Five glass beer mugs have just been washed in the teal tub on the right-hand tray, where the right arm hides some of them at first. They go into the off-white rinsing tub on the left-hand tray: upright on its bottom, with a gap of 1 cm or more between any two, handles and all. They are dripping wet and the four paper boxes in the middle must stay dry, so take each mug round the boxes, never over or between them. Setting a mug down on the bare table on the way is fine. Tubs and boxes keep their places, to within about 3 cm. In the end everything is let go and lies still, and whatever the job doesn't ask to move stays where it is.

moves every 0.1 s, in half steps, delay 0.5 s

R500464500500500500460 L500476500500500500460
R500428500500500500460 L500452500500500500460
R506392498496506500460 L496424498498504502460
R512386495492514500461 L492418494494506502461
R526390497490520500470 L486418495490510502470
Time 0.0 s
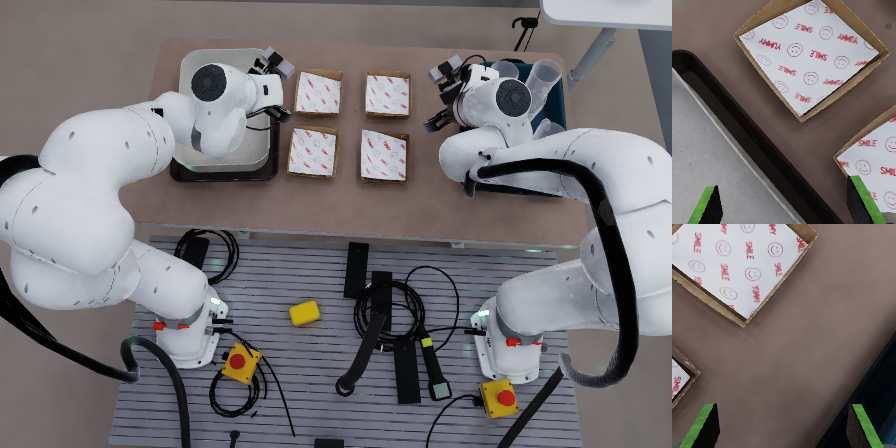C569 R566758425485587547583486553088e607646299 L459755431522587545578512439087e403643310

R536394494488524501478 L484420495490516504480
R556402493486526501487 L476420493488518505489
R562406493486526501500 L470422491486518505500
R574416492486526503500 L463424490486518505500
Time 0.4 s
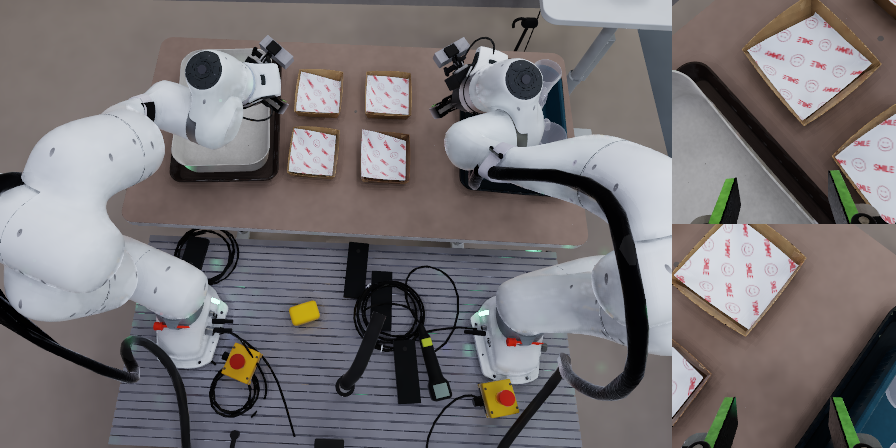C569 R567738425486588546586488550058e609647289 L458741431522587543577512437056e399644304

R582424490486526503500 L459428490486518505500
R586426488486526503500 L457432488486520505500
R584426490486526503500 L455430490488520505500
R584426490486526501500 L457428490488518505500
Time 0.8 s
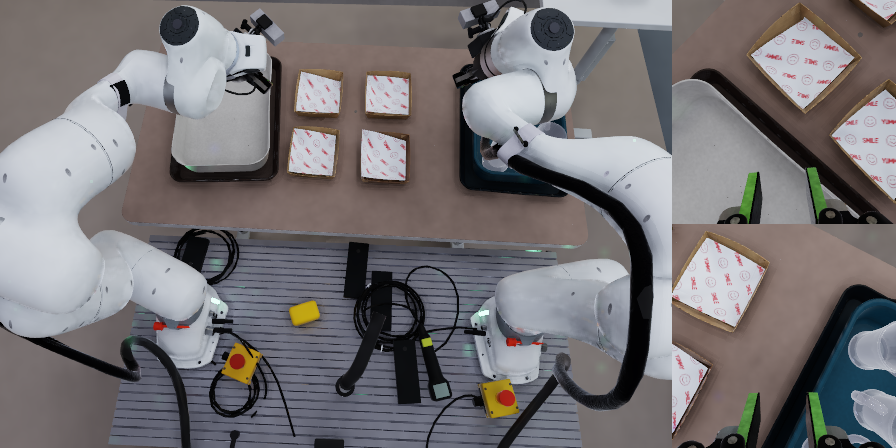C569 R577717424493591540594493533036e609648281 L453725429523591533568510427035e394645299

R586428492486524501500 L457430488488516505500
R582426492486522503500 L456430492488516505500
R584424492488522503500 L454432494490516504500
R548456496494512500500 L474460497494508504500
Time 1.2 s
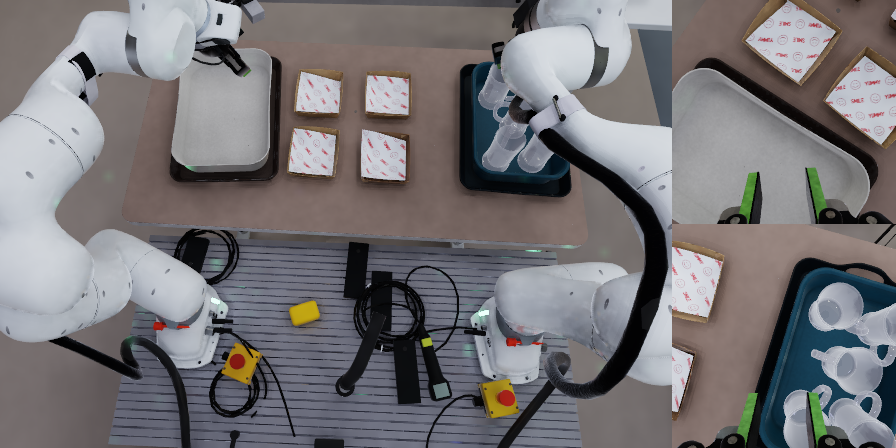C569 R595701422497595532599498514036e609649281 L444710428523595522557505418035e391645298

R510490500 L494488498
R492510500 L506508500
hold
R504496500
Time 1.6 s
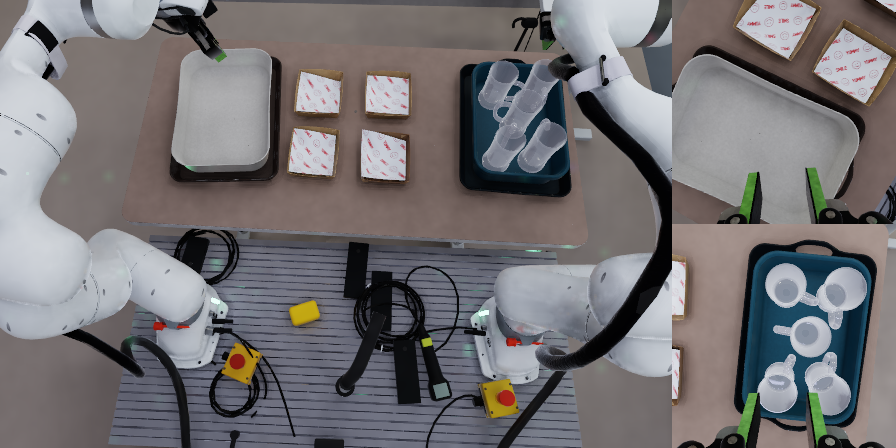C569 R613685420501597523600500497036e608648285 L434695425522597512547500412035e390645300

hold
hold
hold
R492526490496498498500
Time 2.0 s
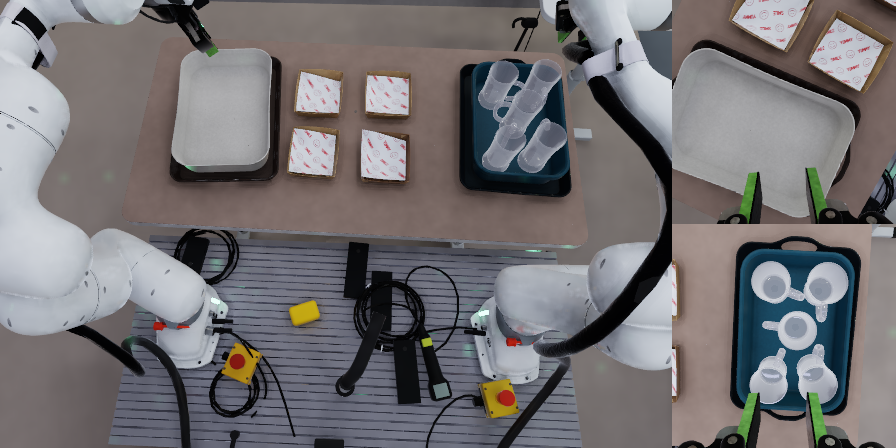C569 R614684420501597523600500496036e608647287 L433694425521597511546500411035e390645301

R481554483494498498500
R477570479494498496500
R479564481496498496500
R479560479494498498500
R479564481494498498500
R479564483494496496500
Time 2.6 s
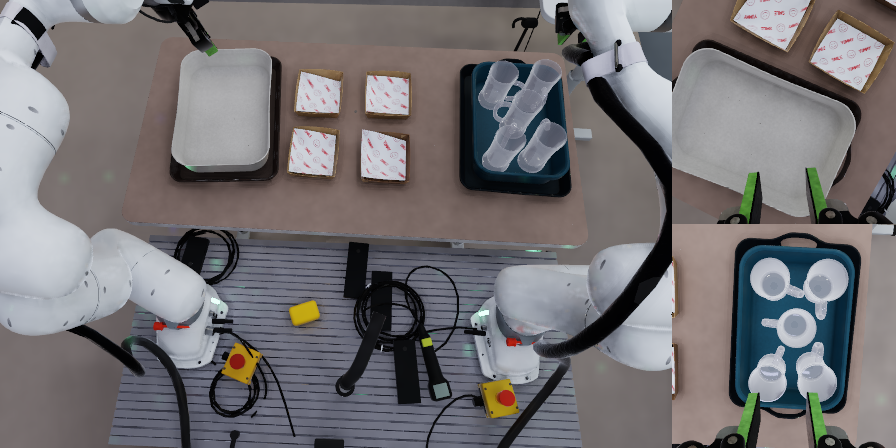C569 R612689418502598519600499497036e608647286 L433694425521597511546500411035e390645301

R479564481494496496500
R477562481492498496500
R479562481492498496500
R479562483494498496500
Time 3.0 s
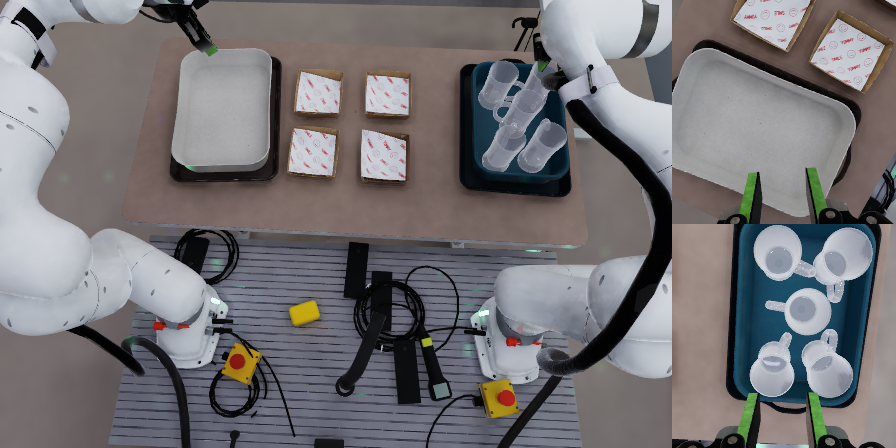C569 R608703413503599514600497499036e608648283 L433694425521597511546500411035e390645301

R479564483494498496500
R488538491
R488532495498498500500
R490532492496498500500
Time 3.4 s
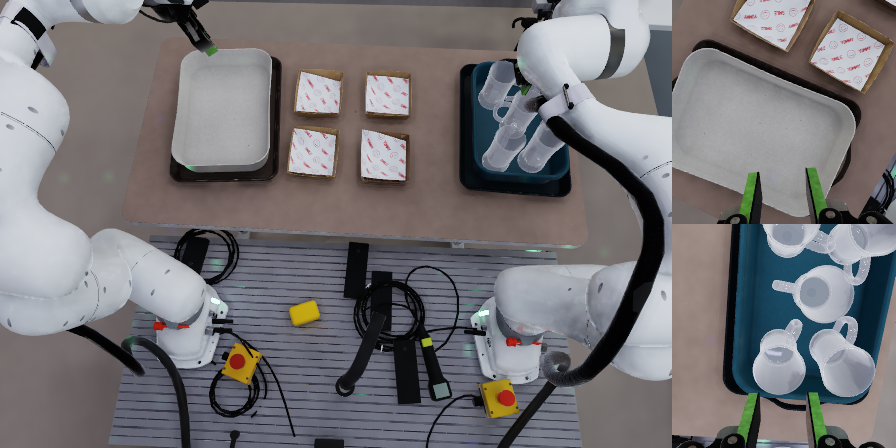C569 R604716409506600508600494502036e607648282 L433694425521597511546500411035e390645301

R485544489
R490524496
R492516496500500498500
R492516494
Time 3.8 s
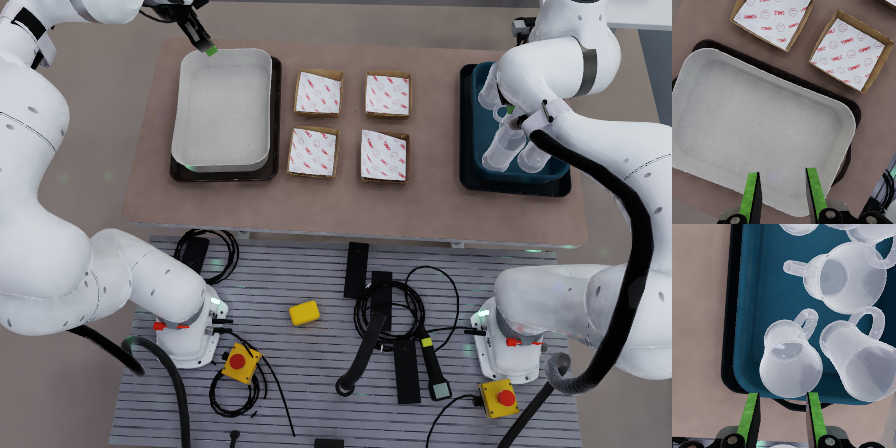C569 R601725406508600505600492504036e607648283 L433694425521597511546500411035e390645301

R492522492498500498500
R496518498
R496514498
R494514498498500500500
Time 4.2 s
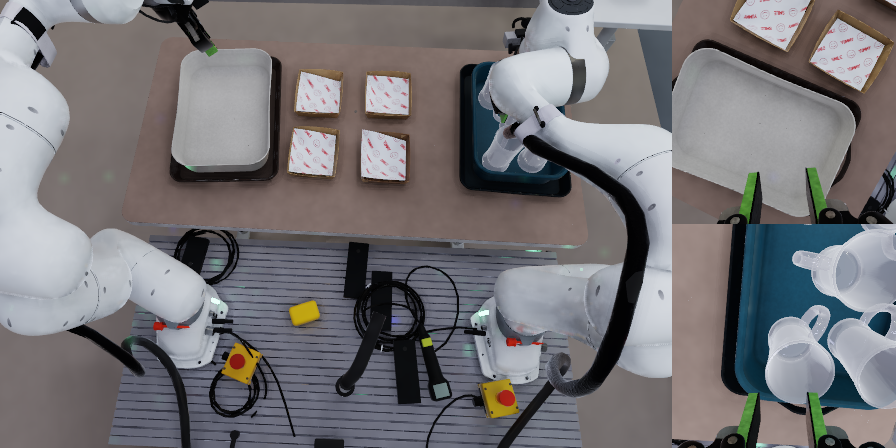C569 R599731404508600503600492505036e607648283 L433694425521597511546500411035e390645301

R494514496
R494514498
R496510500
R496504500
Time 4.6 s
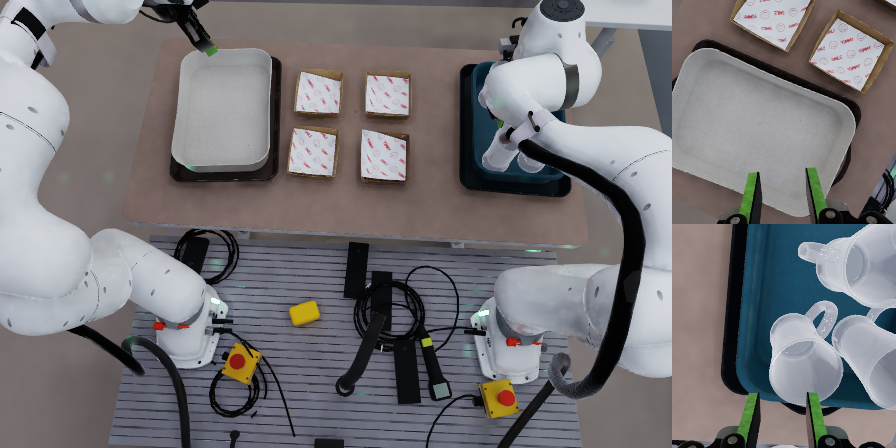C569 R598735403509600501599491506036e607648283 L433694425521597511546500411035e390645301

hold
hold
hold
R498530500
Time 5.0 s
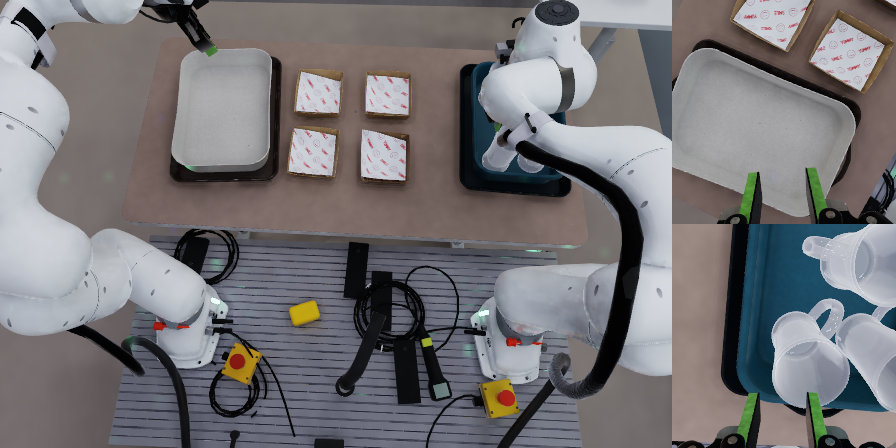C569 R597737402509600500599491506036e607648284 L433694425521597511546500411035e390645301

R498554500
R498566500
R500534502
R500520502
R500522502
R502532502
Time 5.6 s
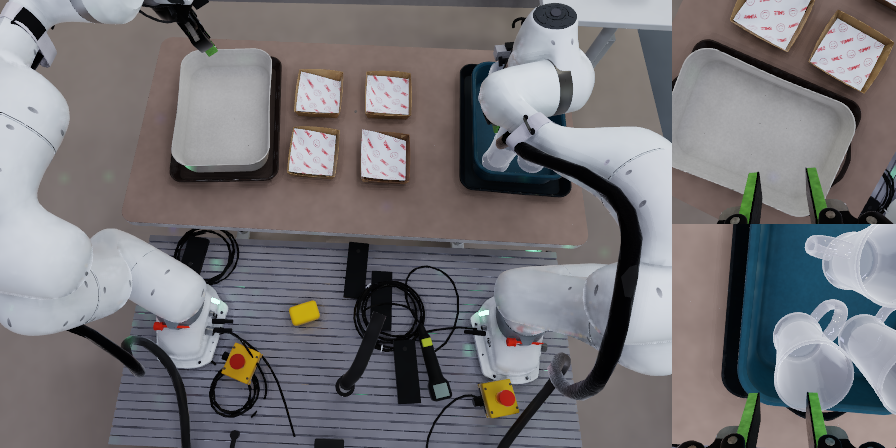C569 R597743402509600500599491506036e606648285 L433694425521597511546500411035e390645301

R502526502
R502518500
R500514500
R500516502
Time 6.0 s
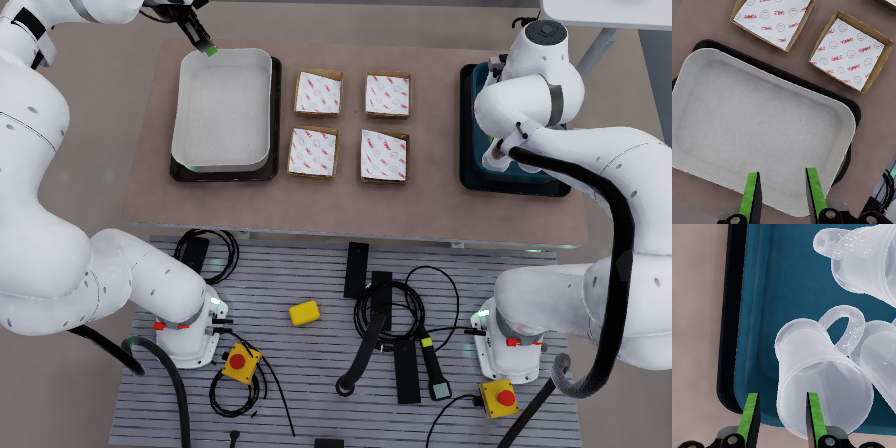C569 R596749402509600500599491506036e606647287 L433694425521597511546500411035e390645301

R500516502
R502518502
R502512502
R502504502
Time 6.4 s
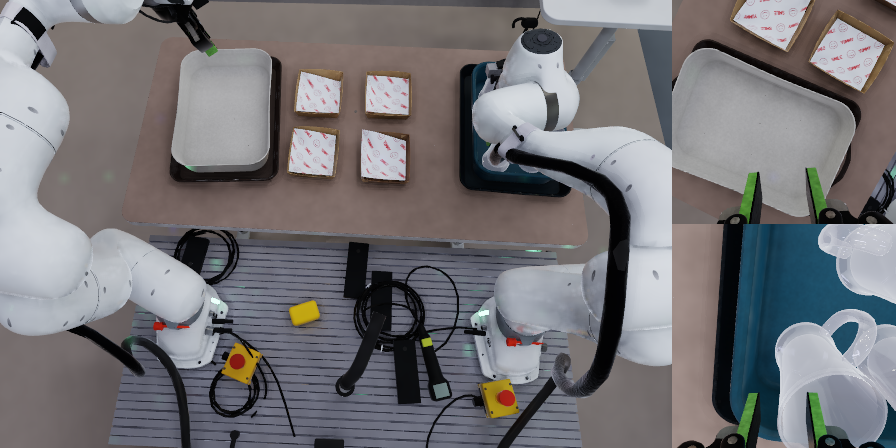C569 R596753402509600500599491506036e606647289 L433694425521597511546500411035e390645301

hold
hold
hold
hold
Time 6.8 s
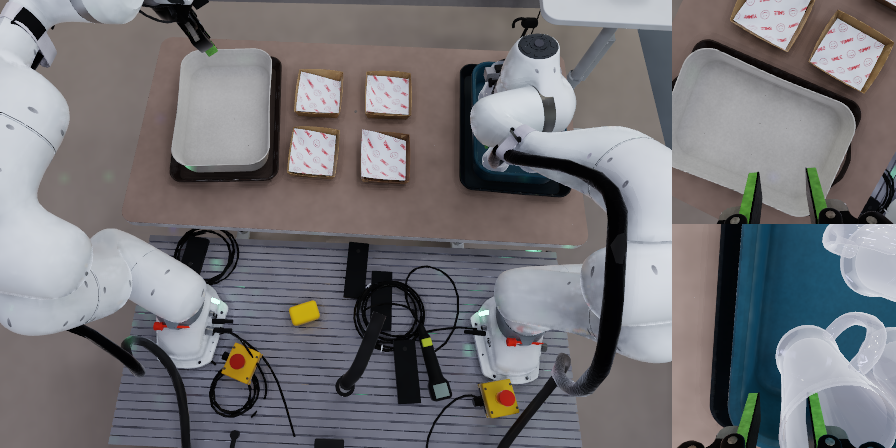C569 R596756402509600500599491506036e606647290 L433694425521597511546500411035e390645301

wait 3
R500500500500498500465
R500500500500498500465
R500500500500500500467
R500498500500500500477
R500498500500500500486
R500498500500500500494
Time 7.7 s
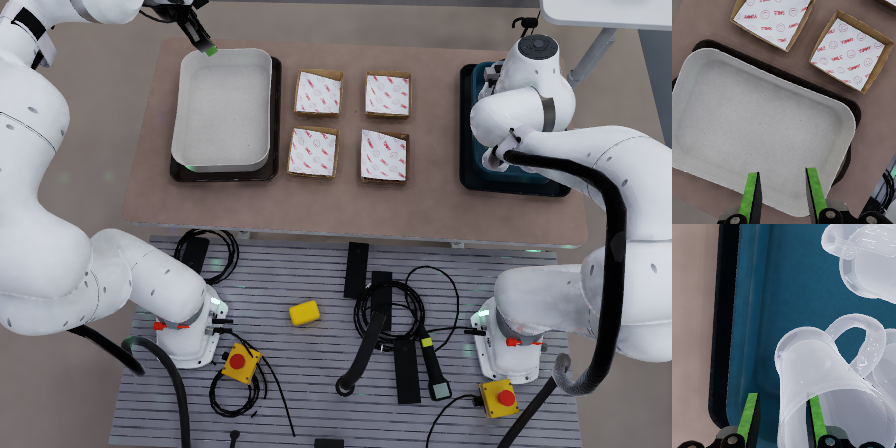C569 R597756402509600501599491506033e606647290 L433694425521597511546500411035e390645301

R496476496500500500495
R492454492500500500495
R488424491
R488414491
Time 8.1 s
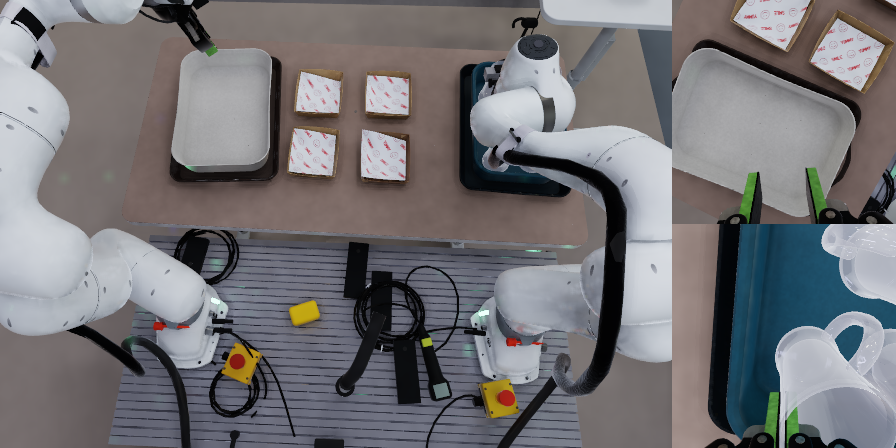C569 R597756402509600500599491506005e606647289 L433694425521597511546500411035e390645301

R492412494
R494414498
R498450500
R498484500
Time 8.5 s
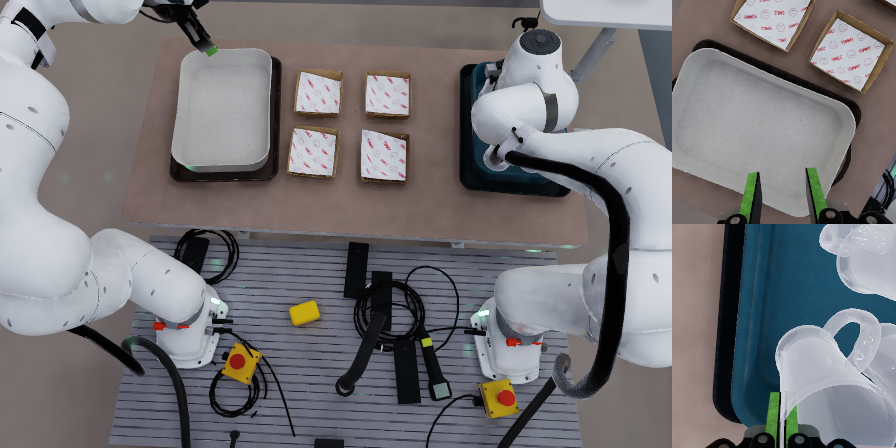C569 R595748401509600501599491506005e606647286 L433694425521597511546500411035e390645301

R500506500
hold
R498496504
R500496502
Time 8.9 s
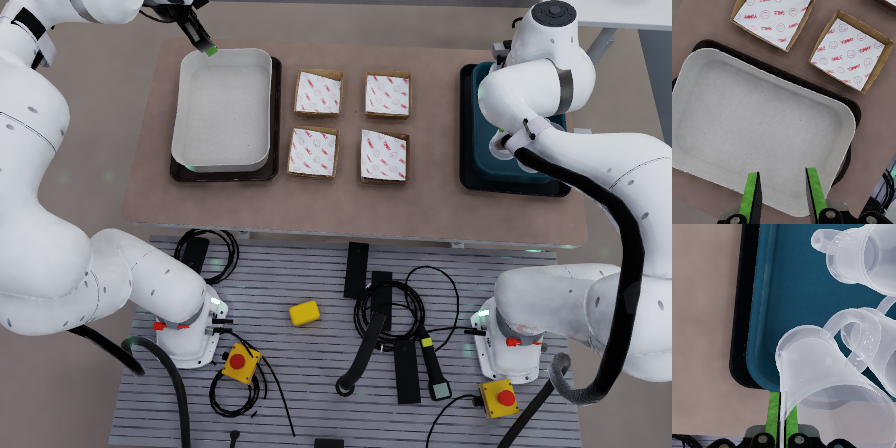C569 R594732400509600501599491506005e607649281 L433694425521597511546500411035e390645301

hold
hold
hold
hold
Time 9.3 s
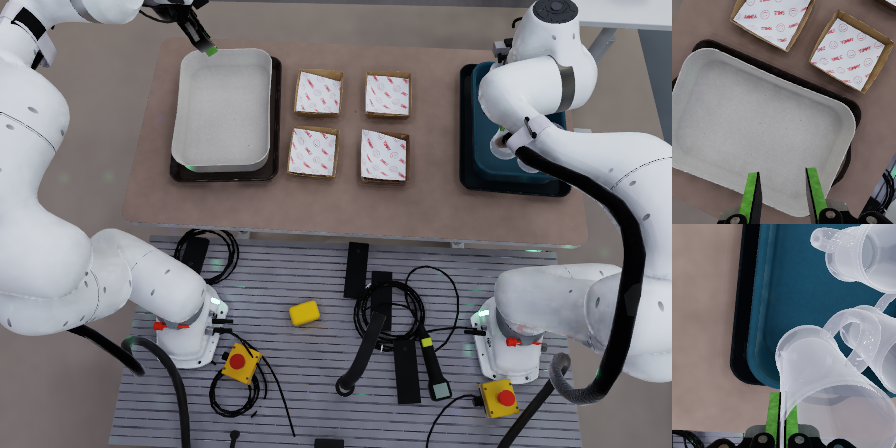C569 R594733400509600500599491506005e607649281 L433694425521597511546500411035e390645301

R477500483500508500495
R454500466500516500495
R438500455500524498495
R444500457500528500495
R448502462500530500495
R446502461500532500495
R444502459500534498495
R444500459500536500495
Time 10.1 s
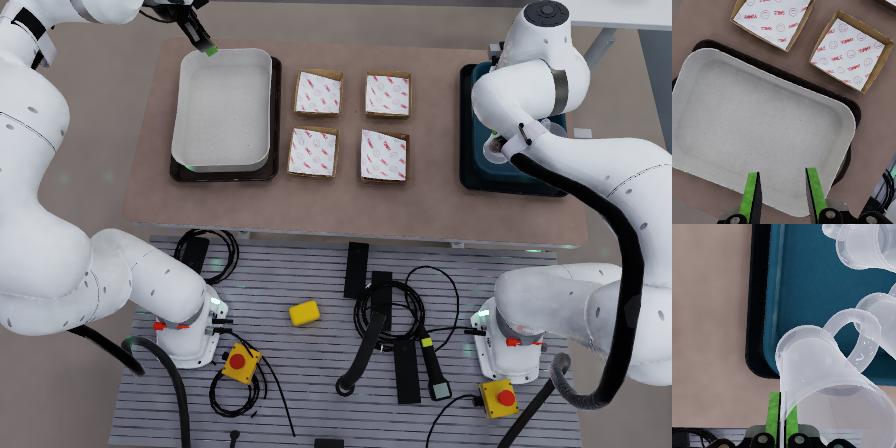C569 R586732395509600500599491495005e606649278 L433694425521597511546500411035e390645301

R444502463500534500495
R442504465500534498495
R440508469500534498495
R441510473500532500495
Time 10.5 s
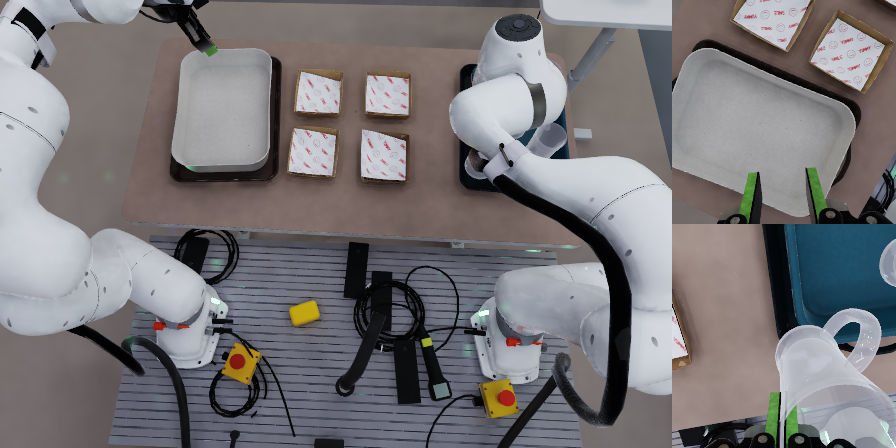C569 R574733386508600497595491471005e604651274 L433694425521597511546500411035e390645301

R441512479498528500495
R439514481498526498495
R433516485500518500495
R435518487500508500495
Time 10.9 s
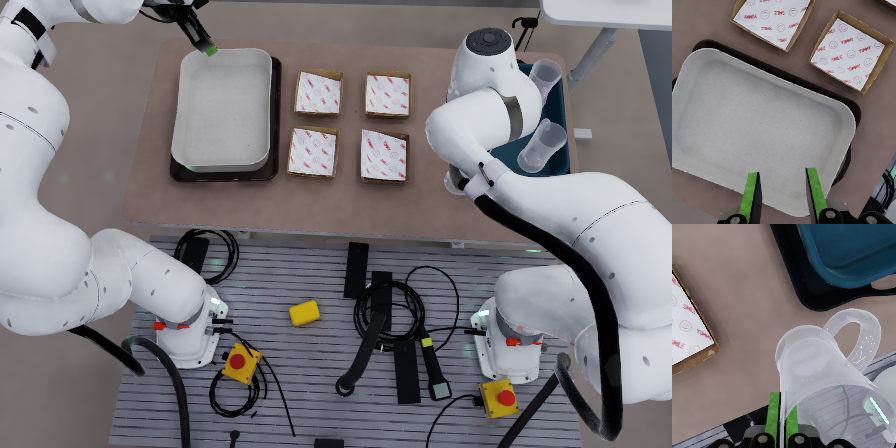C569 R562733379508600496585491448005e602652271 L433694425521597511546500411035e390645301

R438522493
R436524495
R434524501
R436524501
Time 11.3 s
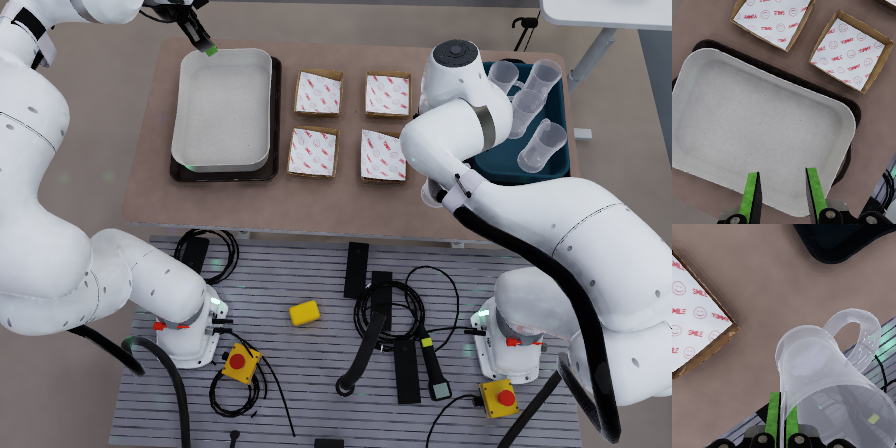C569 R548736374506600494574491434005e599652273 L433694425521597511546500411035e390645301

R436524507
R438526509
R438528509
R440530507
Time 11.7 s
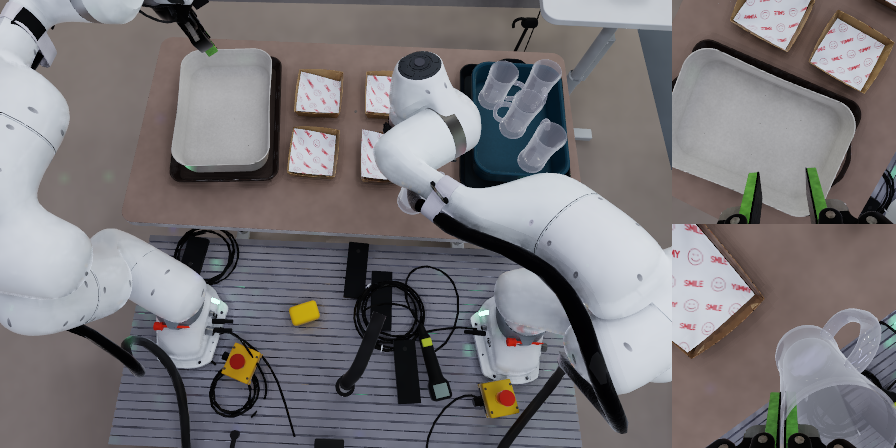C569 R535741372506600494574491433005e597650280 L433694425521597511546500411035e390645301

R464518506
R472518505
R472520505
R462526502
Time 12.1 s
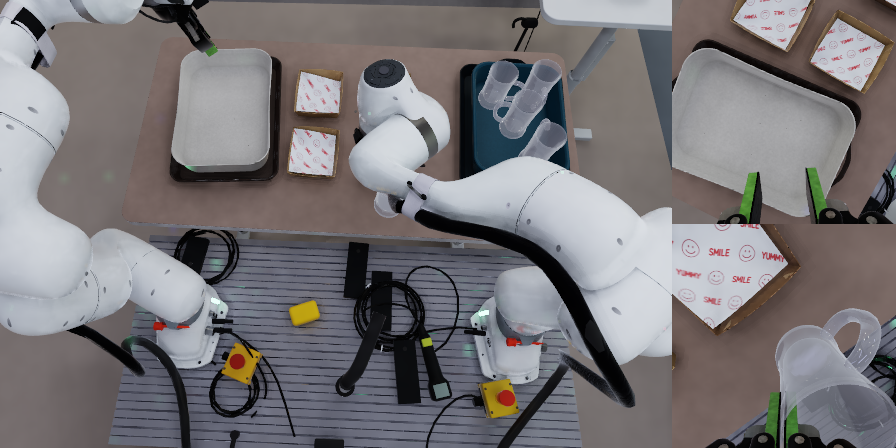C569 R521746373506600493574491433005e594648289 L433694425521597511546500411035e390645301

R478516505
R494514506
R496518502
R494524500
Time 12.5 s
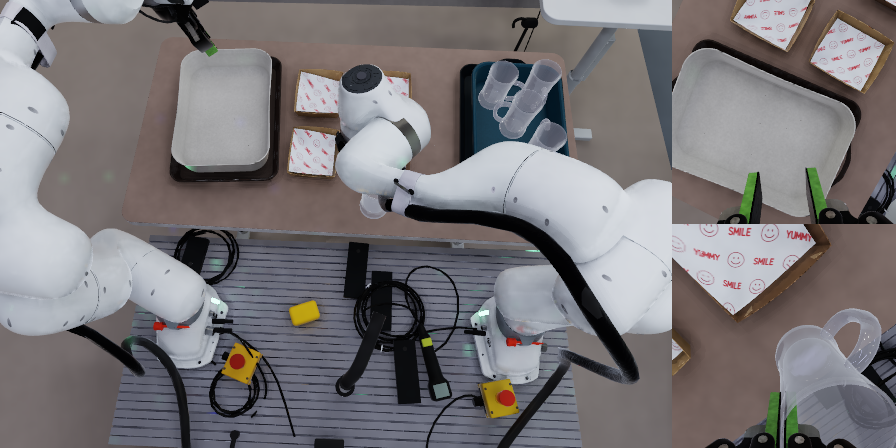C569 R514750373506600494574491433005e592648298 L433694425521597511546500411035e390645301

R494520502
R496514502
R496514500
R496516502
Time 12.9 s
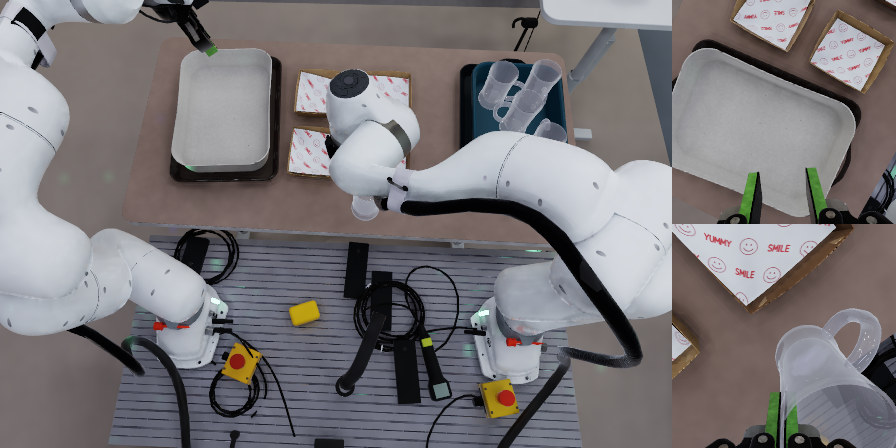C569 R510754373506600493574491433005e592648304 L433694425521597511546500411035e390645301

R496516502
R498510502
R500504500
R502504500
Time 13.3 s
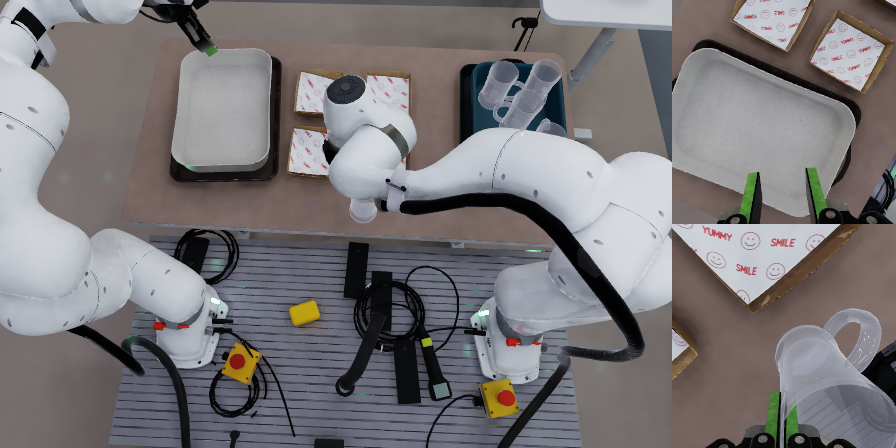C569 R509757373506600493574491433005e592648307 L433694425521597511546500411035e390645301

R502504500
R502504500
R502504500
R502504500
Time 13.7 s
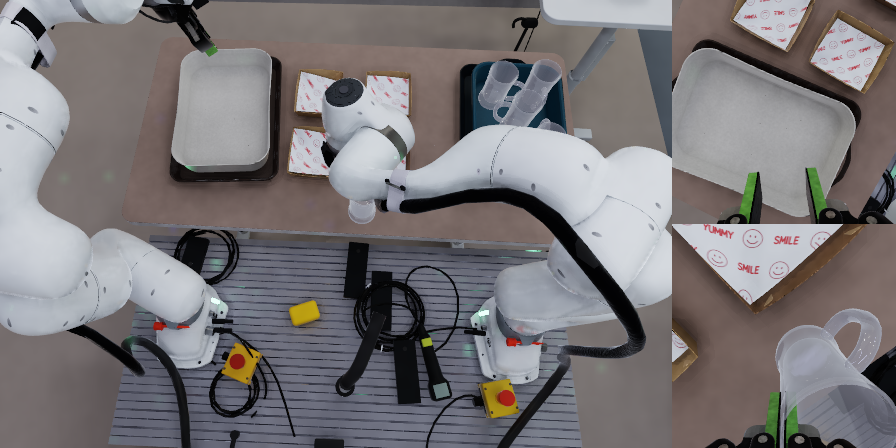C569 R509758374506600494573491433006e591648309 L433694425521597511546500411035e390645301

R502504500
R502504500
R502504500
R502504500
R502504500
R502504500
R502504500500500500531 L516510491
R502504500500500500531 L533520480498500500500
R500472500500500500529 L543524474496498502500
R496436500500498500520 L539522476
R500442498500500500511 L519512487
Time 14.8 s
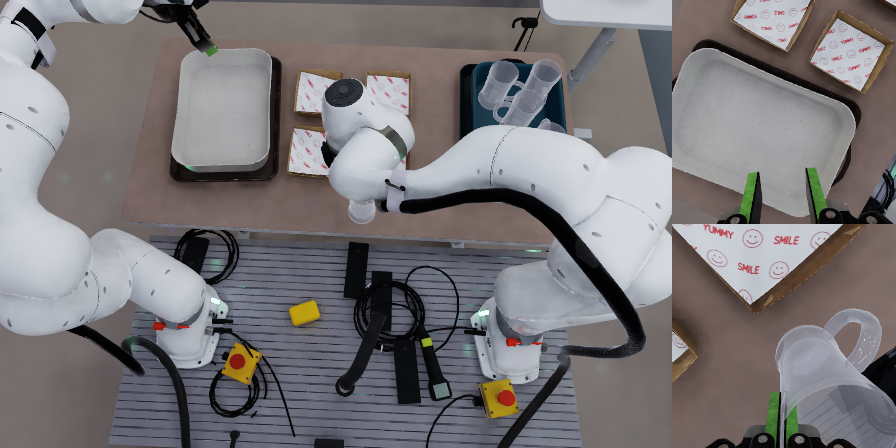C569 R509759374506600494573491433006e591648309 L433694425521597511546500411035e390645301

R510452498 L517512487500498500500
R516450501 L519512485
R516432503 L527516483498498502500
R532446502498496498500 L531518482
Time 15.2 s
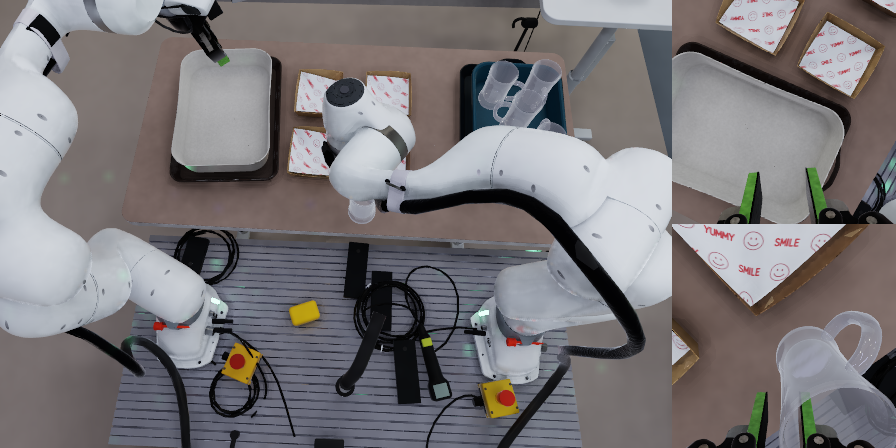C569 R509754374506600494574492433033e592648307 L441698421520598509547499412035e390645300

R551470510 L535520480496498502500
R565482517 L541524476
R563482513498496502500 L539524474498496502500
R563490511 L537522476498496502500
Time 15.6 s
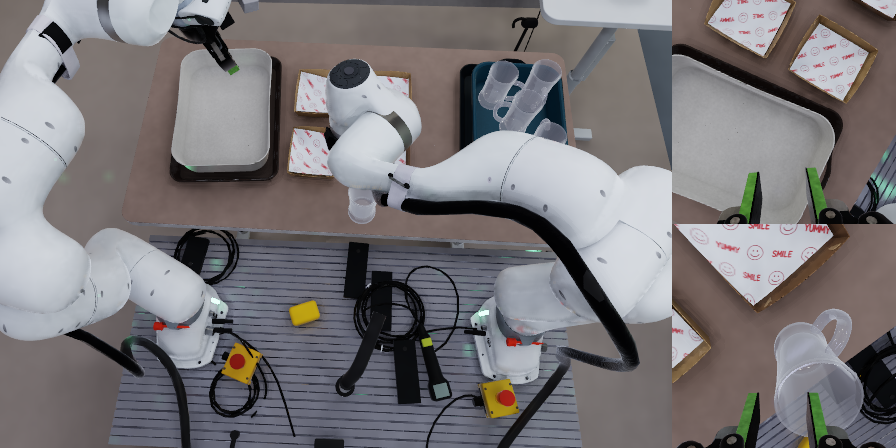C569 R511742375506600495573492432036e592647299 L445701417519598509548499412035e390645298

R565492515500496502500 L539522474496498502500
R565496515 L539522476
R563494513500496500500 L539524478496496502500
R561496513 L539524478
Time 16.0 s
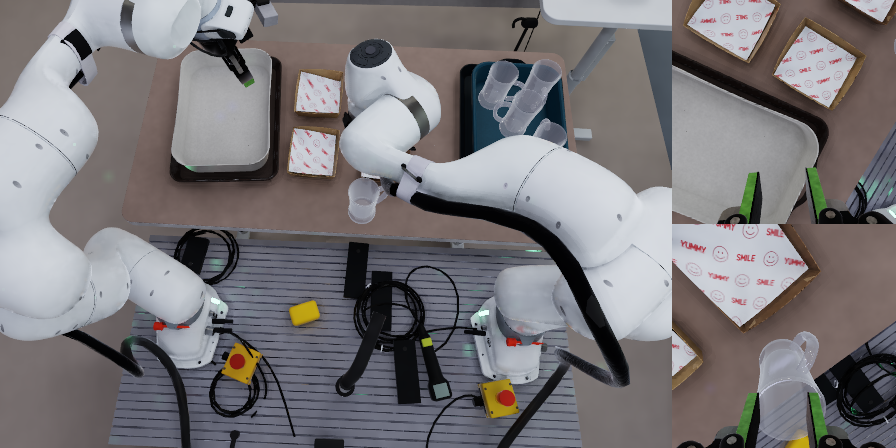C569 R523738379507600494575491434036e594648292 L453706413517598507549497413035e391645298

R563496517498496502500 L541522478496498502500
R567496517500494502500 L539524478496498502500
R565494515 L539524478496496502500
R563494515500496500500 L541524478
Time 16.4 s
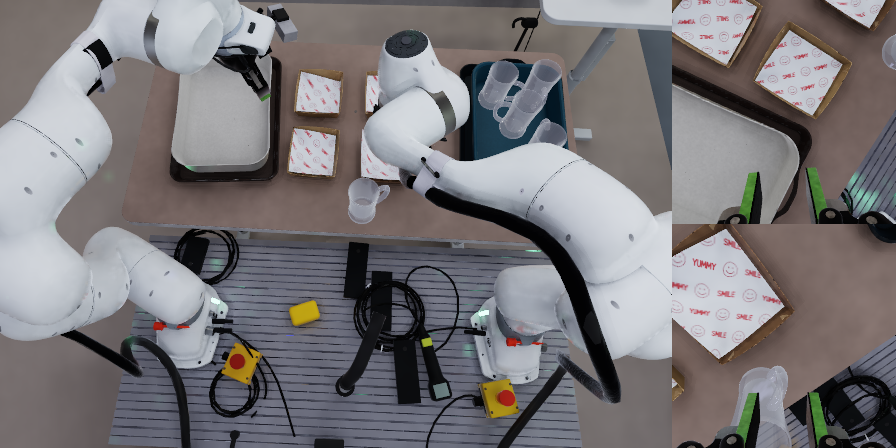C569 R537737382507600494576491436036e595648287 L460710407516599505551496414035e392645297

R563496517 L541524478496498502500
R565496519498496500500 L539524476
R565494515 L541522478496496502500
R563494515500496500500 L541522478496496502500
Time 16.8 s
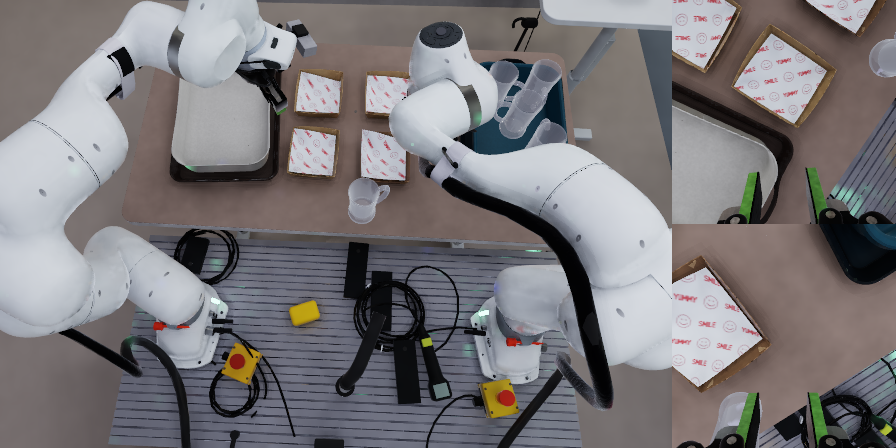C569 R551737386507600495578491438036e597649284 L469715402514599503553495415035e393645298

R565496515500494500500 L539524476
R563496517 L541524478496498502500
R563496517500496502500 L541522478496496502500
R563494517500494502500 L541522478
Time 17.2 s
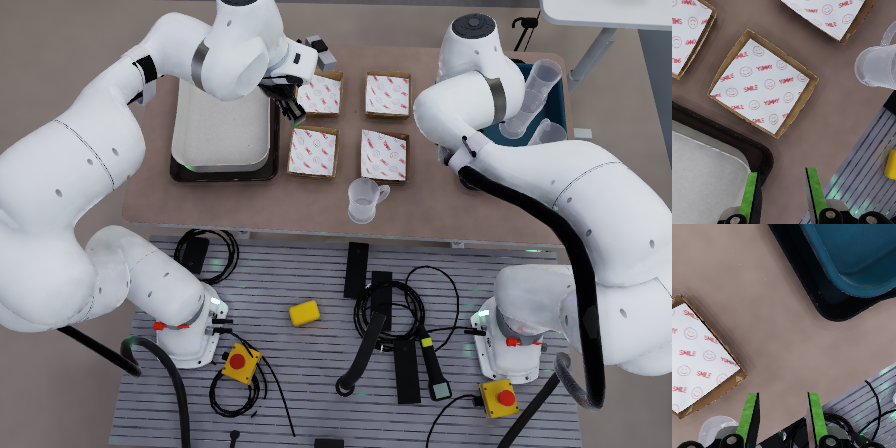C569 R565737391507600494579491440036e598649282 L477720396512599501555494416035e395645300

R565496519 L541522478496498502500
R563496519500496500500 L539524476496496502500
R563496519 L541524478
R563496519500496500500 L543522478496498502500
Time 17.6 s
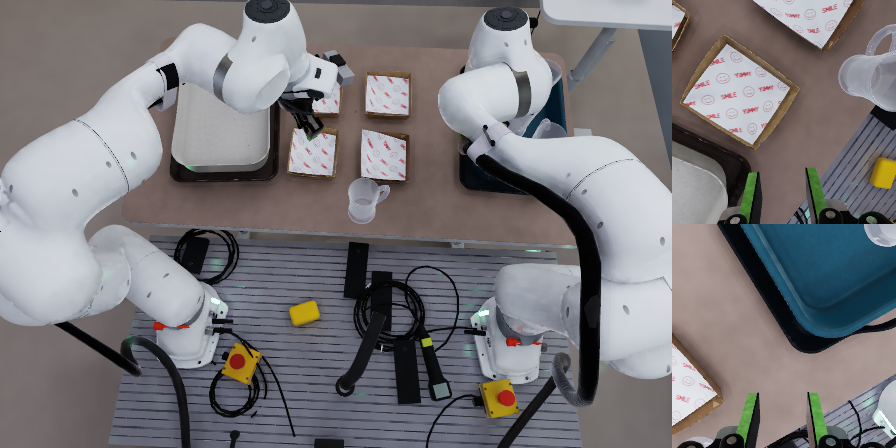C569 R579736394507600494581491442036e599649282 L485725391510599499556493418035e398644302

R563496519 L541522476
R561496519500496500500 L541522478496498502500
R563496521 L541522476496496502500
R537496512 L525514487
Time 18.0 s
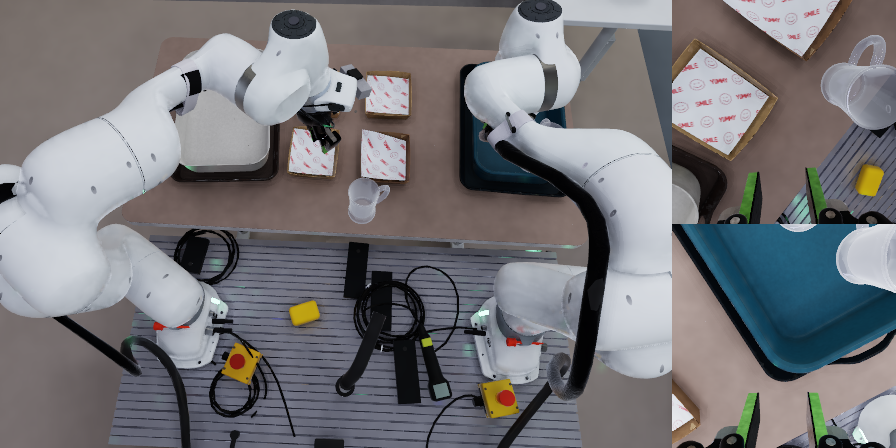C569 R593736398508600495583491444036e600648283 L493730386509600497558493419035e401644305

R531496511500498502500 L524512491
R531496511 L521512489
R543496514500498500500 L527514483498500502500
R522498509 L518510491
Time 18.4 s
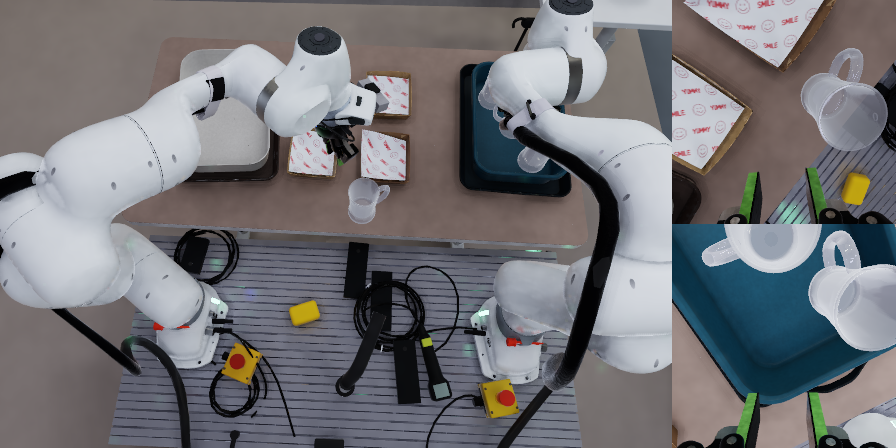C569 R606736402508600495584490446036e601648286 L501735380507600495559492420035e405643308

R512496507 L512506499
R516494505 L510506496
R522496507 L514508493
R516498505 L514508495498498500500
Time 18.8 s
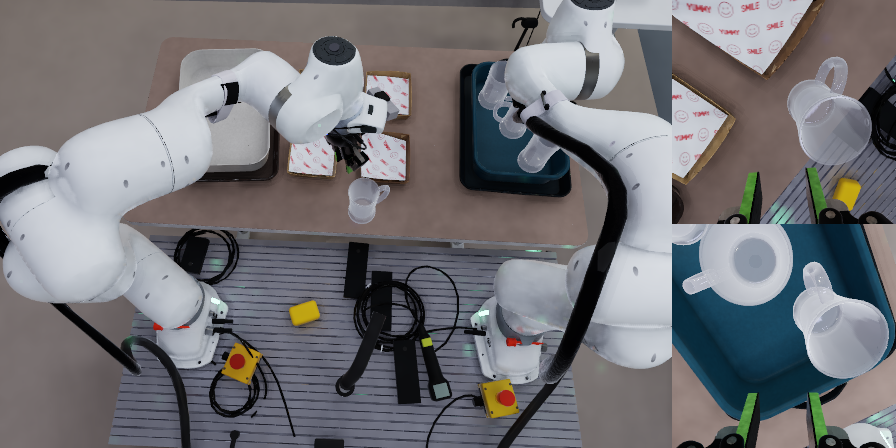C569 R614736404508600495584491447036e602647288 L505738377506600494560491420035e407643310

R512498505 L512506497
R512496505500498502500 L512504497
R514496505 L512504493
R512496505 L512506495
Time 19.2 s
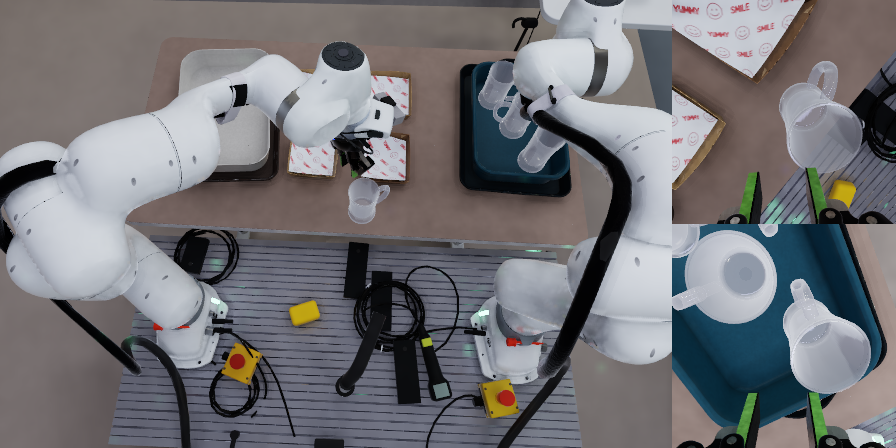C569 R618735406508600495584491447036e602647290 L508739376506600493560491420035e409643311

R506496504 L508504498
L504502500
hold
hold
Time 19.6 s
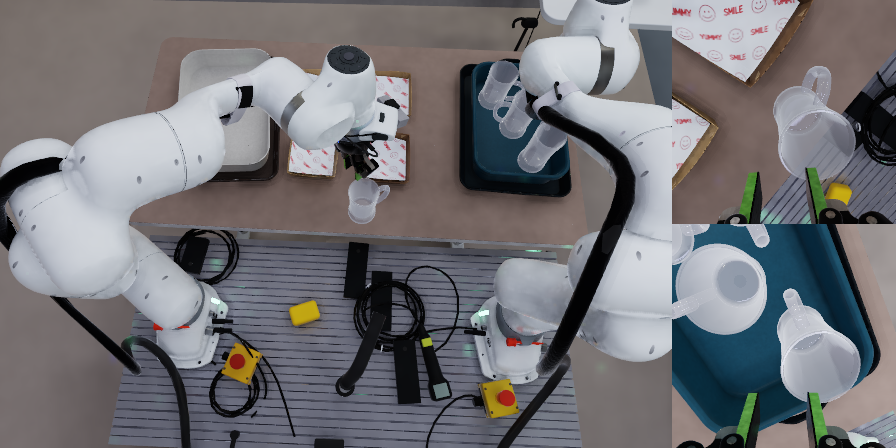C569 R620735406508600495585491448036e603647291 L509740375506600493560491421035e410643312

hold
hold
hold
hold
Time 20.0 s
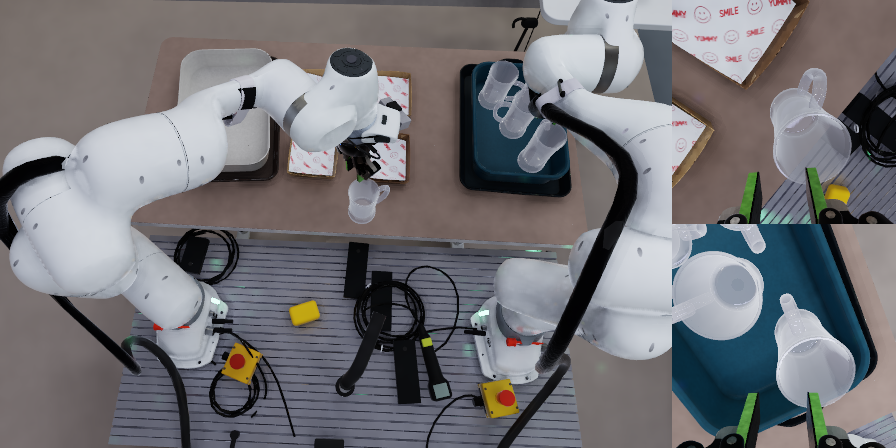C569 R621735407507600495585491448036e603647292 L510740375506600493560491421035e410644313

R500530500 L500530500
R502554500 L500556500
R502564502 L502566502
R502532502 L504534502
R500520502 L500520500
R502524502 L498524500
R502532502 L498532500
R502526502 L502526502
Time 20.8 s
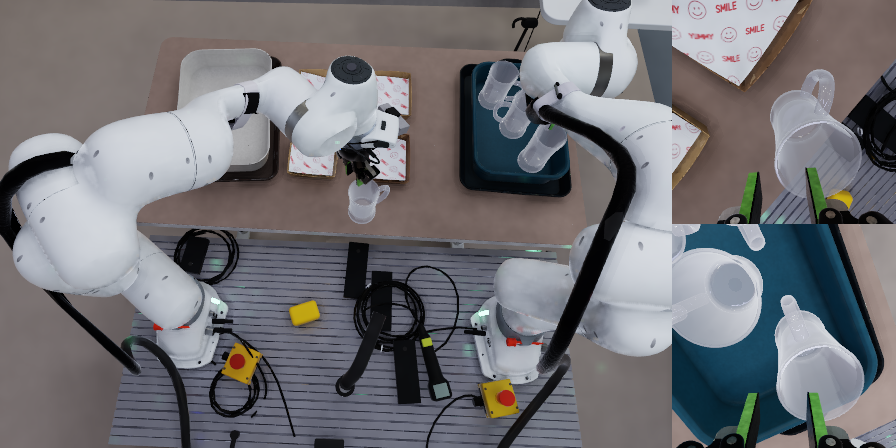C569 R621744407507600495585491448036e604646293 L510750375506600492561490421035e412644314

R500516500 L502516500
R502514500 L500514500
R502516502 L500516500
R502516502 L500516502
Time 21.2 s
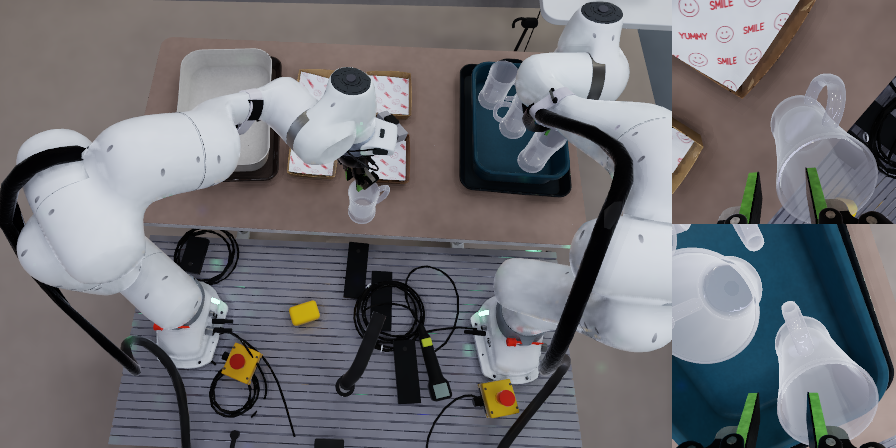C569 R622749407507600495585491448036e604646295 L510755375506600492561490421035e413644316

R502516500 L500516500
R502510500 L500512500
R500504500 L500506500
hold
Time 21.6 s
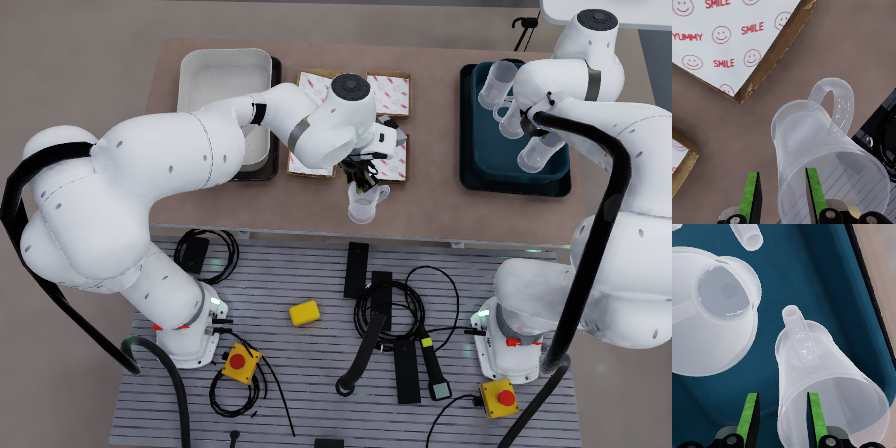C569 R622752407507600495585491448036e604646297 L510758374506600492561490421035e415644317

hold
hold
hold
hold
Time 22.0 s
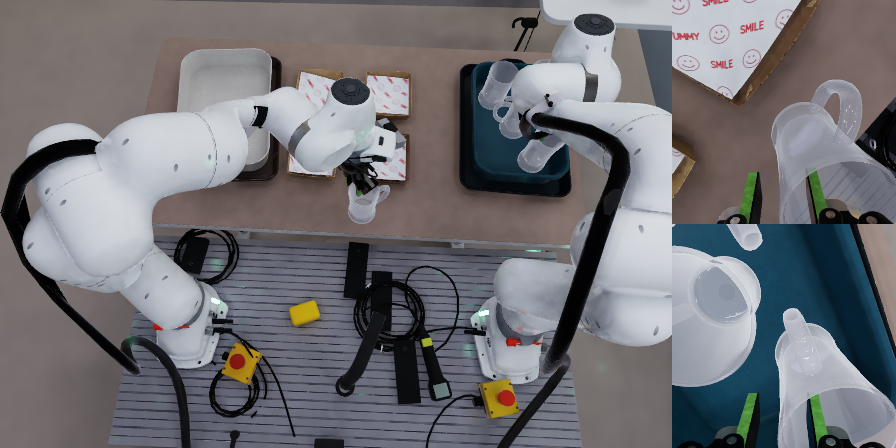C569 R622754407507600495585491448036e604646298 L510760374506600492560490421035e415644318

R500500500500500498464 L500500500500500500464
R502500500500500500464 L500498500500500500464
R502500500500500500467 L500498500500500500467
R502498500500500500476 L500498500500500500477
R498498500500500500485 L500498500500500500486
R498498500500500500493 L500498500500500500494
R496476496500500500494 L496468500500500500495
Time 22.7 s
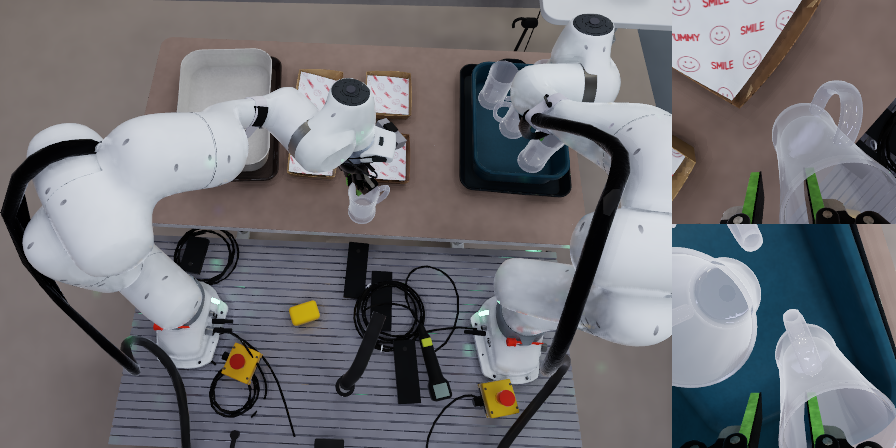C569 R622754407508600495585491448024e604646298 L510760375506600493560491421023e415644318

R494454490500500500494 L494440500500500500495
R491422488500500500494 L478410501
R493412486 L464408500
R496410492 L452416502
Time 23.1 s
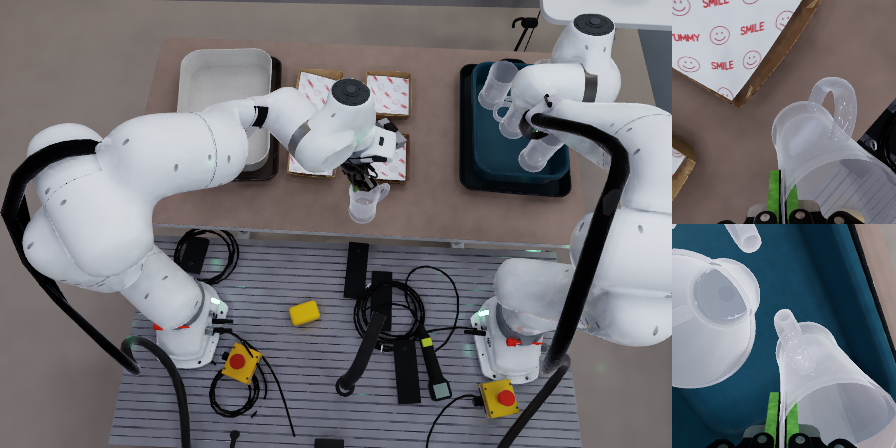C569 R622754407508600495585491448006e604646296 L510760375506600493560491421005e414644317

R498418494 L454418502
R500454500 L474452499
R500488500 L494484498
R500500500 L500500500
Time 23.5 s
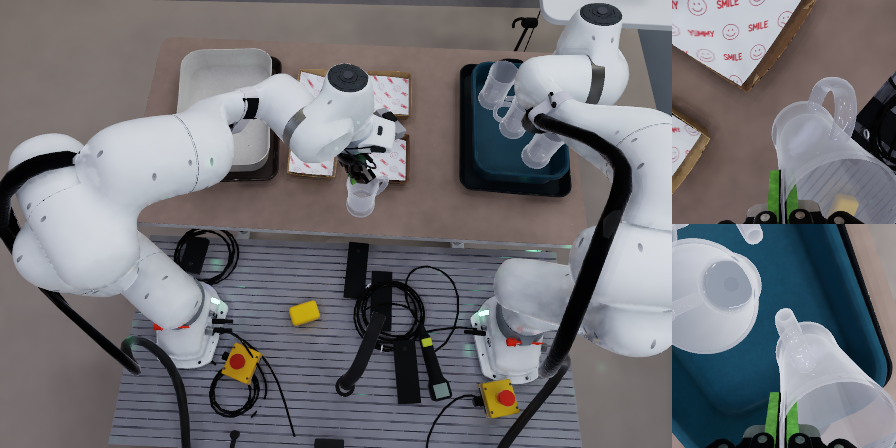C569 R620740405508600496585491448001e603647291 L506745375505600493561491421005e409644311

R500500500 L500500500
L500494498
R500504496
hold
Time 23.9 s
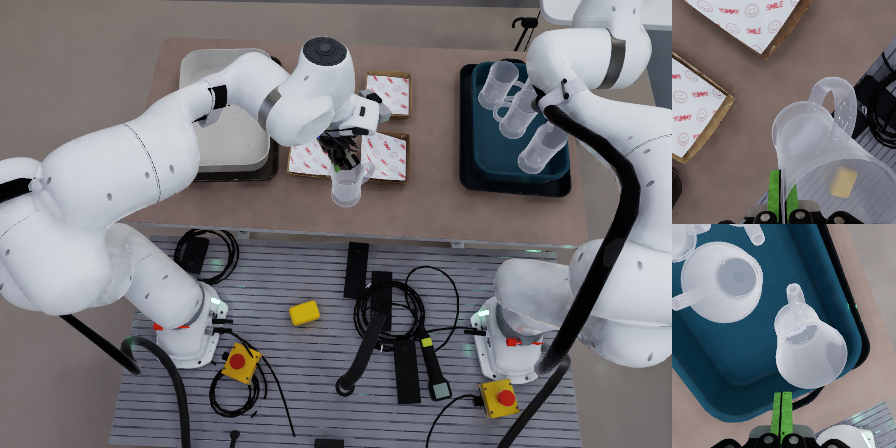C569 R620730404508600495585491448000e602647288 L499735375505600493561491421005e403644305

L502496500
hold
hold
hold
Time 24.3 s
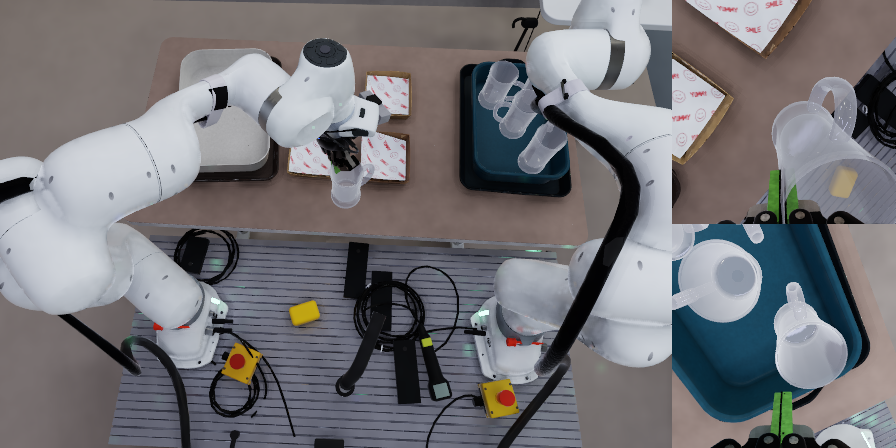C569 R620730404508600495585491448000e603647288 L499735375505600493561491421005e403643305

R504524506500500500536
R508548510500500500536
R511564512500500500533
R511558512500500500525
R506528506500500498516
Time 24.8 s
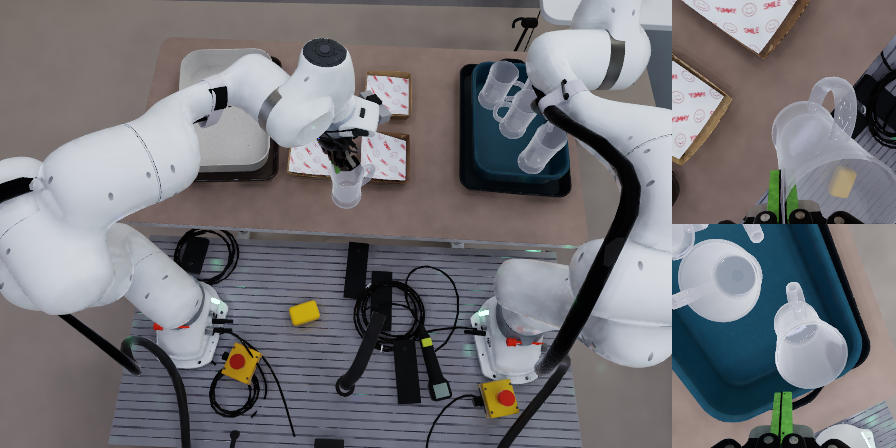C569 R620730404508600495585491448000e603647289 L499735375506600493560491421005e403643305

R504526502500500498508
R500530502
R500540500
R500524502
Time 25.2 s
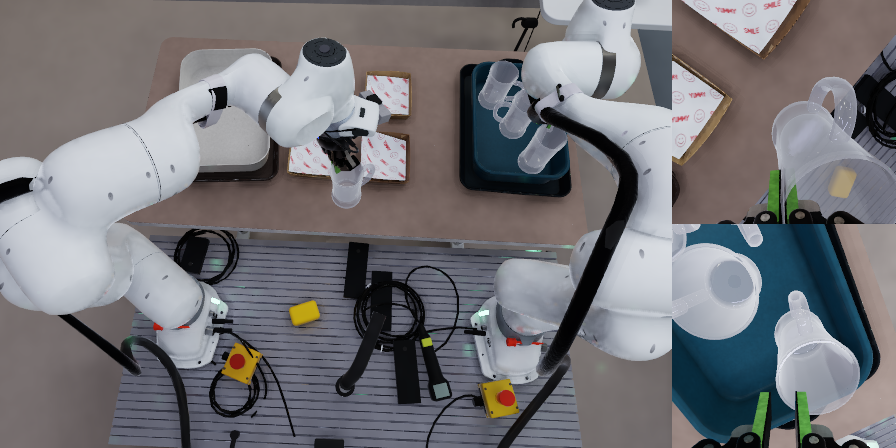C569 R622741406507600495585491448028e603647292 L499735375506600493560491421005e403643305

R502512502
R502514502
R502520502
R502518502
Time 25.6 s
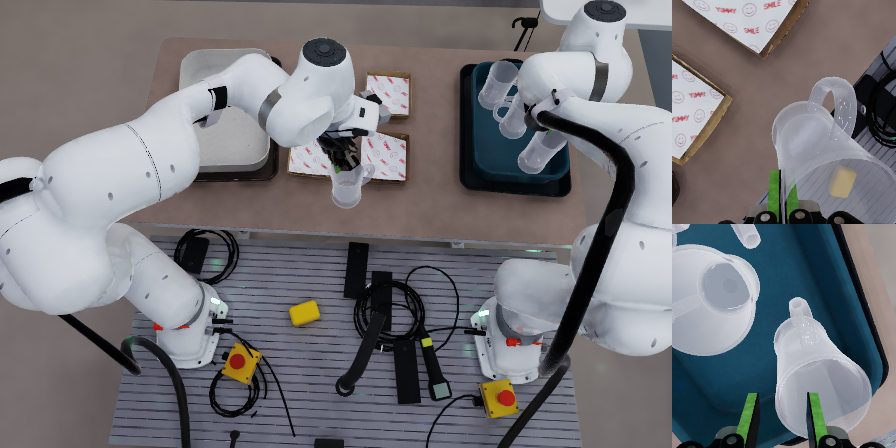C569 R622747406507600495585491448036e604646293 L499735375506600493560491421005e403644305

R502514502
R502514500
R502516502
R500510502
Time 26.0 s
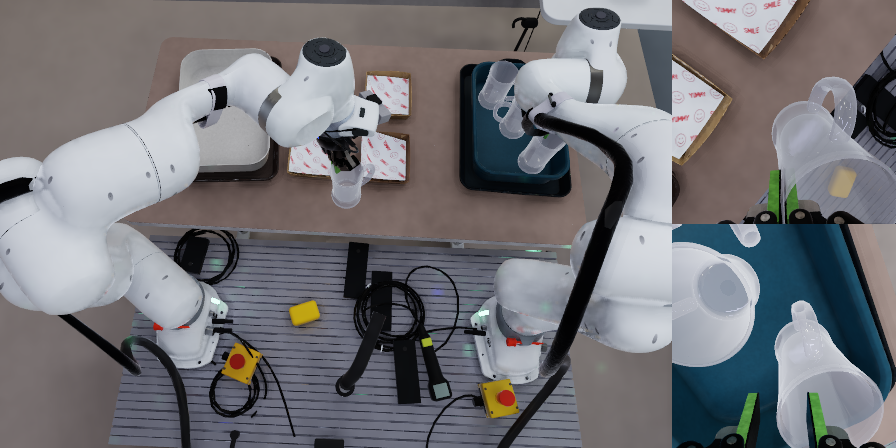C569 R622751406507600495585491448036e604646295 L499735375506600493560491421005e403644305

R500504502
hold
hold
hold
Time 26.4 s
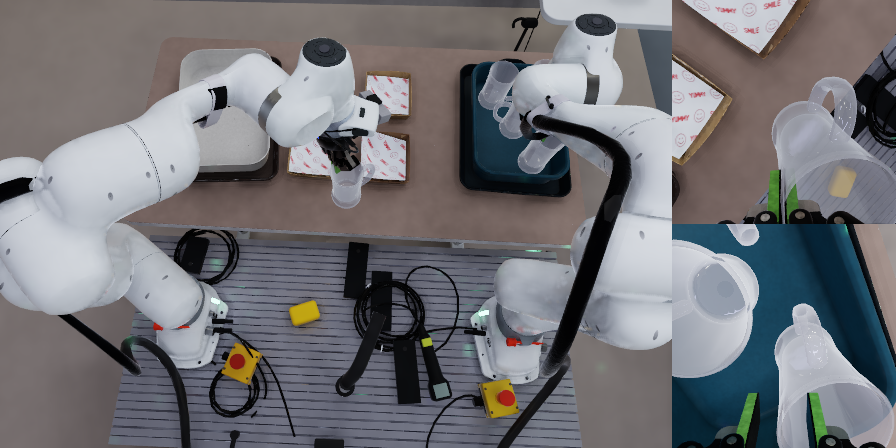C569 R622753406507600495585491448036e604646296 L499735375506600493560491421005e403644305

R502500502500500500464
R502500502500500500464
R500498500500500500467
R500498500500500500476
R500498500500500500485
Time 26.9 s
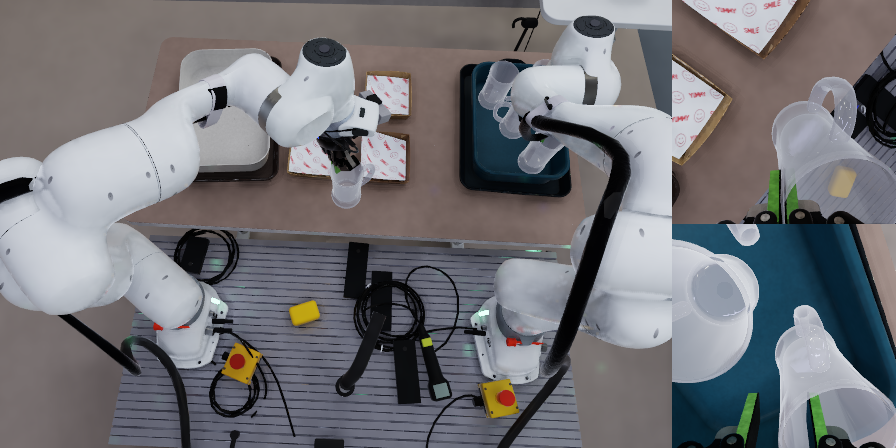C569 R622754406508600495585491448036e604646297 L499735375506600493560491421005e403644305

R500498500500500500494
R496476496500500500495
R492454492500500500495
R487422489500500500495
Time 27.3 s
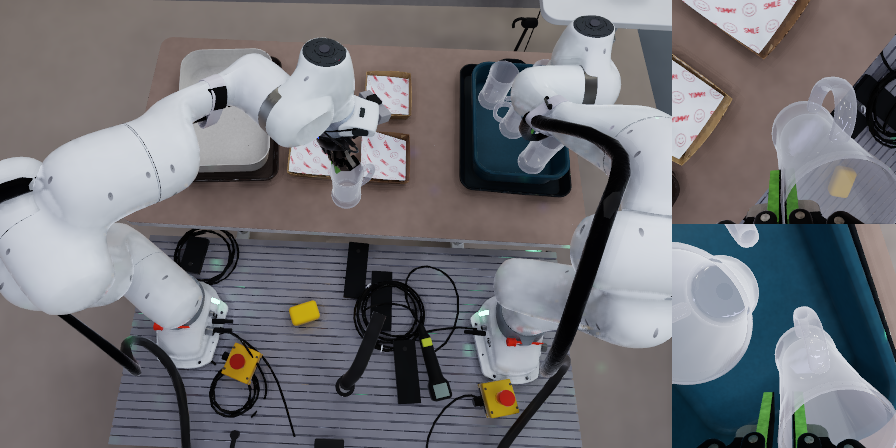C569 R622754406508600495585491448006e604646297 L499735375506600493560491421005e403644305

R487412489
R492410492
R498412496
R500448498
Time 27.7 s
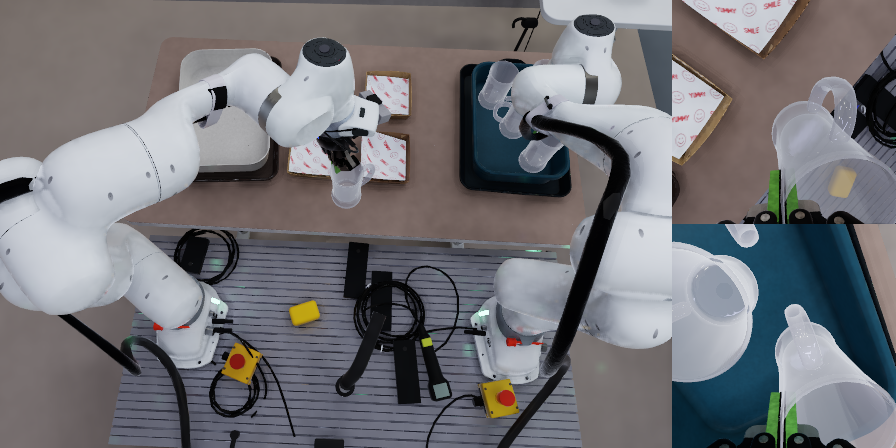C569 R621750406508600495585491448005e604646295 L499735375506600493560491421005e403644305

R500482498
R500506500
hold
R500494502
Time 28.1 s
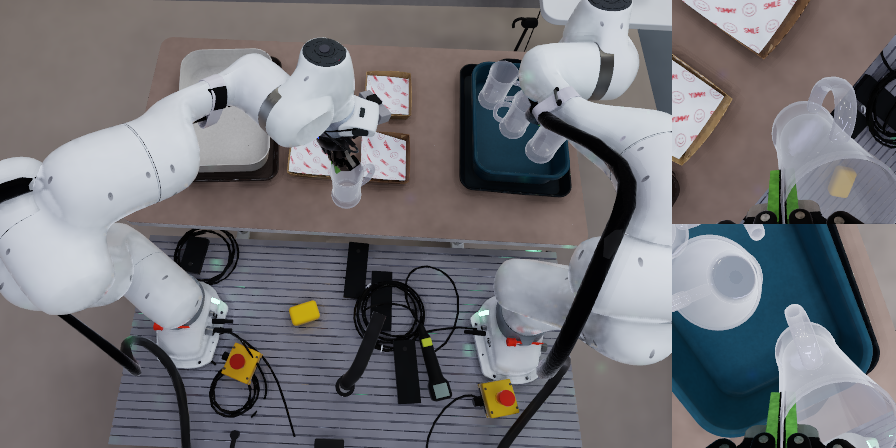C569 R620732404508600495585491448005e603647289 L499735375506600493560491421005e403644305

R500496500
hold
hold
R479498487500492500495 L472500497500506502495
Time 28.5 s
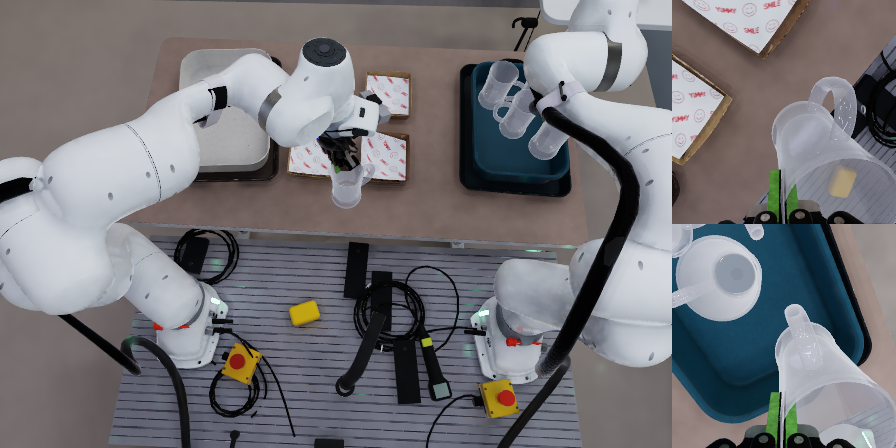C569 R620731404508600495585491448005e603647288 L499735375506600493560491421005e403644305

R461498474500484500495 L444498495500514502495
R448500464500480500495 L424496494502518500495
R452502464500478500495 L428498491502518498495
R456502468500476500495 L430502491500518500495
R454502468500474500495 L432502493500518502495
R454500464500472500495 L432498493502520500495
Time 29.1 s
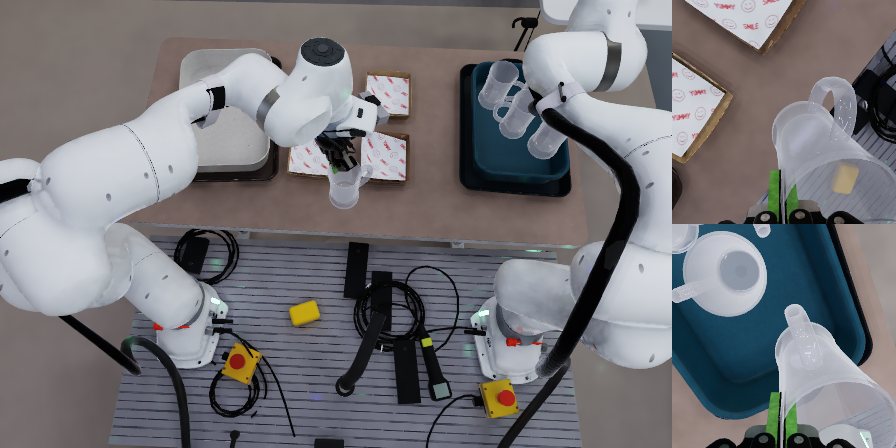C569 R616730402508600495588491453005e603648285 L494735374504600492556491418005e400644303

R454502464500472500495 L431496489502522500495
R456502464502472500495 L428498491500522500495
R456502464502472500495 L430500495500522500495
R456502464500470500495 L432500503500522500495
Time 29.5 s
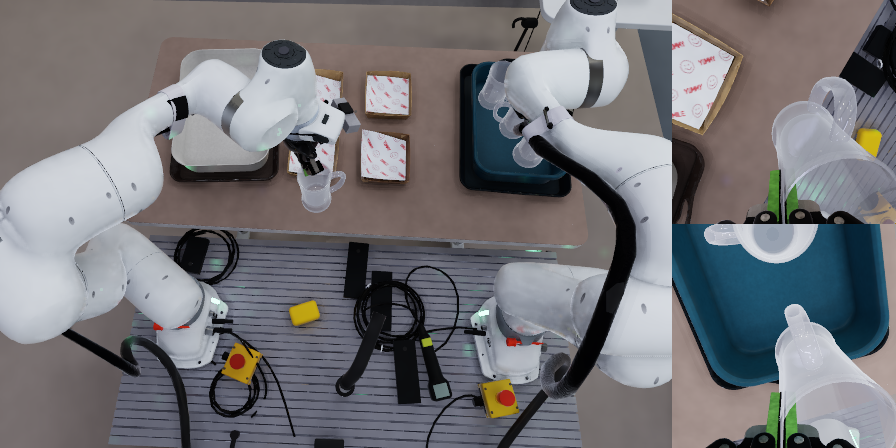C569 R605730395509600497595491471005e603650277 L479734373504600492544491411005e391646294

R456502464500470500495 L430500507500522500495
R456502466500470500495 L433498521500522502495
R458502464502470500495 L438498533502522502495
R458502464500470500495 L450500548502524502495
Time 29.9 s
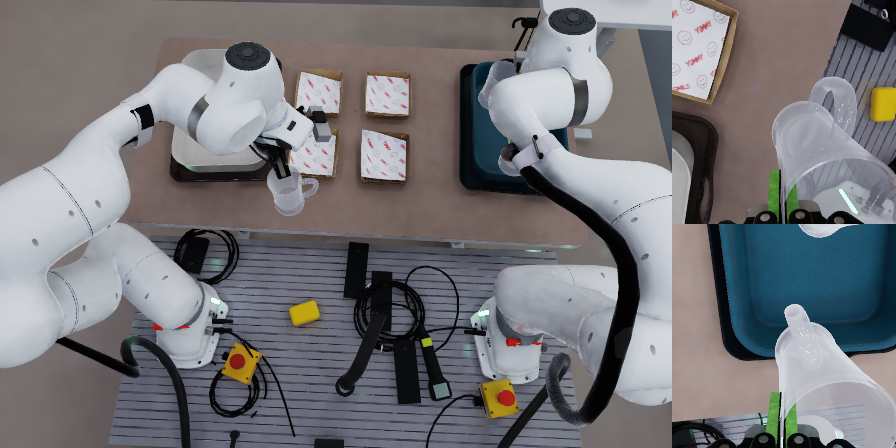C569 R596730387509600499599491492005e605653268 L464733371503600491528491405005e383650287

R458502466500468500495 L459498556500524500495
R458500466500468500495 L471500565500522500495
R460500466502470500495 L481500571500522502495
R460502464500470500495 L491500572500522502495
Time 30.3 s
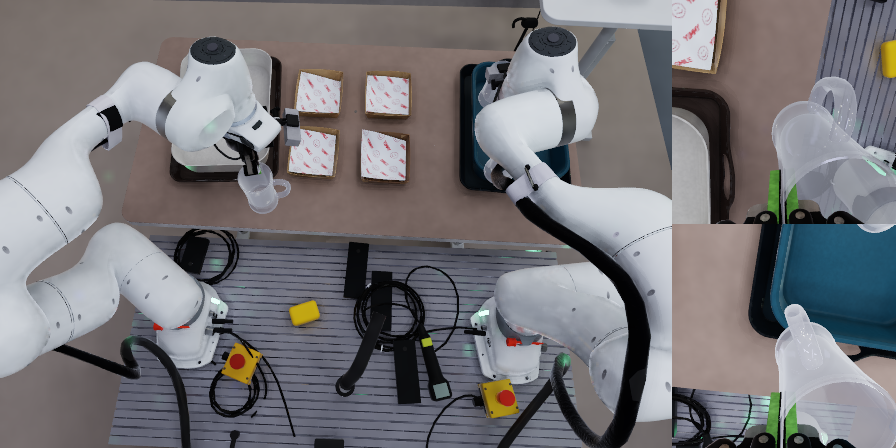C569 R586730380509600501598491516005e610656262 L451733375501600491512491401005e378652285

R458504466500470500495 L497500572500522502495
R457504470500470500495 L502500574500522500495
R457504470502468500495 L501500572500524500495
R455506472502468500495 L501500572500524500495
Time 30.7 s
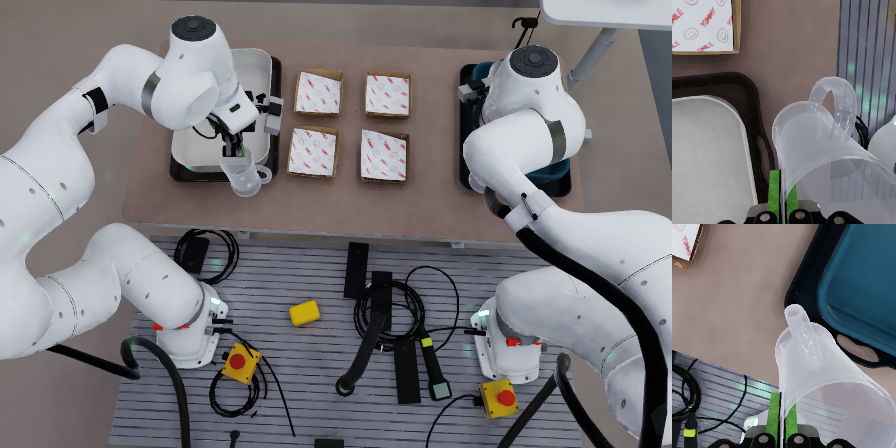C569 R577730372508600503592491539005e615659257 L443733387500600491494491401005e380650291

R453508474502470500495 L503500572500522502495
R449510478500470500495 L503502572500522502495
R447512481500470500495 L504500574502522502495
R445514487500474500495 L501500572500522500495
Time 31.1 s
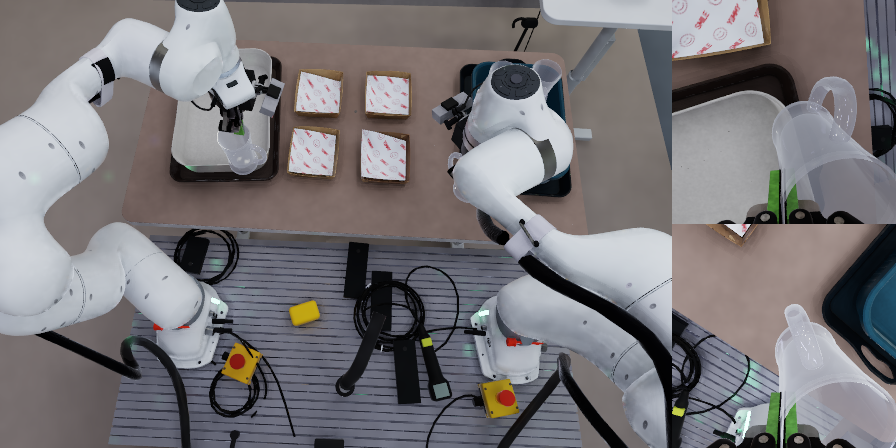C569 R568730365507600505579491560005e621661256 L443732402499600491477491403005e387646303

R445514491502478500495 L501500570500522500495
R444514497500488500495 L501502572500520500495
R442516499 L503502572500520502495
R442518503 L503502572500520500495
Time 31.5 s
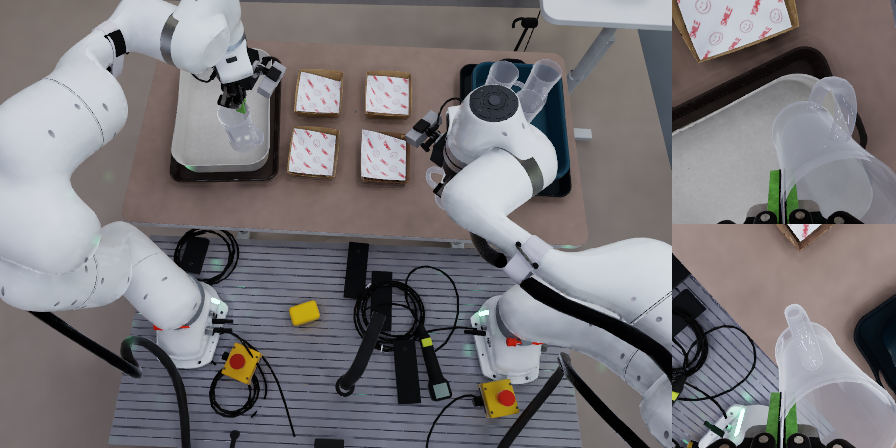C569 R557732359506600506563491577005e625661257 L443733417496600492461491408005e395644314

R442518505 L503502570498520500495
R444518507 L501504570498520500495
R444520509 L499506570500520502495
R445522513 L499512570500518502495
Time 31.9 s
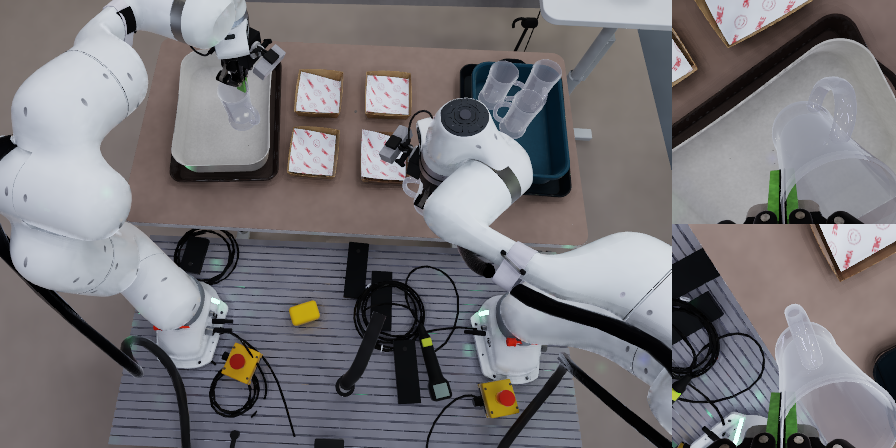C569 R546735357505600507554491584005e624658263 L443733431495600493447492416005e403644325

R445522513 L499514568500516500495
R445522515 L499522568498514500495
R447522513 L499526566498512500495
R449524514 L499538560500506502495
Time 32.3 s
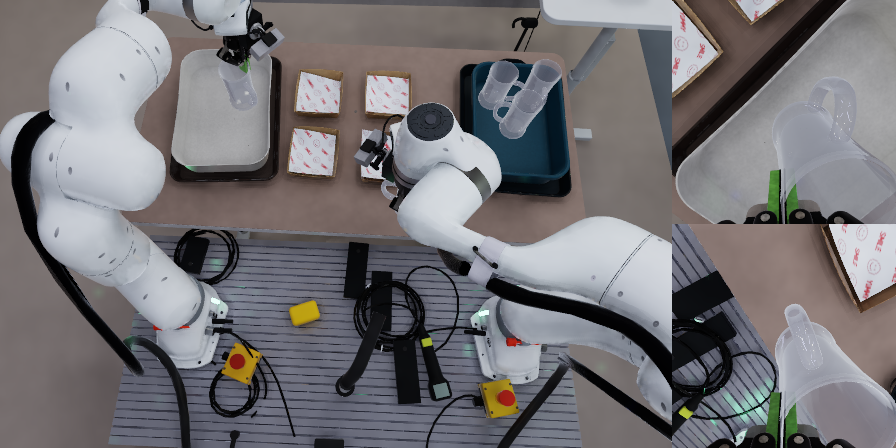C569 R534739358505600507554491584005e617653271 L443733446494600494435492425005e412647336

R449526514 L499544554
R455528512 L500552536
R464528510 L499550522
R474522507 L499542512
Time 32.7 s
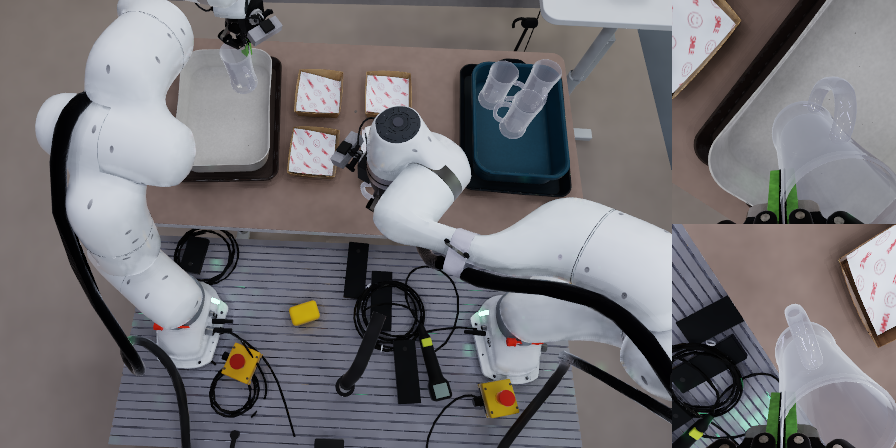C569 R523744359505600507554492584005e610649279 L443738460494600494427491432005e419653347

R484510507 L500522506
R492512504 L500520504
R496516504 L500522502
R496522504 L500528502
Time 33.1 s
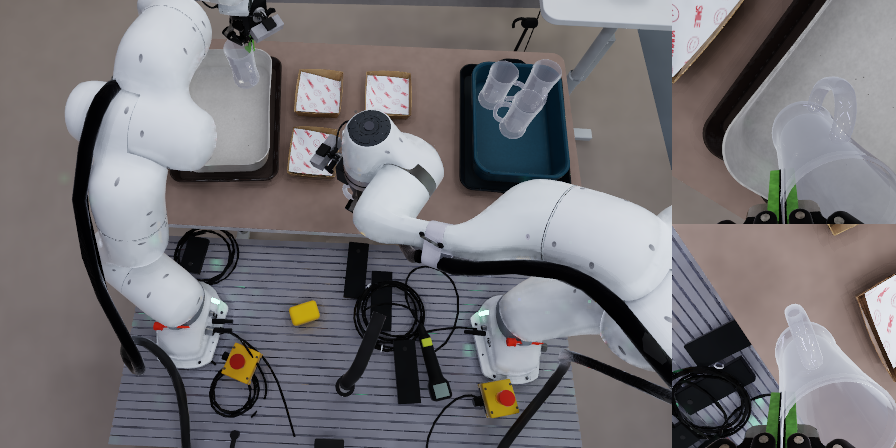C569 R513749361505600506554492584005e604647288 L443748468493600494427491433005e423658355

R496518504 L500524502
R498512504 L500516502
R496512504 L500516502
R496514504 L500518502
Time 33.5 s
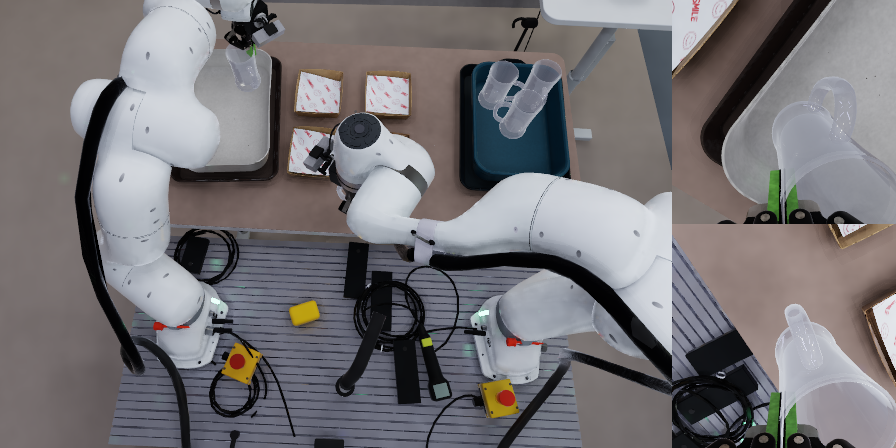C569 R511753361506600507554492583005e602647291 L442752468493600494427491433005e424659357

R496516504 L500520502
R498510502 L500514500
R500504502 L500506500
R500504502
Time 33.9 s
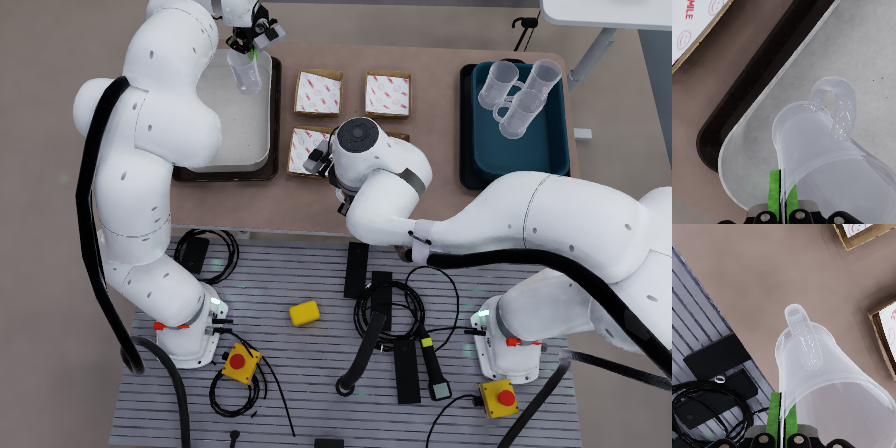C569 R511755361506600507554491583005e601647292 L442755468493600495427491433005e425660357

R500504502
R500504502
R500504502
R502504502
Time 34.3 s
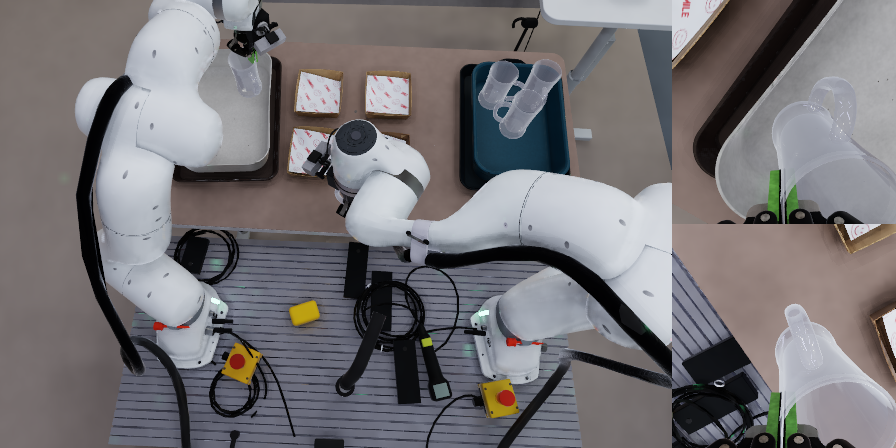C569 R510756362505600507554491583005e600647293 L443757468493600495427491433005e425660358

R502504500
R502504500
R502504500
R502504500
R502504500
R502504500
R502504500
R502504500500500500531 L500500500500500500531
R502502500500500500531 L500500500500500500531
R500470500500500500529 L500468500500500500529
R496432500500500500520 L500440500498500500520
R512406503500500500512 L507416488498498500511
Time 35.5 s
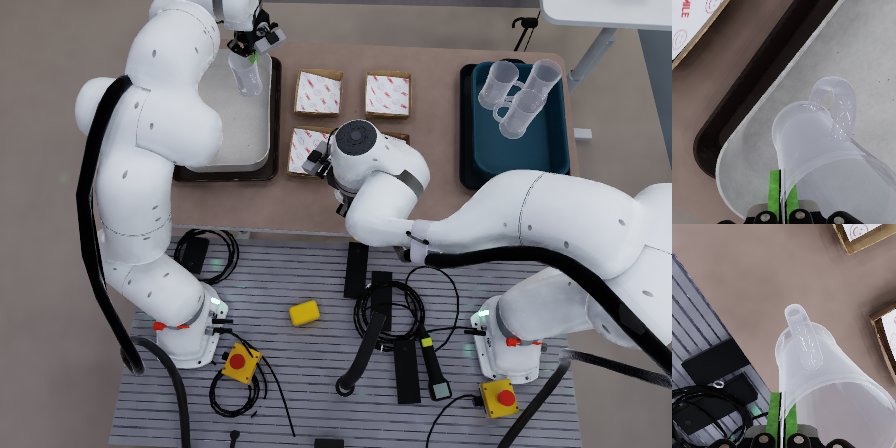C569 R510756362505600507555491583005e600647293 L443758468493600495427491433005e425660358

R526410507 L515416477
R545442520 L530448463500496500500
R553466525 L538472452
R560488531 L541496446498494500500
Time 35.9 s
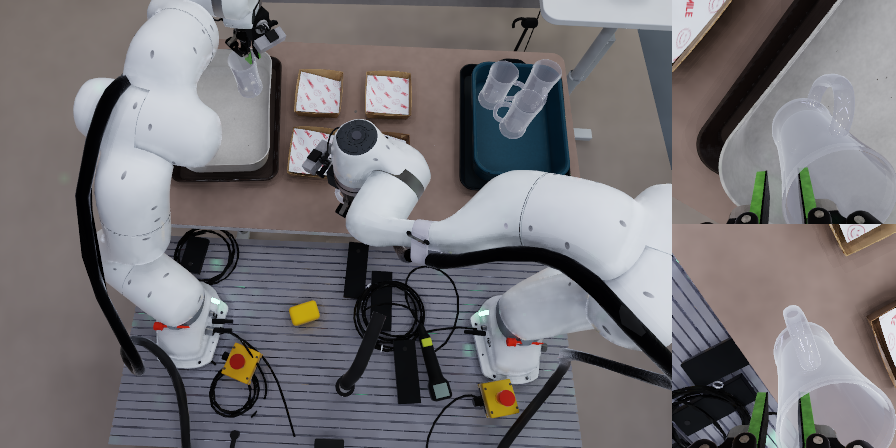C569 R510751363505600508555490583032e601647291 L443751469493600495427492433033e424659356

R561490529 L541498446500492500500
R561492527 L542498448500494500500
R561496529 L543502446500494500500
R562498531 L541504446500492500500
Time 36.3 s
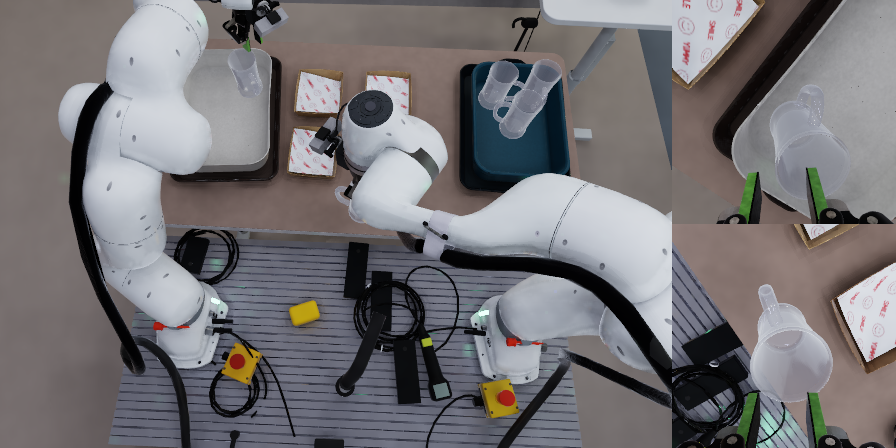C569 R520737368506600508555490583036e606648284 L449738460494600494429491430036e421654349

R560498531 L541506446500492500500
R560498531 L541504446500492500500
R560498531500496500500 L541504446500492500500
R560498533 L542504448500494500500
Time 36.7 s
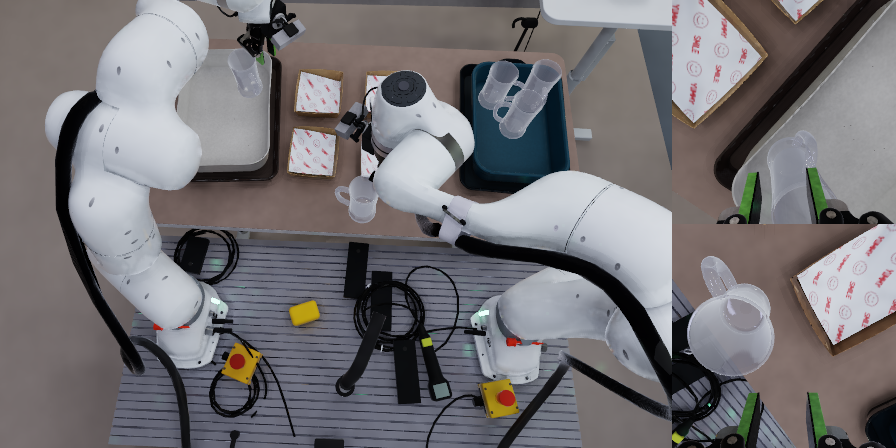C569 R531737374505600508555491583036e609648282 L457737450494600494432491427036e420651343

R560498533 L541504446500494500500
R560498531 L541504446500492500500
R560498531 L541504446502492500500
R560498531 L542504448502492500500
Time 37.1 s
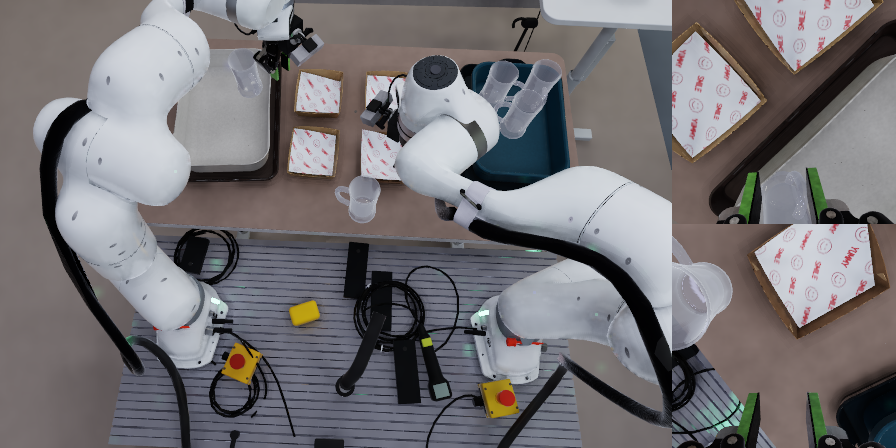C569 R544737381506600508554490584036e611649280 L467737439494600493437491423036e418648337

R560498533 L541504446500492500500
R560498533 L542506448498492500500
R560498531 L542504448500492500500
R560500533 L543504446500490500500
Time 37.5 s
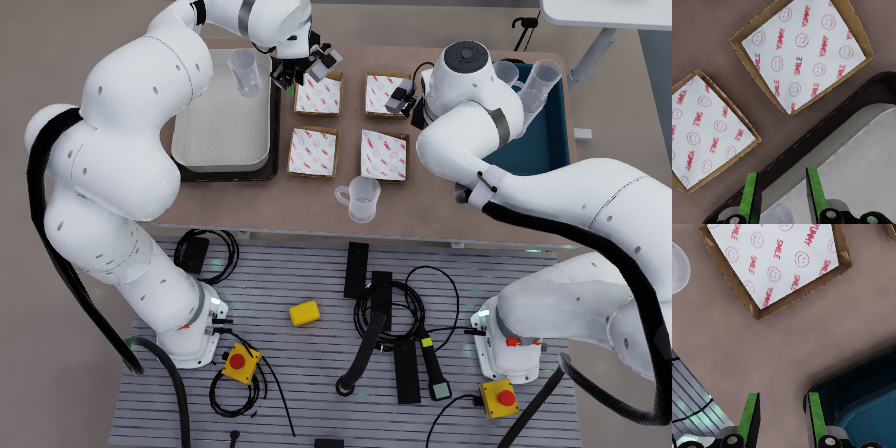C569 R557737389506600508554490584036e612649280 L476737428495600493441491420036e416647332

R558500533500498502500 L543502444500492500500
R558498535 L541504446500492500500
R558496535 L542504448500492500500
R558498535 L543504446498492498500
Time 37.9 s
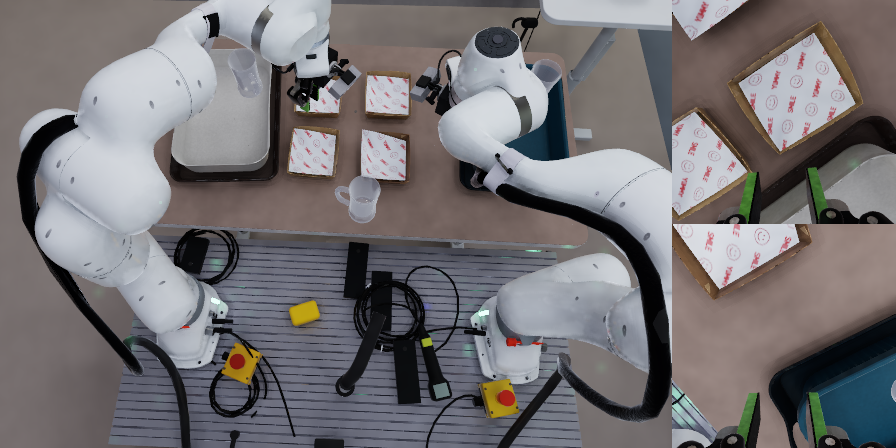C569 R570737396506600508554490584036e612649280 L485737417495600493446491416036e415646329

R558500533498498500500 L543504446498492498500
R560498533 L541504446500492500500
R560496535 L543504446500492500500
R558498535 L543504446500494500500
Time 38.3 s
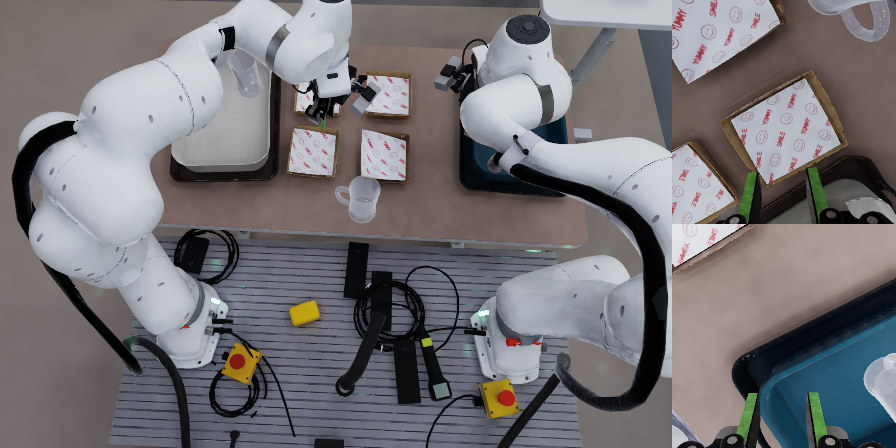C569 R583737403505600508553490584036e612648283 L494737405495600493451492413036e414645326

R558500535 L542504448498494498500
R554498533 L540504452498494498500
R545496528 L534504458500494500500
R533496520500498500500 L526504467
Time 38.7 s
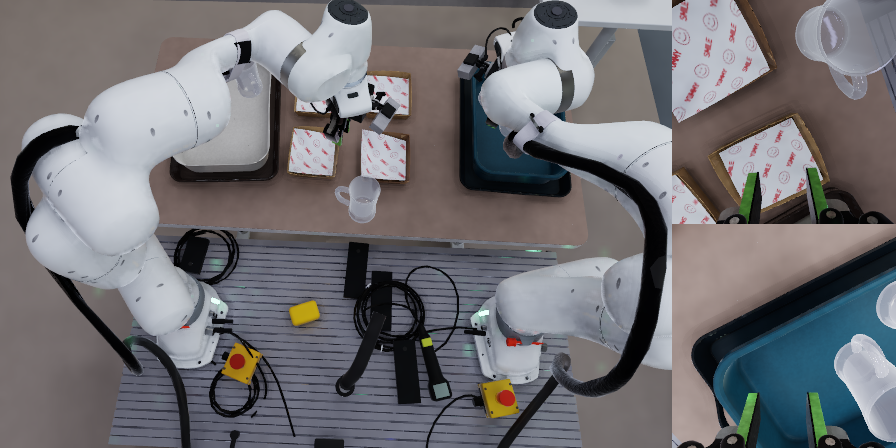C569 R595737410505600508553491584036e612647288 L503737394495600493456492411036e414645324

R517498511 L515504483
R514498509 L512504489
R516498509 L513504487498498500500
R521498511 L517504483
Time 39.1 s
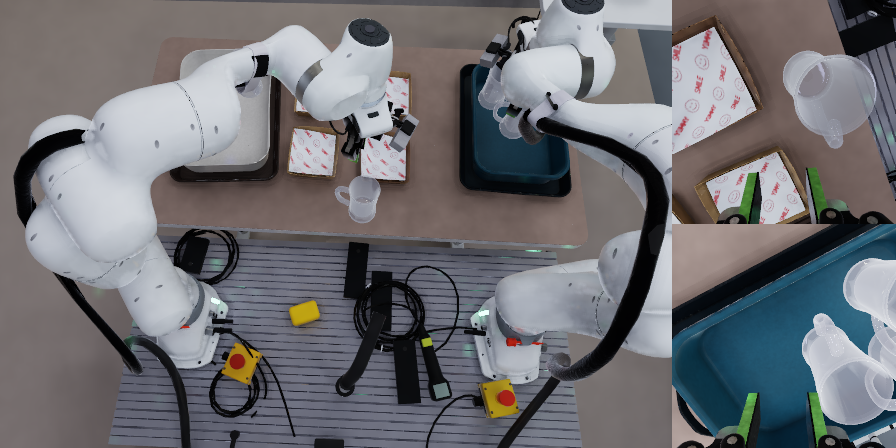C569 R607738417505600507553491584036e612646293 L511737383496600493460492409036e415645322

R516498509 L515504485
R510498508 L512504489
R512496507 L511504487
R512498507 L511504487498498500500
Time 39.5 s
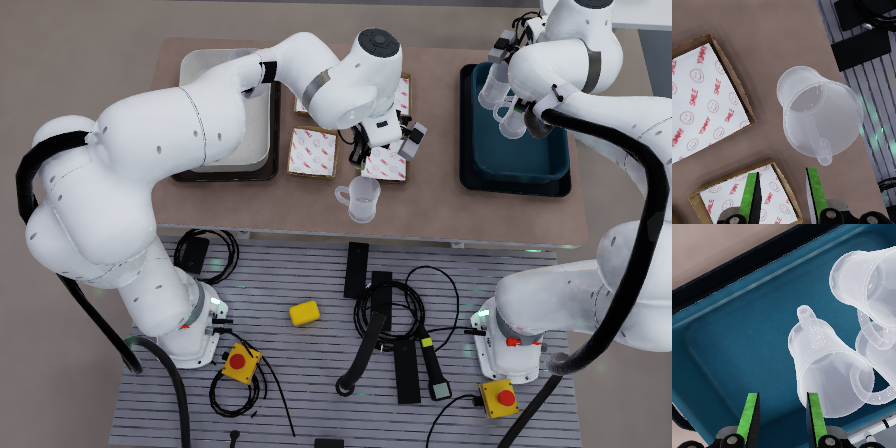C569 R611738419506600508552490585036e612646295 L514737380496600493461492408036e416645322

R512498507 L512504489
R508498506 L508502494
R502496502 L504502498
hold
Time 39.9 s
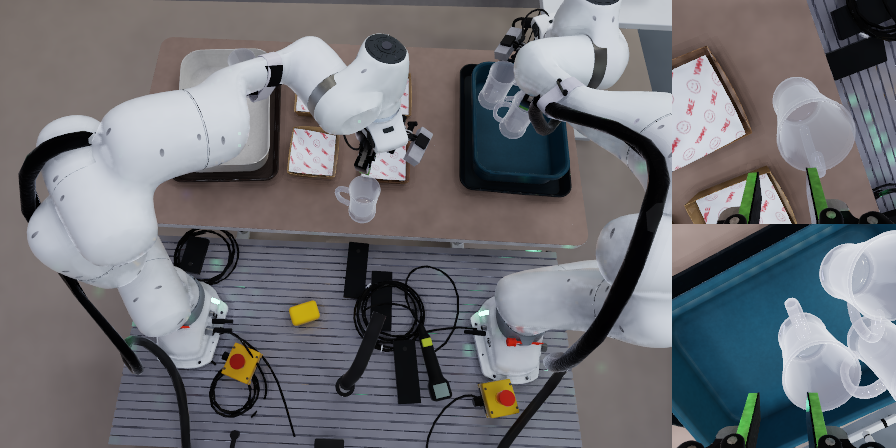C569 R614738421506600508552490585036e612646297 L516737377496600493461492408036e417645322

L502504498
L502504498
hold
hold
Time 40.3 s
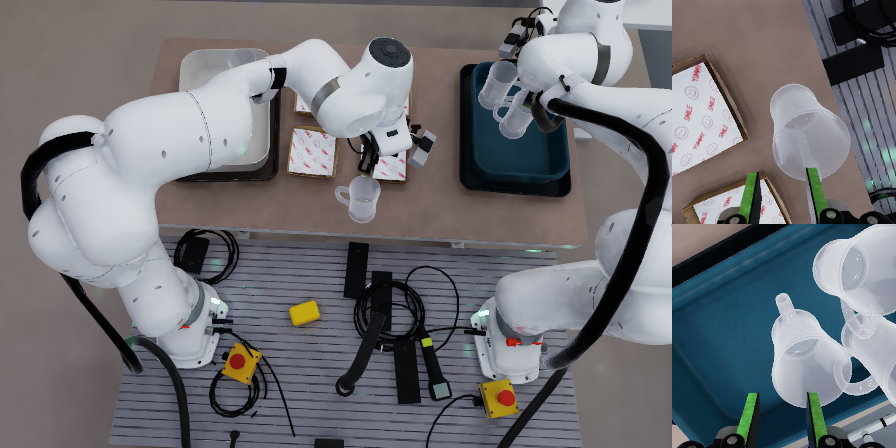C569 R615738422506600508552490585036e612646298 L517737376496600493462492408036e417645322

hold
hold
hold
hold
R498528500 L500530500
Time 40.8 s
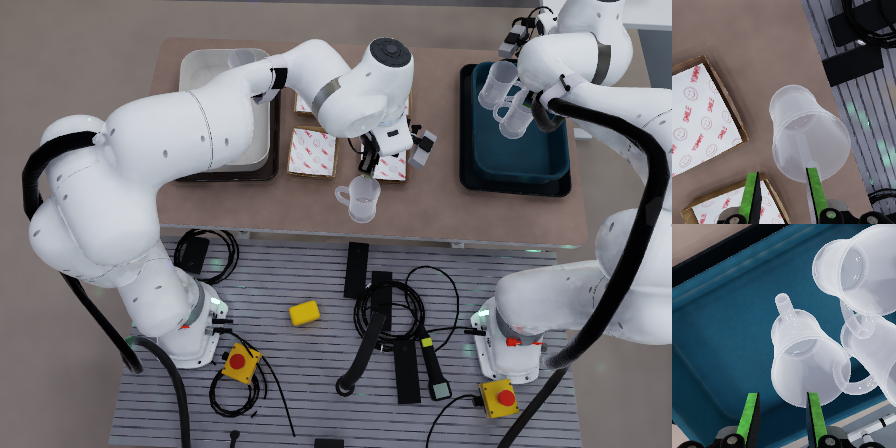C569 R615737422506600508552490585036e612646298 L518738376496600492462491408036e418645322

R498552500 L500556500
R498564504 L502566502
R500536504 L502534502
R498522502 L500518500
R498522502 L500524500
R498532502 L500532500
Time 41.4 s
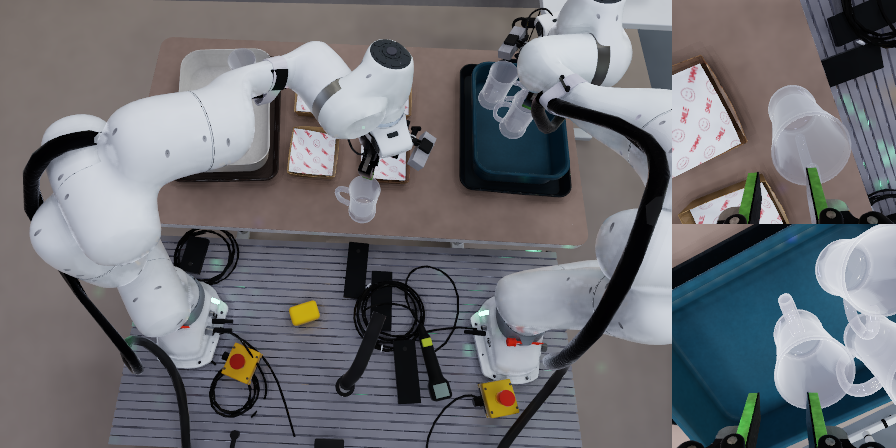C569 R615742421505600507552491585036e612646299 L517743376495600492462491408036e418645322

R500526504 L502526500
R500518502 L500516500
R498514502 L500514500
R498516502 L502516500
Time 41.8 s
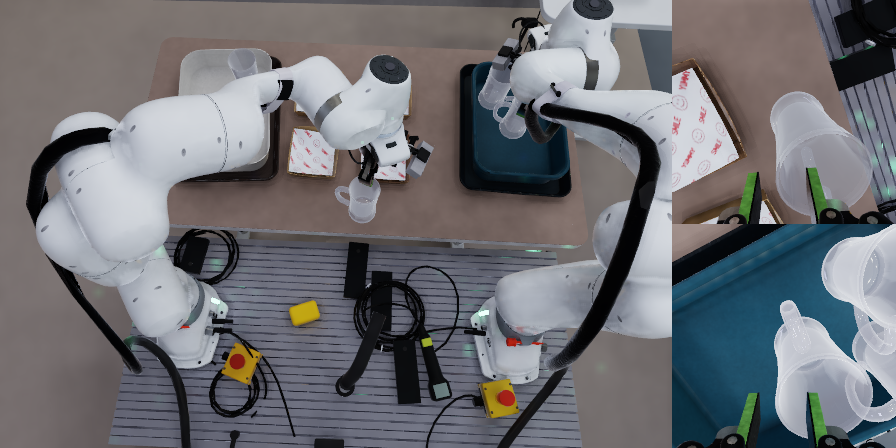C569 R615749421505600507552491585036e612646302 L518750376496600492462491408036e421646324

R498516502 L502516500
R500516502 L500516500
R500512502 L500512500
R500506502 L500504500
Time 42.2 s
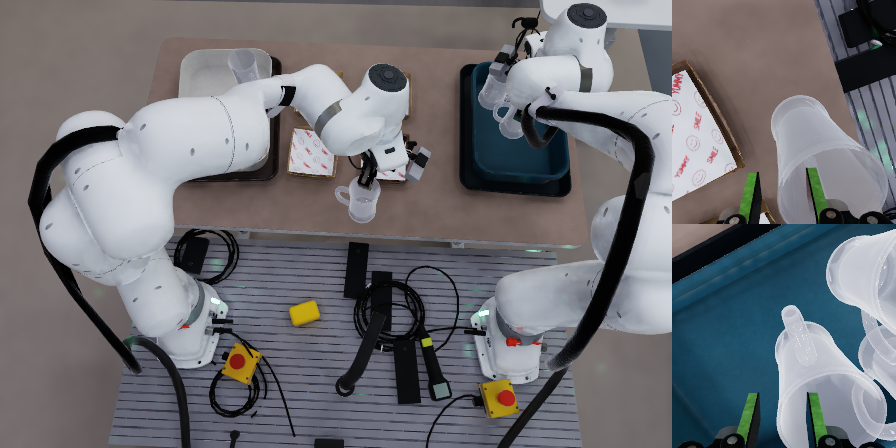C569 R615753422505600507552491585036e612646303 L518754376496600492462491408036e422646324

hold
hold
hold
hold
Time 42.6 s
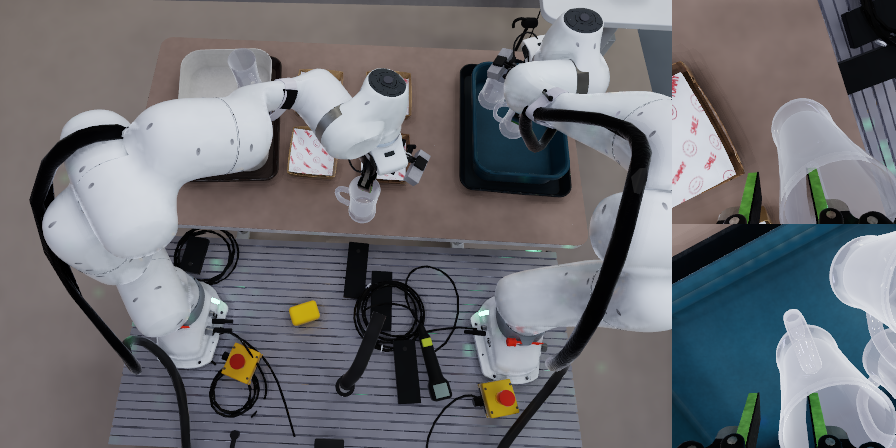C569 R614756422505600507552491585036e612646304 L518757376496600492462491408036e423647325

hold
hold
hold
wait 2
R500500500500498500464 L500500500500500500464
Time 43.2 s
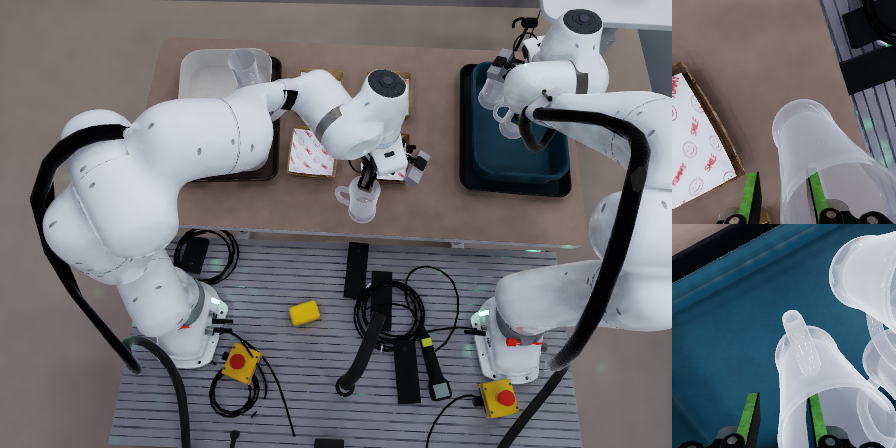C569 R614756422505600507552491585036e612646305 L518757376496600492462491408036e423647325

R500500500500498500464 L500500500500500500464
R500500500500500500467 L500500500500500500467
R500500500500500500476 L500498500500500500476
R500498500500500500485 L500498500500500500486
R500498500500500500493 L500498500500500500495
R496476496500500500493 L498470500500500500495
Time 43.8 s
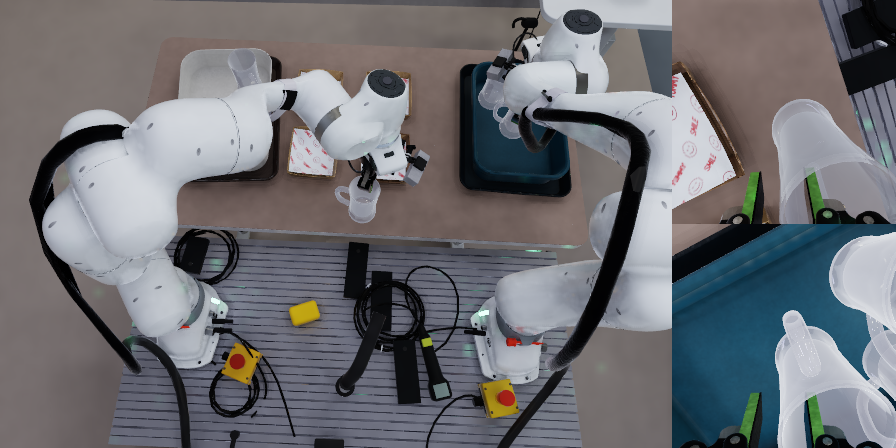C569 R614756422505600508552491585024e612646305 L518757376496600492462491408023e423647325

R492454492500500500493 L496440500500500500495
R490422490 L478410501
R492410490 L462406502
R496410494 L452416502
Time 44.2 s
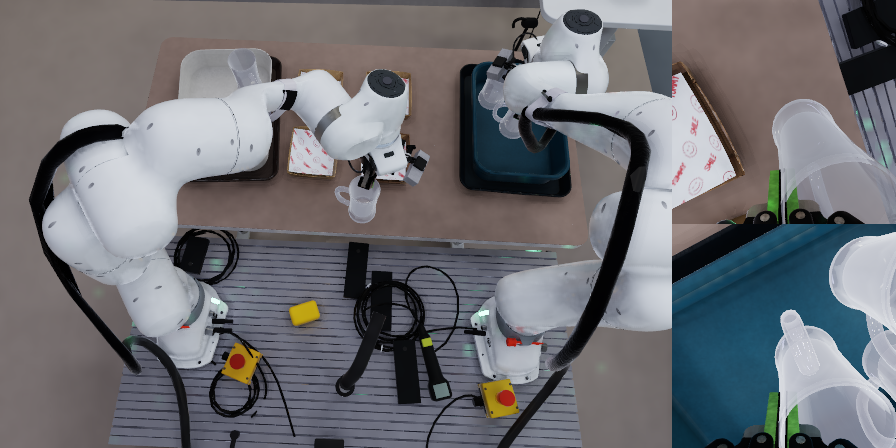C569 R614756422505600508552491585007e612646304 L518757376496600492462491408005e422646324

R498412498 L452420502
R500446500 L472454501
R500480500 L492484502
R500504500 L506508502
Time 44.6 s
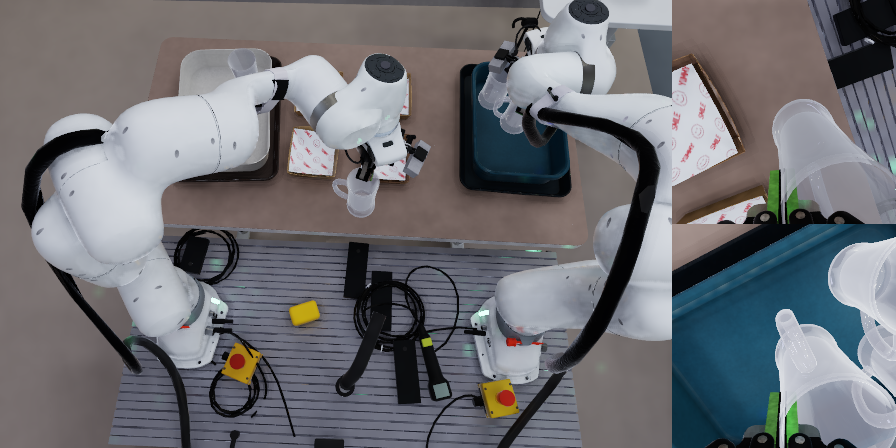C569 R613743420505600508552491585006e612646299 L514742376496600492462491408005e416645321

L506502502
R500492502 L502494502
R500496500 L500494500
hold
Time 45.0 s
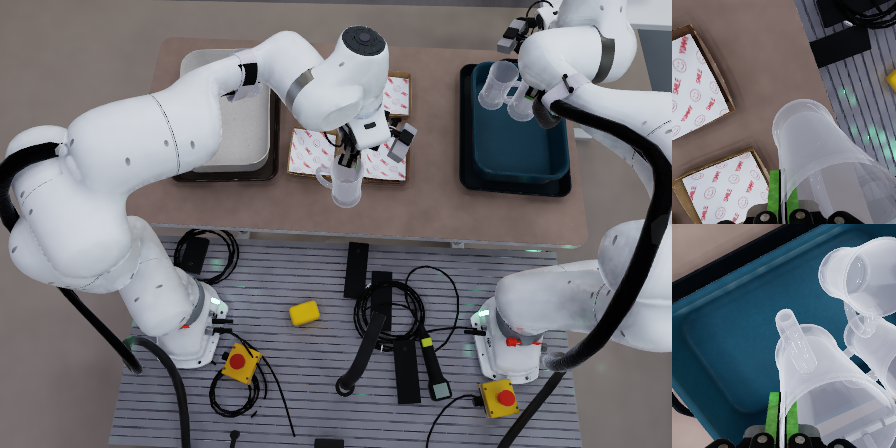C569 R612732420505600507552491585006e613646295 L507732376496600492462491408005e409644317

hold
hold
hold
hold
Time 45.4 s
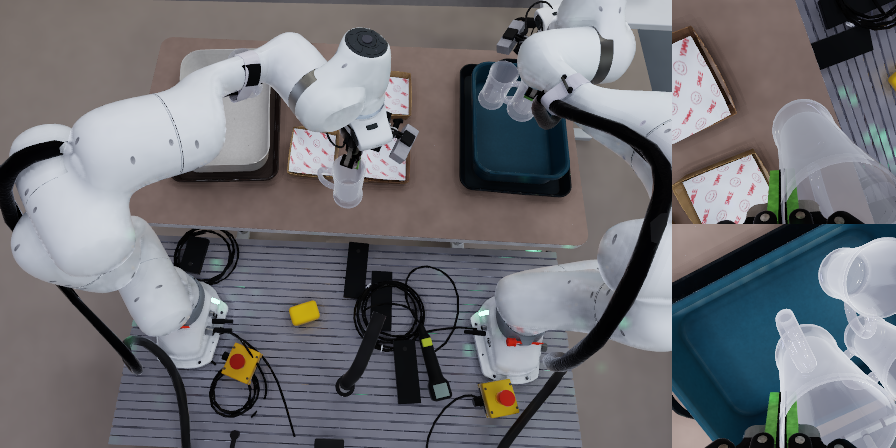C569 R612732420505600508552491585006e613646295 L508733376496600492462491408005e410644318

hold
R487500481 L470498499500494500495
R472500463 L442496499500488500495
R464500450500498500494 L422496498500486500495
R466500452 L428498495502484498495
R470502455 L434502495502482500495
R468502453500498500494 L432502497500482500495
R466500454 L430498499500482500495
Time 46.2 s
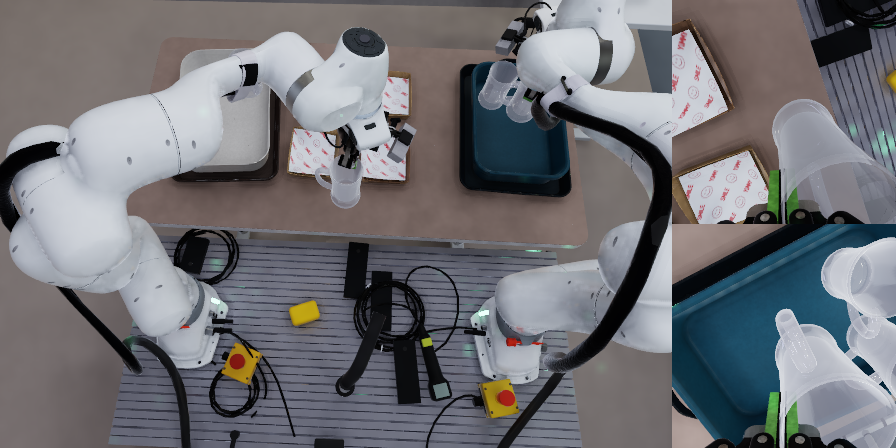C569 R609732417505600507552491585006e613647292 L502732376496600492466491406005e406644315

R466500454 L430498499500482498495
R466502454500498502494 L432498497502482500495
R466502454 L430500501500480500495
R466502454500498500494 L432500509500480500495
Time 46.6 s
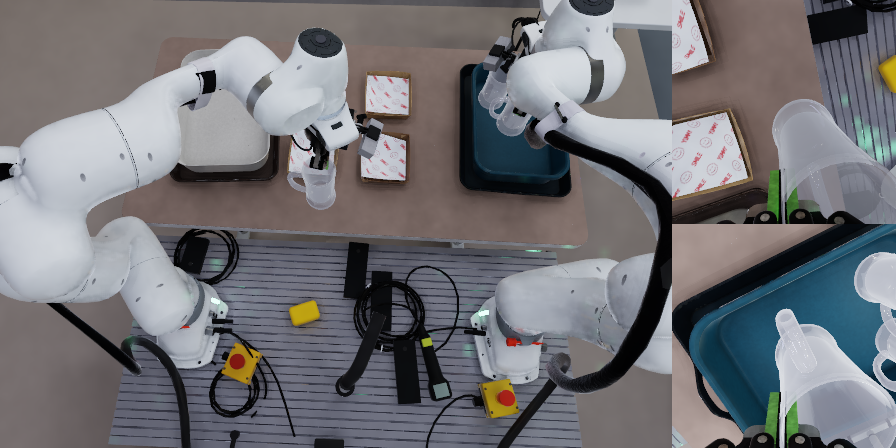C569 R602732407506600508551491586006e614648283 L487731375497600492479491403005e394644308

R466500454 L431500513500480500495
R466502454500498500494 L433500519502480500495
R468500453 L435498523502480500495
R466502454500498502494 L439498531500480500495
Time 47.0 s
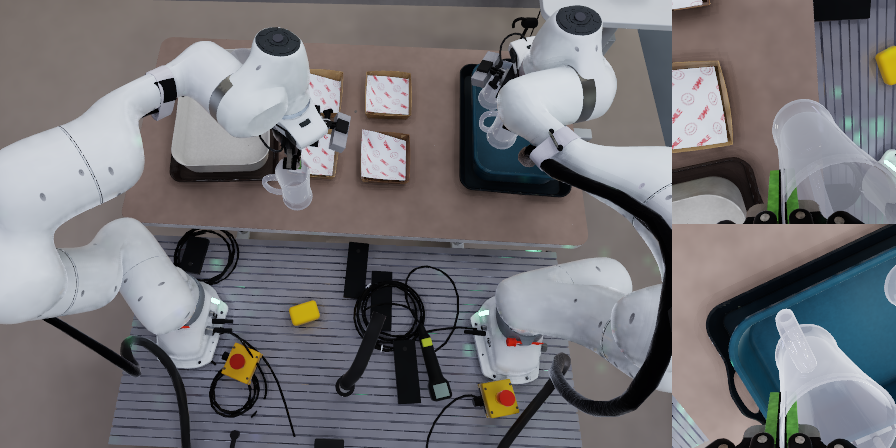C569 R595732398505600508550491586006e615651274 L473731375499600491493491401005e385646300

R466502454 L442500533500478500495
R466502454498498502494 L446500543500478500495
R466500454 L448498547500478500495
R462502456500498500494 L454498552500478500495
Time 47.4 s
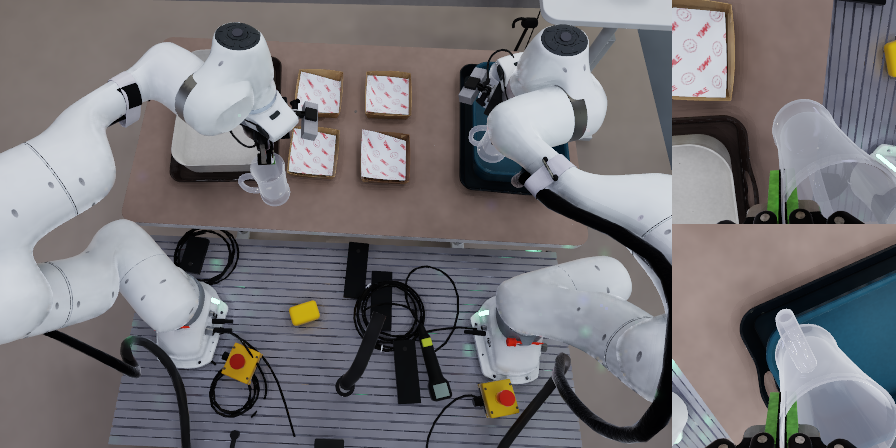C569 R588732388505600508548490587006e617655266 L458730379500600492509492401005e380649294

R462504458 L461500556500478500495
R460506460500498500494 L465502562500476500495
R460504462 L465502564500476500495
R456506466500498500494 L467500564502476502495
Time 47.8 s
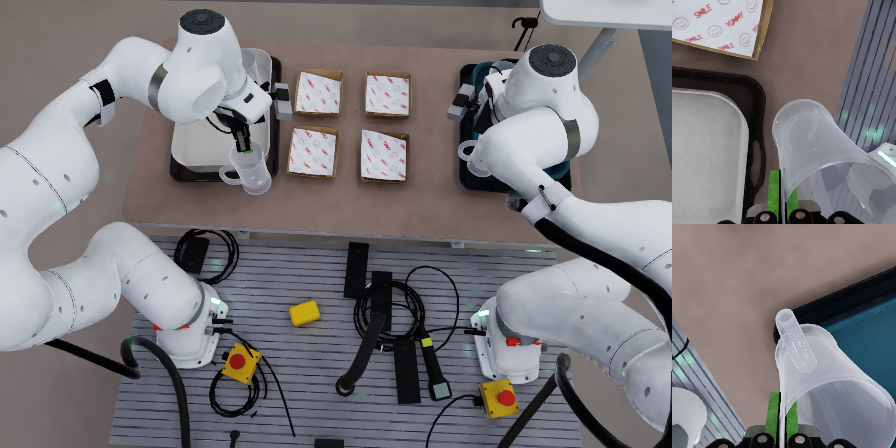C569 R581732379504600508547491588006e620659260 L446730387502600491525491404005e380649292

R454508466 L469500564502476502495
R453510470500498502494 L469500564500478500495
R451510474 L467500566500478500495
R451512478500498502494 L469500566500476500495
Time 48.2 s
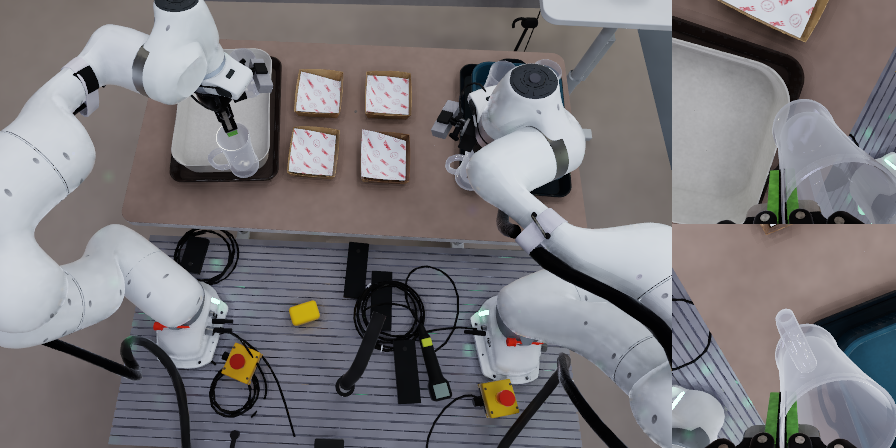C569 R573733370505600508546491589006e622662256 L437730399504600492542491410005e384647296

R447514483 L471498563500476500495
R445516489498498500494 L471500563500476498495
R445514491 L469500566500476498495
R446516493500498500494 L471500563500478500495
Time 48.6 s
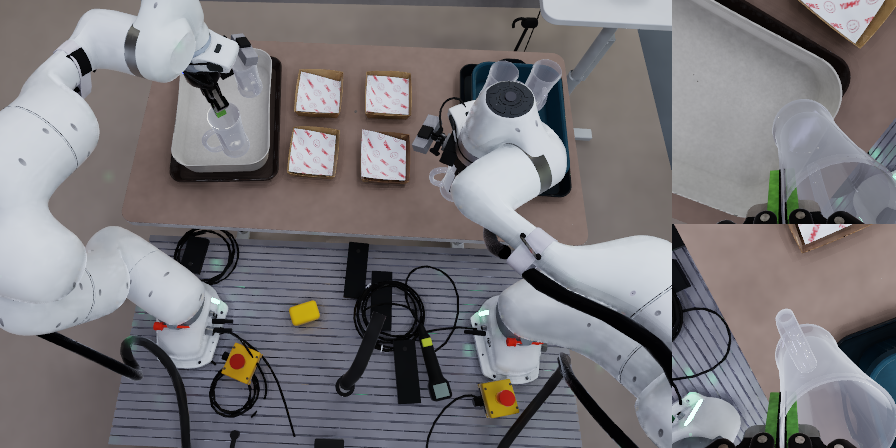C569 R563734364504600508544491589006e624662256 L430730412504600493558492419005e389645303

R446516495 L471500563500478500495
R446518499500498500494 L471500565500478500495
R444518503 L469502566500480500495
R444518505498498502494 L471504565500480500495
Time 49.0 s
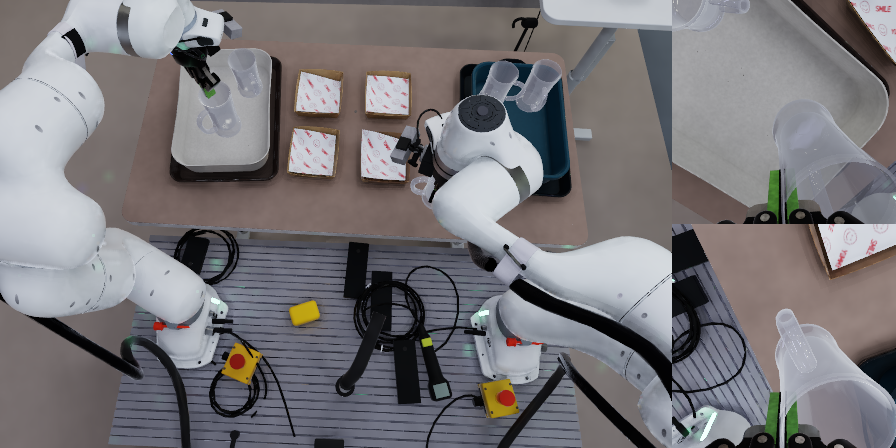C569 R552737361504600508543491590006e623660259 L423730425506600494572491431005e394644312

R446518503 L473506565500480498495
R448518504 L471512563500480498495
R446518505500498500494 L469514566500480500495
R444518505 L473522563500484500495
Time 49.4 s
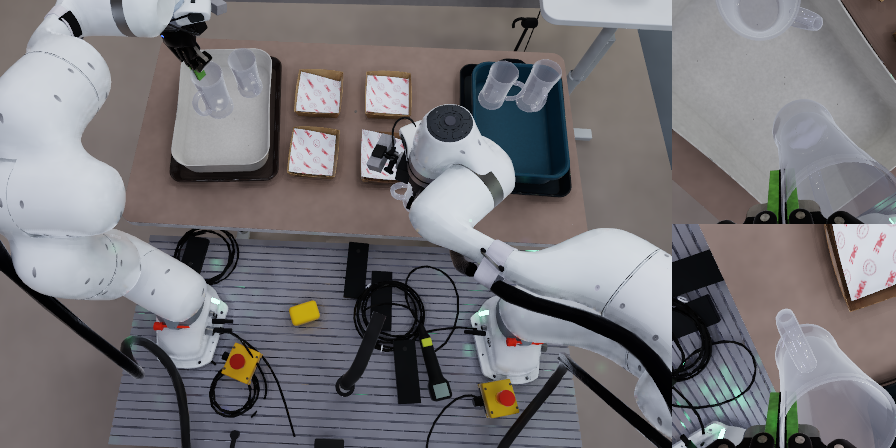C569 R541741360504600509541490591006e619656265 L416730438506600495582492444005e399644323

R446518507 L475526563500488498495
R448520506500498500494 L477538557
R450524506 L479544553
R458526506 L490550537
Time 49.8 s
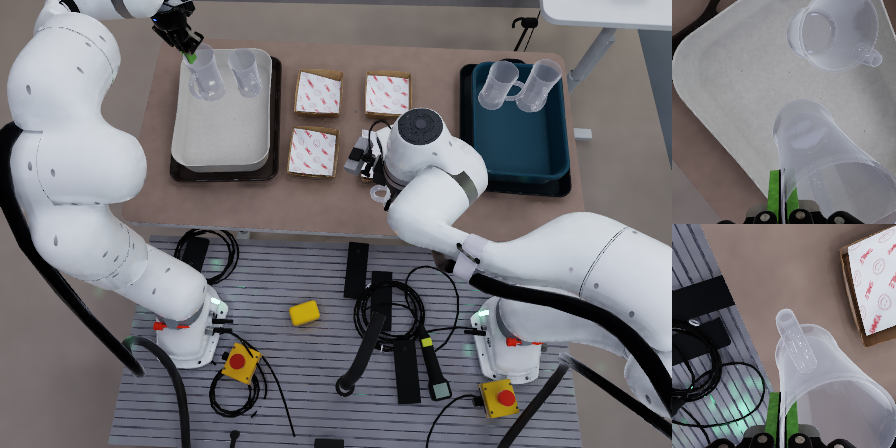C569 R529745360503600508539491591006e613651273 L409732451507600496590492457005e404646334

R466524506 L495548522
R474520505 L496540510
R486512505 L496522506
R494514504 L498520504
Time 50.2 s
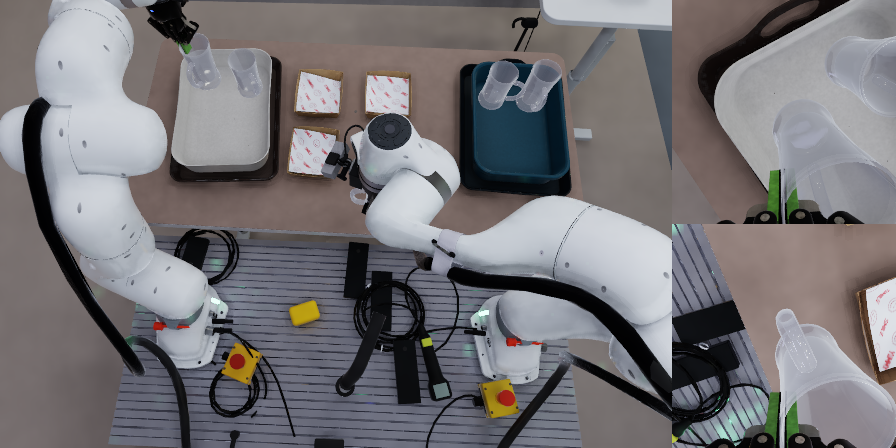C569 R518749360503600508538491592006e607649281 L404740463508600496592491462005e407650345

R498516504 L502522502
R496520502 L500528502
R498516502 L500522504
R498512504 L500516504
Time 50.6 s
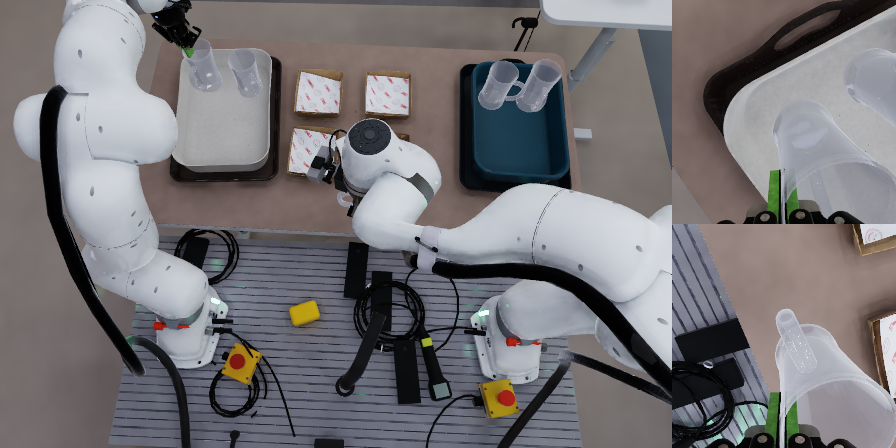C569 R513753361503600508538491592006e603647287 L403748465508600496592491462005e409653351

R498512502 L500516502
R498514502 L500520502
R500514502 L500518504
R500508504 L500510504
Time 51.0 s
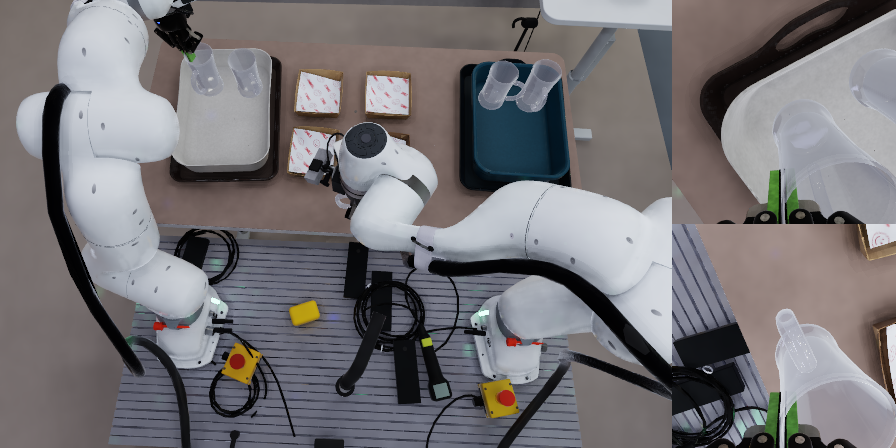C569 R512756361503600508538491592006e601647289 L403752465508600496592491462005e409653352

R500506502 L500506502
R502506502
R502506502
R502506502
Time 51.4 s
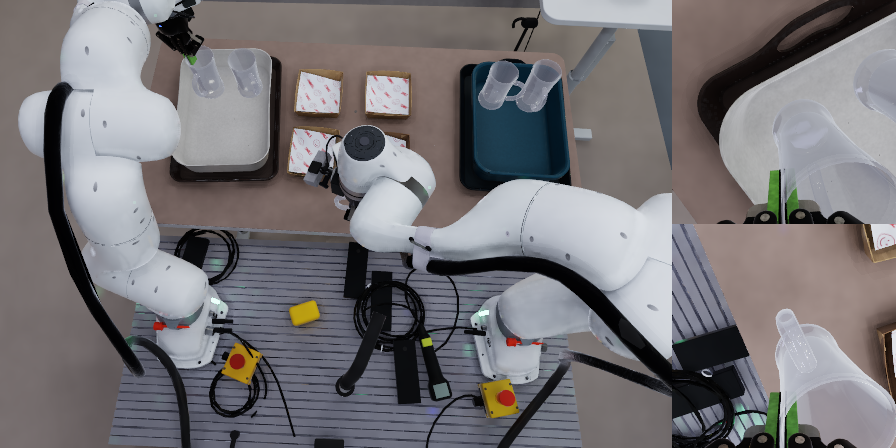C569 R512758361503600508538491592006e601647290 L403754466508600496592491462005e410654352

R502506500
R502506500
R502506500
R502506500
R502506500
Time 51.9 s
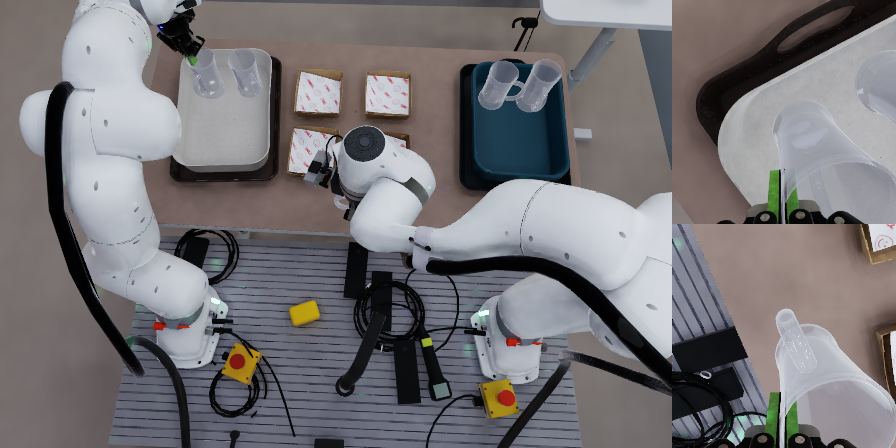C569 R511758361503600508538491592006e601647290 L403755466508600496592491462005e410654353

R502506500
R502506500
R502506500
R502506500
R502504500500498498530 L500502500500500500531
R502504500500498498530 L500500500500500502531
R502476500500500500528 L498468500500500502529
R500442500500500500520 L496436498498500502519
R508414502500500500511 L509408488498500500511
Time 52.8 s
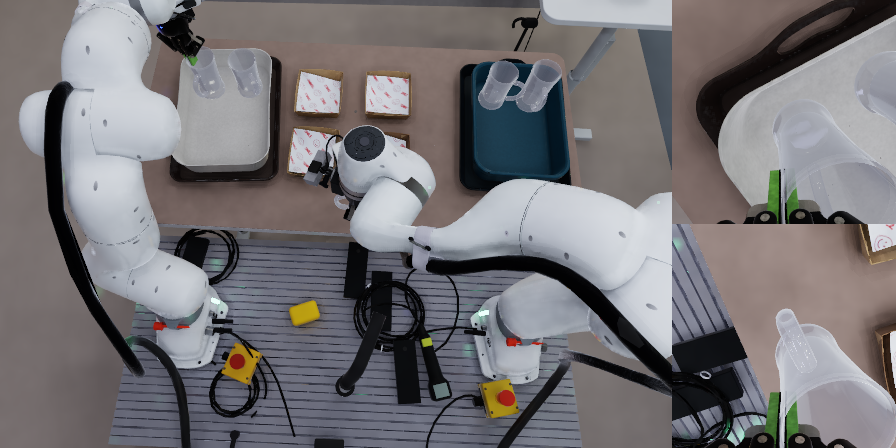C569 R511758361503600508538491592006e600647290 L403755466508600496592491462005e410654353

R512410505 L517408479
R529436523498500500500 L534442466
R537462530496502500500 L546466458500500504500
R544484540 L552490453
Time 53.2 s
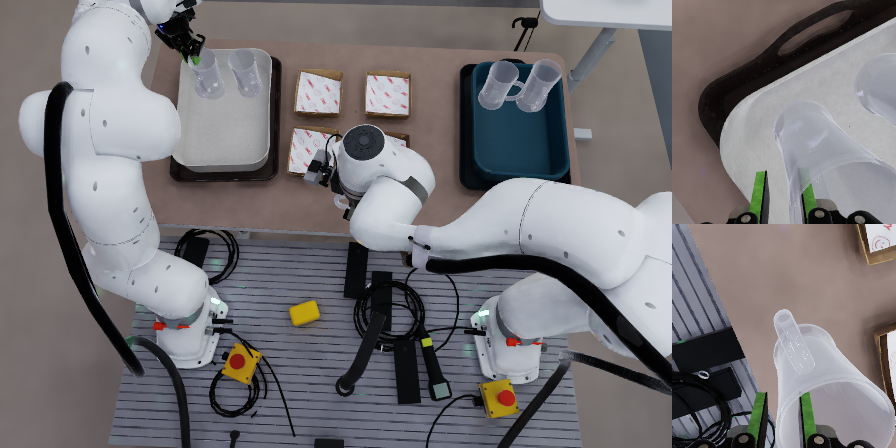C569 R512754362503600509538490592033e601647289 L403750466508600497592492462033e409653351

R546488540496500500500 L550492454
R548490536498502500500 L546494454
R546492538 L548496454502498504500
R546496540498502502500 L552498453
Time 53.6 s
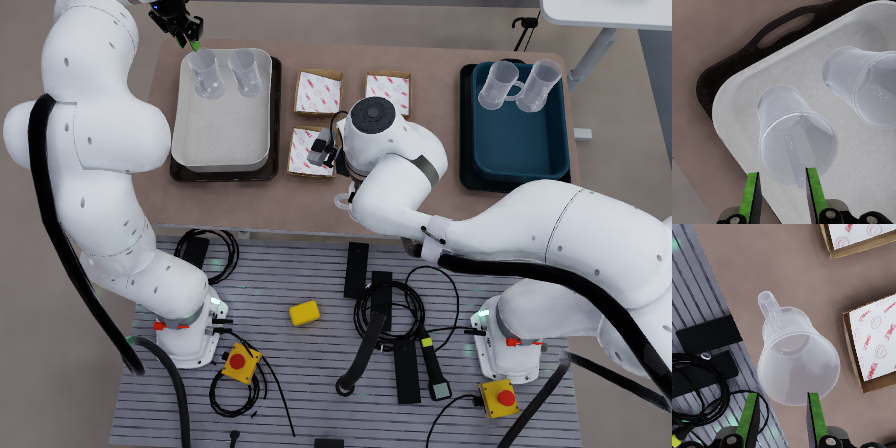C569 R517740367504600508540491591036e605648284 L410736460507600496592492462036e407649343

R546498540 L550500454
R546498542498502502500 L548500454500500504500
R542498540 L548500456
R542498542498502500500 L552500453
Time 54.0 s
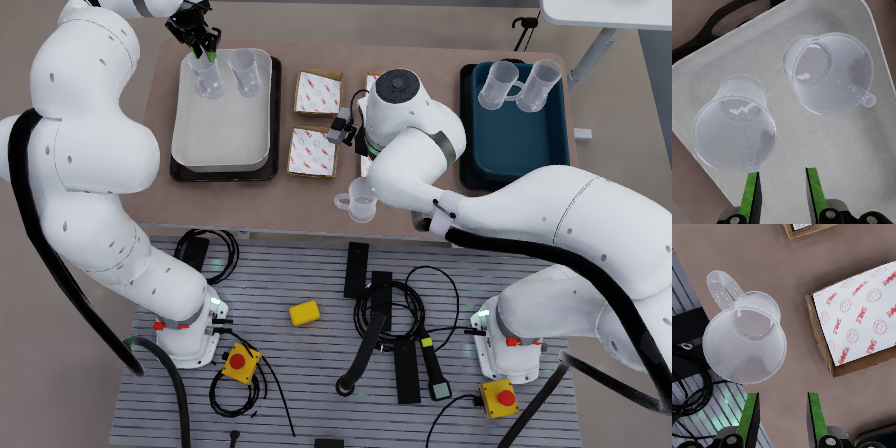C569 R526738376503600507541493591036e606648285 L421736451506600497592493462036e406646335

R544500542 L546500456502498502500
R544498542496502502500 L546498454
R544496540 L550498454502500504500
R544496542498502502500 L550500456
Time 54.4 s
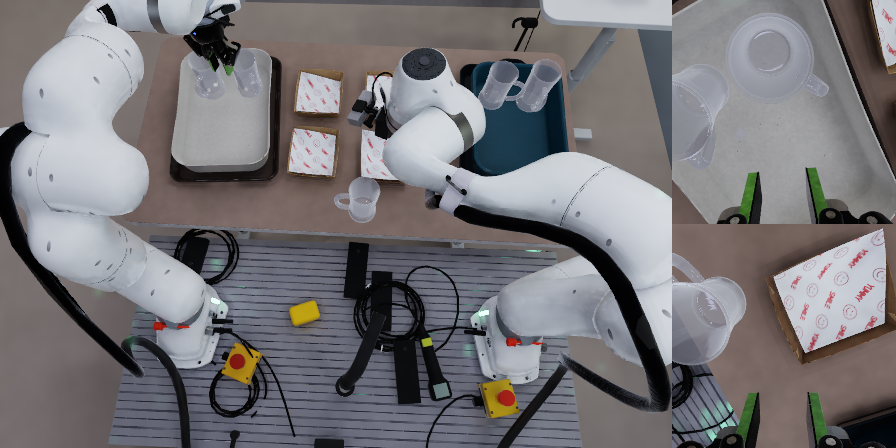C569 R536738384502600505543494590036e606647286 L433736442504600497592495461036e404645327

R542498542498502500500 L548500456500498504500
R542498542498502500500 L548498456500498504500
R544496542496502502500 L548498456
R544496542496502502500 L548498454502500504500
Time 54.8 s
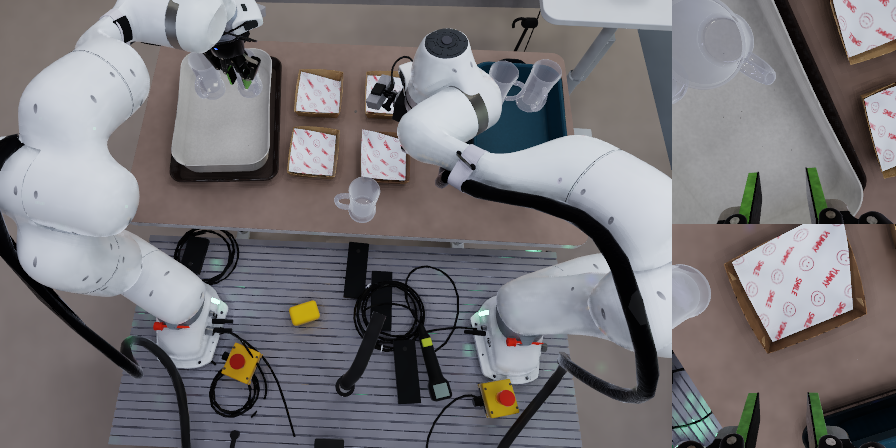C569 R546739394501600503545496589036e606647290 L444737432503600498592496462036e403644322

R544496542 L546500454
R542496540498502500500 L548498456
R544496540498504500500 L548500458500498504500
R544496542496502500500 L550500458
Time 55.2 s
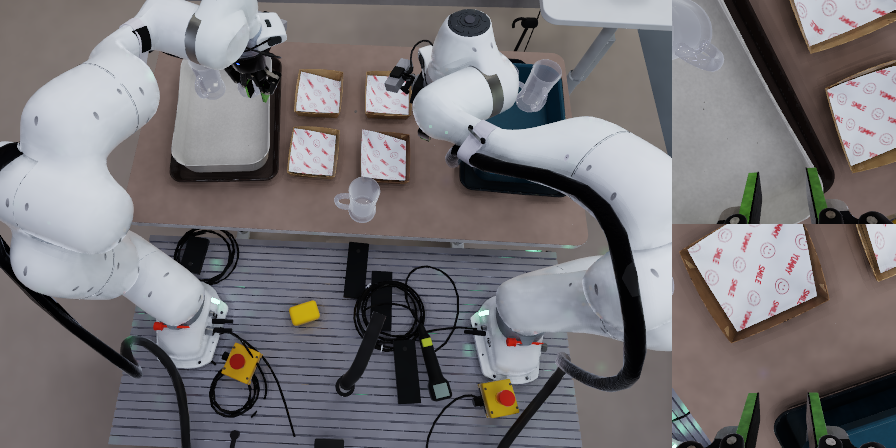C569 R555739403500600502548498588036e606646294 L455737423501600499592498462036e402643318

R542498542496502502500 L552498453502500504500
R542496542 L548498456
R544496540498502502500 L548498456
R542496540496502500500 L548498458500498504500
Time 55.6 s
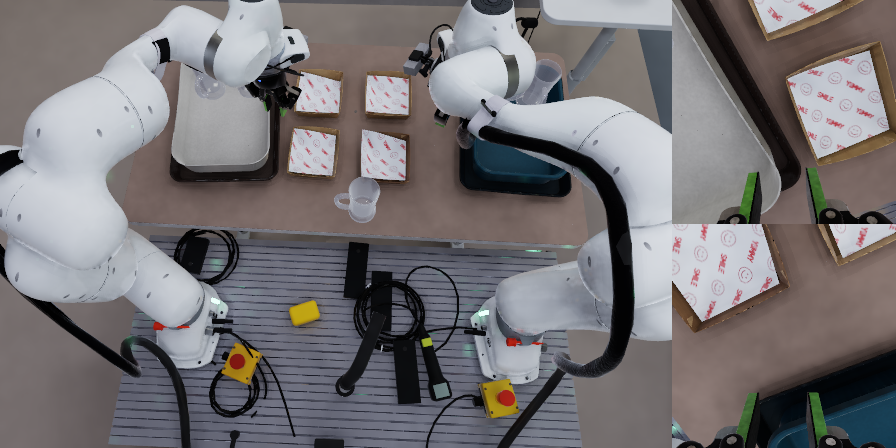C569 R565739412500600501550500586036e605646300 L466738414500600500592500462036e402643315

R542498542496502500500 L550498456
R542496544 L552500455
R544494542498502502500 L550500458502500502500
R544494540496504502500 L550498458
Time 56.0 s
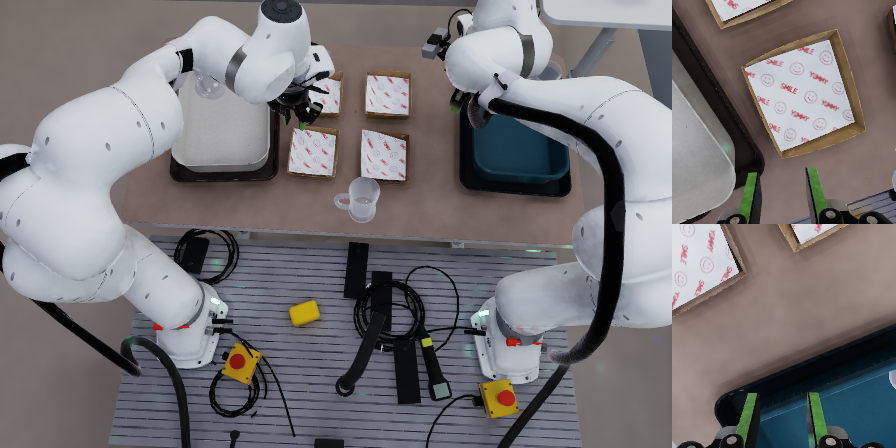C569 R574739421498600499552502585036e605646307 L477738404498600501592502461036e403643313

R542496542 L552498459502498504500
R540496542496502500500 L552498459
R540496540 L552500459
R544494542498502502500 L550498458500500504500
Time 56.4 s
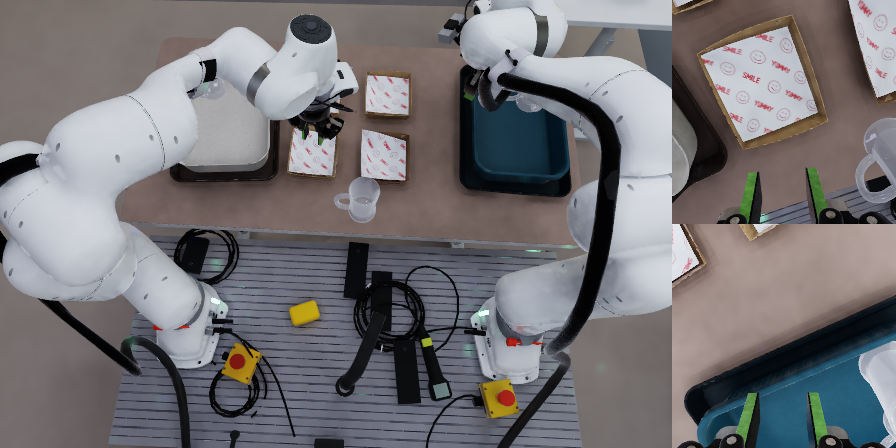C569 R584739430498600498554503584036e606647315 L488739394496600501592504461036e405643313

R544496542 L550498458
R542496542496502502500 L552498457
R540496542 L550498460502498504500
R536494540 L544498462
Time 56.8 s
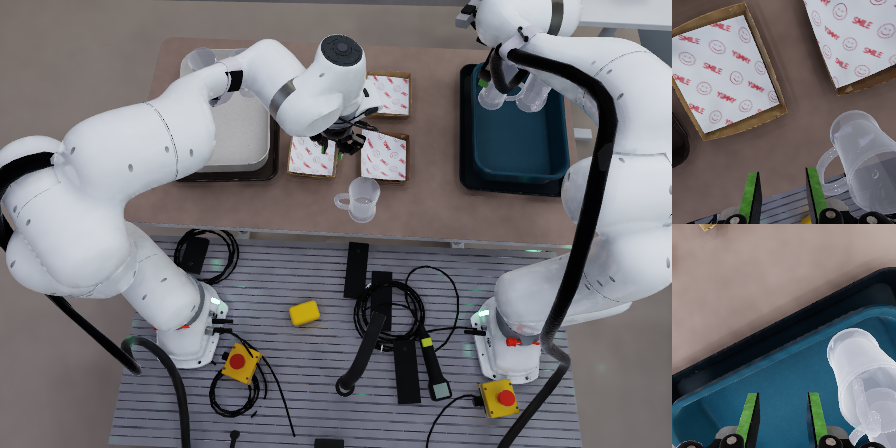C569 R593739440497600495557505582036e606649324 L499739385495600502592505462036e408643314

R532494533498500502500 L539496468
R523494523 L529496479
R511494514 L514496491
R508496510 L514496489
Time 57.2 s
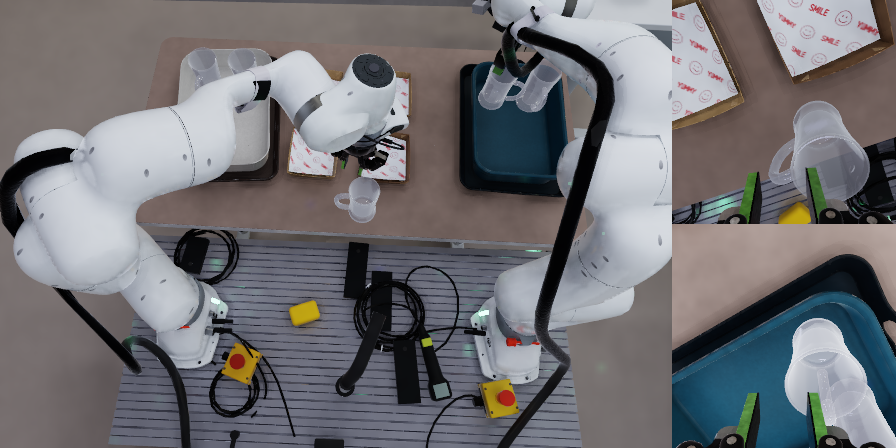C569 R603739449496600494558507581036e607652332 L510740376494600502592507462036e413644316

R508494510 L514498489
R513496511498502500500 L517496485
R511496512 L512496491
R504496510 L510496494500500504500
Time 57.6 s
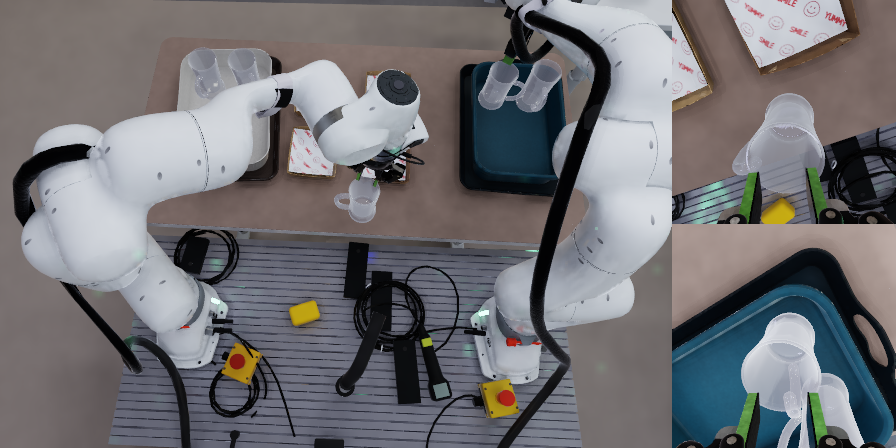C569 R609739454496600494559508581036e608654338 L517740370493600503592507462036e416644317

R506494508 L510496494
R508496506 L512498491
R508496508 L510496494
R502496504 L504496496
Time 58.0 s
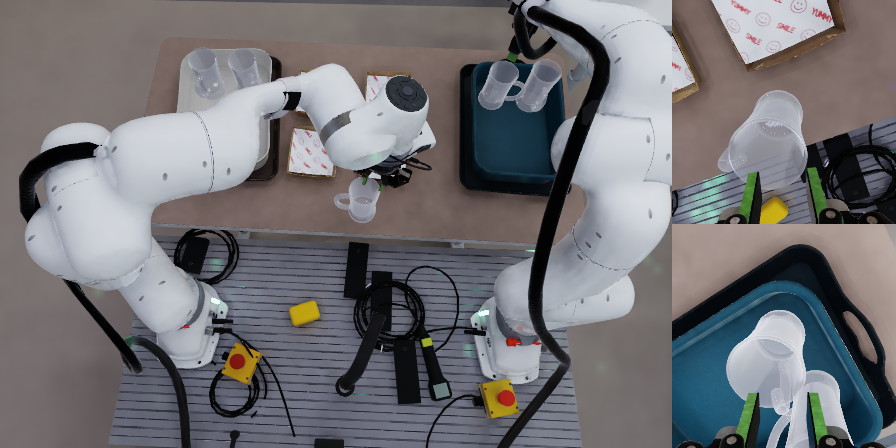C569 R611739457496600493560508580036e609656341 L520740367493600503592507462036e418645318

R498496500 L502496500
R496494498 L498496502
R496494498 L498496502
R498494498 L498496502
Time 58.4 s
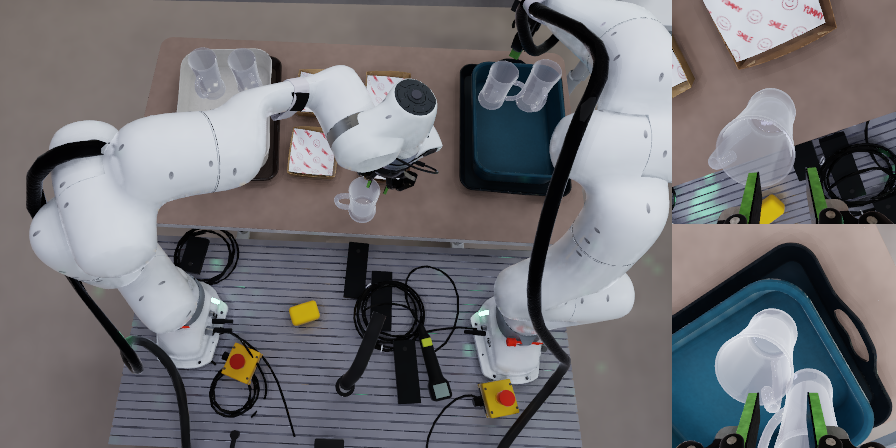C569 R613739459496600493560508580036e609657343 L522740366492600502592508462036e419645319

R498496498
hold
hold
hold
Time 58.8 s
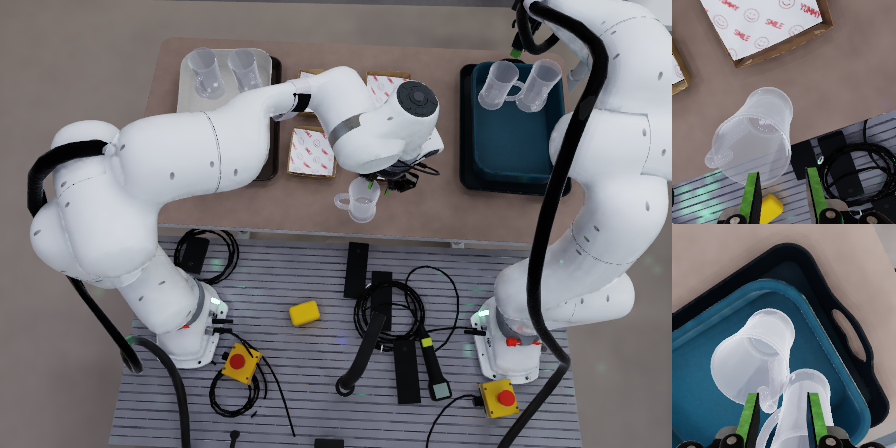C569 R613739459496600493559508580036e609657343 L522740365492600503592509462036e419645319

hold
hold
hold
R498530500 L500530502
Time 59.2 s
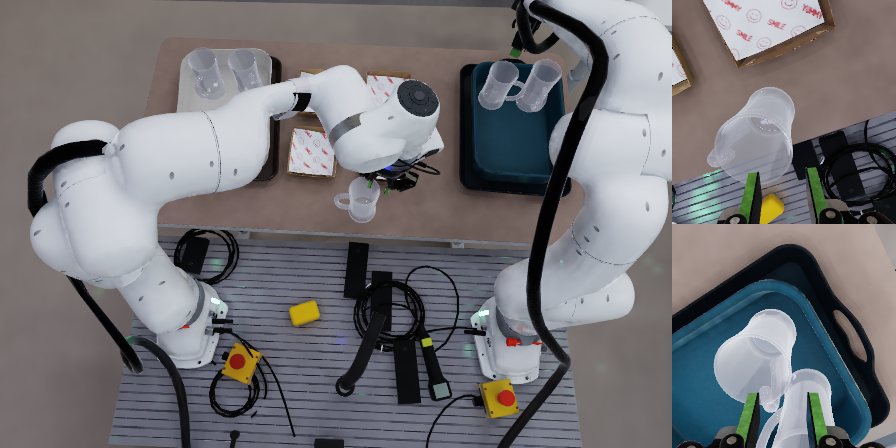C569 R613738459496600493559508580036e609657343 L522740366491600503592509462036e420645319

R498554500 L500556502
R496566504 L502566502
R498536506 L502534502
R498520504 L502518502
R498522502 L500524502
R498532502 L500534500
R498528504 L502528500
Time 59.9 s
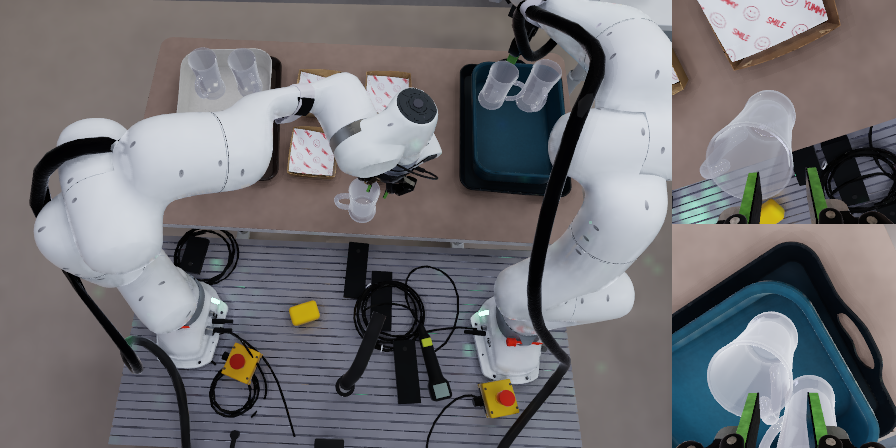C569 R613747458496600492559509580036e609658344 L522749366491600502592509462036e421646320

R498516504 L500516502
R498514502 L500512502
R498516502 L500516500
R498518504 L500516502
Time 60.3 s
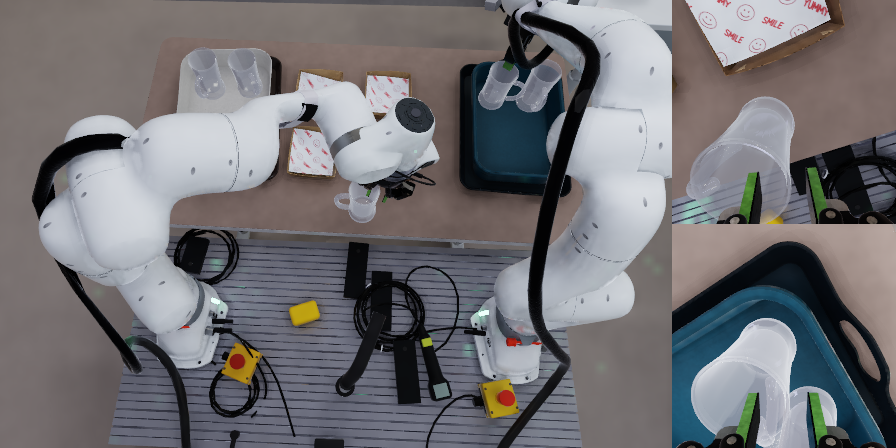C569 R612752459496600492559509580036e609658345 L522754366491600502592509462036e423646322

R498516504 L500516502
R498512504 L500510502
R498506502 L500504500
hold
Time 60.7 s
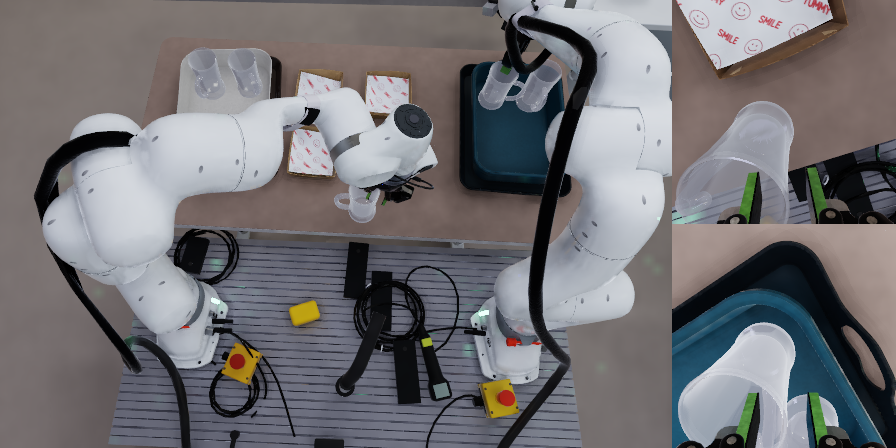C569 R612756459496600492559509580036e609659346 L522758366491600503592509462036e424647323

hold
hold
hold
hold
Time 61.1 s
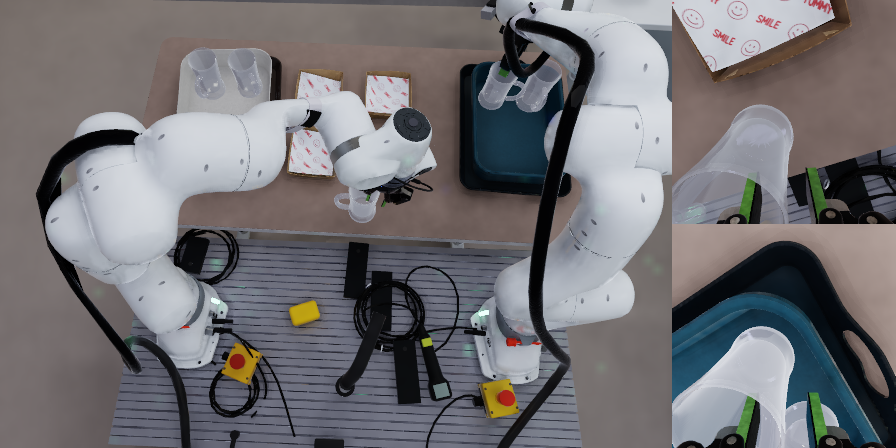C569 R612758459496600493559509580036e609659347 L522760366491600502592509462036e425647323

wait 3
R500500500500500502464 L500500500500500500464
R500500500500500500464 L500500500500500500464
R500498500500500500467 L500500500500500500468
R498498500500500500476 L500498500500500500477
R500498500500500500485 L500498500500500500486
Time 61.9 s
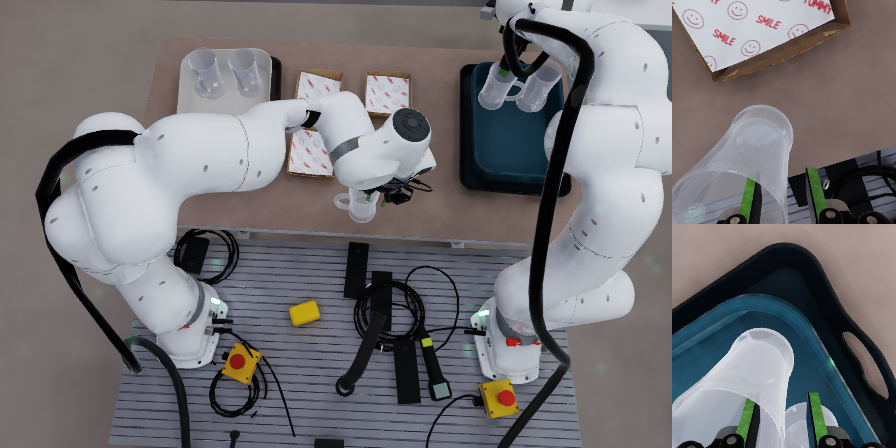C569 R612758459496600493559508580036e609659347 L522760366491600503592509462036e425647323

R502498500500500500493 L500498500500500500494
R498476496500500500494 L498470500500500500494
R496454492500500500494 L496440500500500500494
R491422486500500500494 L478410501
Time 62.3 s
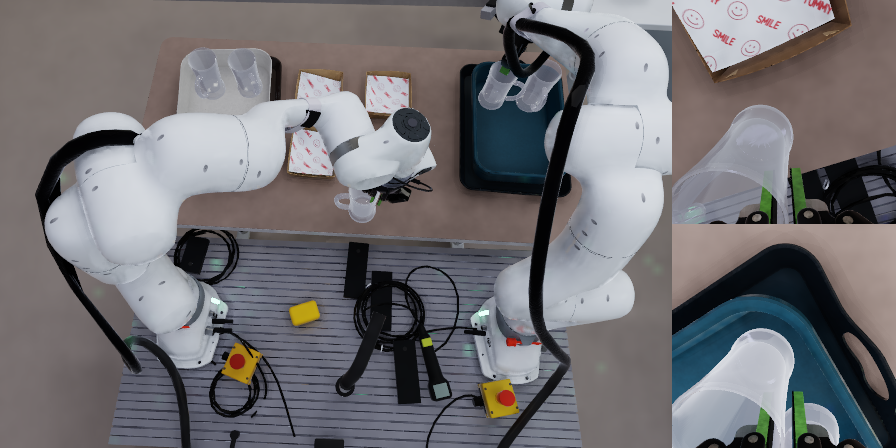C569 R612758459495600493559509580007e609659347 L522759366491600503592509462006e425647323

R491412484 L462406500
R496410490 L452416500
R498414496 L454420500
R500448500 L474456499
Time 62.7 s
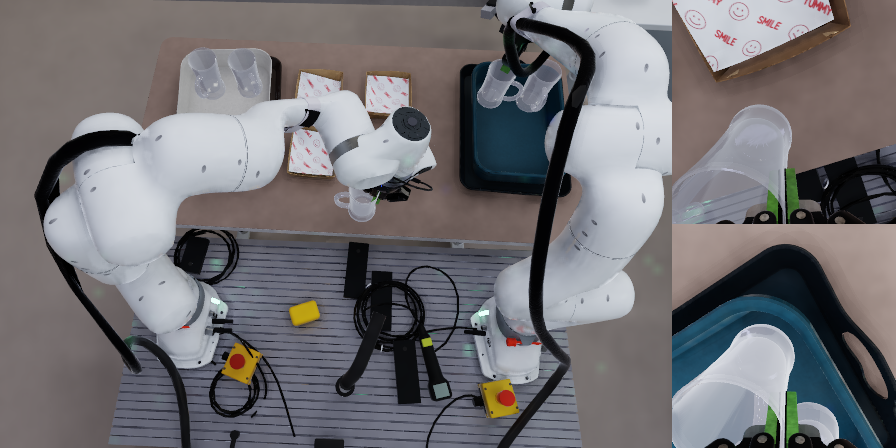C569 R611754459495600493559508580006e609658345 L522755366492600503592509462006e422646321

R500484498 L492486500
R502506500 L506508500
L506502502
R500492502 L502492500
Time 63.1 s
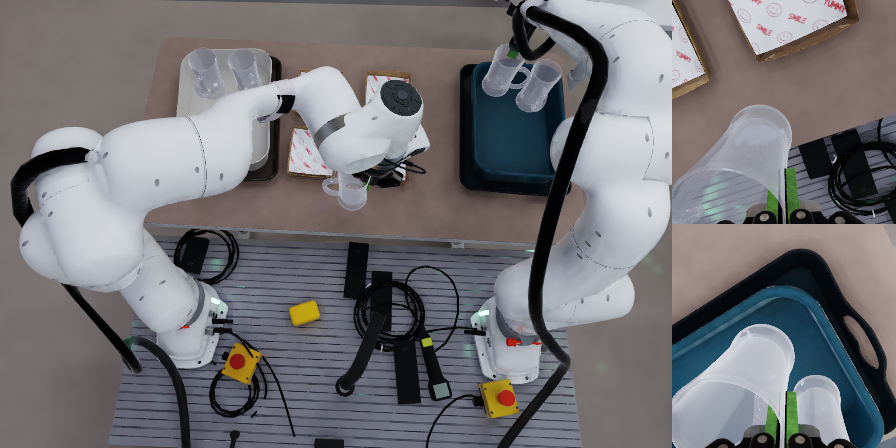C569 R610736457495600494559508580006e609656341 L513736367491600503592509462006e414644315

R500494500 L502494500
L500496498
hold
hold
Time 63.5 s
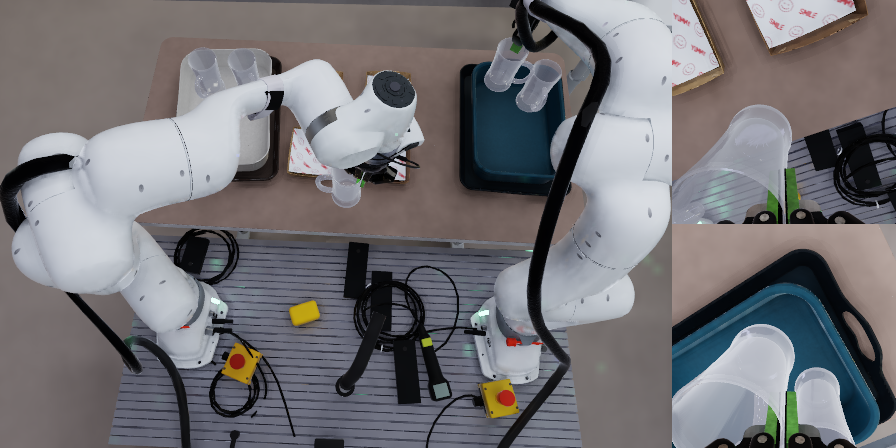C569 R610735457495600493559508580006e609656341 L512735367491600503592509462006e412644313

hold
hold
hold
R489500475500498500494 L474500499
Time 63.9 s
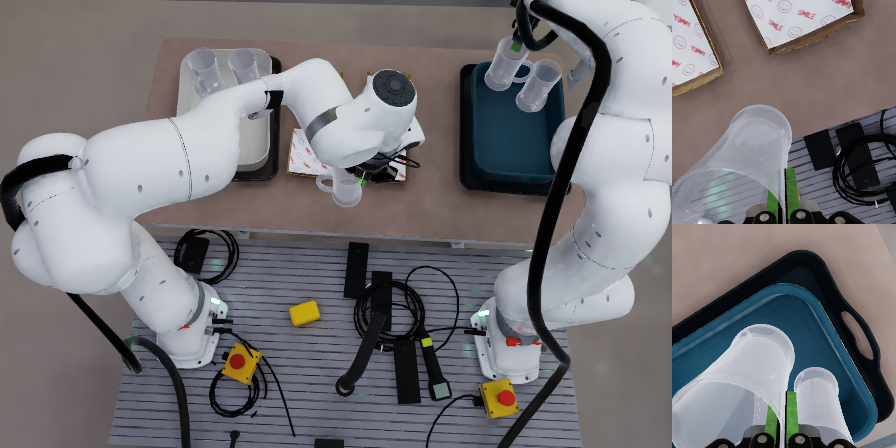C569 R610734457495600493559508580006e609655339 L512734367491600503592509462006e410644312

R478500449500494500494 L450498496
R469500431500492500494 L432496495
R471502435502492500494 L434496493
R473506441502492500494 L438500495
R471506441502490500494 L438502495
R469502439502490500494 L436498495
R471500439502490500494 L436498495
R473502439502490500494 L436498499
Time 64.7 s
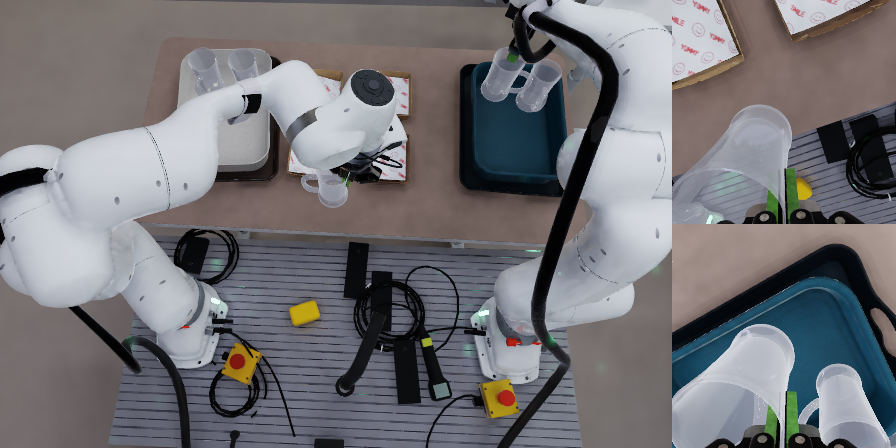C569 R605733445495600492555509583006e608651330 L501734366491600503592509462006e403644307

R471504439500490500494 L438498501502498500494
R471504441500488500494 L436498507
R471502441502488500494 L436500509
R471500439502490500494 L437500517
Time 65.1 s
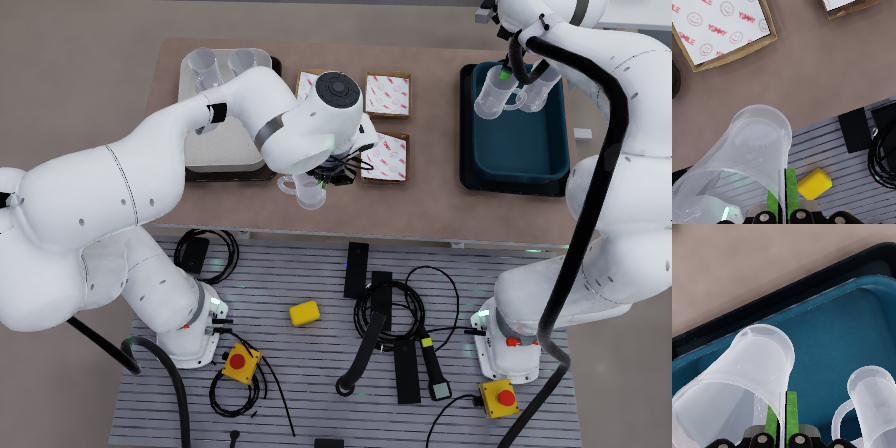C569 R599733432496600492549509587006e607648318 L488733365491600503592509462006e394645299

R471502437502490500494 L439500523
R469504439500488500494 L443498531
R471502441500488502494 L445498533
R469500439500490502494 L450500538500498500494
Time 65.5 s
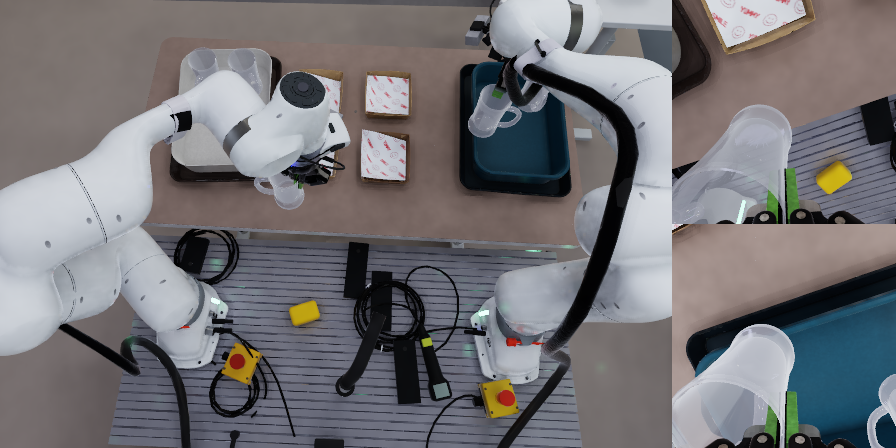C569 R593734420497600492541509591006e608646306 L475733366491600503592509463006e385648292

R471500437502490502494 L452500544
R467504438502490500494 L458500550
R467504440500490500494 L464500552
R463504444500490500494 L471500557
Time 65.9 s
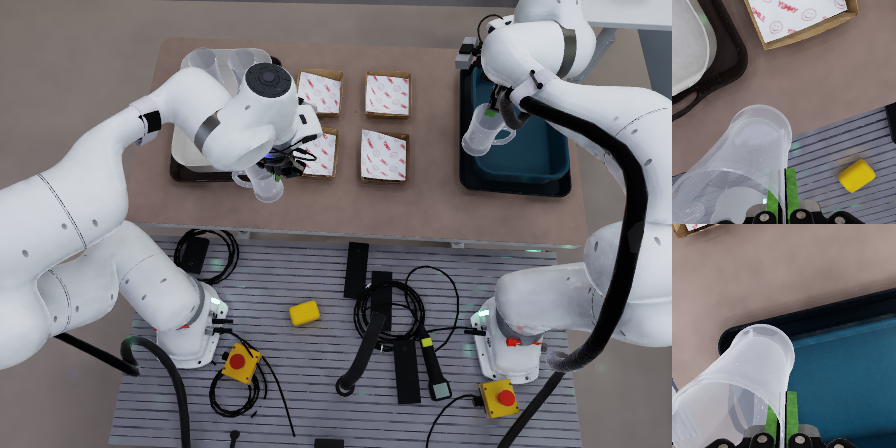C569 R586734407498600492534509594006e608646294 L463732371492600503592509463006e381650288

R459504448500490502494 L471500561
R454508450500492502494 L475500561
R452512452500492500494 L477500559
R446512461500492500494 L479500561
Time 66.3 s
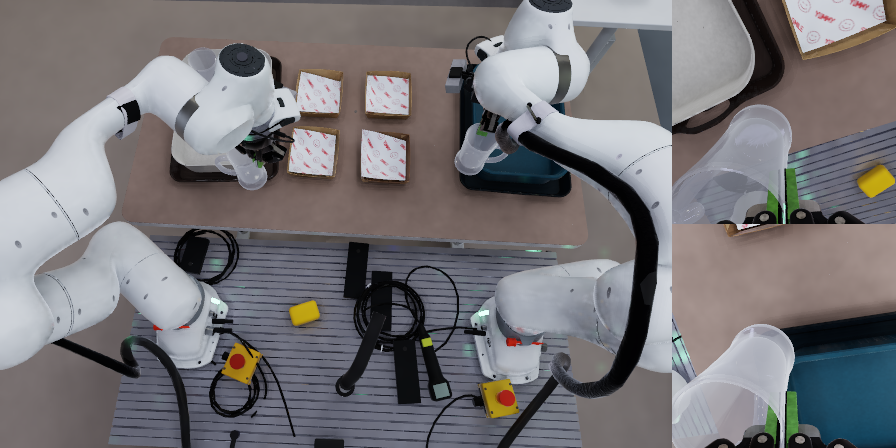C569 R580734394499600492526508596006e610648283 L454732380492600502593508464006e381650288

R444514465500492500494 L477500563502498500494
R441516473502492502494 L477500561
R439518479502492502494 L477500559
R435520485 L479502559
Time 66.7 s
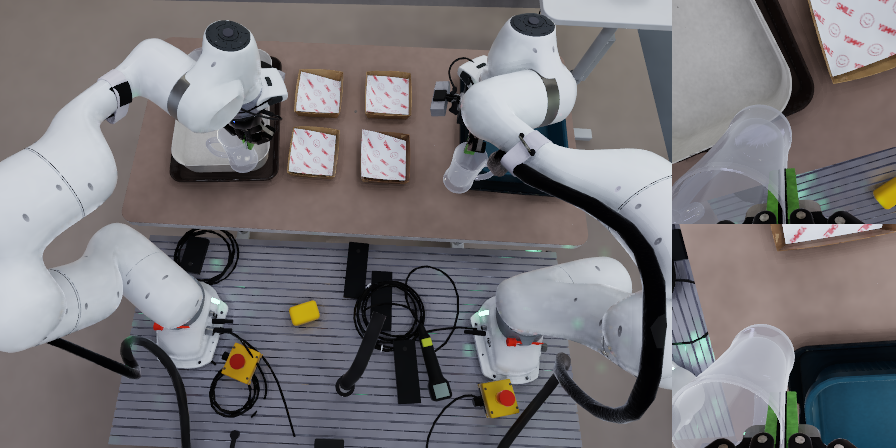C569 R571735383499600491519509598006e612650276 L448732392492600502593508464006e385648293

R435520491 L479504563
R434522499 L477508561
R434520501 L477510561
R434522503 L479514559
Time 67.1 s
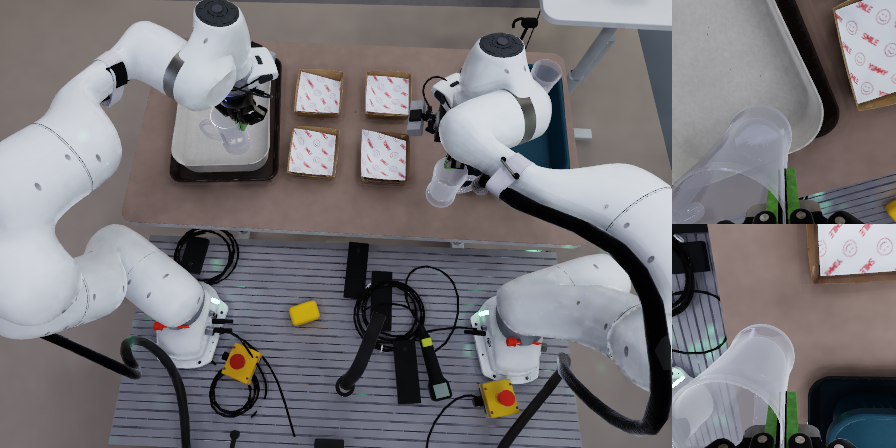C569 R559738376499600492513508599006e612650276 L443732404492600502593508465006e389646299

R432522505 L479516559
R432522507 L479522555
R434520505 L481526553
R434522505 L484538547
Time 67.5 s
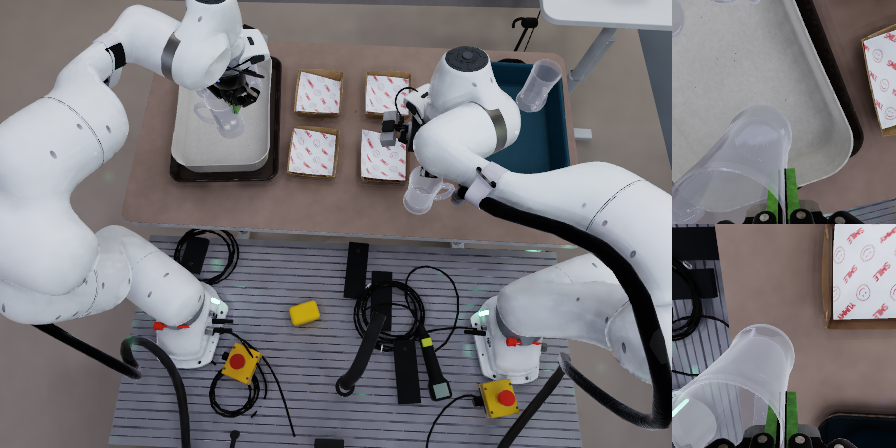C569 R545742375499600492512508599006e610649281 L438734417492600502593508465006e394644307

R436524505 L488546543
R462516506 L493528522
R470516505 L499526512
R470518503 L500526504
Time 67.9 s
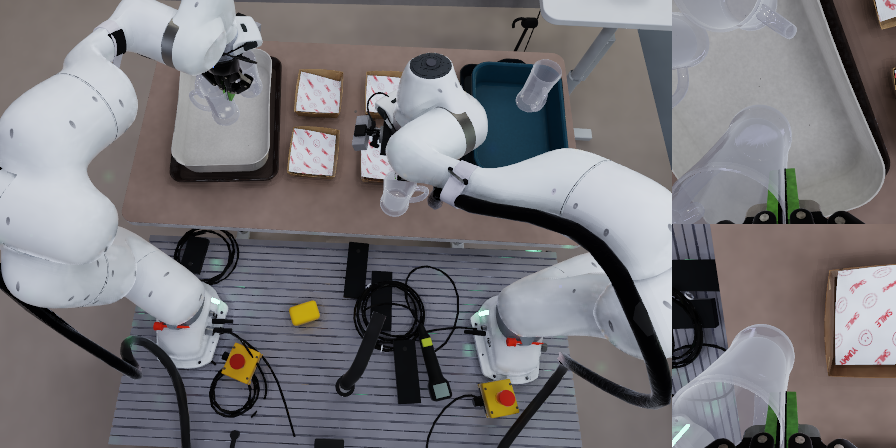C569 R532747375499600492512508599006e605647290 L434739428492600502593509465006e399643316

R460524502 L498540506
R476518503 L498528508
R492512504 L500516506
R496516502 L500514502
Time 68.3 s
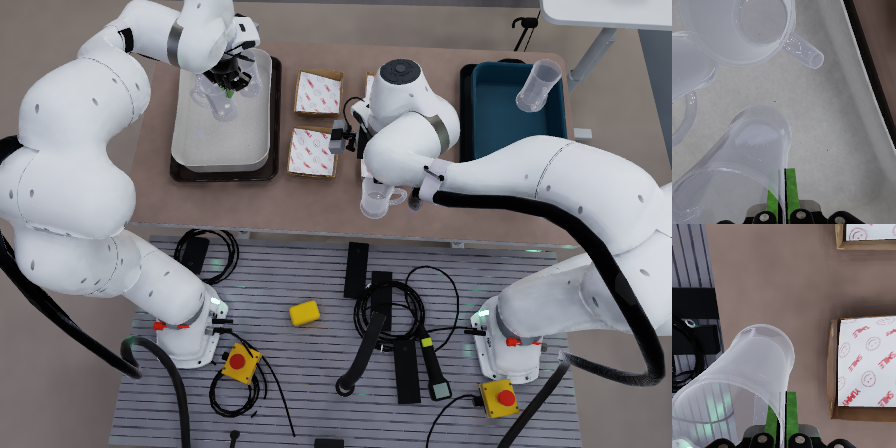C569 R523750376499600492512508599006e601646298 L432745433492600502593509465006e402644322

R494522500 L500520500
R492520502 L500520502
R494514502 L500514502
R494514500 L500514502
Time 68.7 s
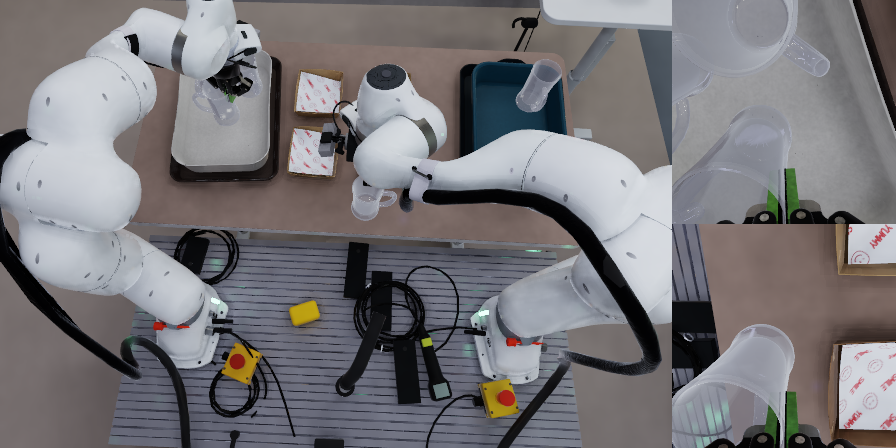C569 R517754376499600492512509599006e599646302 L432751434492600502593509465006e403644324

R494516500 L500516502
R494514500 L500514502
R496508502 L500506502
hold
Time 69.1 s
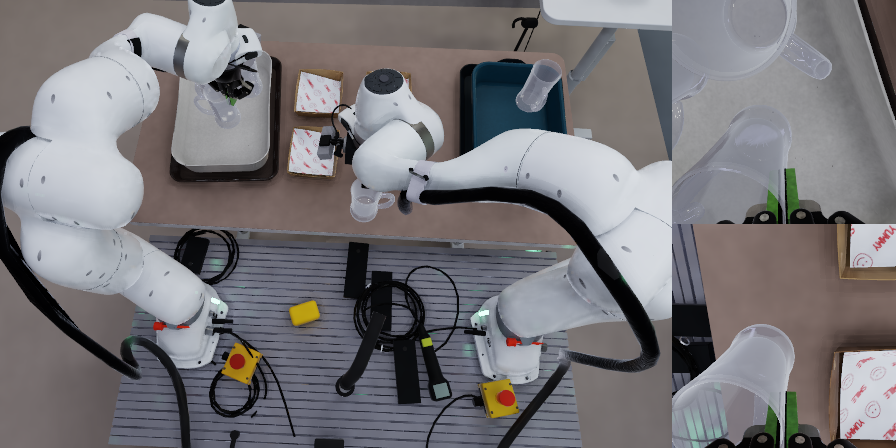C569 R517758376499600492512508599006e598646304 L432755434492600502593509465006e404644325

hold
hold
hold
R500502500500502500530 L500500500500498500530
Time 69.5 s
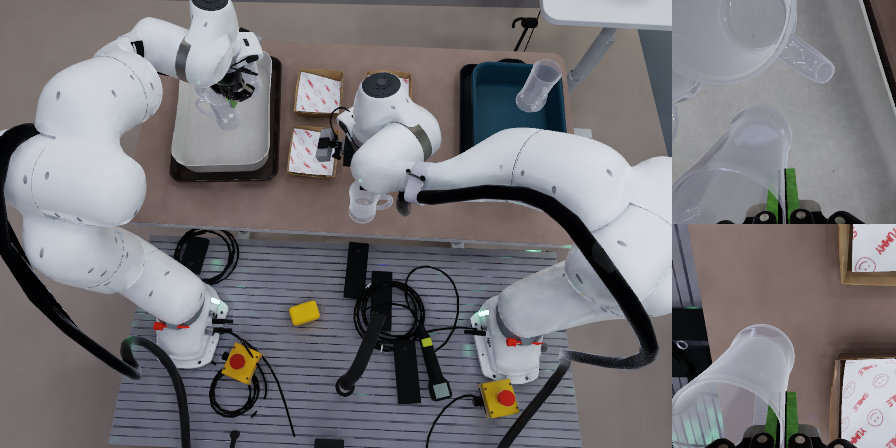C569 R516760376499600492512508599006e597647305 L432757434492600502593509465006e405644326

R500500500500500500530 L500500498500498500530
R500470500500500500528 L500482498500500500528
R500440498500500500520 L500466496500500502519
R510408502498500498511 L498442498500500502510
R516400503 L498432498
R533430520 L510440492498500500500
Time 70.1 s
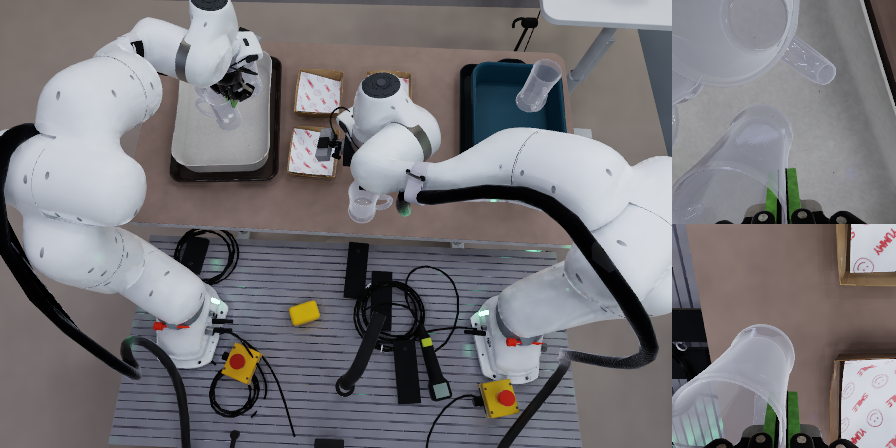C569 R516760377499600492513508599016e598647304 L432757435492600503593509465016e404644325

R547460528498502500500 L519452483498504500500
R560488535 L531474476498506498500
R558490533 L535484472498506498500
R558492533500502500500 L537494470496506498500
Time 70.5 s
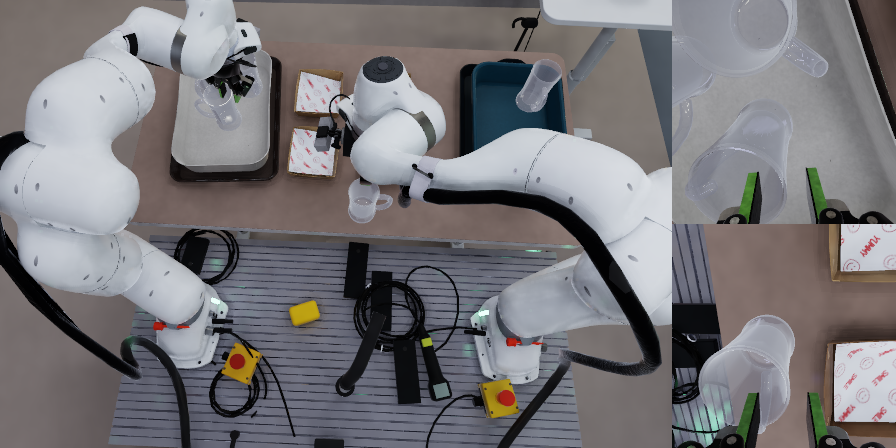C569 R517743378499600492513508599036e600646300 L432746434492600504593509465036e402644322

R558496533 L539498470496508498500
R560498535 L537500470498508498500
R560500535 L537502470498508498500
R560500535500502500500 L537502468498506498500
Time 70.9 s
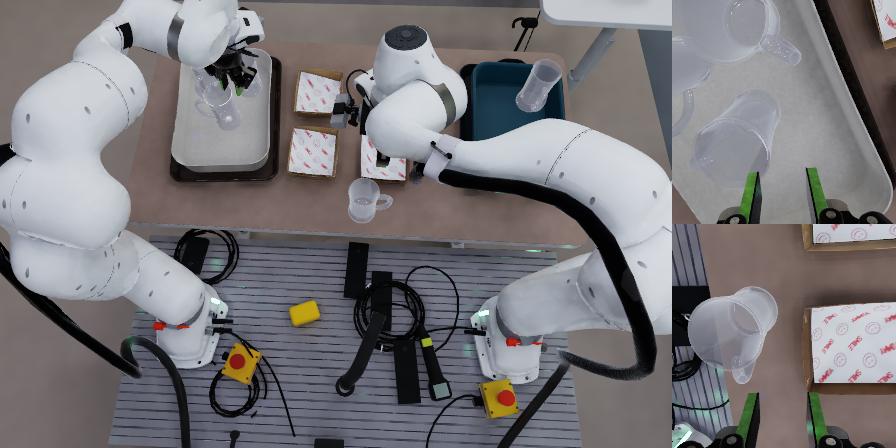C569 R527737385499600492514508599036e602646298 L437738430493600503592508461036e401643318

R558500533 L537504470498508498500
R558498533500502500500 L537506470498508498500
R558498533 L539506470498508498500
R558498535498502500500 L537504472498508498500
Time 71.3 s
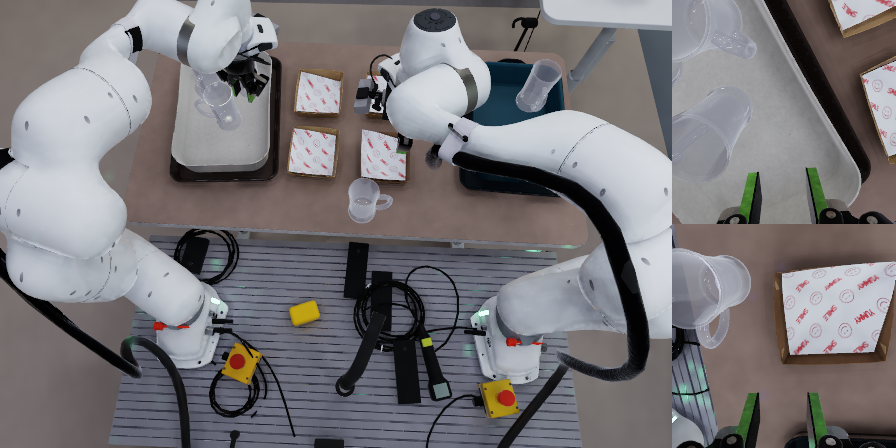C569 R539737393499600492515508599036e604646298 L445737424494600502589506455036e400643316

R556500535 L539504472498508498500
R556500537 L537504470498510498500
R558500537500502500500 L537506470498510498500
R556498535 L537506470498508496500
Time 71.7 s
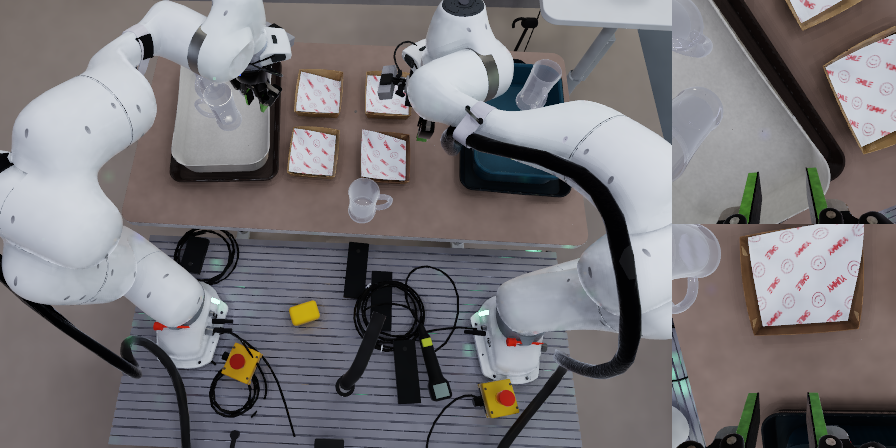C569 R551737401499600493517508598036e605646299 L453738418495600501586504449036e400643314

R556498535498502500500 L537504470498508496500
R556498537 L539504470498510498500
R558498537498502498500 L539504470498510498500
R556498535 L537506472498510498500
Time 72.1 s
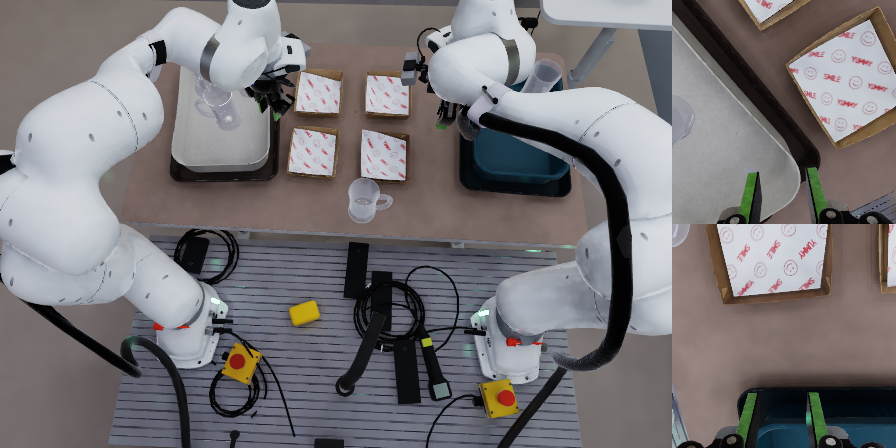C569 R563736409498600492518508598036e605646302 L462738412496600500582503443036e400643313

R554500533500502500500 L537508472498508498500
R556498537 L539506472498508498500
R558500537 L539506472498510498500
R556498537498502500500 L539506474498510498500
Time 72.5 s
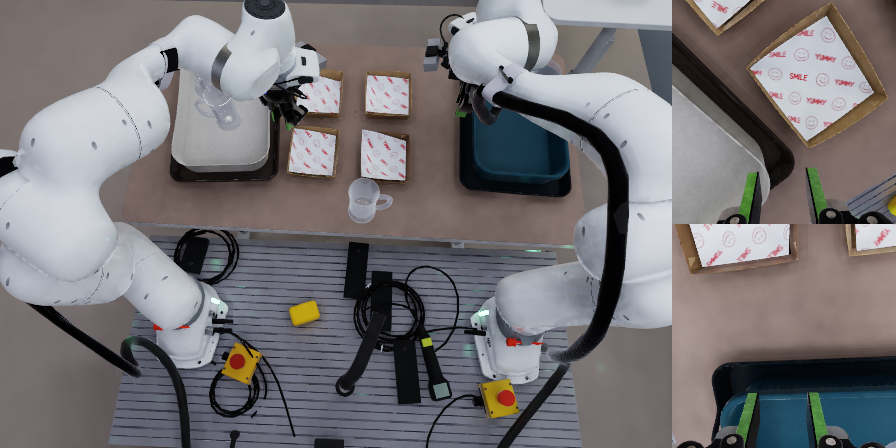C569 R575736417499600492520508598036e606646307 L470738406498600499578501437036e400643312

R556500535 L539506474496508496500
R558498537 L541506472496508496500
R556498535500502500500 L539506474498508498500
R556498535 L541506474498508498500
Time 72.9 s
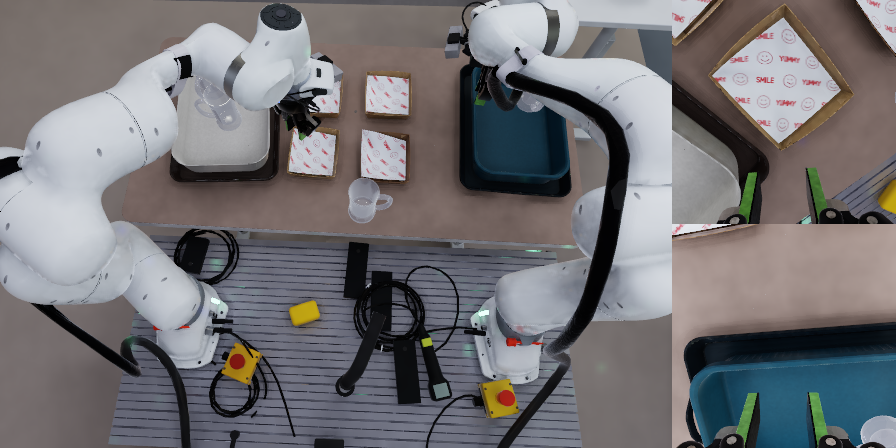C569 R587736425498600493521508597036e606647312 L477739400500600498573499431036e400643312

R556498535 L541506474498508498500
R556498537498502500500 L539506474498508498500
R556498537 L539506472498508498500
R556498535 L541506472498508498500
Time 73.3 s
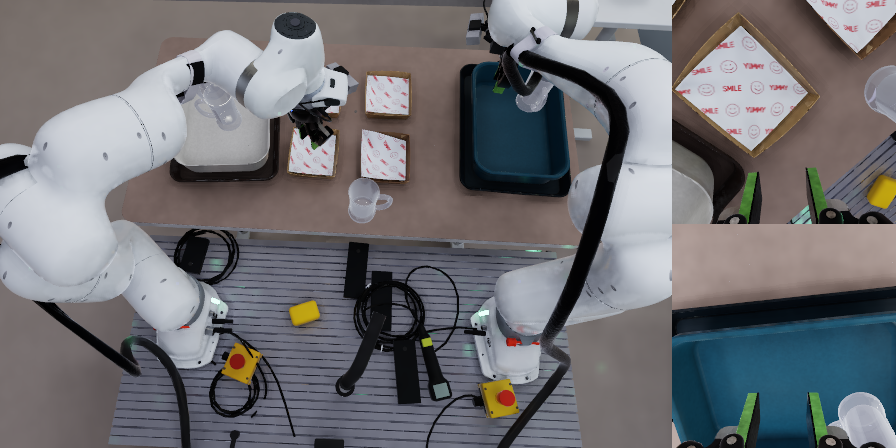C569 R600736434498600493523508597036e608648320 L486739393502600496567496426036e402643313

R556498535498502500500 L541506474498508498500
R556498537 L541506474498508498500
R556498537 L539506474498508498500
R550498534 L535504476498506498500
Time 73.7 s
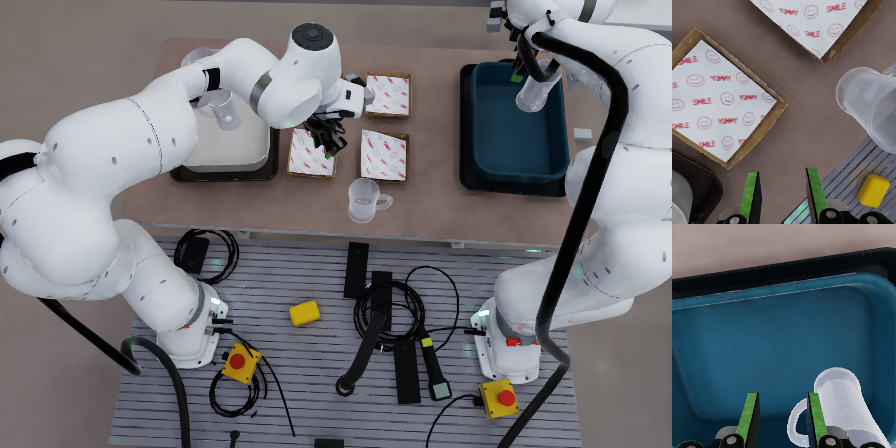C569 R611736441498600493524508597036e609650326 L493740387503600495563495422036e404643313

R541498526498502502500 L531504478498504500500
R531496521 L525504485498504500500
R517498511 L514506491
R514498509 L512504493
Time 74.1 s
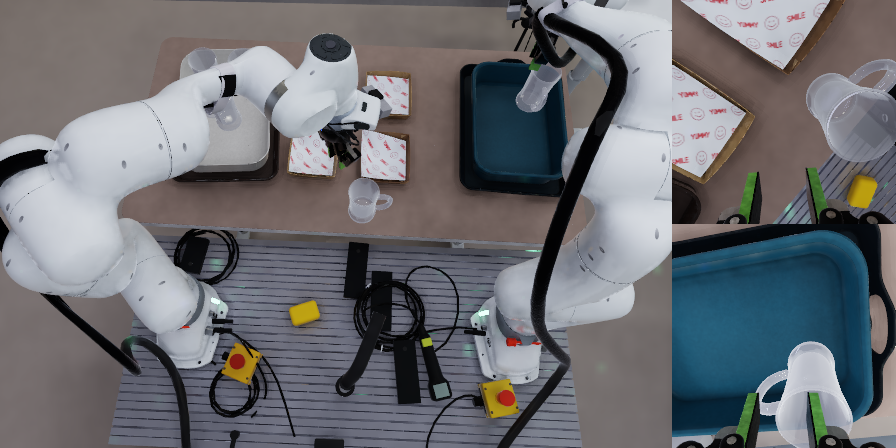C569 R623735449499600492525508596036e611653334 L501740382504600494557493418036e406643314

R514500509 L512504493
R519500511 L516504491
R514500507 L512504493
R510498506 L510504494
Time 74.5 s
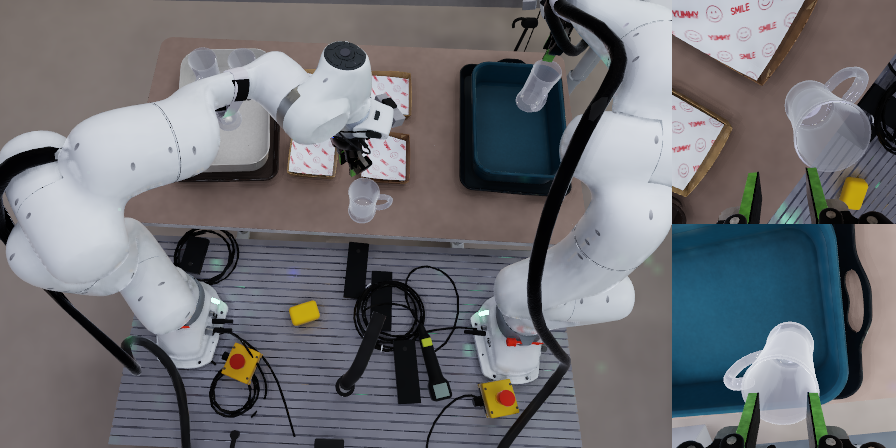C569 R630735453498600492526508596036e612656340 L506741378504600493554492416036e408643315

R510498506 L510504494500500500500
R512500507 L512504493
R512500507 L510504496
R506498504 L506504498
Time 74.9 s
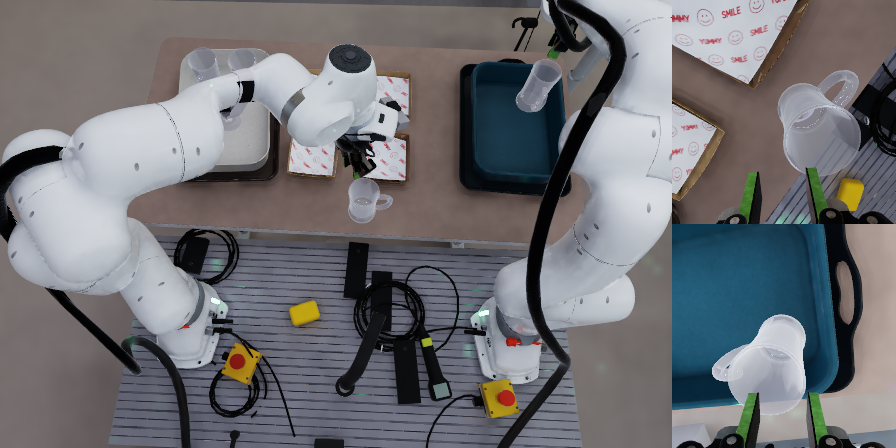C569 R633735456499600492526508596036e613657343 L508741377504600493554492416036e409643316

L504504500
L502504500
L502504500
L502504500
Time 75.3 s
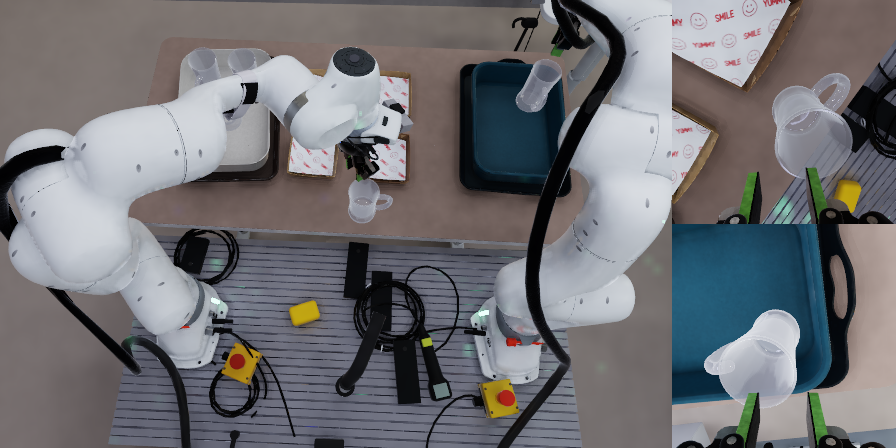C569 R636735457499600492526508596036e614658344 L510741375504600493554492416036e409643316

L502504500
hold
hold
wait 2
R498530500 L500530502
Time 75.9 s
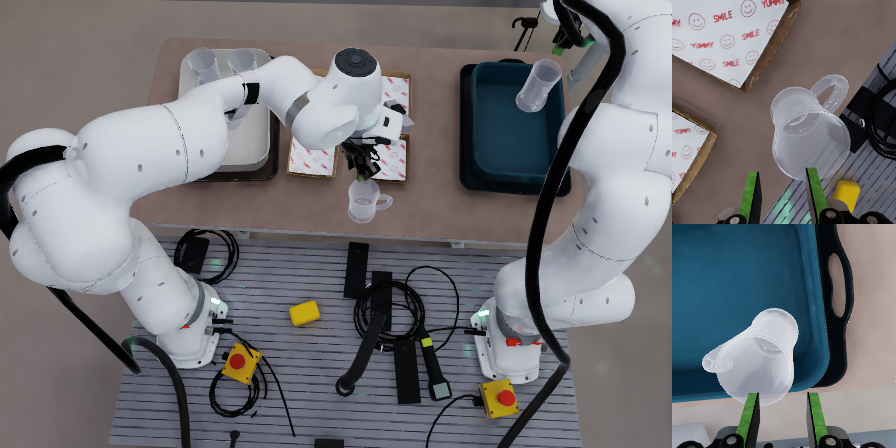C569 R636735457498600491526509596036e614658345 L510741375504600493554492416036e410644316

R498554500 L500556502
R496564504 L502566502
R496534504 L502534500
R496518502 L500518500
R498522500 L498524500
R498532500 L498532500
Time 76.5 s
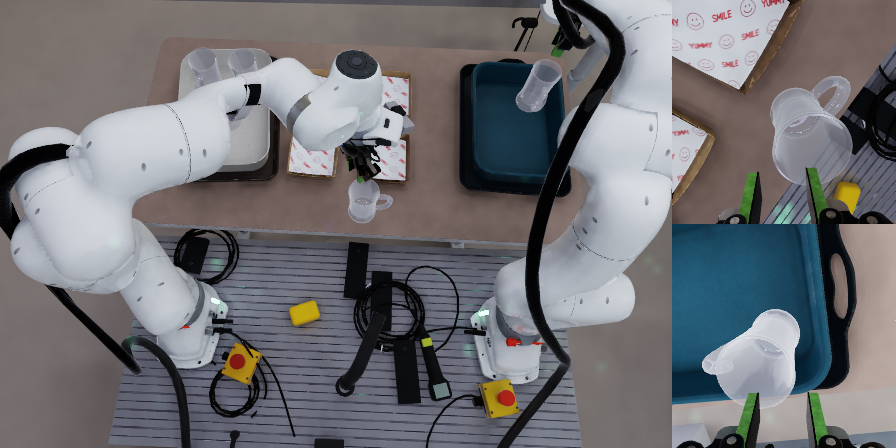C569 R636740457498600491526509596036e614659345 L510747375504600493555492417036e411644317

R498526502 L500526502
R496516502 L500516500
R498512502 L500514500
R498516502 L500516500
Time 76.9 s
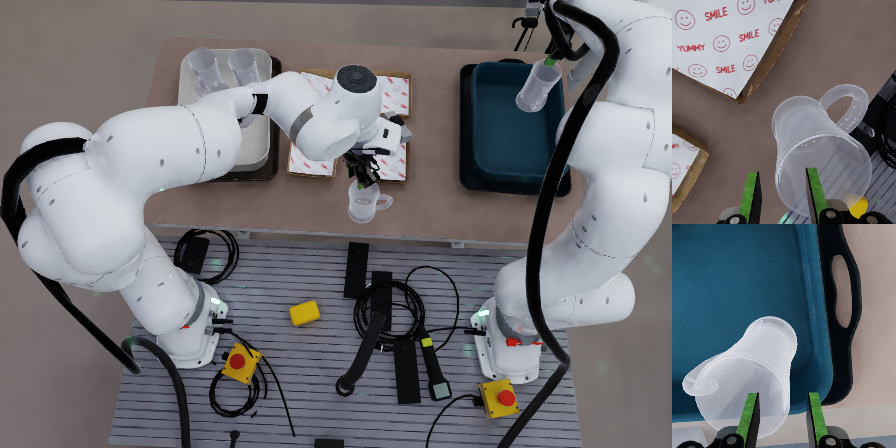C569 R635747457498600491526509596036e614659347 L510754375504600493554492417036e413644319

R498516502 L500516500
R498516500 L500514500
R498510500 L500510500
R498506500 L500504500
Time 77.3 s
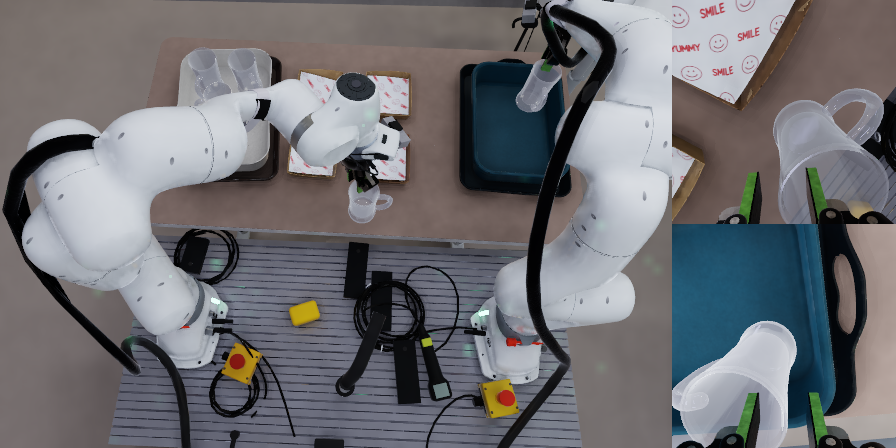C569 R635751458498600491526509596036e614660347 L511758375504600493554492417036e415644320

hold
hold
hold
R498500502502502500464 L498500500500502500464
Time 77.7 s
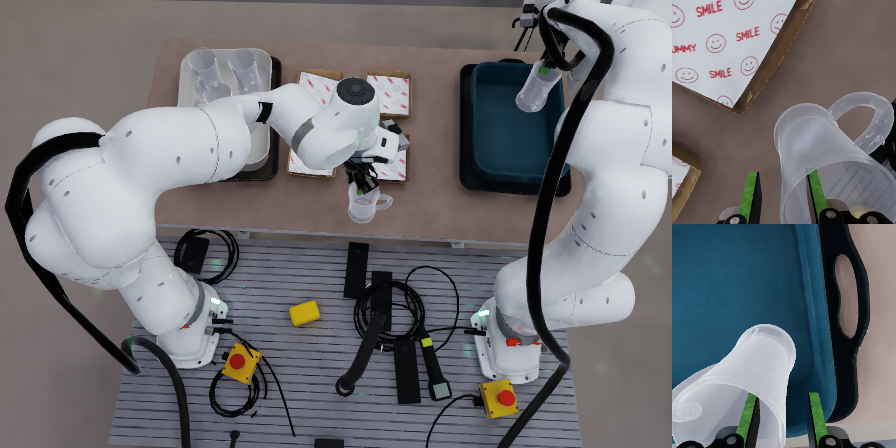C569 R635754458498600491526509596036e614660348 L511761376504600493554492417036e416645321

R498500500502502500464 L498500500498502500464
R500498498500500500467 L500498500498500500467
R500498500500500500476 L500498500500500500476
R500498500500500500485 L500498500500500500486
R500498502500500500493 L498498500500500500492
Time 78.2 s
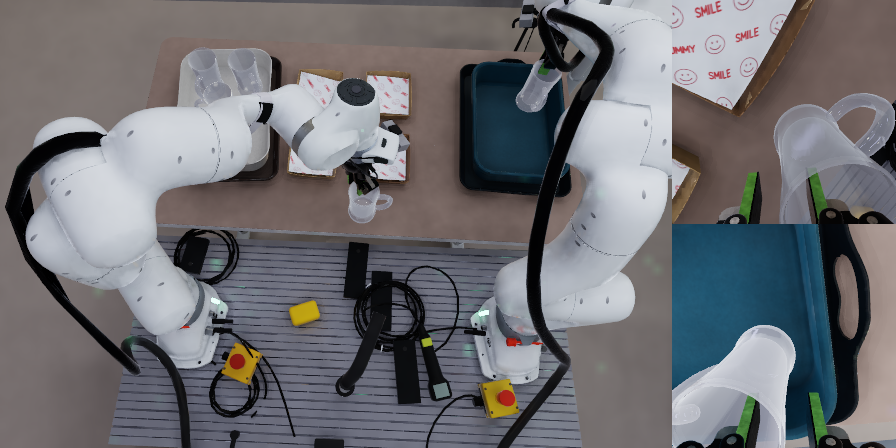C569 R635754458498600492526509596033e614660348 L511761376504600493554492416033e416645321

R498476498500500500493 L496470500500500500492
R494454494500500500493 L494442500500500500492
R489424488 L480410501
R489412486 L464406502
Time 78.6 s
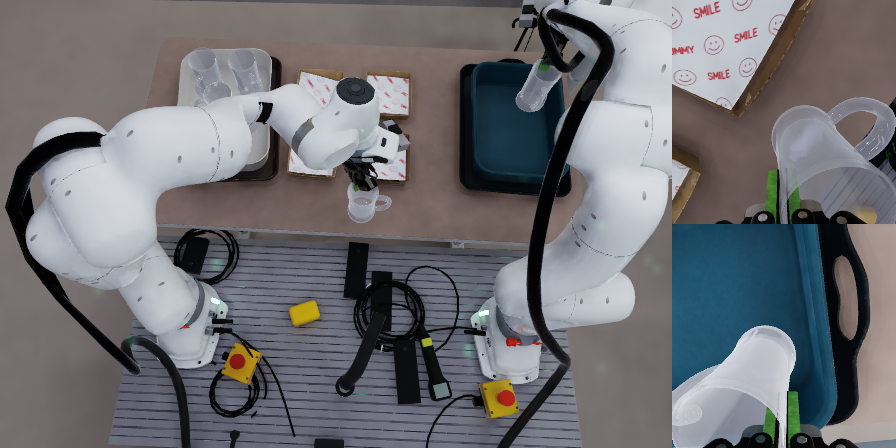C569 R635754458498600492526509596008e614660347 L511761376504600493554492416008e416645321

R494410492 L452414502
R498412496 L454418504
R500448498 L474452501
R500484498 L494484500
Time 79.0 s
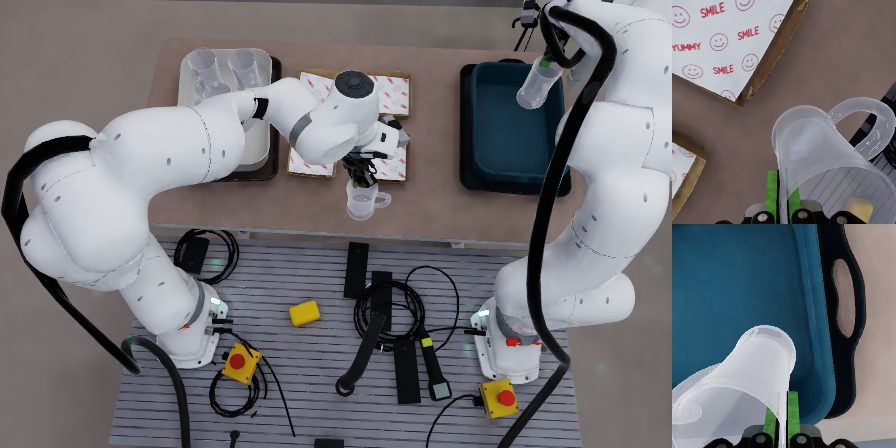C569 R633743457498600492526508596008e613658345 L508748375504600493554492416008e410644316

R502508500 L506508502
L508502504
R500492498 L504494502
R500494496 L500496500
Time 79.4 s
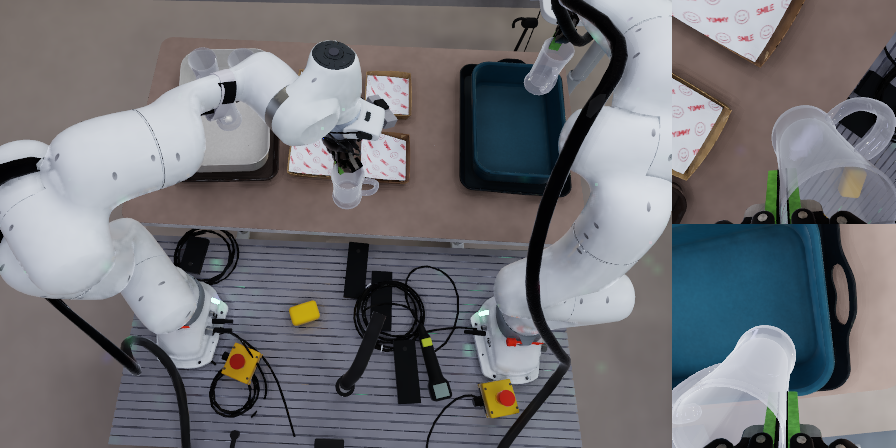C569 R632729456498600492526508596008e613657343 L500735376504600493554492416008e403643311

hold
hold
hold
hold
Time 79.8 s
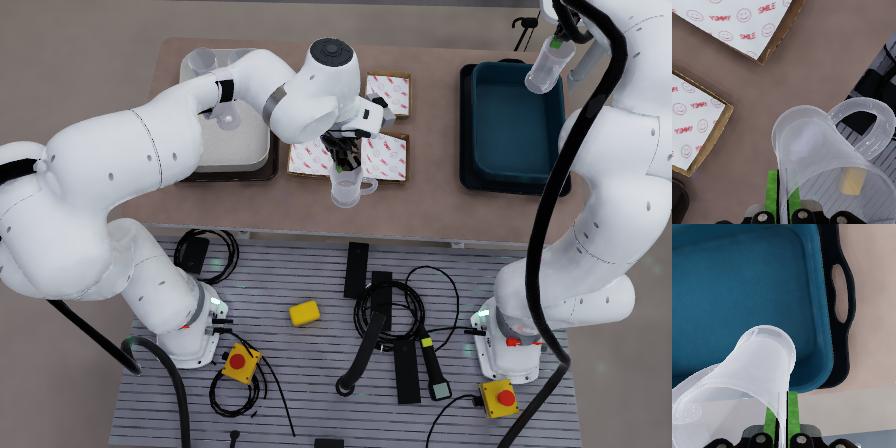C569 R632730456498600492526508596008e613657343 L501736376504600493554492416008e403643311

hold
R483500479500504500493 L480498495500496500492
R464500458500506500493 L460496492500492500492
R449498442500508500493 L443494489500488500492
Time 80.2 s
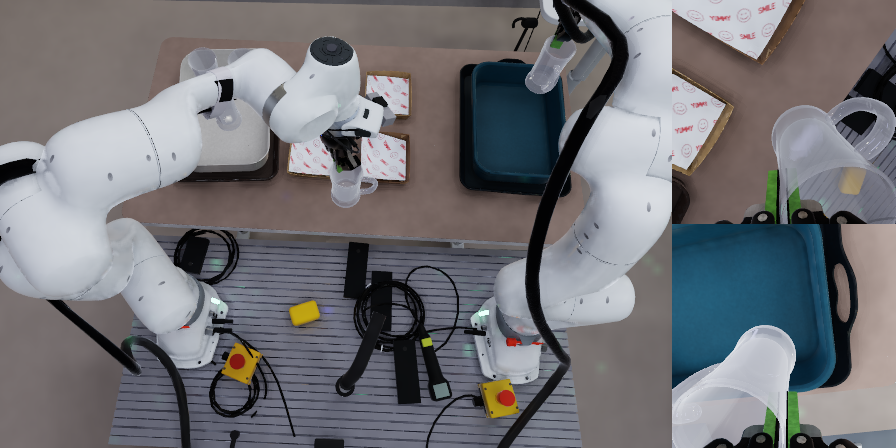C569 R632730456498600492526509596007e613656341 L500736376504600492554492416008e401643310

R453498442502510500493 L445494489500486500492
R459502446502510500493 L449498488500484500492
R457504446500510498493 L449498488500482500492
R453502444500510498493 L447496488500482500492
R453500446500510500493 L447494488500484500492
R459502446502510500493 L447496488500484500492
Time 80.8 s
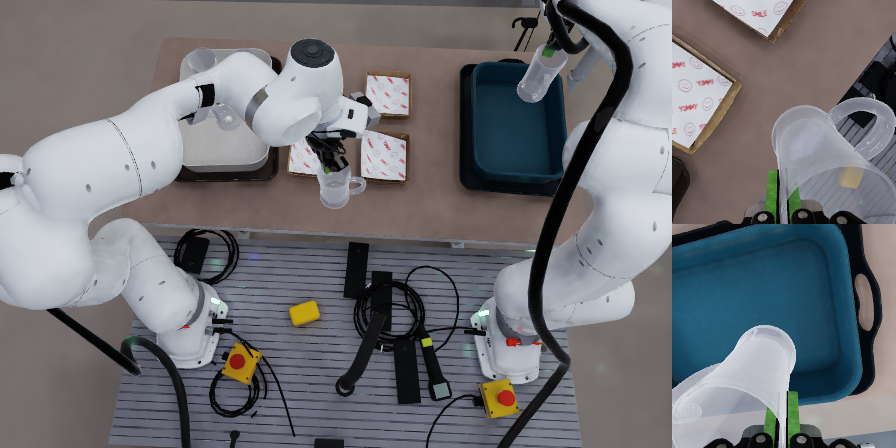C569 R624729446497600492532509594007e611652332 L491735374505600493560491421008e395644305

R457500446502512500493 L447496488500482500492
R453502446502512500493 L447496488500482500492
R455500444500512502493 L447496488500482500492
R457500446500512502493 L447496488500480500492
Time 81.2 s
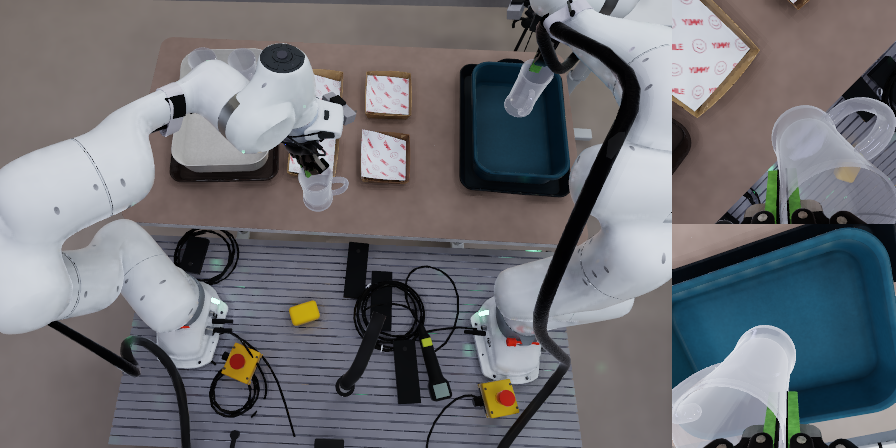C569 R615730435497600492540509591007e610648320 L480734372506600494570491429008e387646297

R455500446500512500493 L447496488500480502492
R453502446500512500493 L447494490500480502492
R453502444502512500493 L448494492500480502492
R457500446502512502493 L446496497502480500492
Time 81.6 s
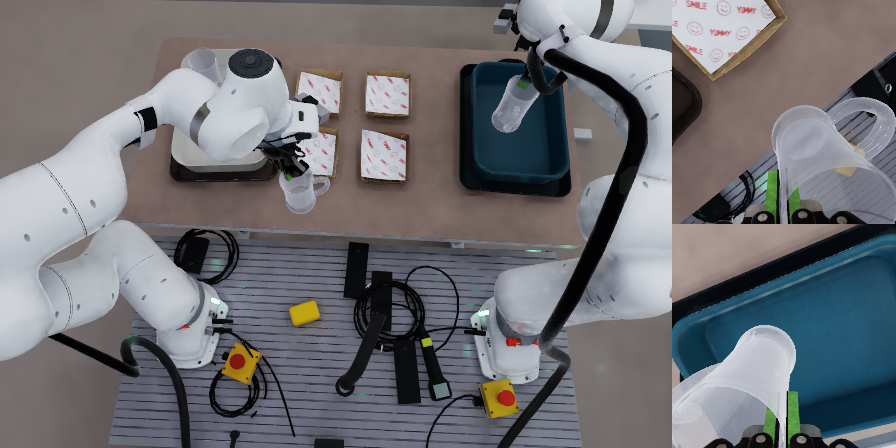C569 R606730423497600492548508588007e609646308 L469733370507600494579491439008e380650289

R455500444500512502493 L446496497502480500492
R453500446500514502493 L446496503500478500492
R455500446500514500493 L446494509500478502492
R455500444500512500493 L447494519500480502492
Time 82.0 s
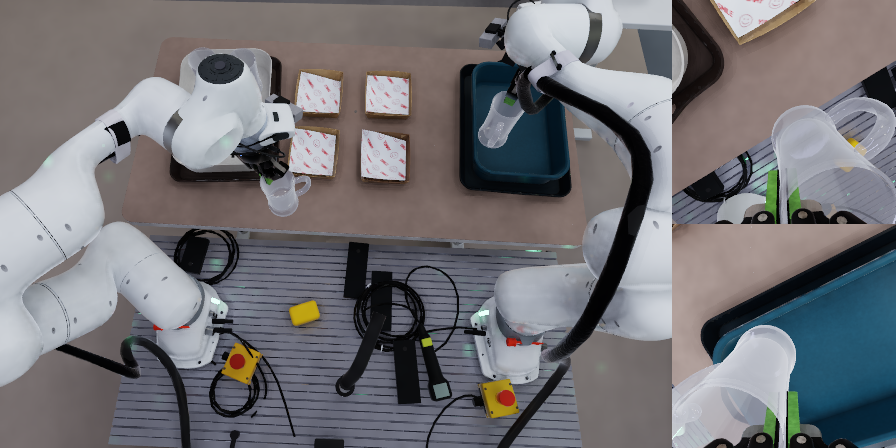C569 R597730412496600493555508583007e608646297 L458732367507600495587491451008e375656279

R455500444500512500493 L449496520500478502492
R457500444500514500493 L455496528500478500492
R455500444500514500493 L460496536500478500492
R455500444500512502493 L468496546500478500492
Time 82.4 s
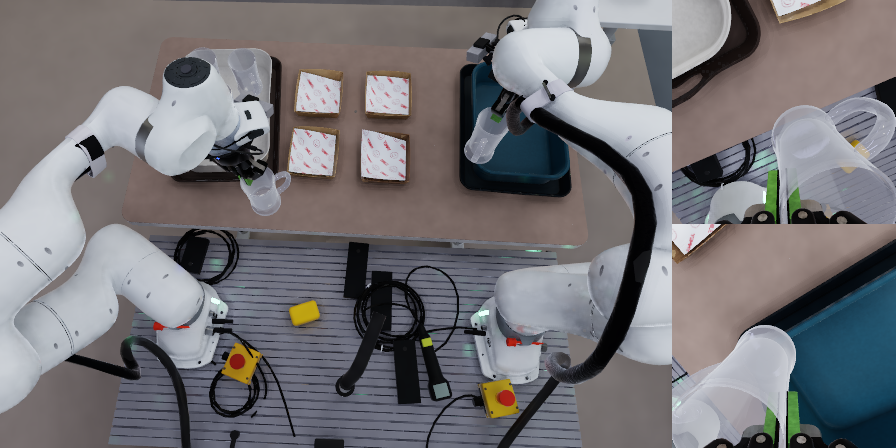C569 R588730401495600493563508577007e608647286 L447732368508600496593491466008e373661271

R453502446500512502493 L472496551500478502492
R453502448500512500493 L483498555500478502492
R450504450500512500493 L487498555500478502492
R446506455500512502493 L491498555500478502492
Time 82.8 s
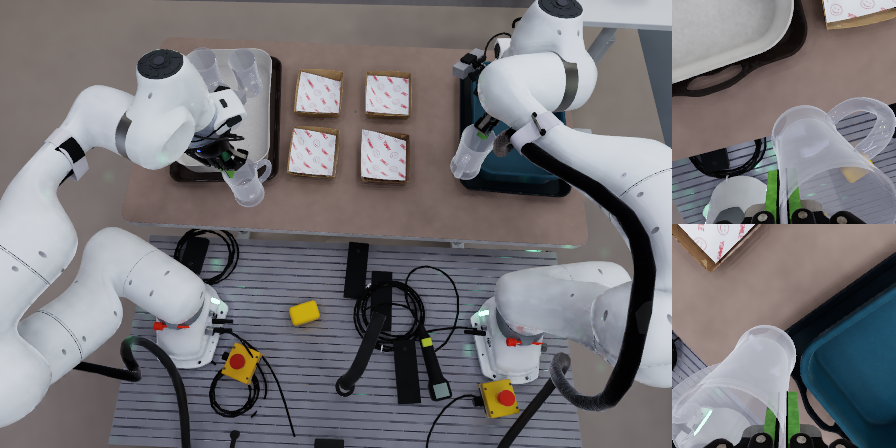C569 R579730390495600494571508570007e609650276 L438731373509600498598490481008e376662269

R446510457500512502493 L493500556500478502492
R442514465500514500493 L493502556500480502492
R438516469500514500493 L493506556500482500492
R437518479500512502493 L495512554500482500492
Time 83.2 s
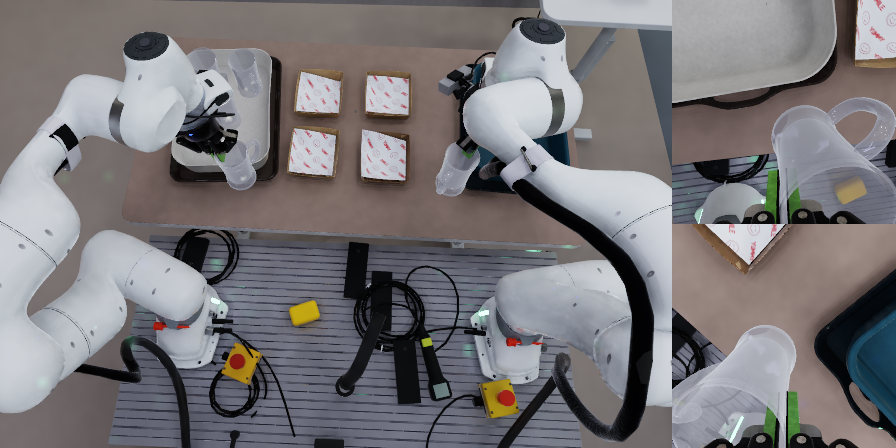C569 R569730379495600495577508564007e609653267 L433731383509600499600491497008e381657272

R435520483500512502493 L494516552500482500492
R434526493500512500493 L496524548500490502492
R434528499500510500493 L496526548
R434526507500510502493 L496536540
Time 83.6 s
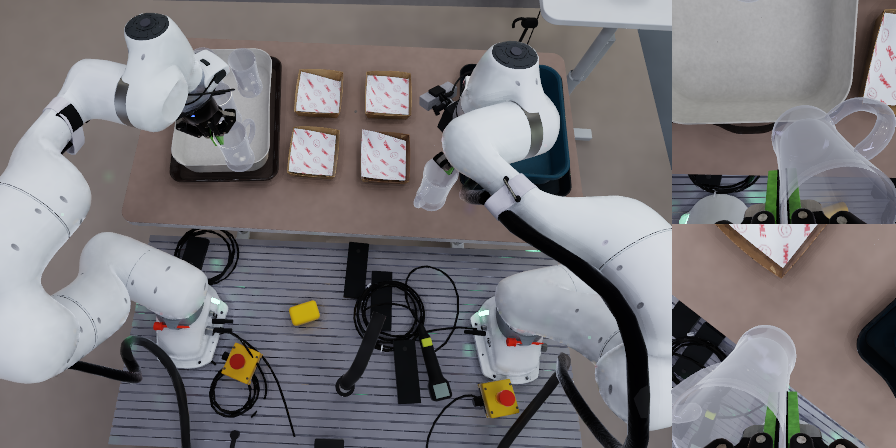C569 R557733371494600495582508556007e609655264 L432732394509600501599491512008e387652280

R436526509500512502493 L494542534
R438530509500512500493 L497548522
R438532511500510500493 L499550516
R464518510 L498530508
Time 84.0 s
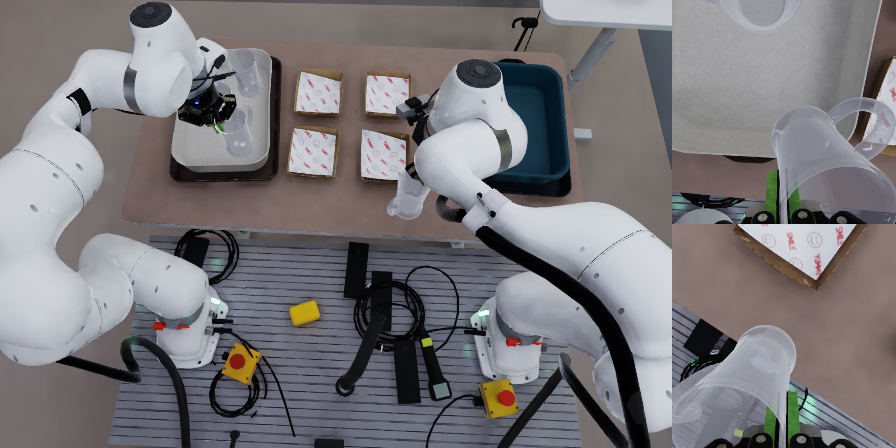C569 R544738368494600496587508549007e607654267 L431737404509600501598491520008e391648289

R470516507500504502493 L498526506
R472520505500506500493 L500524502
R462528504500506500493 L500534502
R478516507 L500522504
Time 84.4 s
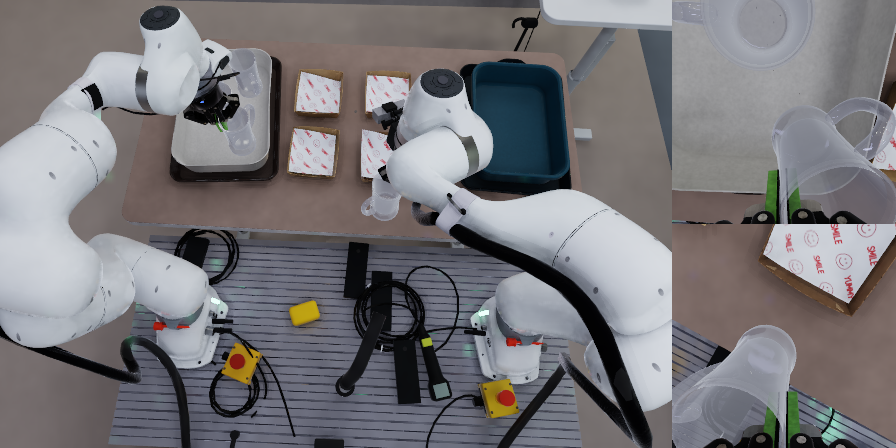C569 R531745370493600496590508542007e603651274 L430746409508600501598492520008e394645296

R492512506 L500514504
R494516500 L498514502
R492522500 L498518502
R494518504 L500516504
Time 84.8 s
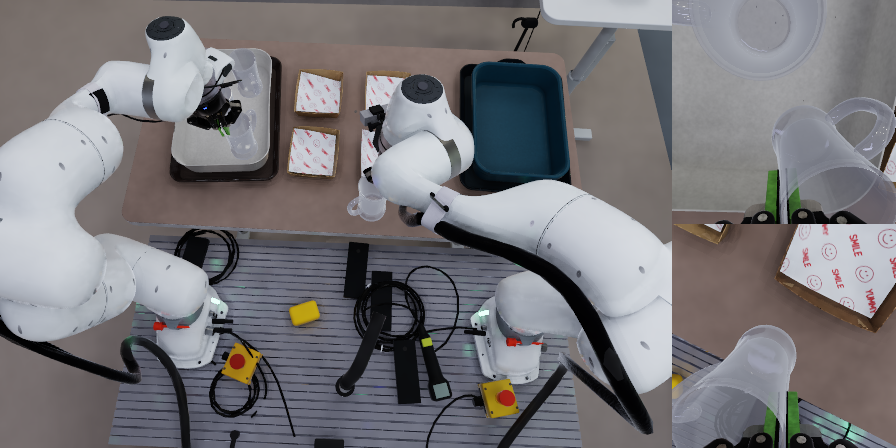C569 R524750370493600496592508539007e600649279 L430752409508600501598492520008e395645299

R496512504 L500510504
R496512502 L500512502
R496514502 L500512502
R496514502 L500512504
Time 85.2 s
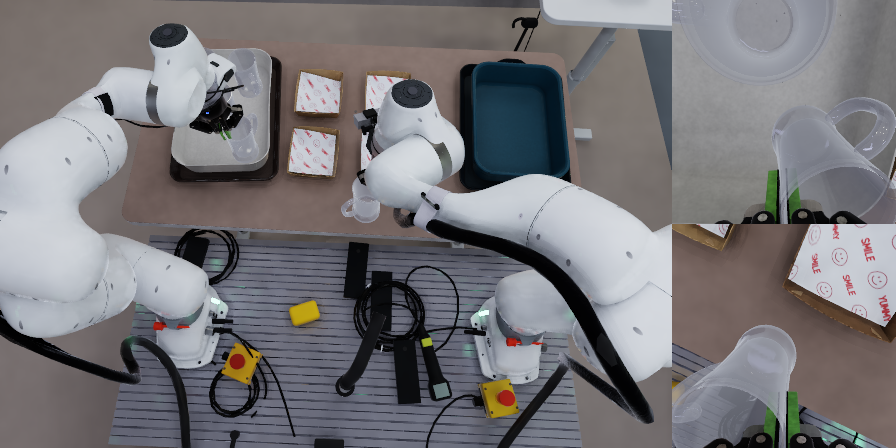C569 R523753371493600497592508539007e599649283 L430756409508600501598492520008e395644300

R498508502 L500506504
L500504502
L500504502
L500504502
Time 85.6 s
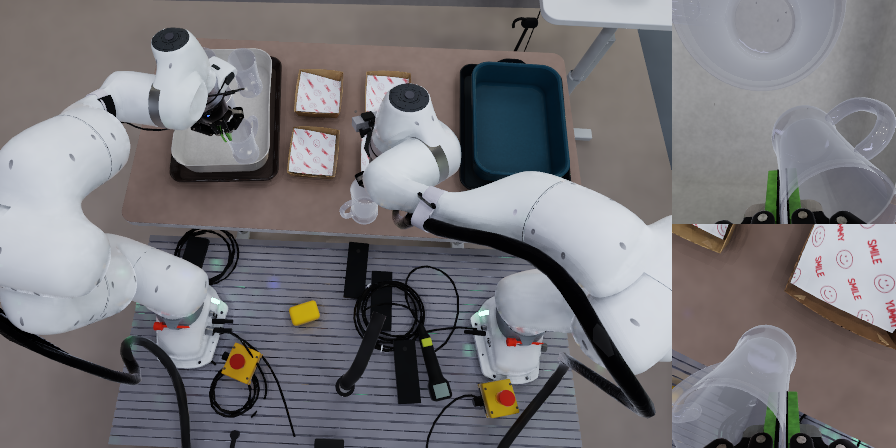C569 R522755371493600497592508539007e598648285 L430758409508600501598492520008e396644301

L500504502
L500504502
L500504500
L500504500
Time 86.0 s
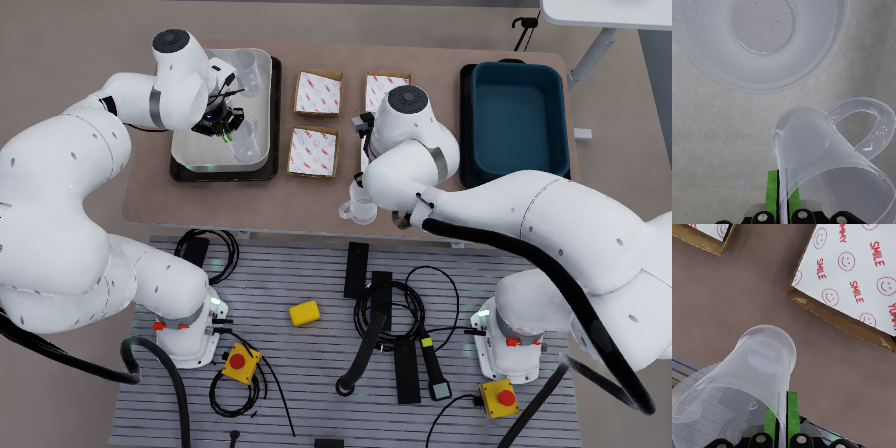C569 R522756372493600497592508538007e598648285 L430758409508600501598492520008e396644302

L500504500
L500504500
L500504500
L500504500
L500504500
R500502500500500500529 L500504500500500500528
R500502500500500500529 L500502500500500500528
R500482500500500500527 L500472498500500500527
R498456500500500500519 L500436498500500500518
R502428498500500500510 L506406494498500500509
R504418498 L512404489
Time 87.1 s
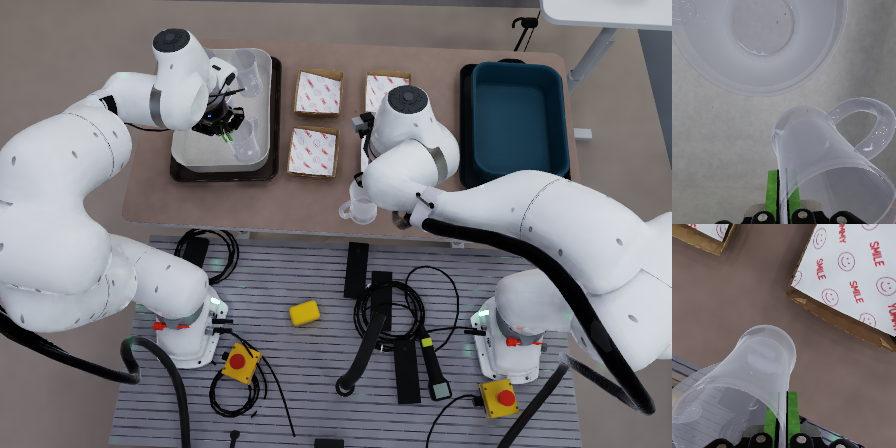C569 R522756372493600497592508538009e598648285 L430758410508600501598491520008e396644302

R520430499 L533436482498498502500
R532444500 L551464474498498504500
R544464504 L561490469
R544470504 L559488471500500504500
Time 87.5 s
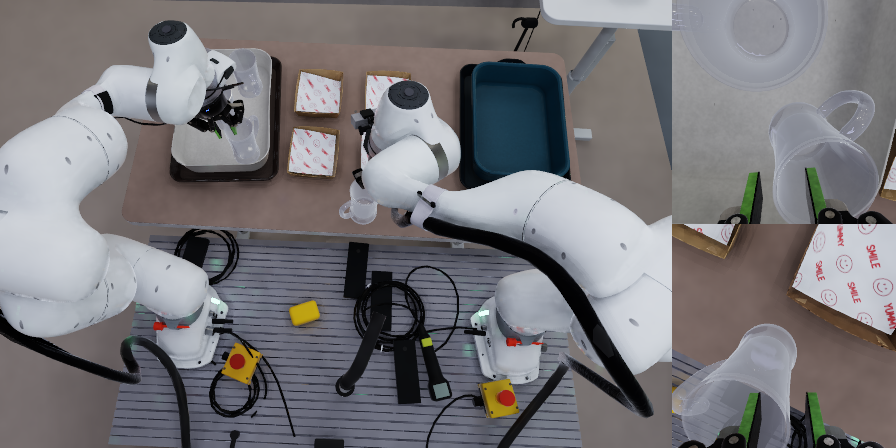C569 R522749372493600497592508538036e599649283 L431748410509600502598491520036e395645299

R546478504 L557490471
R548480504 L561490469498498504500
R550482504 L559494471
R550484504 L559494473498498504500
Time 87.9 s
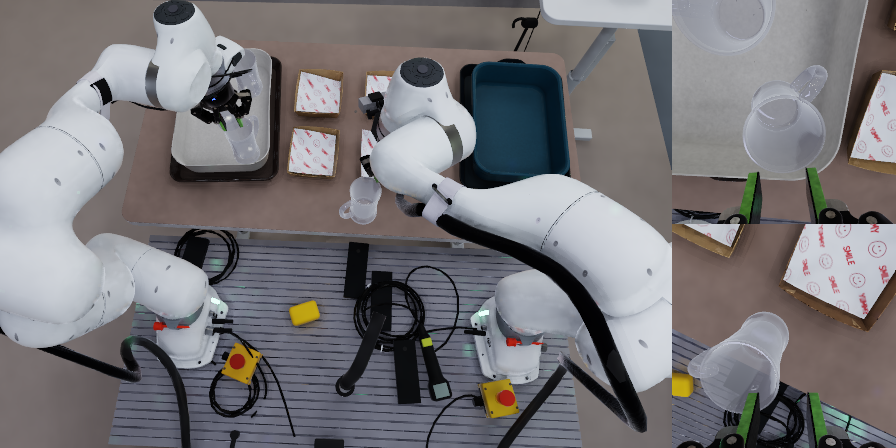C569 R527738373493600497592508538036e601650277 L441739406507600501598493520035e395646295

R550486504 L559496473
R550486504 L561496473498500504500
R550486504 L559496473498500504500
R550488504 L561496473498498506500
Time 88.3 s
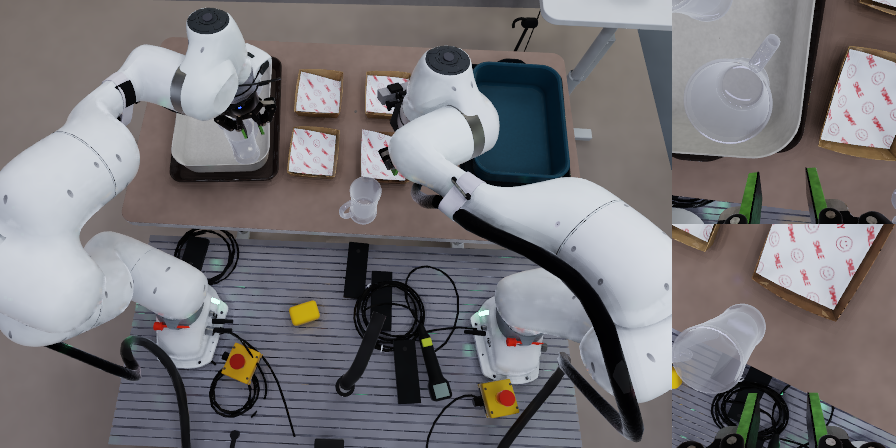C569 R537734375493600497592508538036e603651273 L453738400504600501598495520035e396645295

R550490504 L561494473
R550488504 L559492473498498504500
R550488504 L557494475
R550488504 L559496473498500506500
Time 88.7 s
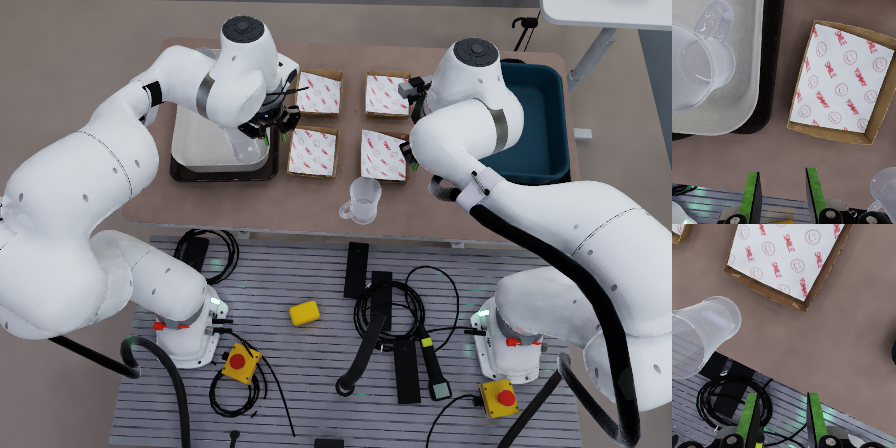C569 R548732377493600497592508538036e605652270 L466738394502600500598498520035e399645297

R550488506 L561496473
R548488506 L559494473500498506500
R548488504 L557492477
R550488502 L557494475500498506500
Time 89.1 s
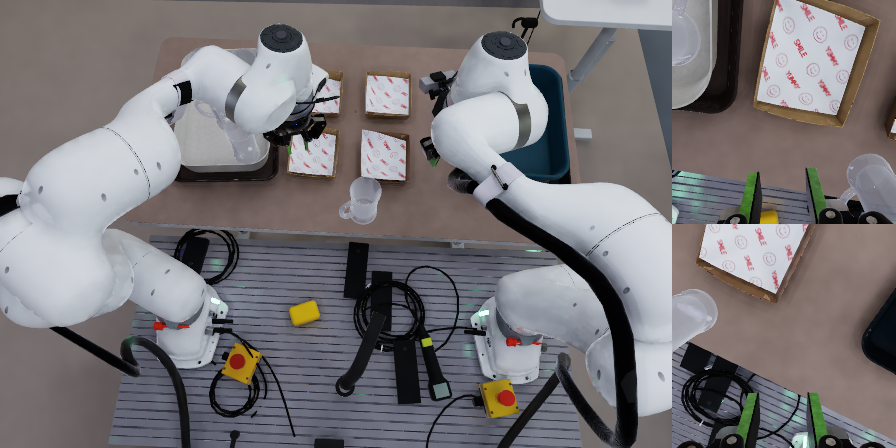C569 R558730378493600497592508538036e606654267 L479738389500600499598501521035e403644301

R550488504 L559494475
R550488504 L559494475498500506500
R548488504 L557494475
R548486504 L557494477500498506500
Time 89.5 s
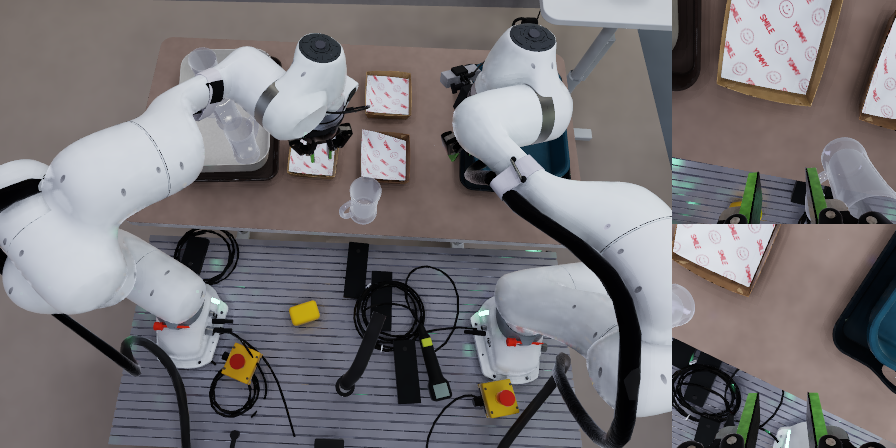C569 R568728380493600497592508538036e607654266 L492738383497600499598503521035e407644306

R528490501 L531494488
R524492501 L527494489
R526492501 L527492489
R532490502 L537494482
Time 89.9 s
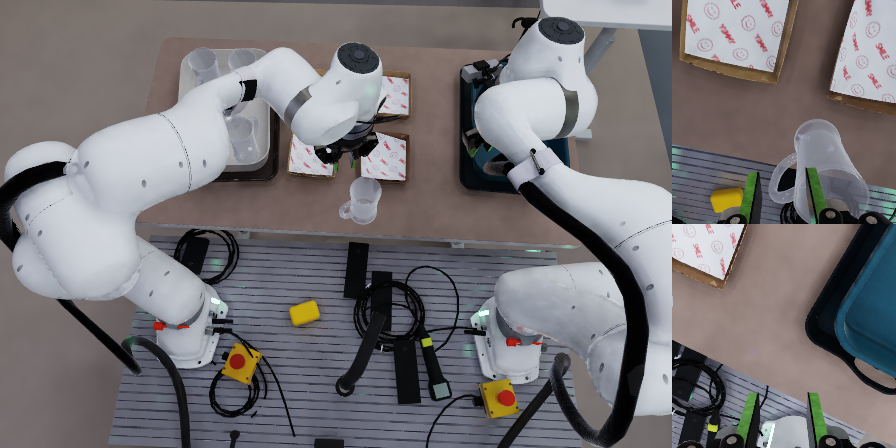C569 R579727382493600497592508538036e608655265 L505738377494600497598506521035e413644312

R518492499 L520496491
R512494497 L512494497
R514494499 L514494495500500504500
R518492499 L518494491
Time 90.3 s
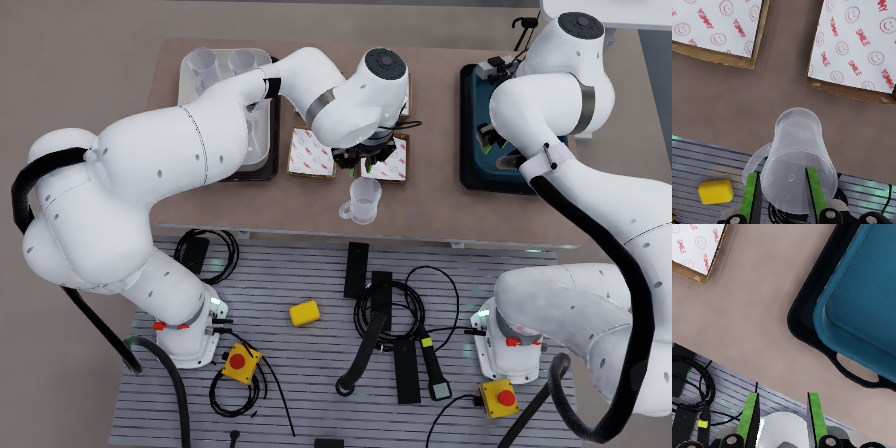C569 R585726383493600497592507538036e608655265 L513738374493600498597507521035e417644316

R514492499 L514496493
R510494498 L508494498
R510496498 L510494496
R510494500 L512494495
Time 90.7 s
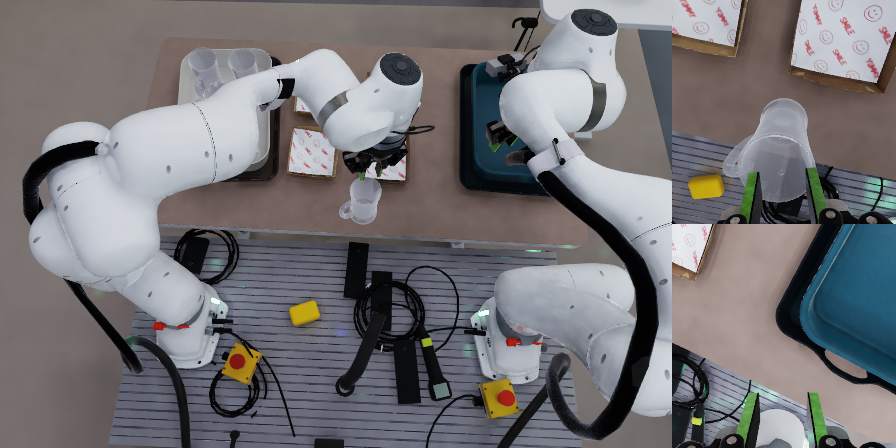C569 R589725384493600497592508538036e608655265 L518738372493600498597508521035e419645319

R510494500 L510496496
R506494498 L502494498
R502496498 L498494500
R500496498 L496494502
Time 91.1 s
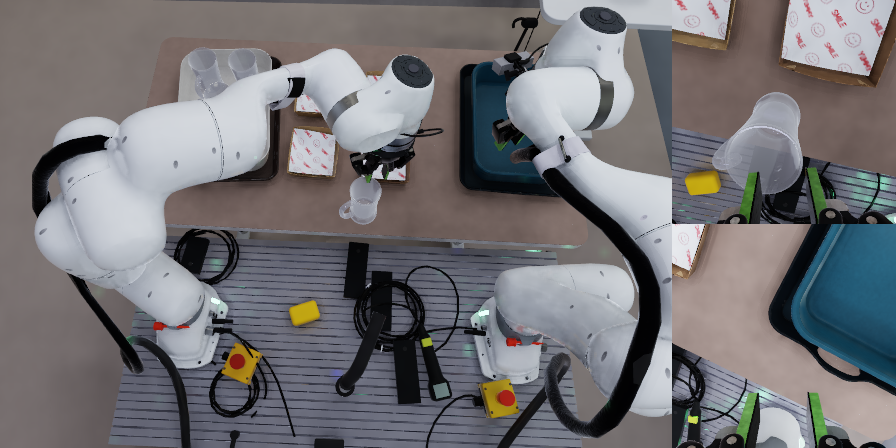C569 R591724384493600497592508538036e608655265 L521738371492600497597508521035e421646321

R500496498 L496494502
R500496498 L496496500
R500496498 L496496500
L498496500
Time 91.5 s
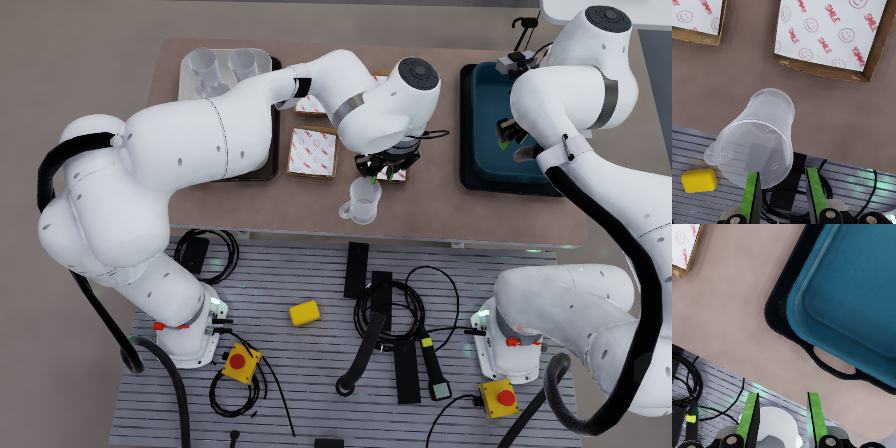C569 R593724384493600497592508538036e608655265 L523738370492600497597508521035e422646322

hold
hold
hold
hold
L500530500
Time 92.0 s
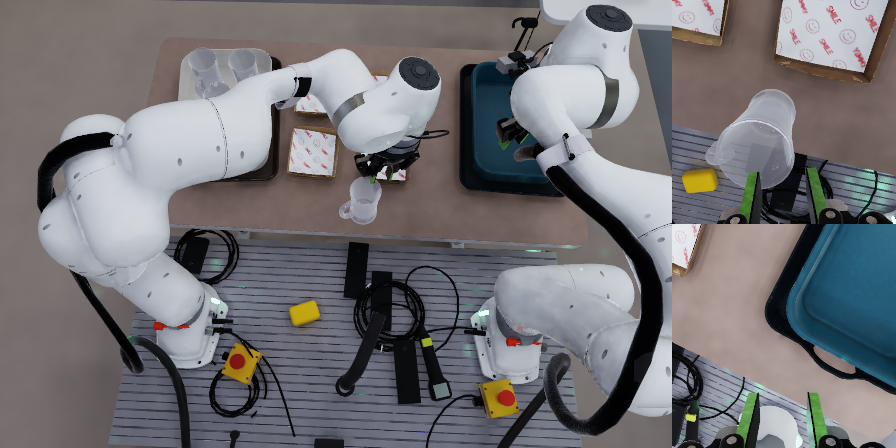C569 R593724384493600497592508538036e608655265 L522738370492600497597509521035e422646322

L500556498
L506568498
L506538500
L504524502
L502524500
L504534500
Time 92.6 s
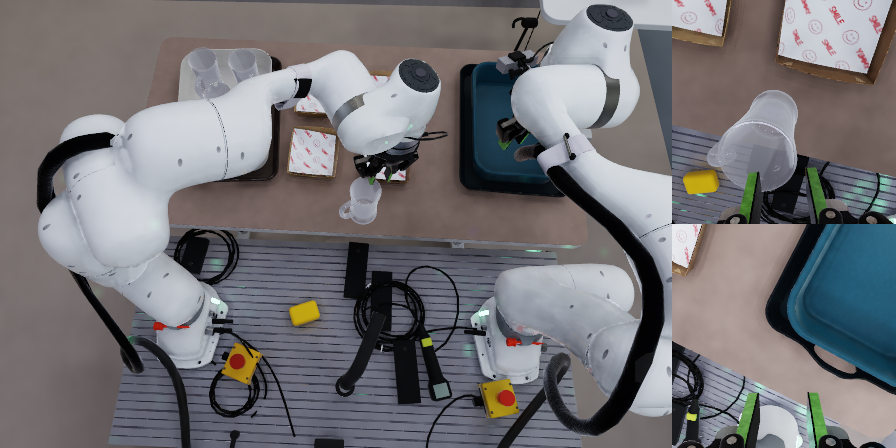C569 R593724384493600497592508538036e608655265 L522743370491600498597509521035e422646322

L504528500
L504518502
L502516500
L504516500
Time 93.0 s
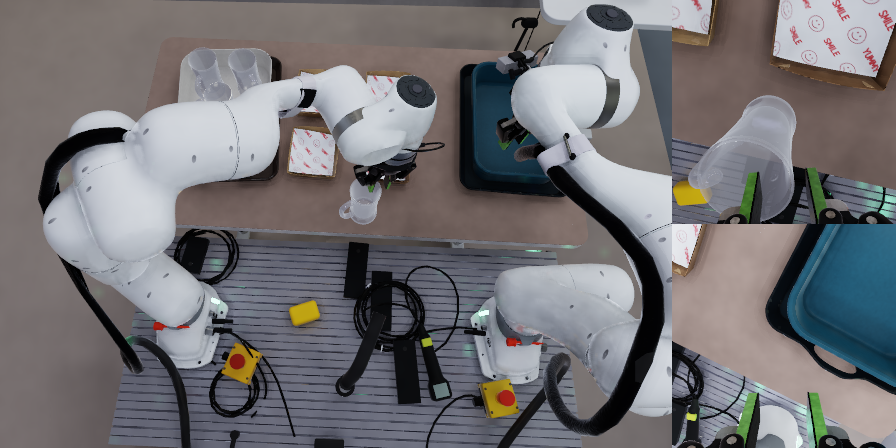C569 R593724384493600497592508538036e608655265 L522751370491600498597509521035e424647325

L504518500
L504516500
L504512500
L504506502
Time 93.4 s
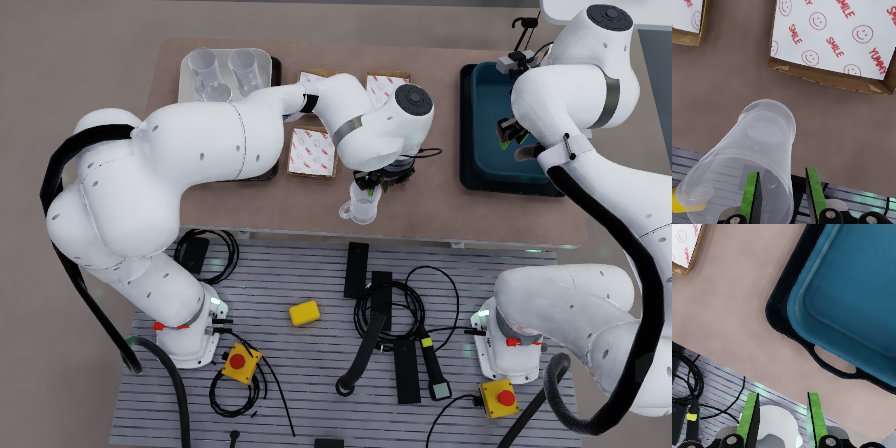C569 R593724384493600497592508538036e608655265 L522754370491600498597509521035e425647326

L502502502
hold
hold
hold
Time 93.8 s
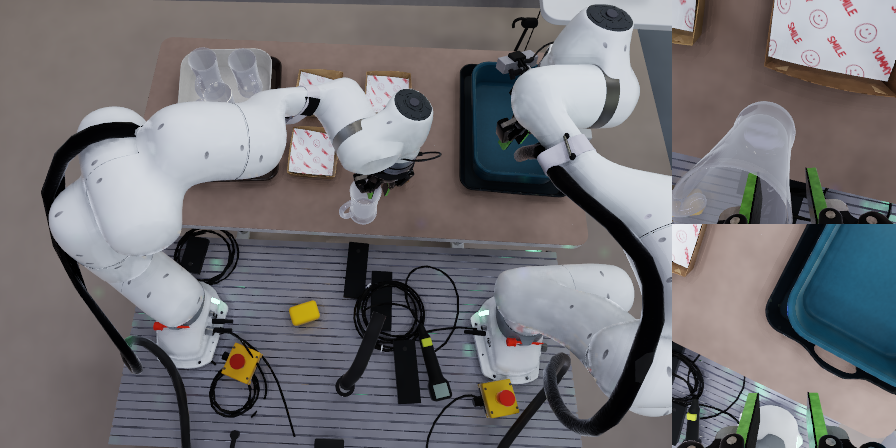C569 R593724384493600497592508538036e608655265 L522757369491600498597509521035e426648327

L502502500500500500464
L502500500500500500464
L502498500500498500468
L500498500500498500477
L500498500500500500486
L500498500500500500491
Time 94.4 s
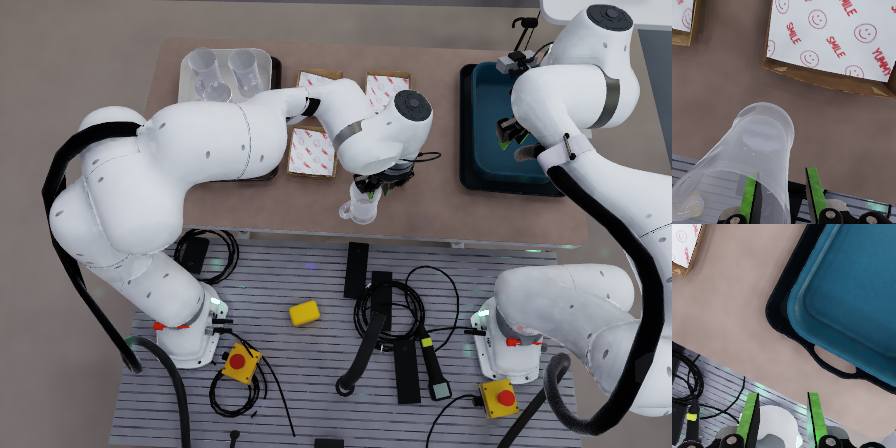C569 R593724384493600497592508538036e608655265 L523758370491600498597509521032e426648327

L498470500500500500491
L494442500500500500491
L476410499
L460404500
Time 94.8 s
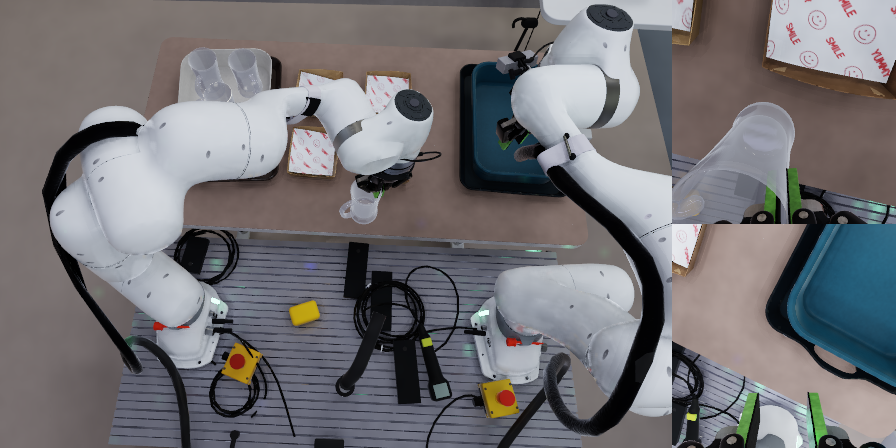C569 R593724384493600497592508538036e608655265 L523758370491600498597509522009e426648327

L450412500
L450418502
L470454501
L490484498
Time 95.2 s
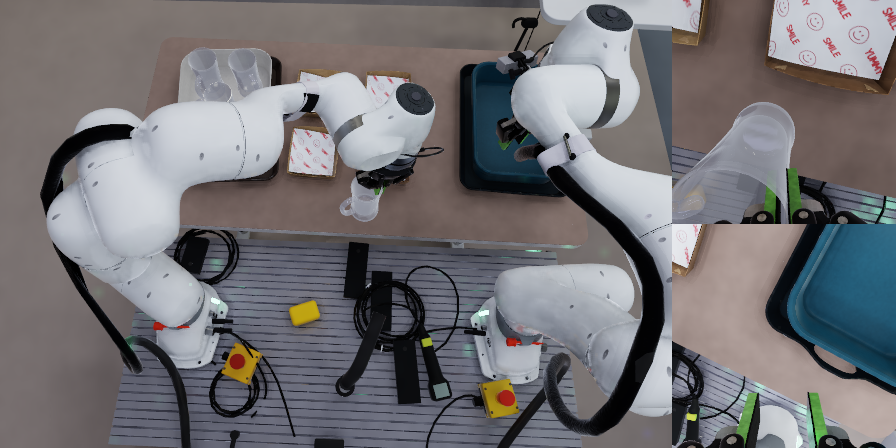C569 R593724384493600497592508538036e608655265 L522748370491600498597509522009e423647323

L504506498
hold
L500492500
L498494500
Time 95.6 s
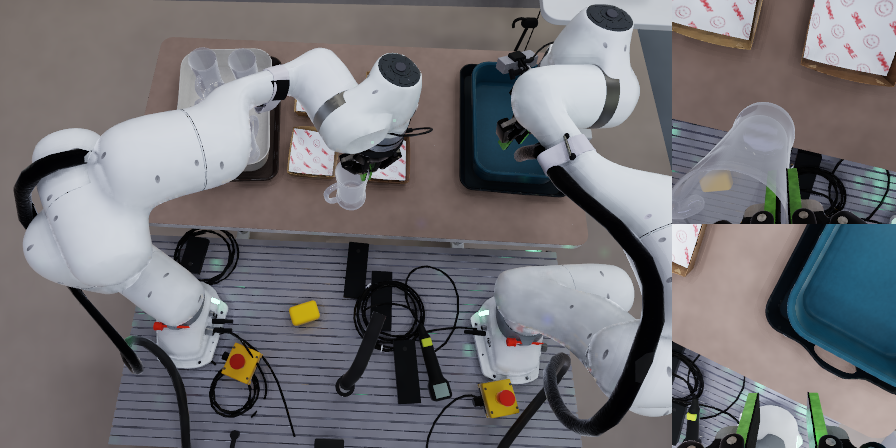C569 R593724384493600497592508538036e608655265 L512732370491600498597509522009e416644315

hold
hold
hold
hold
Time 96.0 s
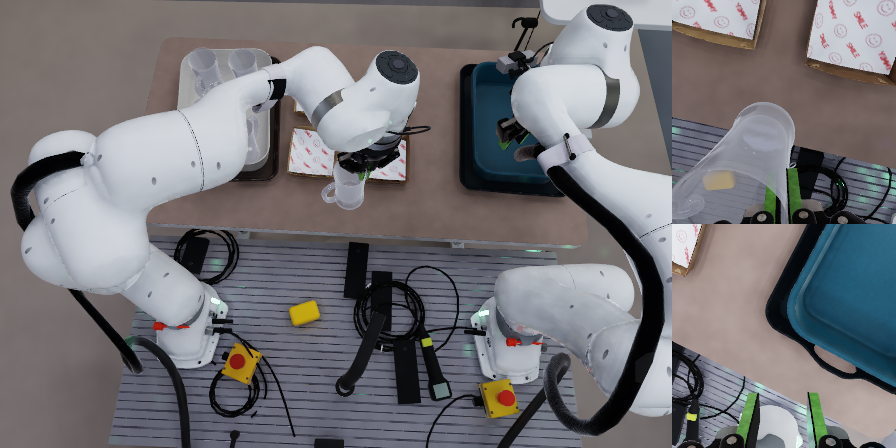C569 R593724384493600497592508538036e608655265 L513733370491600498597509522009e416644314

L474496497500508500491
L446494493500518500491
L427492489500522500491
L429494487500526500491
L435498489500528500491
L435498491500528498491
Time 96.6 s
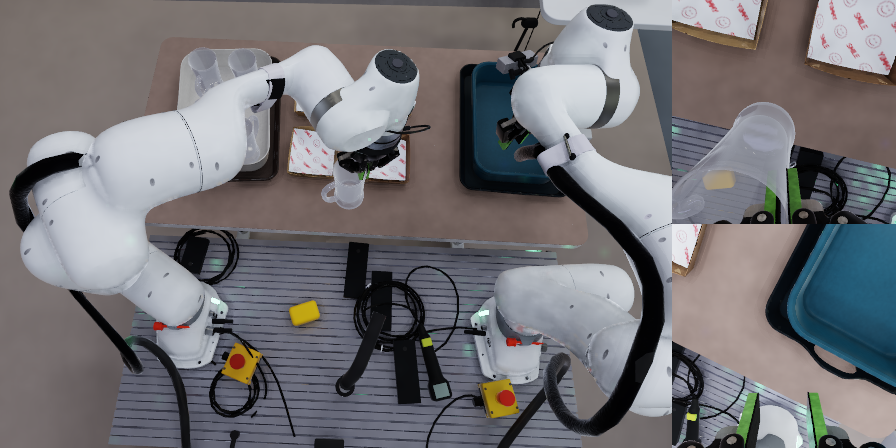C569 R593724384493600497592508538036e608655265 L512733370491600498598509519009e413644312

L433494489500528498491
L433494489500528500491
L433496489500530500491
L435496491500532500491
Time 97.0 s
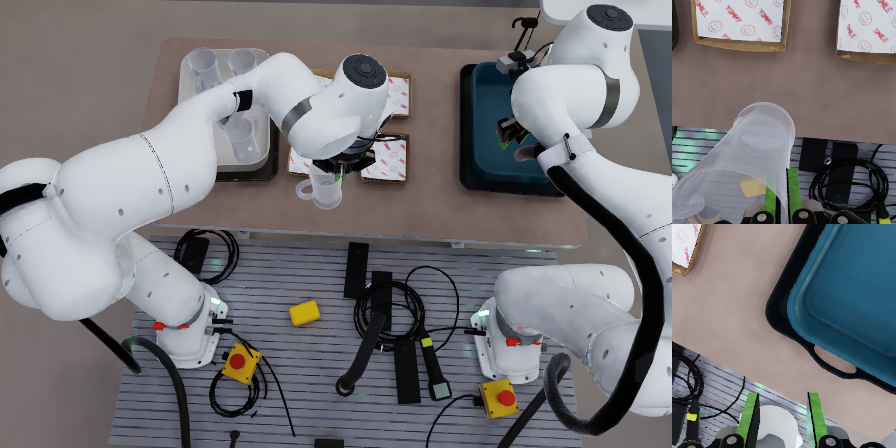C569 R593724384493600497592508538036e608655265 L497731368490600500600510500009e405644302

L432496491500532500491
L432494493500530500491
L432494499502530500491
L432496503502532500491
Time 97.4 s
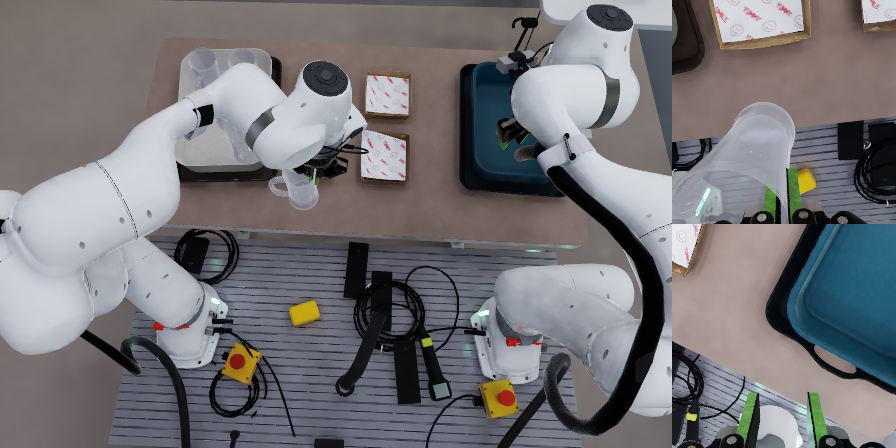C569 R593724384493600497592508538036e608655265 L483730365491600501597509479009e394647292

L432498507500532500491
L432496511500532500491
L435496517502532500491
L437496519502532500491
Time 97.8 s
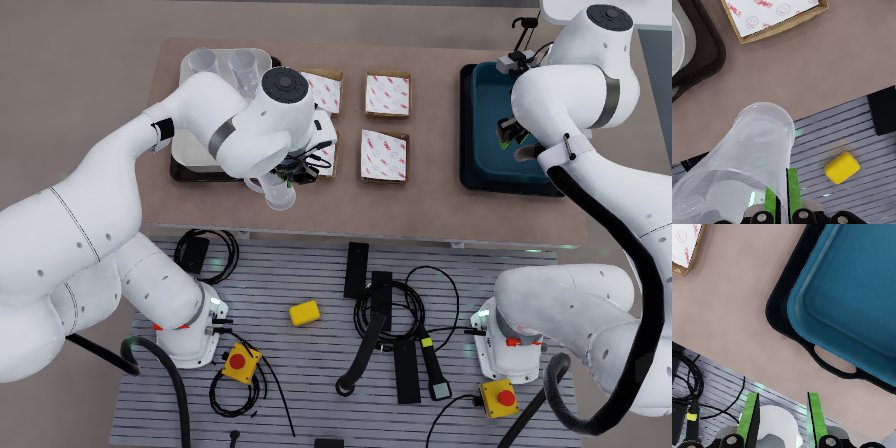C569 R593724384493600497592508538036e608655265 L469729364492600503590509456008e383651284

L437498525500532500491
L437496531500532500491
L442496537502532500491
L444498539502532500491
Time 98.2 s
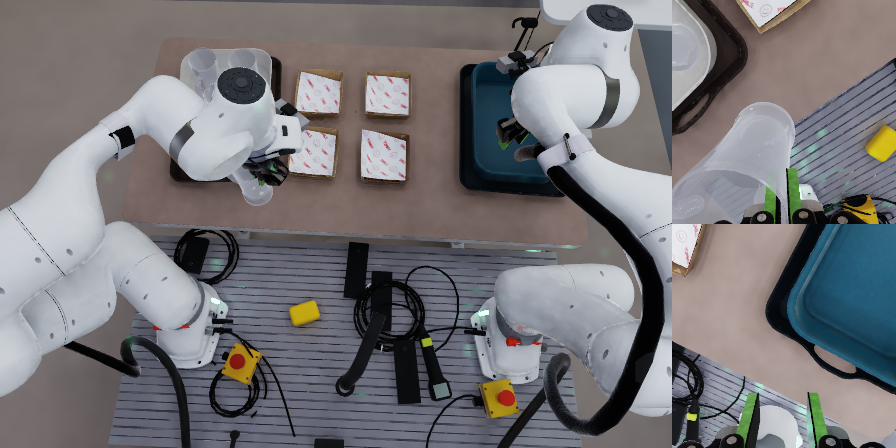C569 R593724384493600497592508538036e608655265 L455728366493600505576509436008e373657278

L448498543500532502491
L450498548500530500491
L454498552502528500491
L455500554502528500491
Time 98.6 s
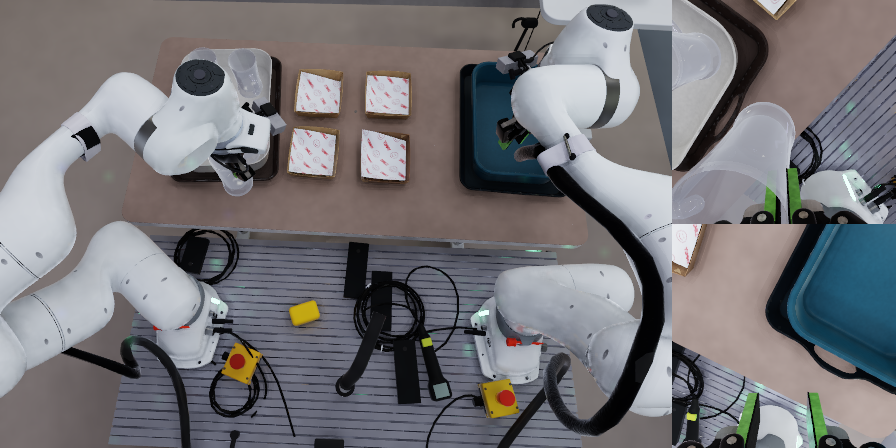C569 R593724384493600497592508538036e608655265 L440728373495600507556508418008e366662276

L457504554502528502491
L459504556502526500491
L459510556500524500491
L459516554500524500491
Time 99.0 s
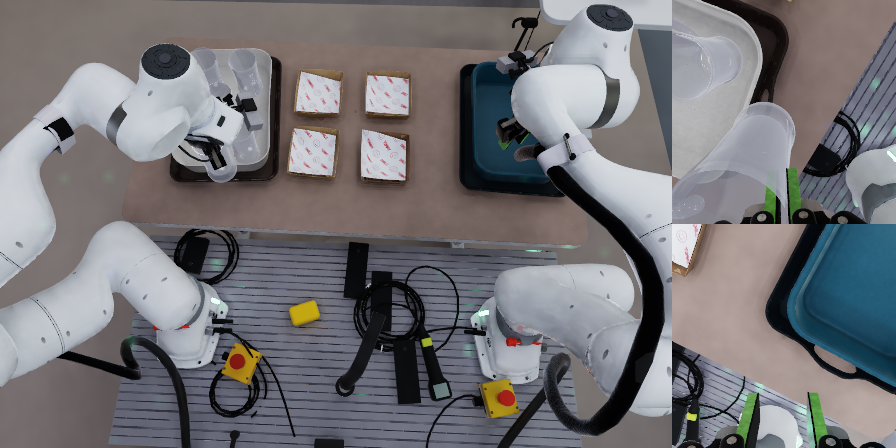C569 R593724384493600497592508538036e608655265 L430728380497600507539508408008e363663277

L464528552502514502491
L470534551502506502491
L476548541
L480556535
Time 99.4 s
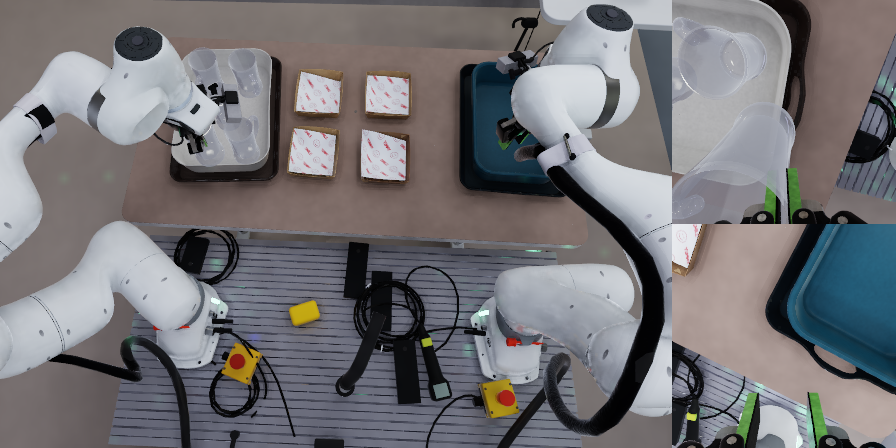C569 R593724384493600497592508538036e608655265 L421729391499600508520508402008e361662280

L491558518
L496550510
L500538506
L498520508
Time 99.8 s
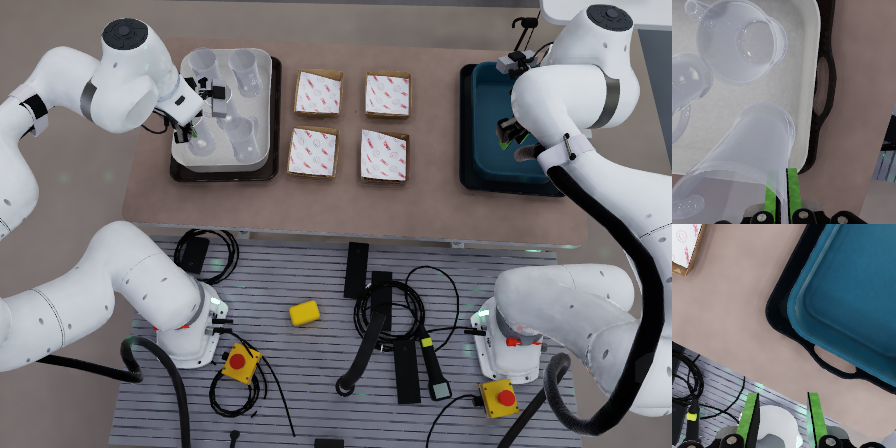C569 R593724384493600497592508538036e608655265 L414737400498600508513508401008e362660285

L500516506
L498518506
L500522504
L500518506
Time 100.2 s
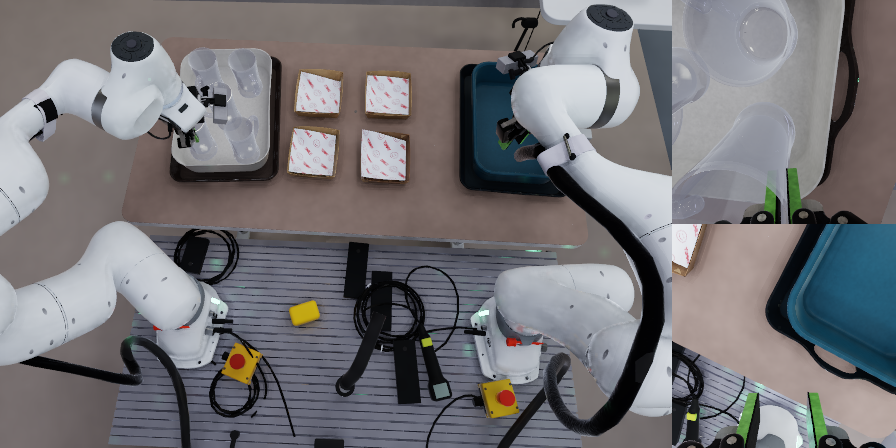C569 R593724384493600497592508538036e608655265 L413748402499600508513508401008e364657288

L500512506
L498514506
L498514506
L500514506
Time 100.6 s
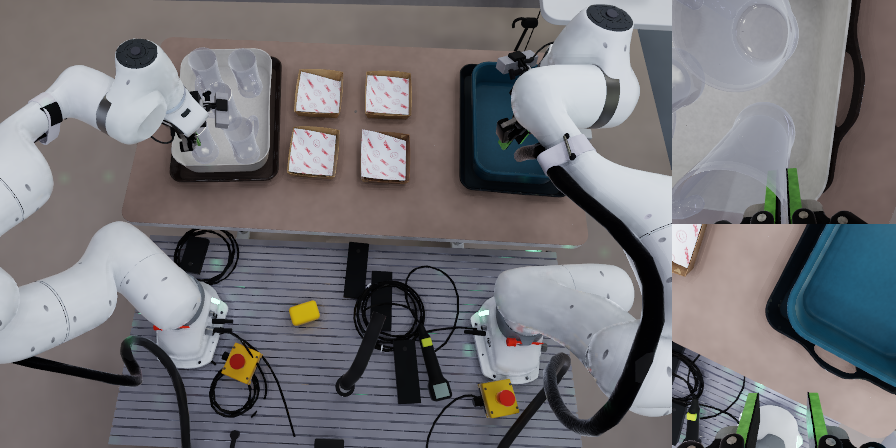C569 R593724384493600497592508538036e608655265 L413752402499600508513508401008e365656289

L500506506
L500504502
L500504500
L500504500
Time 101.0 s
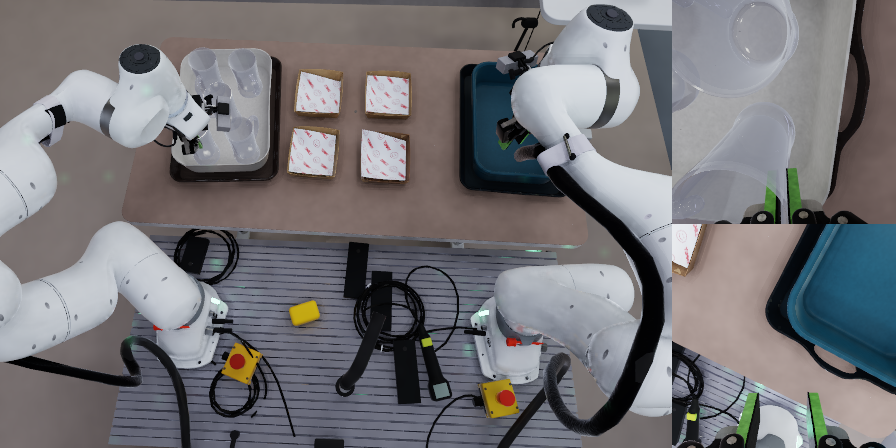C569 R593724384493600497592508538036e608655265 L413754402499600508513508401009e366656290

hold
hold
hold
hold
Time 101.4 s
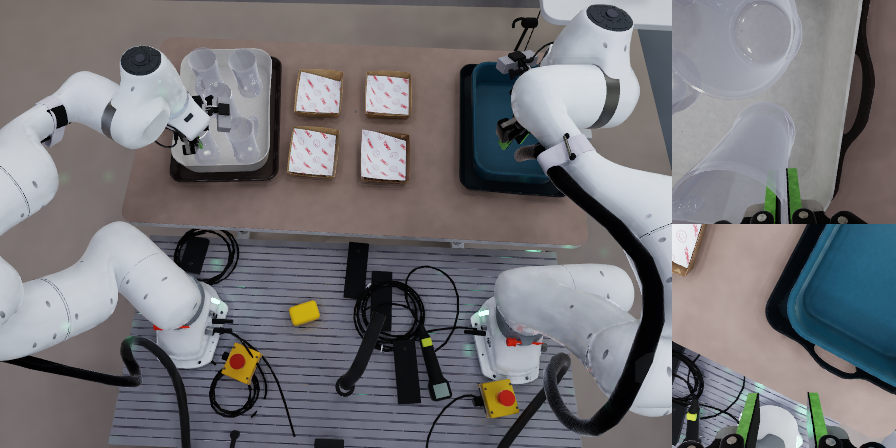C569 R593724384493600497592508538036e608655265 L413755402498600509513509401009e366655291

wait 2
L500502498500500500527
L500502498500500500527
L500470498500500500526
L500432504500500500517
L502392508500500498508
L505382514
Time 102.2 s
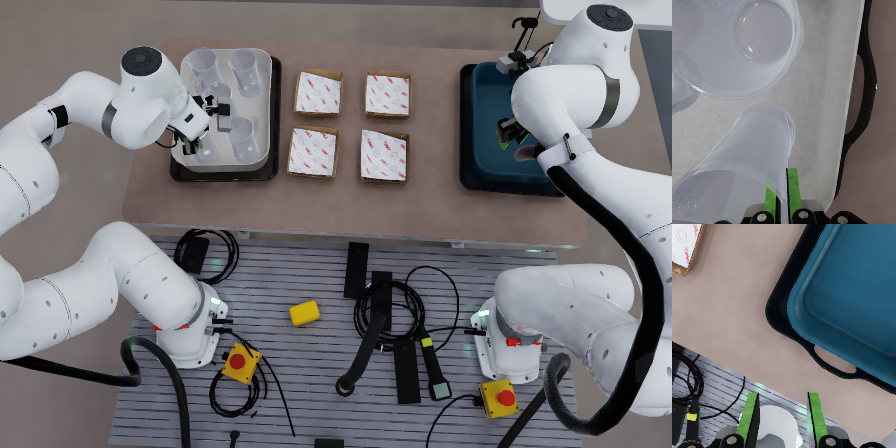C569 R593724384493600497592508538036e608655265 L413755402498600509513509401009e366655290

L511388529496500496500
L518394543494500496500
L521406555494502494500
L521410553496502494500
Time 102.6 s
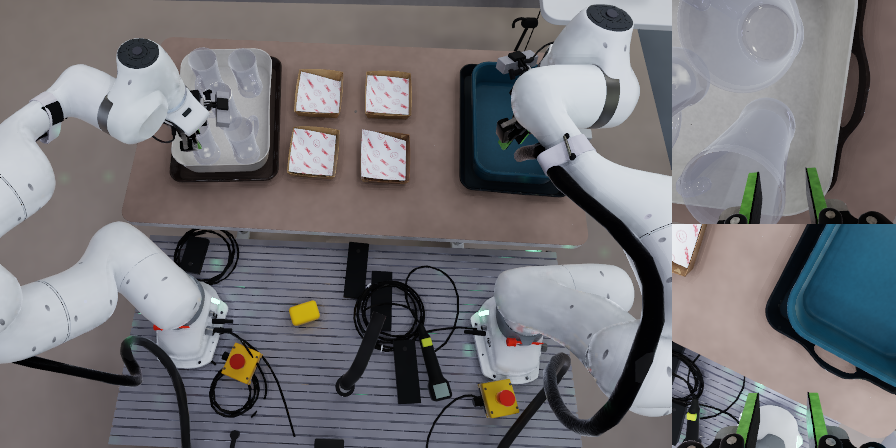C569 R593724384493600497592508538036e608655265 L413744403498600509514509401036e366656290

L516414549496502492500
L516416551496502494500
L519416553496500494500
L519416553496500494500
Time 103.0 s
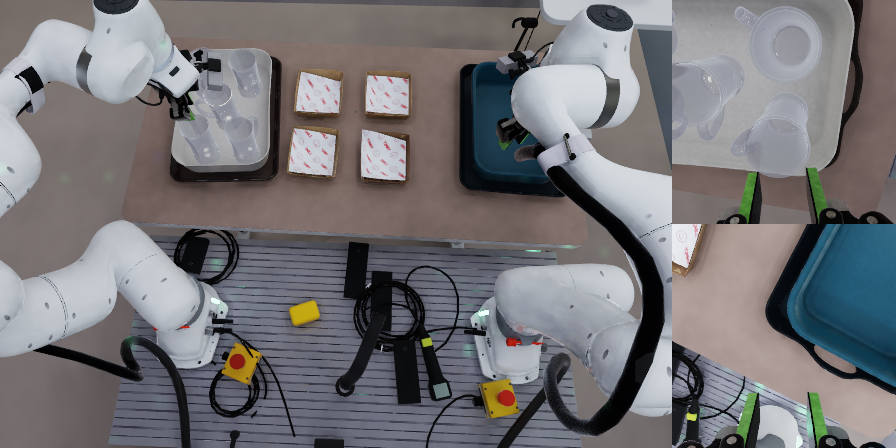C569 R593724384493600497592508538036e608655265 L416722411501600507514507401036e369653294

L516414551496502494500
L516414551494502494500
L520416551496500496500
L519414553496500496500
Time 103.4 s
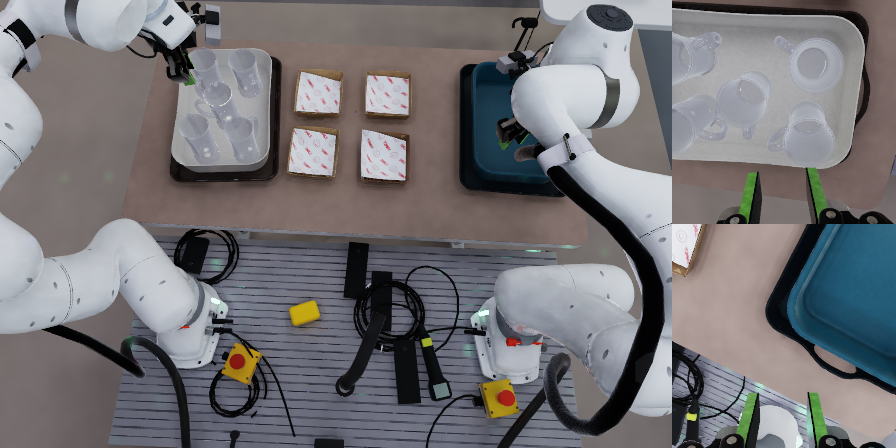C569 R593724384493600497592508538036e608655265 L420706422505600505514504401036e376648305

L507446528
L498478506
L498498494
L498494496
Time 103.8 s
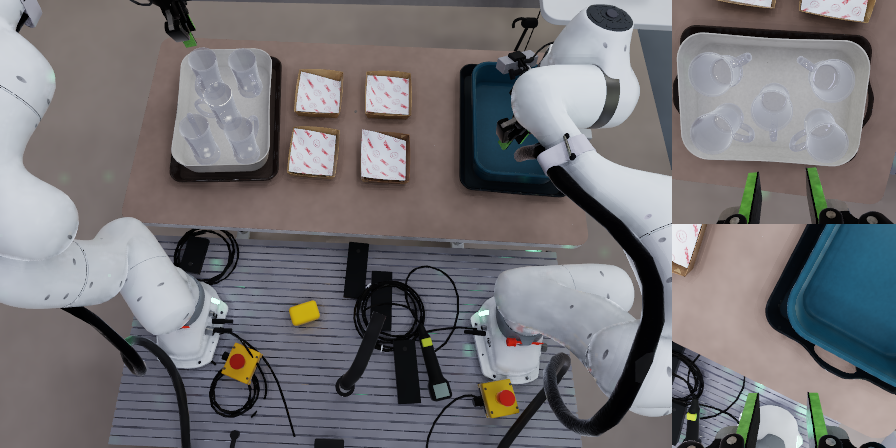C569 R593724384493600497592508538036e608655265 L425690433509600502514501401036e387645317

L498494498
L498494498
L498494498
hold
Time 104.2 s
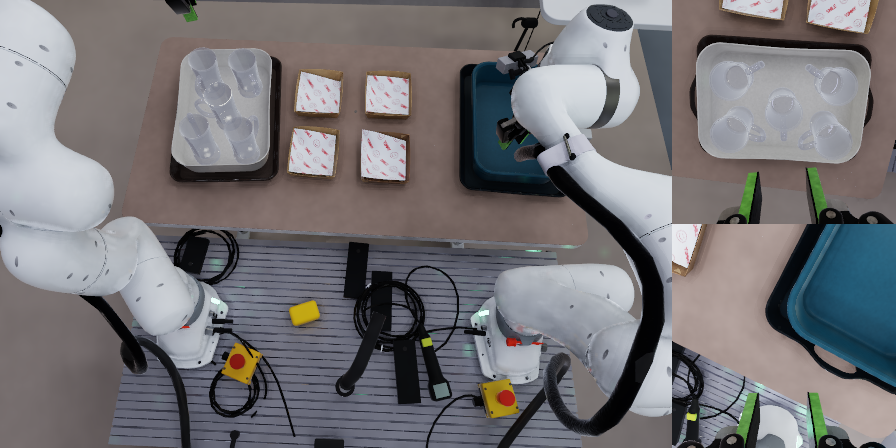C569 R593724384493600497592508538036e608655265 L426684437510600501514499401036e394644323

hold
hold
hold
hold
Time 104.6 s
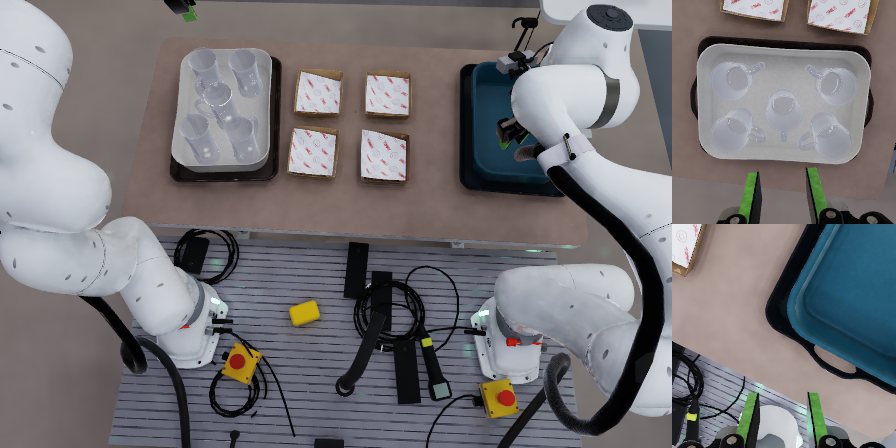C569 R593724384493600497592508538036e608655265 L426683437510599501514500401036e393644323

hold
hold
hold
hold
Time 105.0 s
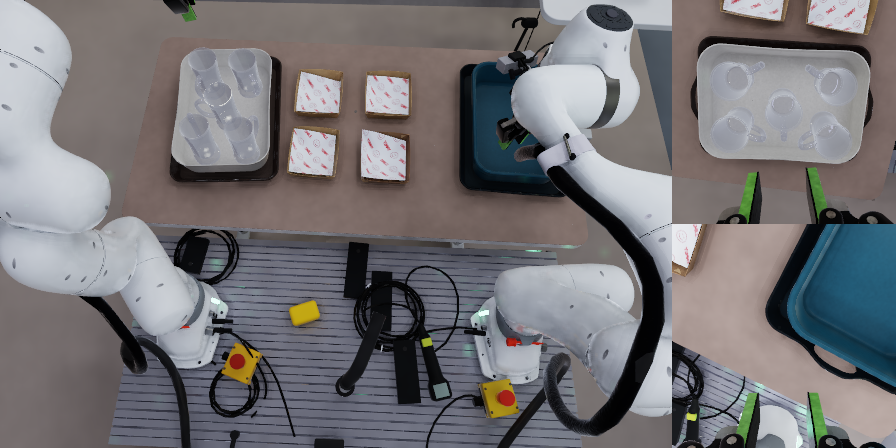C569 R593724384493600497592508538036e608655265 L426683437510599501514500401036e393644323

hold
hold
hold
hold
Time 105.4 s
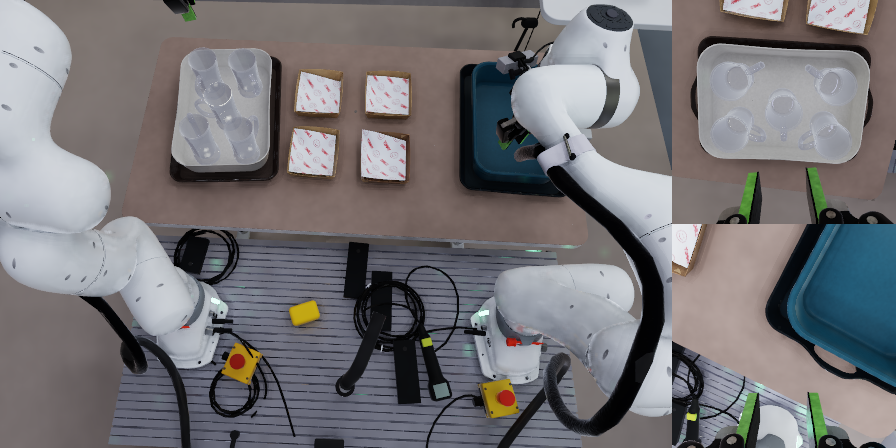C569 R593724384493600497592508538036e608655265 L426683437510599501514500401036e393644323

hold
hold
hold
hold
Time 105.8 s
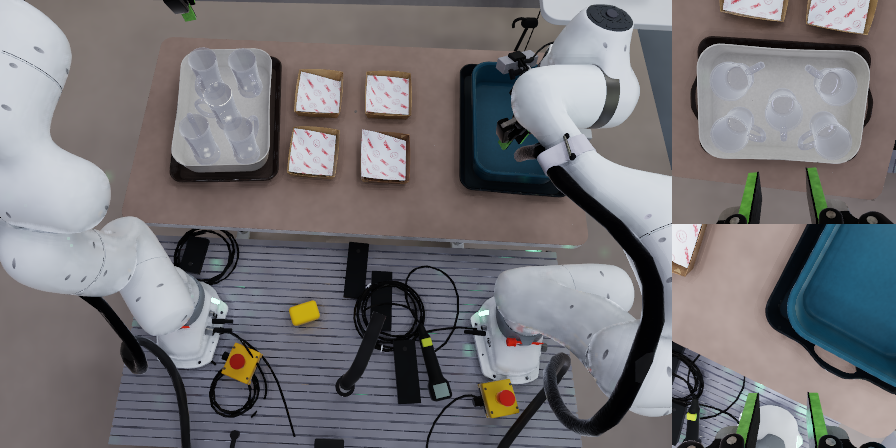C569 R593724384493600497592508538036e608655265 L426683437510599501514500401036e393644323

done
